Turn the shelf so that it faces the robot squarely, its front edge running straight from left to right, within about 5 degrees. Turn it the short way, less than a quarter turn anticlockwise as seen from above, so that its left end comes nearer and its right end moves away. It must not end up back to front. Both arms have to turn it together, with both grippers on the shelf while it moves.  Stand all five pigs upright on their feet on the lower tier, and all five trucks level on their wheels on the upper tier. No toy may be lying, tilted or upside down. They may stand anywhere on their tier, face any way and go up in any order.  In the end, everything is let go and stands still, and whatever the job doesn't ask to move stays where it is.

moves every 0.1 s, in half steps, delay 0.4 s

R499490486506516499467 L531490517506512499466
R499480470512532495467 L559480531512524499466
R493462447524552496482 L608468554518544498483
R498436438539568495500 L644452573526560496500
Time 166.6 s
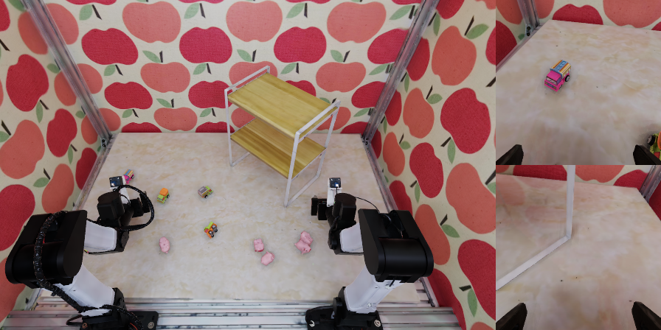C549 R574699384510544589599489495093 L400697383483543589598497520093

R477420444548562500500 L665444585531570495500
R459418448552554505500 L673444586531572495500
R428420457551536513500 L672454580526572496500
R407422463551524519500 L672458574524572496500
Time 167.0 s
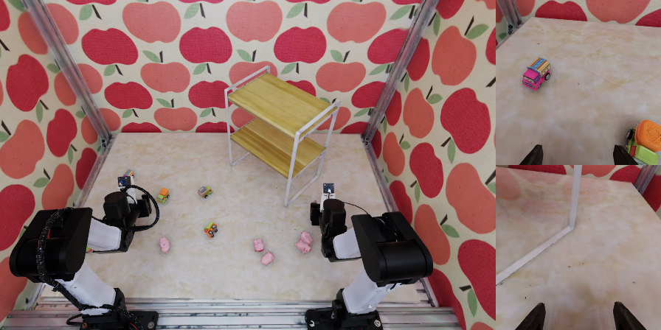C549 R568700378519543588598485486061 L410699386493543590599495509060

R375442483539502518500 L670462572524570496500
R349458500529482517500 L669466567523570494500
R406476522517492512500 L660466569523564494500
R471490537511508509500 L652466570520558496500
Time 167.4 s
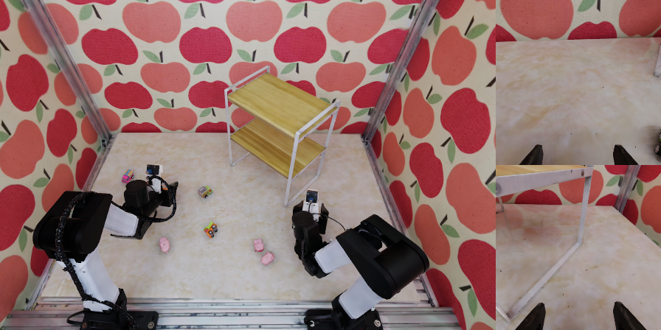C549 R553691371530525592595489472061 L435696398526535590597492475060

R513492531508516505500 L628470572518544498500
R518494518506514503500 L606478572514532499500
R510492505504508502500 L585478562514522499500
R508490503504506502500 L574474553516518497500
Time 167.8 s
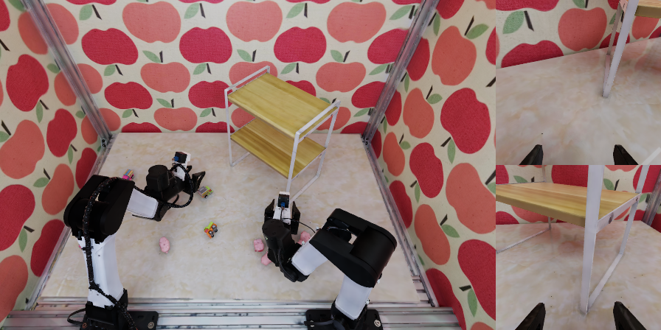C549 R531686371519516597598497481061 L459693411554526580584492446060

R506492503504506502500 L552478529512514499500
R506492503504506502500 L533482513508510501500
R508492503504506502500 L518488502506508501500
R506492503504506502500 L514490501506506501500
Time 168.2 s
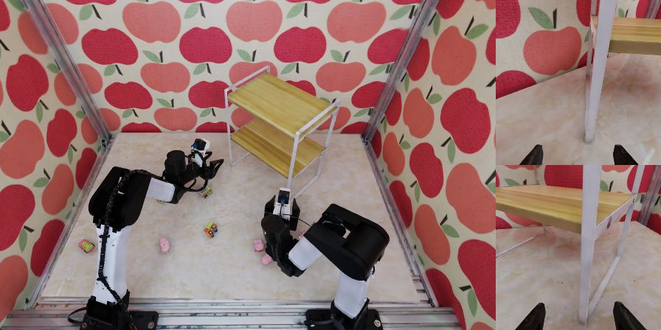C549 R532687373523515596597498477061 L475689423565518574576495435060

R506492503504506502500 L514486503506506501500
R506492503504506502500 L514486503506506501500
R506492503504506502500 L514488503506506501500
R506492505504504502500 L514486503508506501500
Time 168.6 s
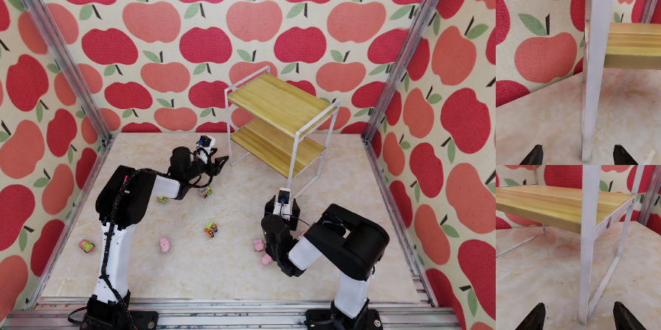C549 R532687373523515596597498477061 L478689426567517573574496433060

R504494502 L514486503508506501500
R504496502 L514486503508506501500
R504498502 L514486503508506501500
R504498502 L514486503508506501500
R504498502 L514488501506506501500
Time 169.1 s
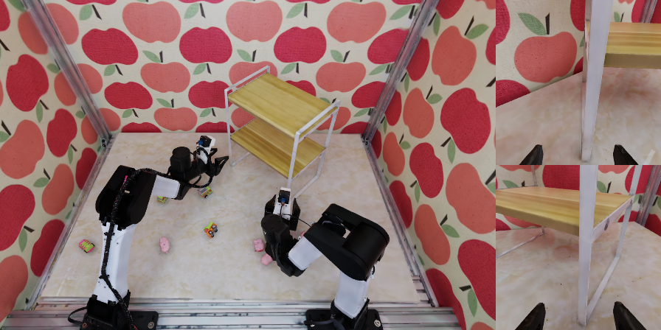C549 R533686374524514596597498476061 L478689426567517573574496433060

R504500502 L510492499504506500500
R504500502 L506496499
R504500502 L504498500
R504500502 L502498500
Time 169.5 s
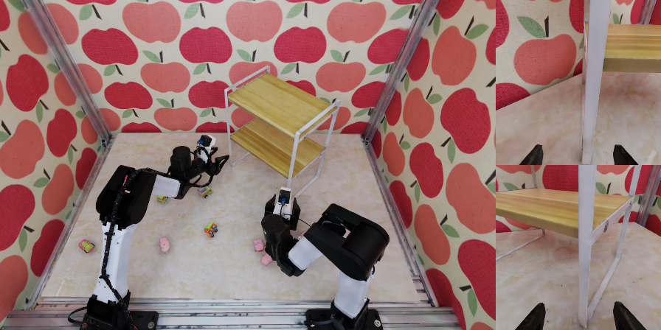C549 R533686374524514596597499476061 L479688426567516572573497432060

R504500502
hold
hold
hold
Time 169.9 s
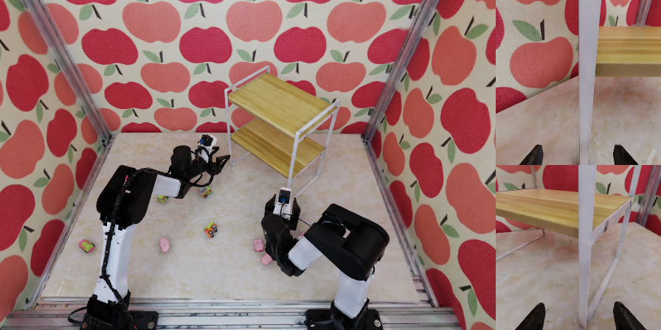C549 R533686374524514596597499476061 L480687426569515571572498431060

hold
R501500512500500500495 L509502509498500500495
R500498522500496500495 L516506518498498500495
R501500532498494500490 L524510524494498501490
R495500536498490500490 L526516524492496503490
R495502536498490500490 L526514526492496503490
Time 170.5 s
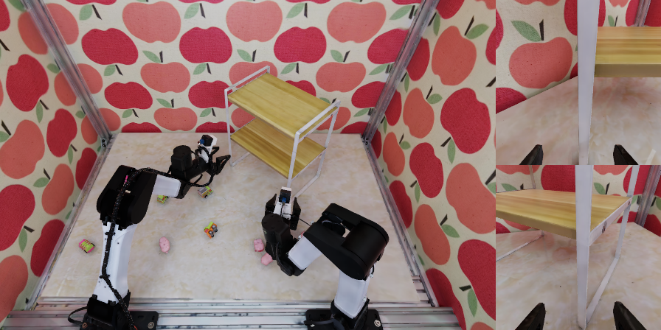C549 R533686374525513596597499475060 L480687426569515571572498430059

R497504536498492498490 L524510528494494501490
R501502530498496500490 L522506528498496500490
R505500529500498500492 L520500526500496500492
R500500518 L509500517
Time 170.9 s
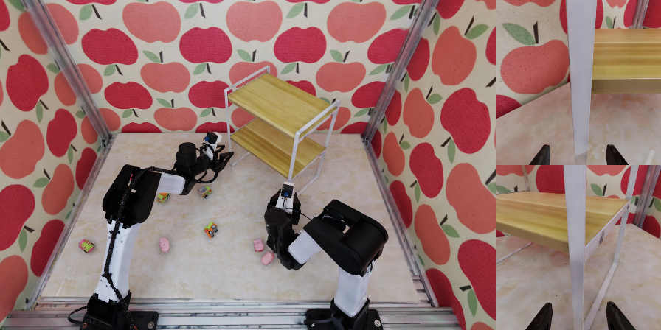C549 R535685379526513596596500474047 L485687429570515570571498429047

R497504510 L501502510498494500500
R492502503498494500490 L495504506498494500490
R490500501500494500495 L493504505496494500495
R490500501500494500490 L493504505496494500490
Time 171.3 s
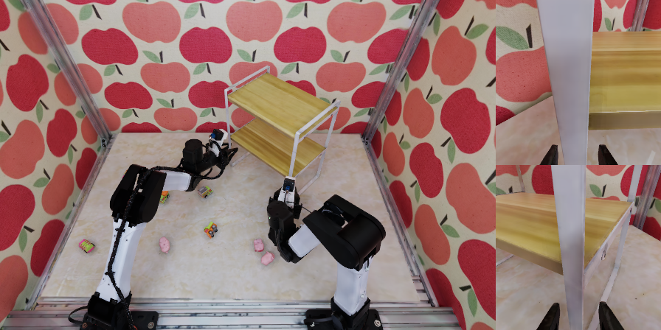C549 R537685384528513595596500472035 L489687433571514569570499428035

R490500501500494500490 L493504505496494500490
R490500501500494502490 L493504505498494500490
R492500501500494502490 L493504505498494500490
R494500499500496500491 L495502506498496500492
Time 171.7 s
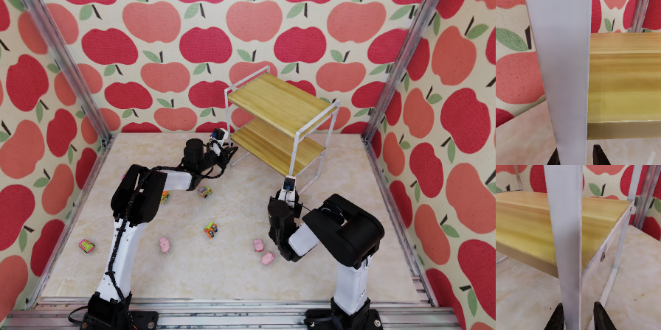C549 R538686384528513595596499472026 L490686433571514569570499428026

R496500500500498500493 L496502504498496500494
R498500498500498500494 L496502504498496500494
R498500498500498500495 L496502504498496500495
R498500498500500500495 L496504504498496500495
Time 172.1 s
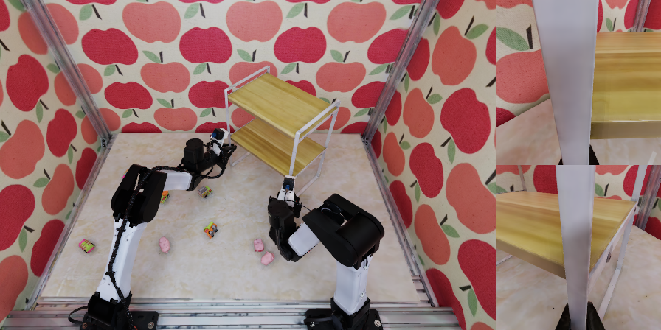C549 R537686385526513596596499474012 L490686434571514569570499429012

R498500498500498500505 L496502504498496500505
L496502504
R494498499500496500500 L491500505500492500500
R492496501500490500500 L489496507500490500500
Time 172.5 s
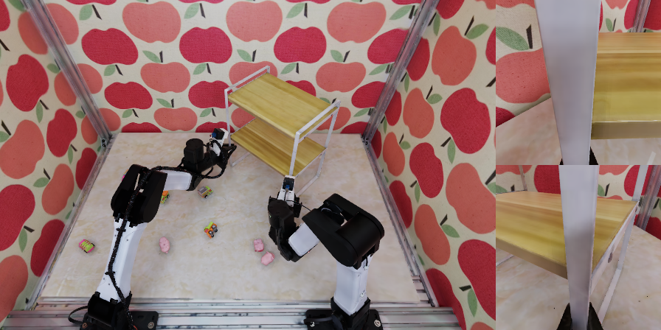C549 R537686385526513596597499474011 L490686434571514569570499429011

R484494505502480502500 L479490506504482498500
R475490506504472502500 L472484503506474497500
R474490504504464502500 L464482497506466497500
R470488501504458502500 L457480490506462497500
R468488499504452502500 L451480482504460498500
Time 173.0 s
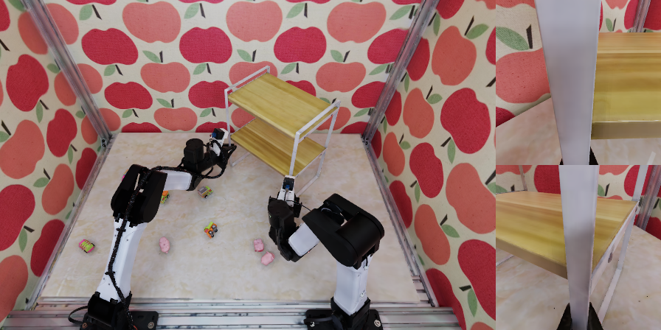C549 R537686385526513596597499474011 L490686434570514570570499429011

R466490497502448502500 L448480475504458498500
R466490493502446502500 L447480469502454498500
R469492491500444502500 L447480463502452498500
R471494487500442502500 L448482455502450500500
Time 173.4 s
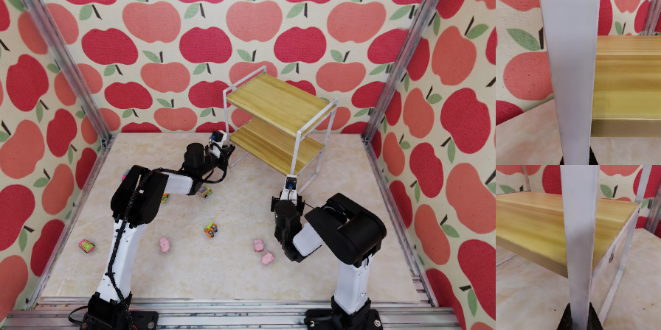C549 R538686386517513598598499483011 L488686432564512576577499436011

R473496486500440502500 L448484451500450498500
R475500484498440502500 L449486445500448500500
R477502484498442502500 L451490441500448500500
R482504482496444502500 L454492436498448500500
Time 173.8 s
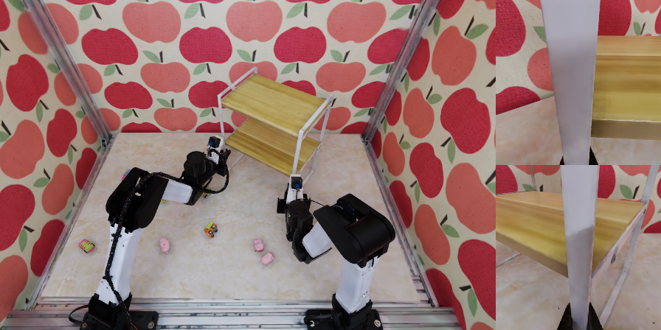C549 R539686387501513599600499500011 L484686426550512586586498450011

R484508482496446502500 L456494434498450502500
R489508483494450501500 L462496432498454502500
R493510485494454501500 L466498431498456504500
R495510490494458503500 L472500431498460504500
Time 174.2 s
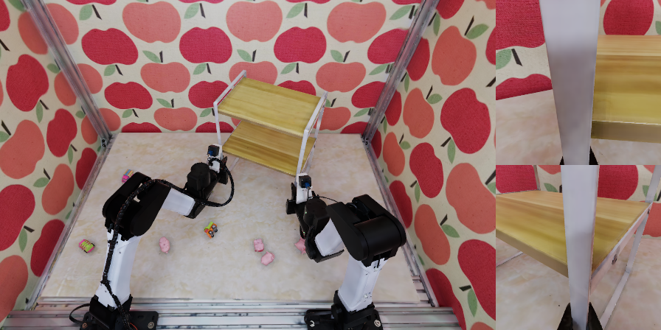C549 R542686387482513597598499519011 L481686417533512594594499467011

R498510496494462503500 L474502433498462504500
R500510502494468503500 L480502438495466506500
R503508506494472503500 L485502440495470506500
R505508507494478503500 L493502445495476506500
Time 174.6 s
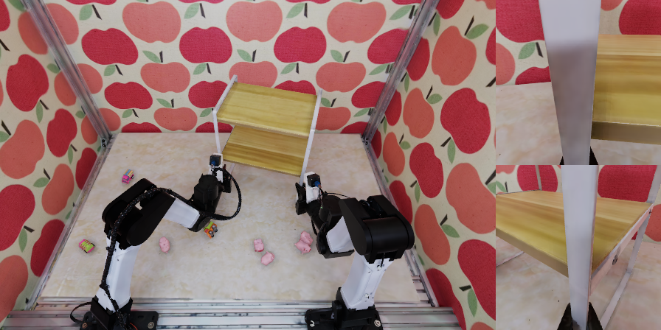C549 R546686387465513593594499535011 L480687408516513598599499484011

R509506509494482503500 L499502448495482506500
R511504511494488503500 L502500452495488506500
R513502513496494504500 L508500457495494506500
R513502513496498504500 L507498465495498506500
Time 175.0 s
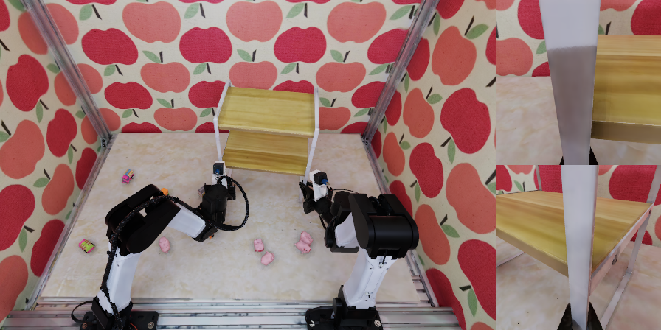C549 R548686389454513588588499547011 L481687400503513599600499497011

R513500515496502504500 L509498469495502506500
R511500513496504504500 L508498473495504506500
R509500511496504504500 L506498476495504506500
R509500509496506504500 L506498478495504506500
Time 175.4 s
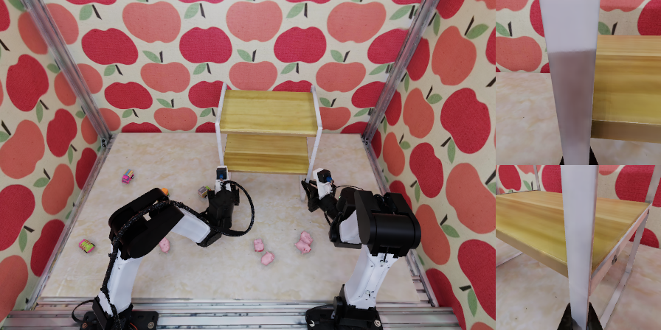C549 R550686390448513584585499553011 L482687396496512599600498504011

R507500509496506504500 L506498478495504506500
R507500509496506504500 L506498478495504506500
R507500509496506504500 L506498478495504506500
R507500509496506504500 L506498478495504506500
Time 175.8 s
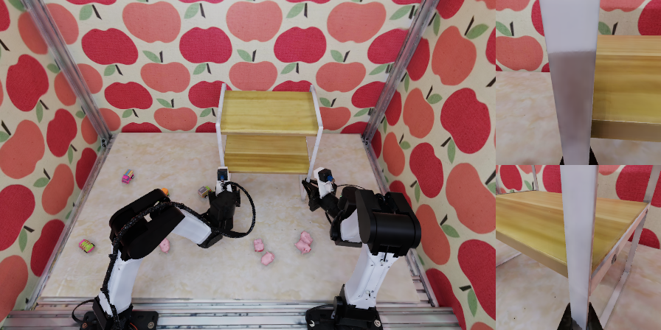C549 R551686390447513584585499553011 L483687395495512599600498505011

R507500509496506504500 L506498478495504506500
R507500509496504504500 L504498480497506506500
R507500507498504504500 L503498486497504506500
R506500505498504504500 L503496494499504506500
R504502502 L502496498499502506500
R504500504 L500496498499502506500
R504500504 L500496498499502506500
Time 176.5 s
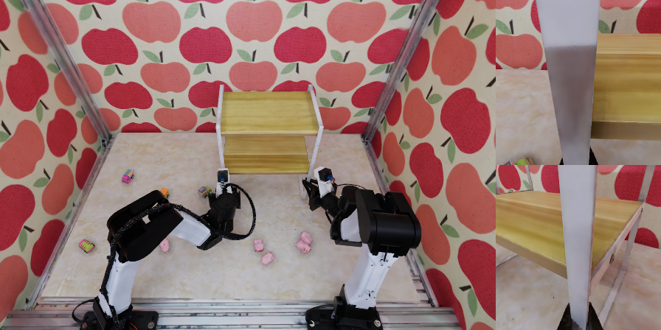C549 R551686391448514584585500553011 L483687393496514599600499504011

R504500502 L500496500499502506500
R504500502 L500496500499502506500
R504502502 L500496500499502506500
R504500502 L500496500499502506500
R504500502 L500496500499502506500
R504500502 L500496500499502506500
R504500502 L500496500499502506500
R504500502498504504540 L500496500501502506540
R504500502498504504540 L500498500501502506540
R498502498500498502540 L496496504502500500540
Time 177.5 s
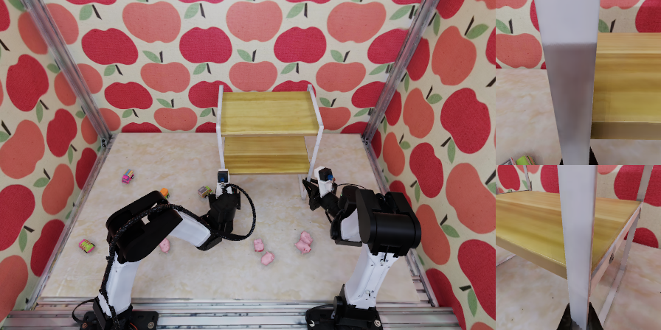C549 R551686391448514584585500553011 L483687392496514599600499504011

R489506491500492500520 L485500511503496494520
R485506489500490498512 L483500513503494492512
R485502487502488496500 L481498512503492490500
R483502486502488496500 L481496512503492488500
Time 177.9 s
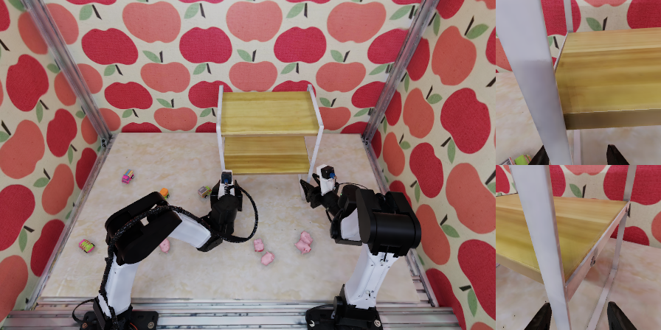C549 R554685393453514587588502547054 L486686391500515599600504500053

R483502486502488496500 L481496512503492488500
R483502486502488496500 L481496512503492488500
R490502457500480496500 L475494488503488488500
R495504425498474496500 L469492463503484488500
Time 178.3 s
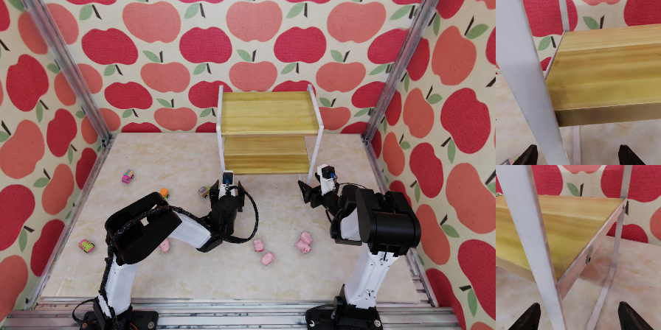C549 R554686393454514587589504546069 L486687390500515599600506499069

R497546377483464488511 L514484431503512484500
R486580342470454481511 L560474417502538480500
R471572353474446472506 L548488436497558484493
R459554372481440466500 L524498460493570487493
R449528393491436463500 L473518490489566493495
R449520401495436463500 L447524505486562497500
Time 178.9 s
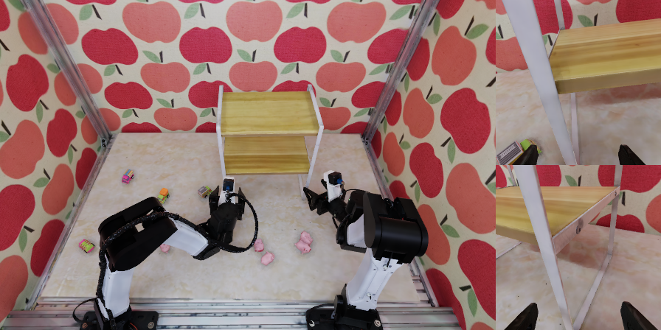C549 R559689385453520586588505547077 L488686381506517598599508493069

R450514405495434461500 L443522507484562497500
R455516404493434461500 L448520501484564495500
R457516400492430457500 L448524495482564496500
R463518394488430453500 L445534491480562498500
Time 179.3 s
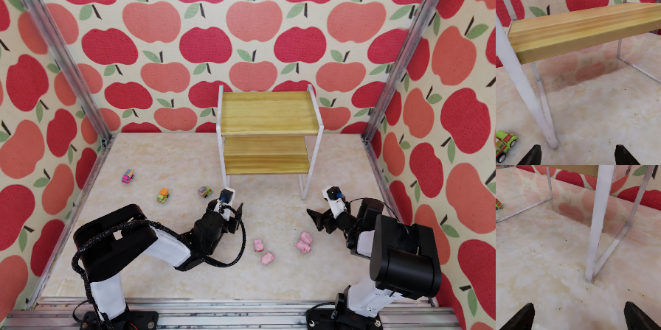C549 R560694371445537575579493561079 L489689372537525589591508460063

R473514401487430447500 L436530496480556496500
R478508410487428441500 L427524505482548494500
R481504418487428439500 L413490554499522492500
R483504420485428438500 L406458604515498489500
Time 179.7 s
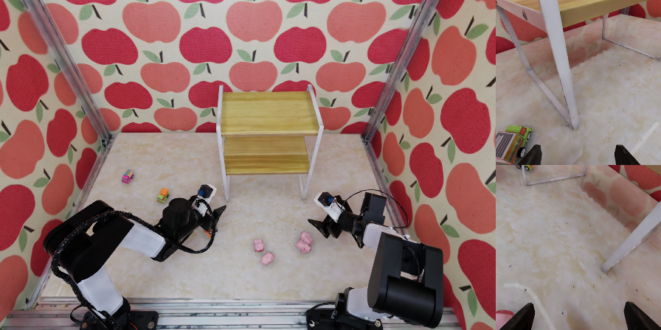C549 R558694364441553560558476578079 L476694374558534574578505437063

R485504420482430438500 L443484597511494491500
R489502421480432436500 L480532566497496494500
R489502421480434436500 L499546532491500493500
R493500421480436436500 L500528520493500493500
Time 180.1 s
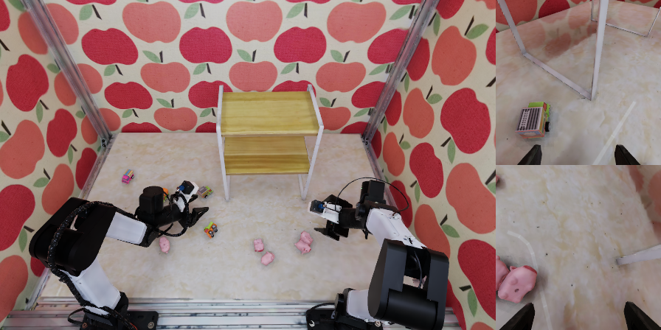C549 R559693358449575543524464590079 L462696378569539561566501425063

R493500421478438436500 L494500524501498492500
R493496421478440434500 L492492527505496492500
R483496424480442438500 L492494525503496492500
R478496428481442442500 L490494525503494492500
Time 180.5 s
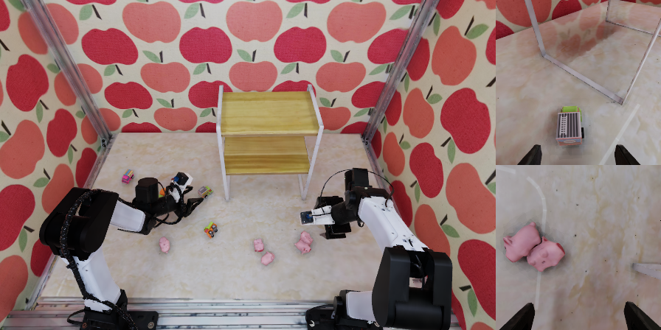C549 R559691353470592526484468593079 L458699386568539562567500426063

R448500449491442461500 L490494525503494492500
R422506469500442478500 L490494525503494492500
R448536455487456487500 L490494525503494492500
R486562436473470488500 L490494525503494492500
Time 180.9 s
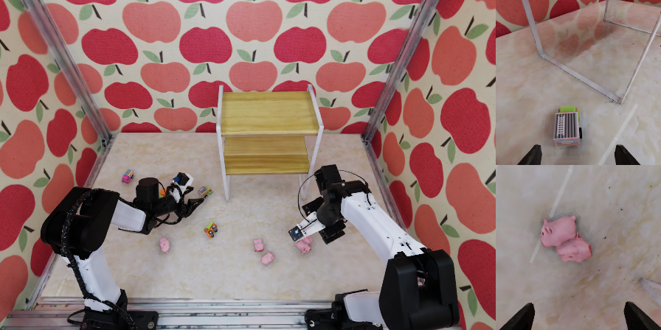C549 R555690347497598518449483585079 L458699386569539561567500425063

R509558441471484489500 L492496523503496494500
R511546445473488492500 L495496516501496494500
R504526456480488498500 L493496509
R500522458482488500500 L491498507
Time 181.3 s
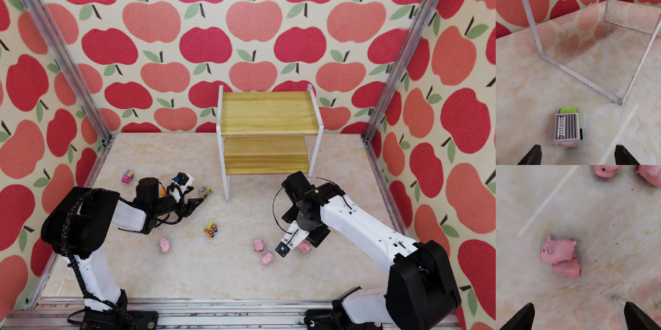C549 R545690344506598521428489569079 L459699386569539561567500425063

R500522458482488500500 L491500505
R500522458480488500500 L491500505
R500520456480488500500 L491500505
R500520456480488500500 L491502505
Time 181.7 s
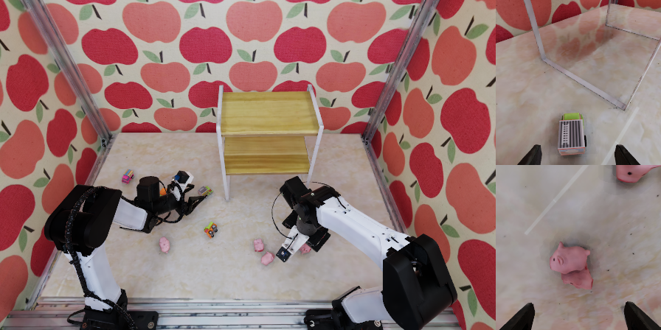C549 R547694342510598517428495569079 L459699388569537562567499426063

R500522456480488500500 L491502505
R500520456480488500500 L491502505
R500520456480488500500 L491502505
R500520456480488500500 L491502505
R500520458480488500500 L491502505
R500520458482488500500 L496500504
R499518462482488500500
R499516464484490501500
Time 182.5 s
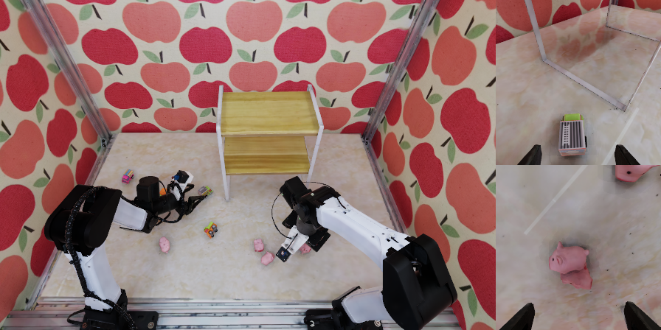C549 R547694343510598518428495569079 L459699388569536562567499426063

R499516466484490501500
R501516466484490501500
R501516466484490501500
R501516466484490501500
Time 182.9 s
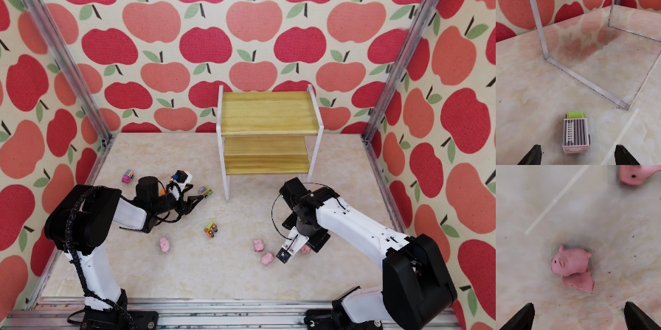C549 R547694342510598517427496568079 L458699388569537563568498427063

R501514466484490501500
R501514466484490501500
R501514466484492501500
R501514466484492501500
R501514466484492501500
R501514466484492501500
R498534480488490503500 L508514519502494500500
R494550495493488505500 L517528536504490500500
R493560509499488506500 L522536542504488500500
R490558523503490506500 L525534538504488500500
R492548525505494507500 L523528530504492500500
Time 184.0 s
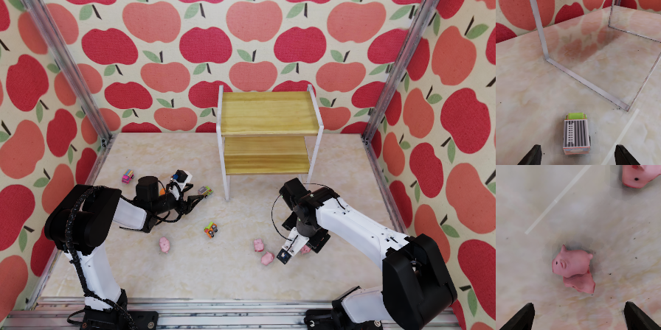C549 R547695341510598516426497567079 L458699389569536563568498427063

R492542523505498507500 L522528526502494502500
R500538504500498504500 L513520515502496502480
R507538487492500501500 L505510507500496502480
R507528485492500501482 L500502504502496502490
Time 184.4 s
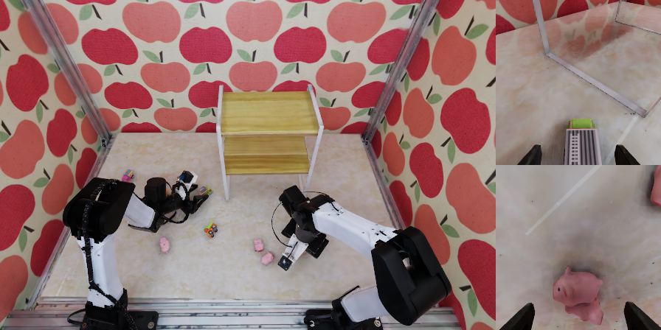C549 R547704340510599513423499564079 L461706394567536564570497428063

R505518490494498501482 L500500504
R500508496496498502489 L500500504
R498506498
R500506496
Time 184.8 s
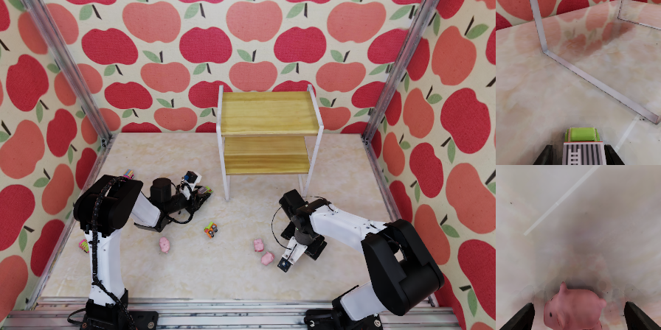C549 R548709341510599513423499564076 L463709396567536564570497428043

R498504498
R498504498
R498504498
hold
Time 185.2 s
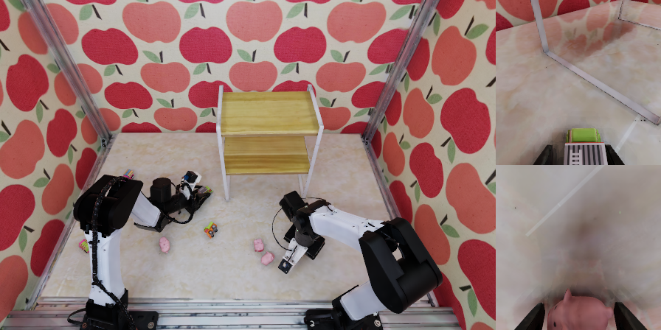C549 R548710340510599512423500564062 L463708396567536565570498429043

hold
hold
hold
hold
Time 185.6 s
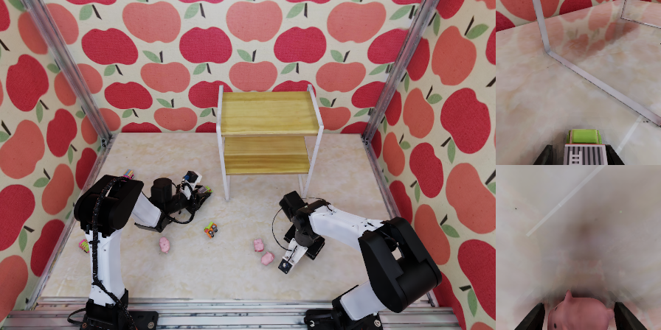C549 R548711340510599512423501564062 L463709396566536566571499430043

hold
hold
hold
L500500498500500500460
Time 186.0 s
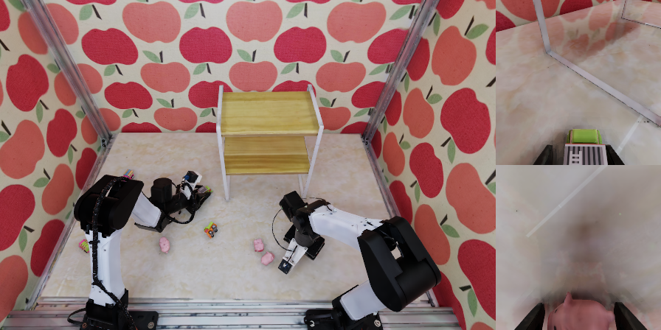C549 R548711340510599511423501564062 L463709396566536566571499430043

L500500498500500500460
L500500500500500500468
L500500500500500500468
L500500500500500500468
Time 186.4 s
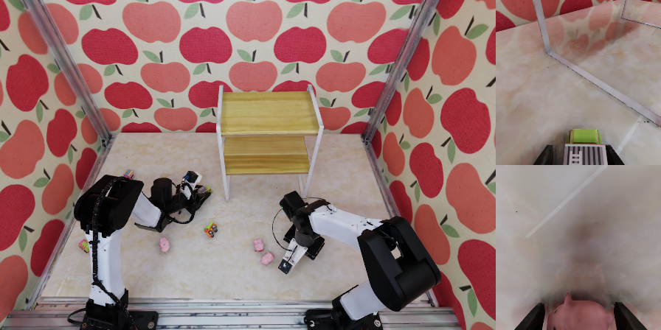C549 R548711340509599510423501563062 L463709396566536566571499430038

L492480497496494502490
L482460496492490503490
L477446468485476507490
L475438440483464509490
L486464390475460514490
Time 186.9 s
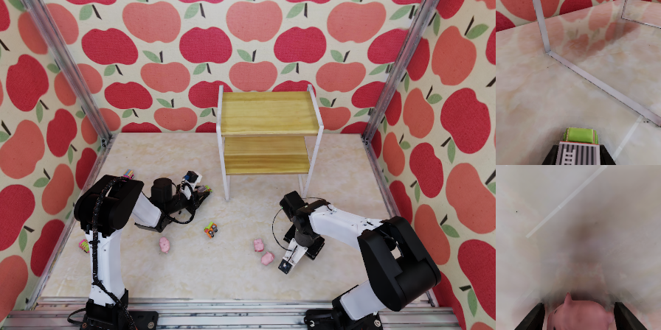C549 R548711340509599510423501563062 L463709396566536566571499430033

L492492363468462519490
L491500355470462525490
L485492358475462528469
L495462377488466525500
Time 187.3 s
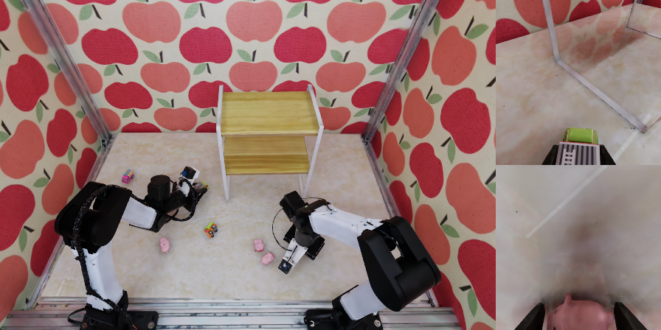C549 R548711340509599510423501563062 L462698391558539571578499437033

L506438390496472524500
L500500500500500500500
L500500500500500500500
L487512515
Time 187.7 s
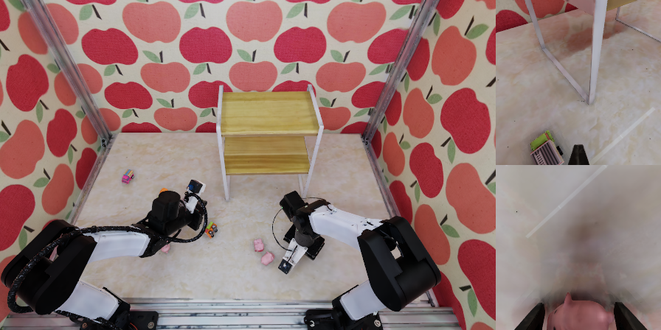C549 R548711340509599510423501563062 L469689369548547574583502445000

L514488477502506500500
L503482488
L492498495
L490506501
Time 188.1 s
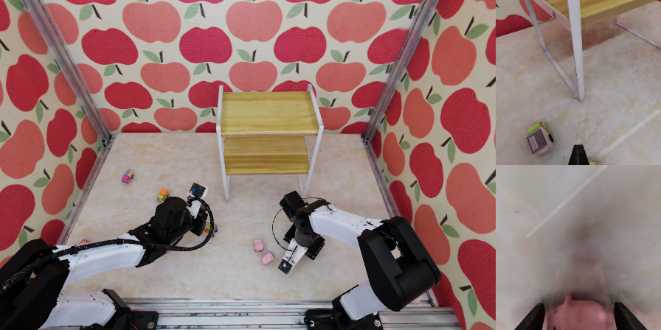C549 R548711340509599510423501563062 L471685364544548576585503448000

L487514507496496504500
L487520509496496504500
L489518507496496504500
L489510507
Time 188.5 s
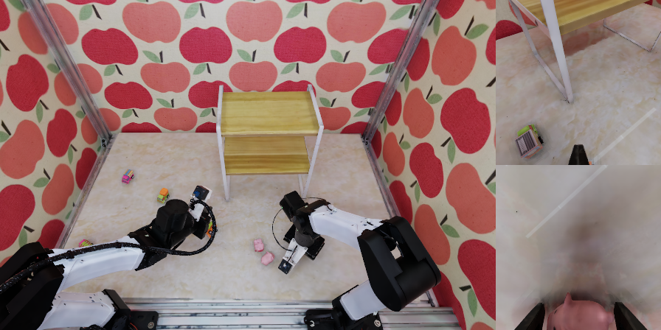C549 R548711340509599510423501563062 L474683361547547575583503445000

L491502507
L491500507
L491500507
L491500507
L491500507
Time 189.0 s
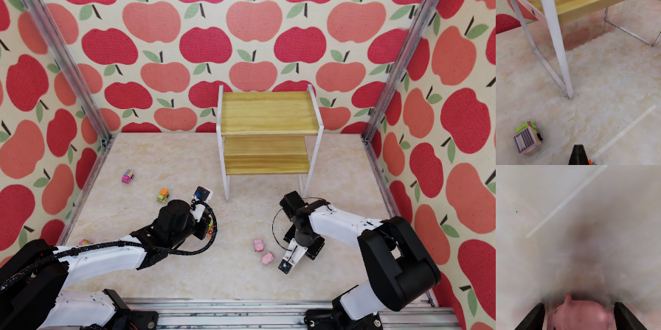C549 R548711340509599510423501563062 L473686362546549574584504445000

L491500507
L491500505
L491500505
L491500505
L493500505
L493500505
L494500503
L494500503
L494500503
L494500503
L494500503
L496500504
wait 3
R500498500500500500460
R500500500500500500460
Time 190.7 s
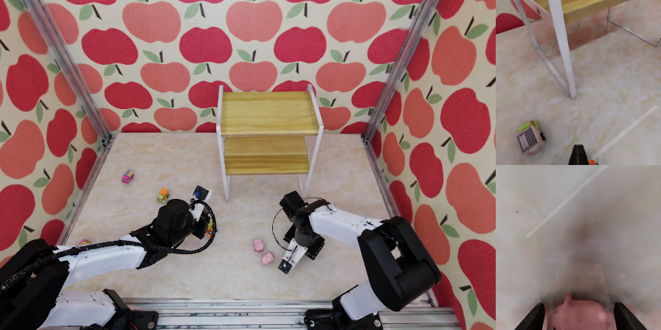C549 R548711340509599510423501563062 L473686362546549574584504446000

R500500500500500502460
R500500500500500500460
R500500500500500500460
R500500500500500500460
R499470506506512501490 L488496505502508498540
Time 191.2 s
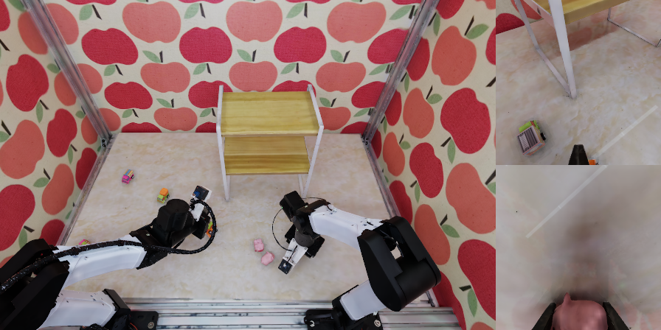C549 R548711340509599510423501563041 L473686362545549574584504446000

R501440510510524501490 L475492510507514495540
R485414557537560511490 L452486520513522493540
R471398602562590522490 L440482517519532492523
R460414611570602528490 L411486528521524492516
R452430606567598532490 L392490538521516494505
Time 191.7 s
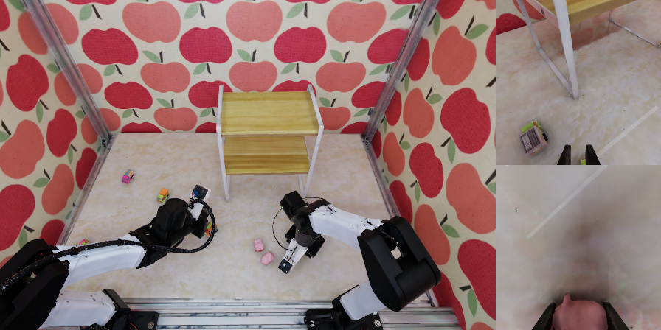C549 R548710340509599510424500565041 L471685364545548575585503447026

R445432601567592540490 L380502543516506495500
R439430601568590546490 L375516545510502497500
R435424599569586554490 L376522543504500496500
R431418594569584560490 L373514549504498496500
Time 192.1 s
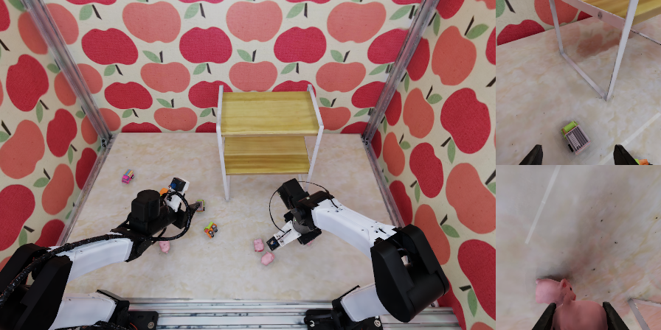C549 R544699351509595530453478586041 L454685372547542578585503447061

R430410590568582568490 L372502559509498495500
R426404588570580575490 L370502563509496495500
R425400580569576583490 L370506561507494495500
R425396574566574586490 L368506560507492495500
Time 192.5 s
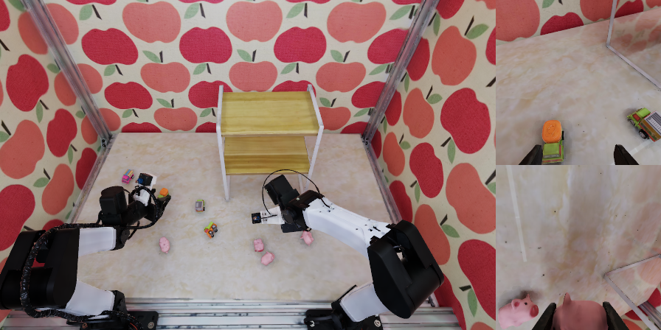C549 R536693362510586551495450586041 L427690381539541582590501457061

R426390566566570594490 L376498561512490499500
R426386560565568598490 L384494562514488503500
R427384552563564602490 L441518551508498501500
R428382546563562606490 L490538543500506496500
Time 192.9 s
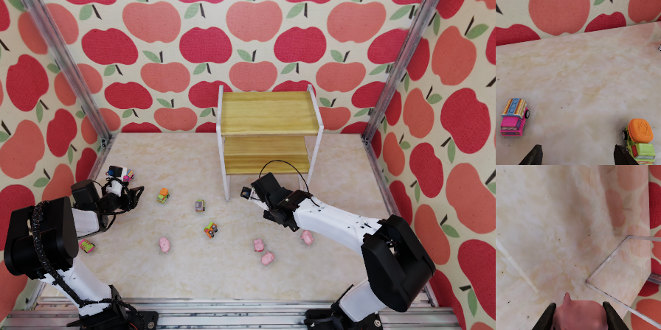C549 R526685371509573568539435565041 L400693392529539587595498469061

R430384538559554604490 L518536526496510496500
R435386528555548599490 L523520512496510496500
R440392523548538591490 L521498508500510498500
R440396519545530582490 L520494506502508498500
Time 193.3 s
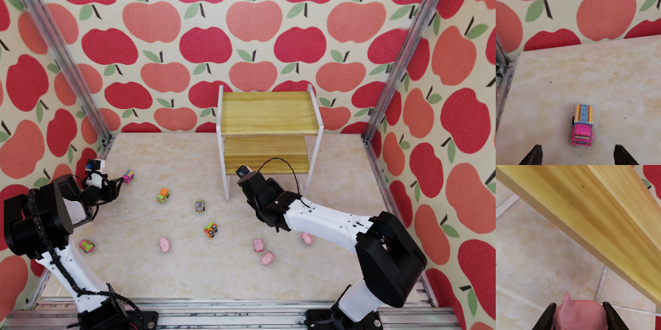C549 R516676377507558581577445533041 L381695401520536591598500478061

R436406524540516570490 L520496504500508498500
R429412528535506559490 L522498504500508498500
R446444545528502545490 L522498502500508498500
R465468559521504532490 L522498502500508498500
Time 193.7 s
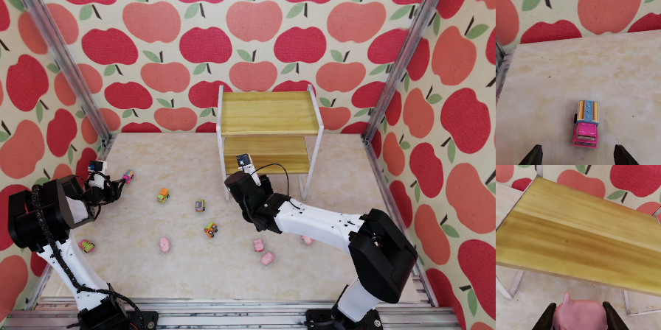C549 R507666379505544590596474508041 L381699403521537591598499478061

R480490566516504524490 L520498502500508498500
R490496569513504517490 L522498502500508498500
R494488562513504517490 L522498502500508498500
R495480556513504515490 L522498502500508498500
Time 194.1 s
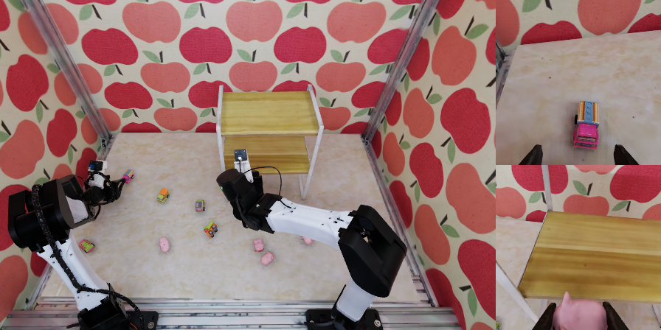C549 R500663383501536593600491503041 L381699403521537591598499478061

R491476537511502513490 L520498502500508498500
R488476523511500511490 L520498502500508498500
R485476513509498509490 L520498502500508498500
R485476511509498509490 L516498501500508498500
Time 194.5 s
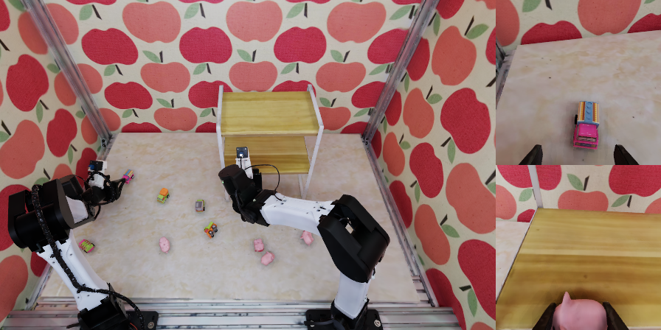C549 R501669391504537593600493498041 L381699403521537591598499478061

R485476511509498509490 L516498501500508498500
R485478511509498509490 L516498501500508498500
R485476511509498509490 L516498501500506498500
R485476509509498509490 L516500501500506498500
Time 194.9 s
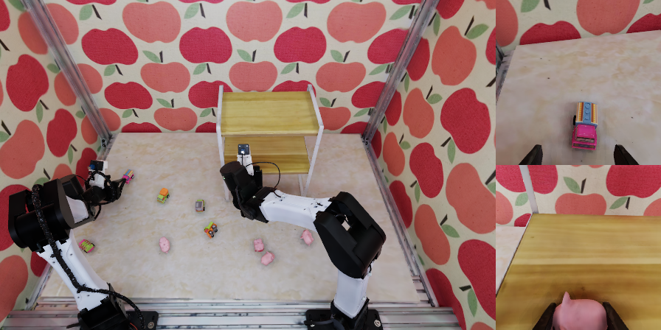C549 R501669394505536593600494497041 L381699403521537591597499477061

R487476509509498509490 L514500501500506498500
R487476509509498509490 L512500501
R487478509509498509490 L510500501
R487478509509498509490 L510500501
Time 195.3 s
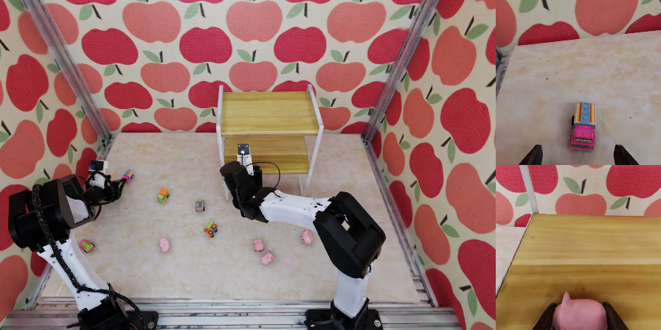C549 R501669394505536593600495497041 L382699403522536590597499477061

R487478509509498509490 L508500501
R487476509509498509490 L508500501
R487478509507498509490 L508500501
R487478509507498509490 L508500501
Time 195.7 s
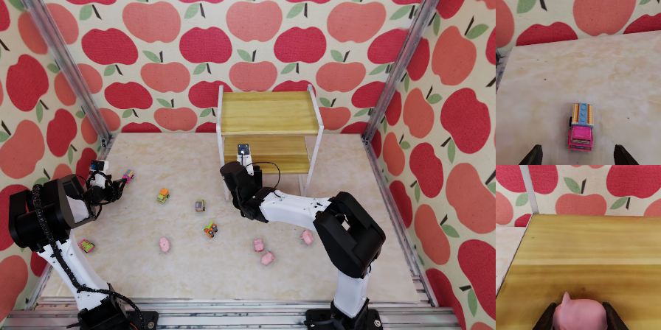C549 R501669394505536593600494497040 L382699403523536590597499476061

R487478507507498509490 L508500501
R487478507507498509490 L506500501
R489478509507498509490 L506500501
R489478507507498509490 L504502500
R487478507507498509490 L504502500
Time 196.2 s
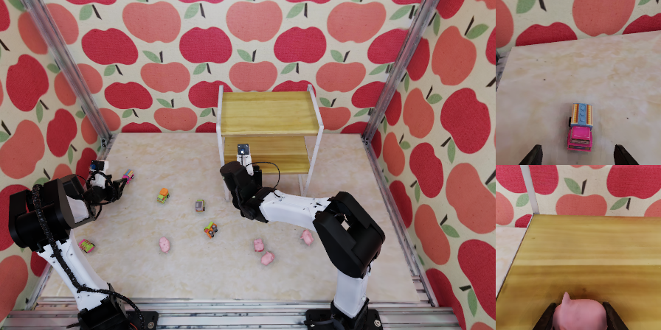C549 R501669394505535593600495497040 L383699403523536590597499475061

R489478507507498509490 L504502500
R489478507507498509490
R489478507507498509490
R489478507507498509490
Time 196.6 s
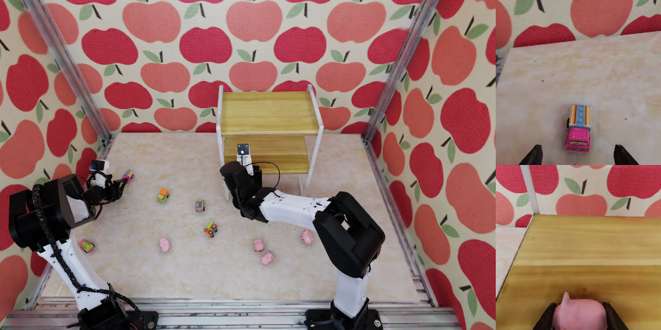C549 R501669394504535593600495497040 L383698403524536590597498474061

R489482507507498509490
R491486507507500509490
R493490507507500507490
R495492506506500505490
R496490504506500505490
R498490502
R498492502504502502537
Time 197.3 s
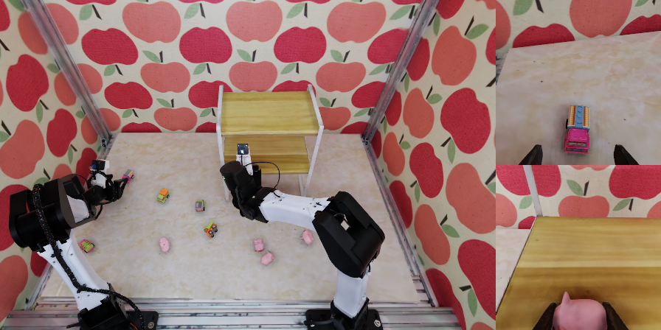C549 R500669395503535594600496498040 L383698404525536590597498474061

R500492502504502502537
R500492502504500502532
R500490502
R500490502
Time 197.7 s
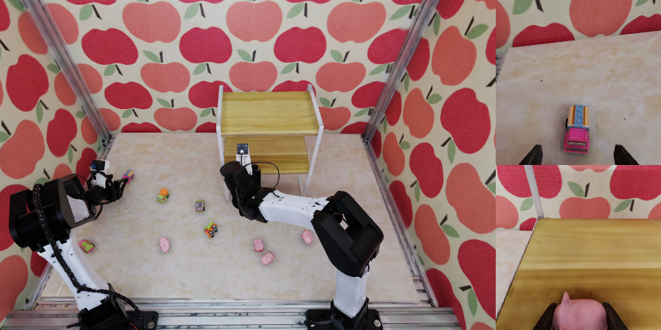C549 R500669395503534594600497498042 L383699403525536590597498474061

R500490502
R500490500
R513498469496504498500 L502516518500504500500
R526506436489506493500 L507534539502510500500
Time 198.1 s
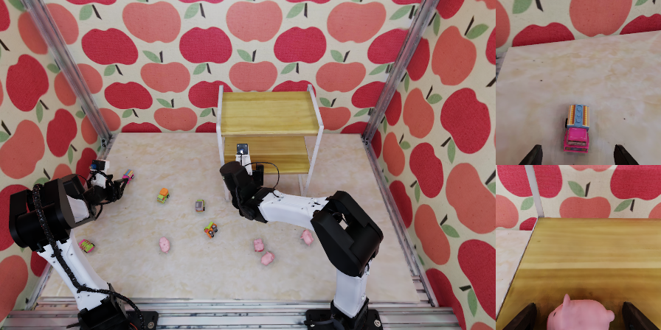C549 R500669395502534594600497498076 L383699403525536590597498474061

R523526378461488484487 L506542549502508502500
R513546331438468476487 L504538545504506502500
R546562325422458477492 L507526535504504502500
R587572337416456478500 L509520531504504502500
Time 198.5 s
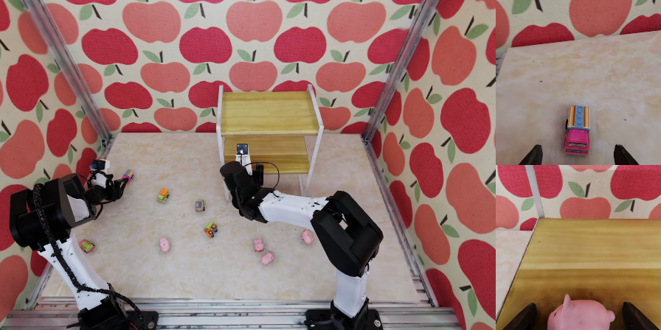C549 R500669394503534594600497498076 L383700405526536590596498473061

R624578355416460478500 L506512519504502502481
R631576363415458480500 L503506510504500502481
R624572369419456481500 L496498504504498502490
R620570370423452481500 L494494503
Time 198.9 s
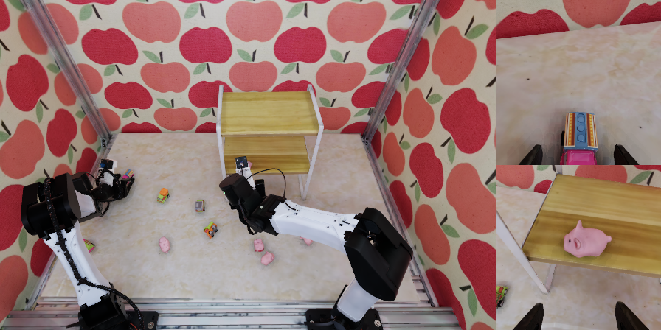C549 R502672374492555583598491515064 L385708412530537588595497469061

R619564388433458484500 L494496503
R619556406441466487500 L494496503
R604546455463488493500 L494496503
R591538494480504498500 L494496503
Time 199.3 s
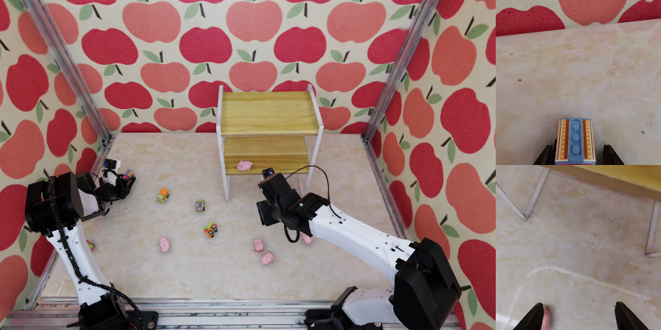C549 R523679358487582556594493532063 L387709413531538587595496468043

R560556481478506498500 L494496503
R538576459470502495500 L494496503
R512564455474496496500 L494498501
R503536466484496499500 L494500499
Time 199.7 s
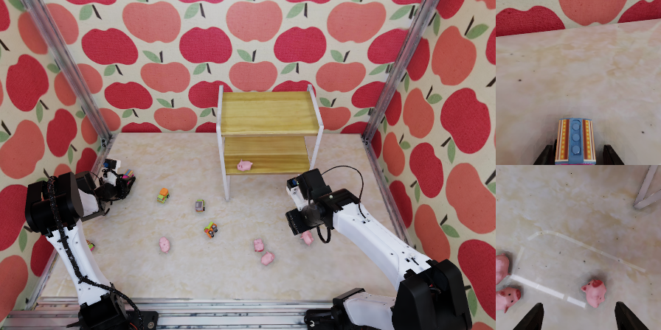C549 R544686352489593535592497538063 L387709413531537587595497468043

R498510482494496501500 L494502499
R497504486 L494502499
R497504484494498501500 L496502500
R498506482494498501500 L496502500
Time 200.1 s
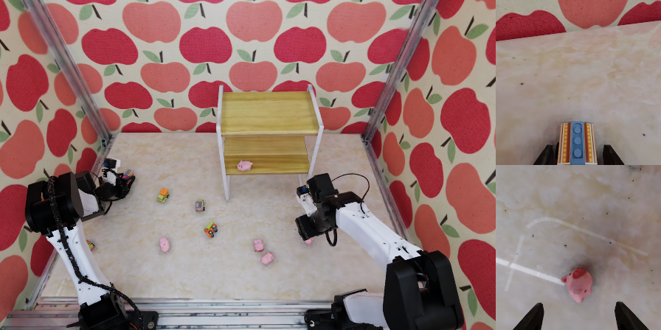C549 R551695349493597525594498535063 L386708413531536588595498467043

R500506482494498501500 L496502500
R500504482494498501500 L496502500
R500506482494498501500 L496502500
R500506482 L496502500
R499504484 L496502500
R500506482 L496504500
R500506482 L496502500
R499504484 L496502498
R499506484 L498502498
R499506484
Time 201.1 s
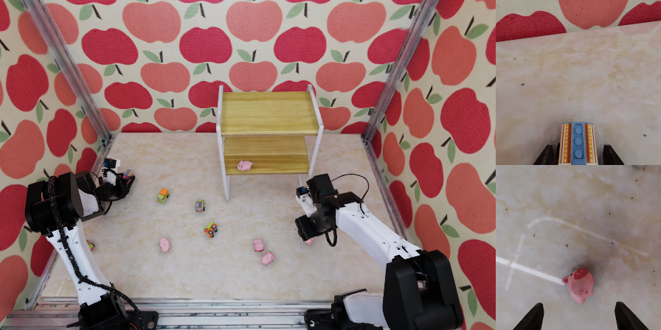C549 R550696349492596525593499536063 L386708414531536588595498468043

R499504484 L498502498500500500460
R500504482 L498502498500500500460
R500506482 L498502498500500500471
R500506482 L498502498500500500471
R500504482 L498502498500500500471
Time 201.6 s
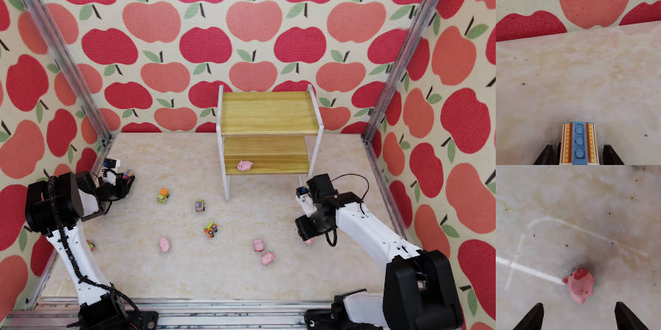C549 R550696349492596525593499536063 L386708414530536588595498468036

R498526498500490502500 L505478488496504498490
R497548514504480502500 L512456479494510497490
R496560522506482503500 L506442436489510493490
R493556528508484503500 L497428397487510489490
R493548507500490502500 L485414374487496487490
R497548486492492499500 L483410372487482487490
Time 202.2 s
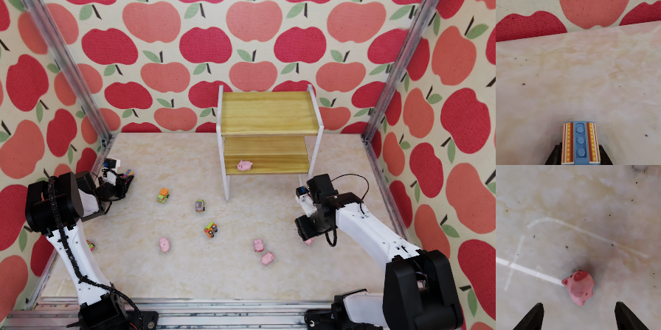C549 R550697350491596526593498537063 L386708413531537588595498468029

R500536476488496499484 L535408399487484489490
R500524476490496501484 L579408425487488489490
R497510484494498501491 L605412447485492491490
R497508484494498501500 L621422455483494492490
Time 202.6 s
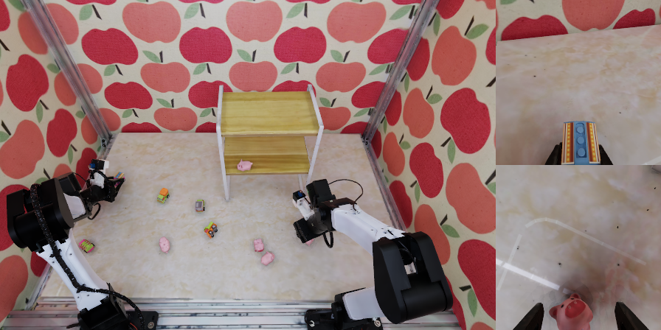C549 R551706353490596526590498543063 L383698400529540587595494470029

R500508482494498501500 L616426458482492494490
R500508480492498501500 L606428457482490496490
R500508480492498501500 L598424461484488499490
R498508480492498501500 L589412466488486501490
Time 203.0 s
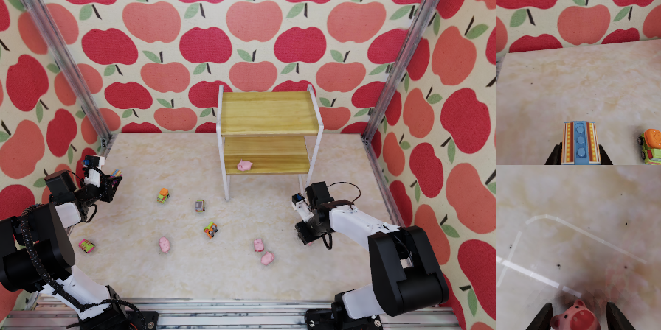C549 R551709352490596525590498544048 L394679391527540588596493474029

R500508480492498501500 L587390474496486504490
R500508480492498501500 L585380474500486504490
R500508480492498501500 L583380473500486504490
R498508480492498501500 L583382471500486504490
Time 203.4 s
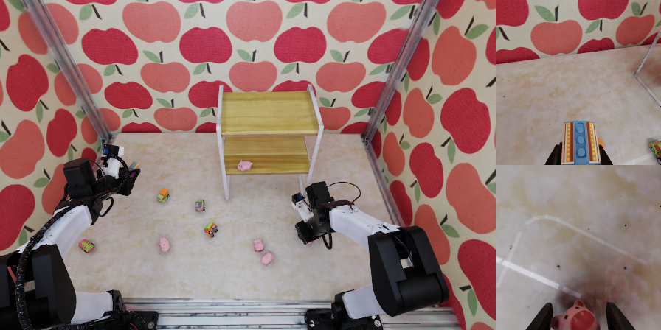C549 R551709353490596525590498544048 L414665386528543586596494472029

R500508480492498501500 L581380471501486506490
R500508480492498499500 L581380471501486506490
R500508480492500499500 L583384475502488504490
R500508480492500499500 L586396480500488504490
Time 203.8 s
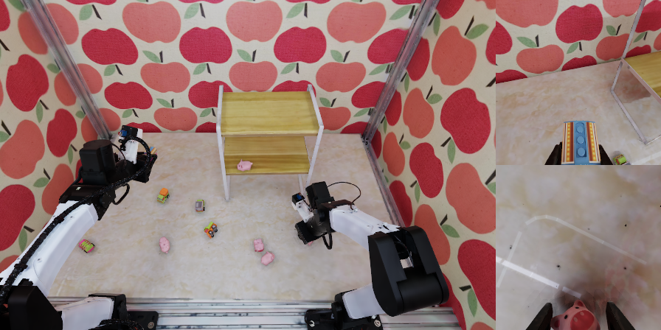C549 R551709353490596525590498544048 L433645385528540587596497470029

R500508480492500499500 L594410478499490506490
R500508480492500499500 L603412475499494506490
R502508480492500499500 L624396479508502497490
R502508480492500499500 L642382487515510489490
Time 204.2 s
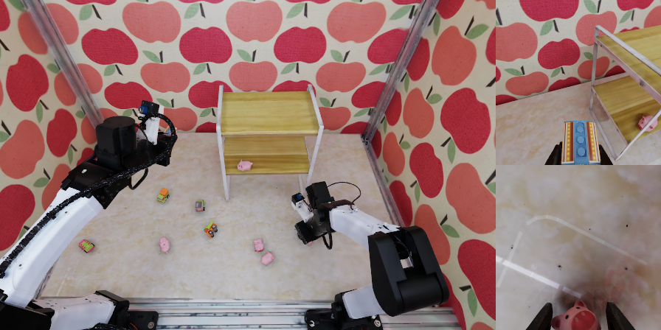C549 R550709352489596525590498544048 L453622382530535589595501467029

R502508482494500499500 L645406517517512486490
R500506482494500499500 L639434543516512483490
R499506484494500499500 L596498569507502493490
R499504488 L563536580500496498490
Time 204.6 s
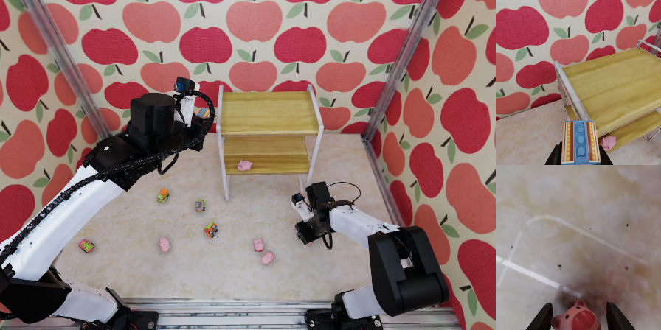C549 R550709352489596525590498544048 L478605379536531588592502461029

R501504488 L532540569
R501504488 L519520560502496496490
R501504488 L513502557505498494490
R499504488 L515496558505498492490
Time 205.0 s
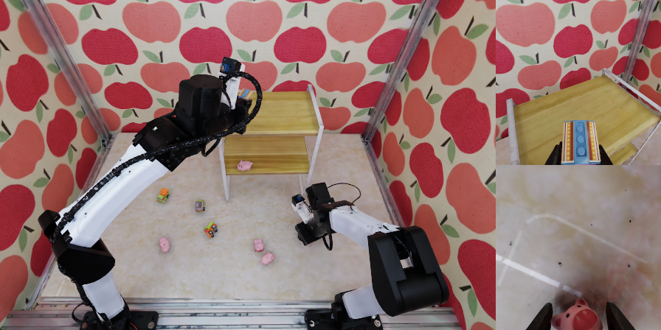C549 R551709352490597524590499544048 L502600387544525586589500454029

R499504488 L519508558503500494490
R501504488 L521526560500500498490
R501504488 L522516564505500494490
R501504488 L522498568511498491490
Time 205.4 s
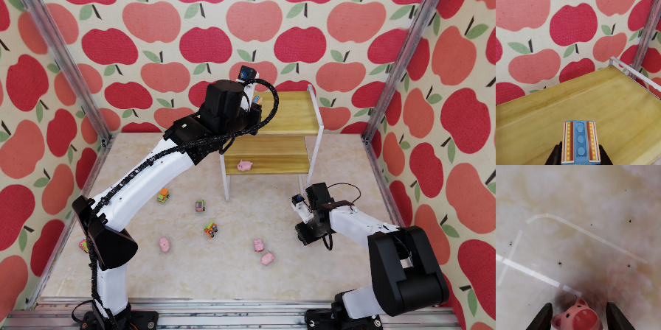C549 R551709352490597524590499544048 L508610398541529586590502456029

R501504488 L519480558515498485490
R501504488 L514468547520500484490
R501504488 L503498528509500493490
R501502488 L496526518500500500490
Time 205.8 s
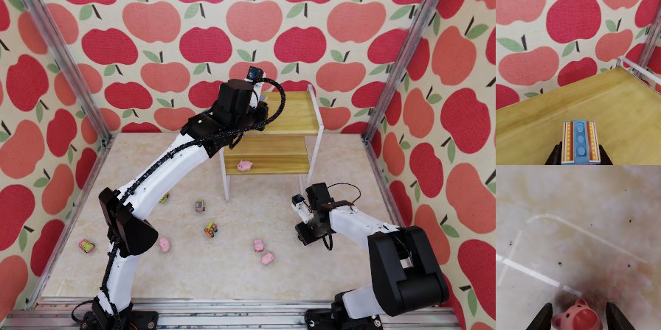C549 R551709352490597524590499544048 L512617408541530586590501457029

R501502488 L493522509
R501502490 L493518505
R499502492 L490488501
R499502492 L490488501
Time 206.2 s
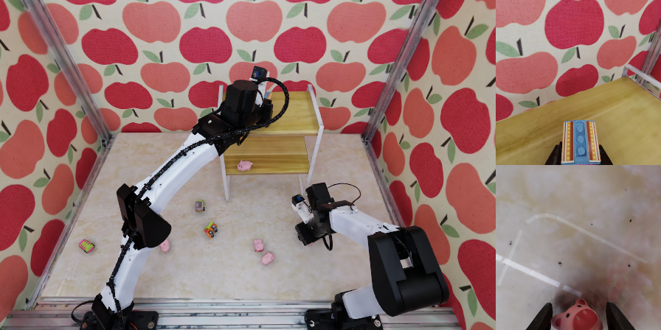C549 R551709351490597524590499544048 L515620415541526588591499458029

R499502492 L490488501
R501500494 L490488501
R501500494 L490488501
R501500494 L490488501
R499500494 L490488499
R499500494 L492488497
R499500494 L492488495
R501500494 L492488495
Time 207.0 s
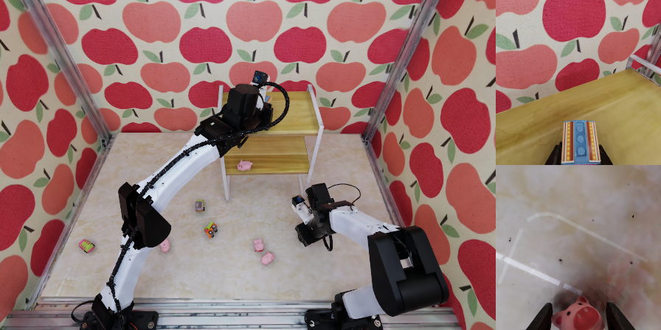C549 R551710351490597523590499544048 L516624416541528587591500458029

R501500494 L492488495
R500500496 L492488495
R500500496 L492488495
L492488495
R498500496498500502460 L492492495
R498500496498500502460 L492496495
R498500496498500502470 L492498495
R498500496500500500470 L491502493
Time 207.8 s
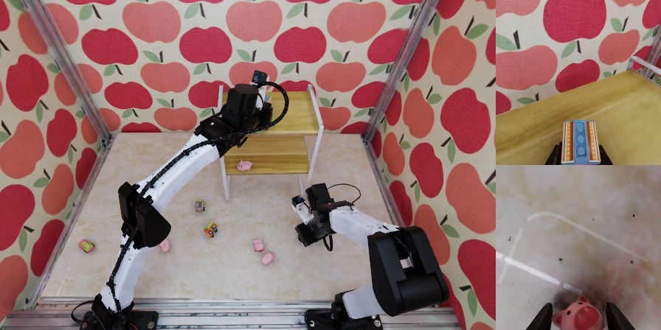C549 R551710351490597522590499544048 L516624417541527587591500458029

R498500496500500500470 L491504493
L491504493
L491504493496500504529
L491504493496500504529
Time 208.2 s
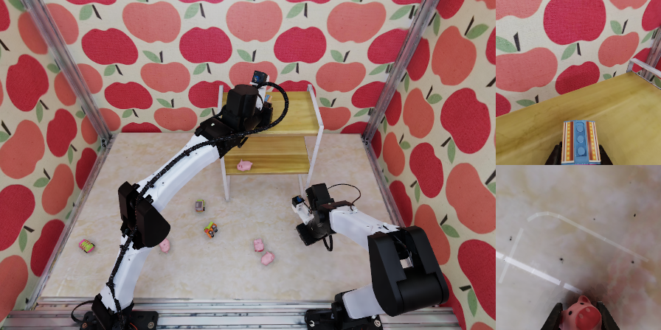C549 R551710350490597522590499544030 L516624417541525588591500458029

L491504493496500504526
L491504493496500504500
L491504493496498504500
L491504493496498504500
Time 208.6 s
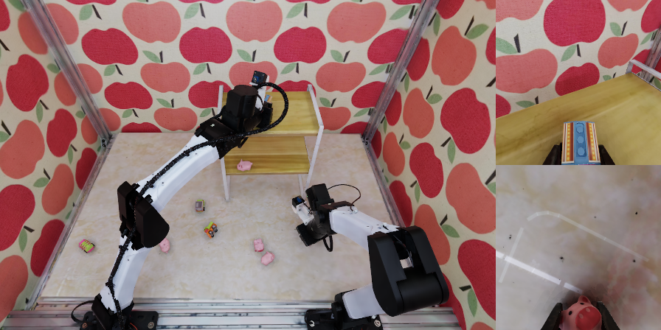C549 R551710350490597522590500544030 L516624417541524588590500457044

L491506493496498504500
R507468509505500494490 L485486487496498504500
R515438515509500491490 L484468480493496505500
R494404546540486478490 L466456453490494505500
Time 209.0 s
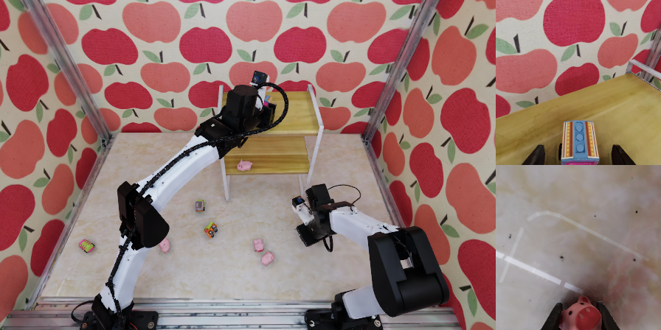C549 R551710350490597522590500544030 L516624417542524588590500457057

R469382576571470468490 L452446429488490503500
R438396563582452463490 L429502377458488502500
R425410553586446464490 L409528329432484494500
R420424537583444465490 L417520312421484481519
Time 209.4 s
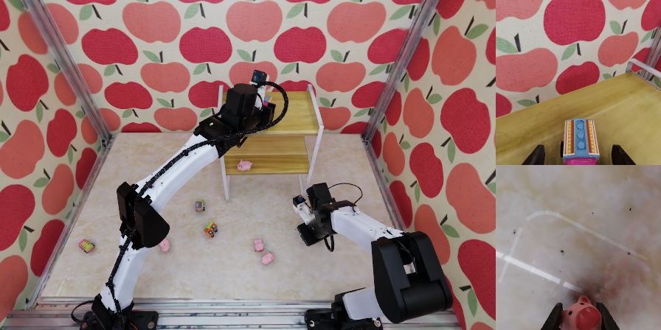C549 R551706350491597525590497544030 L515621416541525587590500457057

R417422535585444468490 L430506319420480469519
R412408536591444474490 L454512345419482463510
R405396534596442479490 L468524363415484460500
R405386526600442483490 L479524376416488456500
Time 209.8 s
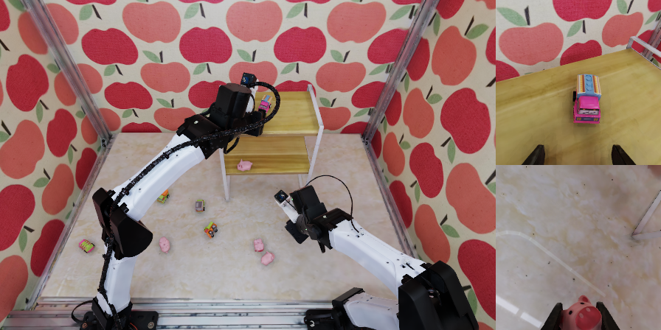C549 R539693354491583554572467561030 L506622401537543582592493462062

R402378517602442487490 L481516382416488454500
R407370510603444491490 L480514390418490454500
R408362500607444494490 L477508398420492455500
R415370490605444493490 L466514407420492457500
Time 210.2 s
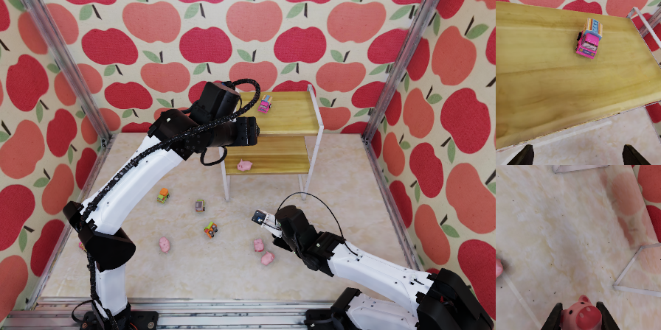C549 R525687353477562575541436565030 L500622381542562567590464477076

R415382480605442491490 L464530408415494458500
R420402473600442487490 L466544415413496462500
R420418469596440485490 L469548419413498462500
R426440473582444481490 L470548429415500462500
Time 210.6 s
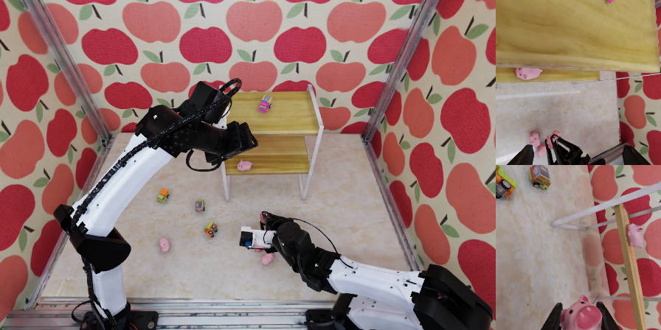C549 R513679351455533583515411543030 L499625369554572544580440499076

R431460482572450480490 L470548433417500460500
R444466497562460485490 L467554441419498461500
R447468507551468491490 L465558445421498461500
R451450514548474498490 L465564463425494463500
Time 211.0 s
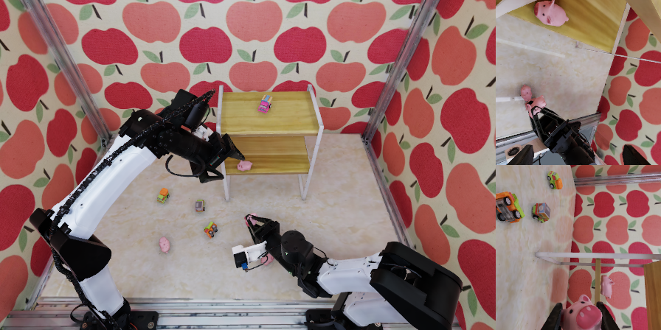C549 R501678347433514573491401511030 L492635360565574517568434530076

R453440514544476504490 L466568479429488467500
R464440519535486507490 L476578498438482476500
R472446526527492510490 L485592513443478487500
R482452522521498512490 L508582481450490494500
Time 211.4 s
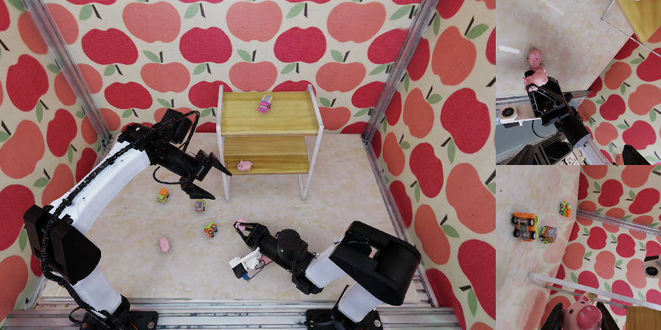C549 R494683346420514559476404490030 L485649356575566493556442559076

R490460519517500512490 L523562446458502498500
R495462516515502509490 L521526442468506497500
R495460516515502511490 L518504451476506498500
R495462516515502511490 L509494467480502496500
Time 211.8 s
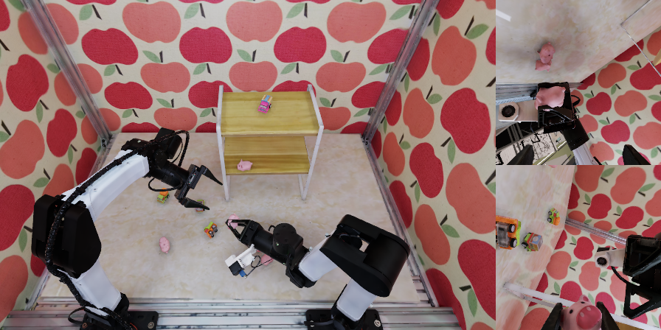C549 R489680347416509553476405478030 L479663358581556486545454577076

R495462516515502511490 L503494470480502498500
R495462516515502511490 L503494468480502498500
R495462516515502511490 L503496466480502498500
R495462516515502511490 L503496466478502498500
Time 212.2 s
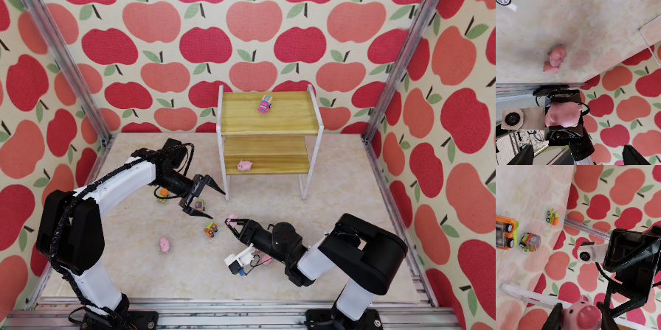C549 R489680347415509553476406477030 L481670355581555482545460580076

R495462516513502511490 L503496466480502498500
R497462516513502511490 L503496466478502498500
R497462516513502511490 L503496466478502498500
R497462516513502511490 L503496466478502498500
R497462516513502511490 L501496466478502498500
R497462516513502511490 L501496466478502498500
R495464514513502511490 L501498468480502500500
R495468512511502509490 L501498470482502500500
R495470512511502509490 L501500470482502500500
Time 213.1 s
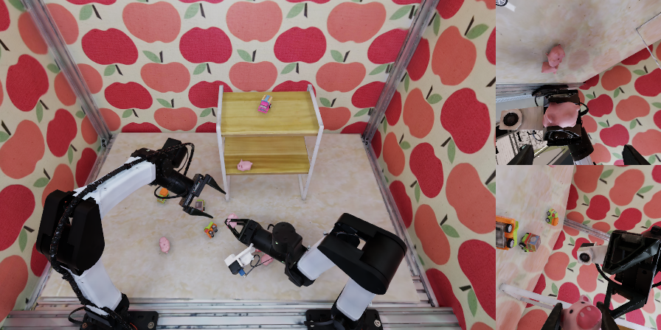C549 R488680347415508552476406476030 L481669355582555482545460580076

R495472512511502509490 L501500470482502500500
R497472510511502507490 L501500470482502500500
R497472510509502507490 L501500472482502500500
R497472510509502507490 L501500472482502500500
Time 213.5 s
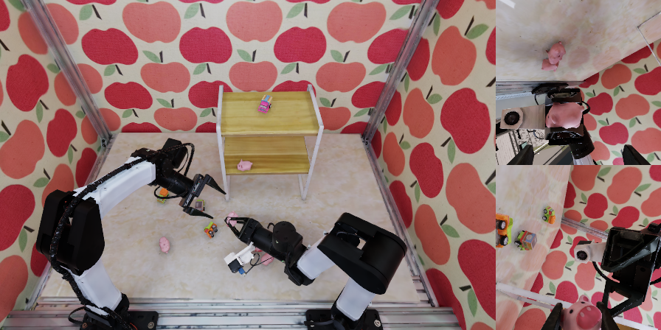C549 R488679348415507553477406475030 L482669355582554481545460580076

R497472510509502509490 L500500476484500501500
R497472510509502509490 L500500478486500501500
R497472510509502509490 L500500480488500501500
R497472510509502509490 L500498482490500501500
R497472510509502509490 L500498482490500501500
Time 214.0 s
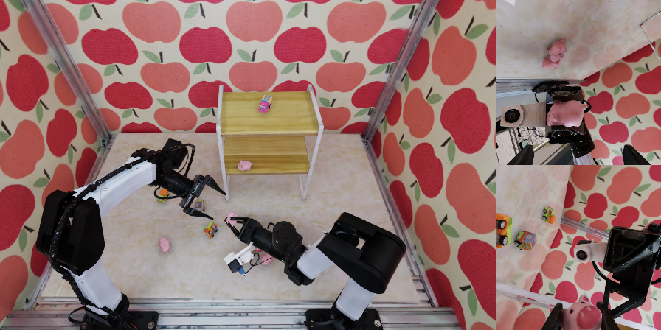C549 R488679348415507553477406475030 L482669354582553480545462581076

R497476510509502507490 L500498482490502501500
R499484508506502505490 L500496482490502501500
R500492504 L499496484492502501500
R500496502 L499496484492502501500
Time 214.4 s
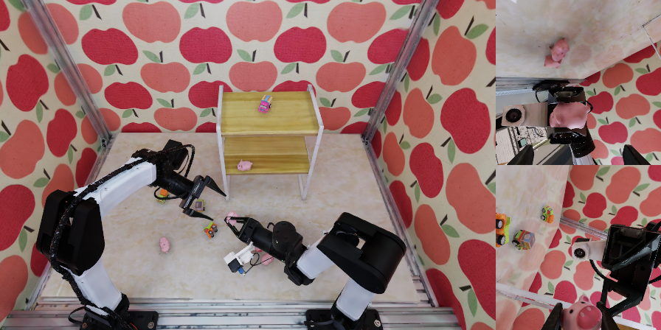C549 R488678348415505553478406474030 L482669353582553479545463582076

R500496502 L499496486492502499500
R500498502 L499496486492502499500
R500498502 L499496486492502499500
L499496486492502501500
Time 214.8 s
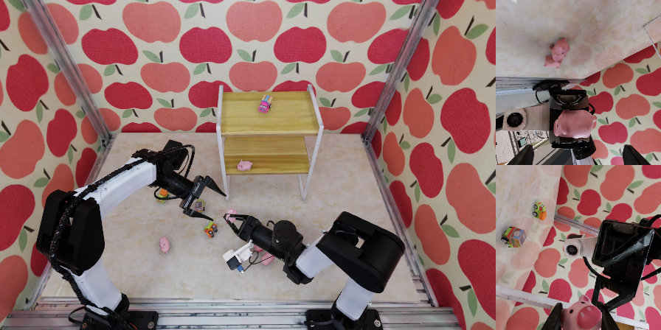C549 R488676349415502553480406472030 L482669353582553479545463582076

L499496486492502501500
L501496488494500499500
L501496490
L501496490
L501496488
L501496490
L501496490
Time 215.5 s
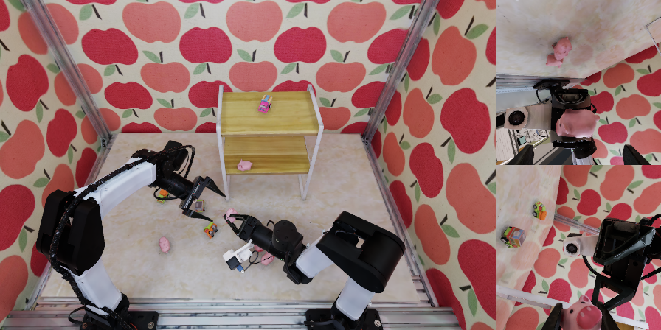C549 R488675349415502553480406472030 L482669353582553478545465582076

L501496490
L521500490
L543502492498496500500
L555506495500494498500
L552506503502492498500
L536508497502494500500
L526512484500498502500
L512512483498500504487
L503506490500498504487
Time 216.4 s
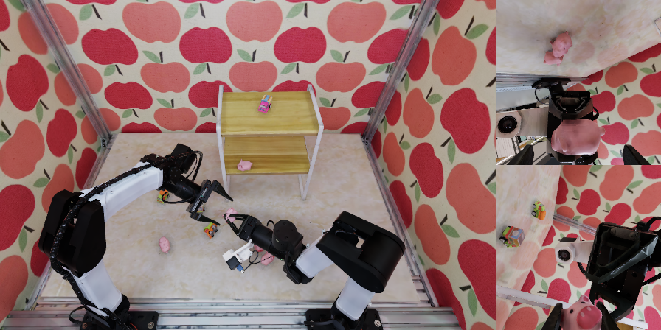C549 R488675349415501553480406471030 L488671350582552476545466583076

L498496502504496504493
L498496502504496504500
L496496500
L496496500
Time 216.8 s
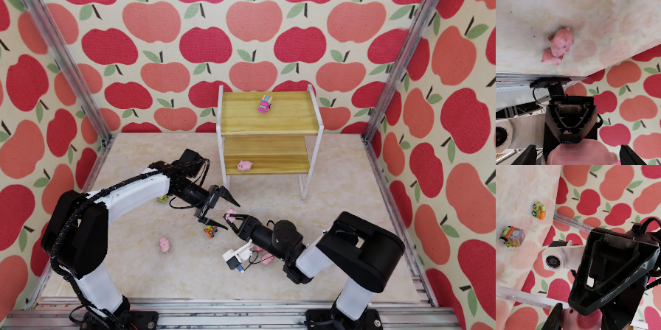C549 R488675349415501553480406471030 L492674348582551475546468583067

L496498500
L496498500
L496498500
L496498500
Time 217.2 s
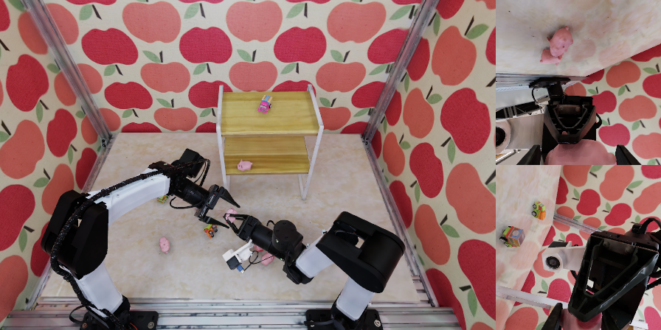C549 R488675349415501553480406471030 L493674348582551475545468583064

L496498500
L496498500
hold
hold
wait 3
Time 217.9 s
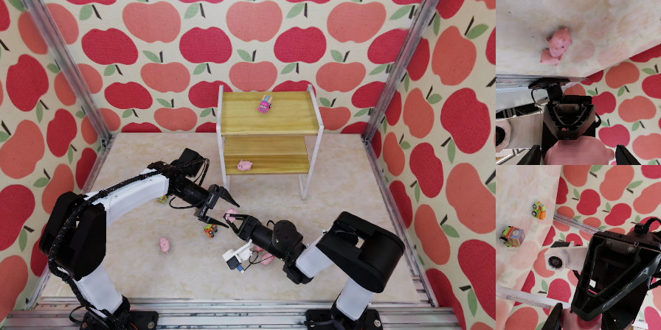C549 R488675349415501553480406471030 L492673348582552476545467583064

hold
hold
hold
L500500498498500500460
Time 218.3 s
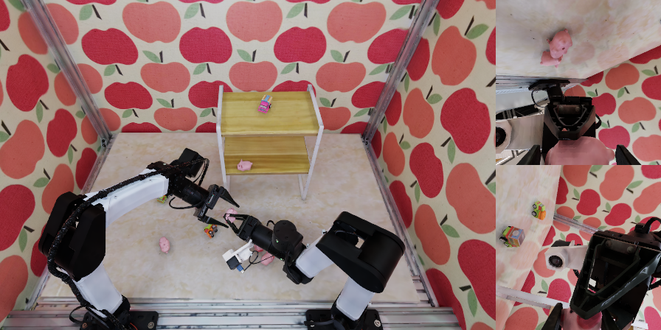C549 R488675349415501553480406471030 L492673348582553477545467583064

L500500498498500500460
L500500498500500500460
L502496496496500498465
L502496496496500498465
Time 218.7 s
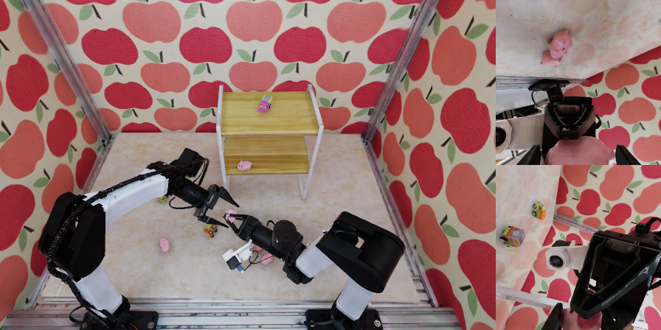C549 R488675349415501553480406471030 L492673348582553477545467583054

L502496496494500497465
R498500498502498498526 L502496496
R500500498502500498526 L502496496
R500500498502500498523 L502496496
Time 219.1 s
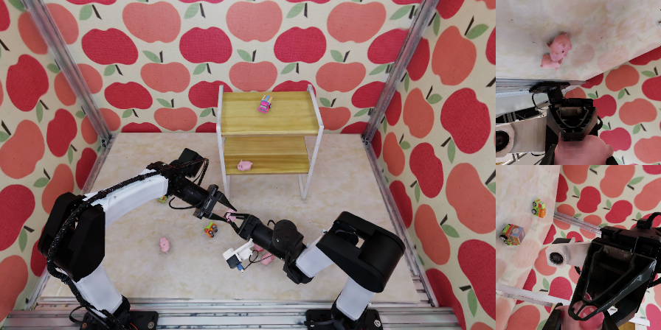C549 R488675350416501554481406473029 L492674349581554478545466582036

L502496496
L502496496
L502496496
R524522484484500499500 L502496496
R549544468472500495500 L502496498
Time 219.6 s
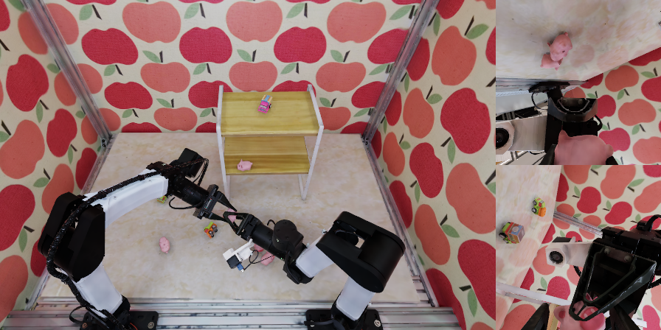C549 R488675350416501554479407470054 L492674349581554478545467583036

R578592459432512492509
R590630458396522491508
R558636483380530491505 L479492510520512496490
R524628502378532493500 L458484518539522493490
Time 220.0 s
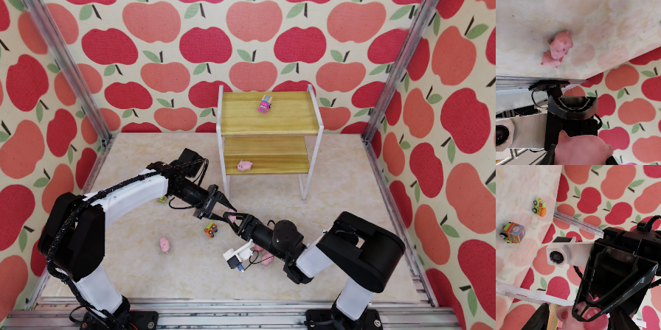C549 R489676349416502554479407471054 L492674348582553477545467583036

R503618516382536493500 L443476535576540487490
R500604522386542494500 L435472554606552478490
R509604515386550490500 L436474561619556477490
R519602508387554486500 L438478561621556477490
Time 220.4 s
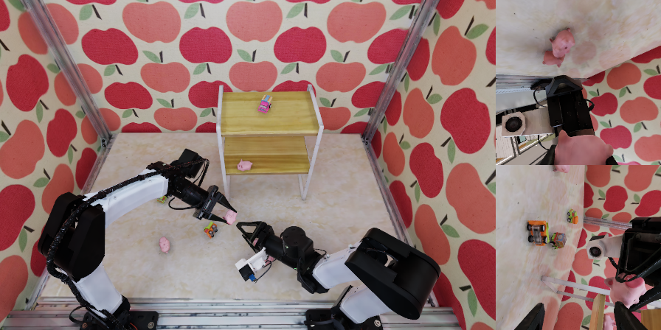C549 R498687344420524554477403509062 L491673347581553476547465581036

R528594499391560484500 L442476565618552479490
R537586491393564482500 L443474571616548478490
R546578482398568479500 L451476580616546478490
R552570477400572477500 L456478588616544480490
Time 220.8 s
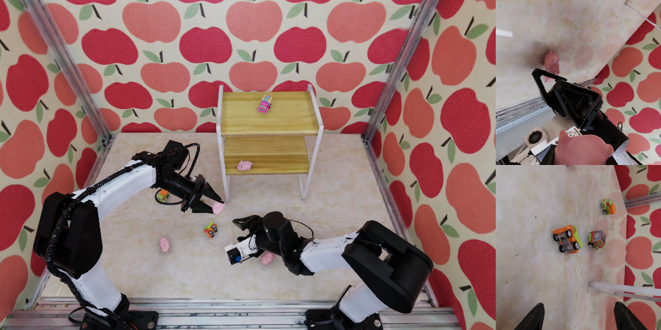C549 R494696349429550549482419556062 L481669355582554483555432548035

R559560467404576471500 L471478598616544480490
R564552462406578469500 L482474605616542480490
R570540454411582464500 L500474608618544481490
R577532447413584460500 L510474609618544481490
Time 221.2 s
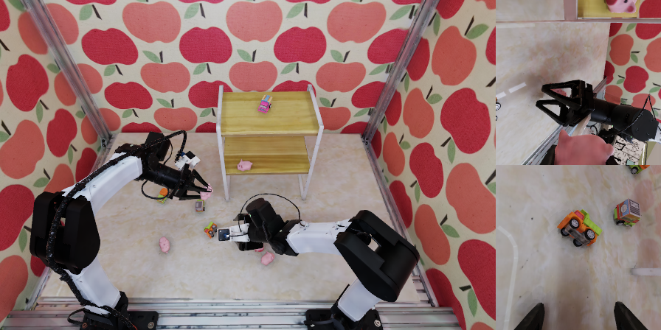C549 R493702351443572539499452588062 L472665365586551494551414495035

R584518441418586456500 L519476606616544480490
R588510434420586453500 L521478604612542480490
R595496428424588447500 L521482602602538481490
R597486424427590443500 L521484602594534482490
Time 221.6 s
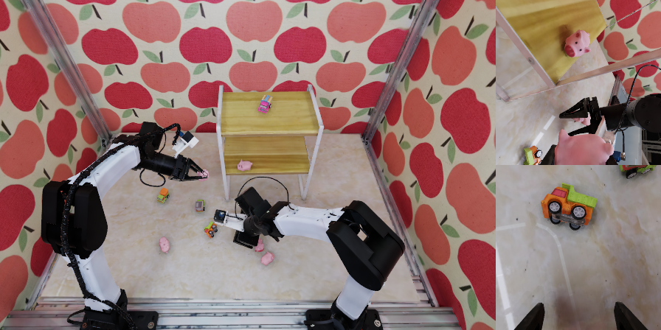C549 R495704351460588525527486595062 L470662379590544501537425445035

R598472420433588438500 L521484598584528485490
R598462418436588436500 L520484590573522489490
R585456427443580441500 L527490583563514490490
R572452436449574445500 L533494579553508491490
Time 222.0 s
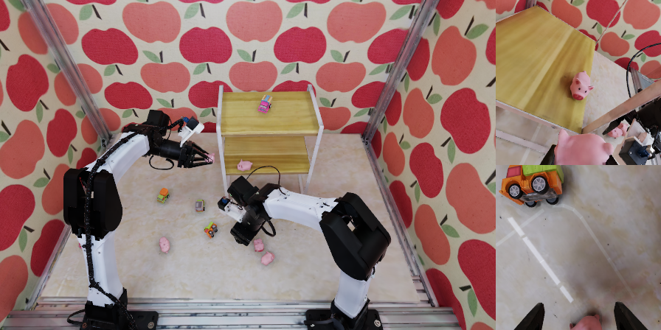C549 R500702348479598507561507579062 L474660394594535502517458411035

R541466472465558465500 L550516551537504493490
R514482503482544482500 L566532530524504496490
R528512482480528482500 L569542512512504499490
R548536454472518475500 L563540510508500501490
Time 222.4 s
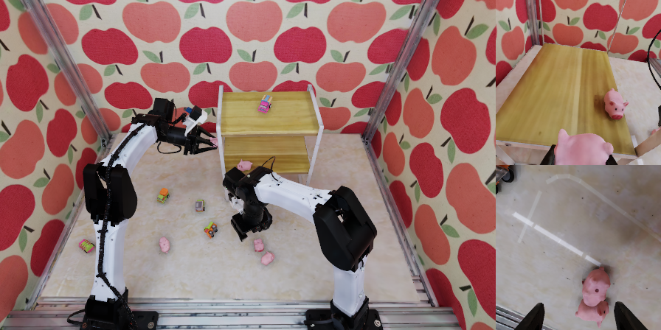C549 R505695344497599490587508550062 L477657408596529504507489401035

R553534445470512475500 L549540512508498503490
R549528450474510478500 L539550512504496504490
R538514459477508484500 L522534518506496505490
R535508463479506484500 L510528521508494505490
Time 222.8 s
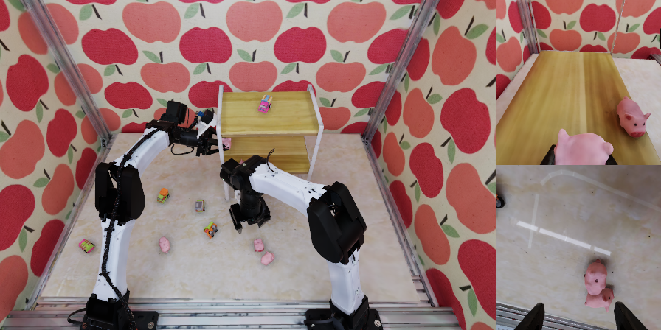C549 R504692347500599487594505533062 L488661410597526501502496400035

R535506463479506484500 L502524524508494505490
R535506463479506484500 L498524526508492505490
R535506463479506484500 L498524526508492505490
R535506463479506484500 L498524526508492505490
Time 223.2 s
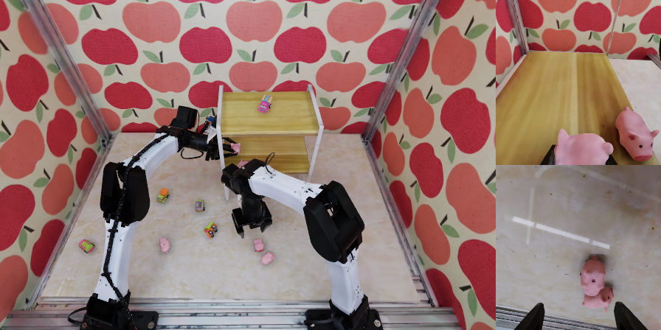C549 R506695345503599483595503531062 L494664407597525498499494400035

R535506463479506484500 L498526524506494505490
R535506465481506486500 L498526524506494505490
R531504471485504489500 L498526522506494505490
R522500478489502491500 L498526522506494505490
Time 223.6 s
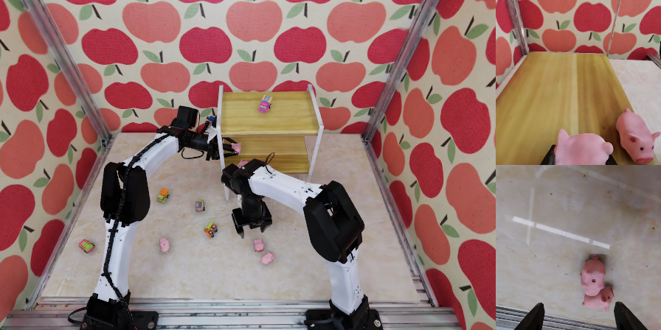C549 R506695345503599483595502531062 L494664408597525498499495400035

R516496483493502493500 L498524522506494505490
R513496485493500493500 L498524522506494505490
R513496485495500493500 L498524522506494505490
R511498487494500495500 L498524522506494505490
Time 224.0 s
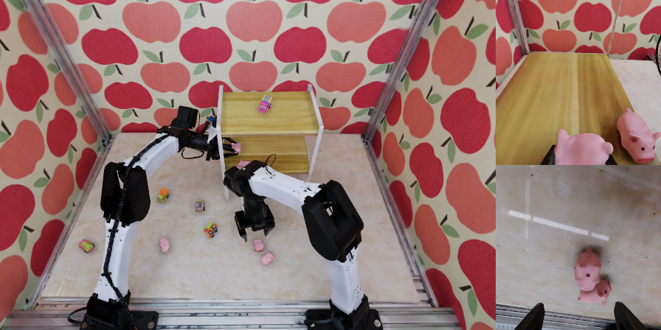C549 R508697343506597478596501528062 L494664408597525498499495400035

R511498487494500495500 L498524522506494505490
R511498487494500495500 L498522522506494505490
R511496487494500495500 L496512518506494503490
R511498487494500495500 L497502512506496501490
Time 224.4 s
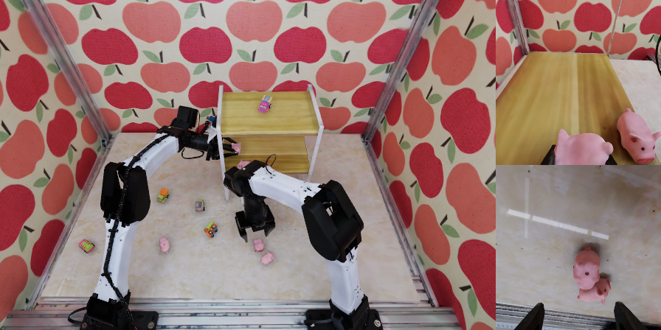C549 R509697343507597477596500528062 L494665408597525498499495400035

R511498487494500495500 L497502508
R511496487494500495500 L497502506
R511498487494500495500 L498504504
R511498487494500495500 L498504502
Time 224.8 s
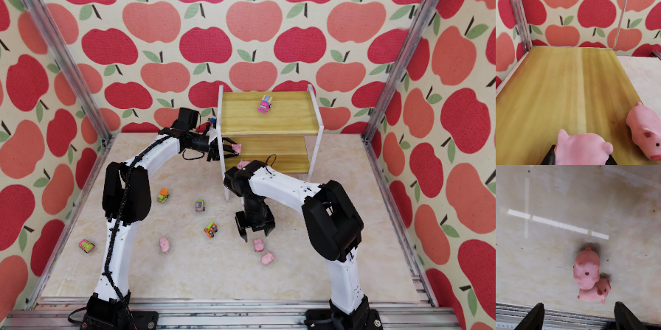C549 R509697342506597477596500528062 L494667410596527500501496400035

R511498487494500495500 L498504502
R511498487494500495500 L496504502
R511496487494500495500 L496504502
R511496487494500495500 L496504502
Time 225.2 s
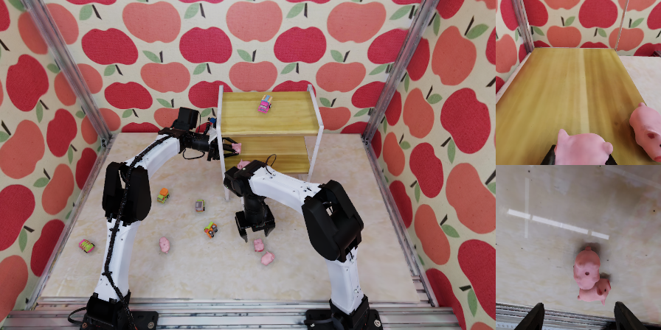C549 R509697342506597477596500528062 L494667410596527501502497400034

R509498491 L498504502
R507498493 L498504502
R507498495 L498504502
R507498495 L496504502
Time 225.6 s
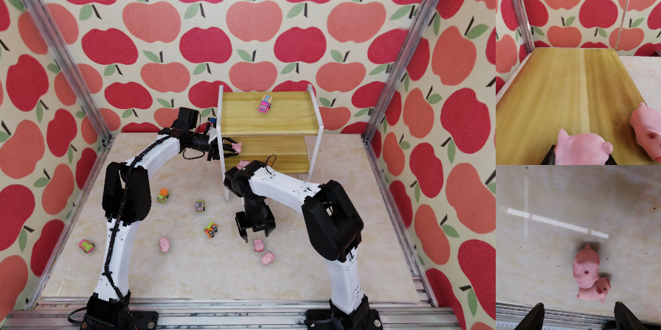C549 R509697342507597476596500528062 L494667410596527501502497400034

R507498495 L496504502
R507498495 L498504502
R507498495
R505498494
R504498496
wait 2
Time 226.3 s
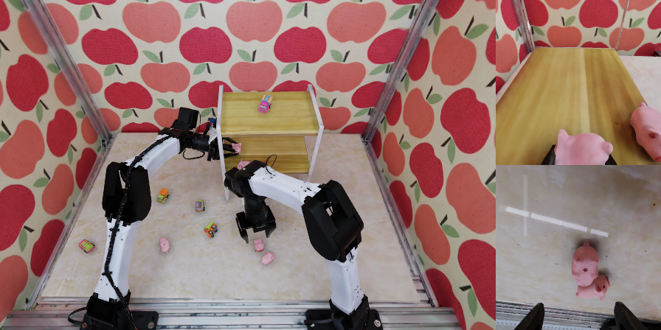C549 R510696341508597475596499528062 L494667410596527501502497400034

hold
hold
hold
hold
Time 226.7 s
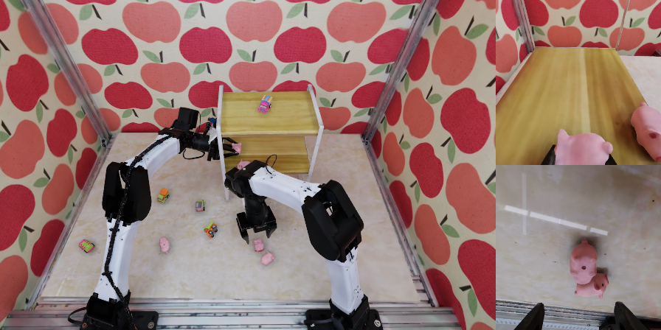C549 R510696341508596475596499528062 L494667410596527501502497400034

hold
L500508500
L500514500
L500518498
L498520496
L498518496494500503490
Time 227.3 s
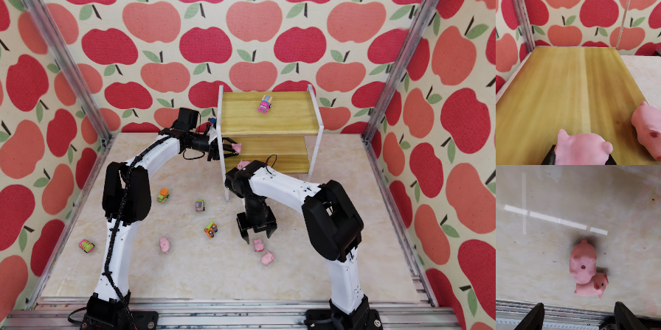C549 R510696341509596474596499528062 L494668410596527501502498400034

L496520496492500503490
L496518496491498505540
L497520494491498505540
L499520494491500505536
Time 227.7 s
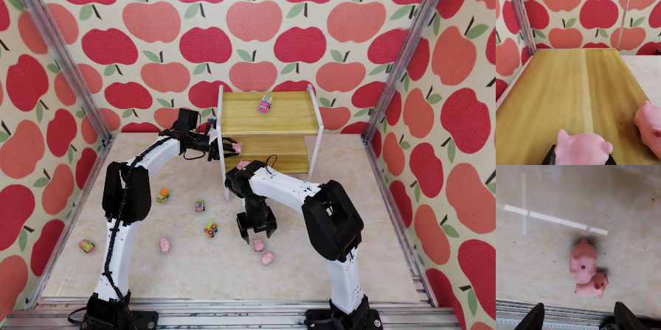C549 R510696341509596474596499528062 L495668411597525502502501400034

L498520496493500505506
L496518496493498505500
L496520496493498505500
L496520496493498505500
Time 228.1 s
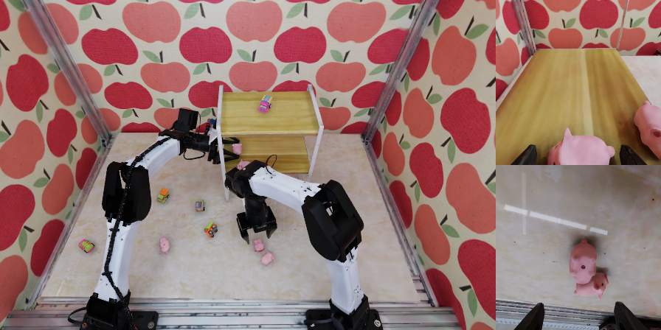C549 R510696341509596474596499528062 L495668411597525502502501400072

L496520496493498505500
R497528512504508502500 L472514481487502507500
R496556522506516505500 L445510465479506508500
R490570523509516507500 L420490473467498509500
R482572524511512509500 L399470487455486510500
R485564509506506505500 L397442463435472512500
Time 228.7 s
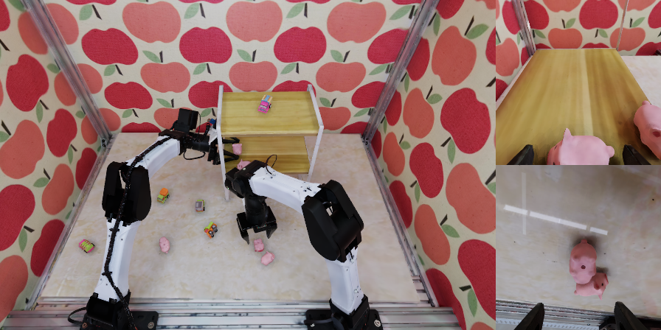C549 R510697341509596474596499528062 L495668411597525501501501400076

R496558496500502500500 L408416433426464513500
R496540496498500498481 L430394387417460513500
R494526501500500500481 L444368362415456512500
R489516507502500502489 L453370353415450510500
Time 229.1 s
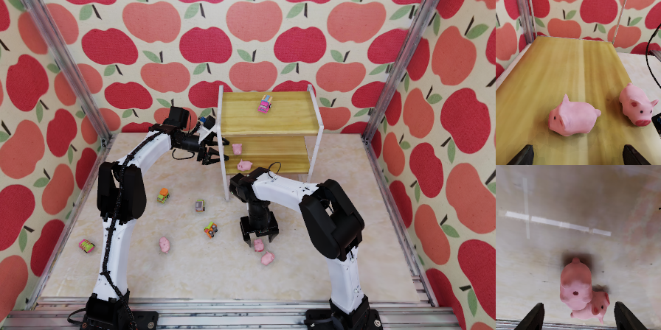C549 R512705341507597475598499522062 L483668409595530501505487401076

R489512507 L453388357413446508500
R490512505 L454420365409438506500
R490512503 L451438375409434504500
R491512505 L454460387414430500500
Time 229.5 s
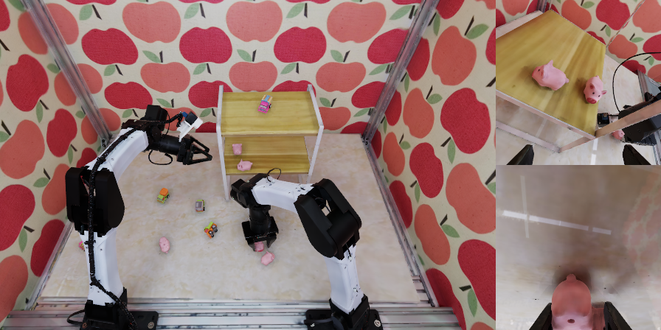C549 R513709340508596473598498521044 L471656394592539506527450418076

R491512505 L457468398418426497500
R491512505 L462486414424422491500
R492512503 L464496430429418488500
R492512503 L470514453437416482500
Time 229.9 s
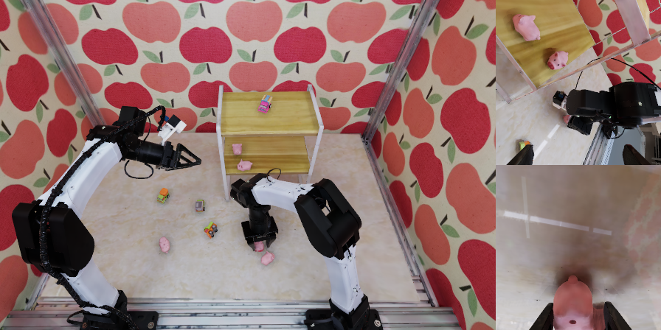C549 R513709340507596474598499521044 L465644372587548514548425456076

R492510503 L475524470444416479500
R494510503 L484544482450422477500
R494510503 L491554487456430476500
R496510504 L507556495474448482500
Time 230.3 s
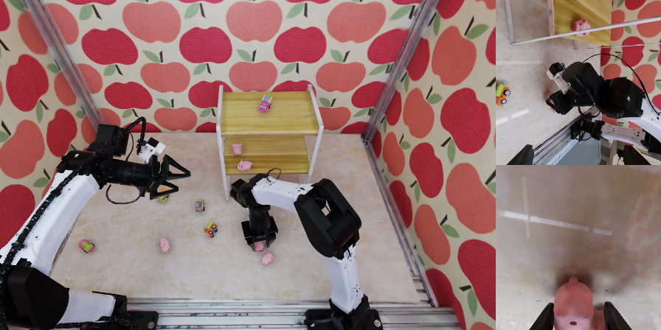C549 R512710340507596474598499521044 L459644356580554525554416507076

R496508504 L516550499487464485500
R494508503 L533544495493486493500
R494508501 L543544486492502497500
R494508501 L535520493
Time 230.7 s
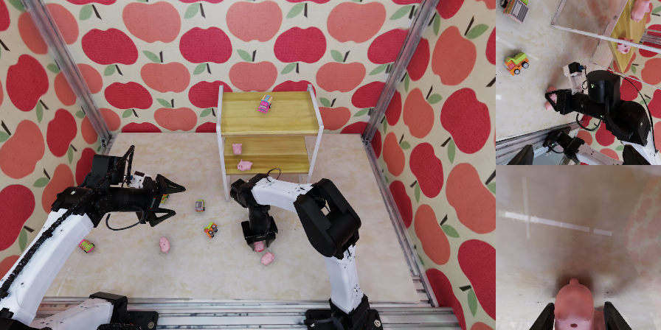C549 R512710341507596474598499521044 L456657349572559536539422550076

R496508504 L518502504
R496508504 L505486512506498497500
R496508504 L505480512508498497500
R494508501 L505482510508498497500
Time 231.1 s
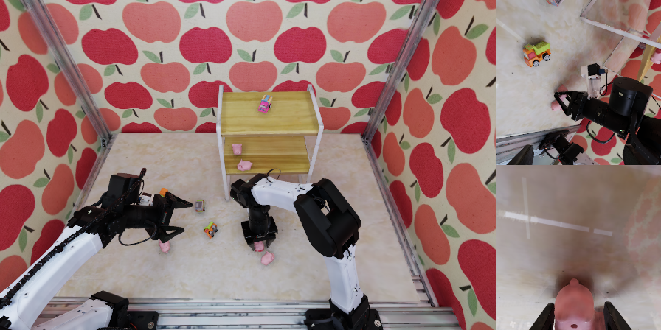C549 R512710341507596474598499521044 L461669344571562533535428561076

R494508501 L503482510508498497500
R496506502 L503482510508500497500
R496506502 L503482508508500497500
R496506502 L503482508508500497500
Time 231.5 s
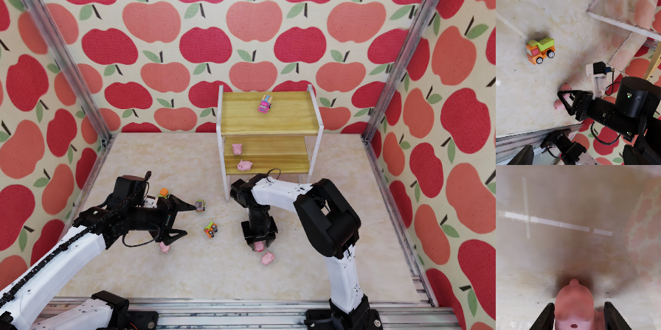C549 R512710341507596474598499521044 L462670343571563532535429562076

R496506502 L505482509508500497500
R496506502 L503482508508500497500
R496506502 L503484508506500497500
R498504502 L503484506506500497500
L503484506506500497500
L503484506506500497500
L503484506506500497500
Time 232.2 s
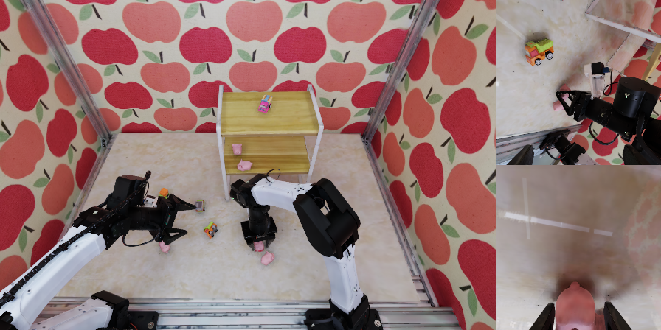C549 R512710341507596474598499521044 L462670344571563533534429561076

L503484506506500497500
L503484506506502497500
L504486504506502499500
L504486502
L504488502
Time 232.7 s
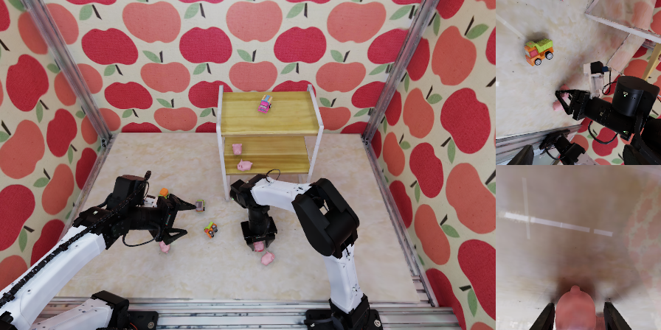C549 R512711341507596474598499521044 L462670344571562533534429561076

L502488504
L502488504
L504488502
L504488502
L504488502
L502488504
L502488504
L502488504
R498500500500500500460 L504488502
R498500500500500500460 L504488502
R498500500500500500476 L504488502
R498500500500500500478 L502488504
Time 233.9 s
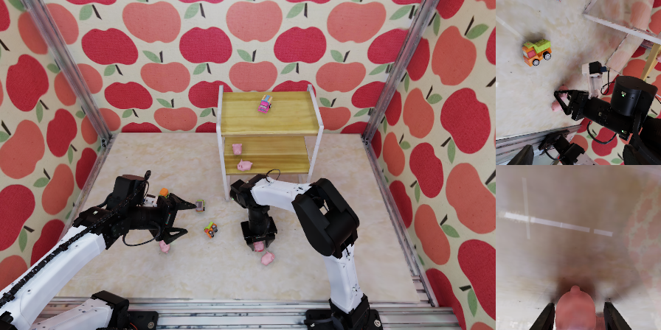C549 R512711341507596474598499521044 L462670344571562533534428561076

R498500500500500500478 L502488504
R498500500500500500478 L502488504
R487472511506502505490 L502488502
R476446520509504511490 L502488502
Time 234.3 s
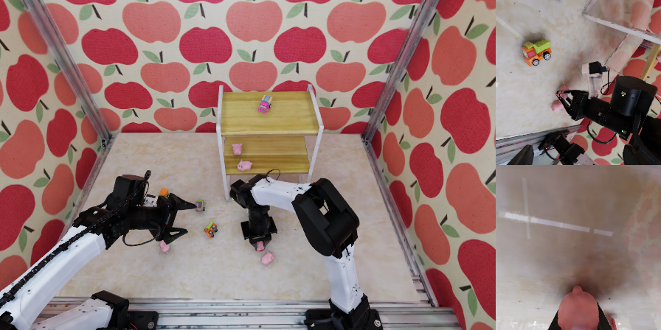C549 R512711341507596474598499521022 L462670344571562533534428561076

R436418546533508537490 L502488502
R402400565553510561490 L502488502
R394388559566510572490 L502488502
R397392549568508574490 L502488502
R410400538564508572490 L502490502
R412398540566508574490 L502494500
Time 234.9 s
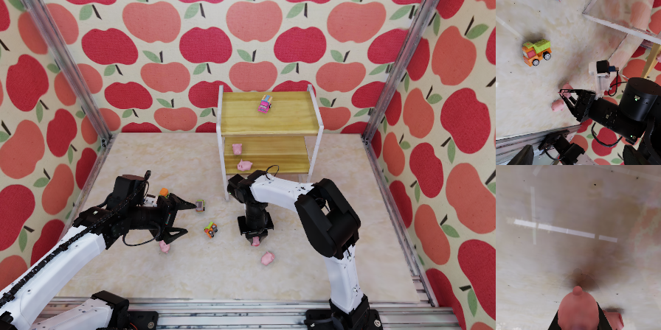C549 R507706345498598481598505519022 L462670344571562533534428561076

R414386542569510579490
R414370542573510583490
R418354543577510585490
R424342541580512588490
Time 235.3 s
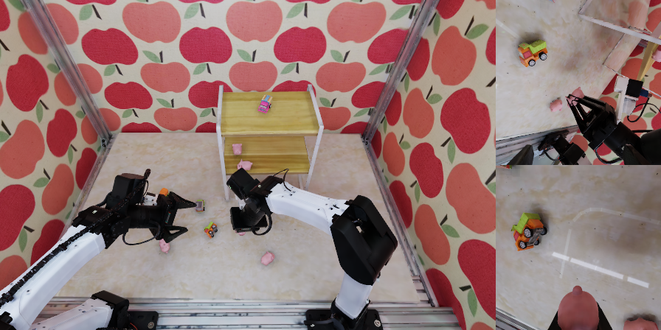C549 R495692348467594510593530521022 L463668345571561534534427559076

R433338534578512589490
R442336525578512589490
R452354516569512583490
R459370504562510574490
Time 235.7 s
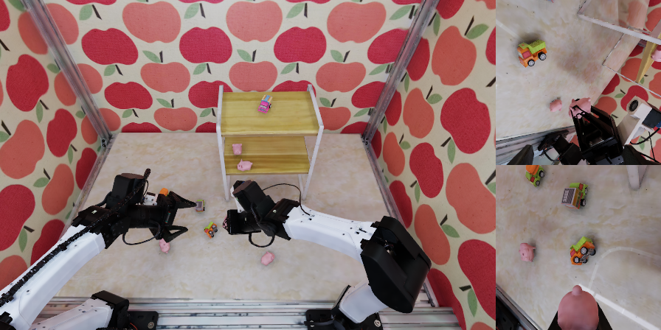C549 R486683348441573533580551530022 L463668345571561534534427559076

R462426501543506552490
R462486501526502528490
R458508518515502515490
R455502532511504511490
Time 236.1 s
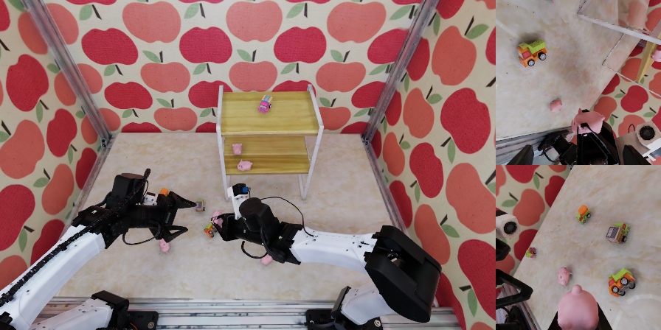C549 R478674346424542549563563545022 L463668345571561534534427559076

R467468533515506515490
R473436530518506522490
R484424523520506524490
R488428519518506522490
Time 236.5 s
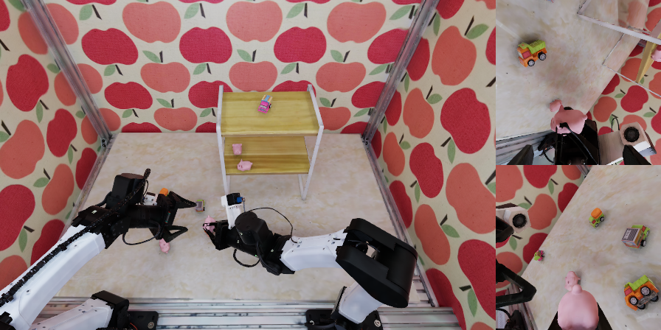C549 R472681345421536549559564549022 L463668345571561534534427559076

R488432519516506522490
R488434519516504522490
R488434519516504522490
R490434517516504520490
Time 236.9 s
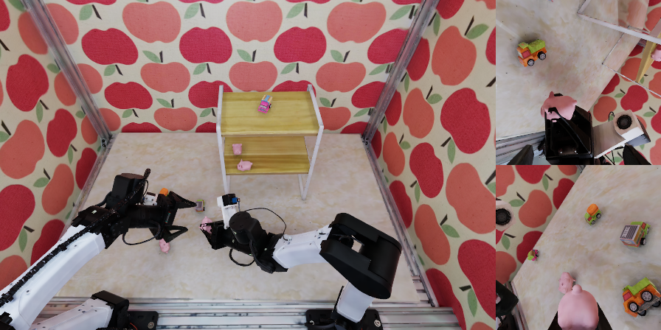C549 R470683346421537549560563549022 L463668345571561534534427559076

R490436517516504520490
R490436517516504520490
R490436517516504520490
R490436517516504520490
R490436517516504520490
R490440517516504520490
R493448513513504515490
R497462510509504511490
R499470508507502509490
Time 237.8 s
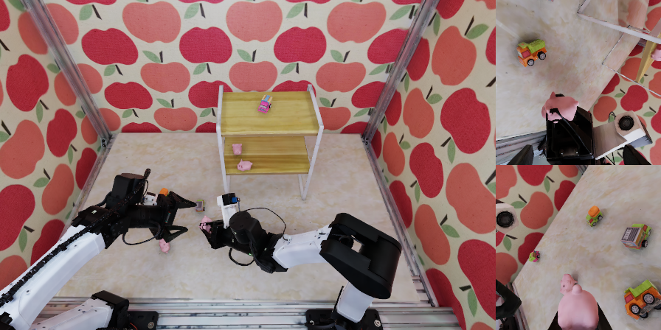C549 R469682347421535550559564549022 L463668345571561534534427559076

R499474506507502509490
R500474504507500509490
R500474504507500507490
R500478504505502507490
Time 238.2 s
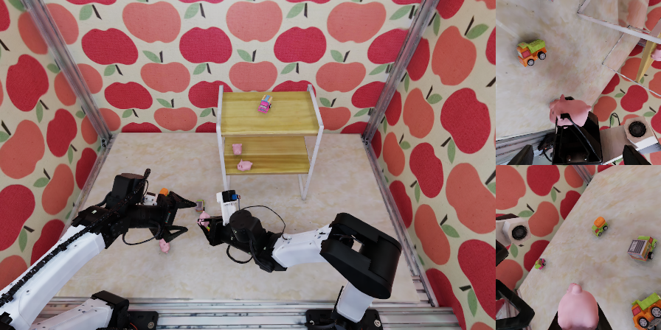C549 R468678348420530552557564550022 L463668345571561534534427559076

R500480502505500507490
R500480504505502507490
R500478504505500507490
R500480502505500507490
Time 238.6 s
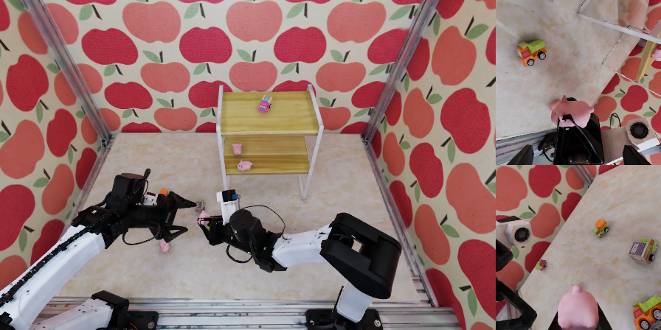C549 R468678348420529552557565551022 L463668345571561534534427559076

R500480502505500507490
R500480502505500507490
R500480502505500507490
R500482502504500504490
R500484502
R502486502
R502486500
R500486500
R500488500
R500488500
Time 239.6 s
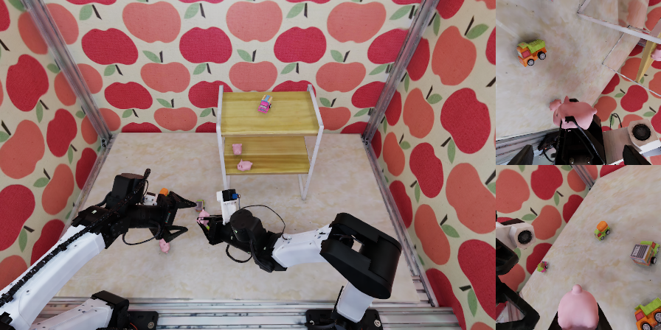C549 R468677348420528553556565551022 L463668345571561534534427559076

R500490500
R500488500
R500490500
R500488500
R500490500
R502488502 L517508512502496496500
R502488502 L536516521503494494500
R500490500 L543520532505492494500
R500490500 L539528540506488497500
R500490500 L528542529500490502500
R500488500 L523552512493496505500
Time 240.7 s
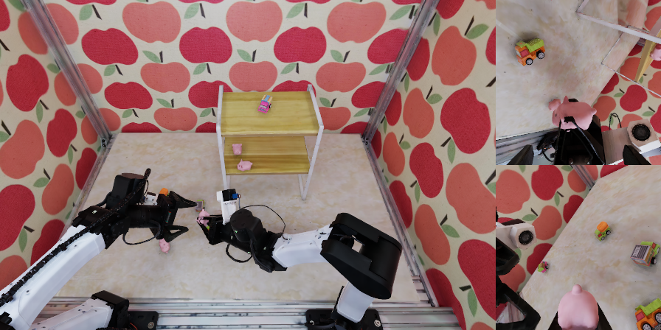C549 R468677348420528553556565551022 L464667345573560534533426558076

R500490500 L511546507493498505487
R500490500 L501536506495496506487
R500490500 L497524506500494504492
R500488500 L497520506500496504500
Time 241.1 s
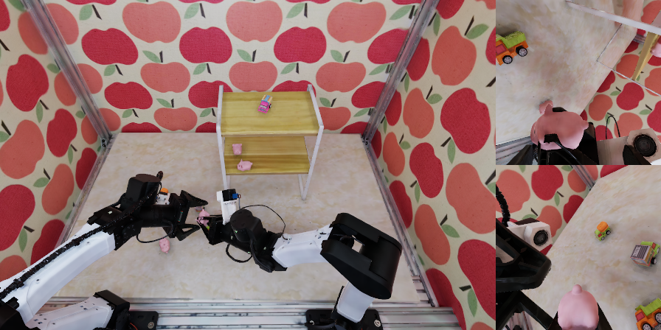C549 R468677348420528553556565551022 L471670347574558534532425558076

R500488500 L497520506500496504500
R500490500 L495520506500496504500
R500488500 L495520506500496504500
R502488502 L495520506500496504500
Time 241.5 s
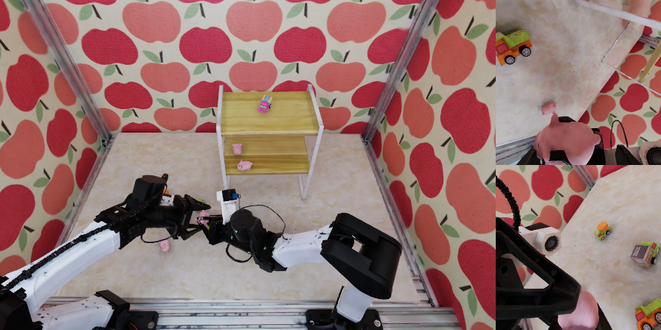C549 R468677348420528553556565552022 L473673347574559533532426559064

R502490502 L495520506500496504500
R500490500 L495520506500496504500
R500488498 L495520506500496504500
R500490498 L498514504
R500490500 L498508502
R500490500
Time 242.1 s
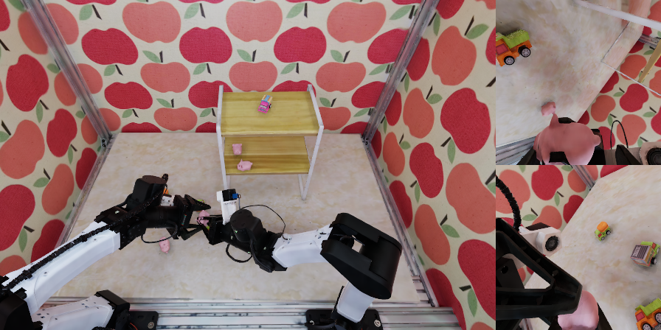C549 R468677348420528553556565552022 L473673348574559533532426559064

R500490500
R500490500 L500504498
R500490500 L500504498
R500490500 L500504498
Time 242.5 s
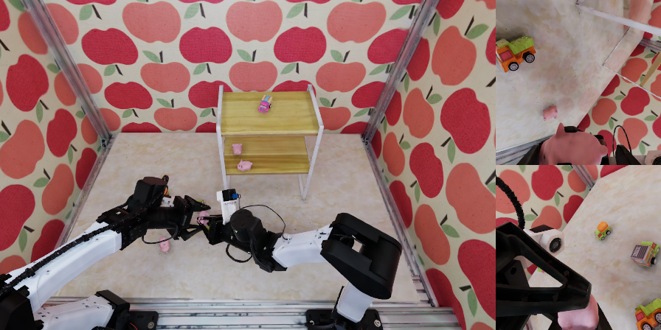C549 R468676348420528553556565552022 L472675348573560534532427560064

R500492500
R500494500
hold
hold
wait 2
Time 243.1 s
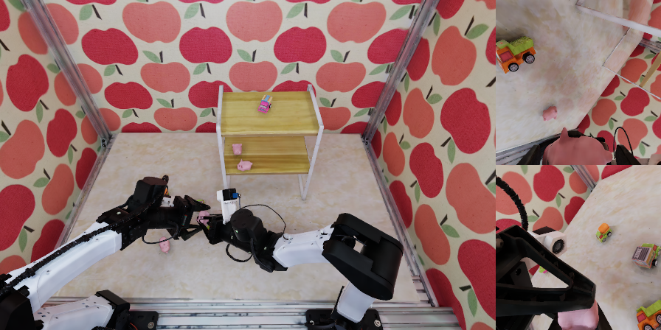C549 R468675348419527553556565552022 L472675348572560534532427560064

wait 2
L500500500500500500460
L500500500500500500460
L500500500500500500460
L500500500500500502461
L500500500500500502461
L500500500500500500461
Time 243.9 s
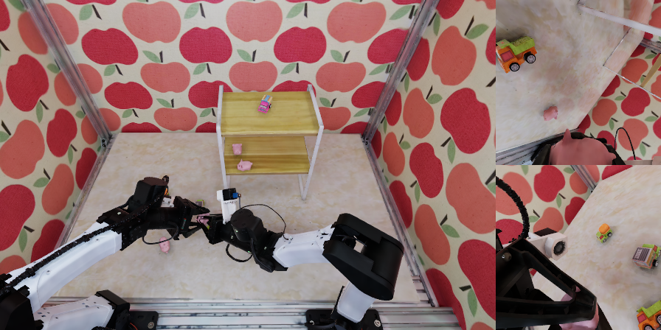C549 R468675348419526553555565552022 L472675348572560534532427560042

R500500500500500500530
R500500500500500500530
R500500500500500500525
hold
hold
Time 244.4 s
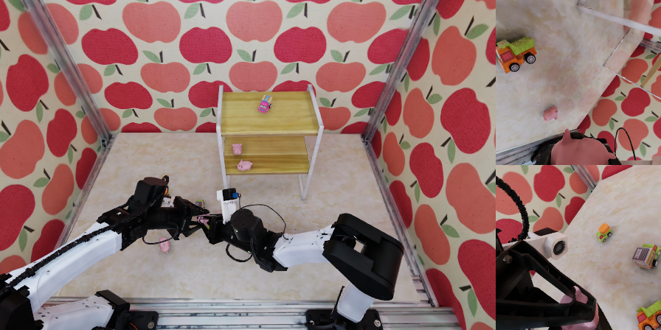C549 R468675348419527553556565552024 L472675348572560534532427560040

hold
R528514484497502494500
R555524469493502485500
R615570448482508456500
R662620438472516429500
R679602452475522423500
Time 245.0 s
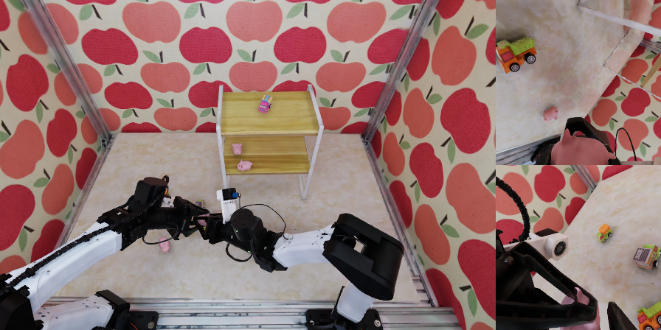C549 R468675348419526553555565552050 L472675348572560534532427560040

R682572468478526428500
R676528486486528436500
R673506494489530443500
R661484496491528447500
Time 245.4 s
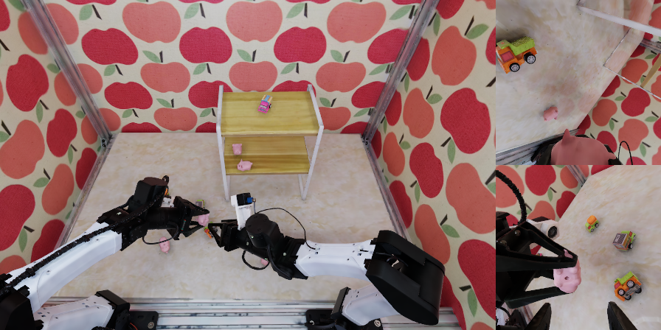C549 R482675342424537554564560548050 L472675348572560534532427560040

R651468498492526451500
R645462499494522453500 L486494521514490521490
R641464499492520455500 L474488542528480541490
R635464500492518455500 L492476570550476573490
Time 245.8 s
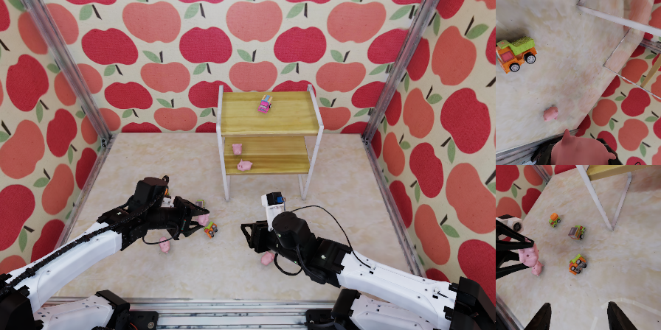C549 R506669340441550563580547538050 L472675348572560534532427560039

R625460499492514459500 L514460594570478597490
R620456505493516461500 L548452593573488601490
R618454511493516465500 L557448585572494597490
R619456515493520467500 L561442578570496593490
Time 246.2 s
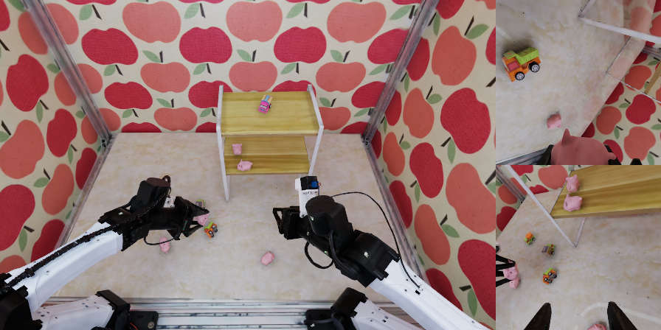C549 R528653344458552575590535527050 L472676350564565540538427557039

R619458521493522469500 L568432572570500591490
R616464523491526471500 L574430567570502591490
R618464525490530475500 L578428565568502591490
R608470522490528481500 L587430562566502586490
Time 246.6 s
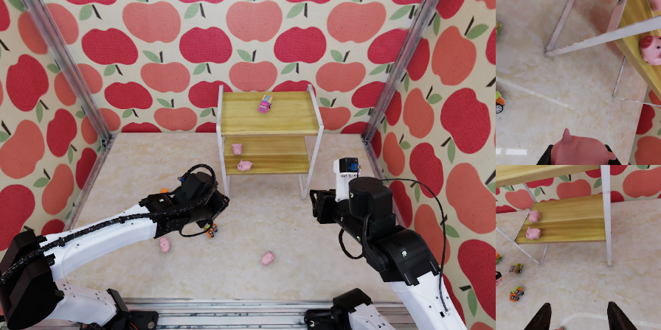C549 R551637347480550584597520511050 L487671360537571560569436533039

R601476519489528485500 L595430561565502582490
R579488515489522493500 L596438553558500571490
R563494512490518497500 L596442549553500561490
R537508509490510501500 L584448544544498546490
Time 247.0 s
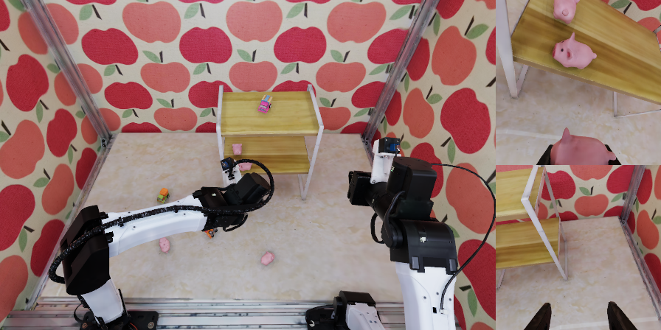C549 R573625351506548587599506489050 L506665369517559579591460510039

R515518507490504505500 L575454541539498536490
R501522506490498505500 L559466541528498521490
R499522506491498505500 L550480543523500512490
R501524506491500505500 L525498552515498507490
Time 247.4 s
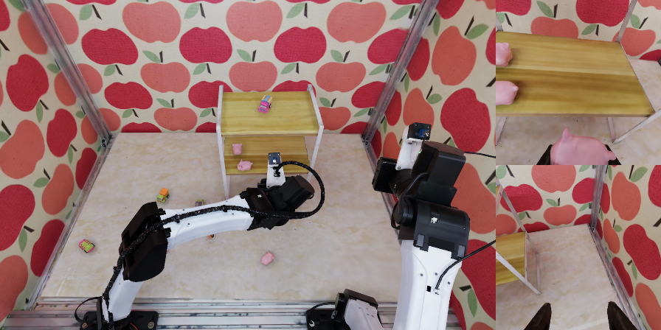C549 R586618353523547585597499474050 L527661376508541591599488497039

R501524506491500507500 L506512565509494507490
R501524508489500507500 L492518570505492507490
R501524508489500507500 L485518577505492507490
R501524506491500507500 L482514567504492504490
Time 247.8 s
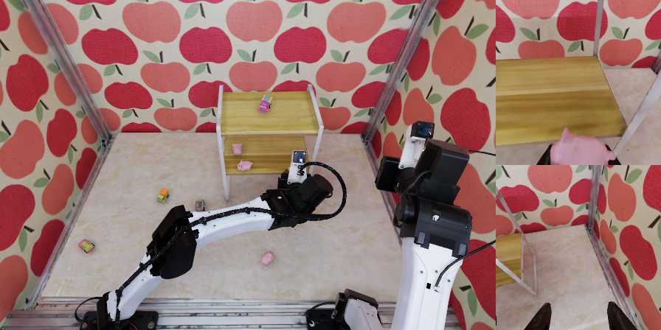C549 R587618353524547585597499474050 L539661382508530595600498492039

R501524506491500505500 L487508557504492502490
R501524508491500507500 L493496535504496500490
R503526508489500507500 L494492520
R503526508489500507500 L495494512
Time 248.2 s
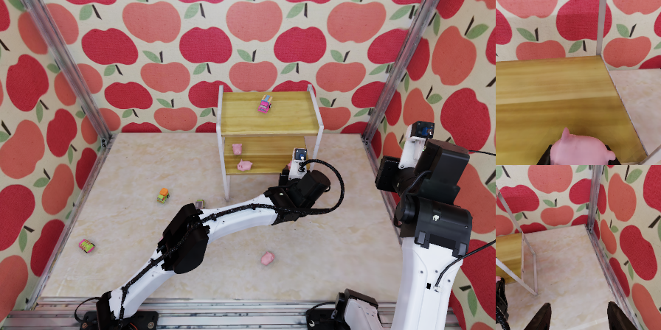C549 R587618353524547585597499474050 L539667392504529596600501495039

R501524506491500505500 L495494510
R501524508491500505500 L493494509
R501524506491500505500 L493494509
R503526508489500507500 L493494509
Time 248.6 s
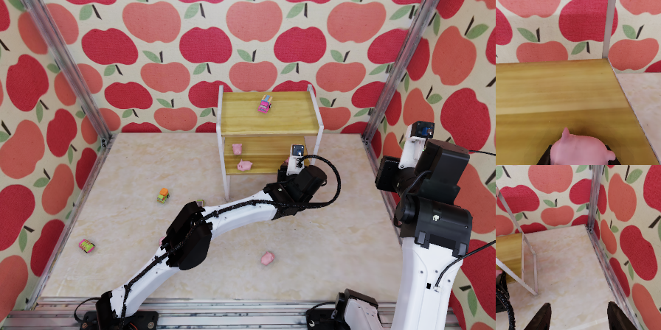C549 R587618353523547585597499474050 L538668396503528596600501496039

R503526508489500507500 L493494509
R501524508490500505500 L493494509
R501524508491500505500 L493494509
R501524506491500505500 L493494509
R503524506491502505500 L493494509
R503526508490500505500 L493494507
R503526508489500507500 L493494507
R503524508490502505500 L495494506
R501524508491500505500 L496494504
R501524506491500505500 L498494502
R503524506491502505500 L496494502
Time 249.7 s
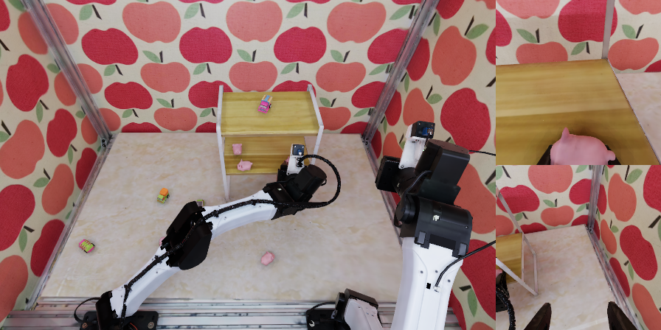C549 R587618353523547585597499474050 L538668397503528596600502496039

R503524508490500505500 L496494502
R503526508489500507500 L496494502
R503524506490502505500 L496494502
R501524506491500505500 L496496502
R501524508491500505500 L496496502
R503524506491502507500 L496494502
R503526508489500507500 L496494502
R503524508489500507500 L496502502
R501524506491500505500 L496508502
R501524506491500505500 L496510502
R501524506491500505500 L496514502
R503526508489500507500 L494516501
R503526510489500507500 L494516501
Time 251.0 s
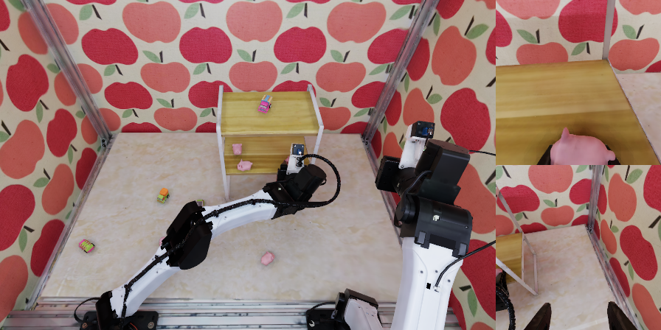C549 R587618353523547585597499474050 L538668397503528596600502496039

R501524506491500505500 L494518499500496504533
R501520506491500505500 L494516499500496504533
R502520504493502505500 L492514499500496504529
R502520504493502505500 L492512499
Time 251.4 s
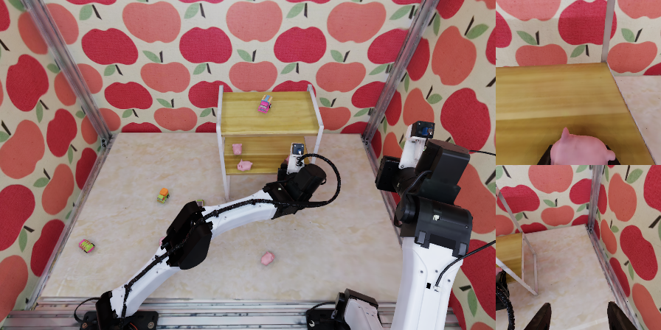C549 R587618353523547585597499474050 L538667397504527596600500496039

R502518504493500505500 L492512499
R502520504491502505500 L492512499
R502520504491500505500 L492512499
R502518504494500503500 L488502475500494504500
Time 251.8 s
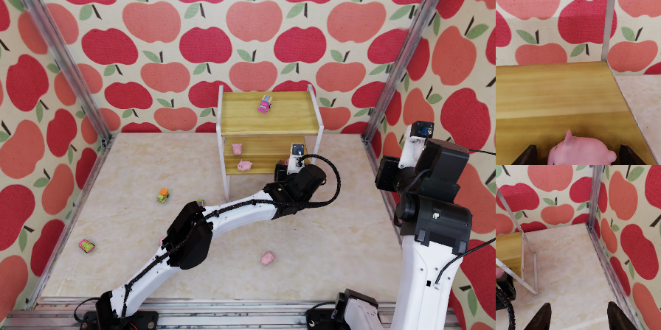C549 R587619353523548585597499474050 L538668397504527596600500496070

R502518504494502503500 L482494450500492504500
R502518504493502505500 L501454422503500492500
R502518504493502505500 L523416398508512479500
R504518504494502503500 L524416386508526479493
R502518504494502503500 L512418387510532477493
R504518504494502503500 L493436401508538479495
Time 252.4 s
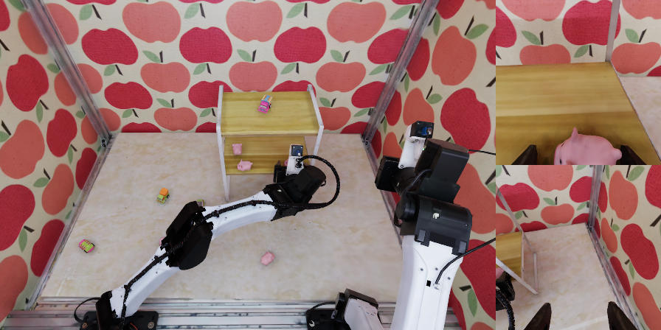C549 R587619353523548585597499474050 L537668396501526597600500499070

R504518504493502505500 L488454413508542479500
R504520504493502505500 L482476408506548482500
R504518504494502503500 L485488400505552484500
R502518504494500503500 L485490382506560482500
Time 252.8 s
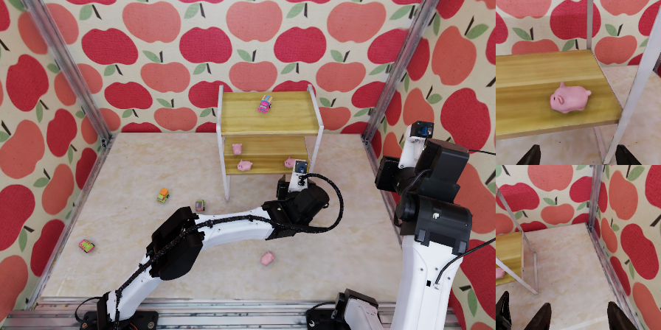C549 R587619353523548585597499474050 L539666378513526596599499487064

R502520504494500503500 L488488370508564481500
R502520504493502505500 L474496361508568481500
R501520506493502505500 L469502357506568480500
R501520506491502505500 L461506358506564482500
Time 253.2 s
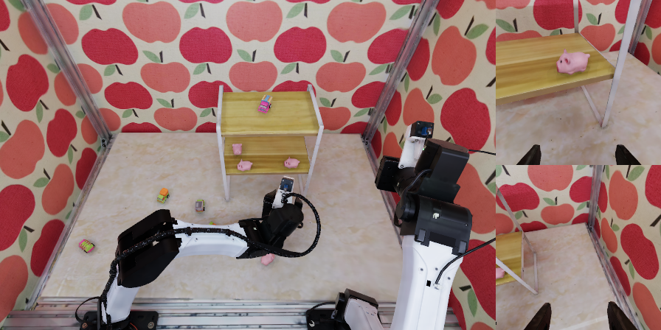C549 R587619353523548585597499474050 L531673366532528591595499467064

R504520504491502505500 L460506362506562480500
R504518504494502503500 L460522386503550488500
R504518504494502503500 L458540408501538494500
R502518504494502503500 L480546450498522500500
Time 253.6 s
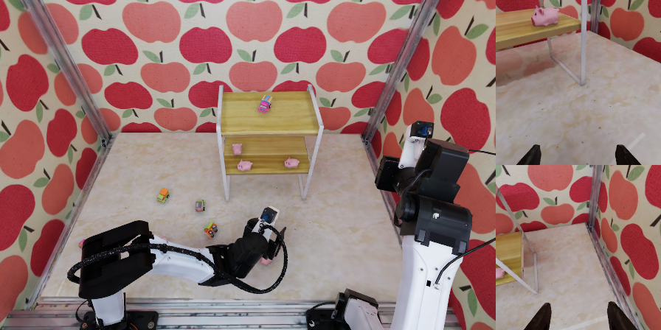C549 R587619353523548585597499474050 L522683345556531577581499441064

R504518504494502503500 L502548480498512504500
R504518504494502503500 L514528495498508502500
R504518504493502505500 L514506495500506498500
R504518504493502505500 L518478496501506490500
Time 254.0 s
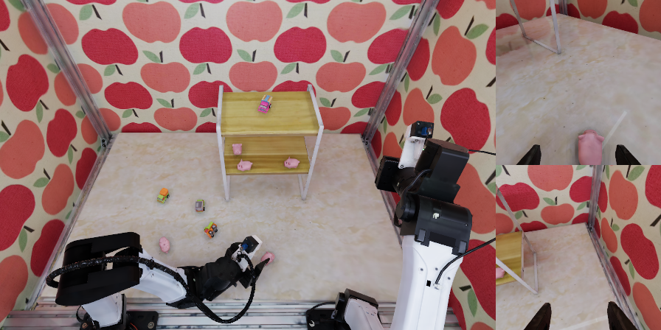C549 R587619353523548585597499474050 L512694330570535563567501426064

R504518504494502503500 L516472497501504488500
R502518504494500503500 L516474497501504490500
R502518504494500503500 L514474497501502490500
R502520504493502505500 L514476497501502490500
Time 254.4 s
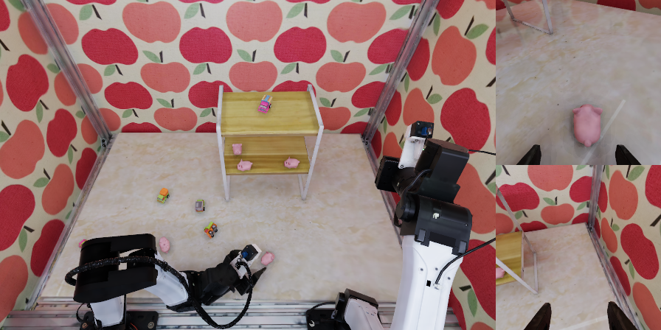C549 R587619353523548585597499474050 L511702328570540559564503423064

R501518506493502505500 L514476497501502490500
R501520506493502505500 L516476497501504490500
R504520504494502503500 L516476497501504490500
R504518504494502503500 L514476497501504490500
R504520504494502503500 L514476497501504490500
R503520506491502505500 L514476497501502490500
R504520504494502503500 L514476497501502490500
R504520504494502503500 L514476497501502490500
R504518504494502503500 L514476497501504490500
R503520506491502505500 L514476497501504490500
R503520506491502505500 L530488505501504488500
R504518504494502503500 L543498512503504486500
R504518504494502503500 L551508519503506486500
R504518504494502503500 L549506518503506486500
R504518504494502503500 L543504518501504488500
R504518504494502503500 L539506518501502490500
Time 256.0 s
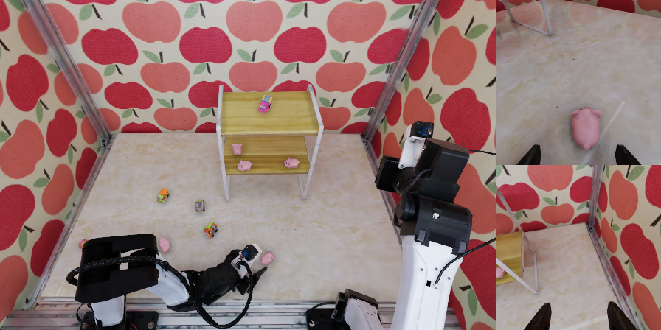C549 R587619353523548585597499474050 L512703328570539560564503423064

R504518502494502503500 L527498510501502492480
R502516502494502503500 L518492506501502492480
R502514502496502504500 L510488499501504494490
R500512500 L508488499501504494500
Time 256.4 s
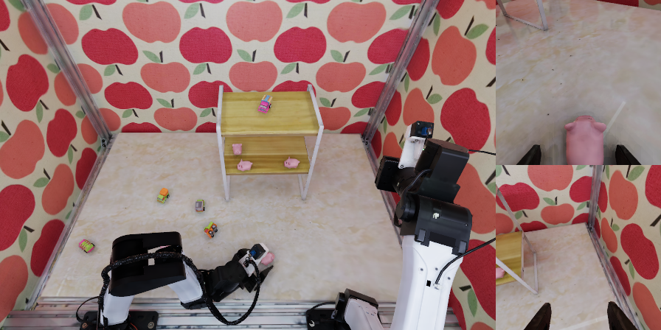C549 R587619353523548585597499474050 L517709332570539560564503423064

R500510500 L508488499501504494500
R500510500 L508488499501504494500
R500510500 L508488499501504494500
R500510500 L508488497501502494500
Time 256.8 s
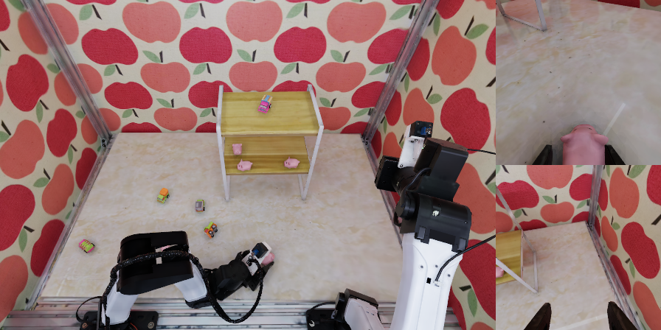C549 R588620353523549584597499474050 L519710333570538560564502423044

R500510500 L508488497501502494500
R500510500 L508488497501502494500
R500508500 L508488497501504494500
R500506500 L510488497501504494500
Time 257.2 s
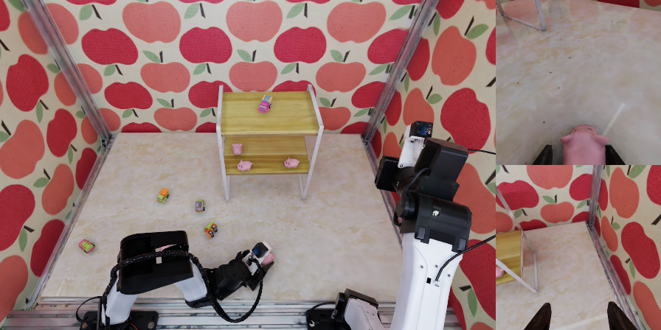C549 R588620353523549584597499474050 L519710333570538560564502423044

L510488497501504494500
L508488497501502494500
L508488497501502494500
L508488497501502494500
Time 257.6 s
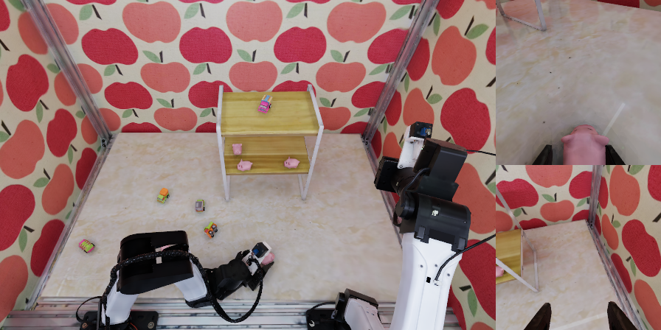C549 R588621353522550584597500474050 L519710333571538560564502423044

L508488497501504494500
L510488497501504494500
L508490497501504494500
L508490497
L508490499
L506490499
L506490499
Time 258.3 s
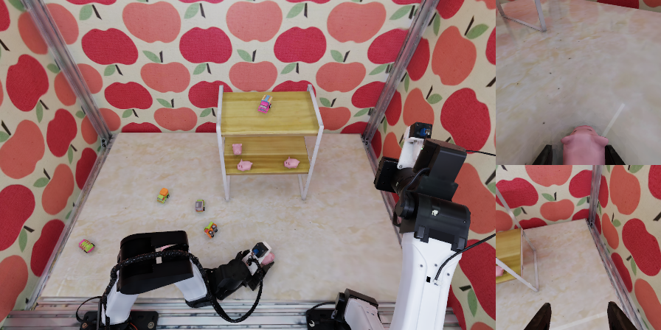C549 R588621353522551583596501474050 L519710333571538559564502423044

L506490499
L506490499
L506490499
L506492499
L504492498
L504492498
L504492498
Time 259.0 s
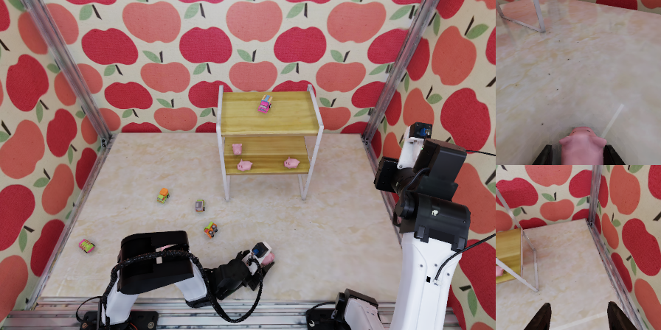C549 R588621353522551583596501474050 L519709333571538559563501423044

L504492498
L504492498
L504494498
L504494498
L504494500
L504494500
L502496500
L502496500
L502496500
L502496500
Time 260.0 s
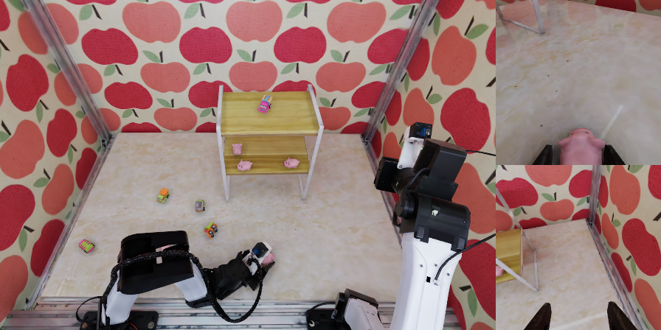C549 R588621353522551583596501474050 L520709333572537559563501422044

L502496500
L502496500
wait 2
L500498500500500500460
L502498500500500500460
L500498500500500500476
L500498500500500500478
L500498500500500500478
L500498500500500500478
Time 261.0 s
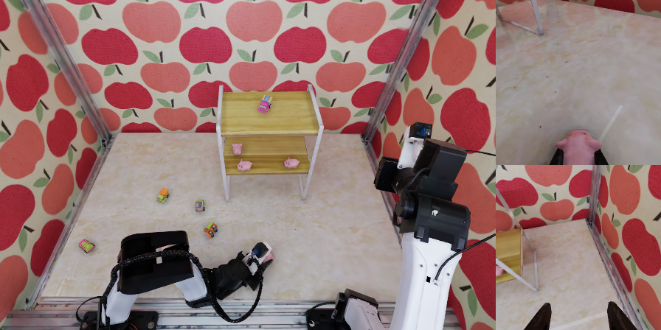C549 R588621353522551583596501474050 L520709333572537559563500422023

L484492505497492510490
L465486507494486522490
L456474546495460530490
L452464584499438534490
L471450620503424528490
L480438635506418525490
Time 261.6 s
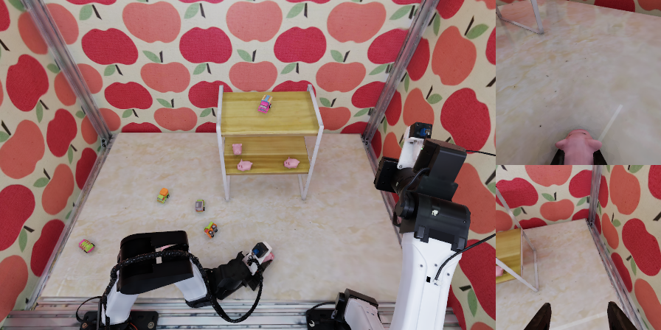C549 R588621353522551583596501474050 L519709333571538559563501422022

L478416633509420517490
L475408626511422515490
L464408611511428513490
L461402601511434509490
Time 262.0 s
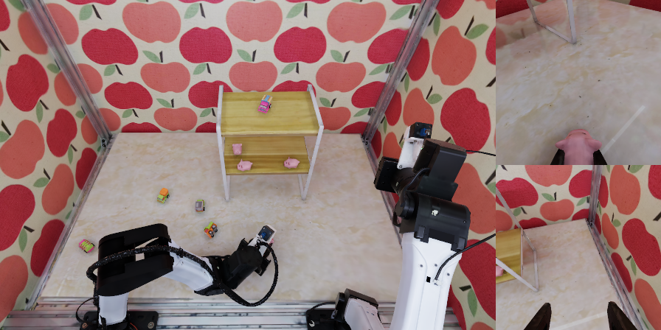C549 R588621353522551583596501474050 L520699345552542574579507439022

L464400583512446503490
L473398572512456497490
L486420563511470493490
L499440560509482491490
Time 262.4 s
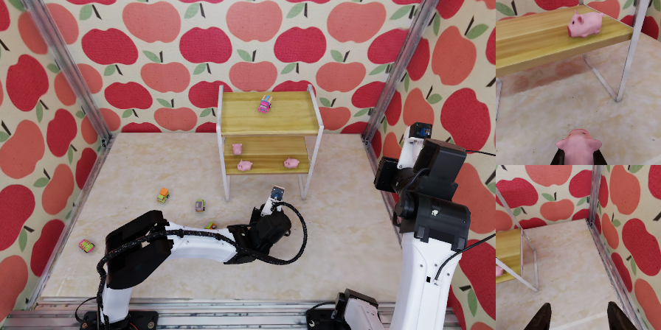C549 R588621353522551583596501474050 L524678366525535590595507471022

L494488564504486498490
L492524570502490504490
L490546565497492508490
L492550562497494508490
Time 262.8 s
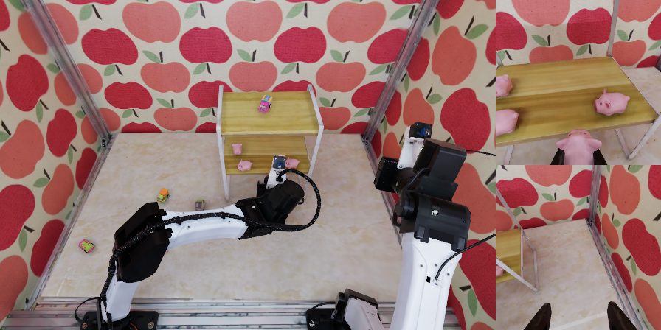C549 R588621353522551583596501474050 L524659379511526596599499489022

L495536550497496506490
L496524544500496504490
L498510526
L499502512
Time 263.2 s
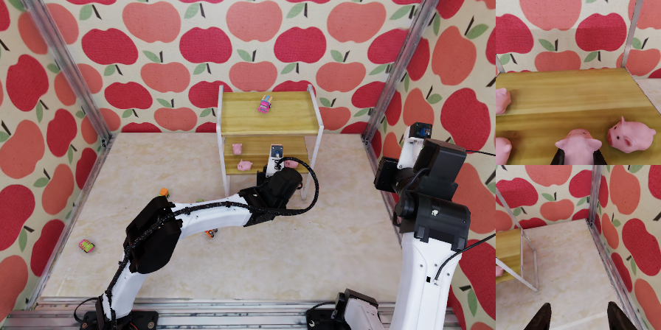C549 R588621353522551583596501474050 L523662391505525597600499495022

L502498502
L504496498
L504496498
L504498498
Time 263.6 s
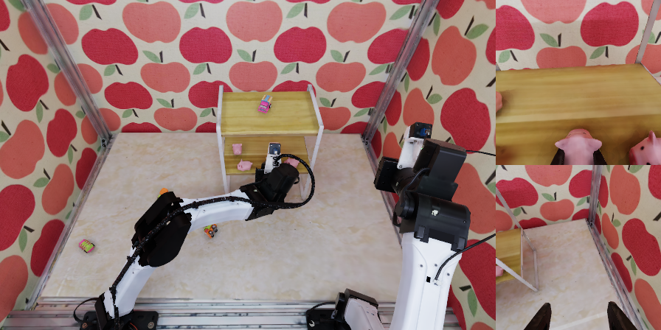C549 R588621353522551583596501474050 L521667397502526597600501497022

L504498498
L504498498
L504498498
L504496498
hold
L500504498
L500508496
L500508496
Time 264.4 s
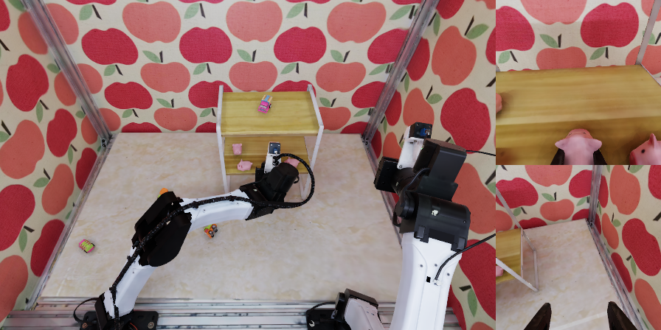C549 R588621353522551583596501474050 L521666398503525597600501497022

L500508496
L500516496
L500524496
L498526498
L498526498
L496522498
L496522496
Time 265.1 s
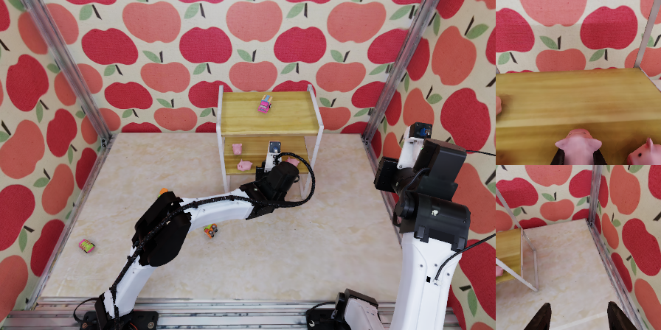C549 R588621353522551583596501474050 L522665398503525597600500497022

L496522496498498504537
L496522496498498504537
L496522496498498504530
L494520495
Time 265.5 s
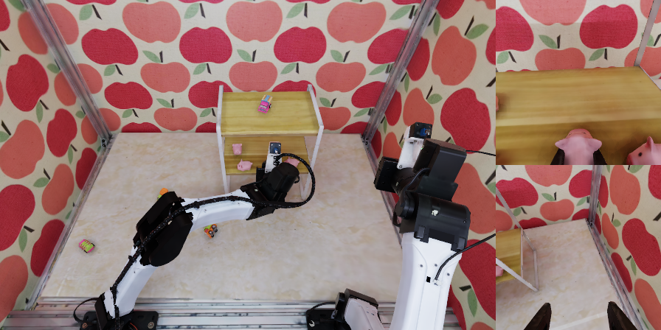C549 R588621353522551583596501474050 L522666398503525597600500497022

L494518495
L494516495
L494516495
L486510473495494506500
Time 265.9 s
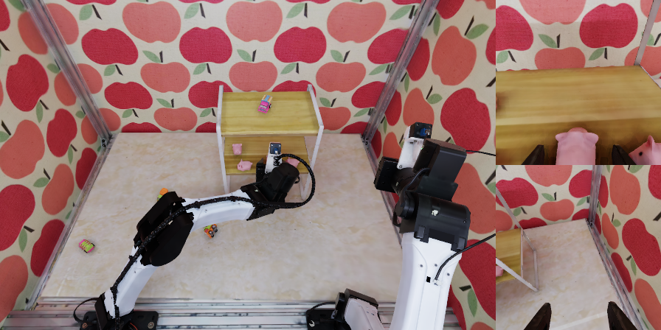C549 R588621353522551583596501474050 L522667398503525597600500497058

L476502450493492507500
L460516408479488506500
L449522371467488505500
L418526358456488500500
L388524365450486497500
R488504497500500500529 L358530387446482495500
R479508492500502500529 L346532402445480491500
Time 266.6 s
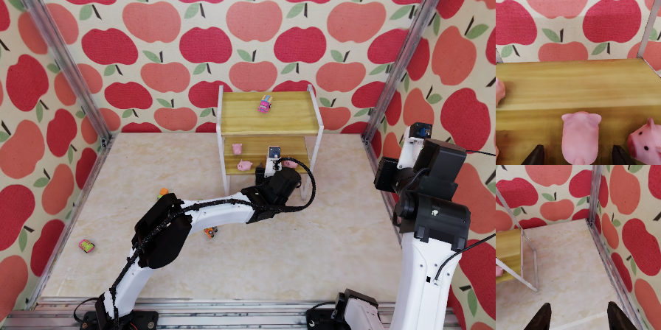C549 R588621353522551583596501474050 L521668392501529596600500499058

R463516491504506500516 L346544408442480493500
R459516484508512501500 L343554412440480495500
R439512486512506503500 L346556410438482496500
R430504494516500503500 L348556406438484498500
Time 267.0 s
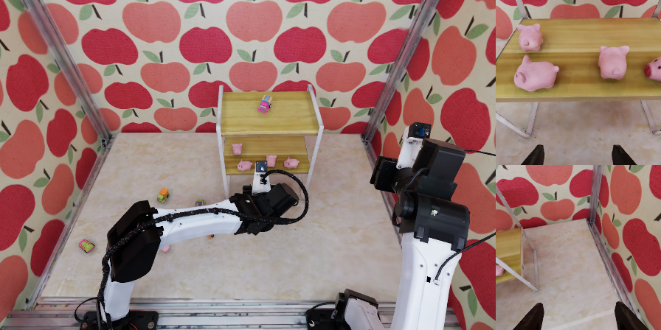C549 R586622354522551583597500475071 L509671373499549587600498502058

R413498504520492506500 L350554404438486498500
R405494511521486508500 L350556402438488498500
R376494517523474512500 L348558402438492500500
R354492517525464516500 L350556400438494500500
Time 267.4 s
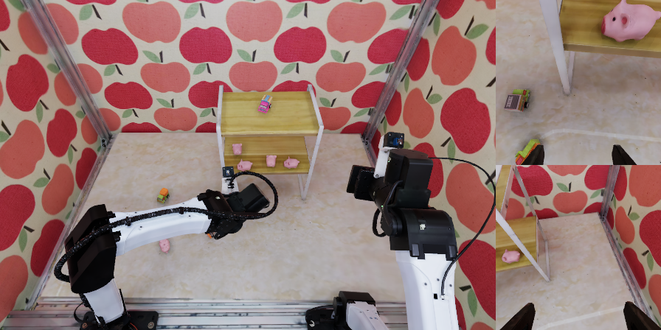C549 R574627352516552584598500482079 L488676362496571571599495511058

R330498517522454518500 L355552413446494499500
R318502518520450518500 L360548423452494500500
R315510519519450516500 L374546452468486497500
R317514520519448516500 L390542478484478495500
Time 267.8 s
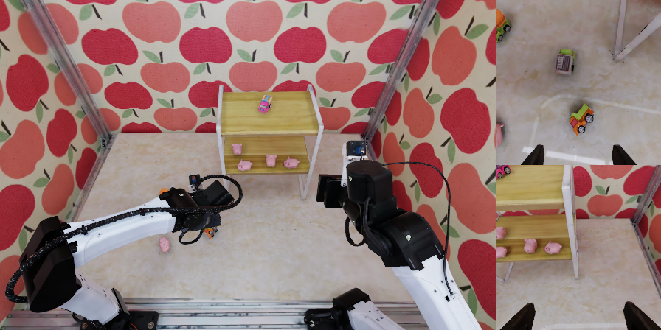C549 R553630351497547588600502502079 L466682352495587549598495520058

R325516520519448514500 L415558468482482502500
R328518519519446514500 L436570452477488508500
R330518519519444514500 L464556453479496508500
R331526521519444512500 L478538460483500507500
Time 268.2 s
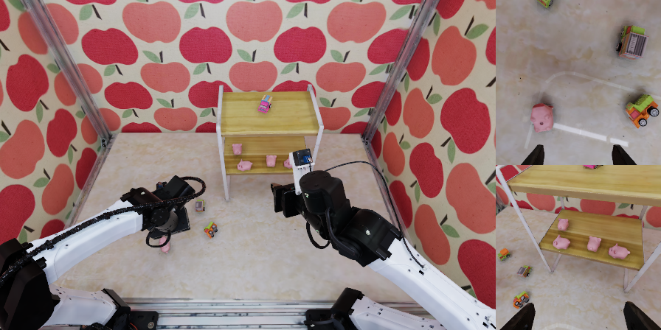C549 R523637352469544584594504533079 L445687347494594533595495531058

R337536523517444510500 L484520472490500505500
R343542524515442509500 L484518474490500505500
R349548528511442507500 L482518472490498505500
R352546533511442507500 L482518472488498505500
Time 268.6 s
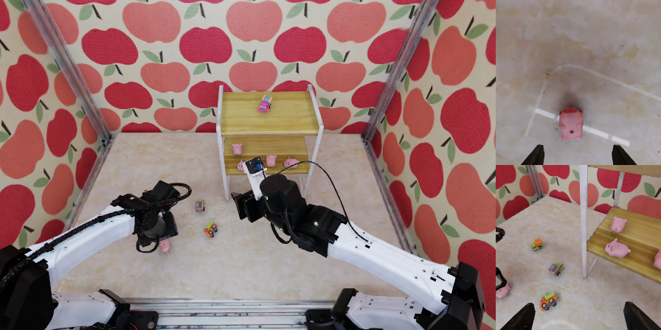C549 R498648355448544574583503556079 L437694344492596527593498538058

R356540541509444509500 L483518470487498507500
R365542550509446509500 L483518470487498507500
R374552557505448509500 L483518470487498507500
R382564562501448506500 L483518470489498507500
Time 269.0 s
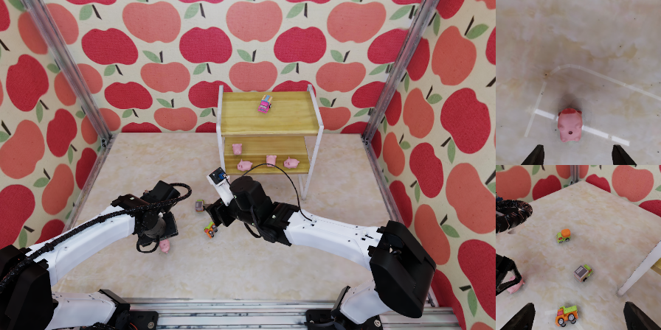C549 R475666358433549557565501576079 L437694344492596527593497537058

R389562574501456506500 L483518470490498505500
R394558583501464506500 L483518470490498505500
R408542584505476509500 L483518470489498507500
R420530581507484511500 L483516470489498507500
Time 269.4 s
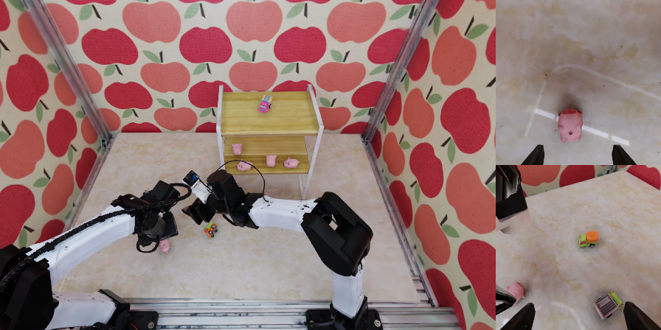C549 R456682367423552538545502589079 L437695344492596527593497537058

R437530555505490509500 L483516470490498505500
R447530535503492506500 L483516470490498505500
R469520513500492504500 L483516470489498507500
R485508507500494502500 L483516470489498507500
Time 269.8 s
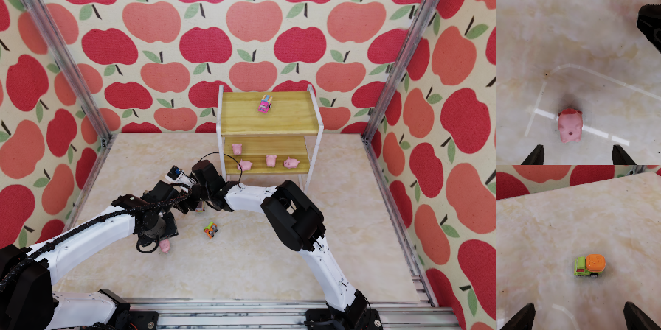C549 R439693381417549527532502595079 L437695344492596527593497537058

R494496499 L483516470490498505500
R494488501 L483516470490498505500
R494488501 L483516470490498505500
R494488501 L483516470489498507500
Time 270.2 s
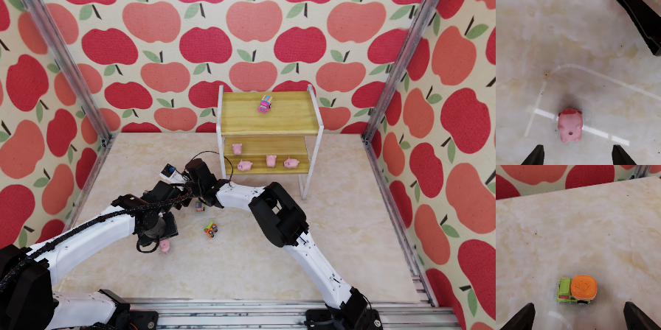C549 R432699388416547526530501595079 L437695344492596527593497537058

R494488501 L483516470489498507500
R494488501 L484512474490498505500
R496492502 L486510477491498505500
L486510477491498505500
R500508498 L486510477491498505500
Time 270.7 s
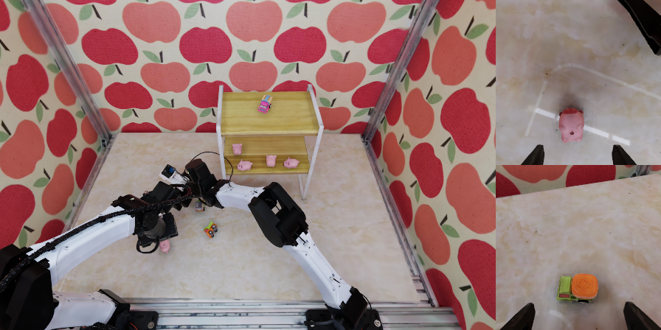C549 R432699388416547526530501595079 L437695344492596526593498537058

R502508500 L486510477491498505500
R502508500 L486510477491498505500
R502508500 L488508479491498505500
R502508500 L491504485494498503500
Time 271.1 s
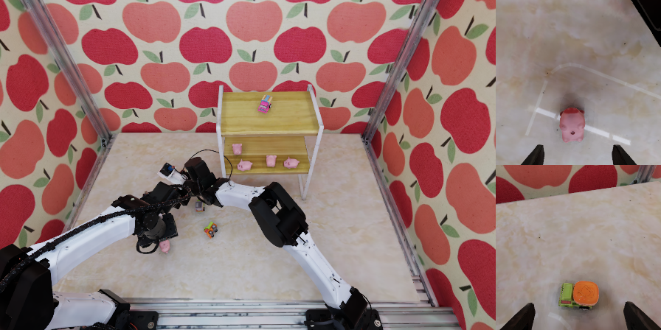C549 R431697388414545525528501596079 L437695344492596526593498537058

R502508500 L495502493
R502508500 L496500496
R500508500
R500508500
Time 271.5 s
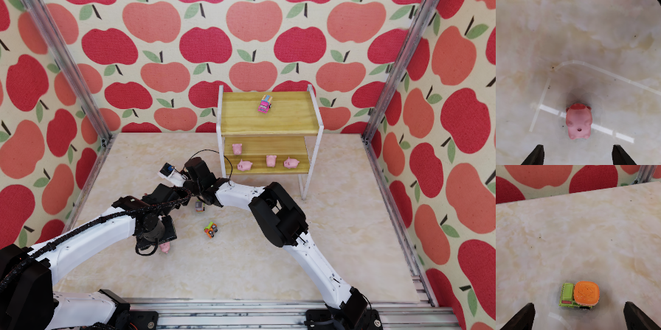C549 R431697387414545525528501596079 L435696341490597523593501537058

R500506500
hold
hold
hold
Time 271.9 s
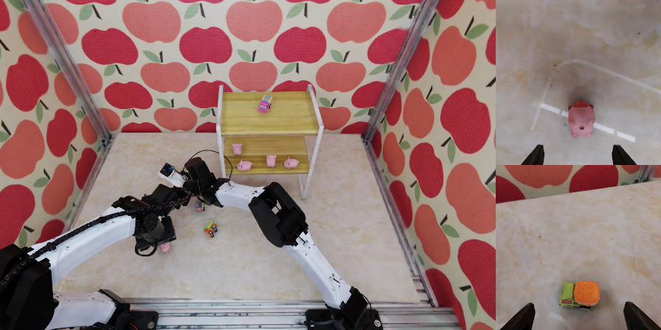C549 R431698387414546524528501596079 L435697341489597522593502537058

hold
R487516509500508500500 L505522512506500499500
R472536516500518500500 L512546523510500495500
R468550517498520498500 L517556532512500495500
R467556507496518498500 L522554542515502493500
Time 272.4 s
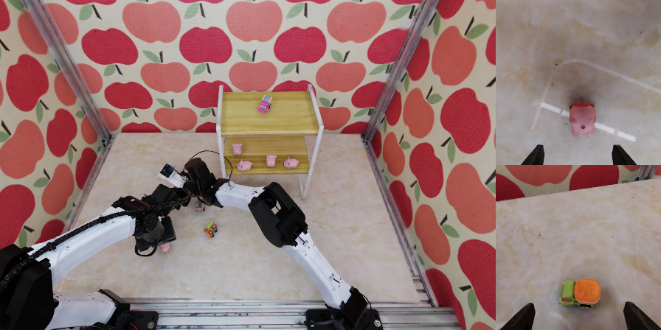C549 R431698387415546524528501596079 L435697341489597522593502538058

R465536507500512502500 L514548527508502497500
R467516515504510504500 L499548506498500502500
R478498518503508506482 L496534500496500502485
R489492513504508504482 L498518504498500502485
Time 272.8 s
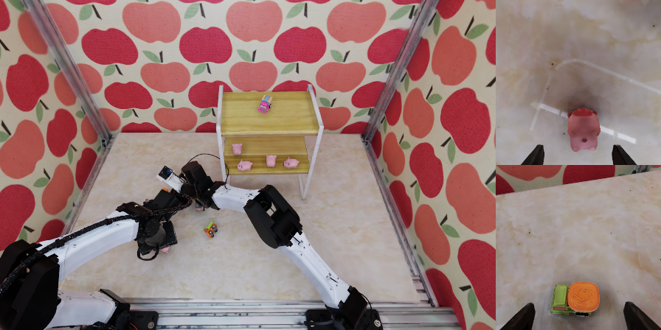C549 R428705389417548528532502595079 L435703341490597522592501538058

R497492508502506502489 L503506508502502500492
R497492506502506502500 L503504508
R497492506502506502500 L503504506
R497492506502506502500 L503504506
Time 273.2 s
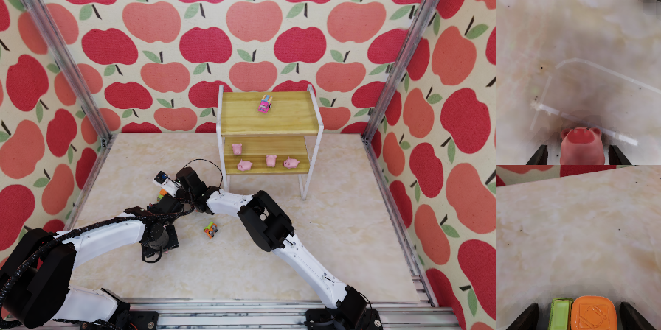C549 R423710390417547529534501594067 L435710341489597521592502539048

R497492506502506502500 L503504506
R496492504 L503504506
R496490504 L503504506
R496490504 L504504504
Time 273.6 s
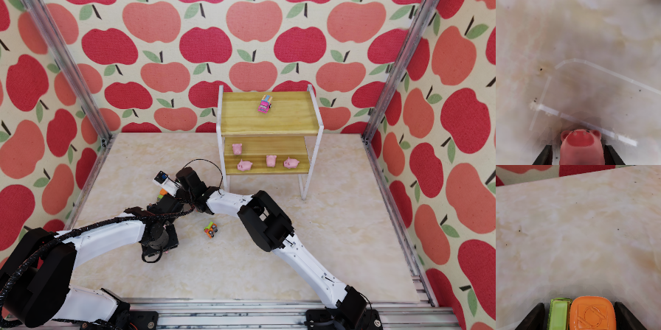C549 R423710390417547530534501594061 L435710341489597521592502539044

R496490504 L502504504
R496490504 L502502504
R496490504
R496490502
R496490502
R498490502
R498490504
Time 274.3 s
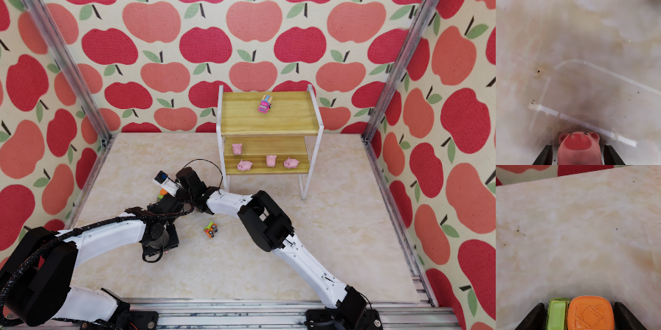C549 R423710390417547531535501594061 L435710342489597522592501539044

R498490504
R498490504
R498490504502500504460 L500500500500500500460
R498490504502500504460 L500500500500500500460
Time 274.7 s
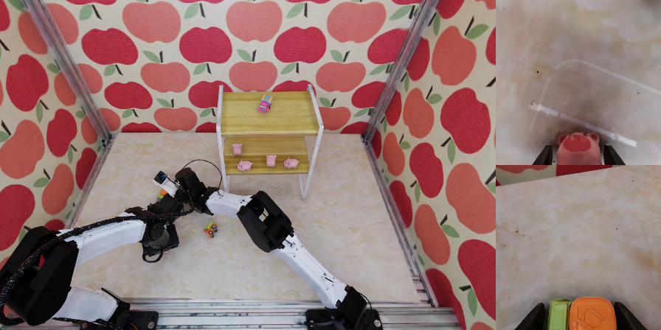C549 R423710390418548531536501593061 L435710342489597522592502539044

R498490504502500504460 L500500500500500500476
R498490504502500504460 L500500500500500500478
R498490504502500504460 L500500500500500500478
R498492502 L500500500500500500478
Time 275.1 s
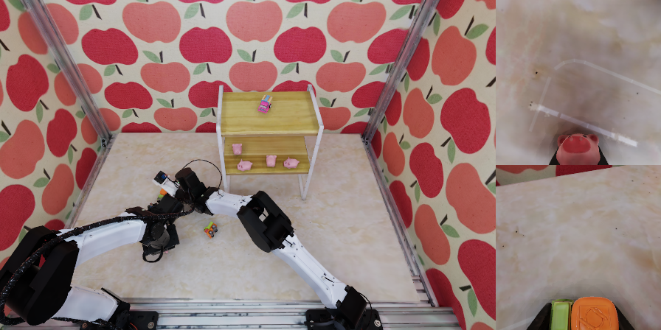C549 R423710390418548532536501593047 L435710342489597522592502538023

R503458508504504504490 L498472496500492500490
R509428513504510504490 L497446492500484498490
R541396516505530507490 L523418492523472486490
R569362518507548509490 L549398496548462476490
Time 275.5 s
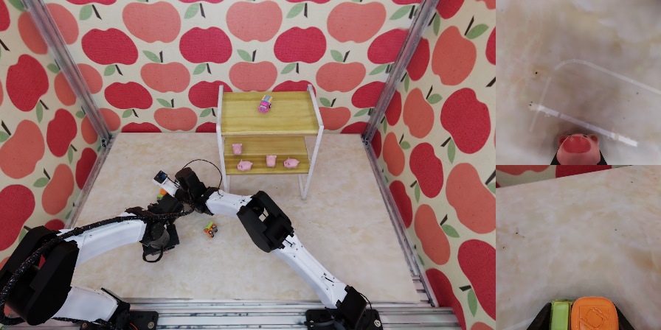C549 R423710390418547532537501593047 L435710342489597522593502538022

R603352491506556505490 L580404485561470465490
R615348470506558503490 L591420476564478462490
R633368448502556496490 L608424480566488456490
R642388441499556492490 L629410494573496446490
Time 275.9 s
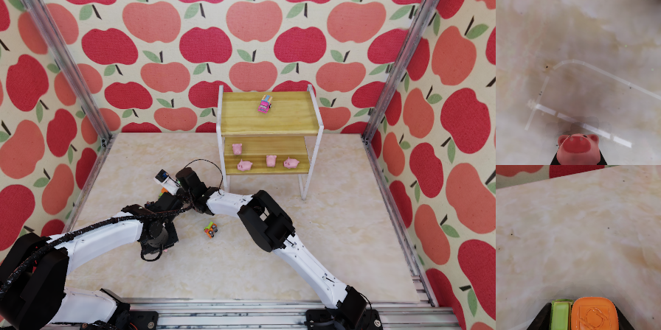C549 R426708391421549537543502590047 L437704341491596526590497543022

R652402445497556488490 L656390502576506435490
R661410448495558484490 L675376500575516428490
R667412457496558482490 L667380501567518430490
R670414459496558482490 L656388504560518435490
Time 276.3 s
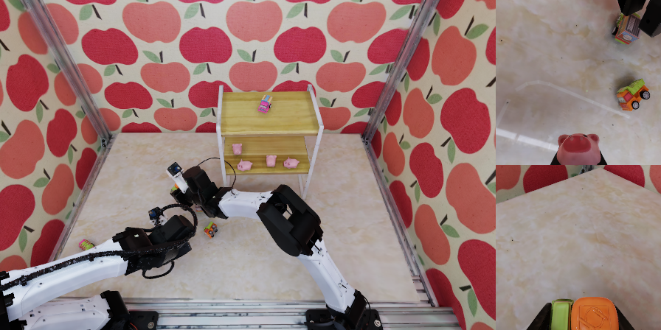C549 R443690384433550555564501577047 L455692335508584554588468535022

R672414465496556482490 L629400516555514443490
R671418469496556480490 L614402524551512446490
R669420477496554480490 L597404535549510450490
R668418485496554480490 L587406540547510452490
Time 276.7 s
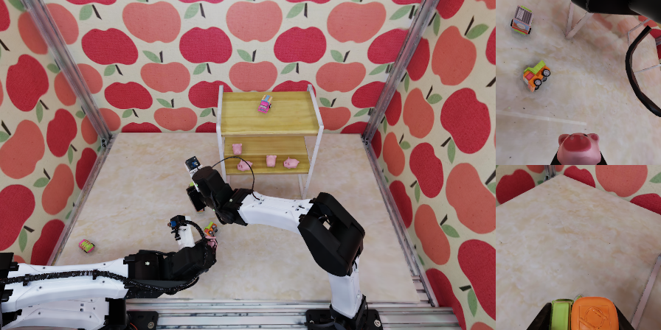C549 R463672376451552570581499558047 L480680332538557573578438508022

R661406498498552482490 L574422549542508460490
R662394509499554486490 L565436556537506465490
R661394519497552486490 L559450558533506471490
R659400520495550486490 L561452554529506472490
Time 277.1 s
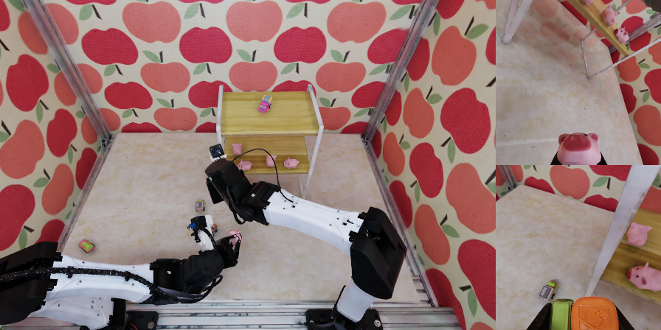C549 R484655372470553579593496538047 L497675335551533579567427487022

R652402530495550486490 L556458549522504476490
R641408539497548488490 L550468547516502481490
R616424547497542490490 L536466529512502483490
R598442547497536492490 L527460516509504485490
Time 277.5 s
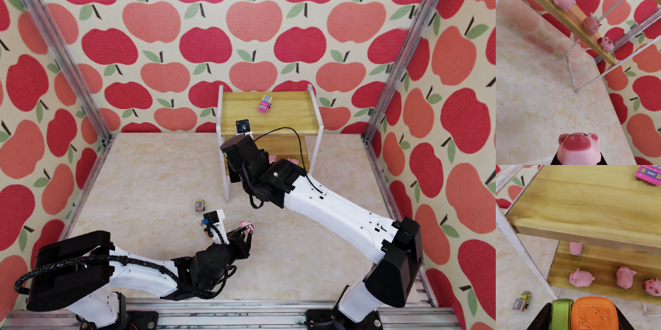C549 R502636377490552585599496514047 L504678344552521583564427478022

R568454546501524494490 L520452506508506483490
R548454547504516498490 L520452504508506483490
R537472556506510499490 L518452504508506483490
R532486565506508499490 L518452504508504483490
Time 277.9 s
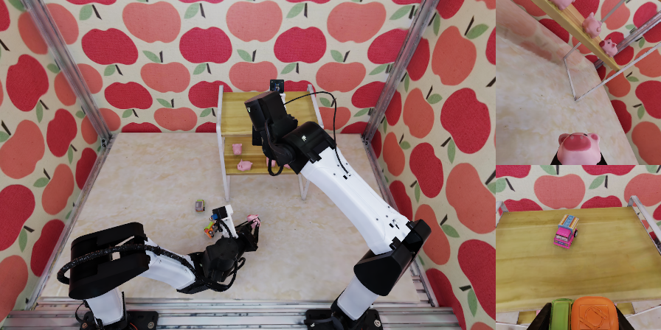C549 R520615387507547588600500492047 L509680350551517584564427476022

R532520569500504496490 L518454504508504483490
R526536571499500494490 L518454506507504485490
R526540571499500494490 L518454506507504485490
R526542573501502494490 L518456504507504485490
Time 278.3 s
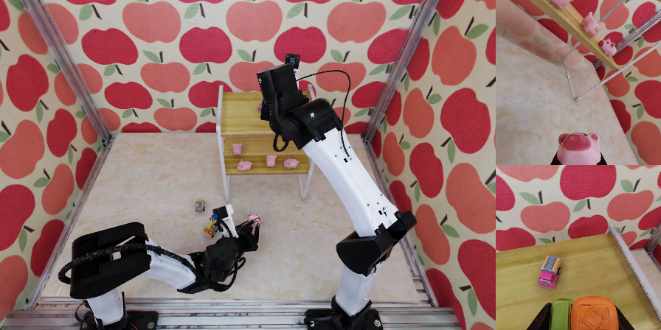C549 R526606396514542590598505482047 L509680350551516584564427475022

R520544566 L516456503507504485490
R517548556500502496490 L516456503507504485490
R517562532493502493490 L516456503507504485490
R519576512485502491490 L516456503505504484490
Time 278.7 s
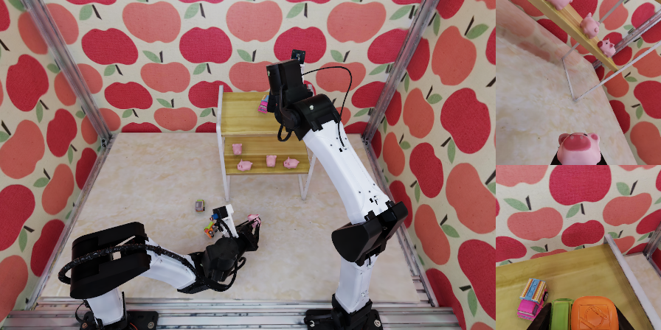C549 R531609407517541590598506479047 L509680350552516584563427475022

R516560503485502489490 L516456503505504484490
R514534497491500491490 L516460503505504486490
R512510497497500494490 L512464503505504486490
R512508495496500496490 L512464503505504486490
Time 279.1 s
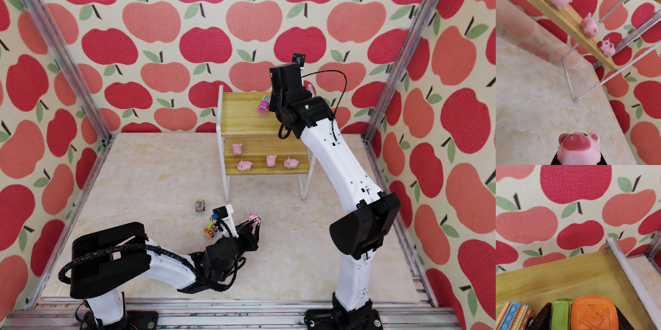C549 R534617415519542589597505477047 L509680350552516584563427475022

R512508495496500496490 L512466503505504486490
R512508495496502496490 L512468503505504488490
R514508495496502496490 L510468503505504488490
R514508495497502494490 L510470503505504490490
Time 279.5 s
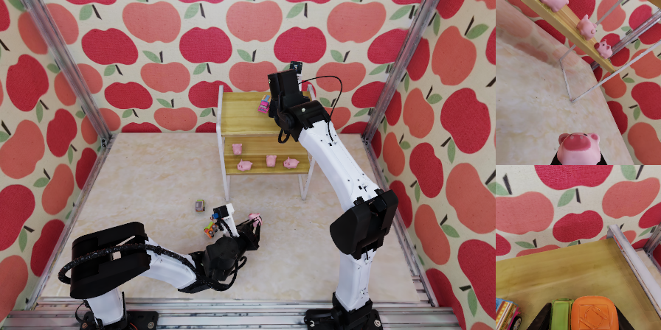C549 R534622416519545587597502477047 L510679350552515584562426474022

R514508495497502494490 L510470503505504490490
R514508495497502494490 L510470503505502490490
R514508495496502496490 L510470503503502490490
R514508495496502496490 L510470503503502490490
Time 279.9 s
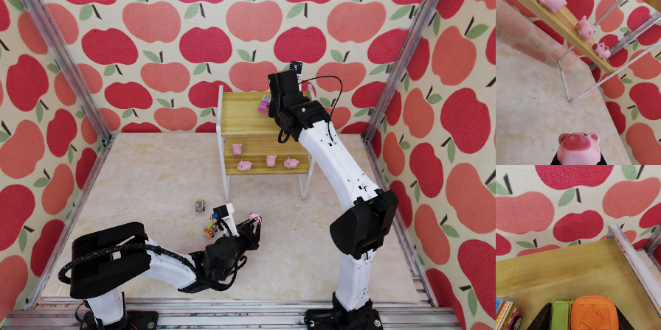C549 R534622416519545587597502478047 L510678350552514584561426474022

R514508495497502494490 L510470503503502490490
R514508495497502494490 L510472503503502490490
R514506495497502494490 L510472503503502490490
R514508495496502496490 L508474503503502490490
R514508495496502496490 L506478501503502492490
R514508495497502494490 L506478501503502492490
R514508495497502494490 L506478501503502492490
R514508495497502494490 L506478501503502492490
R514508495496502496490 L506478501503502492490
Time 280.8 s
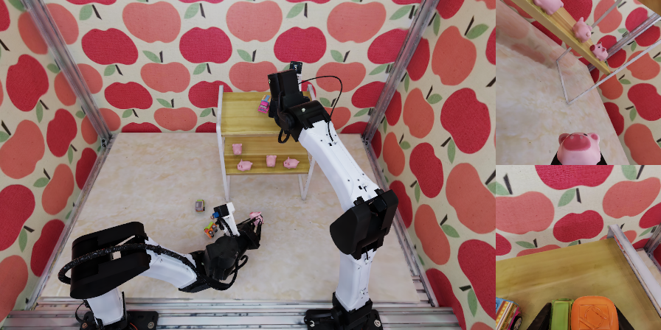C549 R534622416519545587597502478047 L511677351553513584561425473022

R514508495496502496490 L506478501503502492490
R512506495 L504480500503502492490
R510504495 L502484500503502494490
R510504495 L500490500
R511504493 L500492502
R510504495 L498494502
R510504495 L498494500
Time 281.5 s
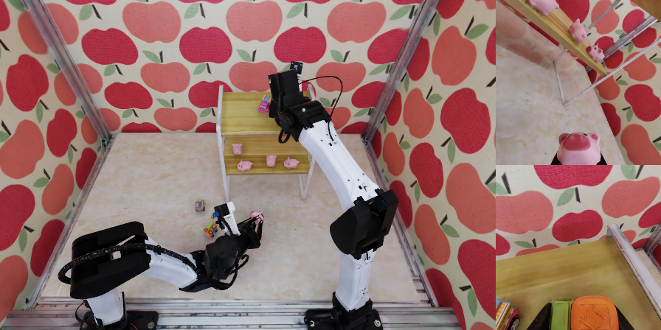C549 R534623416520545587597502477047 L511676351553511584559424473022

R510504495 L498494500
R511504493 L498496500
R510504495 L498496500
R510504495 L498496500
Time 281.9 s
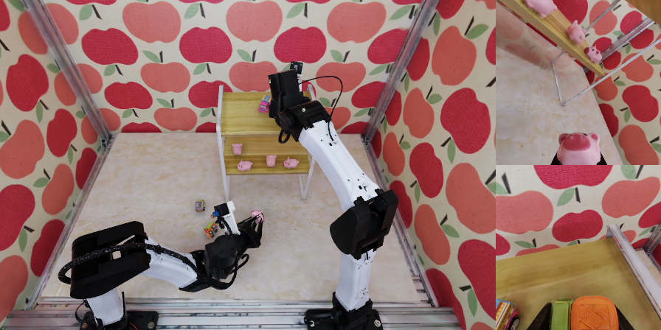C549 R534623416520545587597502477047 L511675351554510584558424472022

R511504493 L498496500
R509504495 L498496500
R509504493 L498496500
R509502493
R509502493
R509500493
R509500493
R509500493
R509500493
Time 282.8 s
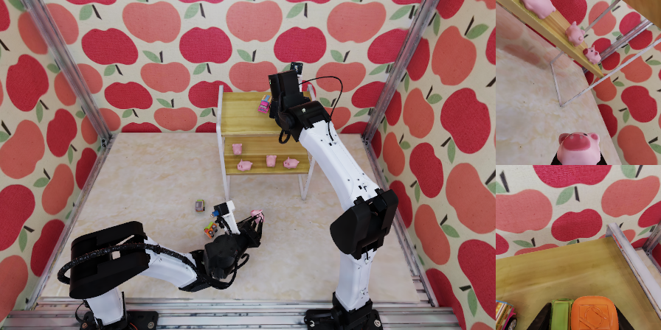C549 R534623416520546587597501477047 L511675351554510584558423472022

R509500493
R509498493
R509496495
R509492495
R507492495
R505492492
R505492492
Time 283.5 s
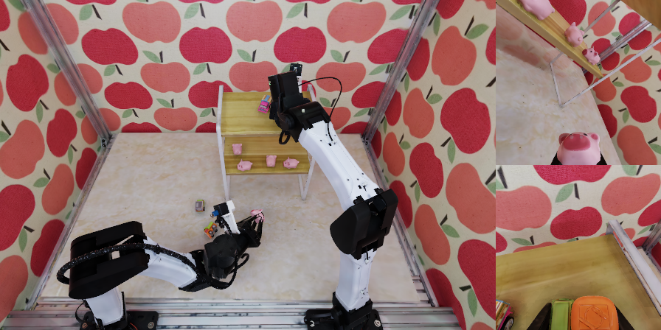C549 R535624416520546586597500477047 L511674351554510584558423472022

R505498494
R505504494
R505504494
R505494492
R505494492
R505494492
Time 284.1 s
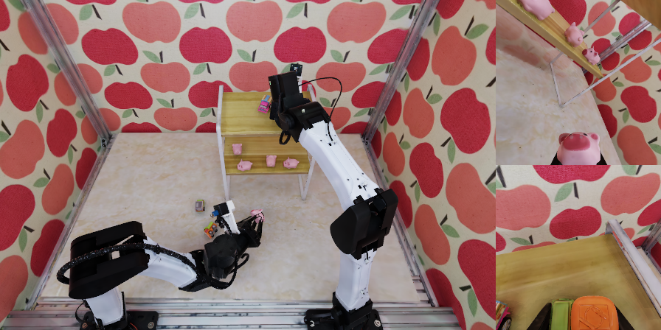C549 R535625416521547586597499477047 L511674351554510584558423472022

R505492492502500498529
R505492492500500498529
R507492493500500498526
R505492492
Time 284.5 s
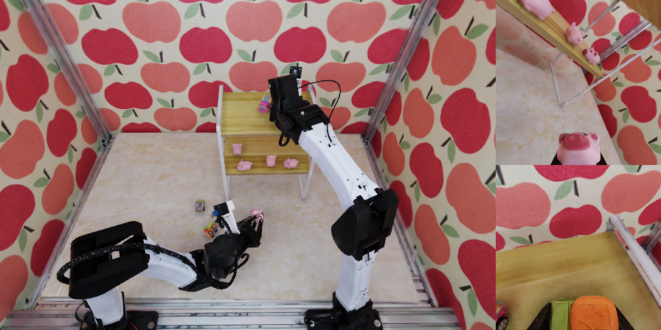C549 R535626416520546586597500477047 L511674351554510584558423472022

R505492492
R505492492
R508482481496504498500
R509472469490506495500
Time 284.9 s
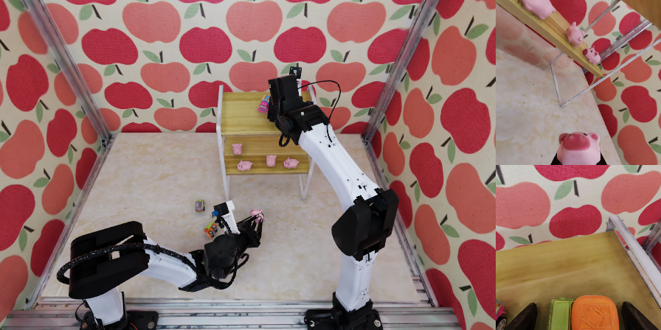C549 R535626416520546586597499477075 L511674351554510584558423472022

R518464435485512491500
R524466410481520488500
R485492376473510508500
R451494349471500532500
R433492349471492554500
R428492361470486570500
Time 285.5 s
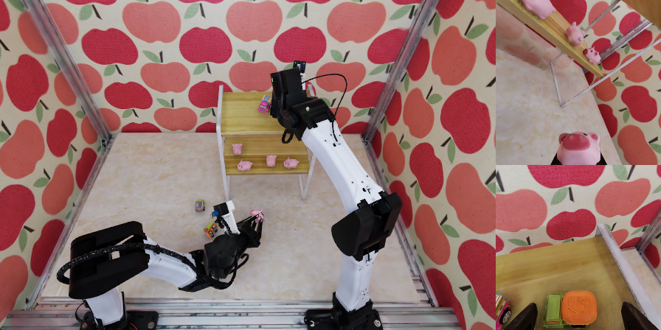C549 R537620412523547585597498475075 L511674351554510584558423472022

R440522384461488573500
R447556401452488570500
R452578409442486567500
R454586411438484565500
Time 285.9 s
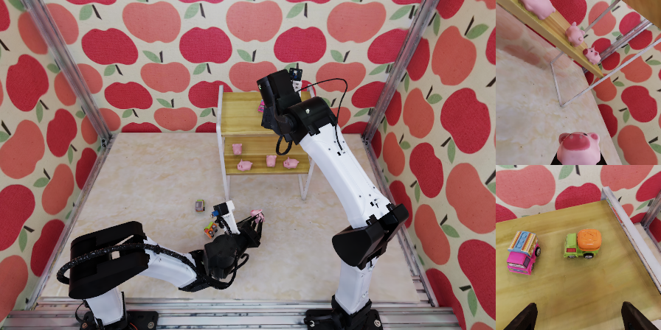C549 R528618393514559580597508477075 L511674351554510584558423472022

R460578414440484565500
R460568410442484567500
R460556412446484567500
R459550418450484570500
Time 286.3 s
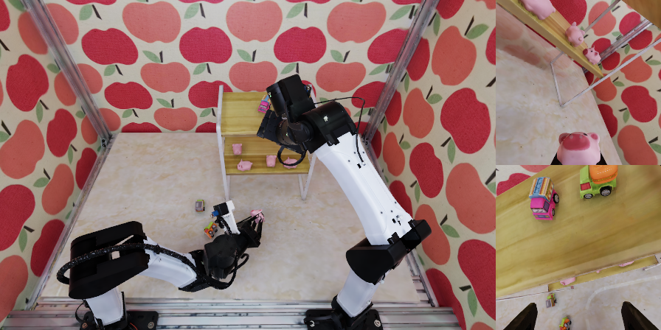C549 R522623379487573567591536479075 L511674351554510584558423472022

R463552420452484568500
R465552423452482568500
R474556433456488562500
R481558444461494559500
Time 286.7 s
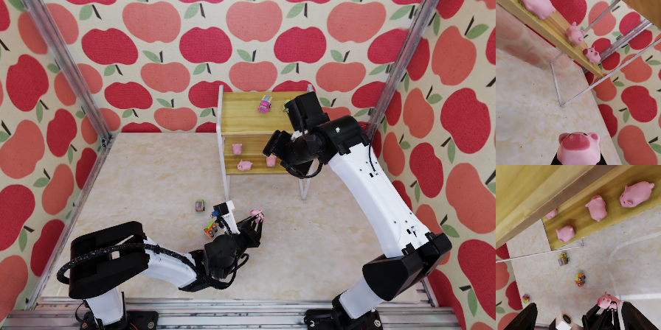C549 R521636367463582543579552468075 L511674351554510584558423472022

R489572463466504543500
R494580477471512530500
R479574470474502518500
R468566455475492510500
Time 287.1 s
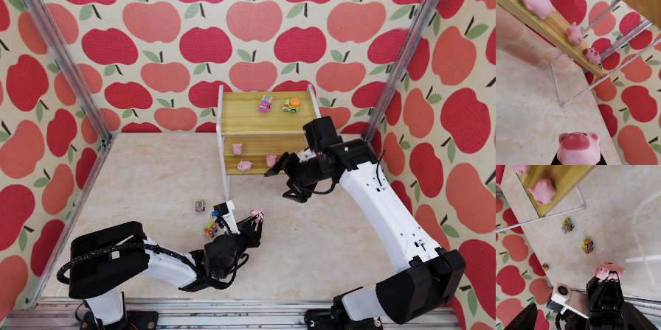C549 R521648357440577523563563455075 L511674351554510584558423472022

R467532463483490509500
R474512472487492507500
R483498484491496507500
R487498485491496505500
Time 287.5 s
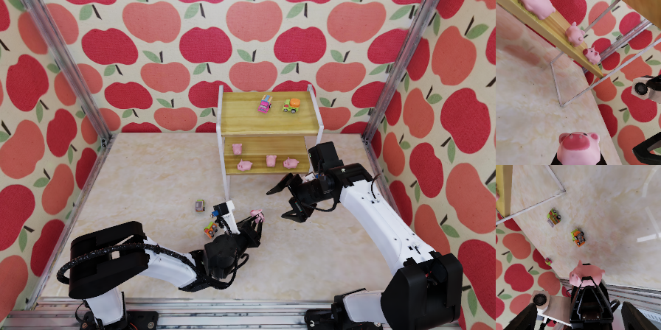C549 R521663352433573515554561442075 L511674351554510584558423472022

R489500483491494505500
R489500483491494505500
R489500483491494505500
R489500483491494505500
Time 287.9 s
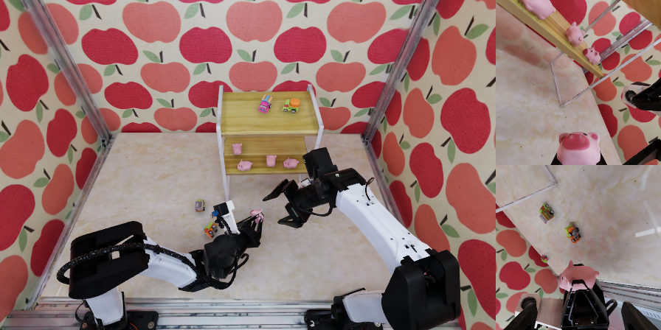C549 R519666350432573512555560442075 L511674351554510584558423472022

R489500483491494505500
R489500483491494505500
R491500483491496505500
R493502485492496503500
R497504490494498501500
R499506492494498499500
R501506492494500499500
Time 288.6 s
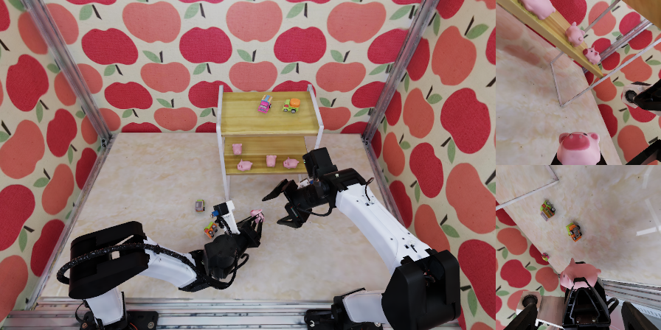C549 R519666349431572511554561442075 L511674351554510584558423472022

R501506492494500499500
R501506492494500497500
R501506492494500497500
R501506492494500497500
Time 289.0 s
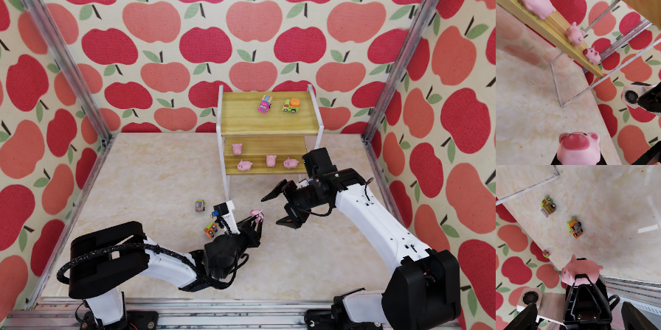C549 R518665349430571509554561442075 L511674351554510584558423472022

R501506494
R503506494
R502506496
R502506496
R502504498
R502506498
R502506498
R502504498
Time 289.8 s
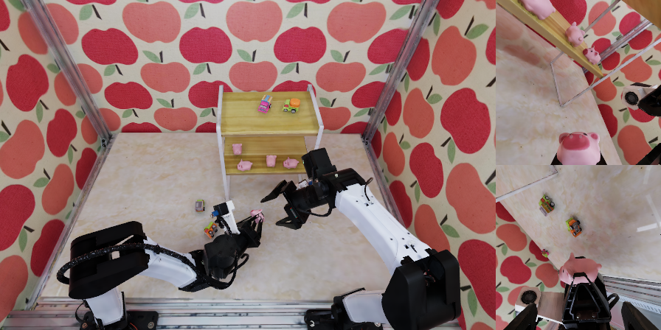C549 R518665348430571508554561442075 L511674351554510584558423472022

R502506498
R502504498
R502504498
R502506498
R502504498
R487516509498502500500
R472528522502504500500
R463536529504506500500
R465538535504508500500
R473532536506510501500
R475528532506508501500
R481534514500504496500
R484540503497500494500
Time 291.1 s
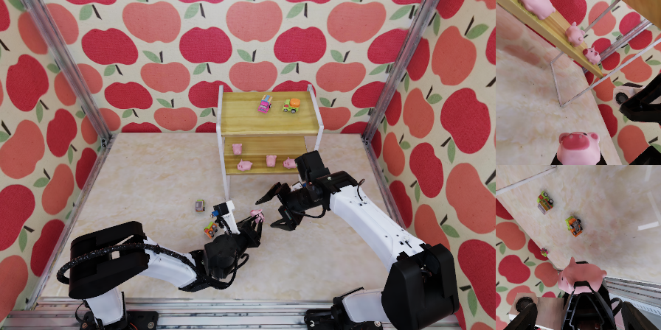C549 R513669348429570507554561442075 L511674351554510584558423472022

R492532501497502494488
R498524504499504494488
R501514510500504496493
R503510510502504496500
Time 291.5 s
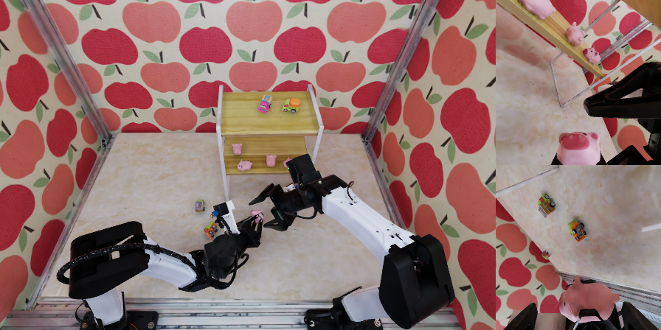C549 R509672350429570508554562442075 L511674351554510584558423472022

R503510510500504496500
R503512510500504496500
R503512510500504496500
R503512510500504496500
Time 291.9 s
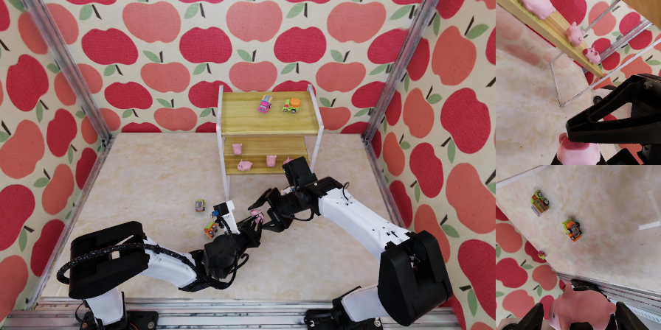C549 R508675349429570506555560442064 L511674351554510584558423472022

R503512510
R503510510500504496500
R503510508
R503506506
R502504504
R502504504
R502504504
R502504502
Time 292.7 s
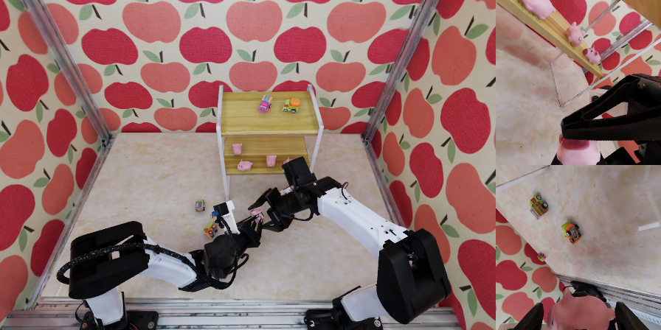C549 R508676349430571506555559441064 L511674351554510584558423472022

R502504502
R502504502
R502504502
R502504502
R502504502
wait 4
R500500500500500500460
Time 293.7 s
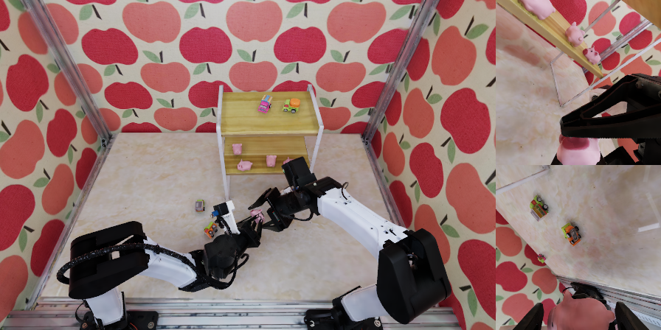C549 R508676350430571507555559441064 L511674351554510584558423472022

R500500500500500500460
R500500500500500500460
R500500500500500500461
R500500500500500500461
R500498500502500500461
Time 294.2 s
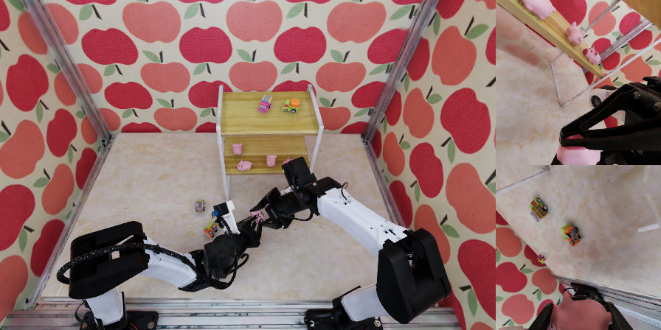C549 R508676350431572507555559441043 L511674351554510584558423472022

L500500500500500500530
L500500500500500500530
L500500500500500500524
hold
hold
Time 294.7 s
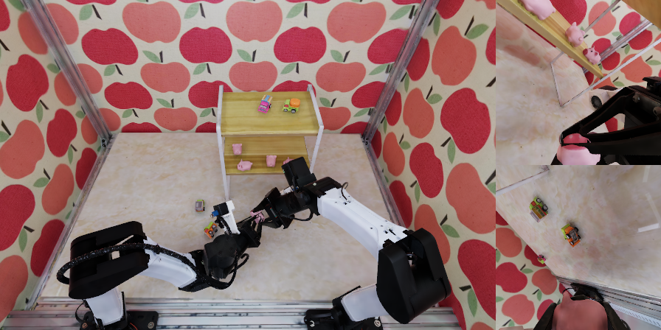C549 R508676350431572507555559441040 L511675351554510584558424472024

hold
L476520478493496505500
L452540457487490513500
L418582430464488525530
L401616413444486537530
R534490503519488490490 L401610437435480534516
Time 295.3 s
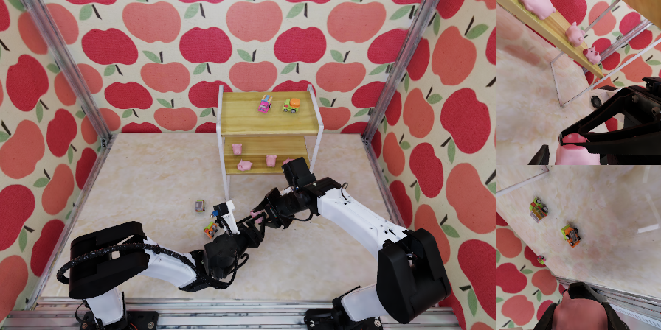C549 R508676350431572508555559441040 L511675351554510584558424472050

R566484504536478479490 L407594463431474530500
R603478519567462466490 L413580480427470528500
R624472533594452454490 L423564481422470523500
R623468537603450453490 L431544484418470519500
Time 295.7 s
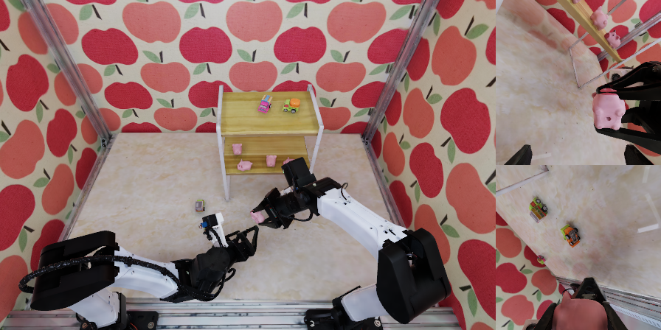C549 R509676350431572508555559442039 L501681340552527581564425484079

R617468535603452453490 L432536480416470519500
R608468530598456457490 L434528480414470518500
R599462535600456459490 L436524478412472518500
R591452534606456461490 L436522478412472520500
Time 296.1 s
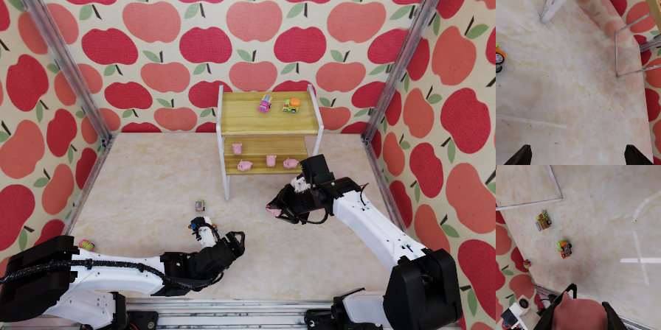C549 R523672354439575524569566471039 L492688338540556573569430516079

R585442536610452462490 L436528474410472522500
R585434534614454460490 L434532472407474524500
R587424534618454456490 L432528470407472524500
R595436537606464457490 L437522484414472520500
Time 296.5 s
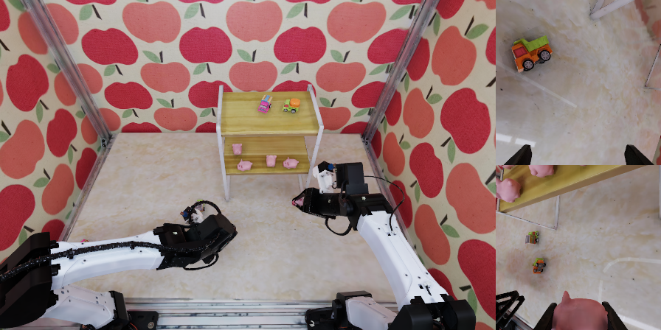C549 R542668358448569550583554513039 L485686340529580553565443551079

R603446537594472460490 L444518497418472517500
R578482553560470479490 L464520543443472507500
R552516567528464497490 L485524581466472501500
R496516588509448509490 L482546543471482505500
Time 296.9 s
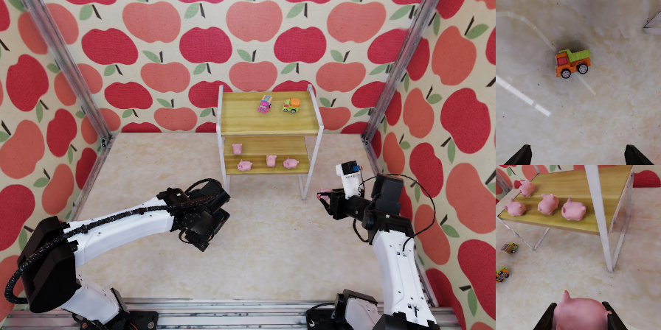C549 R560662362452548574588522543039 L478687344519596522557471577079

R465494603503440512490 L474566496469490513500
R438466609505436510490 L475558464470498515500
R428466604501438514490 L480544460475500514500
R439474593497448514490 L483530466479500512500
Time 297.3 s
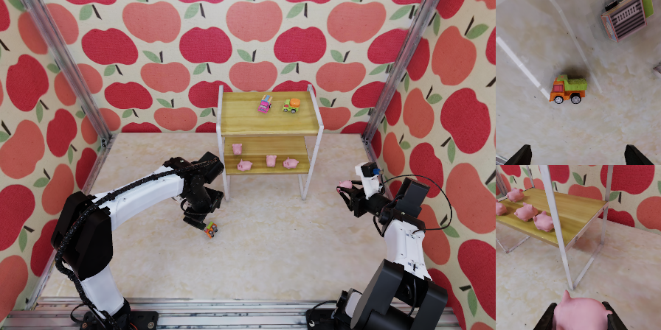C549 R574665371447535577584506554039 L474689357518598506542487590079

R448480584495454514490 L483526466481500510500
R459482573497464512490 L483526466481500510500
R466480565499470512490 L483526466481500510500
R471484556499478512490 L483524468481500510500
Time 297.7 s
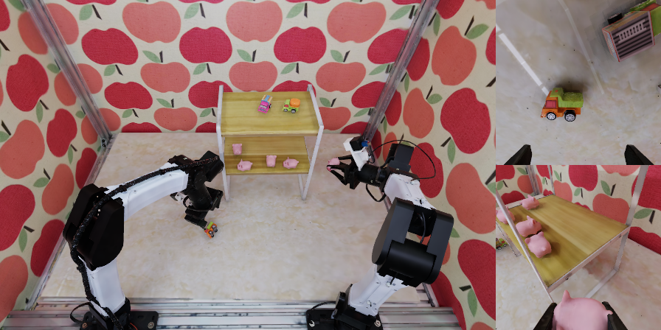C549 R567662392426532559564505577039 L473693359516599501540492591079

R477486554501482510490 L483524468483500511500
R474488562507490509490 L484522472483500511500
R473486576513494507490 L484520474485500511500
R455506558505494509490 L486518477485500509500
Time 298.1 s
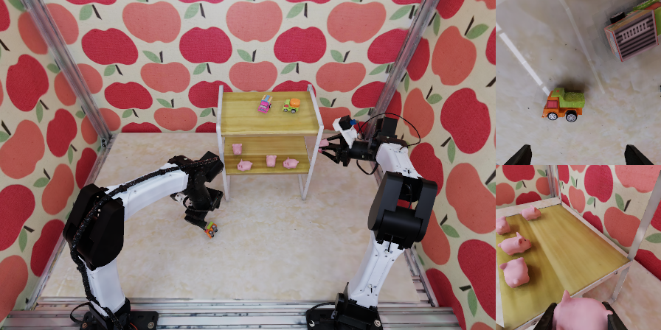C549 R562659408417531547550501587039 L473694358516599500540493591079

R442524543499494508490 L488516477487500509500
R440538525491496507490 L488516477487500509500
R444548517489498507490 L488516479487500509500
R453554508485498507490 L486516479487500509500
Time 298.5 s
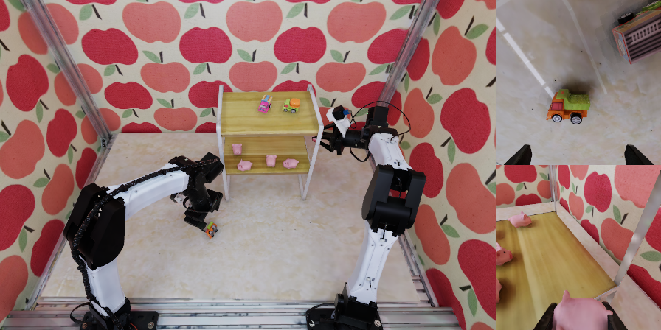C549 R558657419415528545545495589039 L472695357515599499540495591079

R460558502481496506490 L488516479487500509500
R474544502486496505490 L488516479487500509500
R488534503488498503490 L488516479487500509500
R496526502490500503490 L488516479487500509500
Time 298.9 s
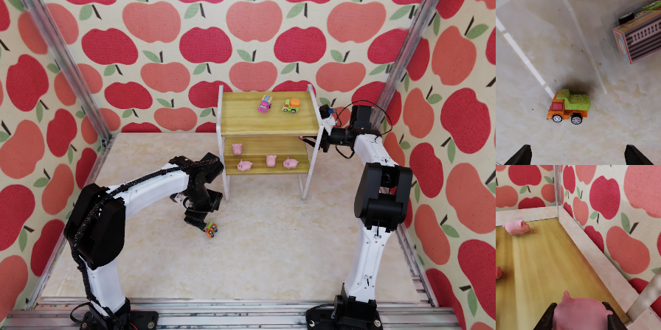C549 R548660422413526542542495591039 L472695357515599499540495591079

R500522502492500503490 L488516479487500509500
R500522502490500503490 L490514481489500507500
R500522502490500503490 L493506487493498505500
R500522500490500503490 L495502491
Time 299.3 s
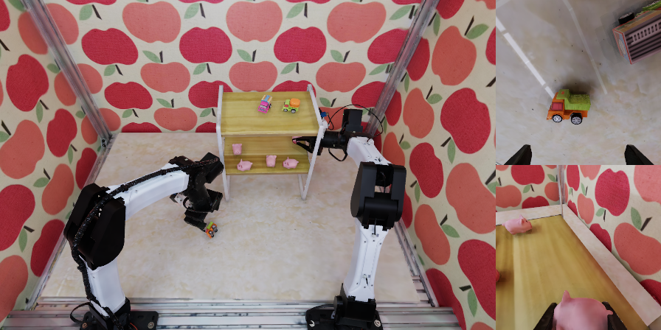C549 R544664422412527539540498592039 L472695357515599498540495591079

R500522502490500503490 L496500496
R500522502490500503490 L496500496
R500522500490500503490 L496500498
R500522502490500503490 L496500498
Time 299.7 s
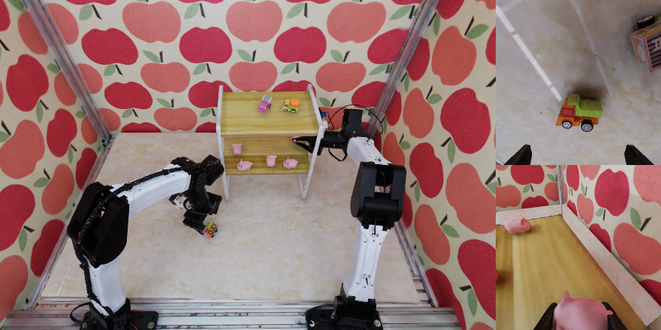C549 R544664422412527539540498591039 L471696355512599494541500591079

R500522502490500503490
R500522502490500503490
R500522502490500503490
R500522502490500503490
R500518500492500503490
R500508500494500503490
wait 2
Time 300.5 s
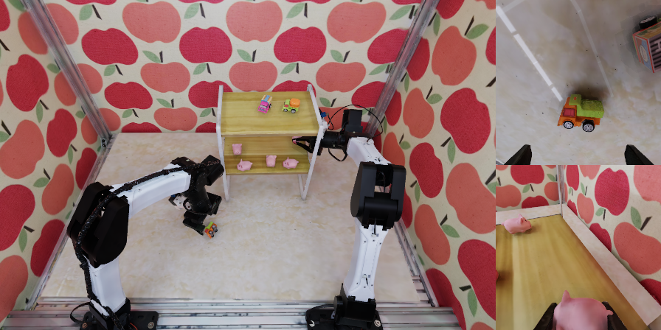C549 R544665422412527539540499591039 L471696355512599494541501591079

hold
R498506498
R498512498
R498514498
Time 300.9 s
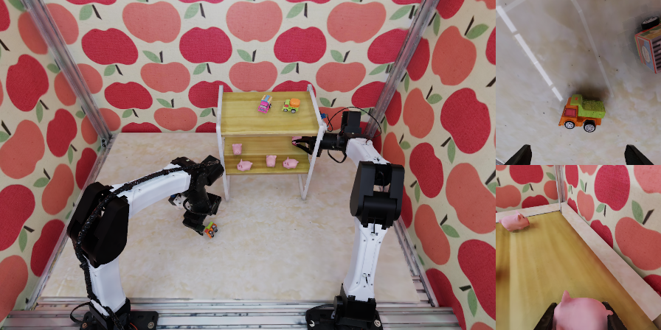C549 R544667422412527539541502591039 L471696355512599493540501592079

R498516498
R498512498
R498508498
R498506498500500500538
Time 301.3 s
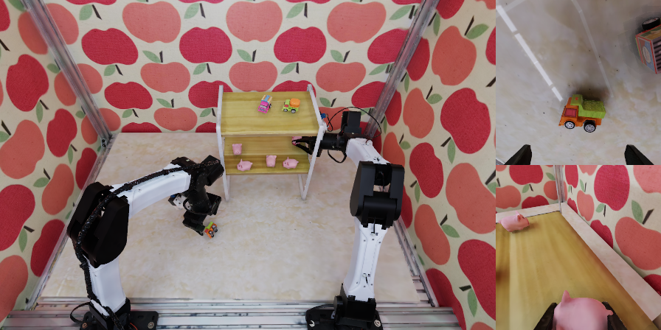C549 R544667422412527539541502591039 L471696355512599493540502592079

R498506496500498500538
R498506496500498500533
R498508496
R498508496
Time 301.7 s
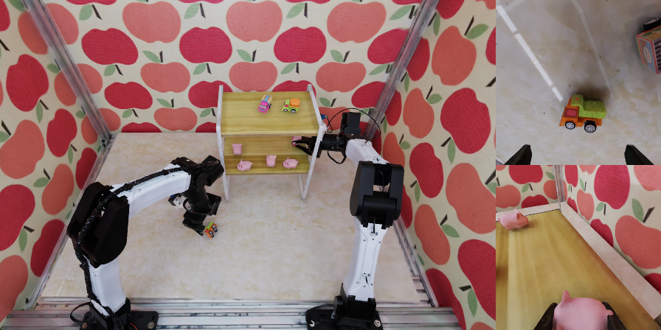C549 R544668422412527539541502591041 L471697355511599493540502592079

R498508496
R498508496
R520502476496496502500 L516514505502516496500
R540494457492494501500 L529530511507530495500
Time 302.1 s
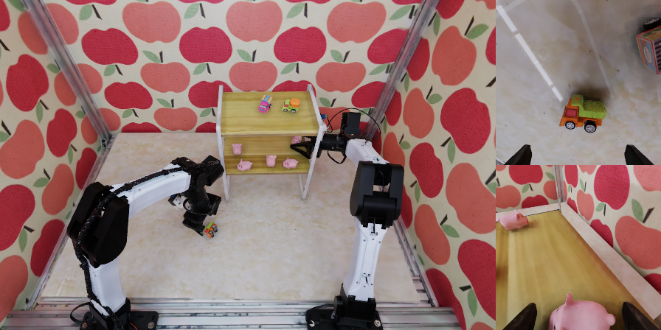C549 R544668422412527539541502591076 L471697355511599493540502592079

R576470463496502496500 L533548515507530495500
R608442478507512491500 L533564513507526495500
R613432454505526490500 L525560510506518497500
R600436421499534490500 L519548510506512497500
R576452374487540489500 L514540503502508498500
R565452359487546487500 L507538495498506500500
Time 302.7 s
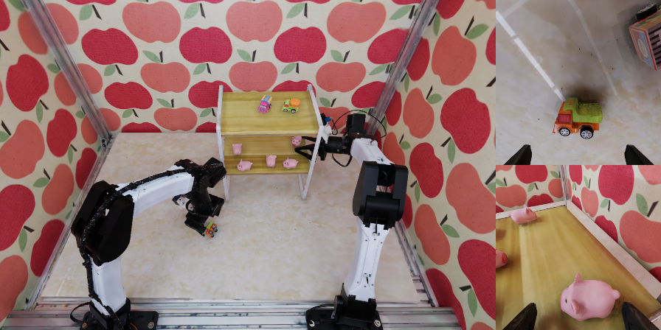C549 R550668419412528537540505591076 L472701355511599493547501588079

R564462345483550486500 L505530492498506502481
R569476340481554486500 L504520496498506500481
R578482346479560484500 L510510501502506498490
R584490347473566486500 L510508503502506498500
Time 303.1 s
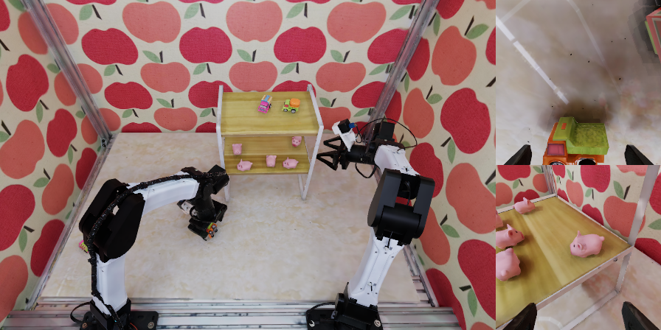C549 R565665404420534549555509583076 L473708355511599493550501586079

R606488367473590484500 L508508503
R629486381476610482500 L508506503
R577488423484600480500 L508506503
R522488458493584483500 L508506503
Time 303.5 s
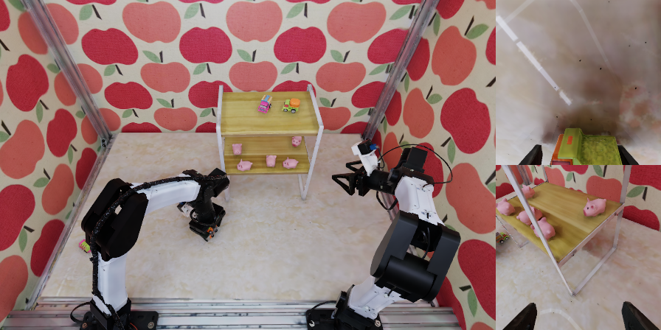C549 R575661378438544565576511564076 L473710354510599491551503586061

R468498499497556488500 L508506503
R458498524501542492500 L508506503
R469494537505534494500 L508506503
R476492540507530495500 L506506503
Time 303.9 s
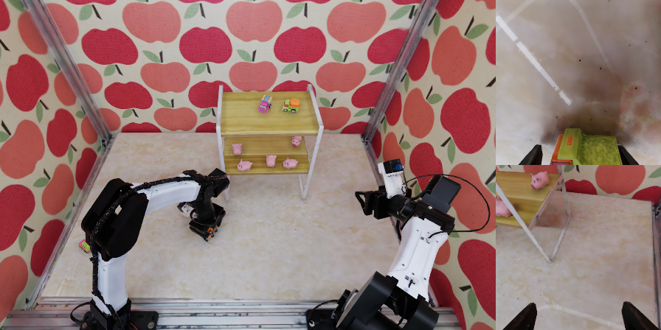C549 R587659360477556580597506524076 L473710354510599491551503586061

R479484534509522495500 L504502502
R477478532510514495500
R494476526512514497500
R508470521516514497500
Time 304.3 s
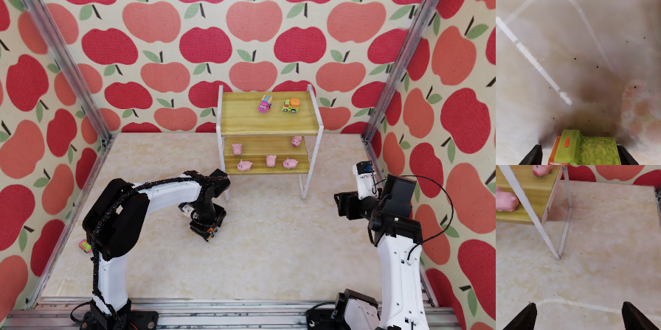C549 R574663361486562577599503515076 L474711354510599491552502585061

R518466518518514498500
R517466516516512497500
R515466515516510497500
R513466515516508499500
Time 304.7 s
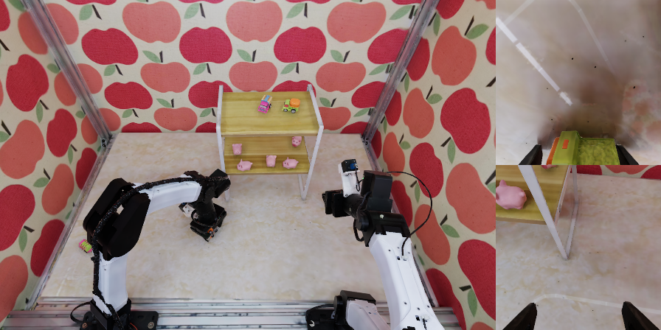C549 R567666363488565575599502514076 L474711354510599491553502585061

R513466515516508499500
R513466515516508499500
R511466515516508499500
R511466515516508499500
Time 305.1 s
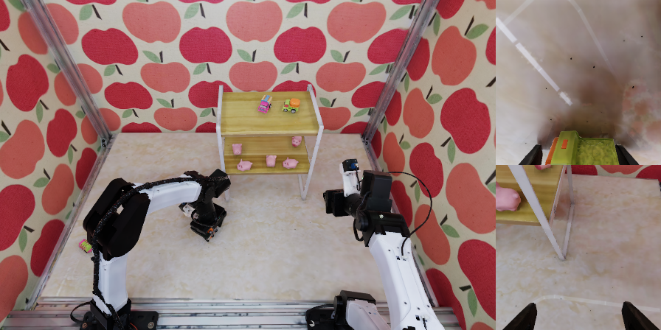C549 R568666364490565576599502511076 L474711354510599491553502585061

R511466515516508499500
R513466515516508499500
R513466515516508499500
R513466515516508499500
R511466515516506499500 L500500502500500500460
R511466515516506499500 L500500502500500500460
R509468513516506497500 L500500500500500500460
R509470513514506499500 L500500500500500500460
R509470511514506499500 L500500500500500500460
R509472511514506499500 L496470500500506500490
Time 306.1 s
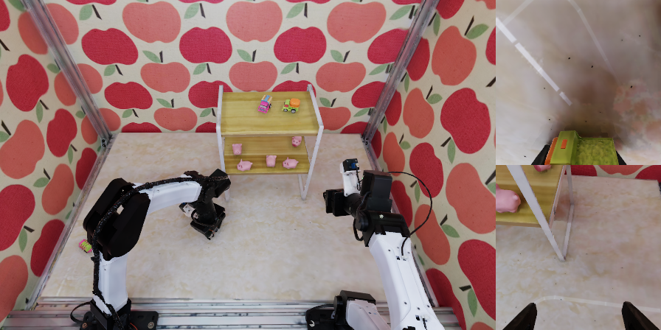C549 R568665364490564576599502511076 L474711354510599492553502585046

R509472511514506499500 L494442497502512502490
R509472511512506499500 L515402509521536494490
R509474509512506497500 L534370521541560486490
R507474509512504497500 L551346519558574479490
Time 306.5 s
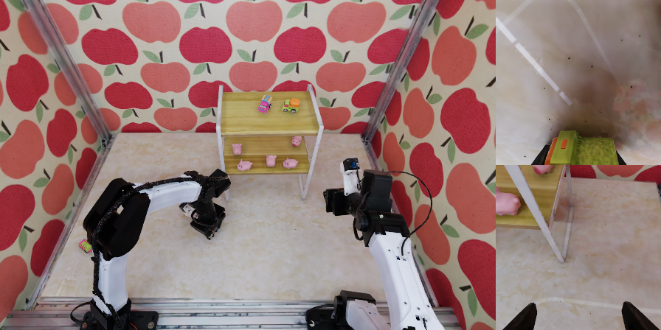C549 R568665364491563577599502511076 L474711354510599492553502585046

R509474509512506497500 L557336517566580478490
R509474509512506499500 L560336522572578480490
R509474509512506499500 L564340528576576481490
R509474509512504499500 L569338540582574481490
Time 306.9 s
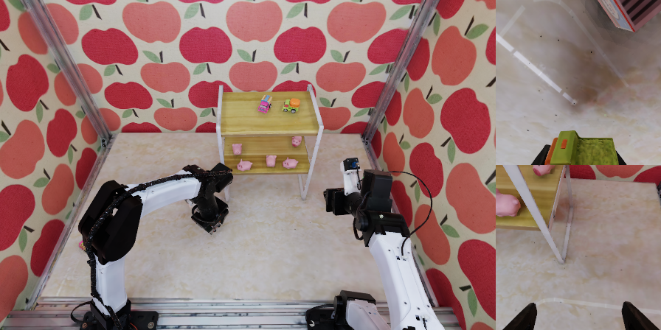C549 R568665364491563577599502510076 L478701355514599498568492573046

R509474509512504499500 L570330547586572482490
R507474509512504499500 L573318555592570482490
R507474509512504499500 L577308559596568483490
R507474509512504499500 L577302563602564483490
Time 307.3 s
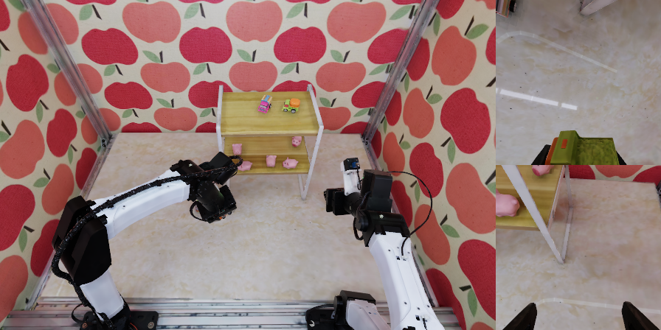C549 R569665364491563577599502510076 L488680355527594518588468535046

R507474509512504499500 L575296563604560483490
R507474509512504499500 L572292565608556486490
R505476509512504499500 L572284567610552486490
R505480507508504499500 L570294571606544487490
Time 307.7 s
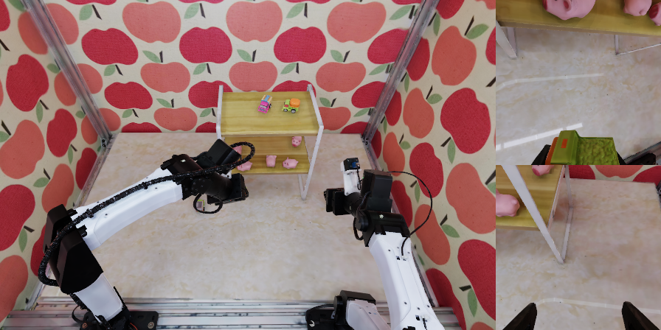C549 R569665364491563577599502510076 L499660361544582537590458488046

R506488505506502499500 L570310575599536489490
R504494502 L562338574585528490490
R504494502 L552352571576522487490
R504496500 L542368564562514483490
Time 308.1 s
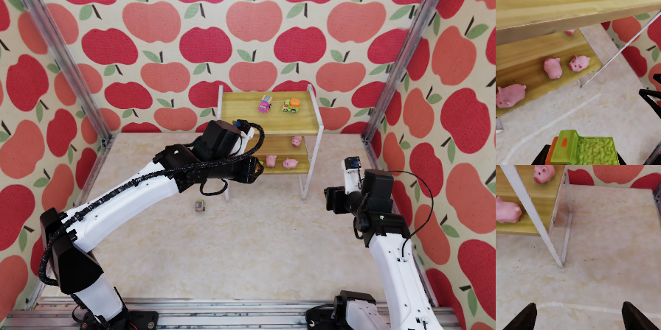C549 R569663365491560579600501510076 L509637368560561552578469446046

R504496500 L530376563554508481490
R502496500 L532406563540504482490
L537430562530502481490
L545460560522500484490
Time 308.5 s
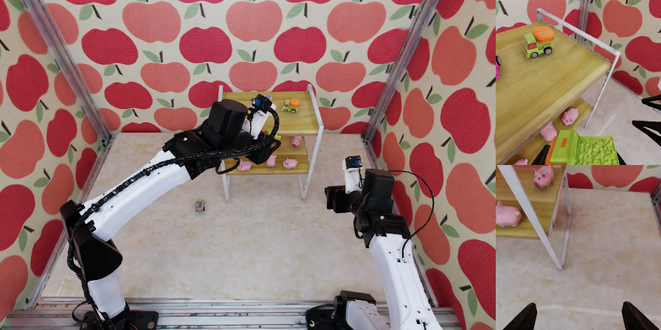C549 R569662366492559580600501509076 L520622378569542559568490427046

L547482556515500487490
L547468556520500484490
L547448554524500478490
L540432546526500474490
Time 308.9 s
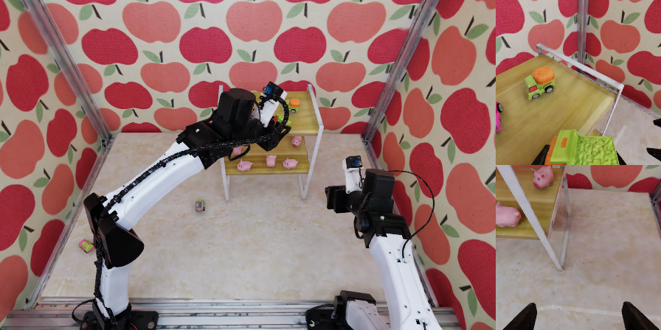C549 R569662366492559580600501509076 L527618387571535561566498425046

L533422539529500470490
L518454526520500480490
L509488517511500489490
L503490512509500491490
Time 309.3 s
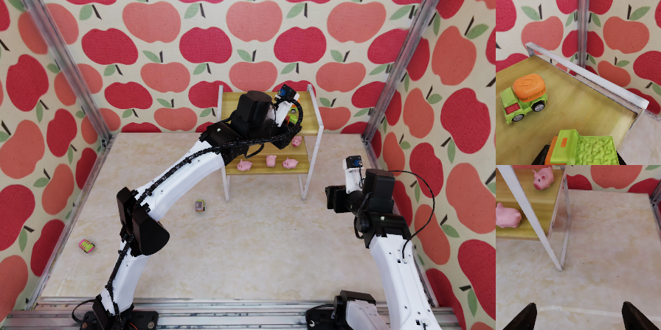C549 R569662366492559581600501509076 L536625396571533562566499425046

L499492510507500493490
L495494508503498494490
L493496505
L494496503
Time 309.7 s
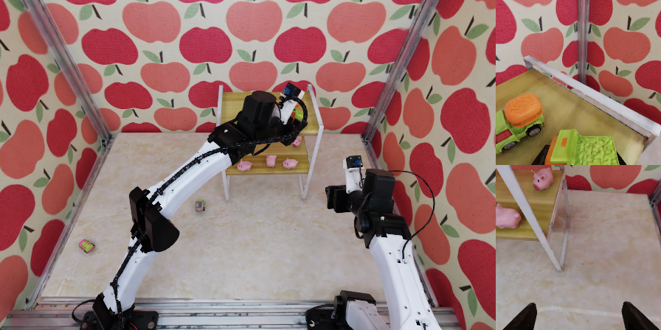C549 R569661366493559581600500509076 L540624399573527563566500424046

L492496503
L491496505
L490496505
L490496505
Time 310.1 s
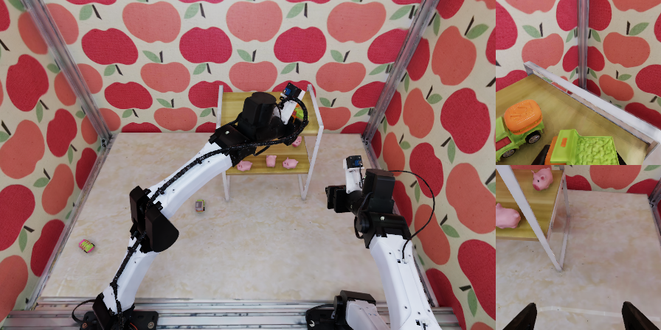C549 R569661366493559581600500509076 L540624400573524564565501424046

L490496505
L490496505
L490496505
L494496503
L496498502
L494498501
L496498500
L494498501
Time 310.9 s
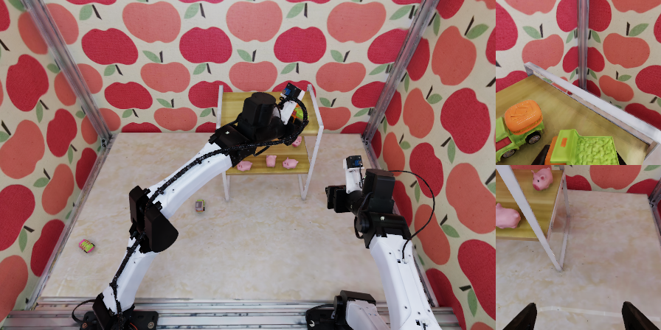C549 R569661366493559581600500509076 L540624400573523564565501424046

L496498502
L496498500
L496498500
L496498500
L494498501
L494498501
L496504500
L496510502
L496514502
L496516502
L496518502
L496520502494500503490
L496520502494500503490
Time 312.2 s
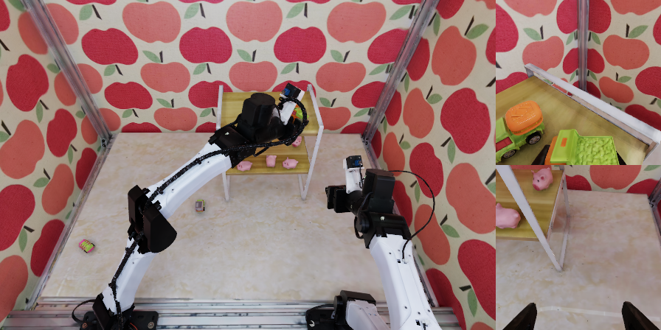C549 R569661366493559581600500509076 L540623400574522564565501424046

L496520502494500503490
L496520502494500503490
L496520502494500503490
L496520502494500503490
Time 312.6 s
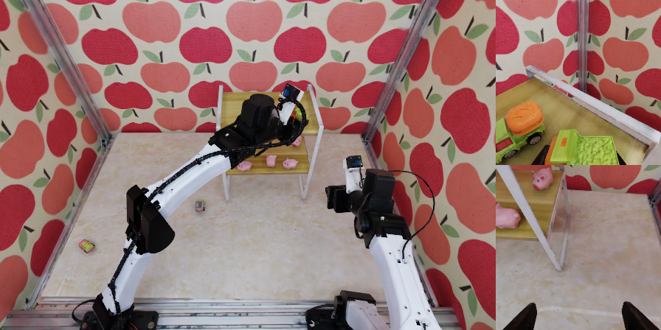C549 R569661366493559581600500509076 L540623400574520564565501424046

L496520502494500503490
L496520502492500503490
L496520502491500505490
L496520502491500505490
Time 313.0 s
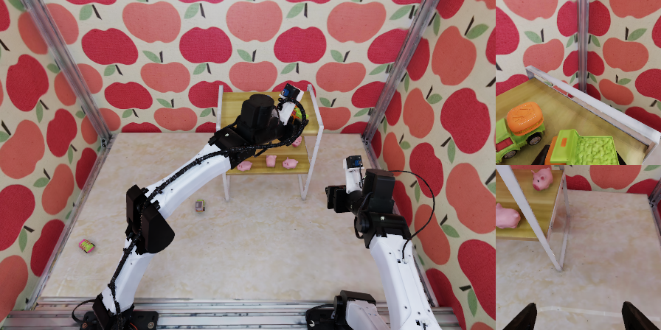C549 R569661366493559581600500509076 L540623400574520564565501424046

L496520502492500503490
L496520502492500503490
L496520502491500505490
L496520502491500505490
L496520502492500503531
L496520502492500503531
L496520502491500505527
L496520504493498505500
L496520504493498505500
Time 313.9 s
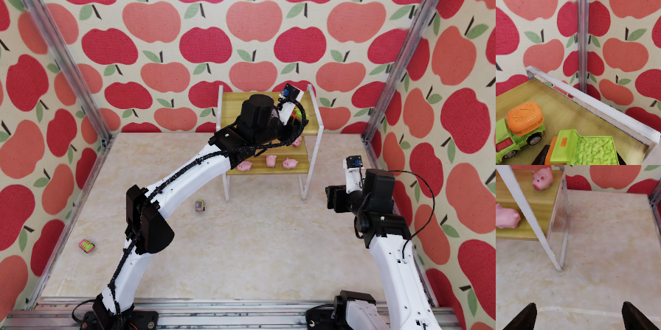C549 R569661366493559581600500509076 L540623400574520564565501424047

L496520504493498505500
L490498497493498505500
L487476493493498505500
L468454477
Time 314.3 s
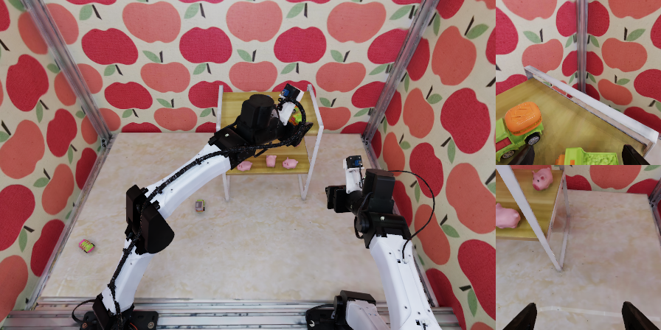C549 R569661366493559581600500509076 L540623399574520564565500424075

L453426468502498496500
L409384460511482485500
L366342454518466476500
L335344459523446472500
L324358470527432468500
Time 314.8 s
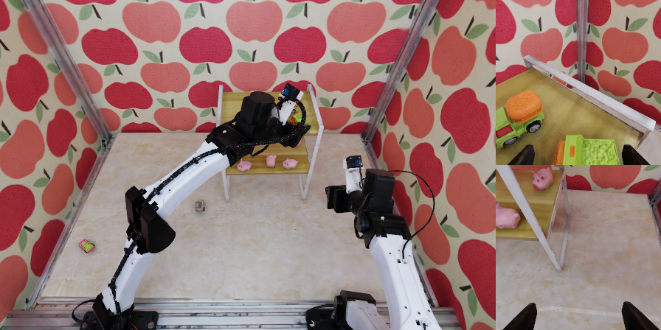C549 R569661366493559581600500509076 L538624398573528562565500424075

L322414470523422472500
L328464468516418475500
L331498461512418479500
L336504449514420479500
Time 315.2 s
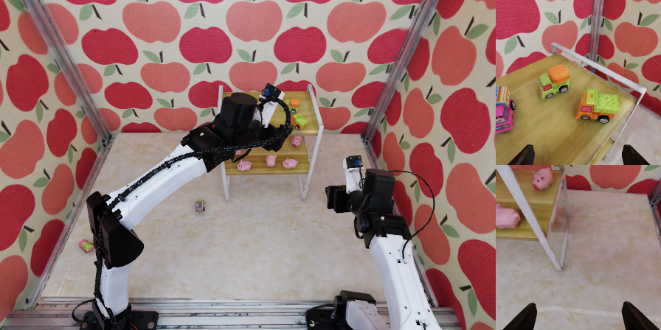C549 R569661366493559581600500509076 L521619389563531571575499434075

L334500445516420477500
L334498443518418476500
L338508443518420476500
L341526441516420479500
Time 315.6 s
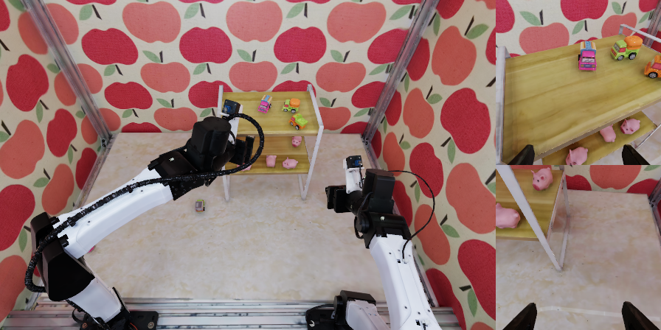C549 R569661366493559581600500509076 L495626382532533589594501465075

L341542439512424483500
L345552436511426485500
L347554434511428485500
L349556434511428487500
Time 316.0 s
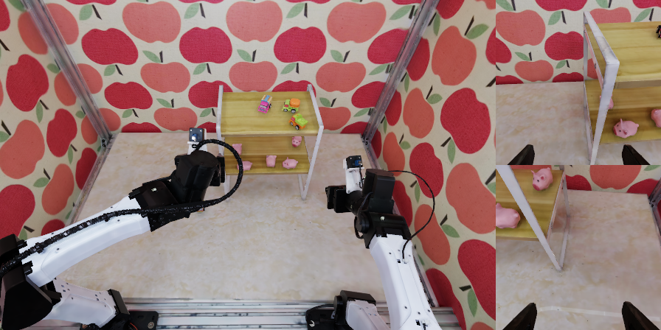C549 R569661366493559581600500509076 L471635372500532595600500501075

R499498506504514500486 L357554441513430485500
R499496514510526501486 L360552445515432485500
R488488523522542504492 L367554458517434487500
R487476531532556507500 L378556467515436489500
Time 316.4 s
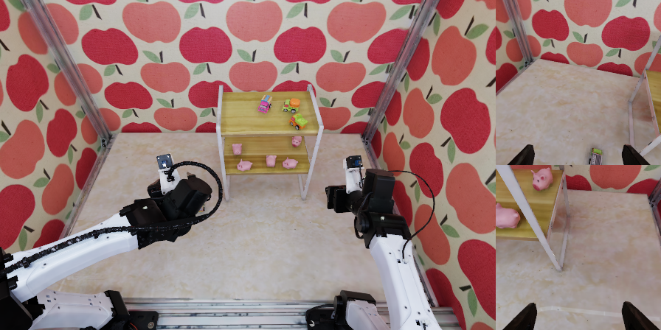C549 R569661366493559581600500509076 L449648362469533589594497534075

R455478530535552511500 L388564478515440493500
R429482530537544515500 L393568484514442495500
R396508523529532517500 L391572488512444497500
R376526519523524516500 L392574492512446499500
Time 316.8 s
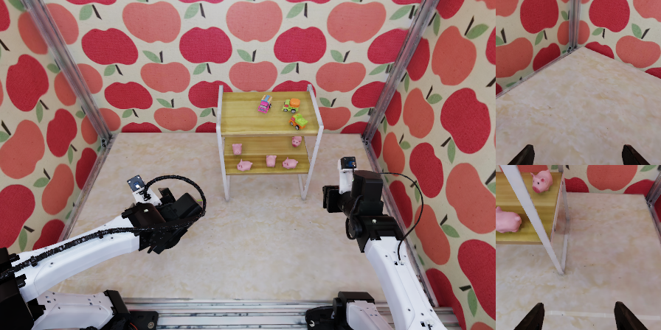C549 R565663367498556583600500502062 L430660354445536575578491562075

R366538512517520512500 L390578494512448501500
R363544508513518507500 L390580498510450503500
R365544506512518501500 L390576496503456506500
R363532508514518501500 L392570496497462508500
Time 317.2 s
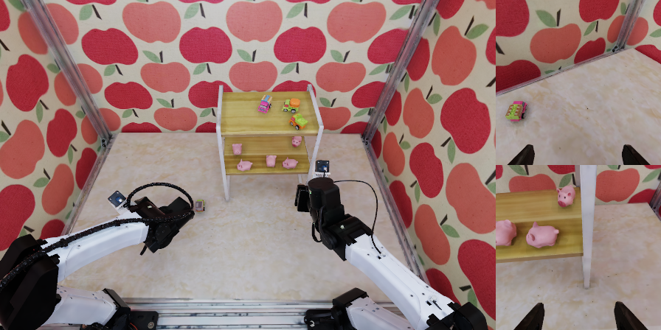C549 R546665370503547588600504495062 L411674351424537553554490584075

R363522510518520500500 L414552494495474508500
R365526506516518495500 L434538496495484508500
R367530504517518491500 L457522490493492507500
R369534500515516487500 L466518479491494507500
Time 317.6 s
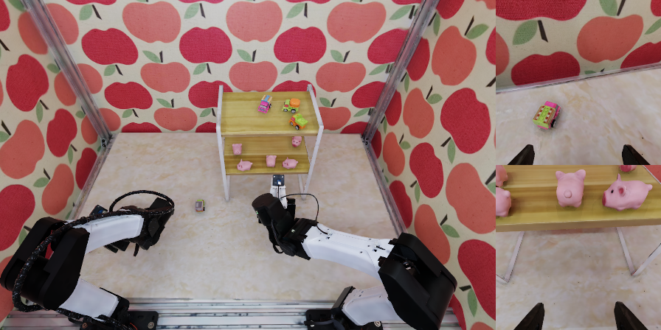C549 R520679368502548588600500497062 L391690346411537527526492596075

R367536500515514487500 L479508486491496507500
R361536500515512489500 L488500497495498506500
R361526507514506499500 L495492508497500506500
R360516513515500507500 L495490508499500506500
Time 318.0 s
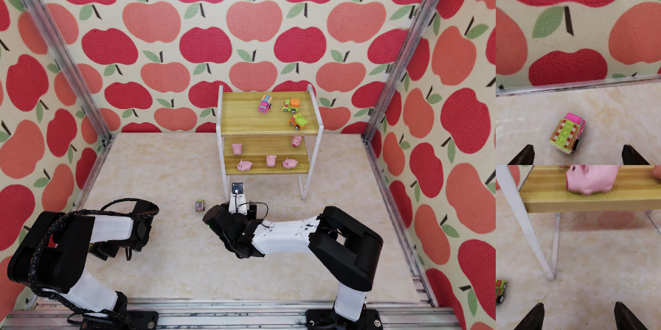C549 R492686368504544590600499496062 L380698342408537514514497599075

R424528523510504499500 L495490508497500506500
R479544532507510491500 L495490508497500506500
R514540525503512486500 L495490508499500506500
R518524518503510486500 L495490508499500506500
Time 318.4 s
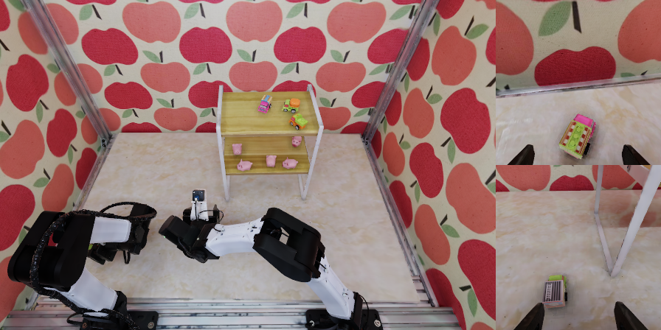C549 R465692369502539592600501497062 L379699340408537512513499599075

R515504513505508490500 L495490508499500506500
R511496509507508493500 L495490506497500506500
R511498507507508493500 L495490506497500506500
R511498507505508492500 L495490506
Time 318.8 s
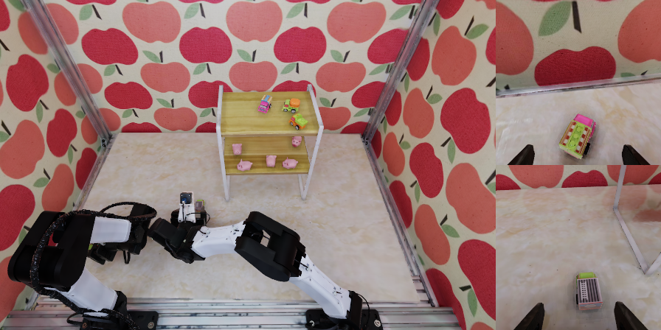C549 R457698371502538592600502497062 L379699340408537512513499599075

R511500507505508492500 L495490506
R511500507505506492500 L495490506
R511500507505506490500 L495490506
R513502507505506490500 L495488508
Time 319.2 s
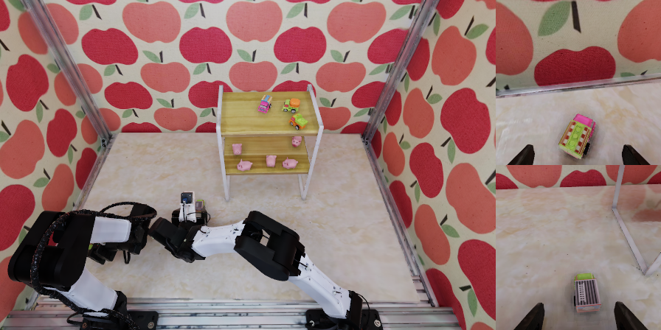C549 R457698372502538593600502497062 L379699340408537513513500599075

R513502507505508490500 L497490506
R513502507505508492500 L497490506
R513502507505508492500 L497492506
R513502507505508490500 L497492506
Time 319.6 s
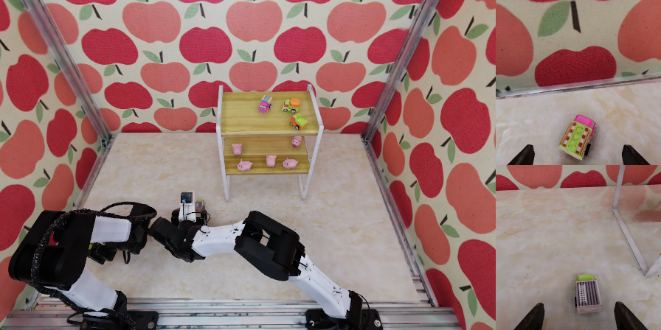C549 R457698372502538593600503497062 L379699340408537512513501599075

R513502507505508490500 L497492506
R513502507505508490500 L498492504
R514502505505508490500 L498492504
R513502507505506490500 L500492504
R514506505503506490500 L500494504
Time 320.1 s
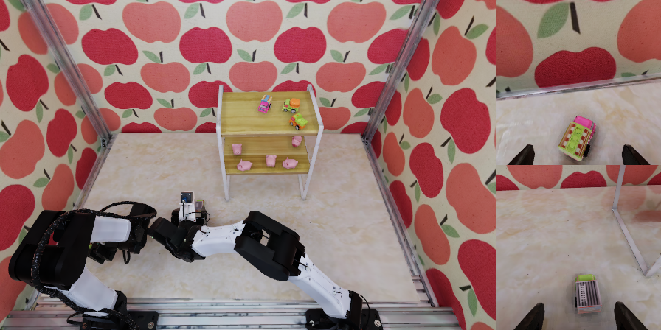C549 R457698372502537593600502497062 L379699340408537512514502599075

R512508503501506492500 L500494504
R512508503503506492500 L500494502
R512508503501504492500 L500494502
R512508503501504492500 L500494502
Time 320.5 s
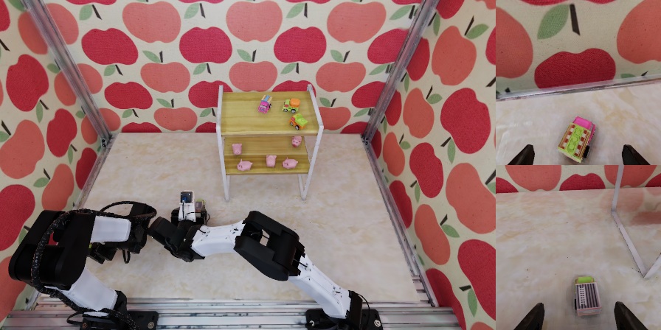C549 R457697372503536593600502496062 L379699340408536512513501599075

R512508503501504492500 L500494502
R512508503501504492500 L500494500
R512508503501504492500 L500494500
R512508503501504492500
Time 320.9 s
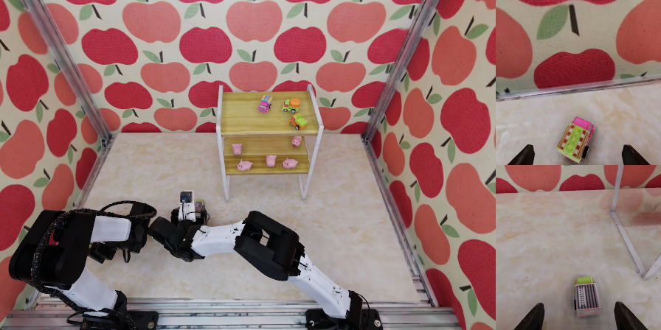C549 R457697372503536593600502496062 L379699341407536512513501599075

R512508503501504492500
R510508503501504494500
R506504503
hold
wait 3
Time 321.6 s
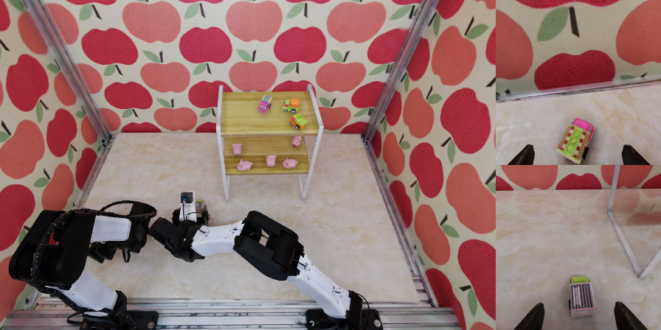C549 R458698372506536593600499494062 L378698340407535512513502599075

hold
hold
hold
hold
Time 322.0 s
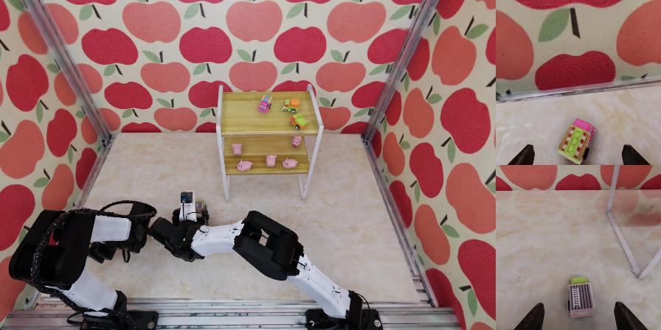C549 R458698373506536593600499494062 L378698340407535512513501599075

hold
R489502511502492504500 L499502516506506501500
R478506522503482506500 L495504532510512499500
R479516530503478506500 L492504545516518499500
R481530532502474504500 L487502553520522500500
R489540529500478502500 L485514537514520499500
R494544524498482500500 L482524520508516499500
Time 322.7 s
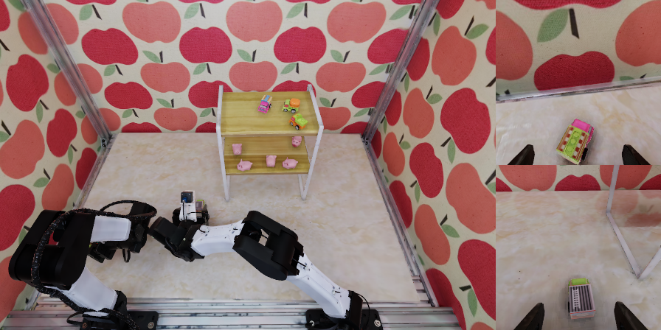C549 R458698373506535594600500494062 L378698341407535513514500599075

R496544520496486498500 L482534504500512496500
R498542518496490498500 L480542498494508495500
R495530510496492500480 L483546488489506493500
R492516503496492502480 L486550481485502493500
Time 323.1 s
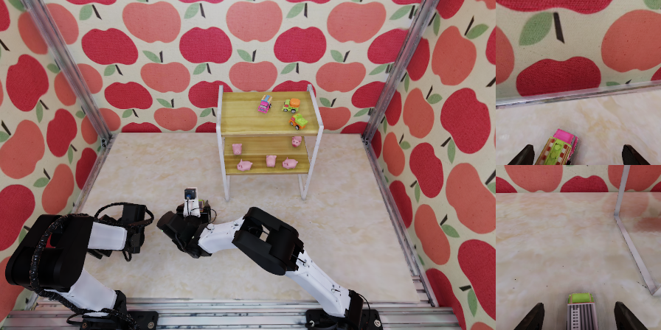C549 R459702379501534594600500499062 L376698345407531521520494598075

R486504497498490504489 L493540485489504493478
R484500497498490504500 L499530494493506493478
R484500497498490504500 L502520500499506494488
R484500497498490504500 L504518502499506494500
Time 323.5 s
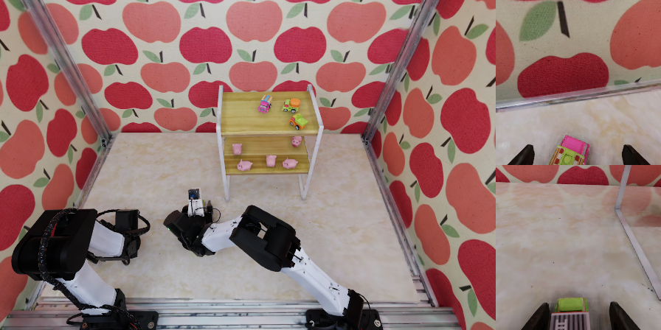C549 R461708382501535594600497500048 L372703343407531519519498598075

R484500497498492504500 L504520500497506492500
R486500497500492504500 L504520498497506492500
R486498497500492504500 L504520498497506492500
R486500497500492504500 L504518498497506494500
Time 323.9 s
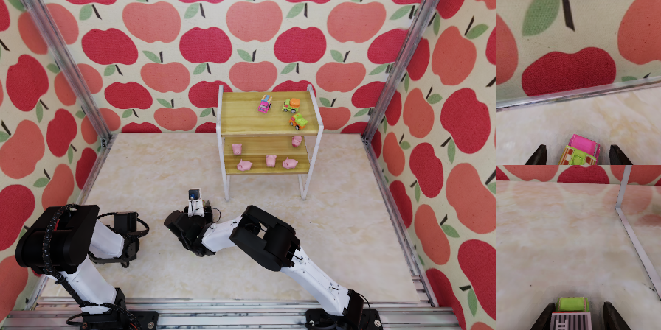C549 R461708383501535594600497500043 L371705341407532518519501598054

R486500497498492504500 L502518498497506494500
R486500497498492504500 L502518498497506494500
R486500495498492504500 L502518498497506494500
R486500495498492504500 L504520498497506492500
R486500495498492504500 L504520498497506492500
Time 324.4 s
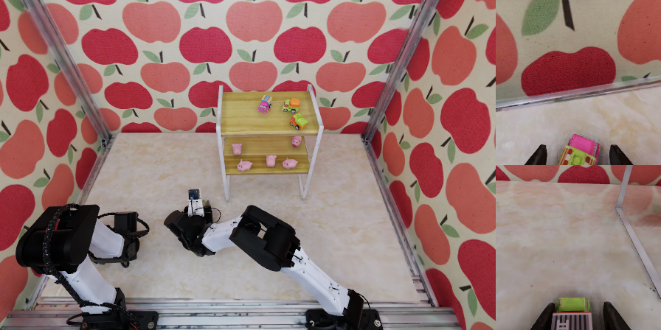C549 R461708383501535594600497500043 L371705341407532518519501598054

R486500495498492504500 L502516498499504494500
R486500495498492504500 L502514498499504494500
R488500497500492504500 L502514498498504496500
R490498497500494502500 L502514500498504496500
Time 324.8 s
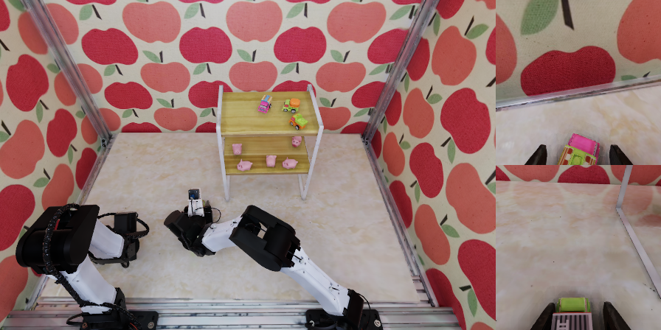C549 R461708383501535594600497500043 L371705341407533518520501598054

R496498498 L502514500498504496500
L502512500498504496500
L502512500498504496500
L502512498498504496500
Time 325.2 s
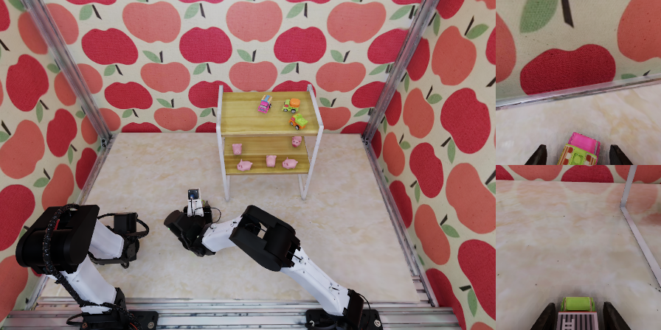C549 R460708382498536593600499503043 L371706341407533518520501598054

L502512498498504496500
L502512498498502496500
L502512500498502496500
R498494500 L502512500498502496500
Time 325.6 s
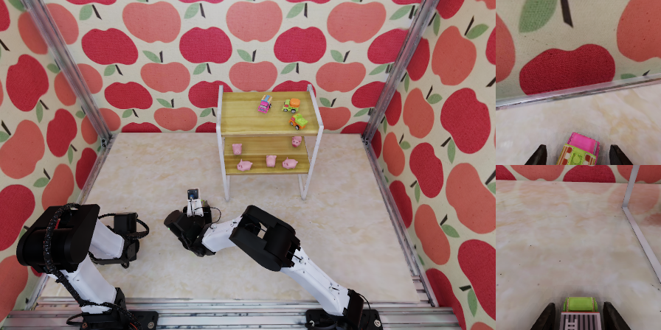C549 R459708382497536593600499503043 L371706341407533519520501598054

R498494500 L502512500498502496500
R498494500 L502512500498504496500
R498494500 L502512500498504496500
R500494500 L502510500
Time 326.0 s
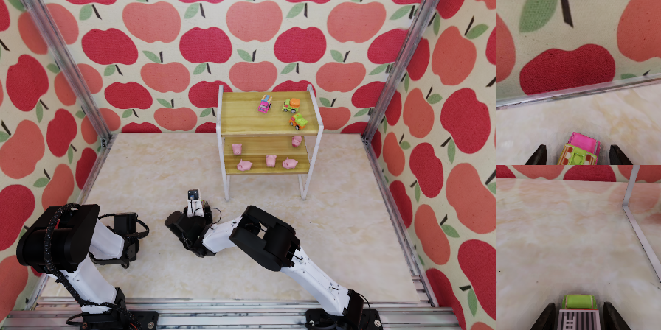C549 R459709382497536593600498504043 L371706341407533519520501598054

R500494500 L502508500
R500496500 L502508498
R500494500 L502508498
R500496502 L502508498
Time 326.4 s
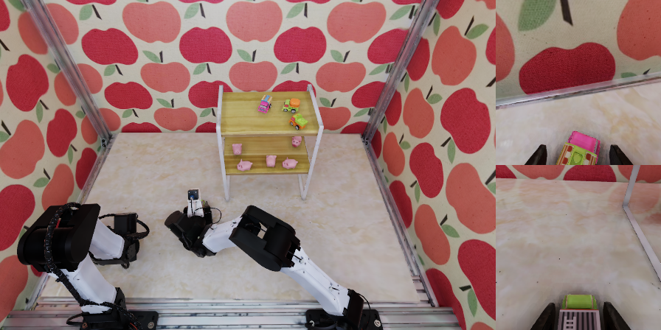C549 R459709382497536593600498504043 L371706341408533519520501598054

R500496500 L502508498
R500496500 L502508498
R500496500 L502506500
R500494502 L500504502
R500496502
R500496500
R500496500
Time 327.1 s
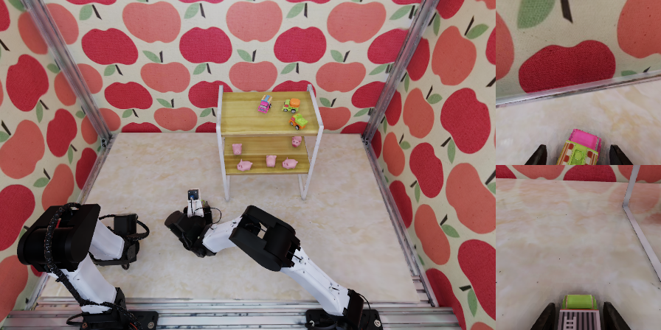C549 R459709382497536593600498504043 L371707341408534519521501598054

R500496500
R500496500500500502460
R500496500500500502460
R500496500500500502468
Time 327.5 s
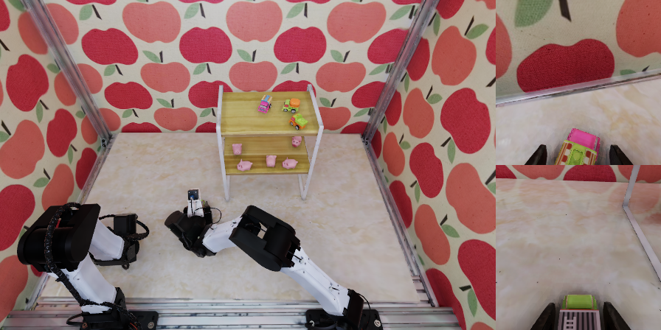C549 R459709382497536593600498504043 L371707341408535520522501598054

R500496500500500502468
R500496500500500500469
hold
hold
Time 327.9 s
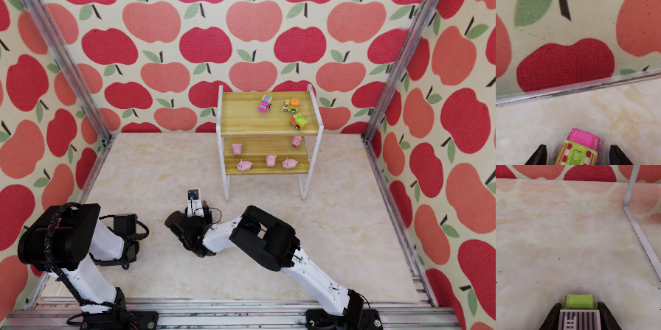C549 R459709382497536593600498504032 L371707341408535520522501598054

R503474494498500498490
R505450488497500494490
R526418476495496490490
R541390468495494490490
R564376456493492489490
R575374451493490487490
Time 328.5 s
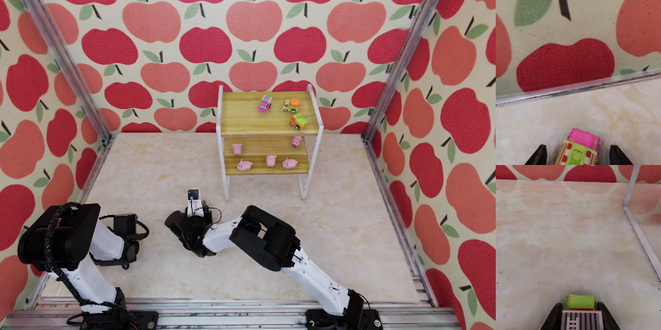C549 R460708382497536593600498504031 L371707341408535520522501598054

R585384449491488483490
R589392454490486481490
R588394464490486481490
R589396468489484483490
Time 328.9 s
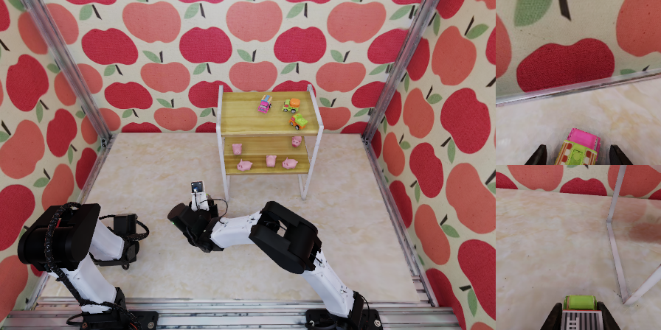C549 R467691378496538592600495506031 L371707341408535520522501598054

R592396480487486485490
R592400484487484485490
R585400490487482487490
R577396493487480487490
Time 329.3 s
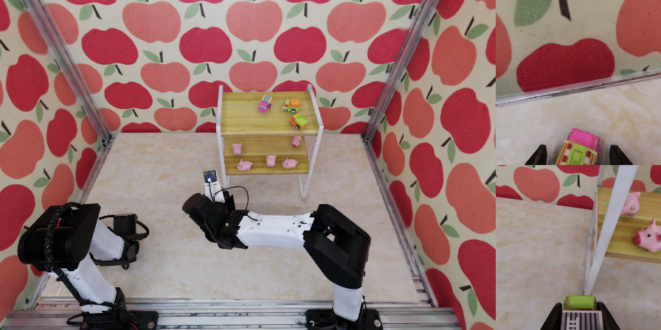C549 R480670370491540591599492513031 L371707341408535520522501598054

R572382504491482493490
R569370510492482499490
R570368520496488504490
R568370526500490504490
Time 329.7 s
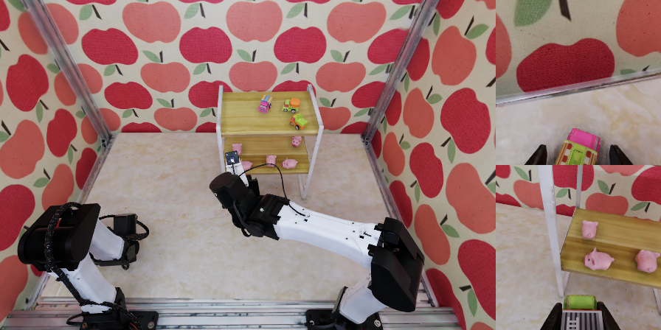C549 R496651369487544589598491519031 L371707341408535520522501598054

R553374533507492509490
R541376536513492513490
R526396549517496514490
R517414562519498514490
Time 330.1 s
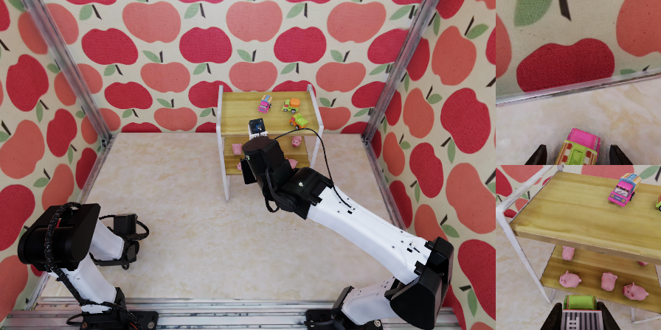C549 R509629373483543588597495522031 L371707341408535520522501598054

R497470574511498507490
R483508581508498505490
R477524580506498503490
R479526580506498503490
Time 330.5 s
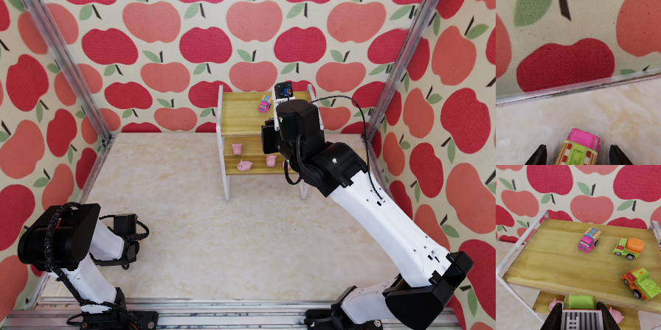C549 R518609379480534592598501521031 L371707341408535520522501598054

R484526571508500503490
R484528561508500505490
R488542543502500500490
R491552531496500498490
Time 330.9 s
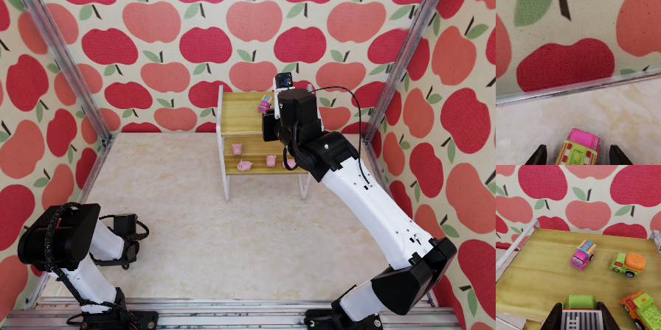C549 R518611390481534592598501519031 L371707341408535520522501598054

R494538524
R494520520
R492502517
R492496517506498503490
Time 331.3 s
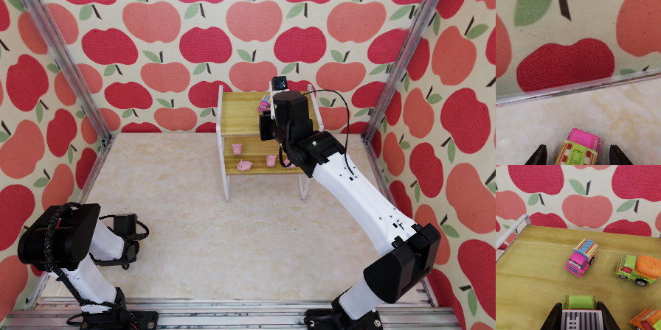C549 R518619396483536592598501518031 L371707341408535520522501598054

R492498517
R493498515
R495498516
R495496516
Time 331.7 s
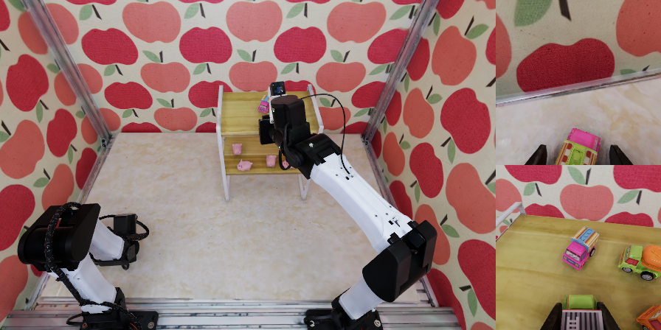C549 R518623397483538591598500518031 L371707341408535520522501598054

R495496516
R495496514
R493496513
R495496514
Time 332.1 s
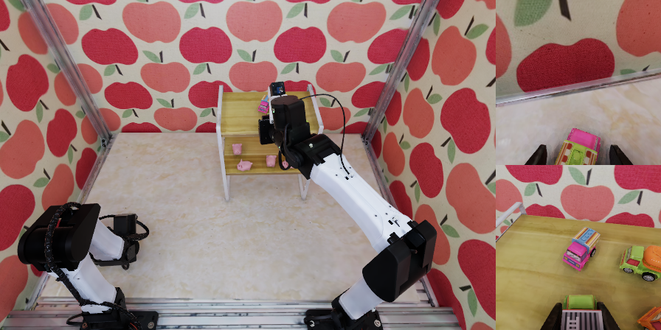C549 R518623397483538591598500518031 L371707341408535520522501598054

R495496514
R493496513
R493496513
R493502515 L500500500500500500460
R493508515 L500500500500500500460
R495508514 L500500500500498500465
R495504514 L500500500500500500473
R495498512 L500500500500500500473
R495498510 L500500502500500500473
R497498510504500502527 L500498500
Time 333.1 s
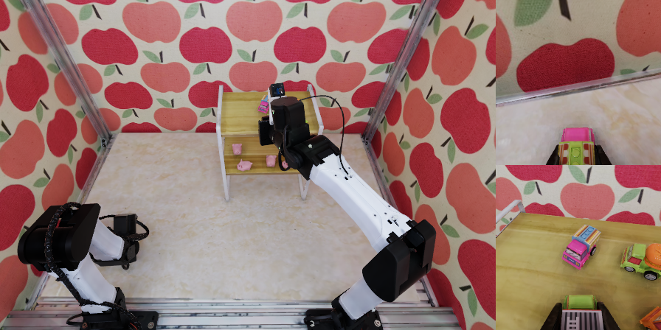C549 R518624398483538591598499518031 L371707341408535520522501598028

R497498508504500502527 L500498502
R497498508502500500525
R497494508
R497492508
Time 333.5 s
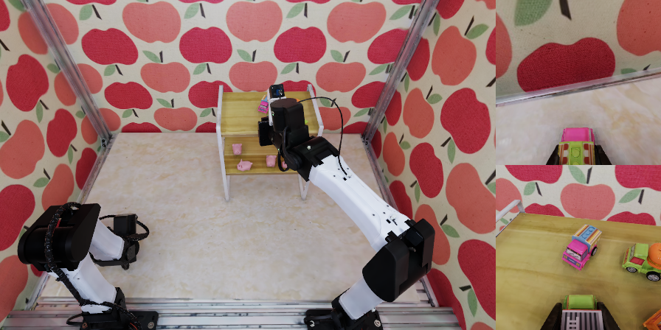C549 R517625398483537591598500518032 L371708341408535520522502598028

R497492508
R497492508
R506480497498502498500 L504492482488496499490
R514466483492504495500 L505486462476494498490
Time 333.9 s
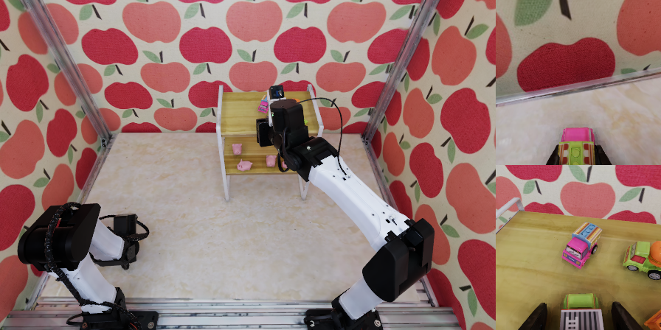C549 R517626398483538591598500518057 L371708341408535520522502598028

R523450448490504495500 L515462441470492501490
R527442418488504495500 L524442430467492505490
R522432396500494504500 L548420456479504508490
R510406386515482515500 L564406480487516513490
R540464409511484513500 L583394510497528514490
R566546436495488506500 L592386526501532514490
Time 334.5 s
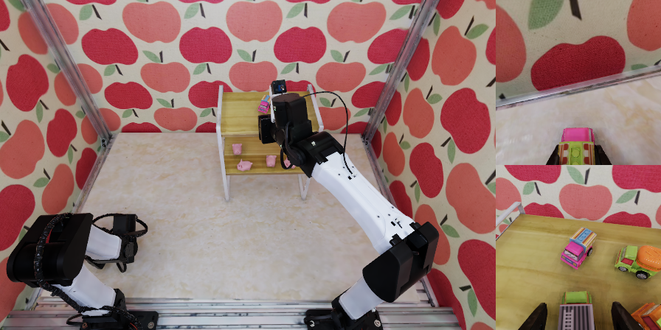C549 R519621395484541590598498518057 L373705336409538515520509598028

R580614463484492497500 L605380542503538514490
R578632479483492492500 L612378548505540514490
R576620477486490495500 L620380551505544514490
R577600475494488497500 L624384553503546516490
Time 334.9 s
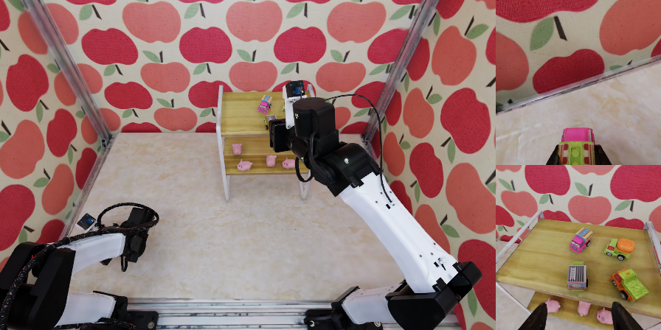C549 R525611378477536591597502523057 L385692339412538527533510594028

R582588477496492498500 L630386554503546516490
R584588480496496498500 L633388556503548516490
R576580485496500498500 L640386555503548516490
R569576488494502497500 L642386553503550516490
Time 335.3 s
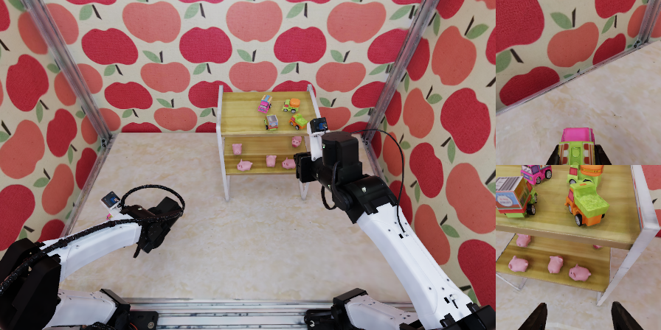C549 R543636372483550585598500520057 L407675350422536550556505583028

R559560491496506500500 L644384551503550516490
R557552493494510499500 L646384549505550514490
R532526497 L647384545505548512490
R512506503 L647388541503550510490
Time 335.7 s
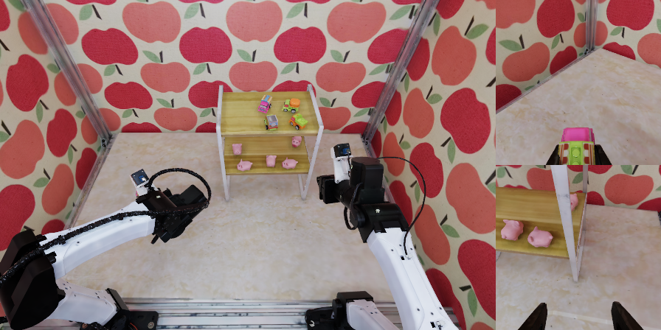C549 R561653367489556582599500514057 L430659360438535570576503565028

R495494506506496501500 L647396537501550508490
R493494507506496503500 L648402533499552508490
R495494506504496502500 L648406531497552508490
R495494508 L646408529497552506490
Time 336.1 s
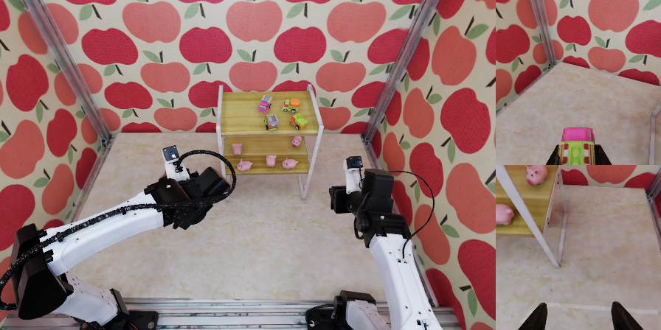C549 R570662365495561579600500506057 L453642367456531584589506544028

R495496506 L636408528500546502490
R495496506 L628408526504540498490
R495496506 L616412523507536493490
R495496506 L607418520509532489490
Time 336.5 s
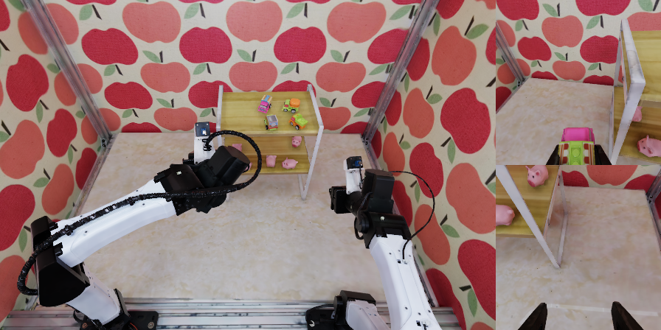C549 R570662365495560580600500507057 L474628373476531592597509522028

R495496506 L588428526512528483490
R497496506 L577432533516524477490
R497496506 L554466547514516481490
R500498504 L539488560511512485490
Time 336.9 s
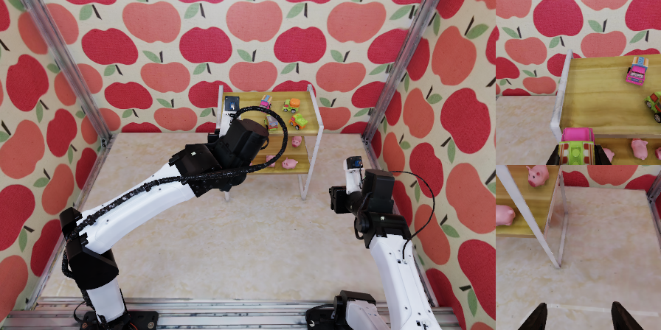C549 R570662365494560580600500507057 L492614379493529595600507505028

L518506572509504489490
L509514575509500489490
L512516563509502489490
L516518550511502489490
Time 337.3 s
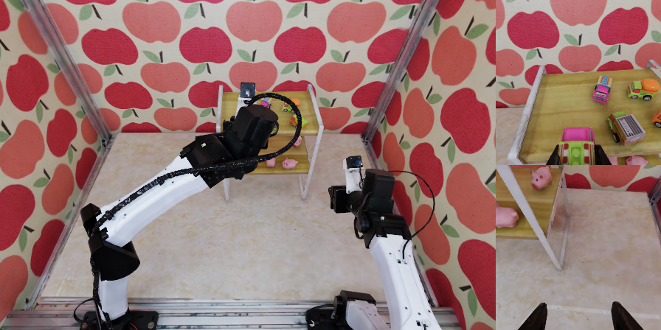C549 R569662365493559580600501508057 L502610384504526596600501496028

L513532533505504494490
L510544523500502500490
L509526513
L509504509504504496490
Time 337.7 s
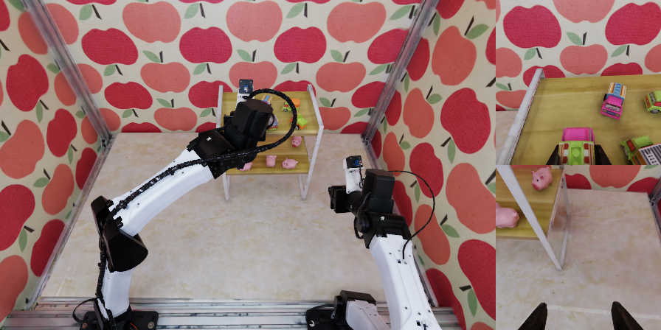C549 R569662365493559580600501508057 L501616395501526597600501499028

L512490505507504493490
L512490505505504494490
L510492503505504494490
L510492503505504494490
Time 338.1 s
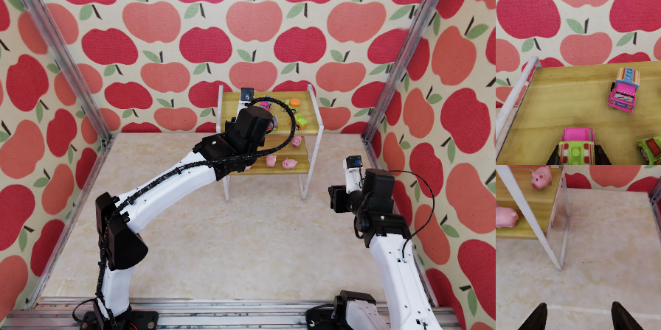C549 R569662365493559580600501508057 L501623398500528596600504499028

L510492503505504494490
L508492503505504494490
L508492501503504494490
L508492501502504496490
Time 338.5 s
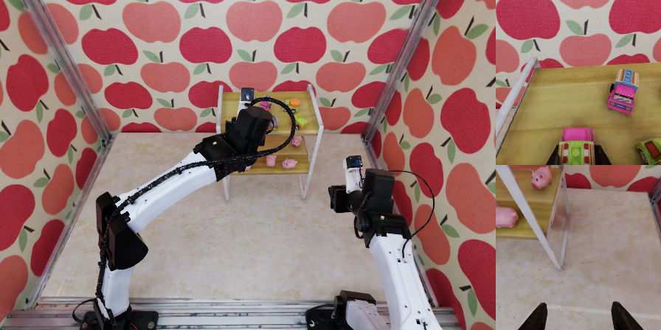C549 R569662366493559580600501508057 L501623399500527596600503499028

L508492501502504496490
L508492501502504496490
L508492501502504496490
L508492501502504496490
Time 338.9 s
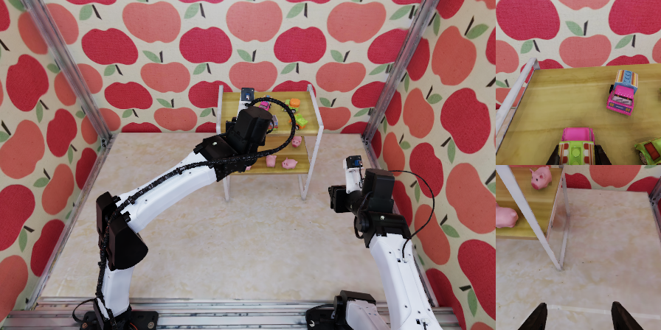C549 R569662366493559580600501508057 L501623399500527596600503499028

L508492501502504496490
L508496501503504494490
L506502501503502494490
L506504501
L502506498
L500506498
L500506496
L498508496498502502531
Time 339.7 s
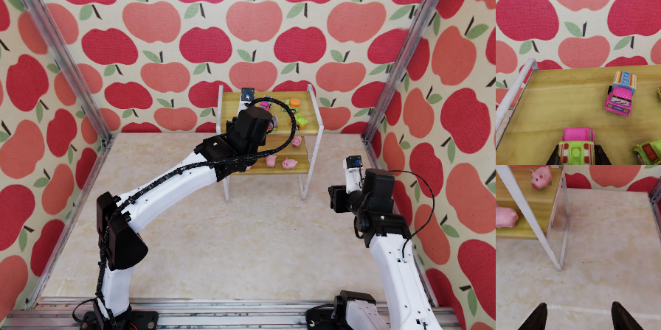C549 R569662366493559580600501508057 L502623399501526597600502499028

L498506496498502502531
L498506496498502502526
L496494496
L496494496
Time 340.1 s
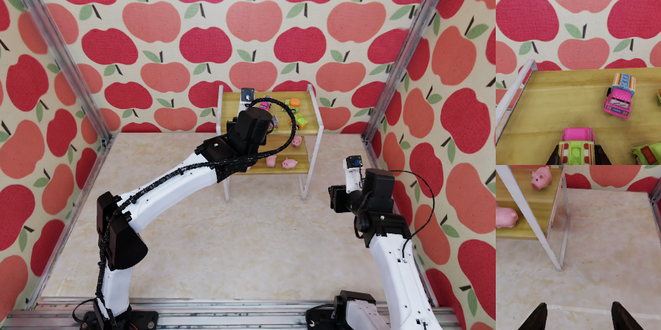C549 R569662366493559580600501508057 L502623399501525597600501499029

L496494496
L487480485498498504500
L478466476495494508500
L471452447493492511500
L465438425495488510500
L476428411500490504500
L485414404504496496500
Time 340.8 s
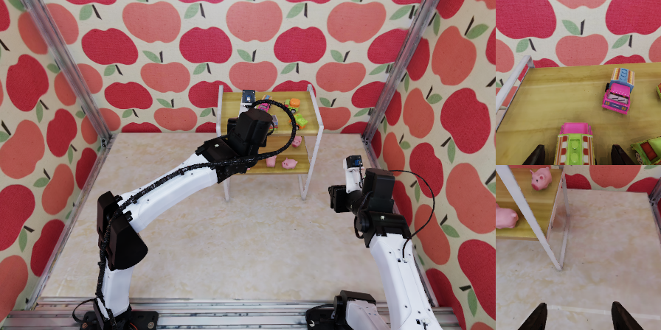C549 R569662366493559580600501508057 L502625399502527596600502498057

L489396417511498487500
L490390431516500479500
L486412455514498481500
L482438472509496487500
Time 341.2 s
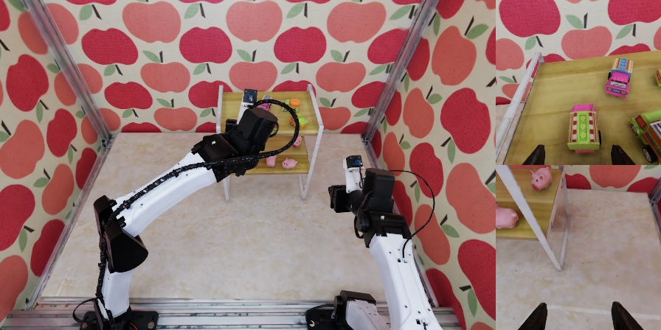C549 R569662366493559580600501508057 L501621391499532595599510498057

L482456482507494491500
L481462486507492491500
L485468489507494493500
L487468489507494493500
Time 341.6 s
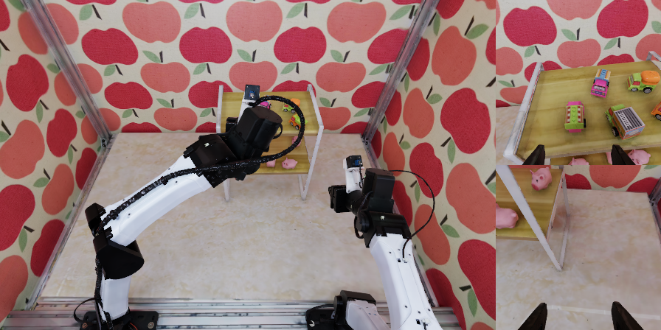C549 R569662366493559580600501508057 L503611382503529596600506495057

L487468489507494491500
L487468489507494491500
L487468489507494491500
L487468489507494493500
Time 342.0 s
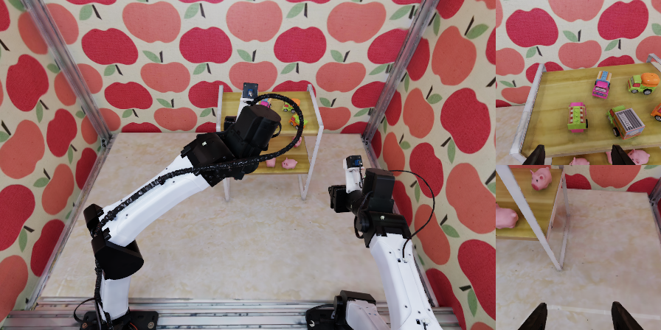C549 R569662366493559580600501508057 L502610382503529596600505495057

L487468489507494493500
L489470489507496493500
L491474489507496493500
L491474489507496493500
L491476489507496493500
L493476489505498492500
L493476491505498492500
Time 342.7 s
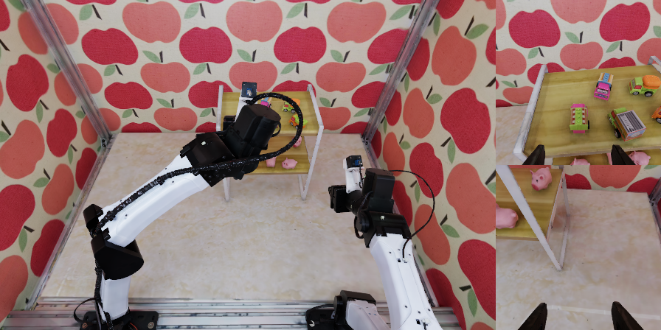C549 R569662366493559580600501508057 L502609382502528596600505496057

L493476491505498492500
L493476491505498492500
L493476491505498492500
L493476491505498492500
L493476491505498494500
L493476491505498494500
L493480493504498496500
L492486495
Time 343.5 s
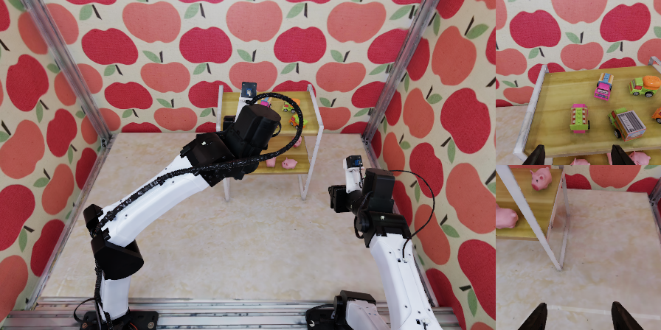C549 R569662366493559580600501508057 L502609382502528596600504497057

L494490497
L496492498
L498494498
L498494498
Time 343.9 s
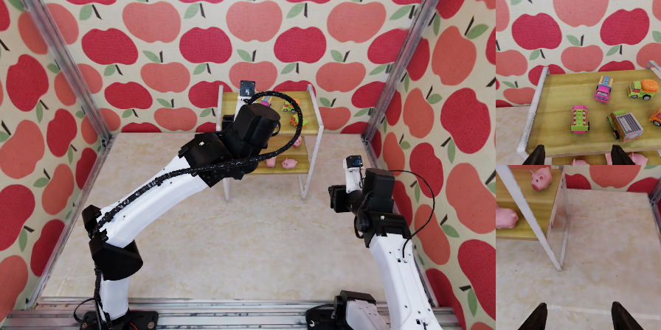C549 R569662366493559580600501508057 L501607381502527596600503497057

L498494498
L498494500
L498494500
L498496500
L498496500
L498496500
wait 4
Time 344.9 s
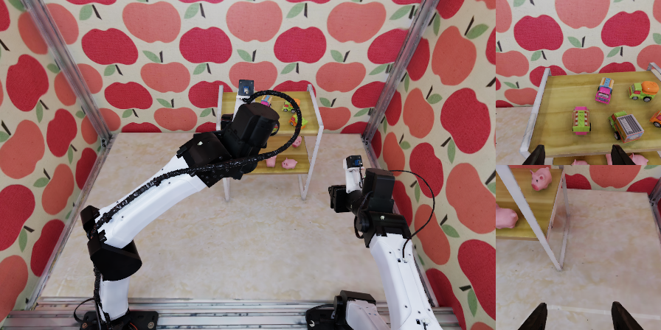C549 R569662366493559580600501508057 L501606381502526596600502498057

hold
L502504500
L502504500
L502504500
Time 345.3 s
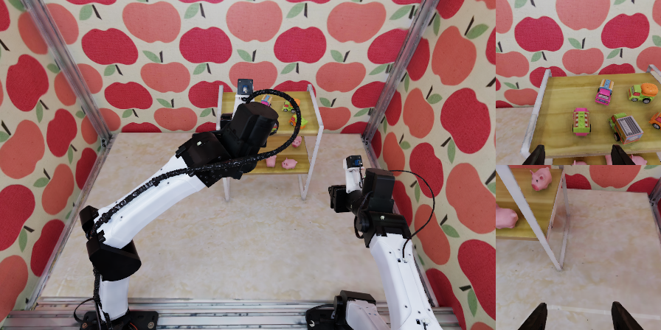C549 R569662366493559580600501508057 L501606381502526597600501498057

L502504500
L502504500
L502504500
L502504500
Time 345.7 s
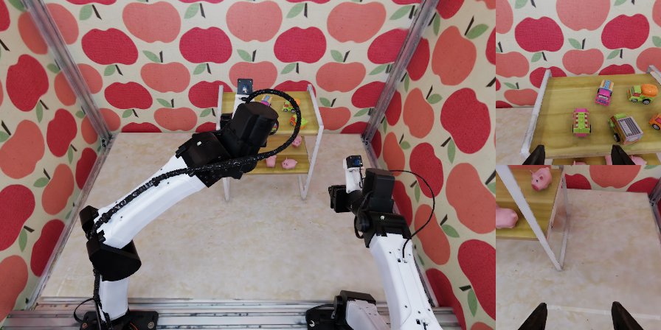C549 R569662366493559580600501508057 L501606381502525597600501498057

L502504500
L502504500
L502504500
L502504500
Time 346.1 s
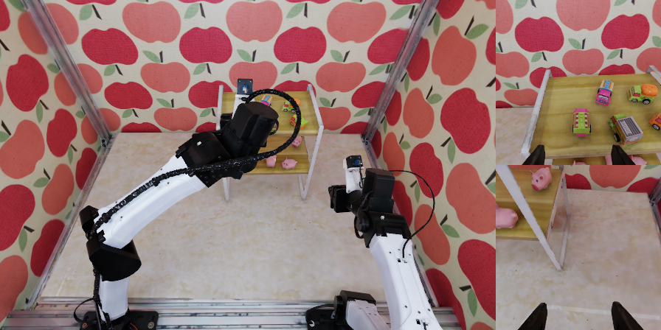C549 R569662366493559580600501508057 L501606381502525597600501498057

L502504500
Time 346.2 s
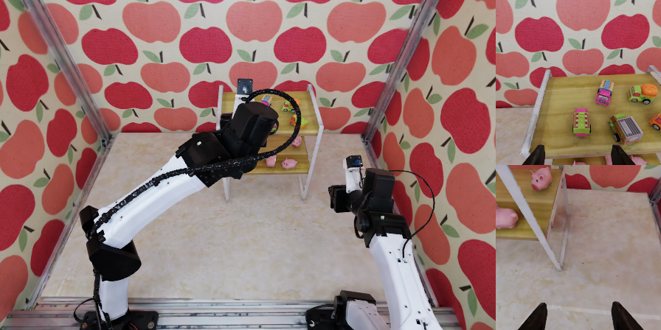C549 R569662366493559580600501508057 L501605381502525597600501498057

done
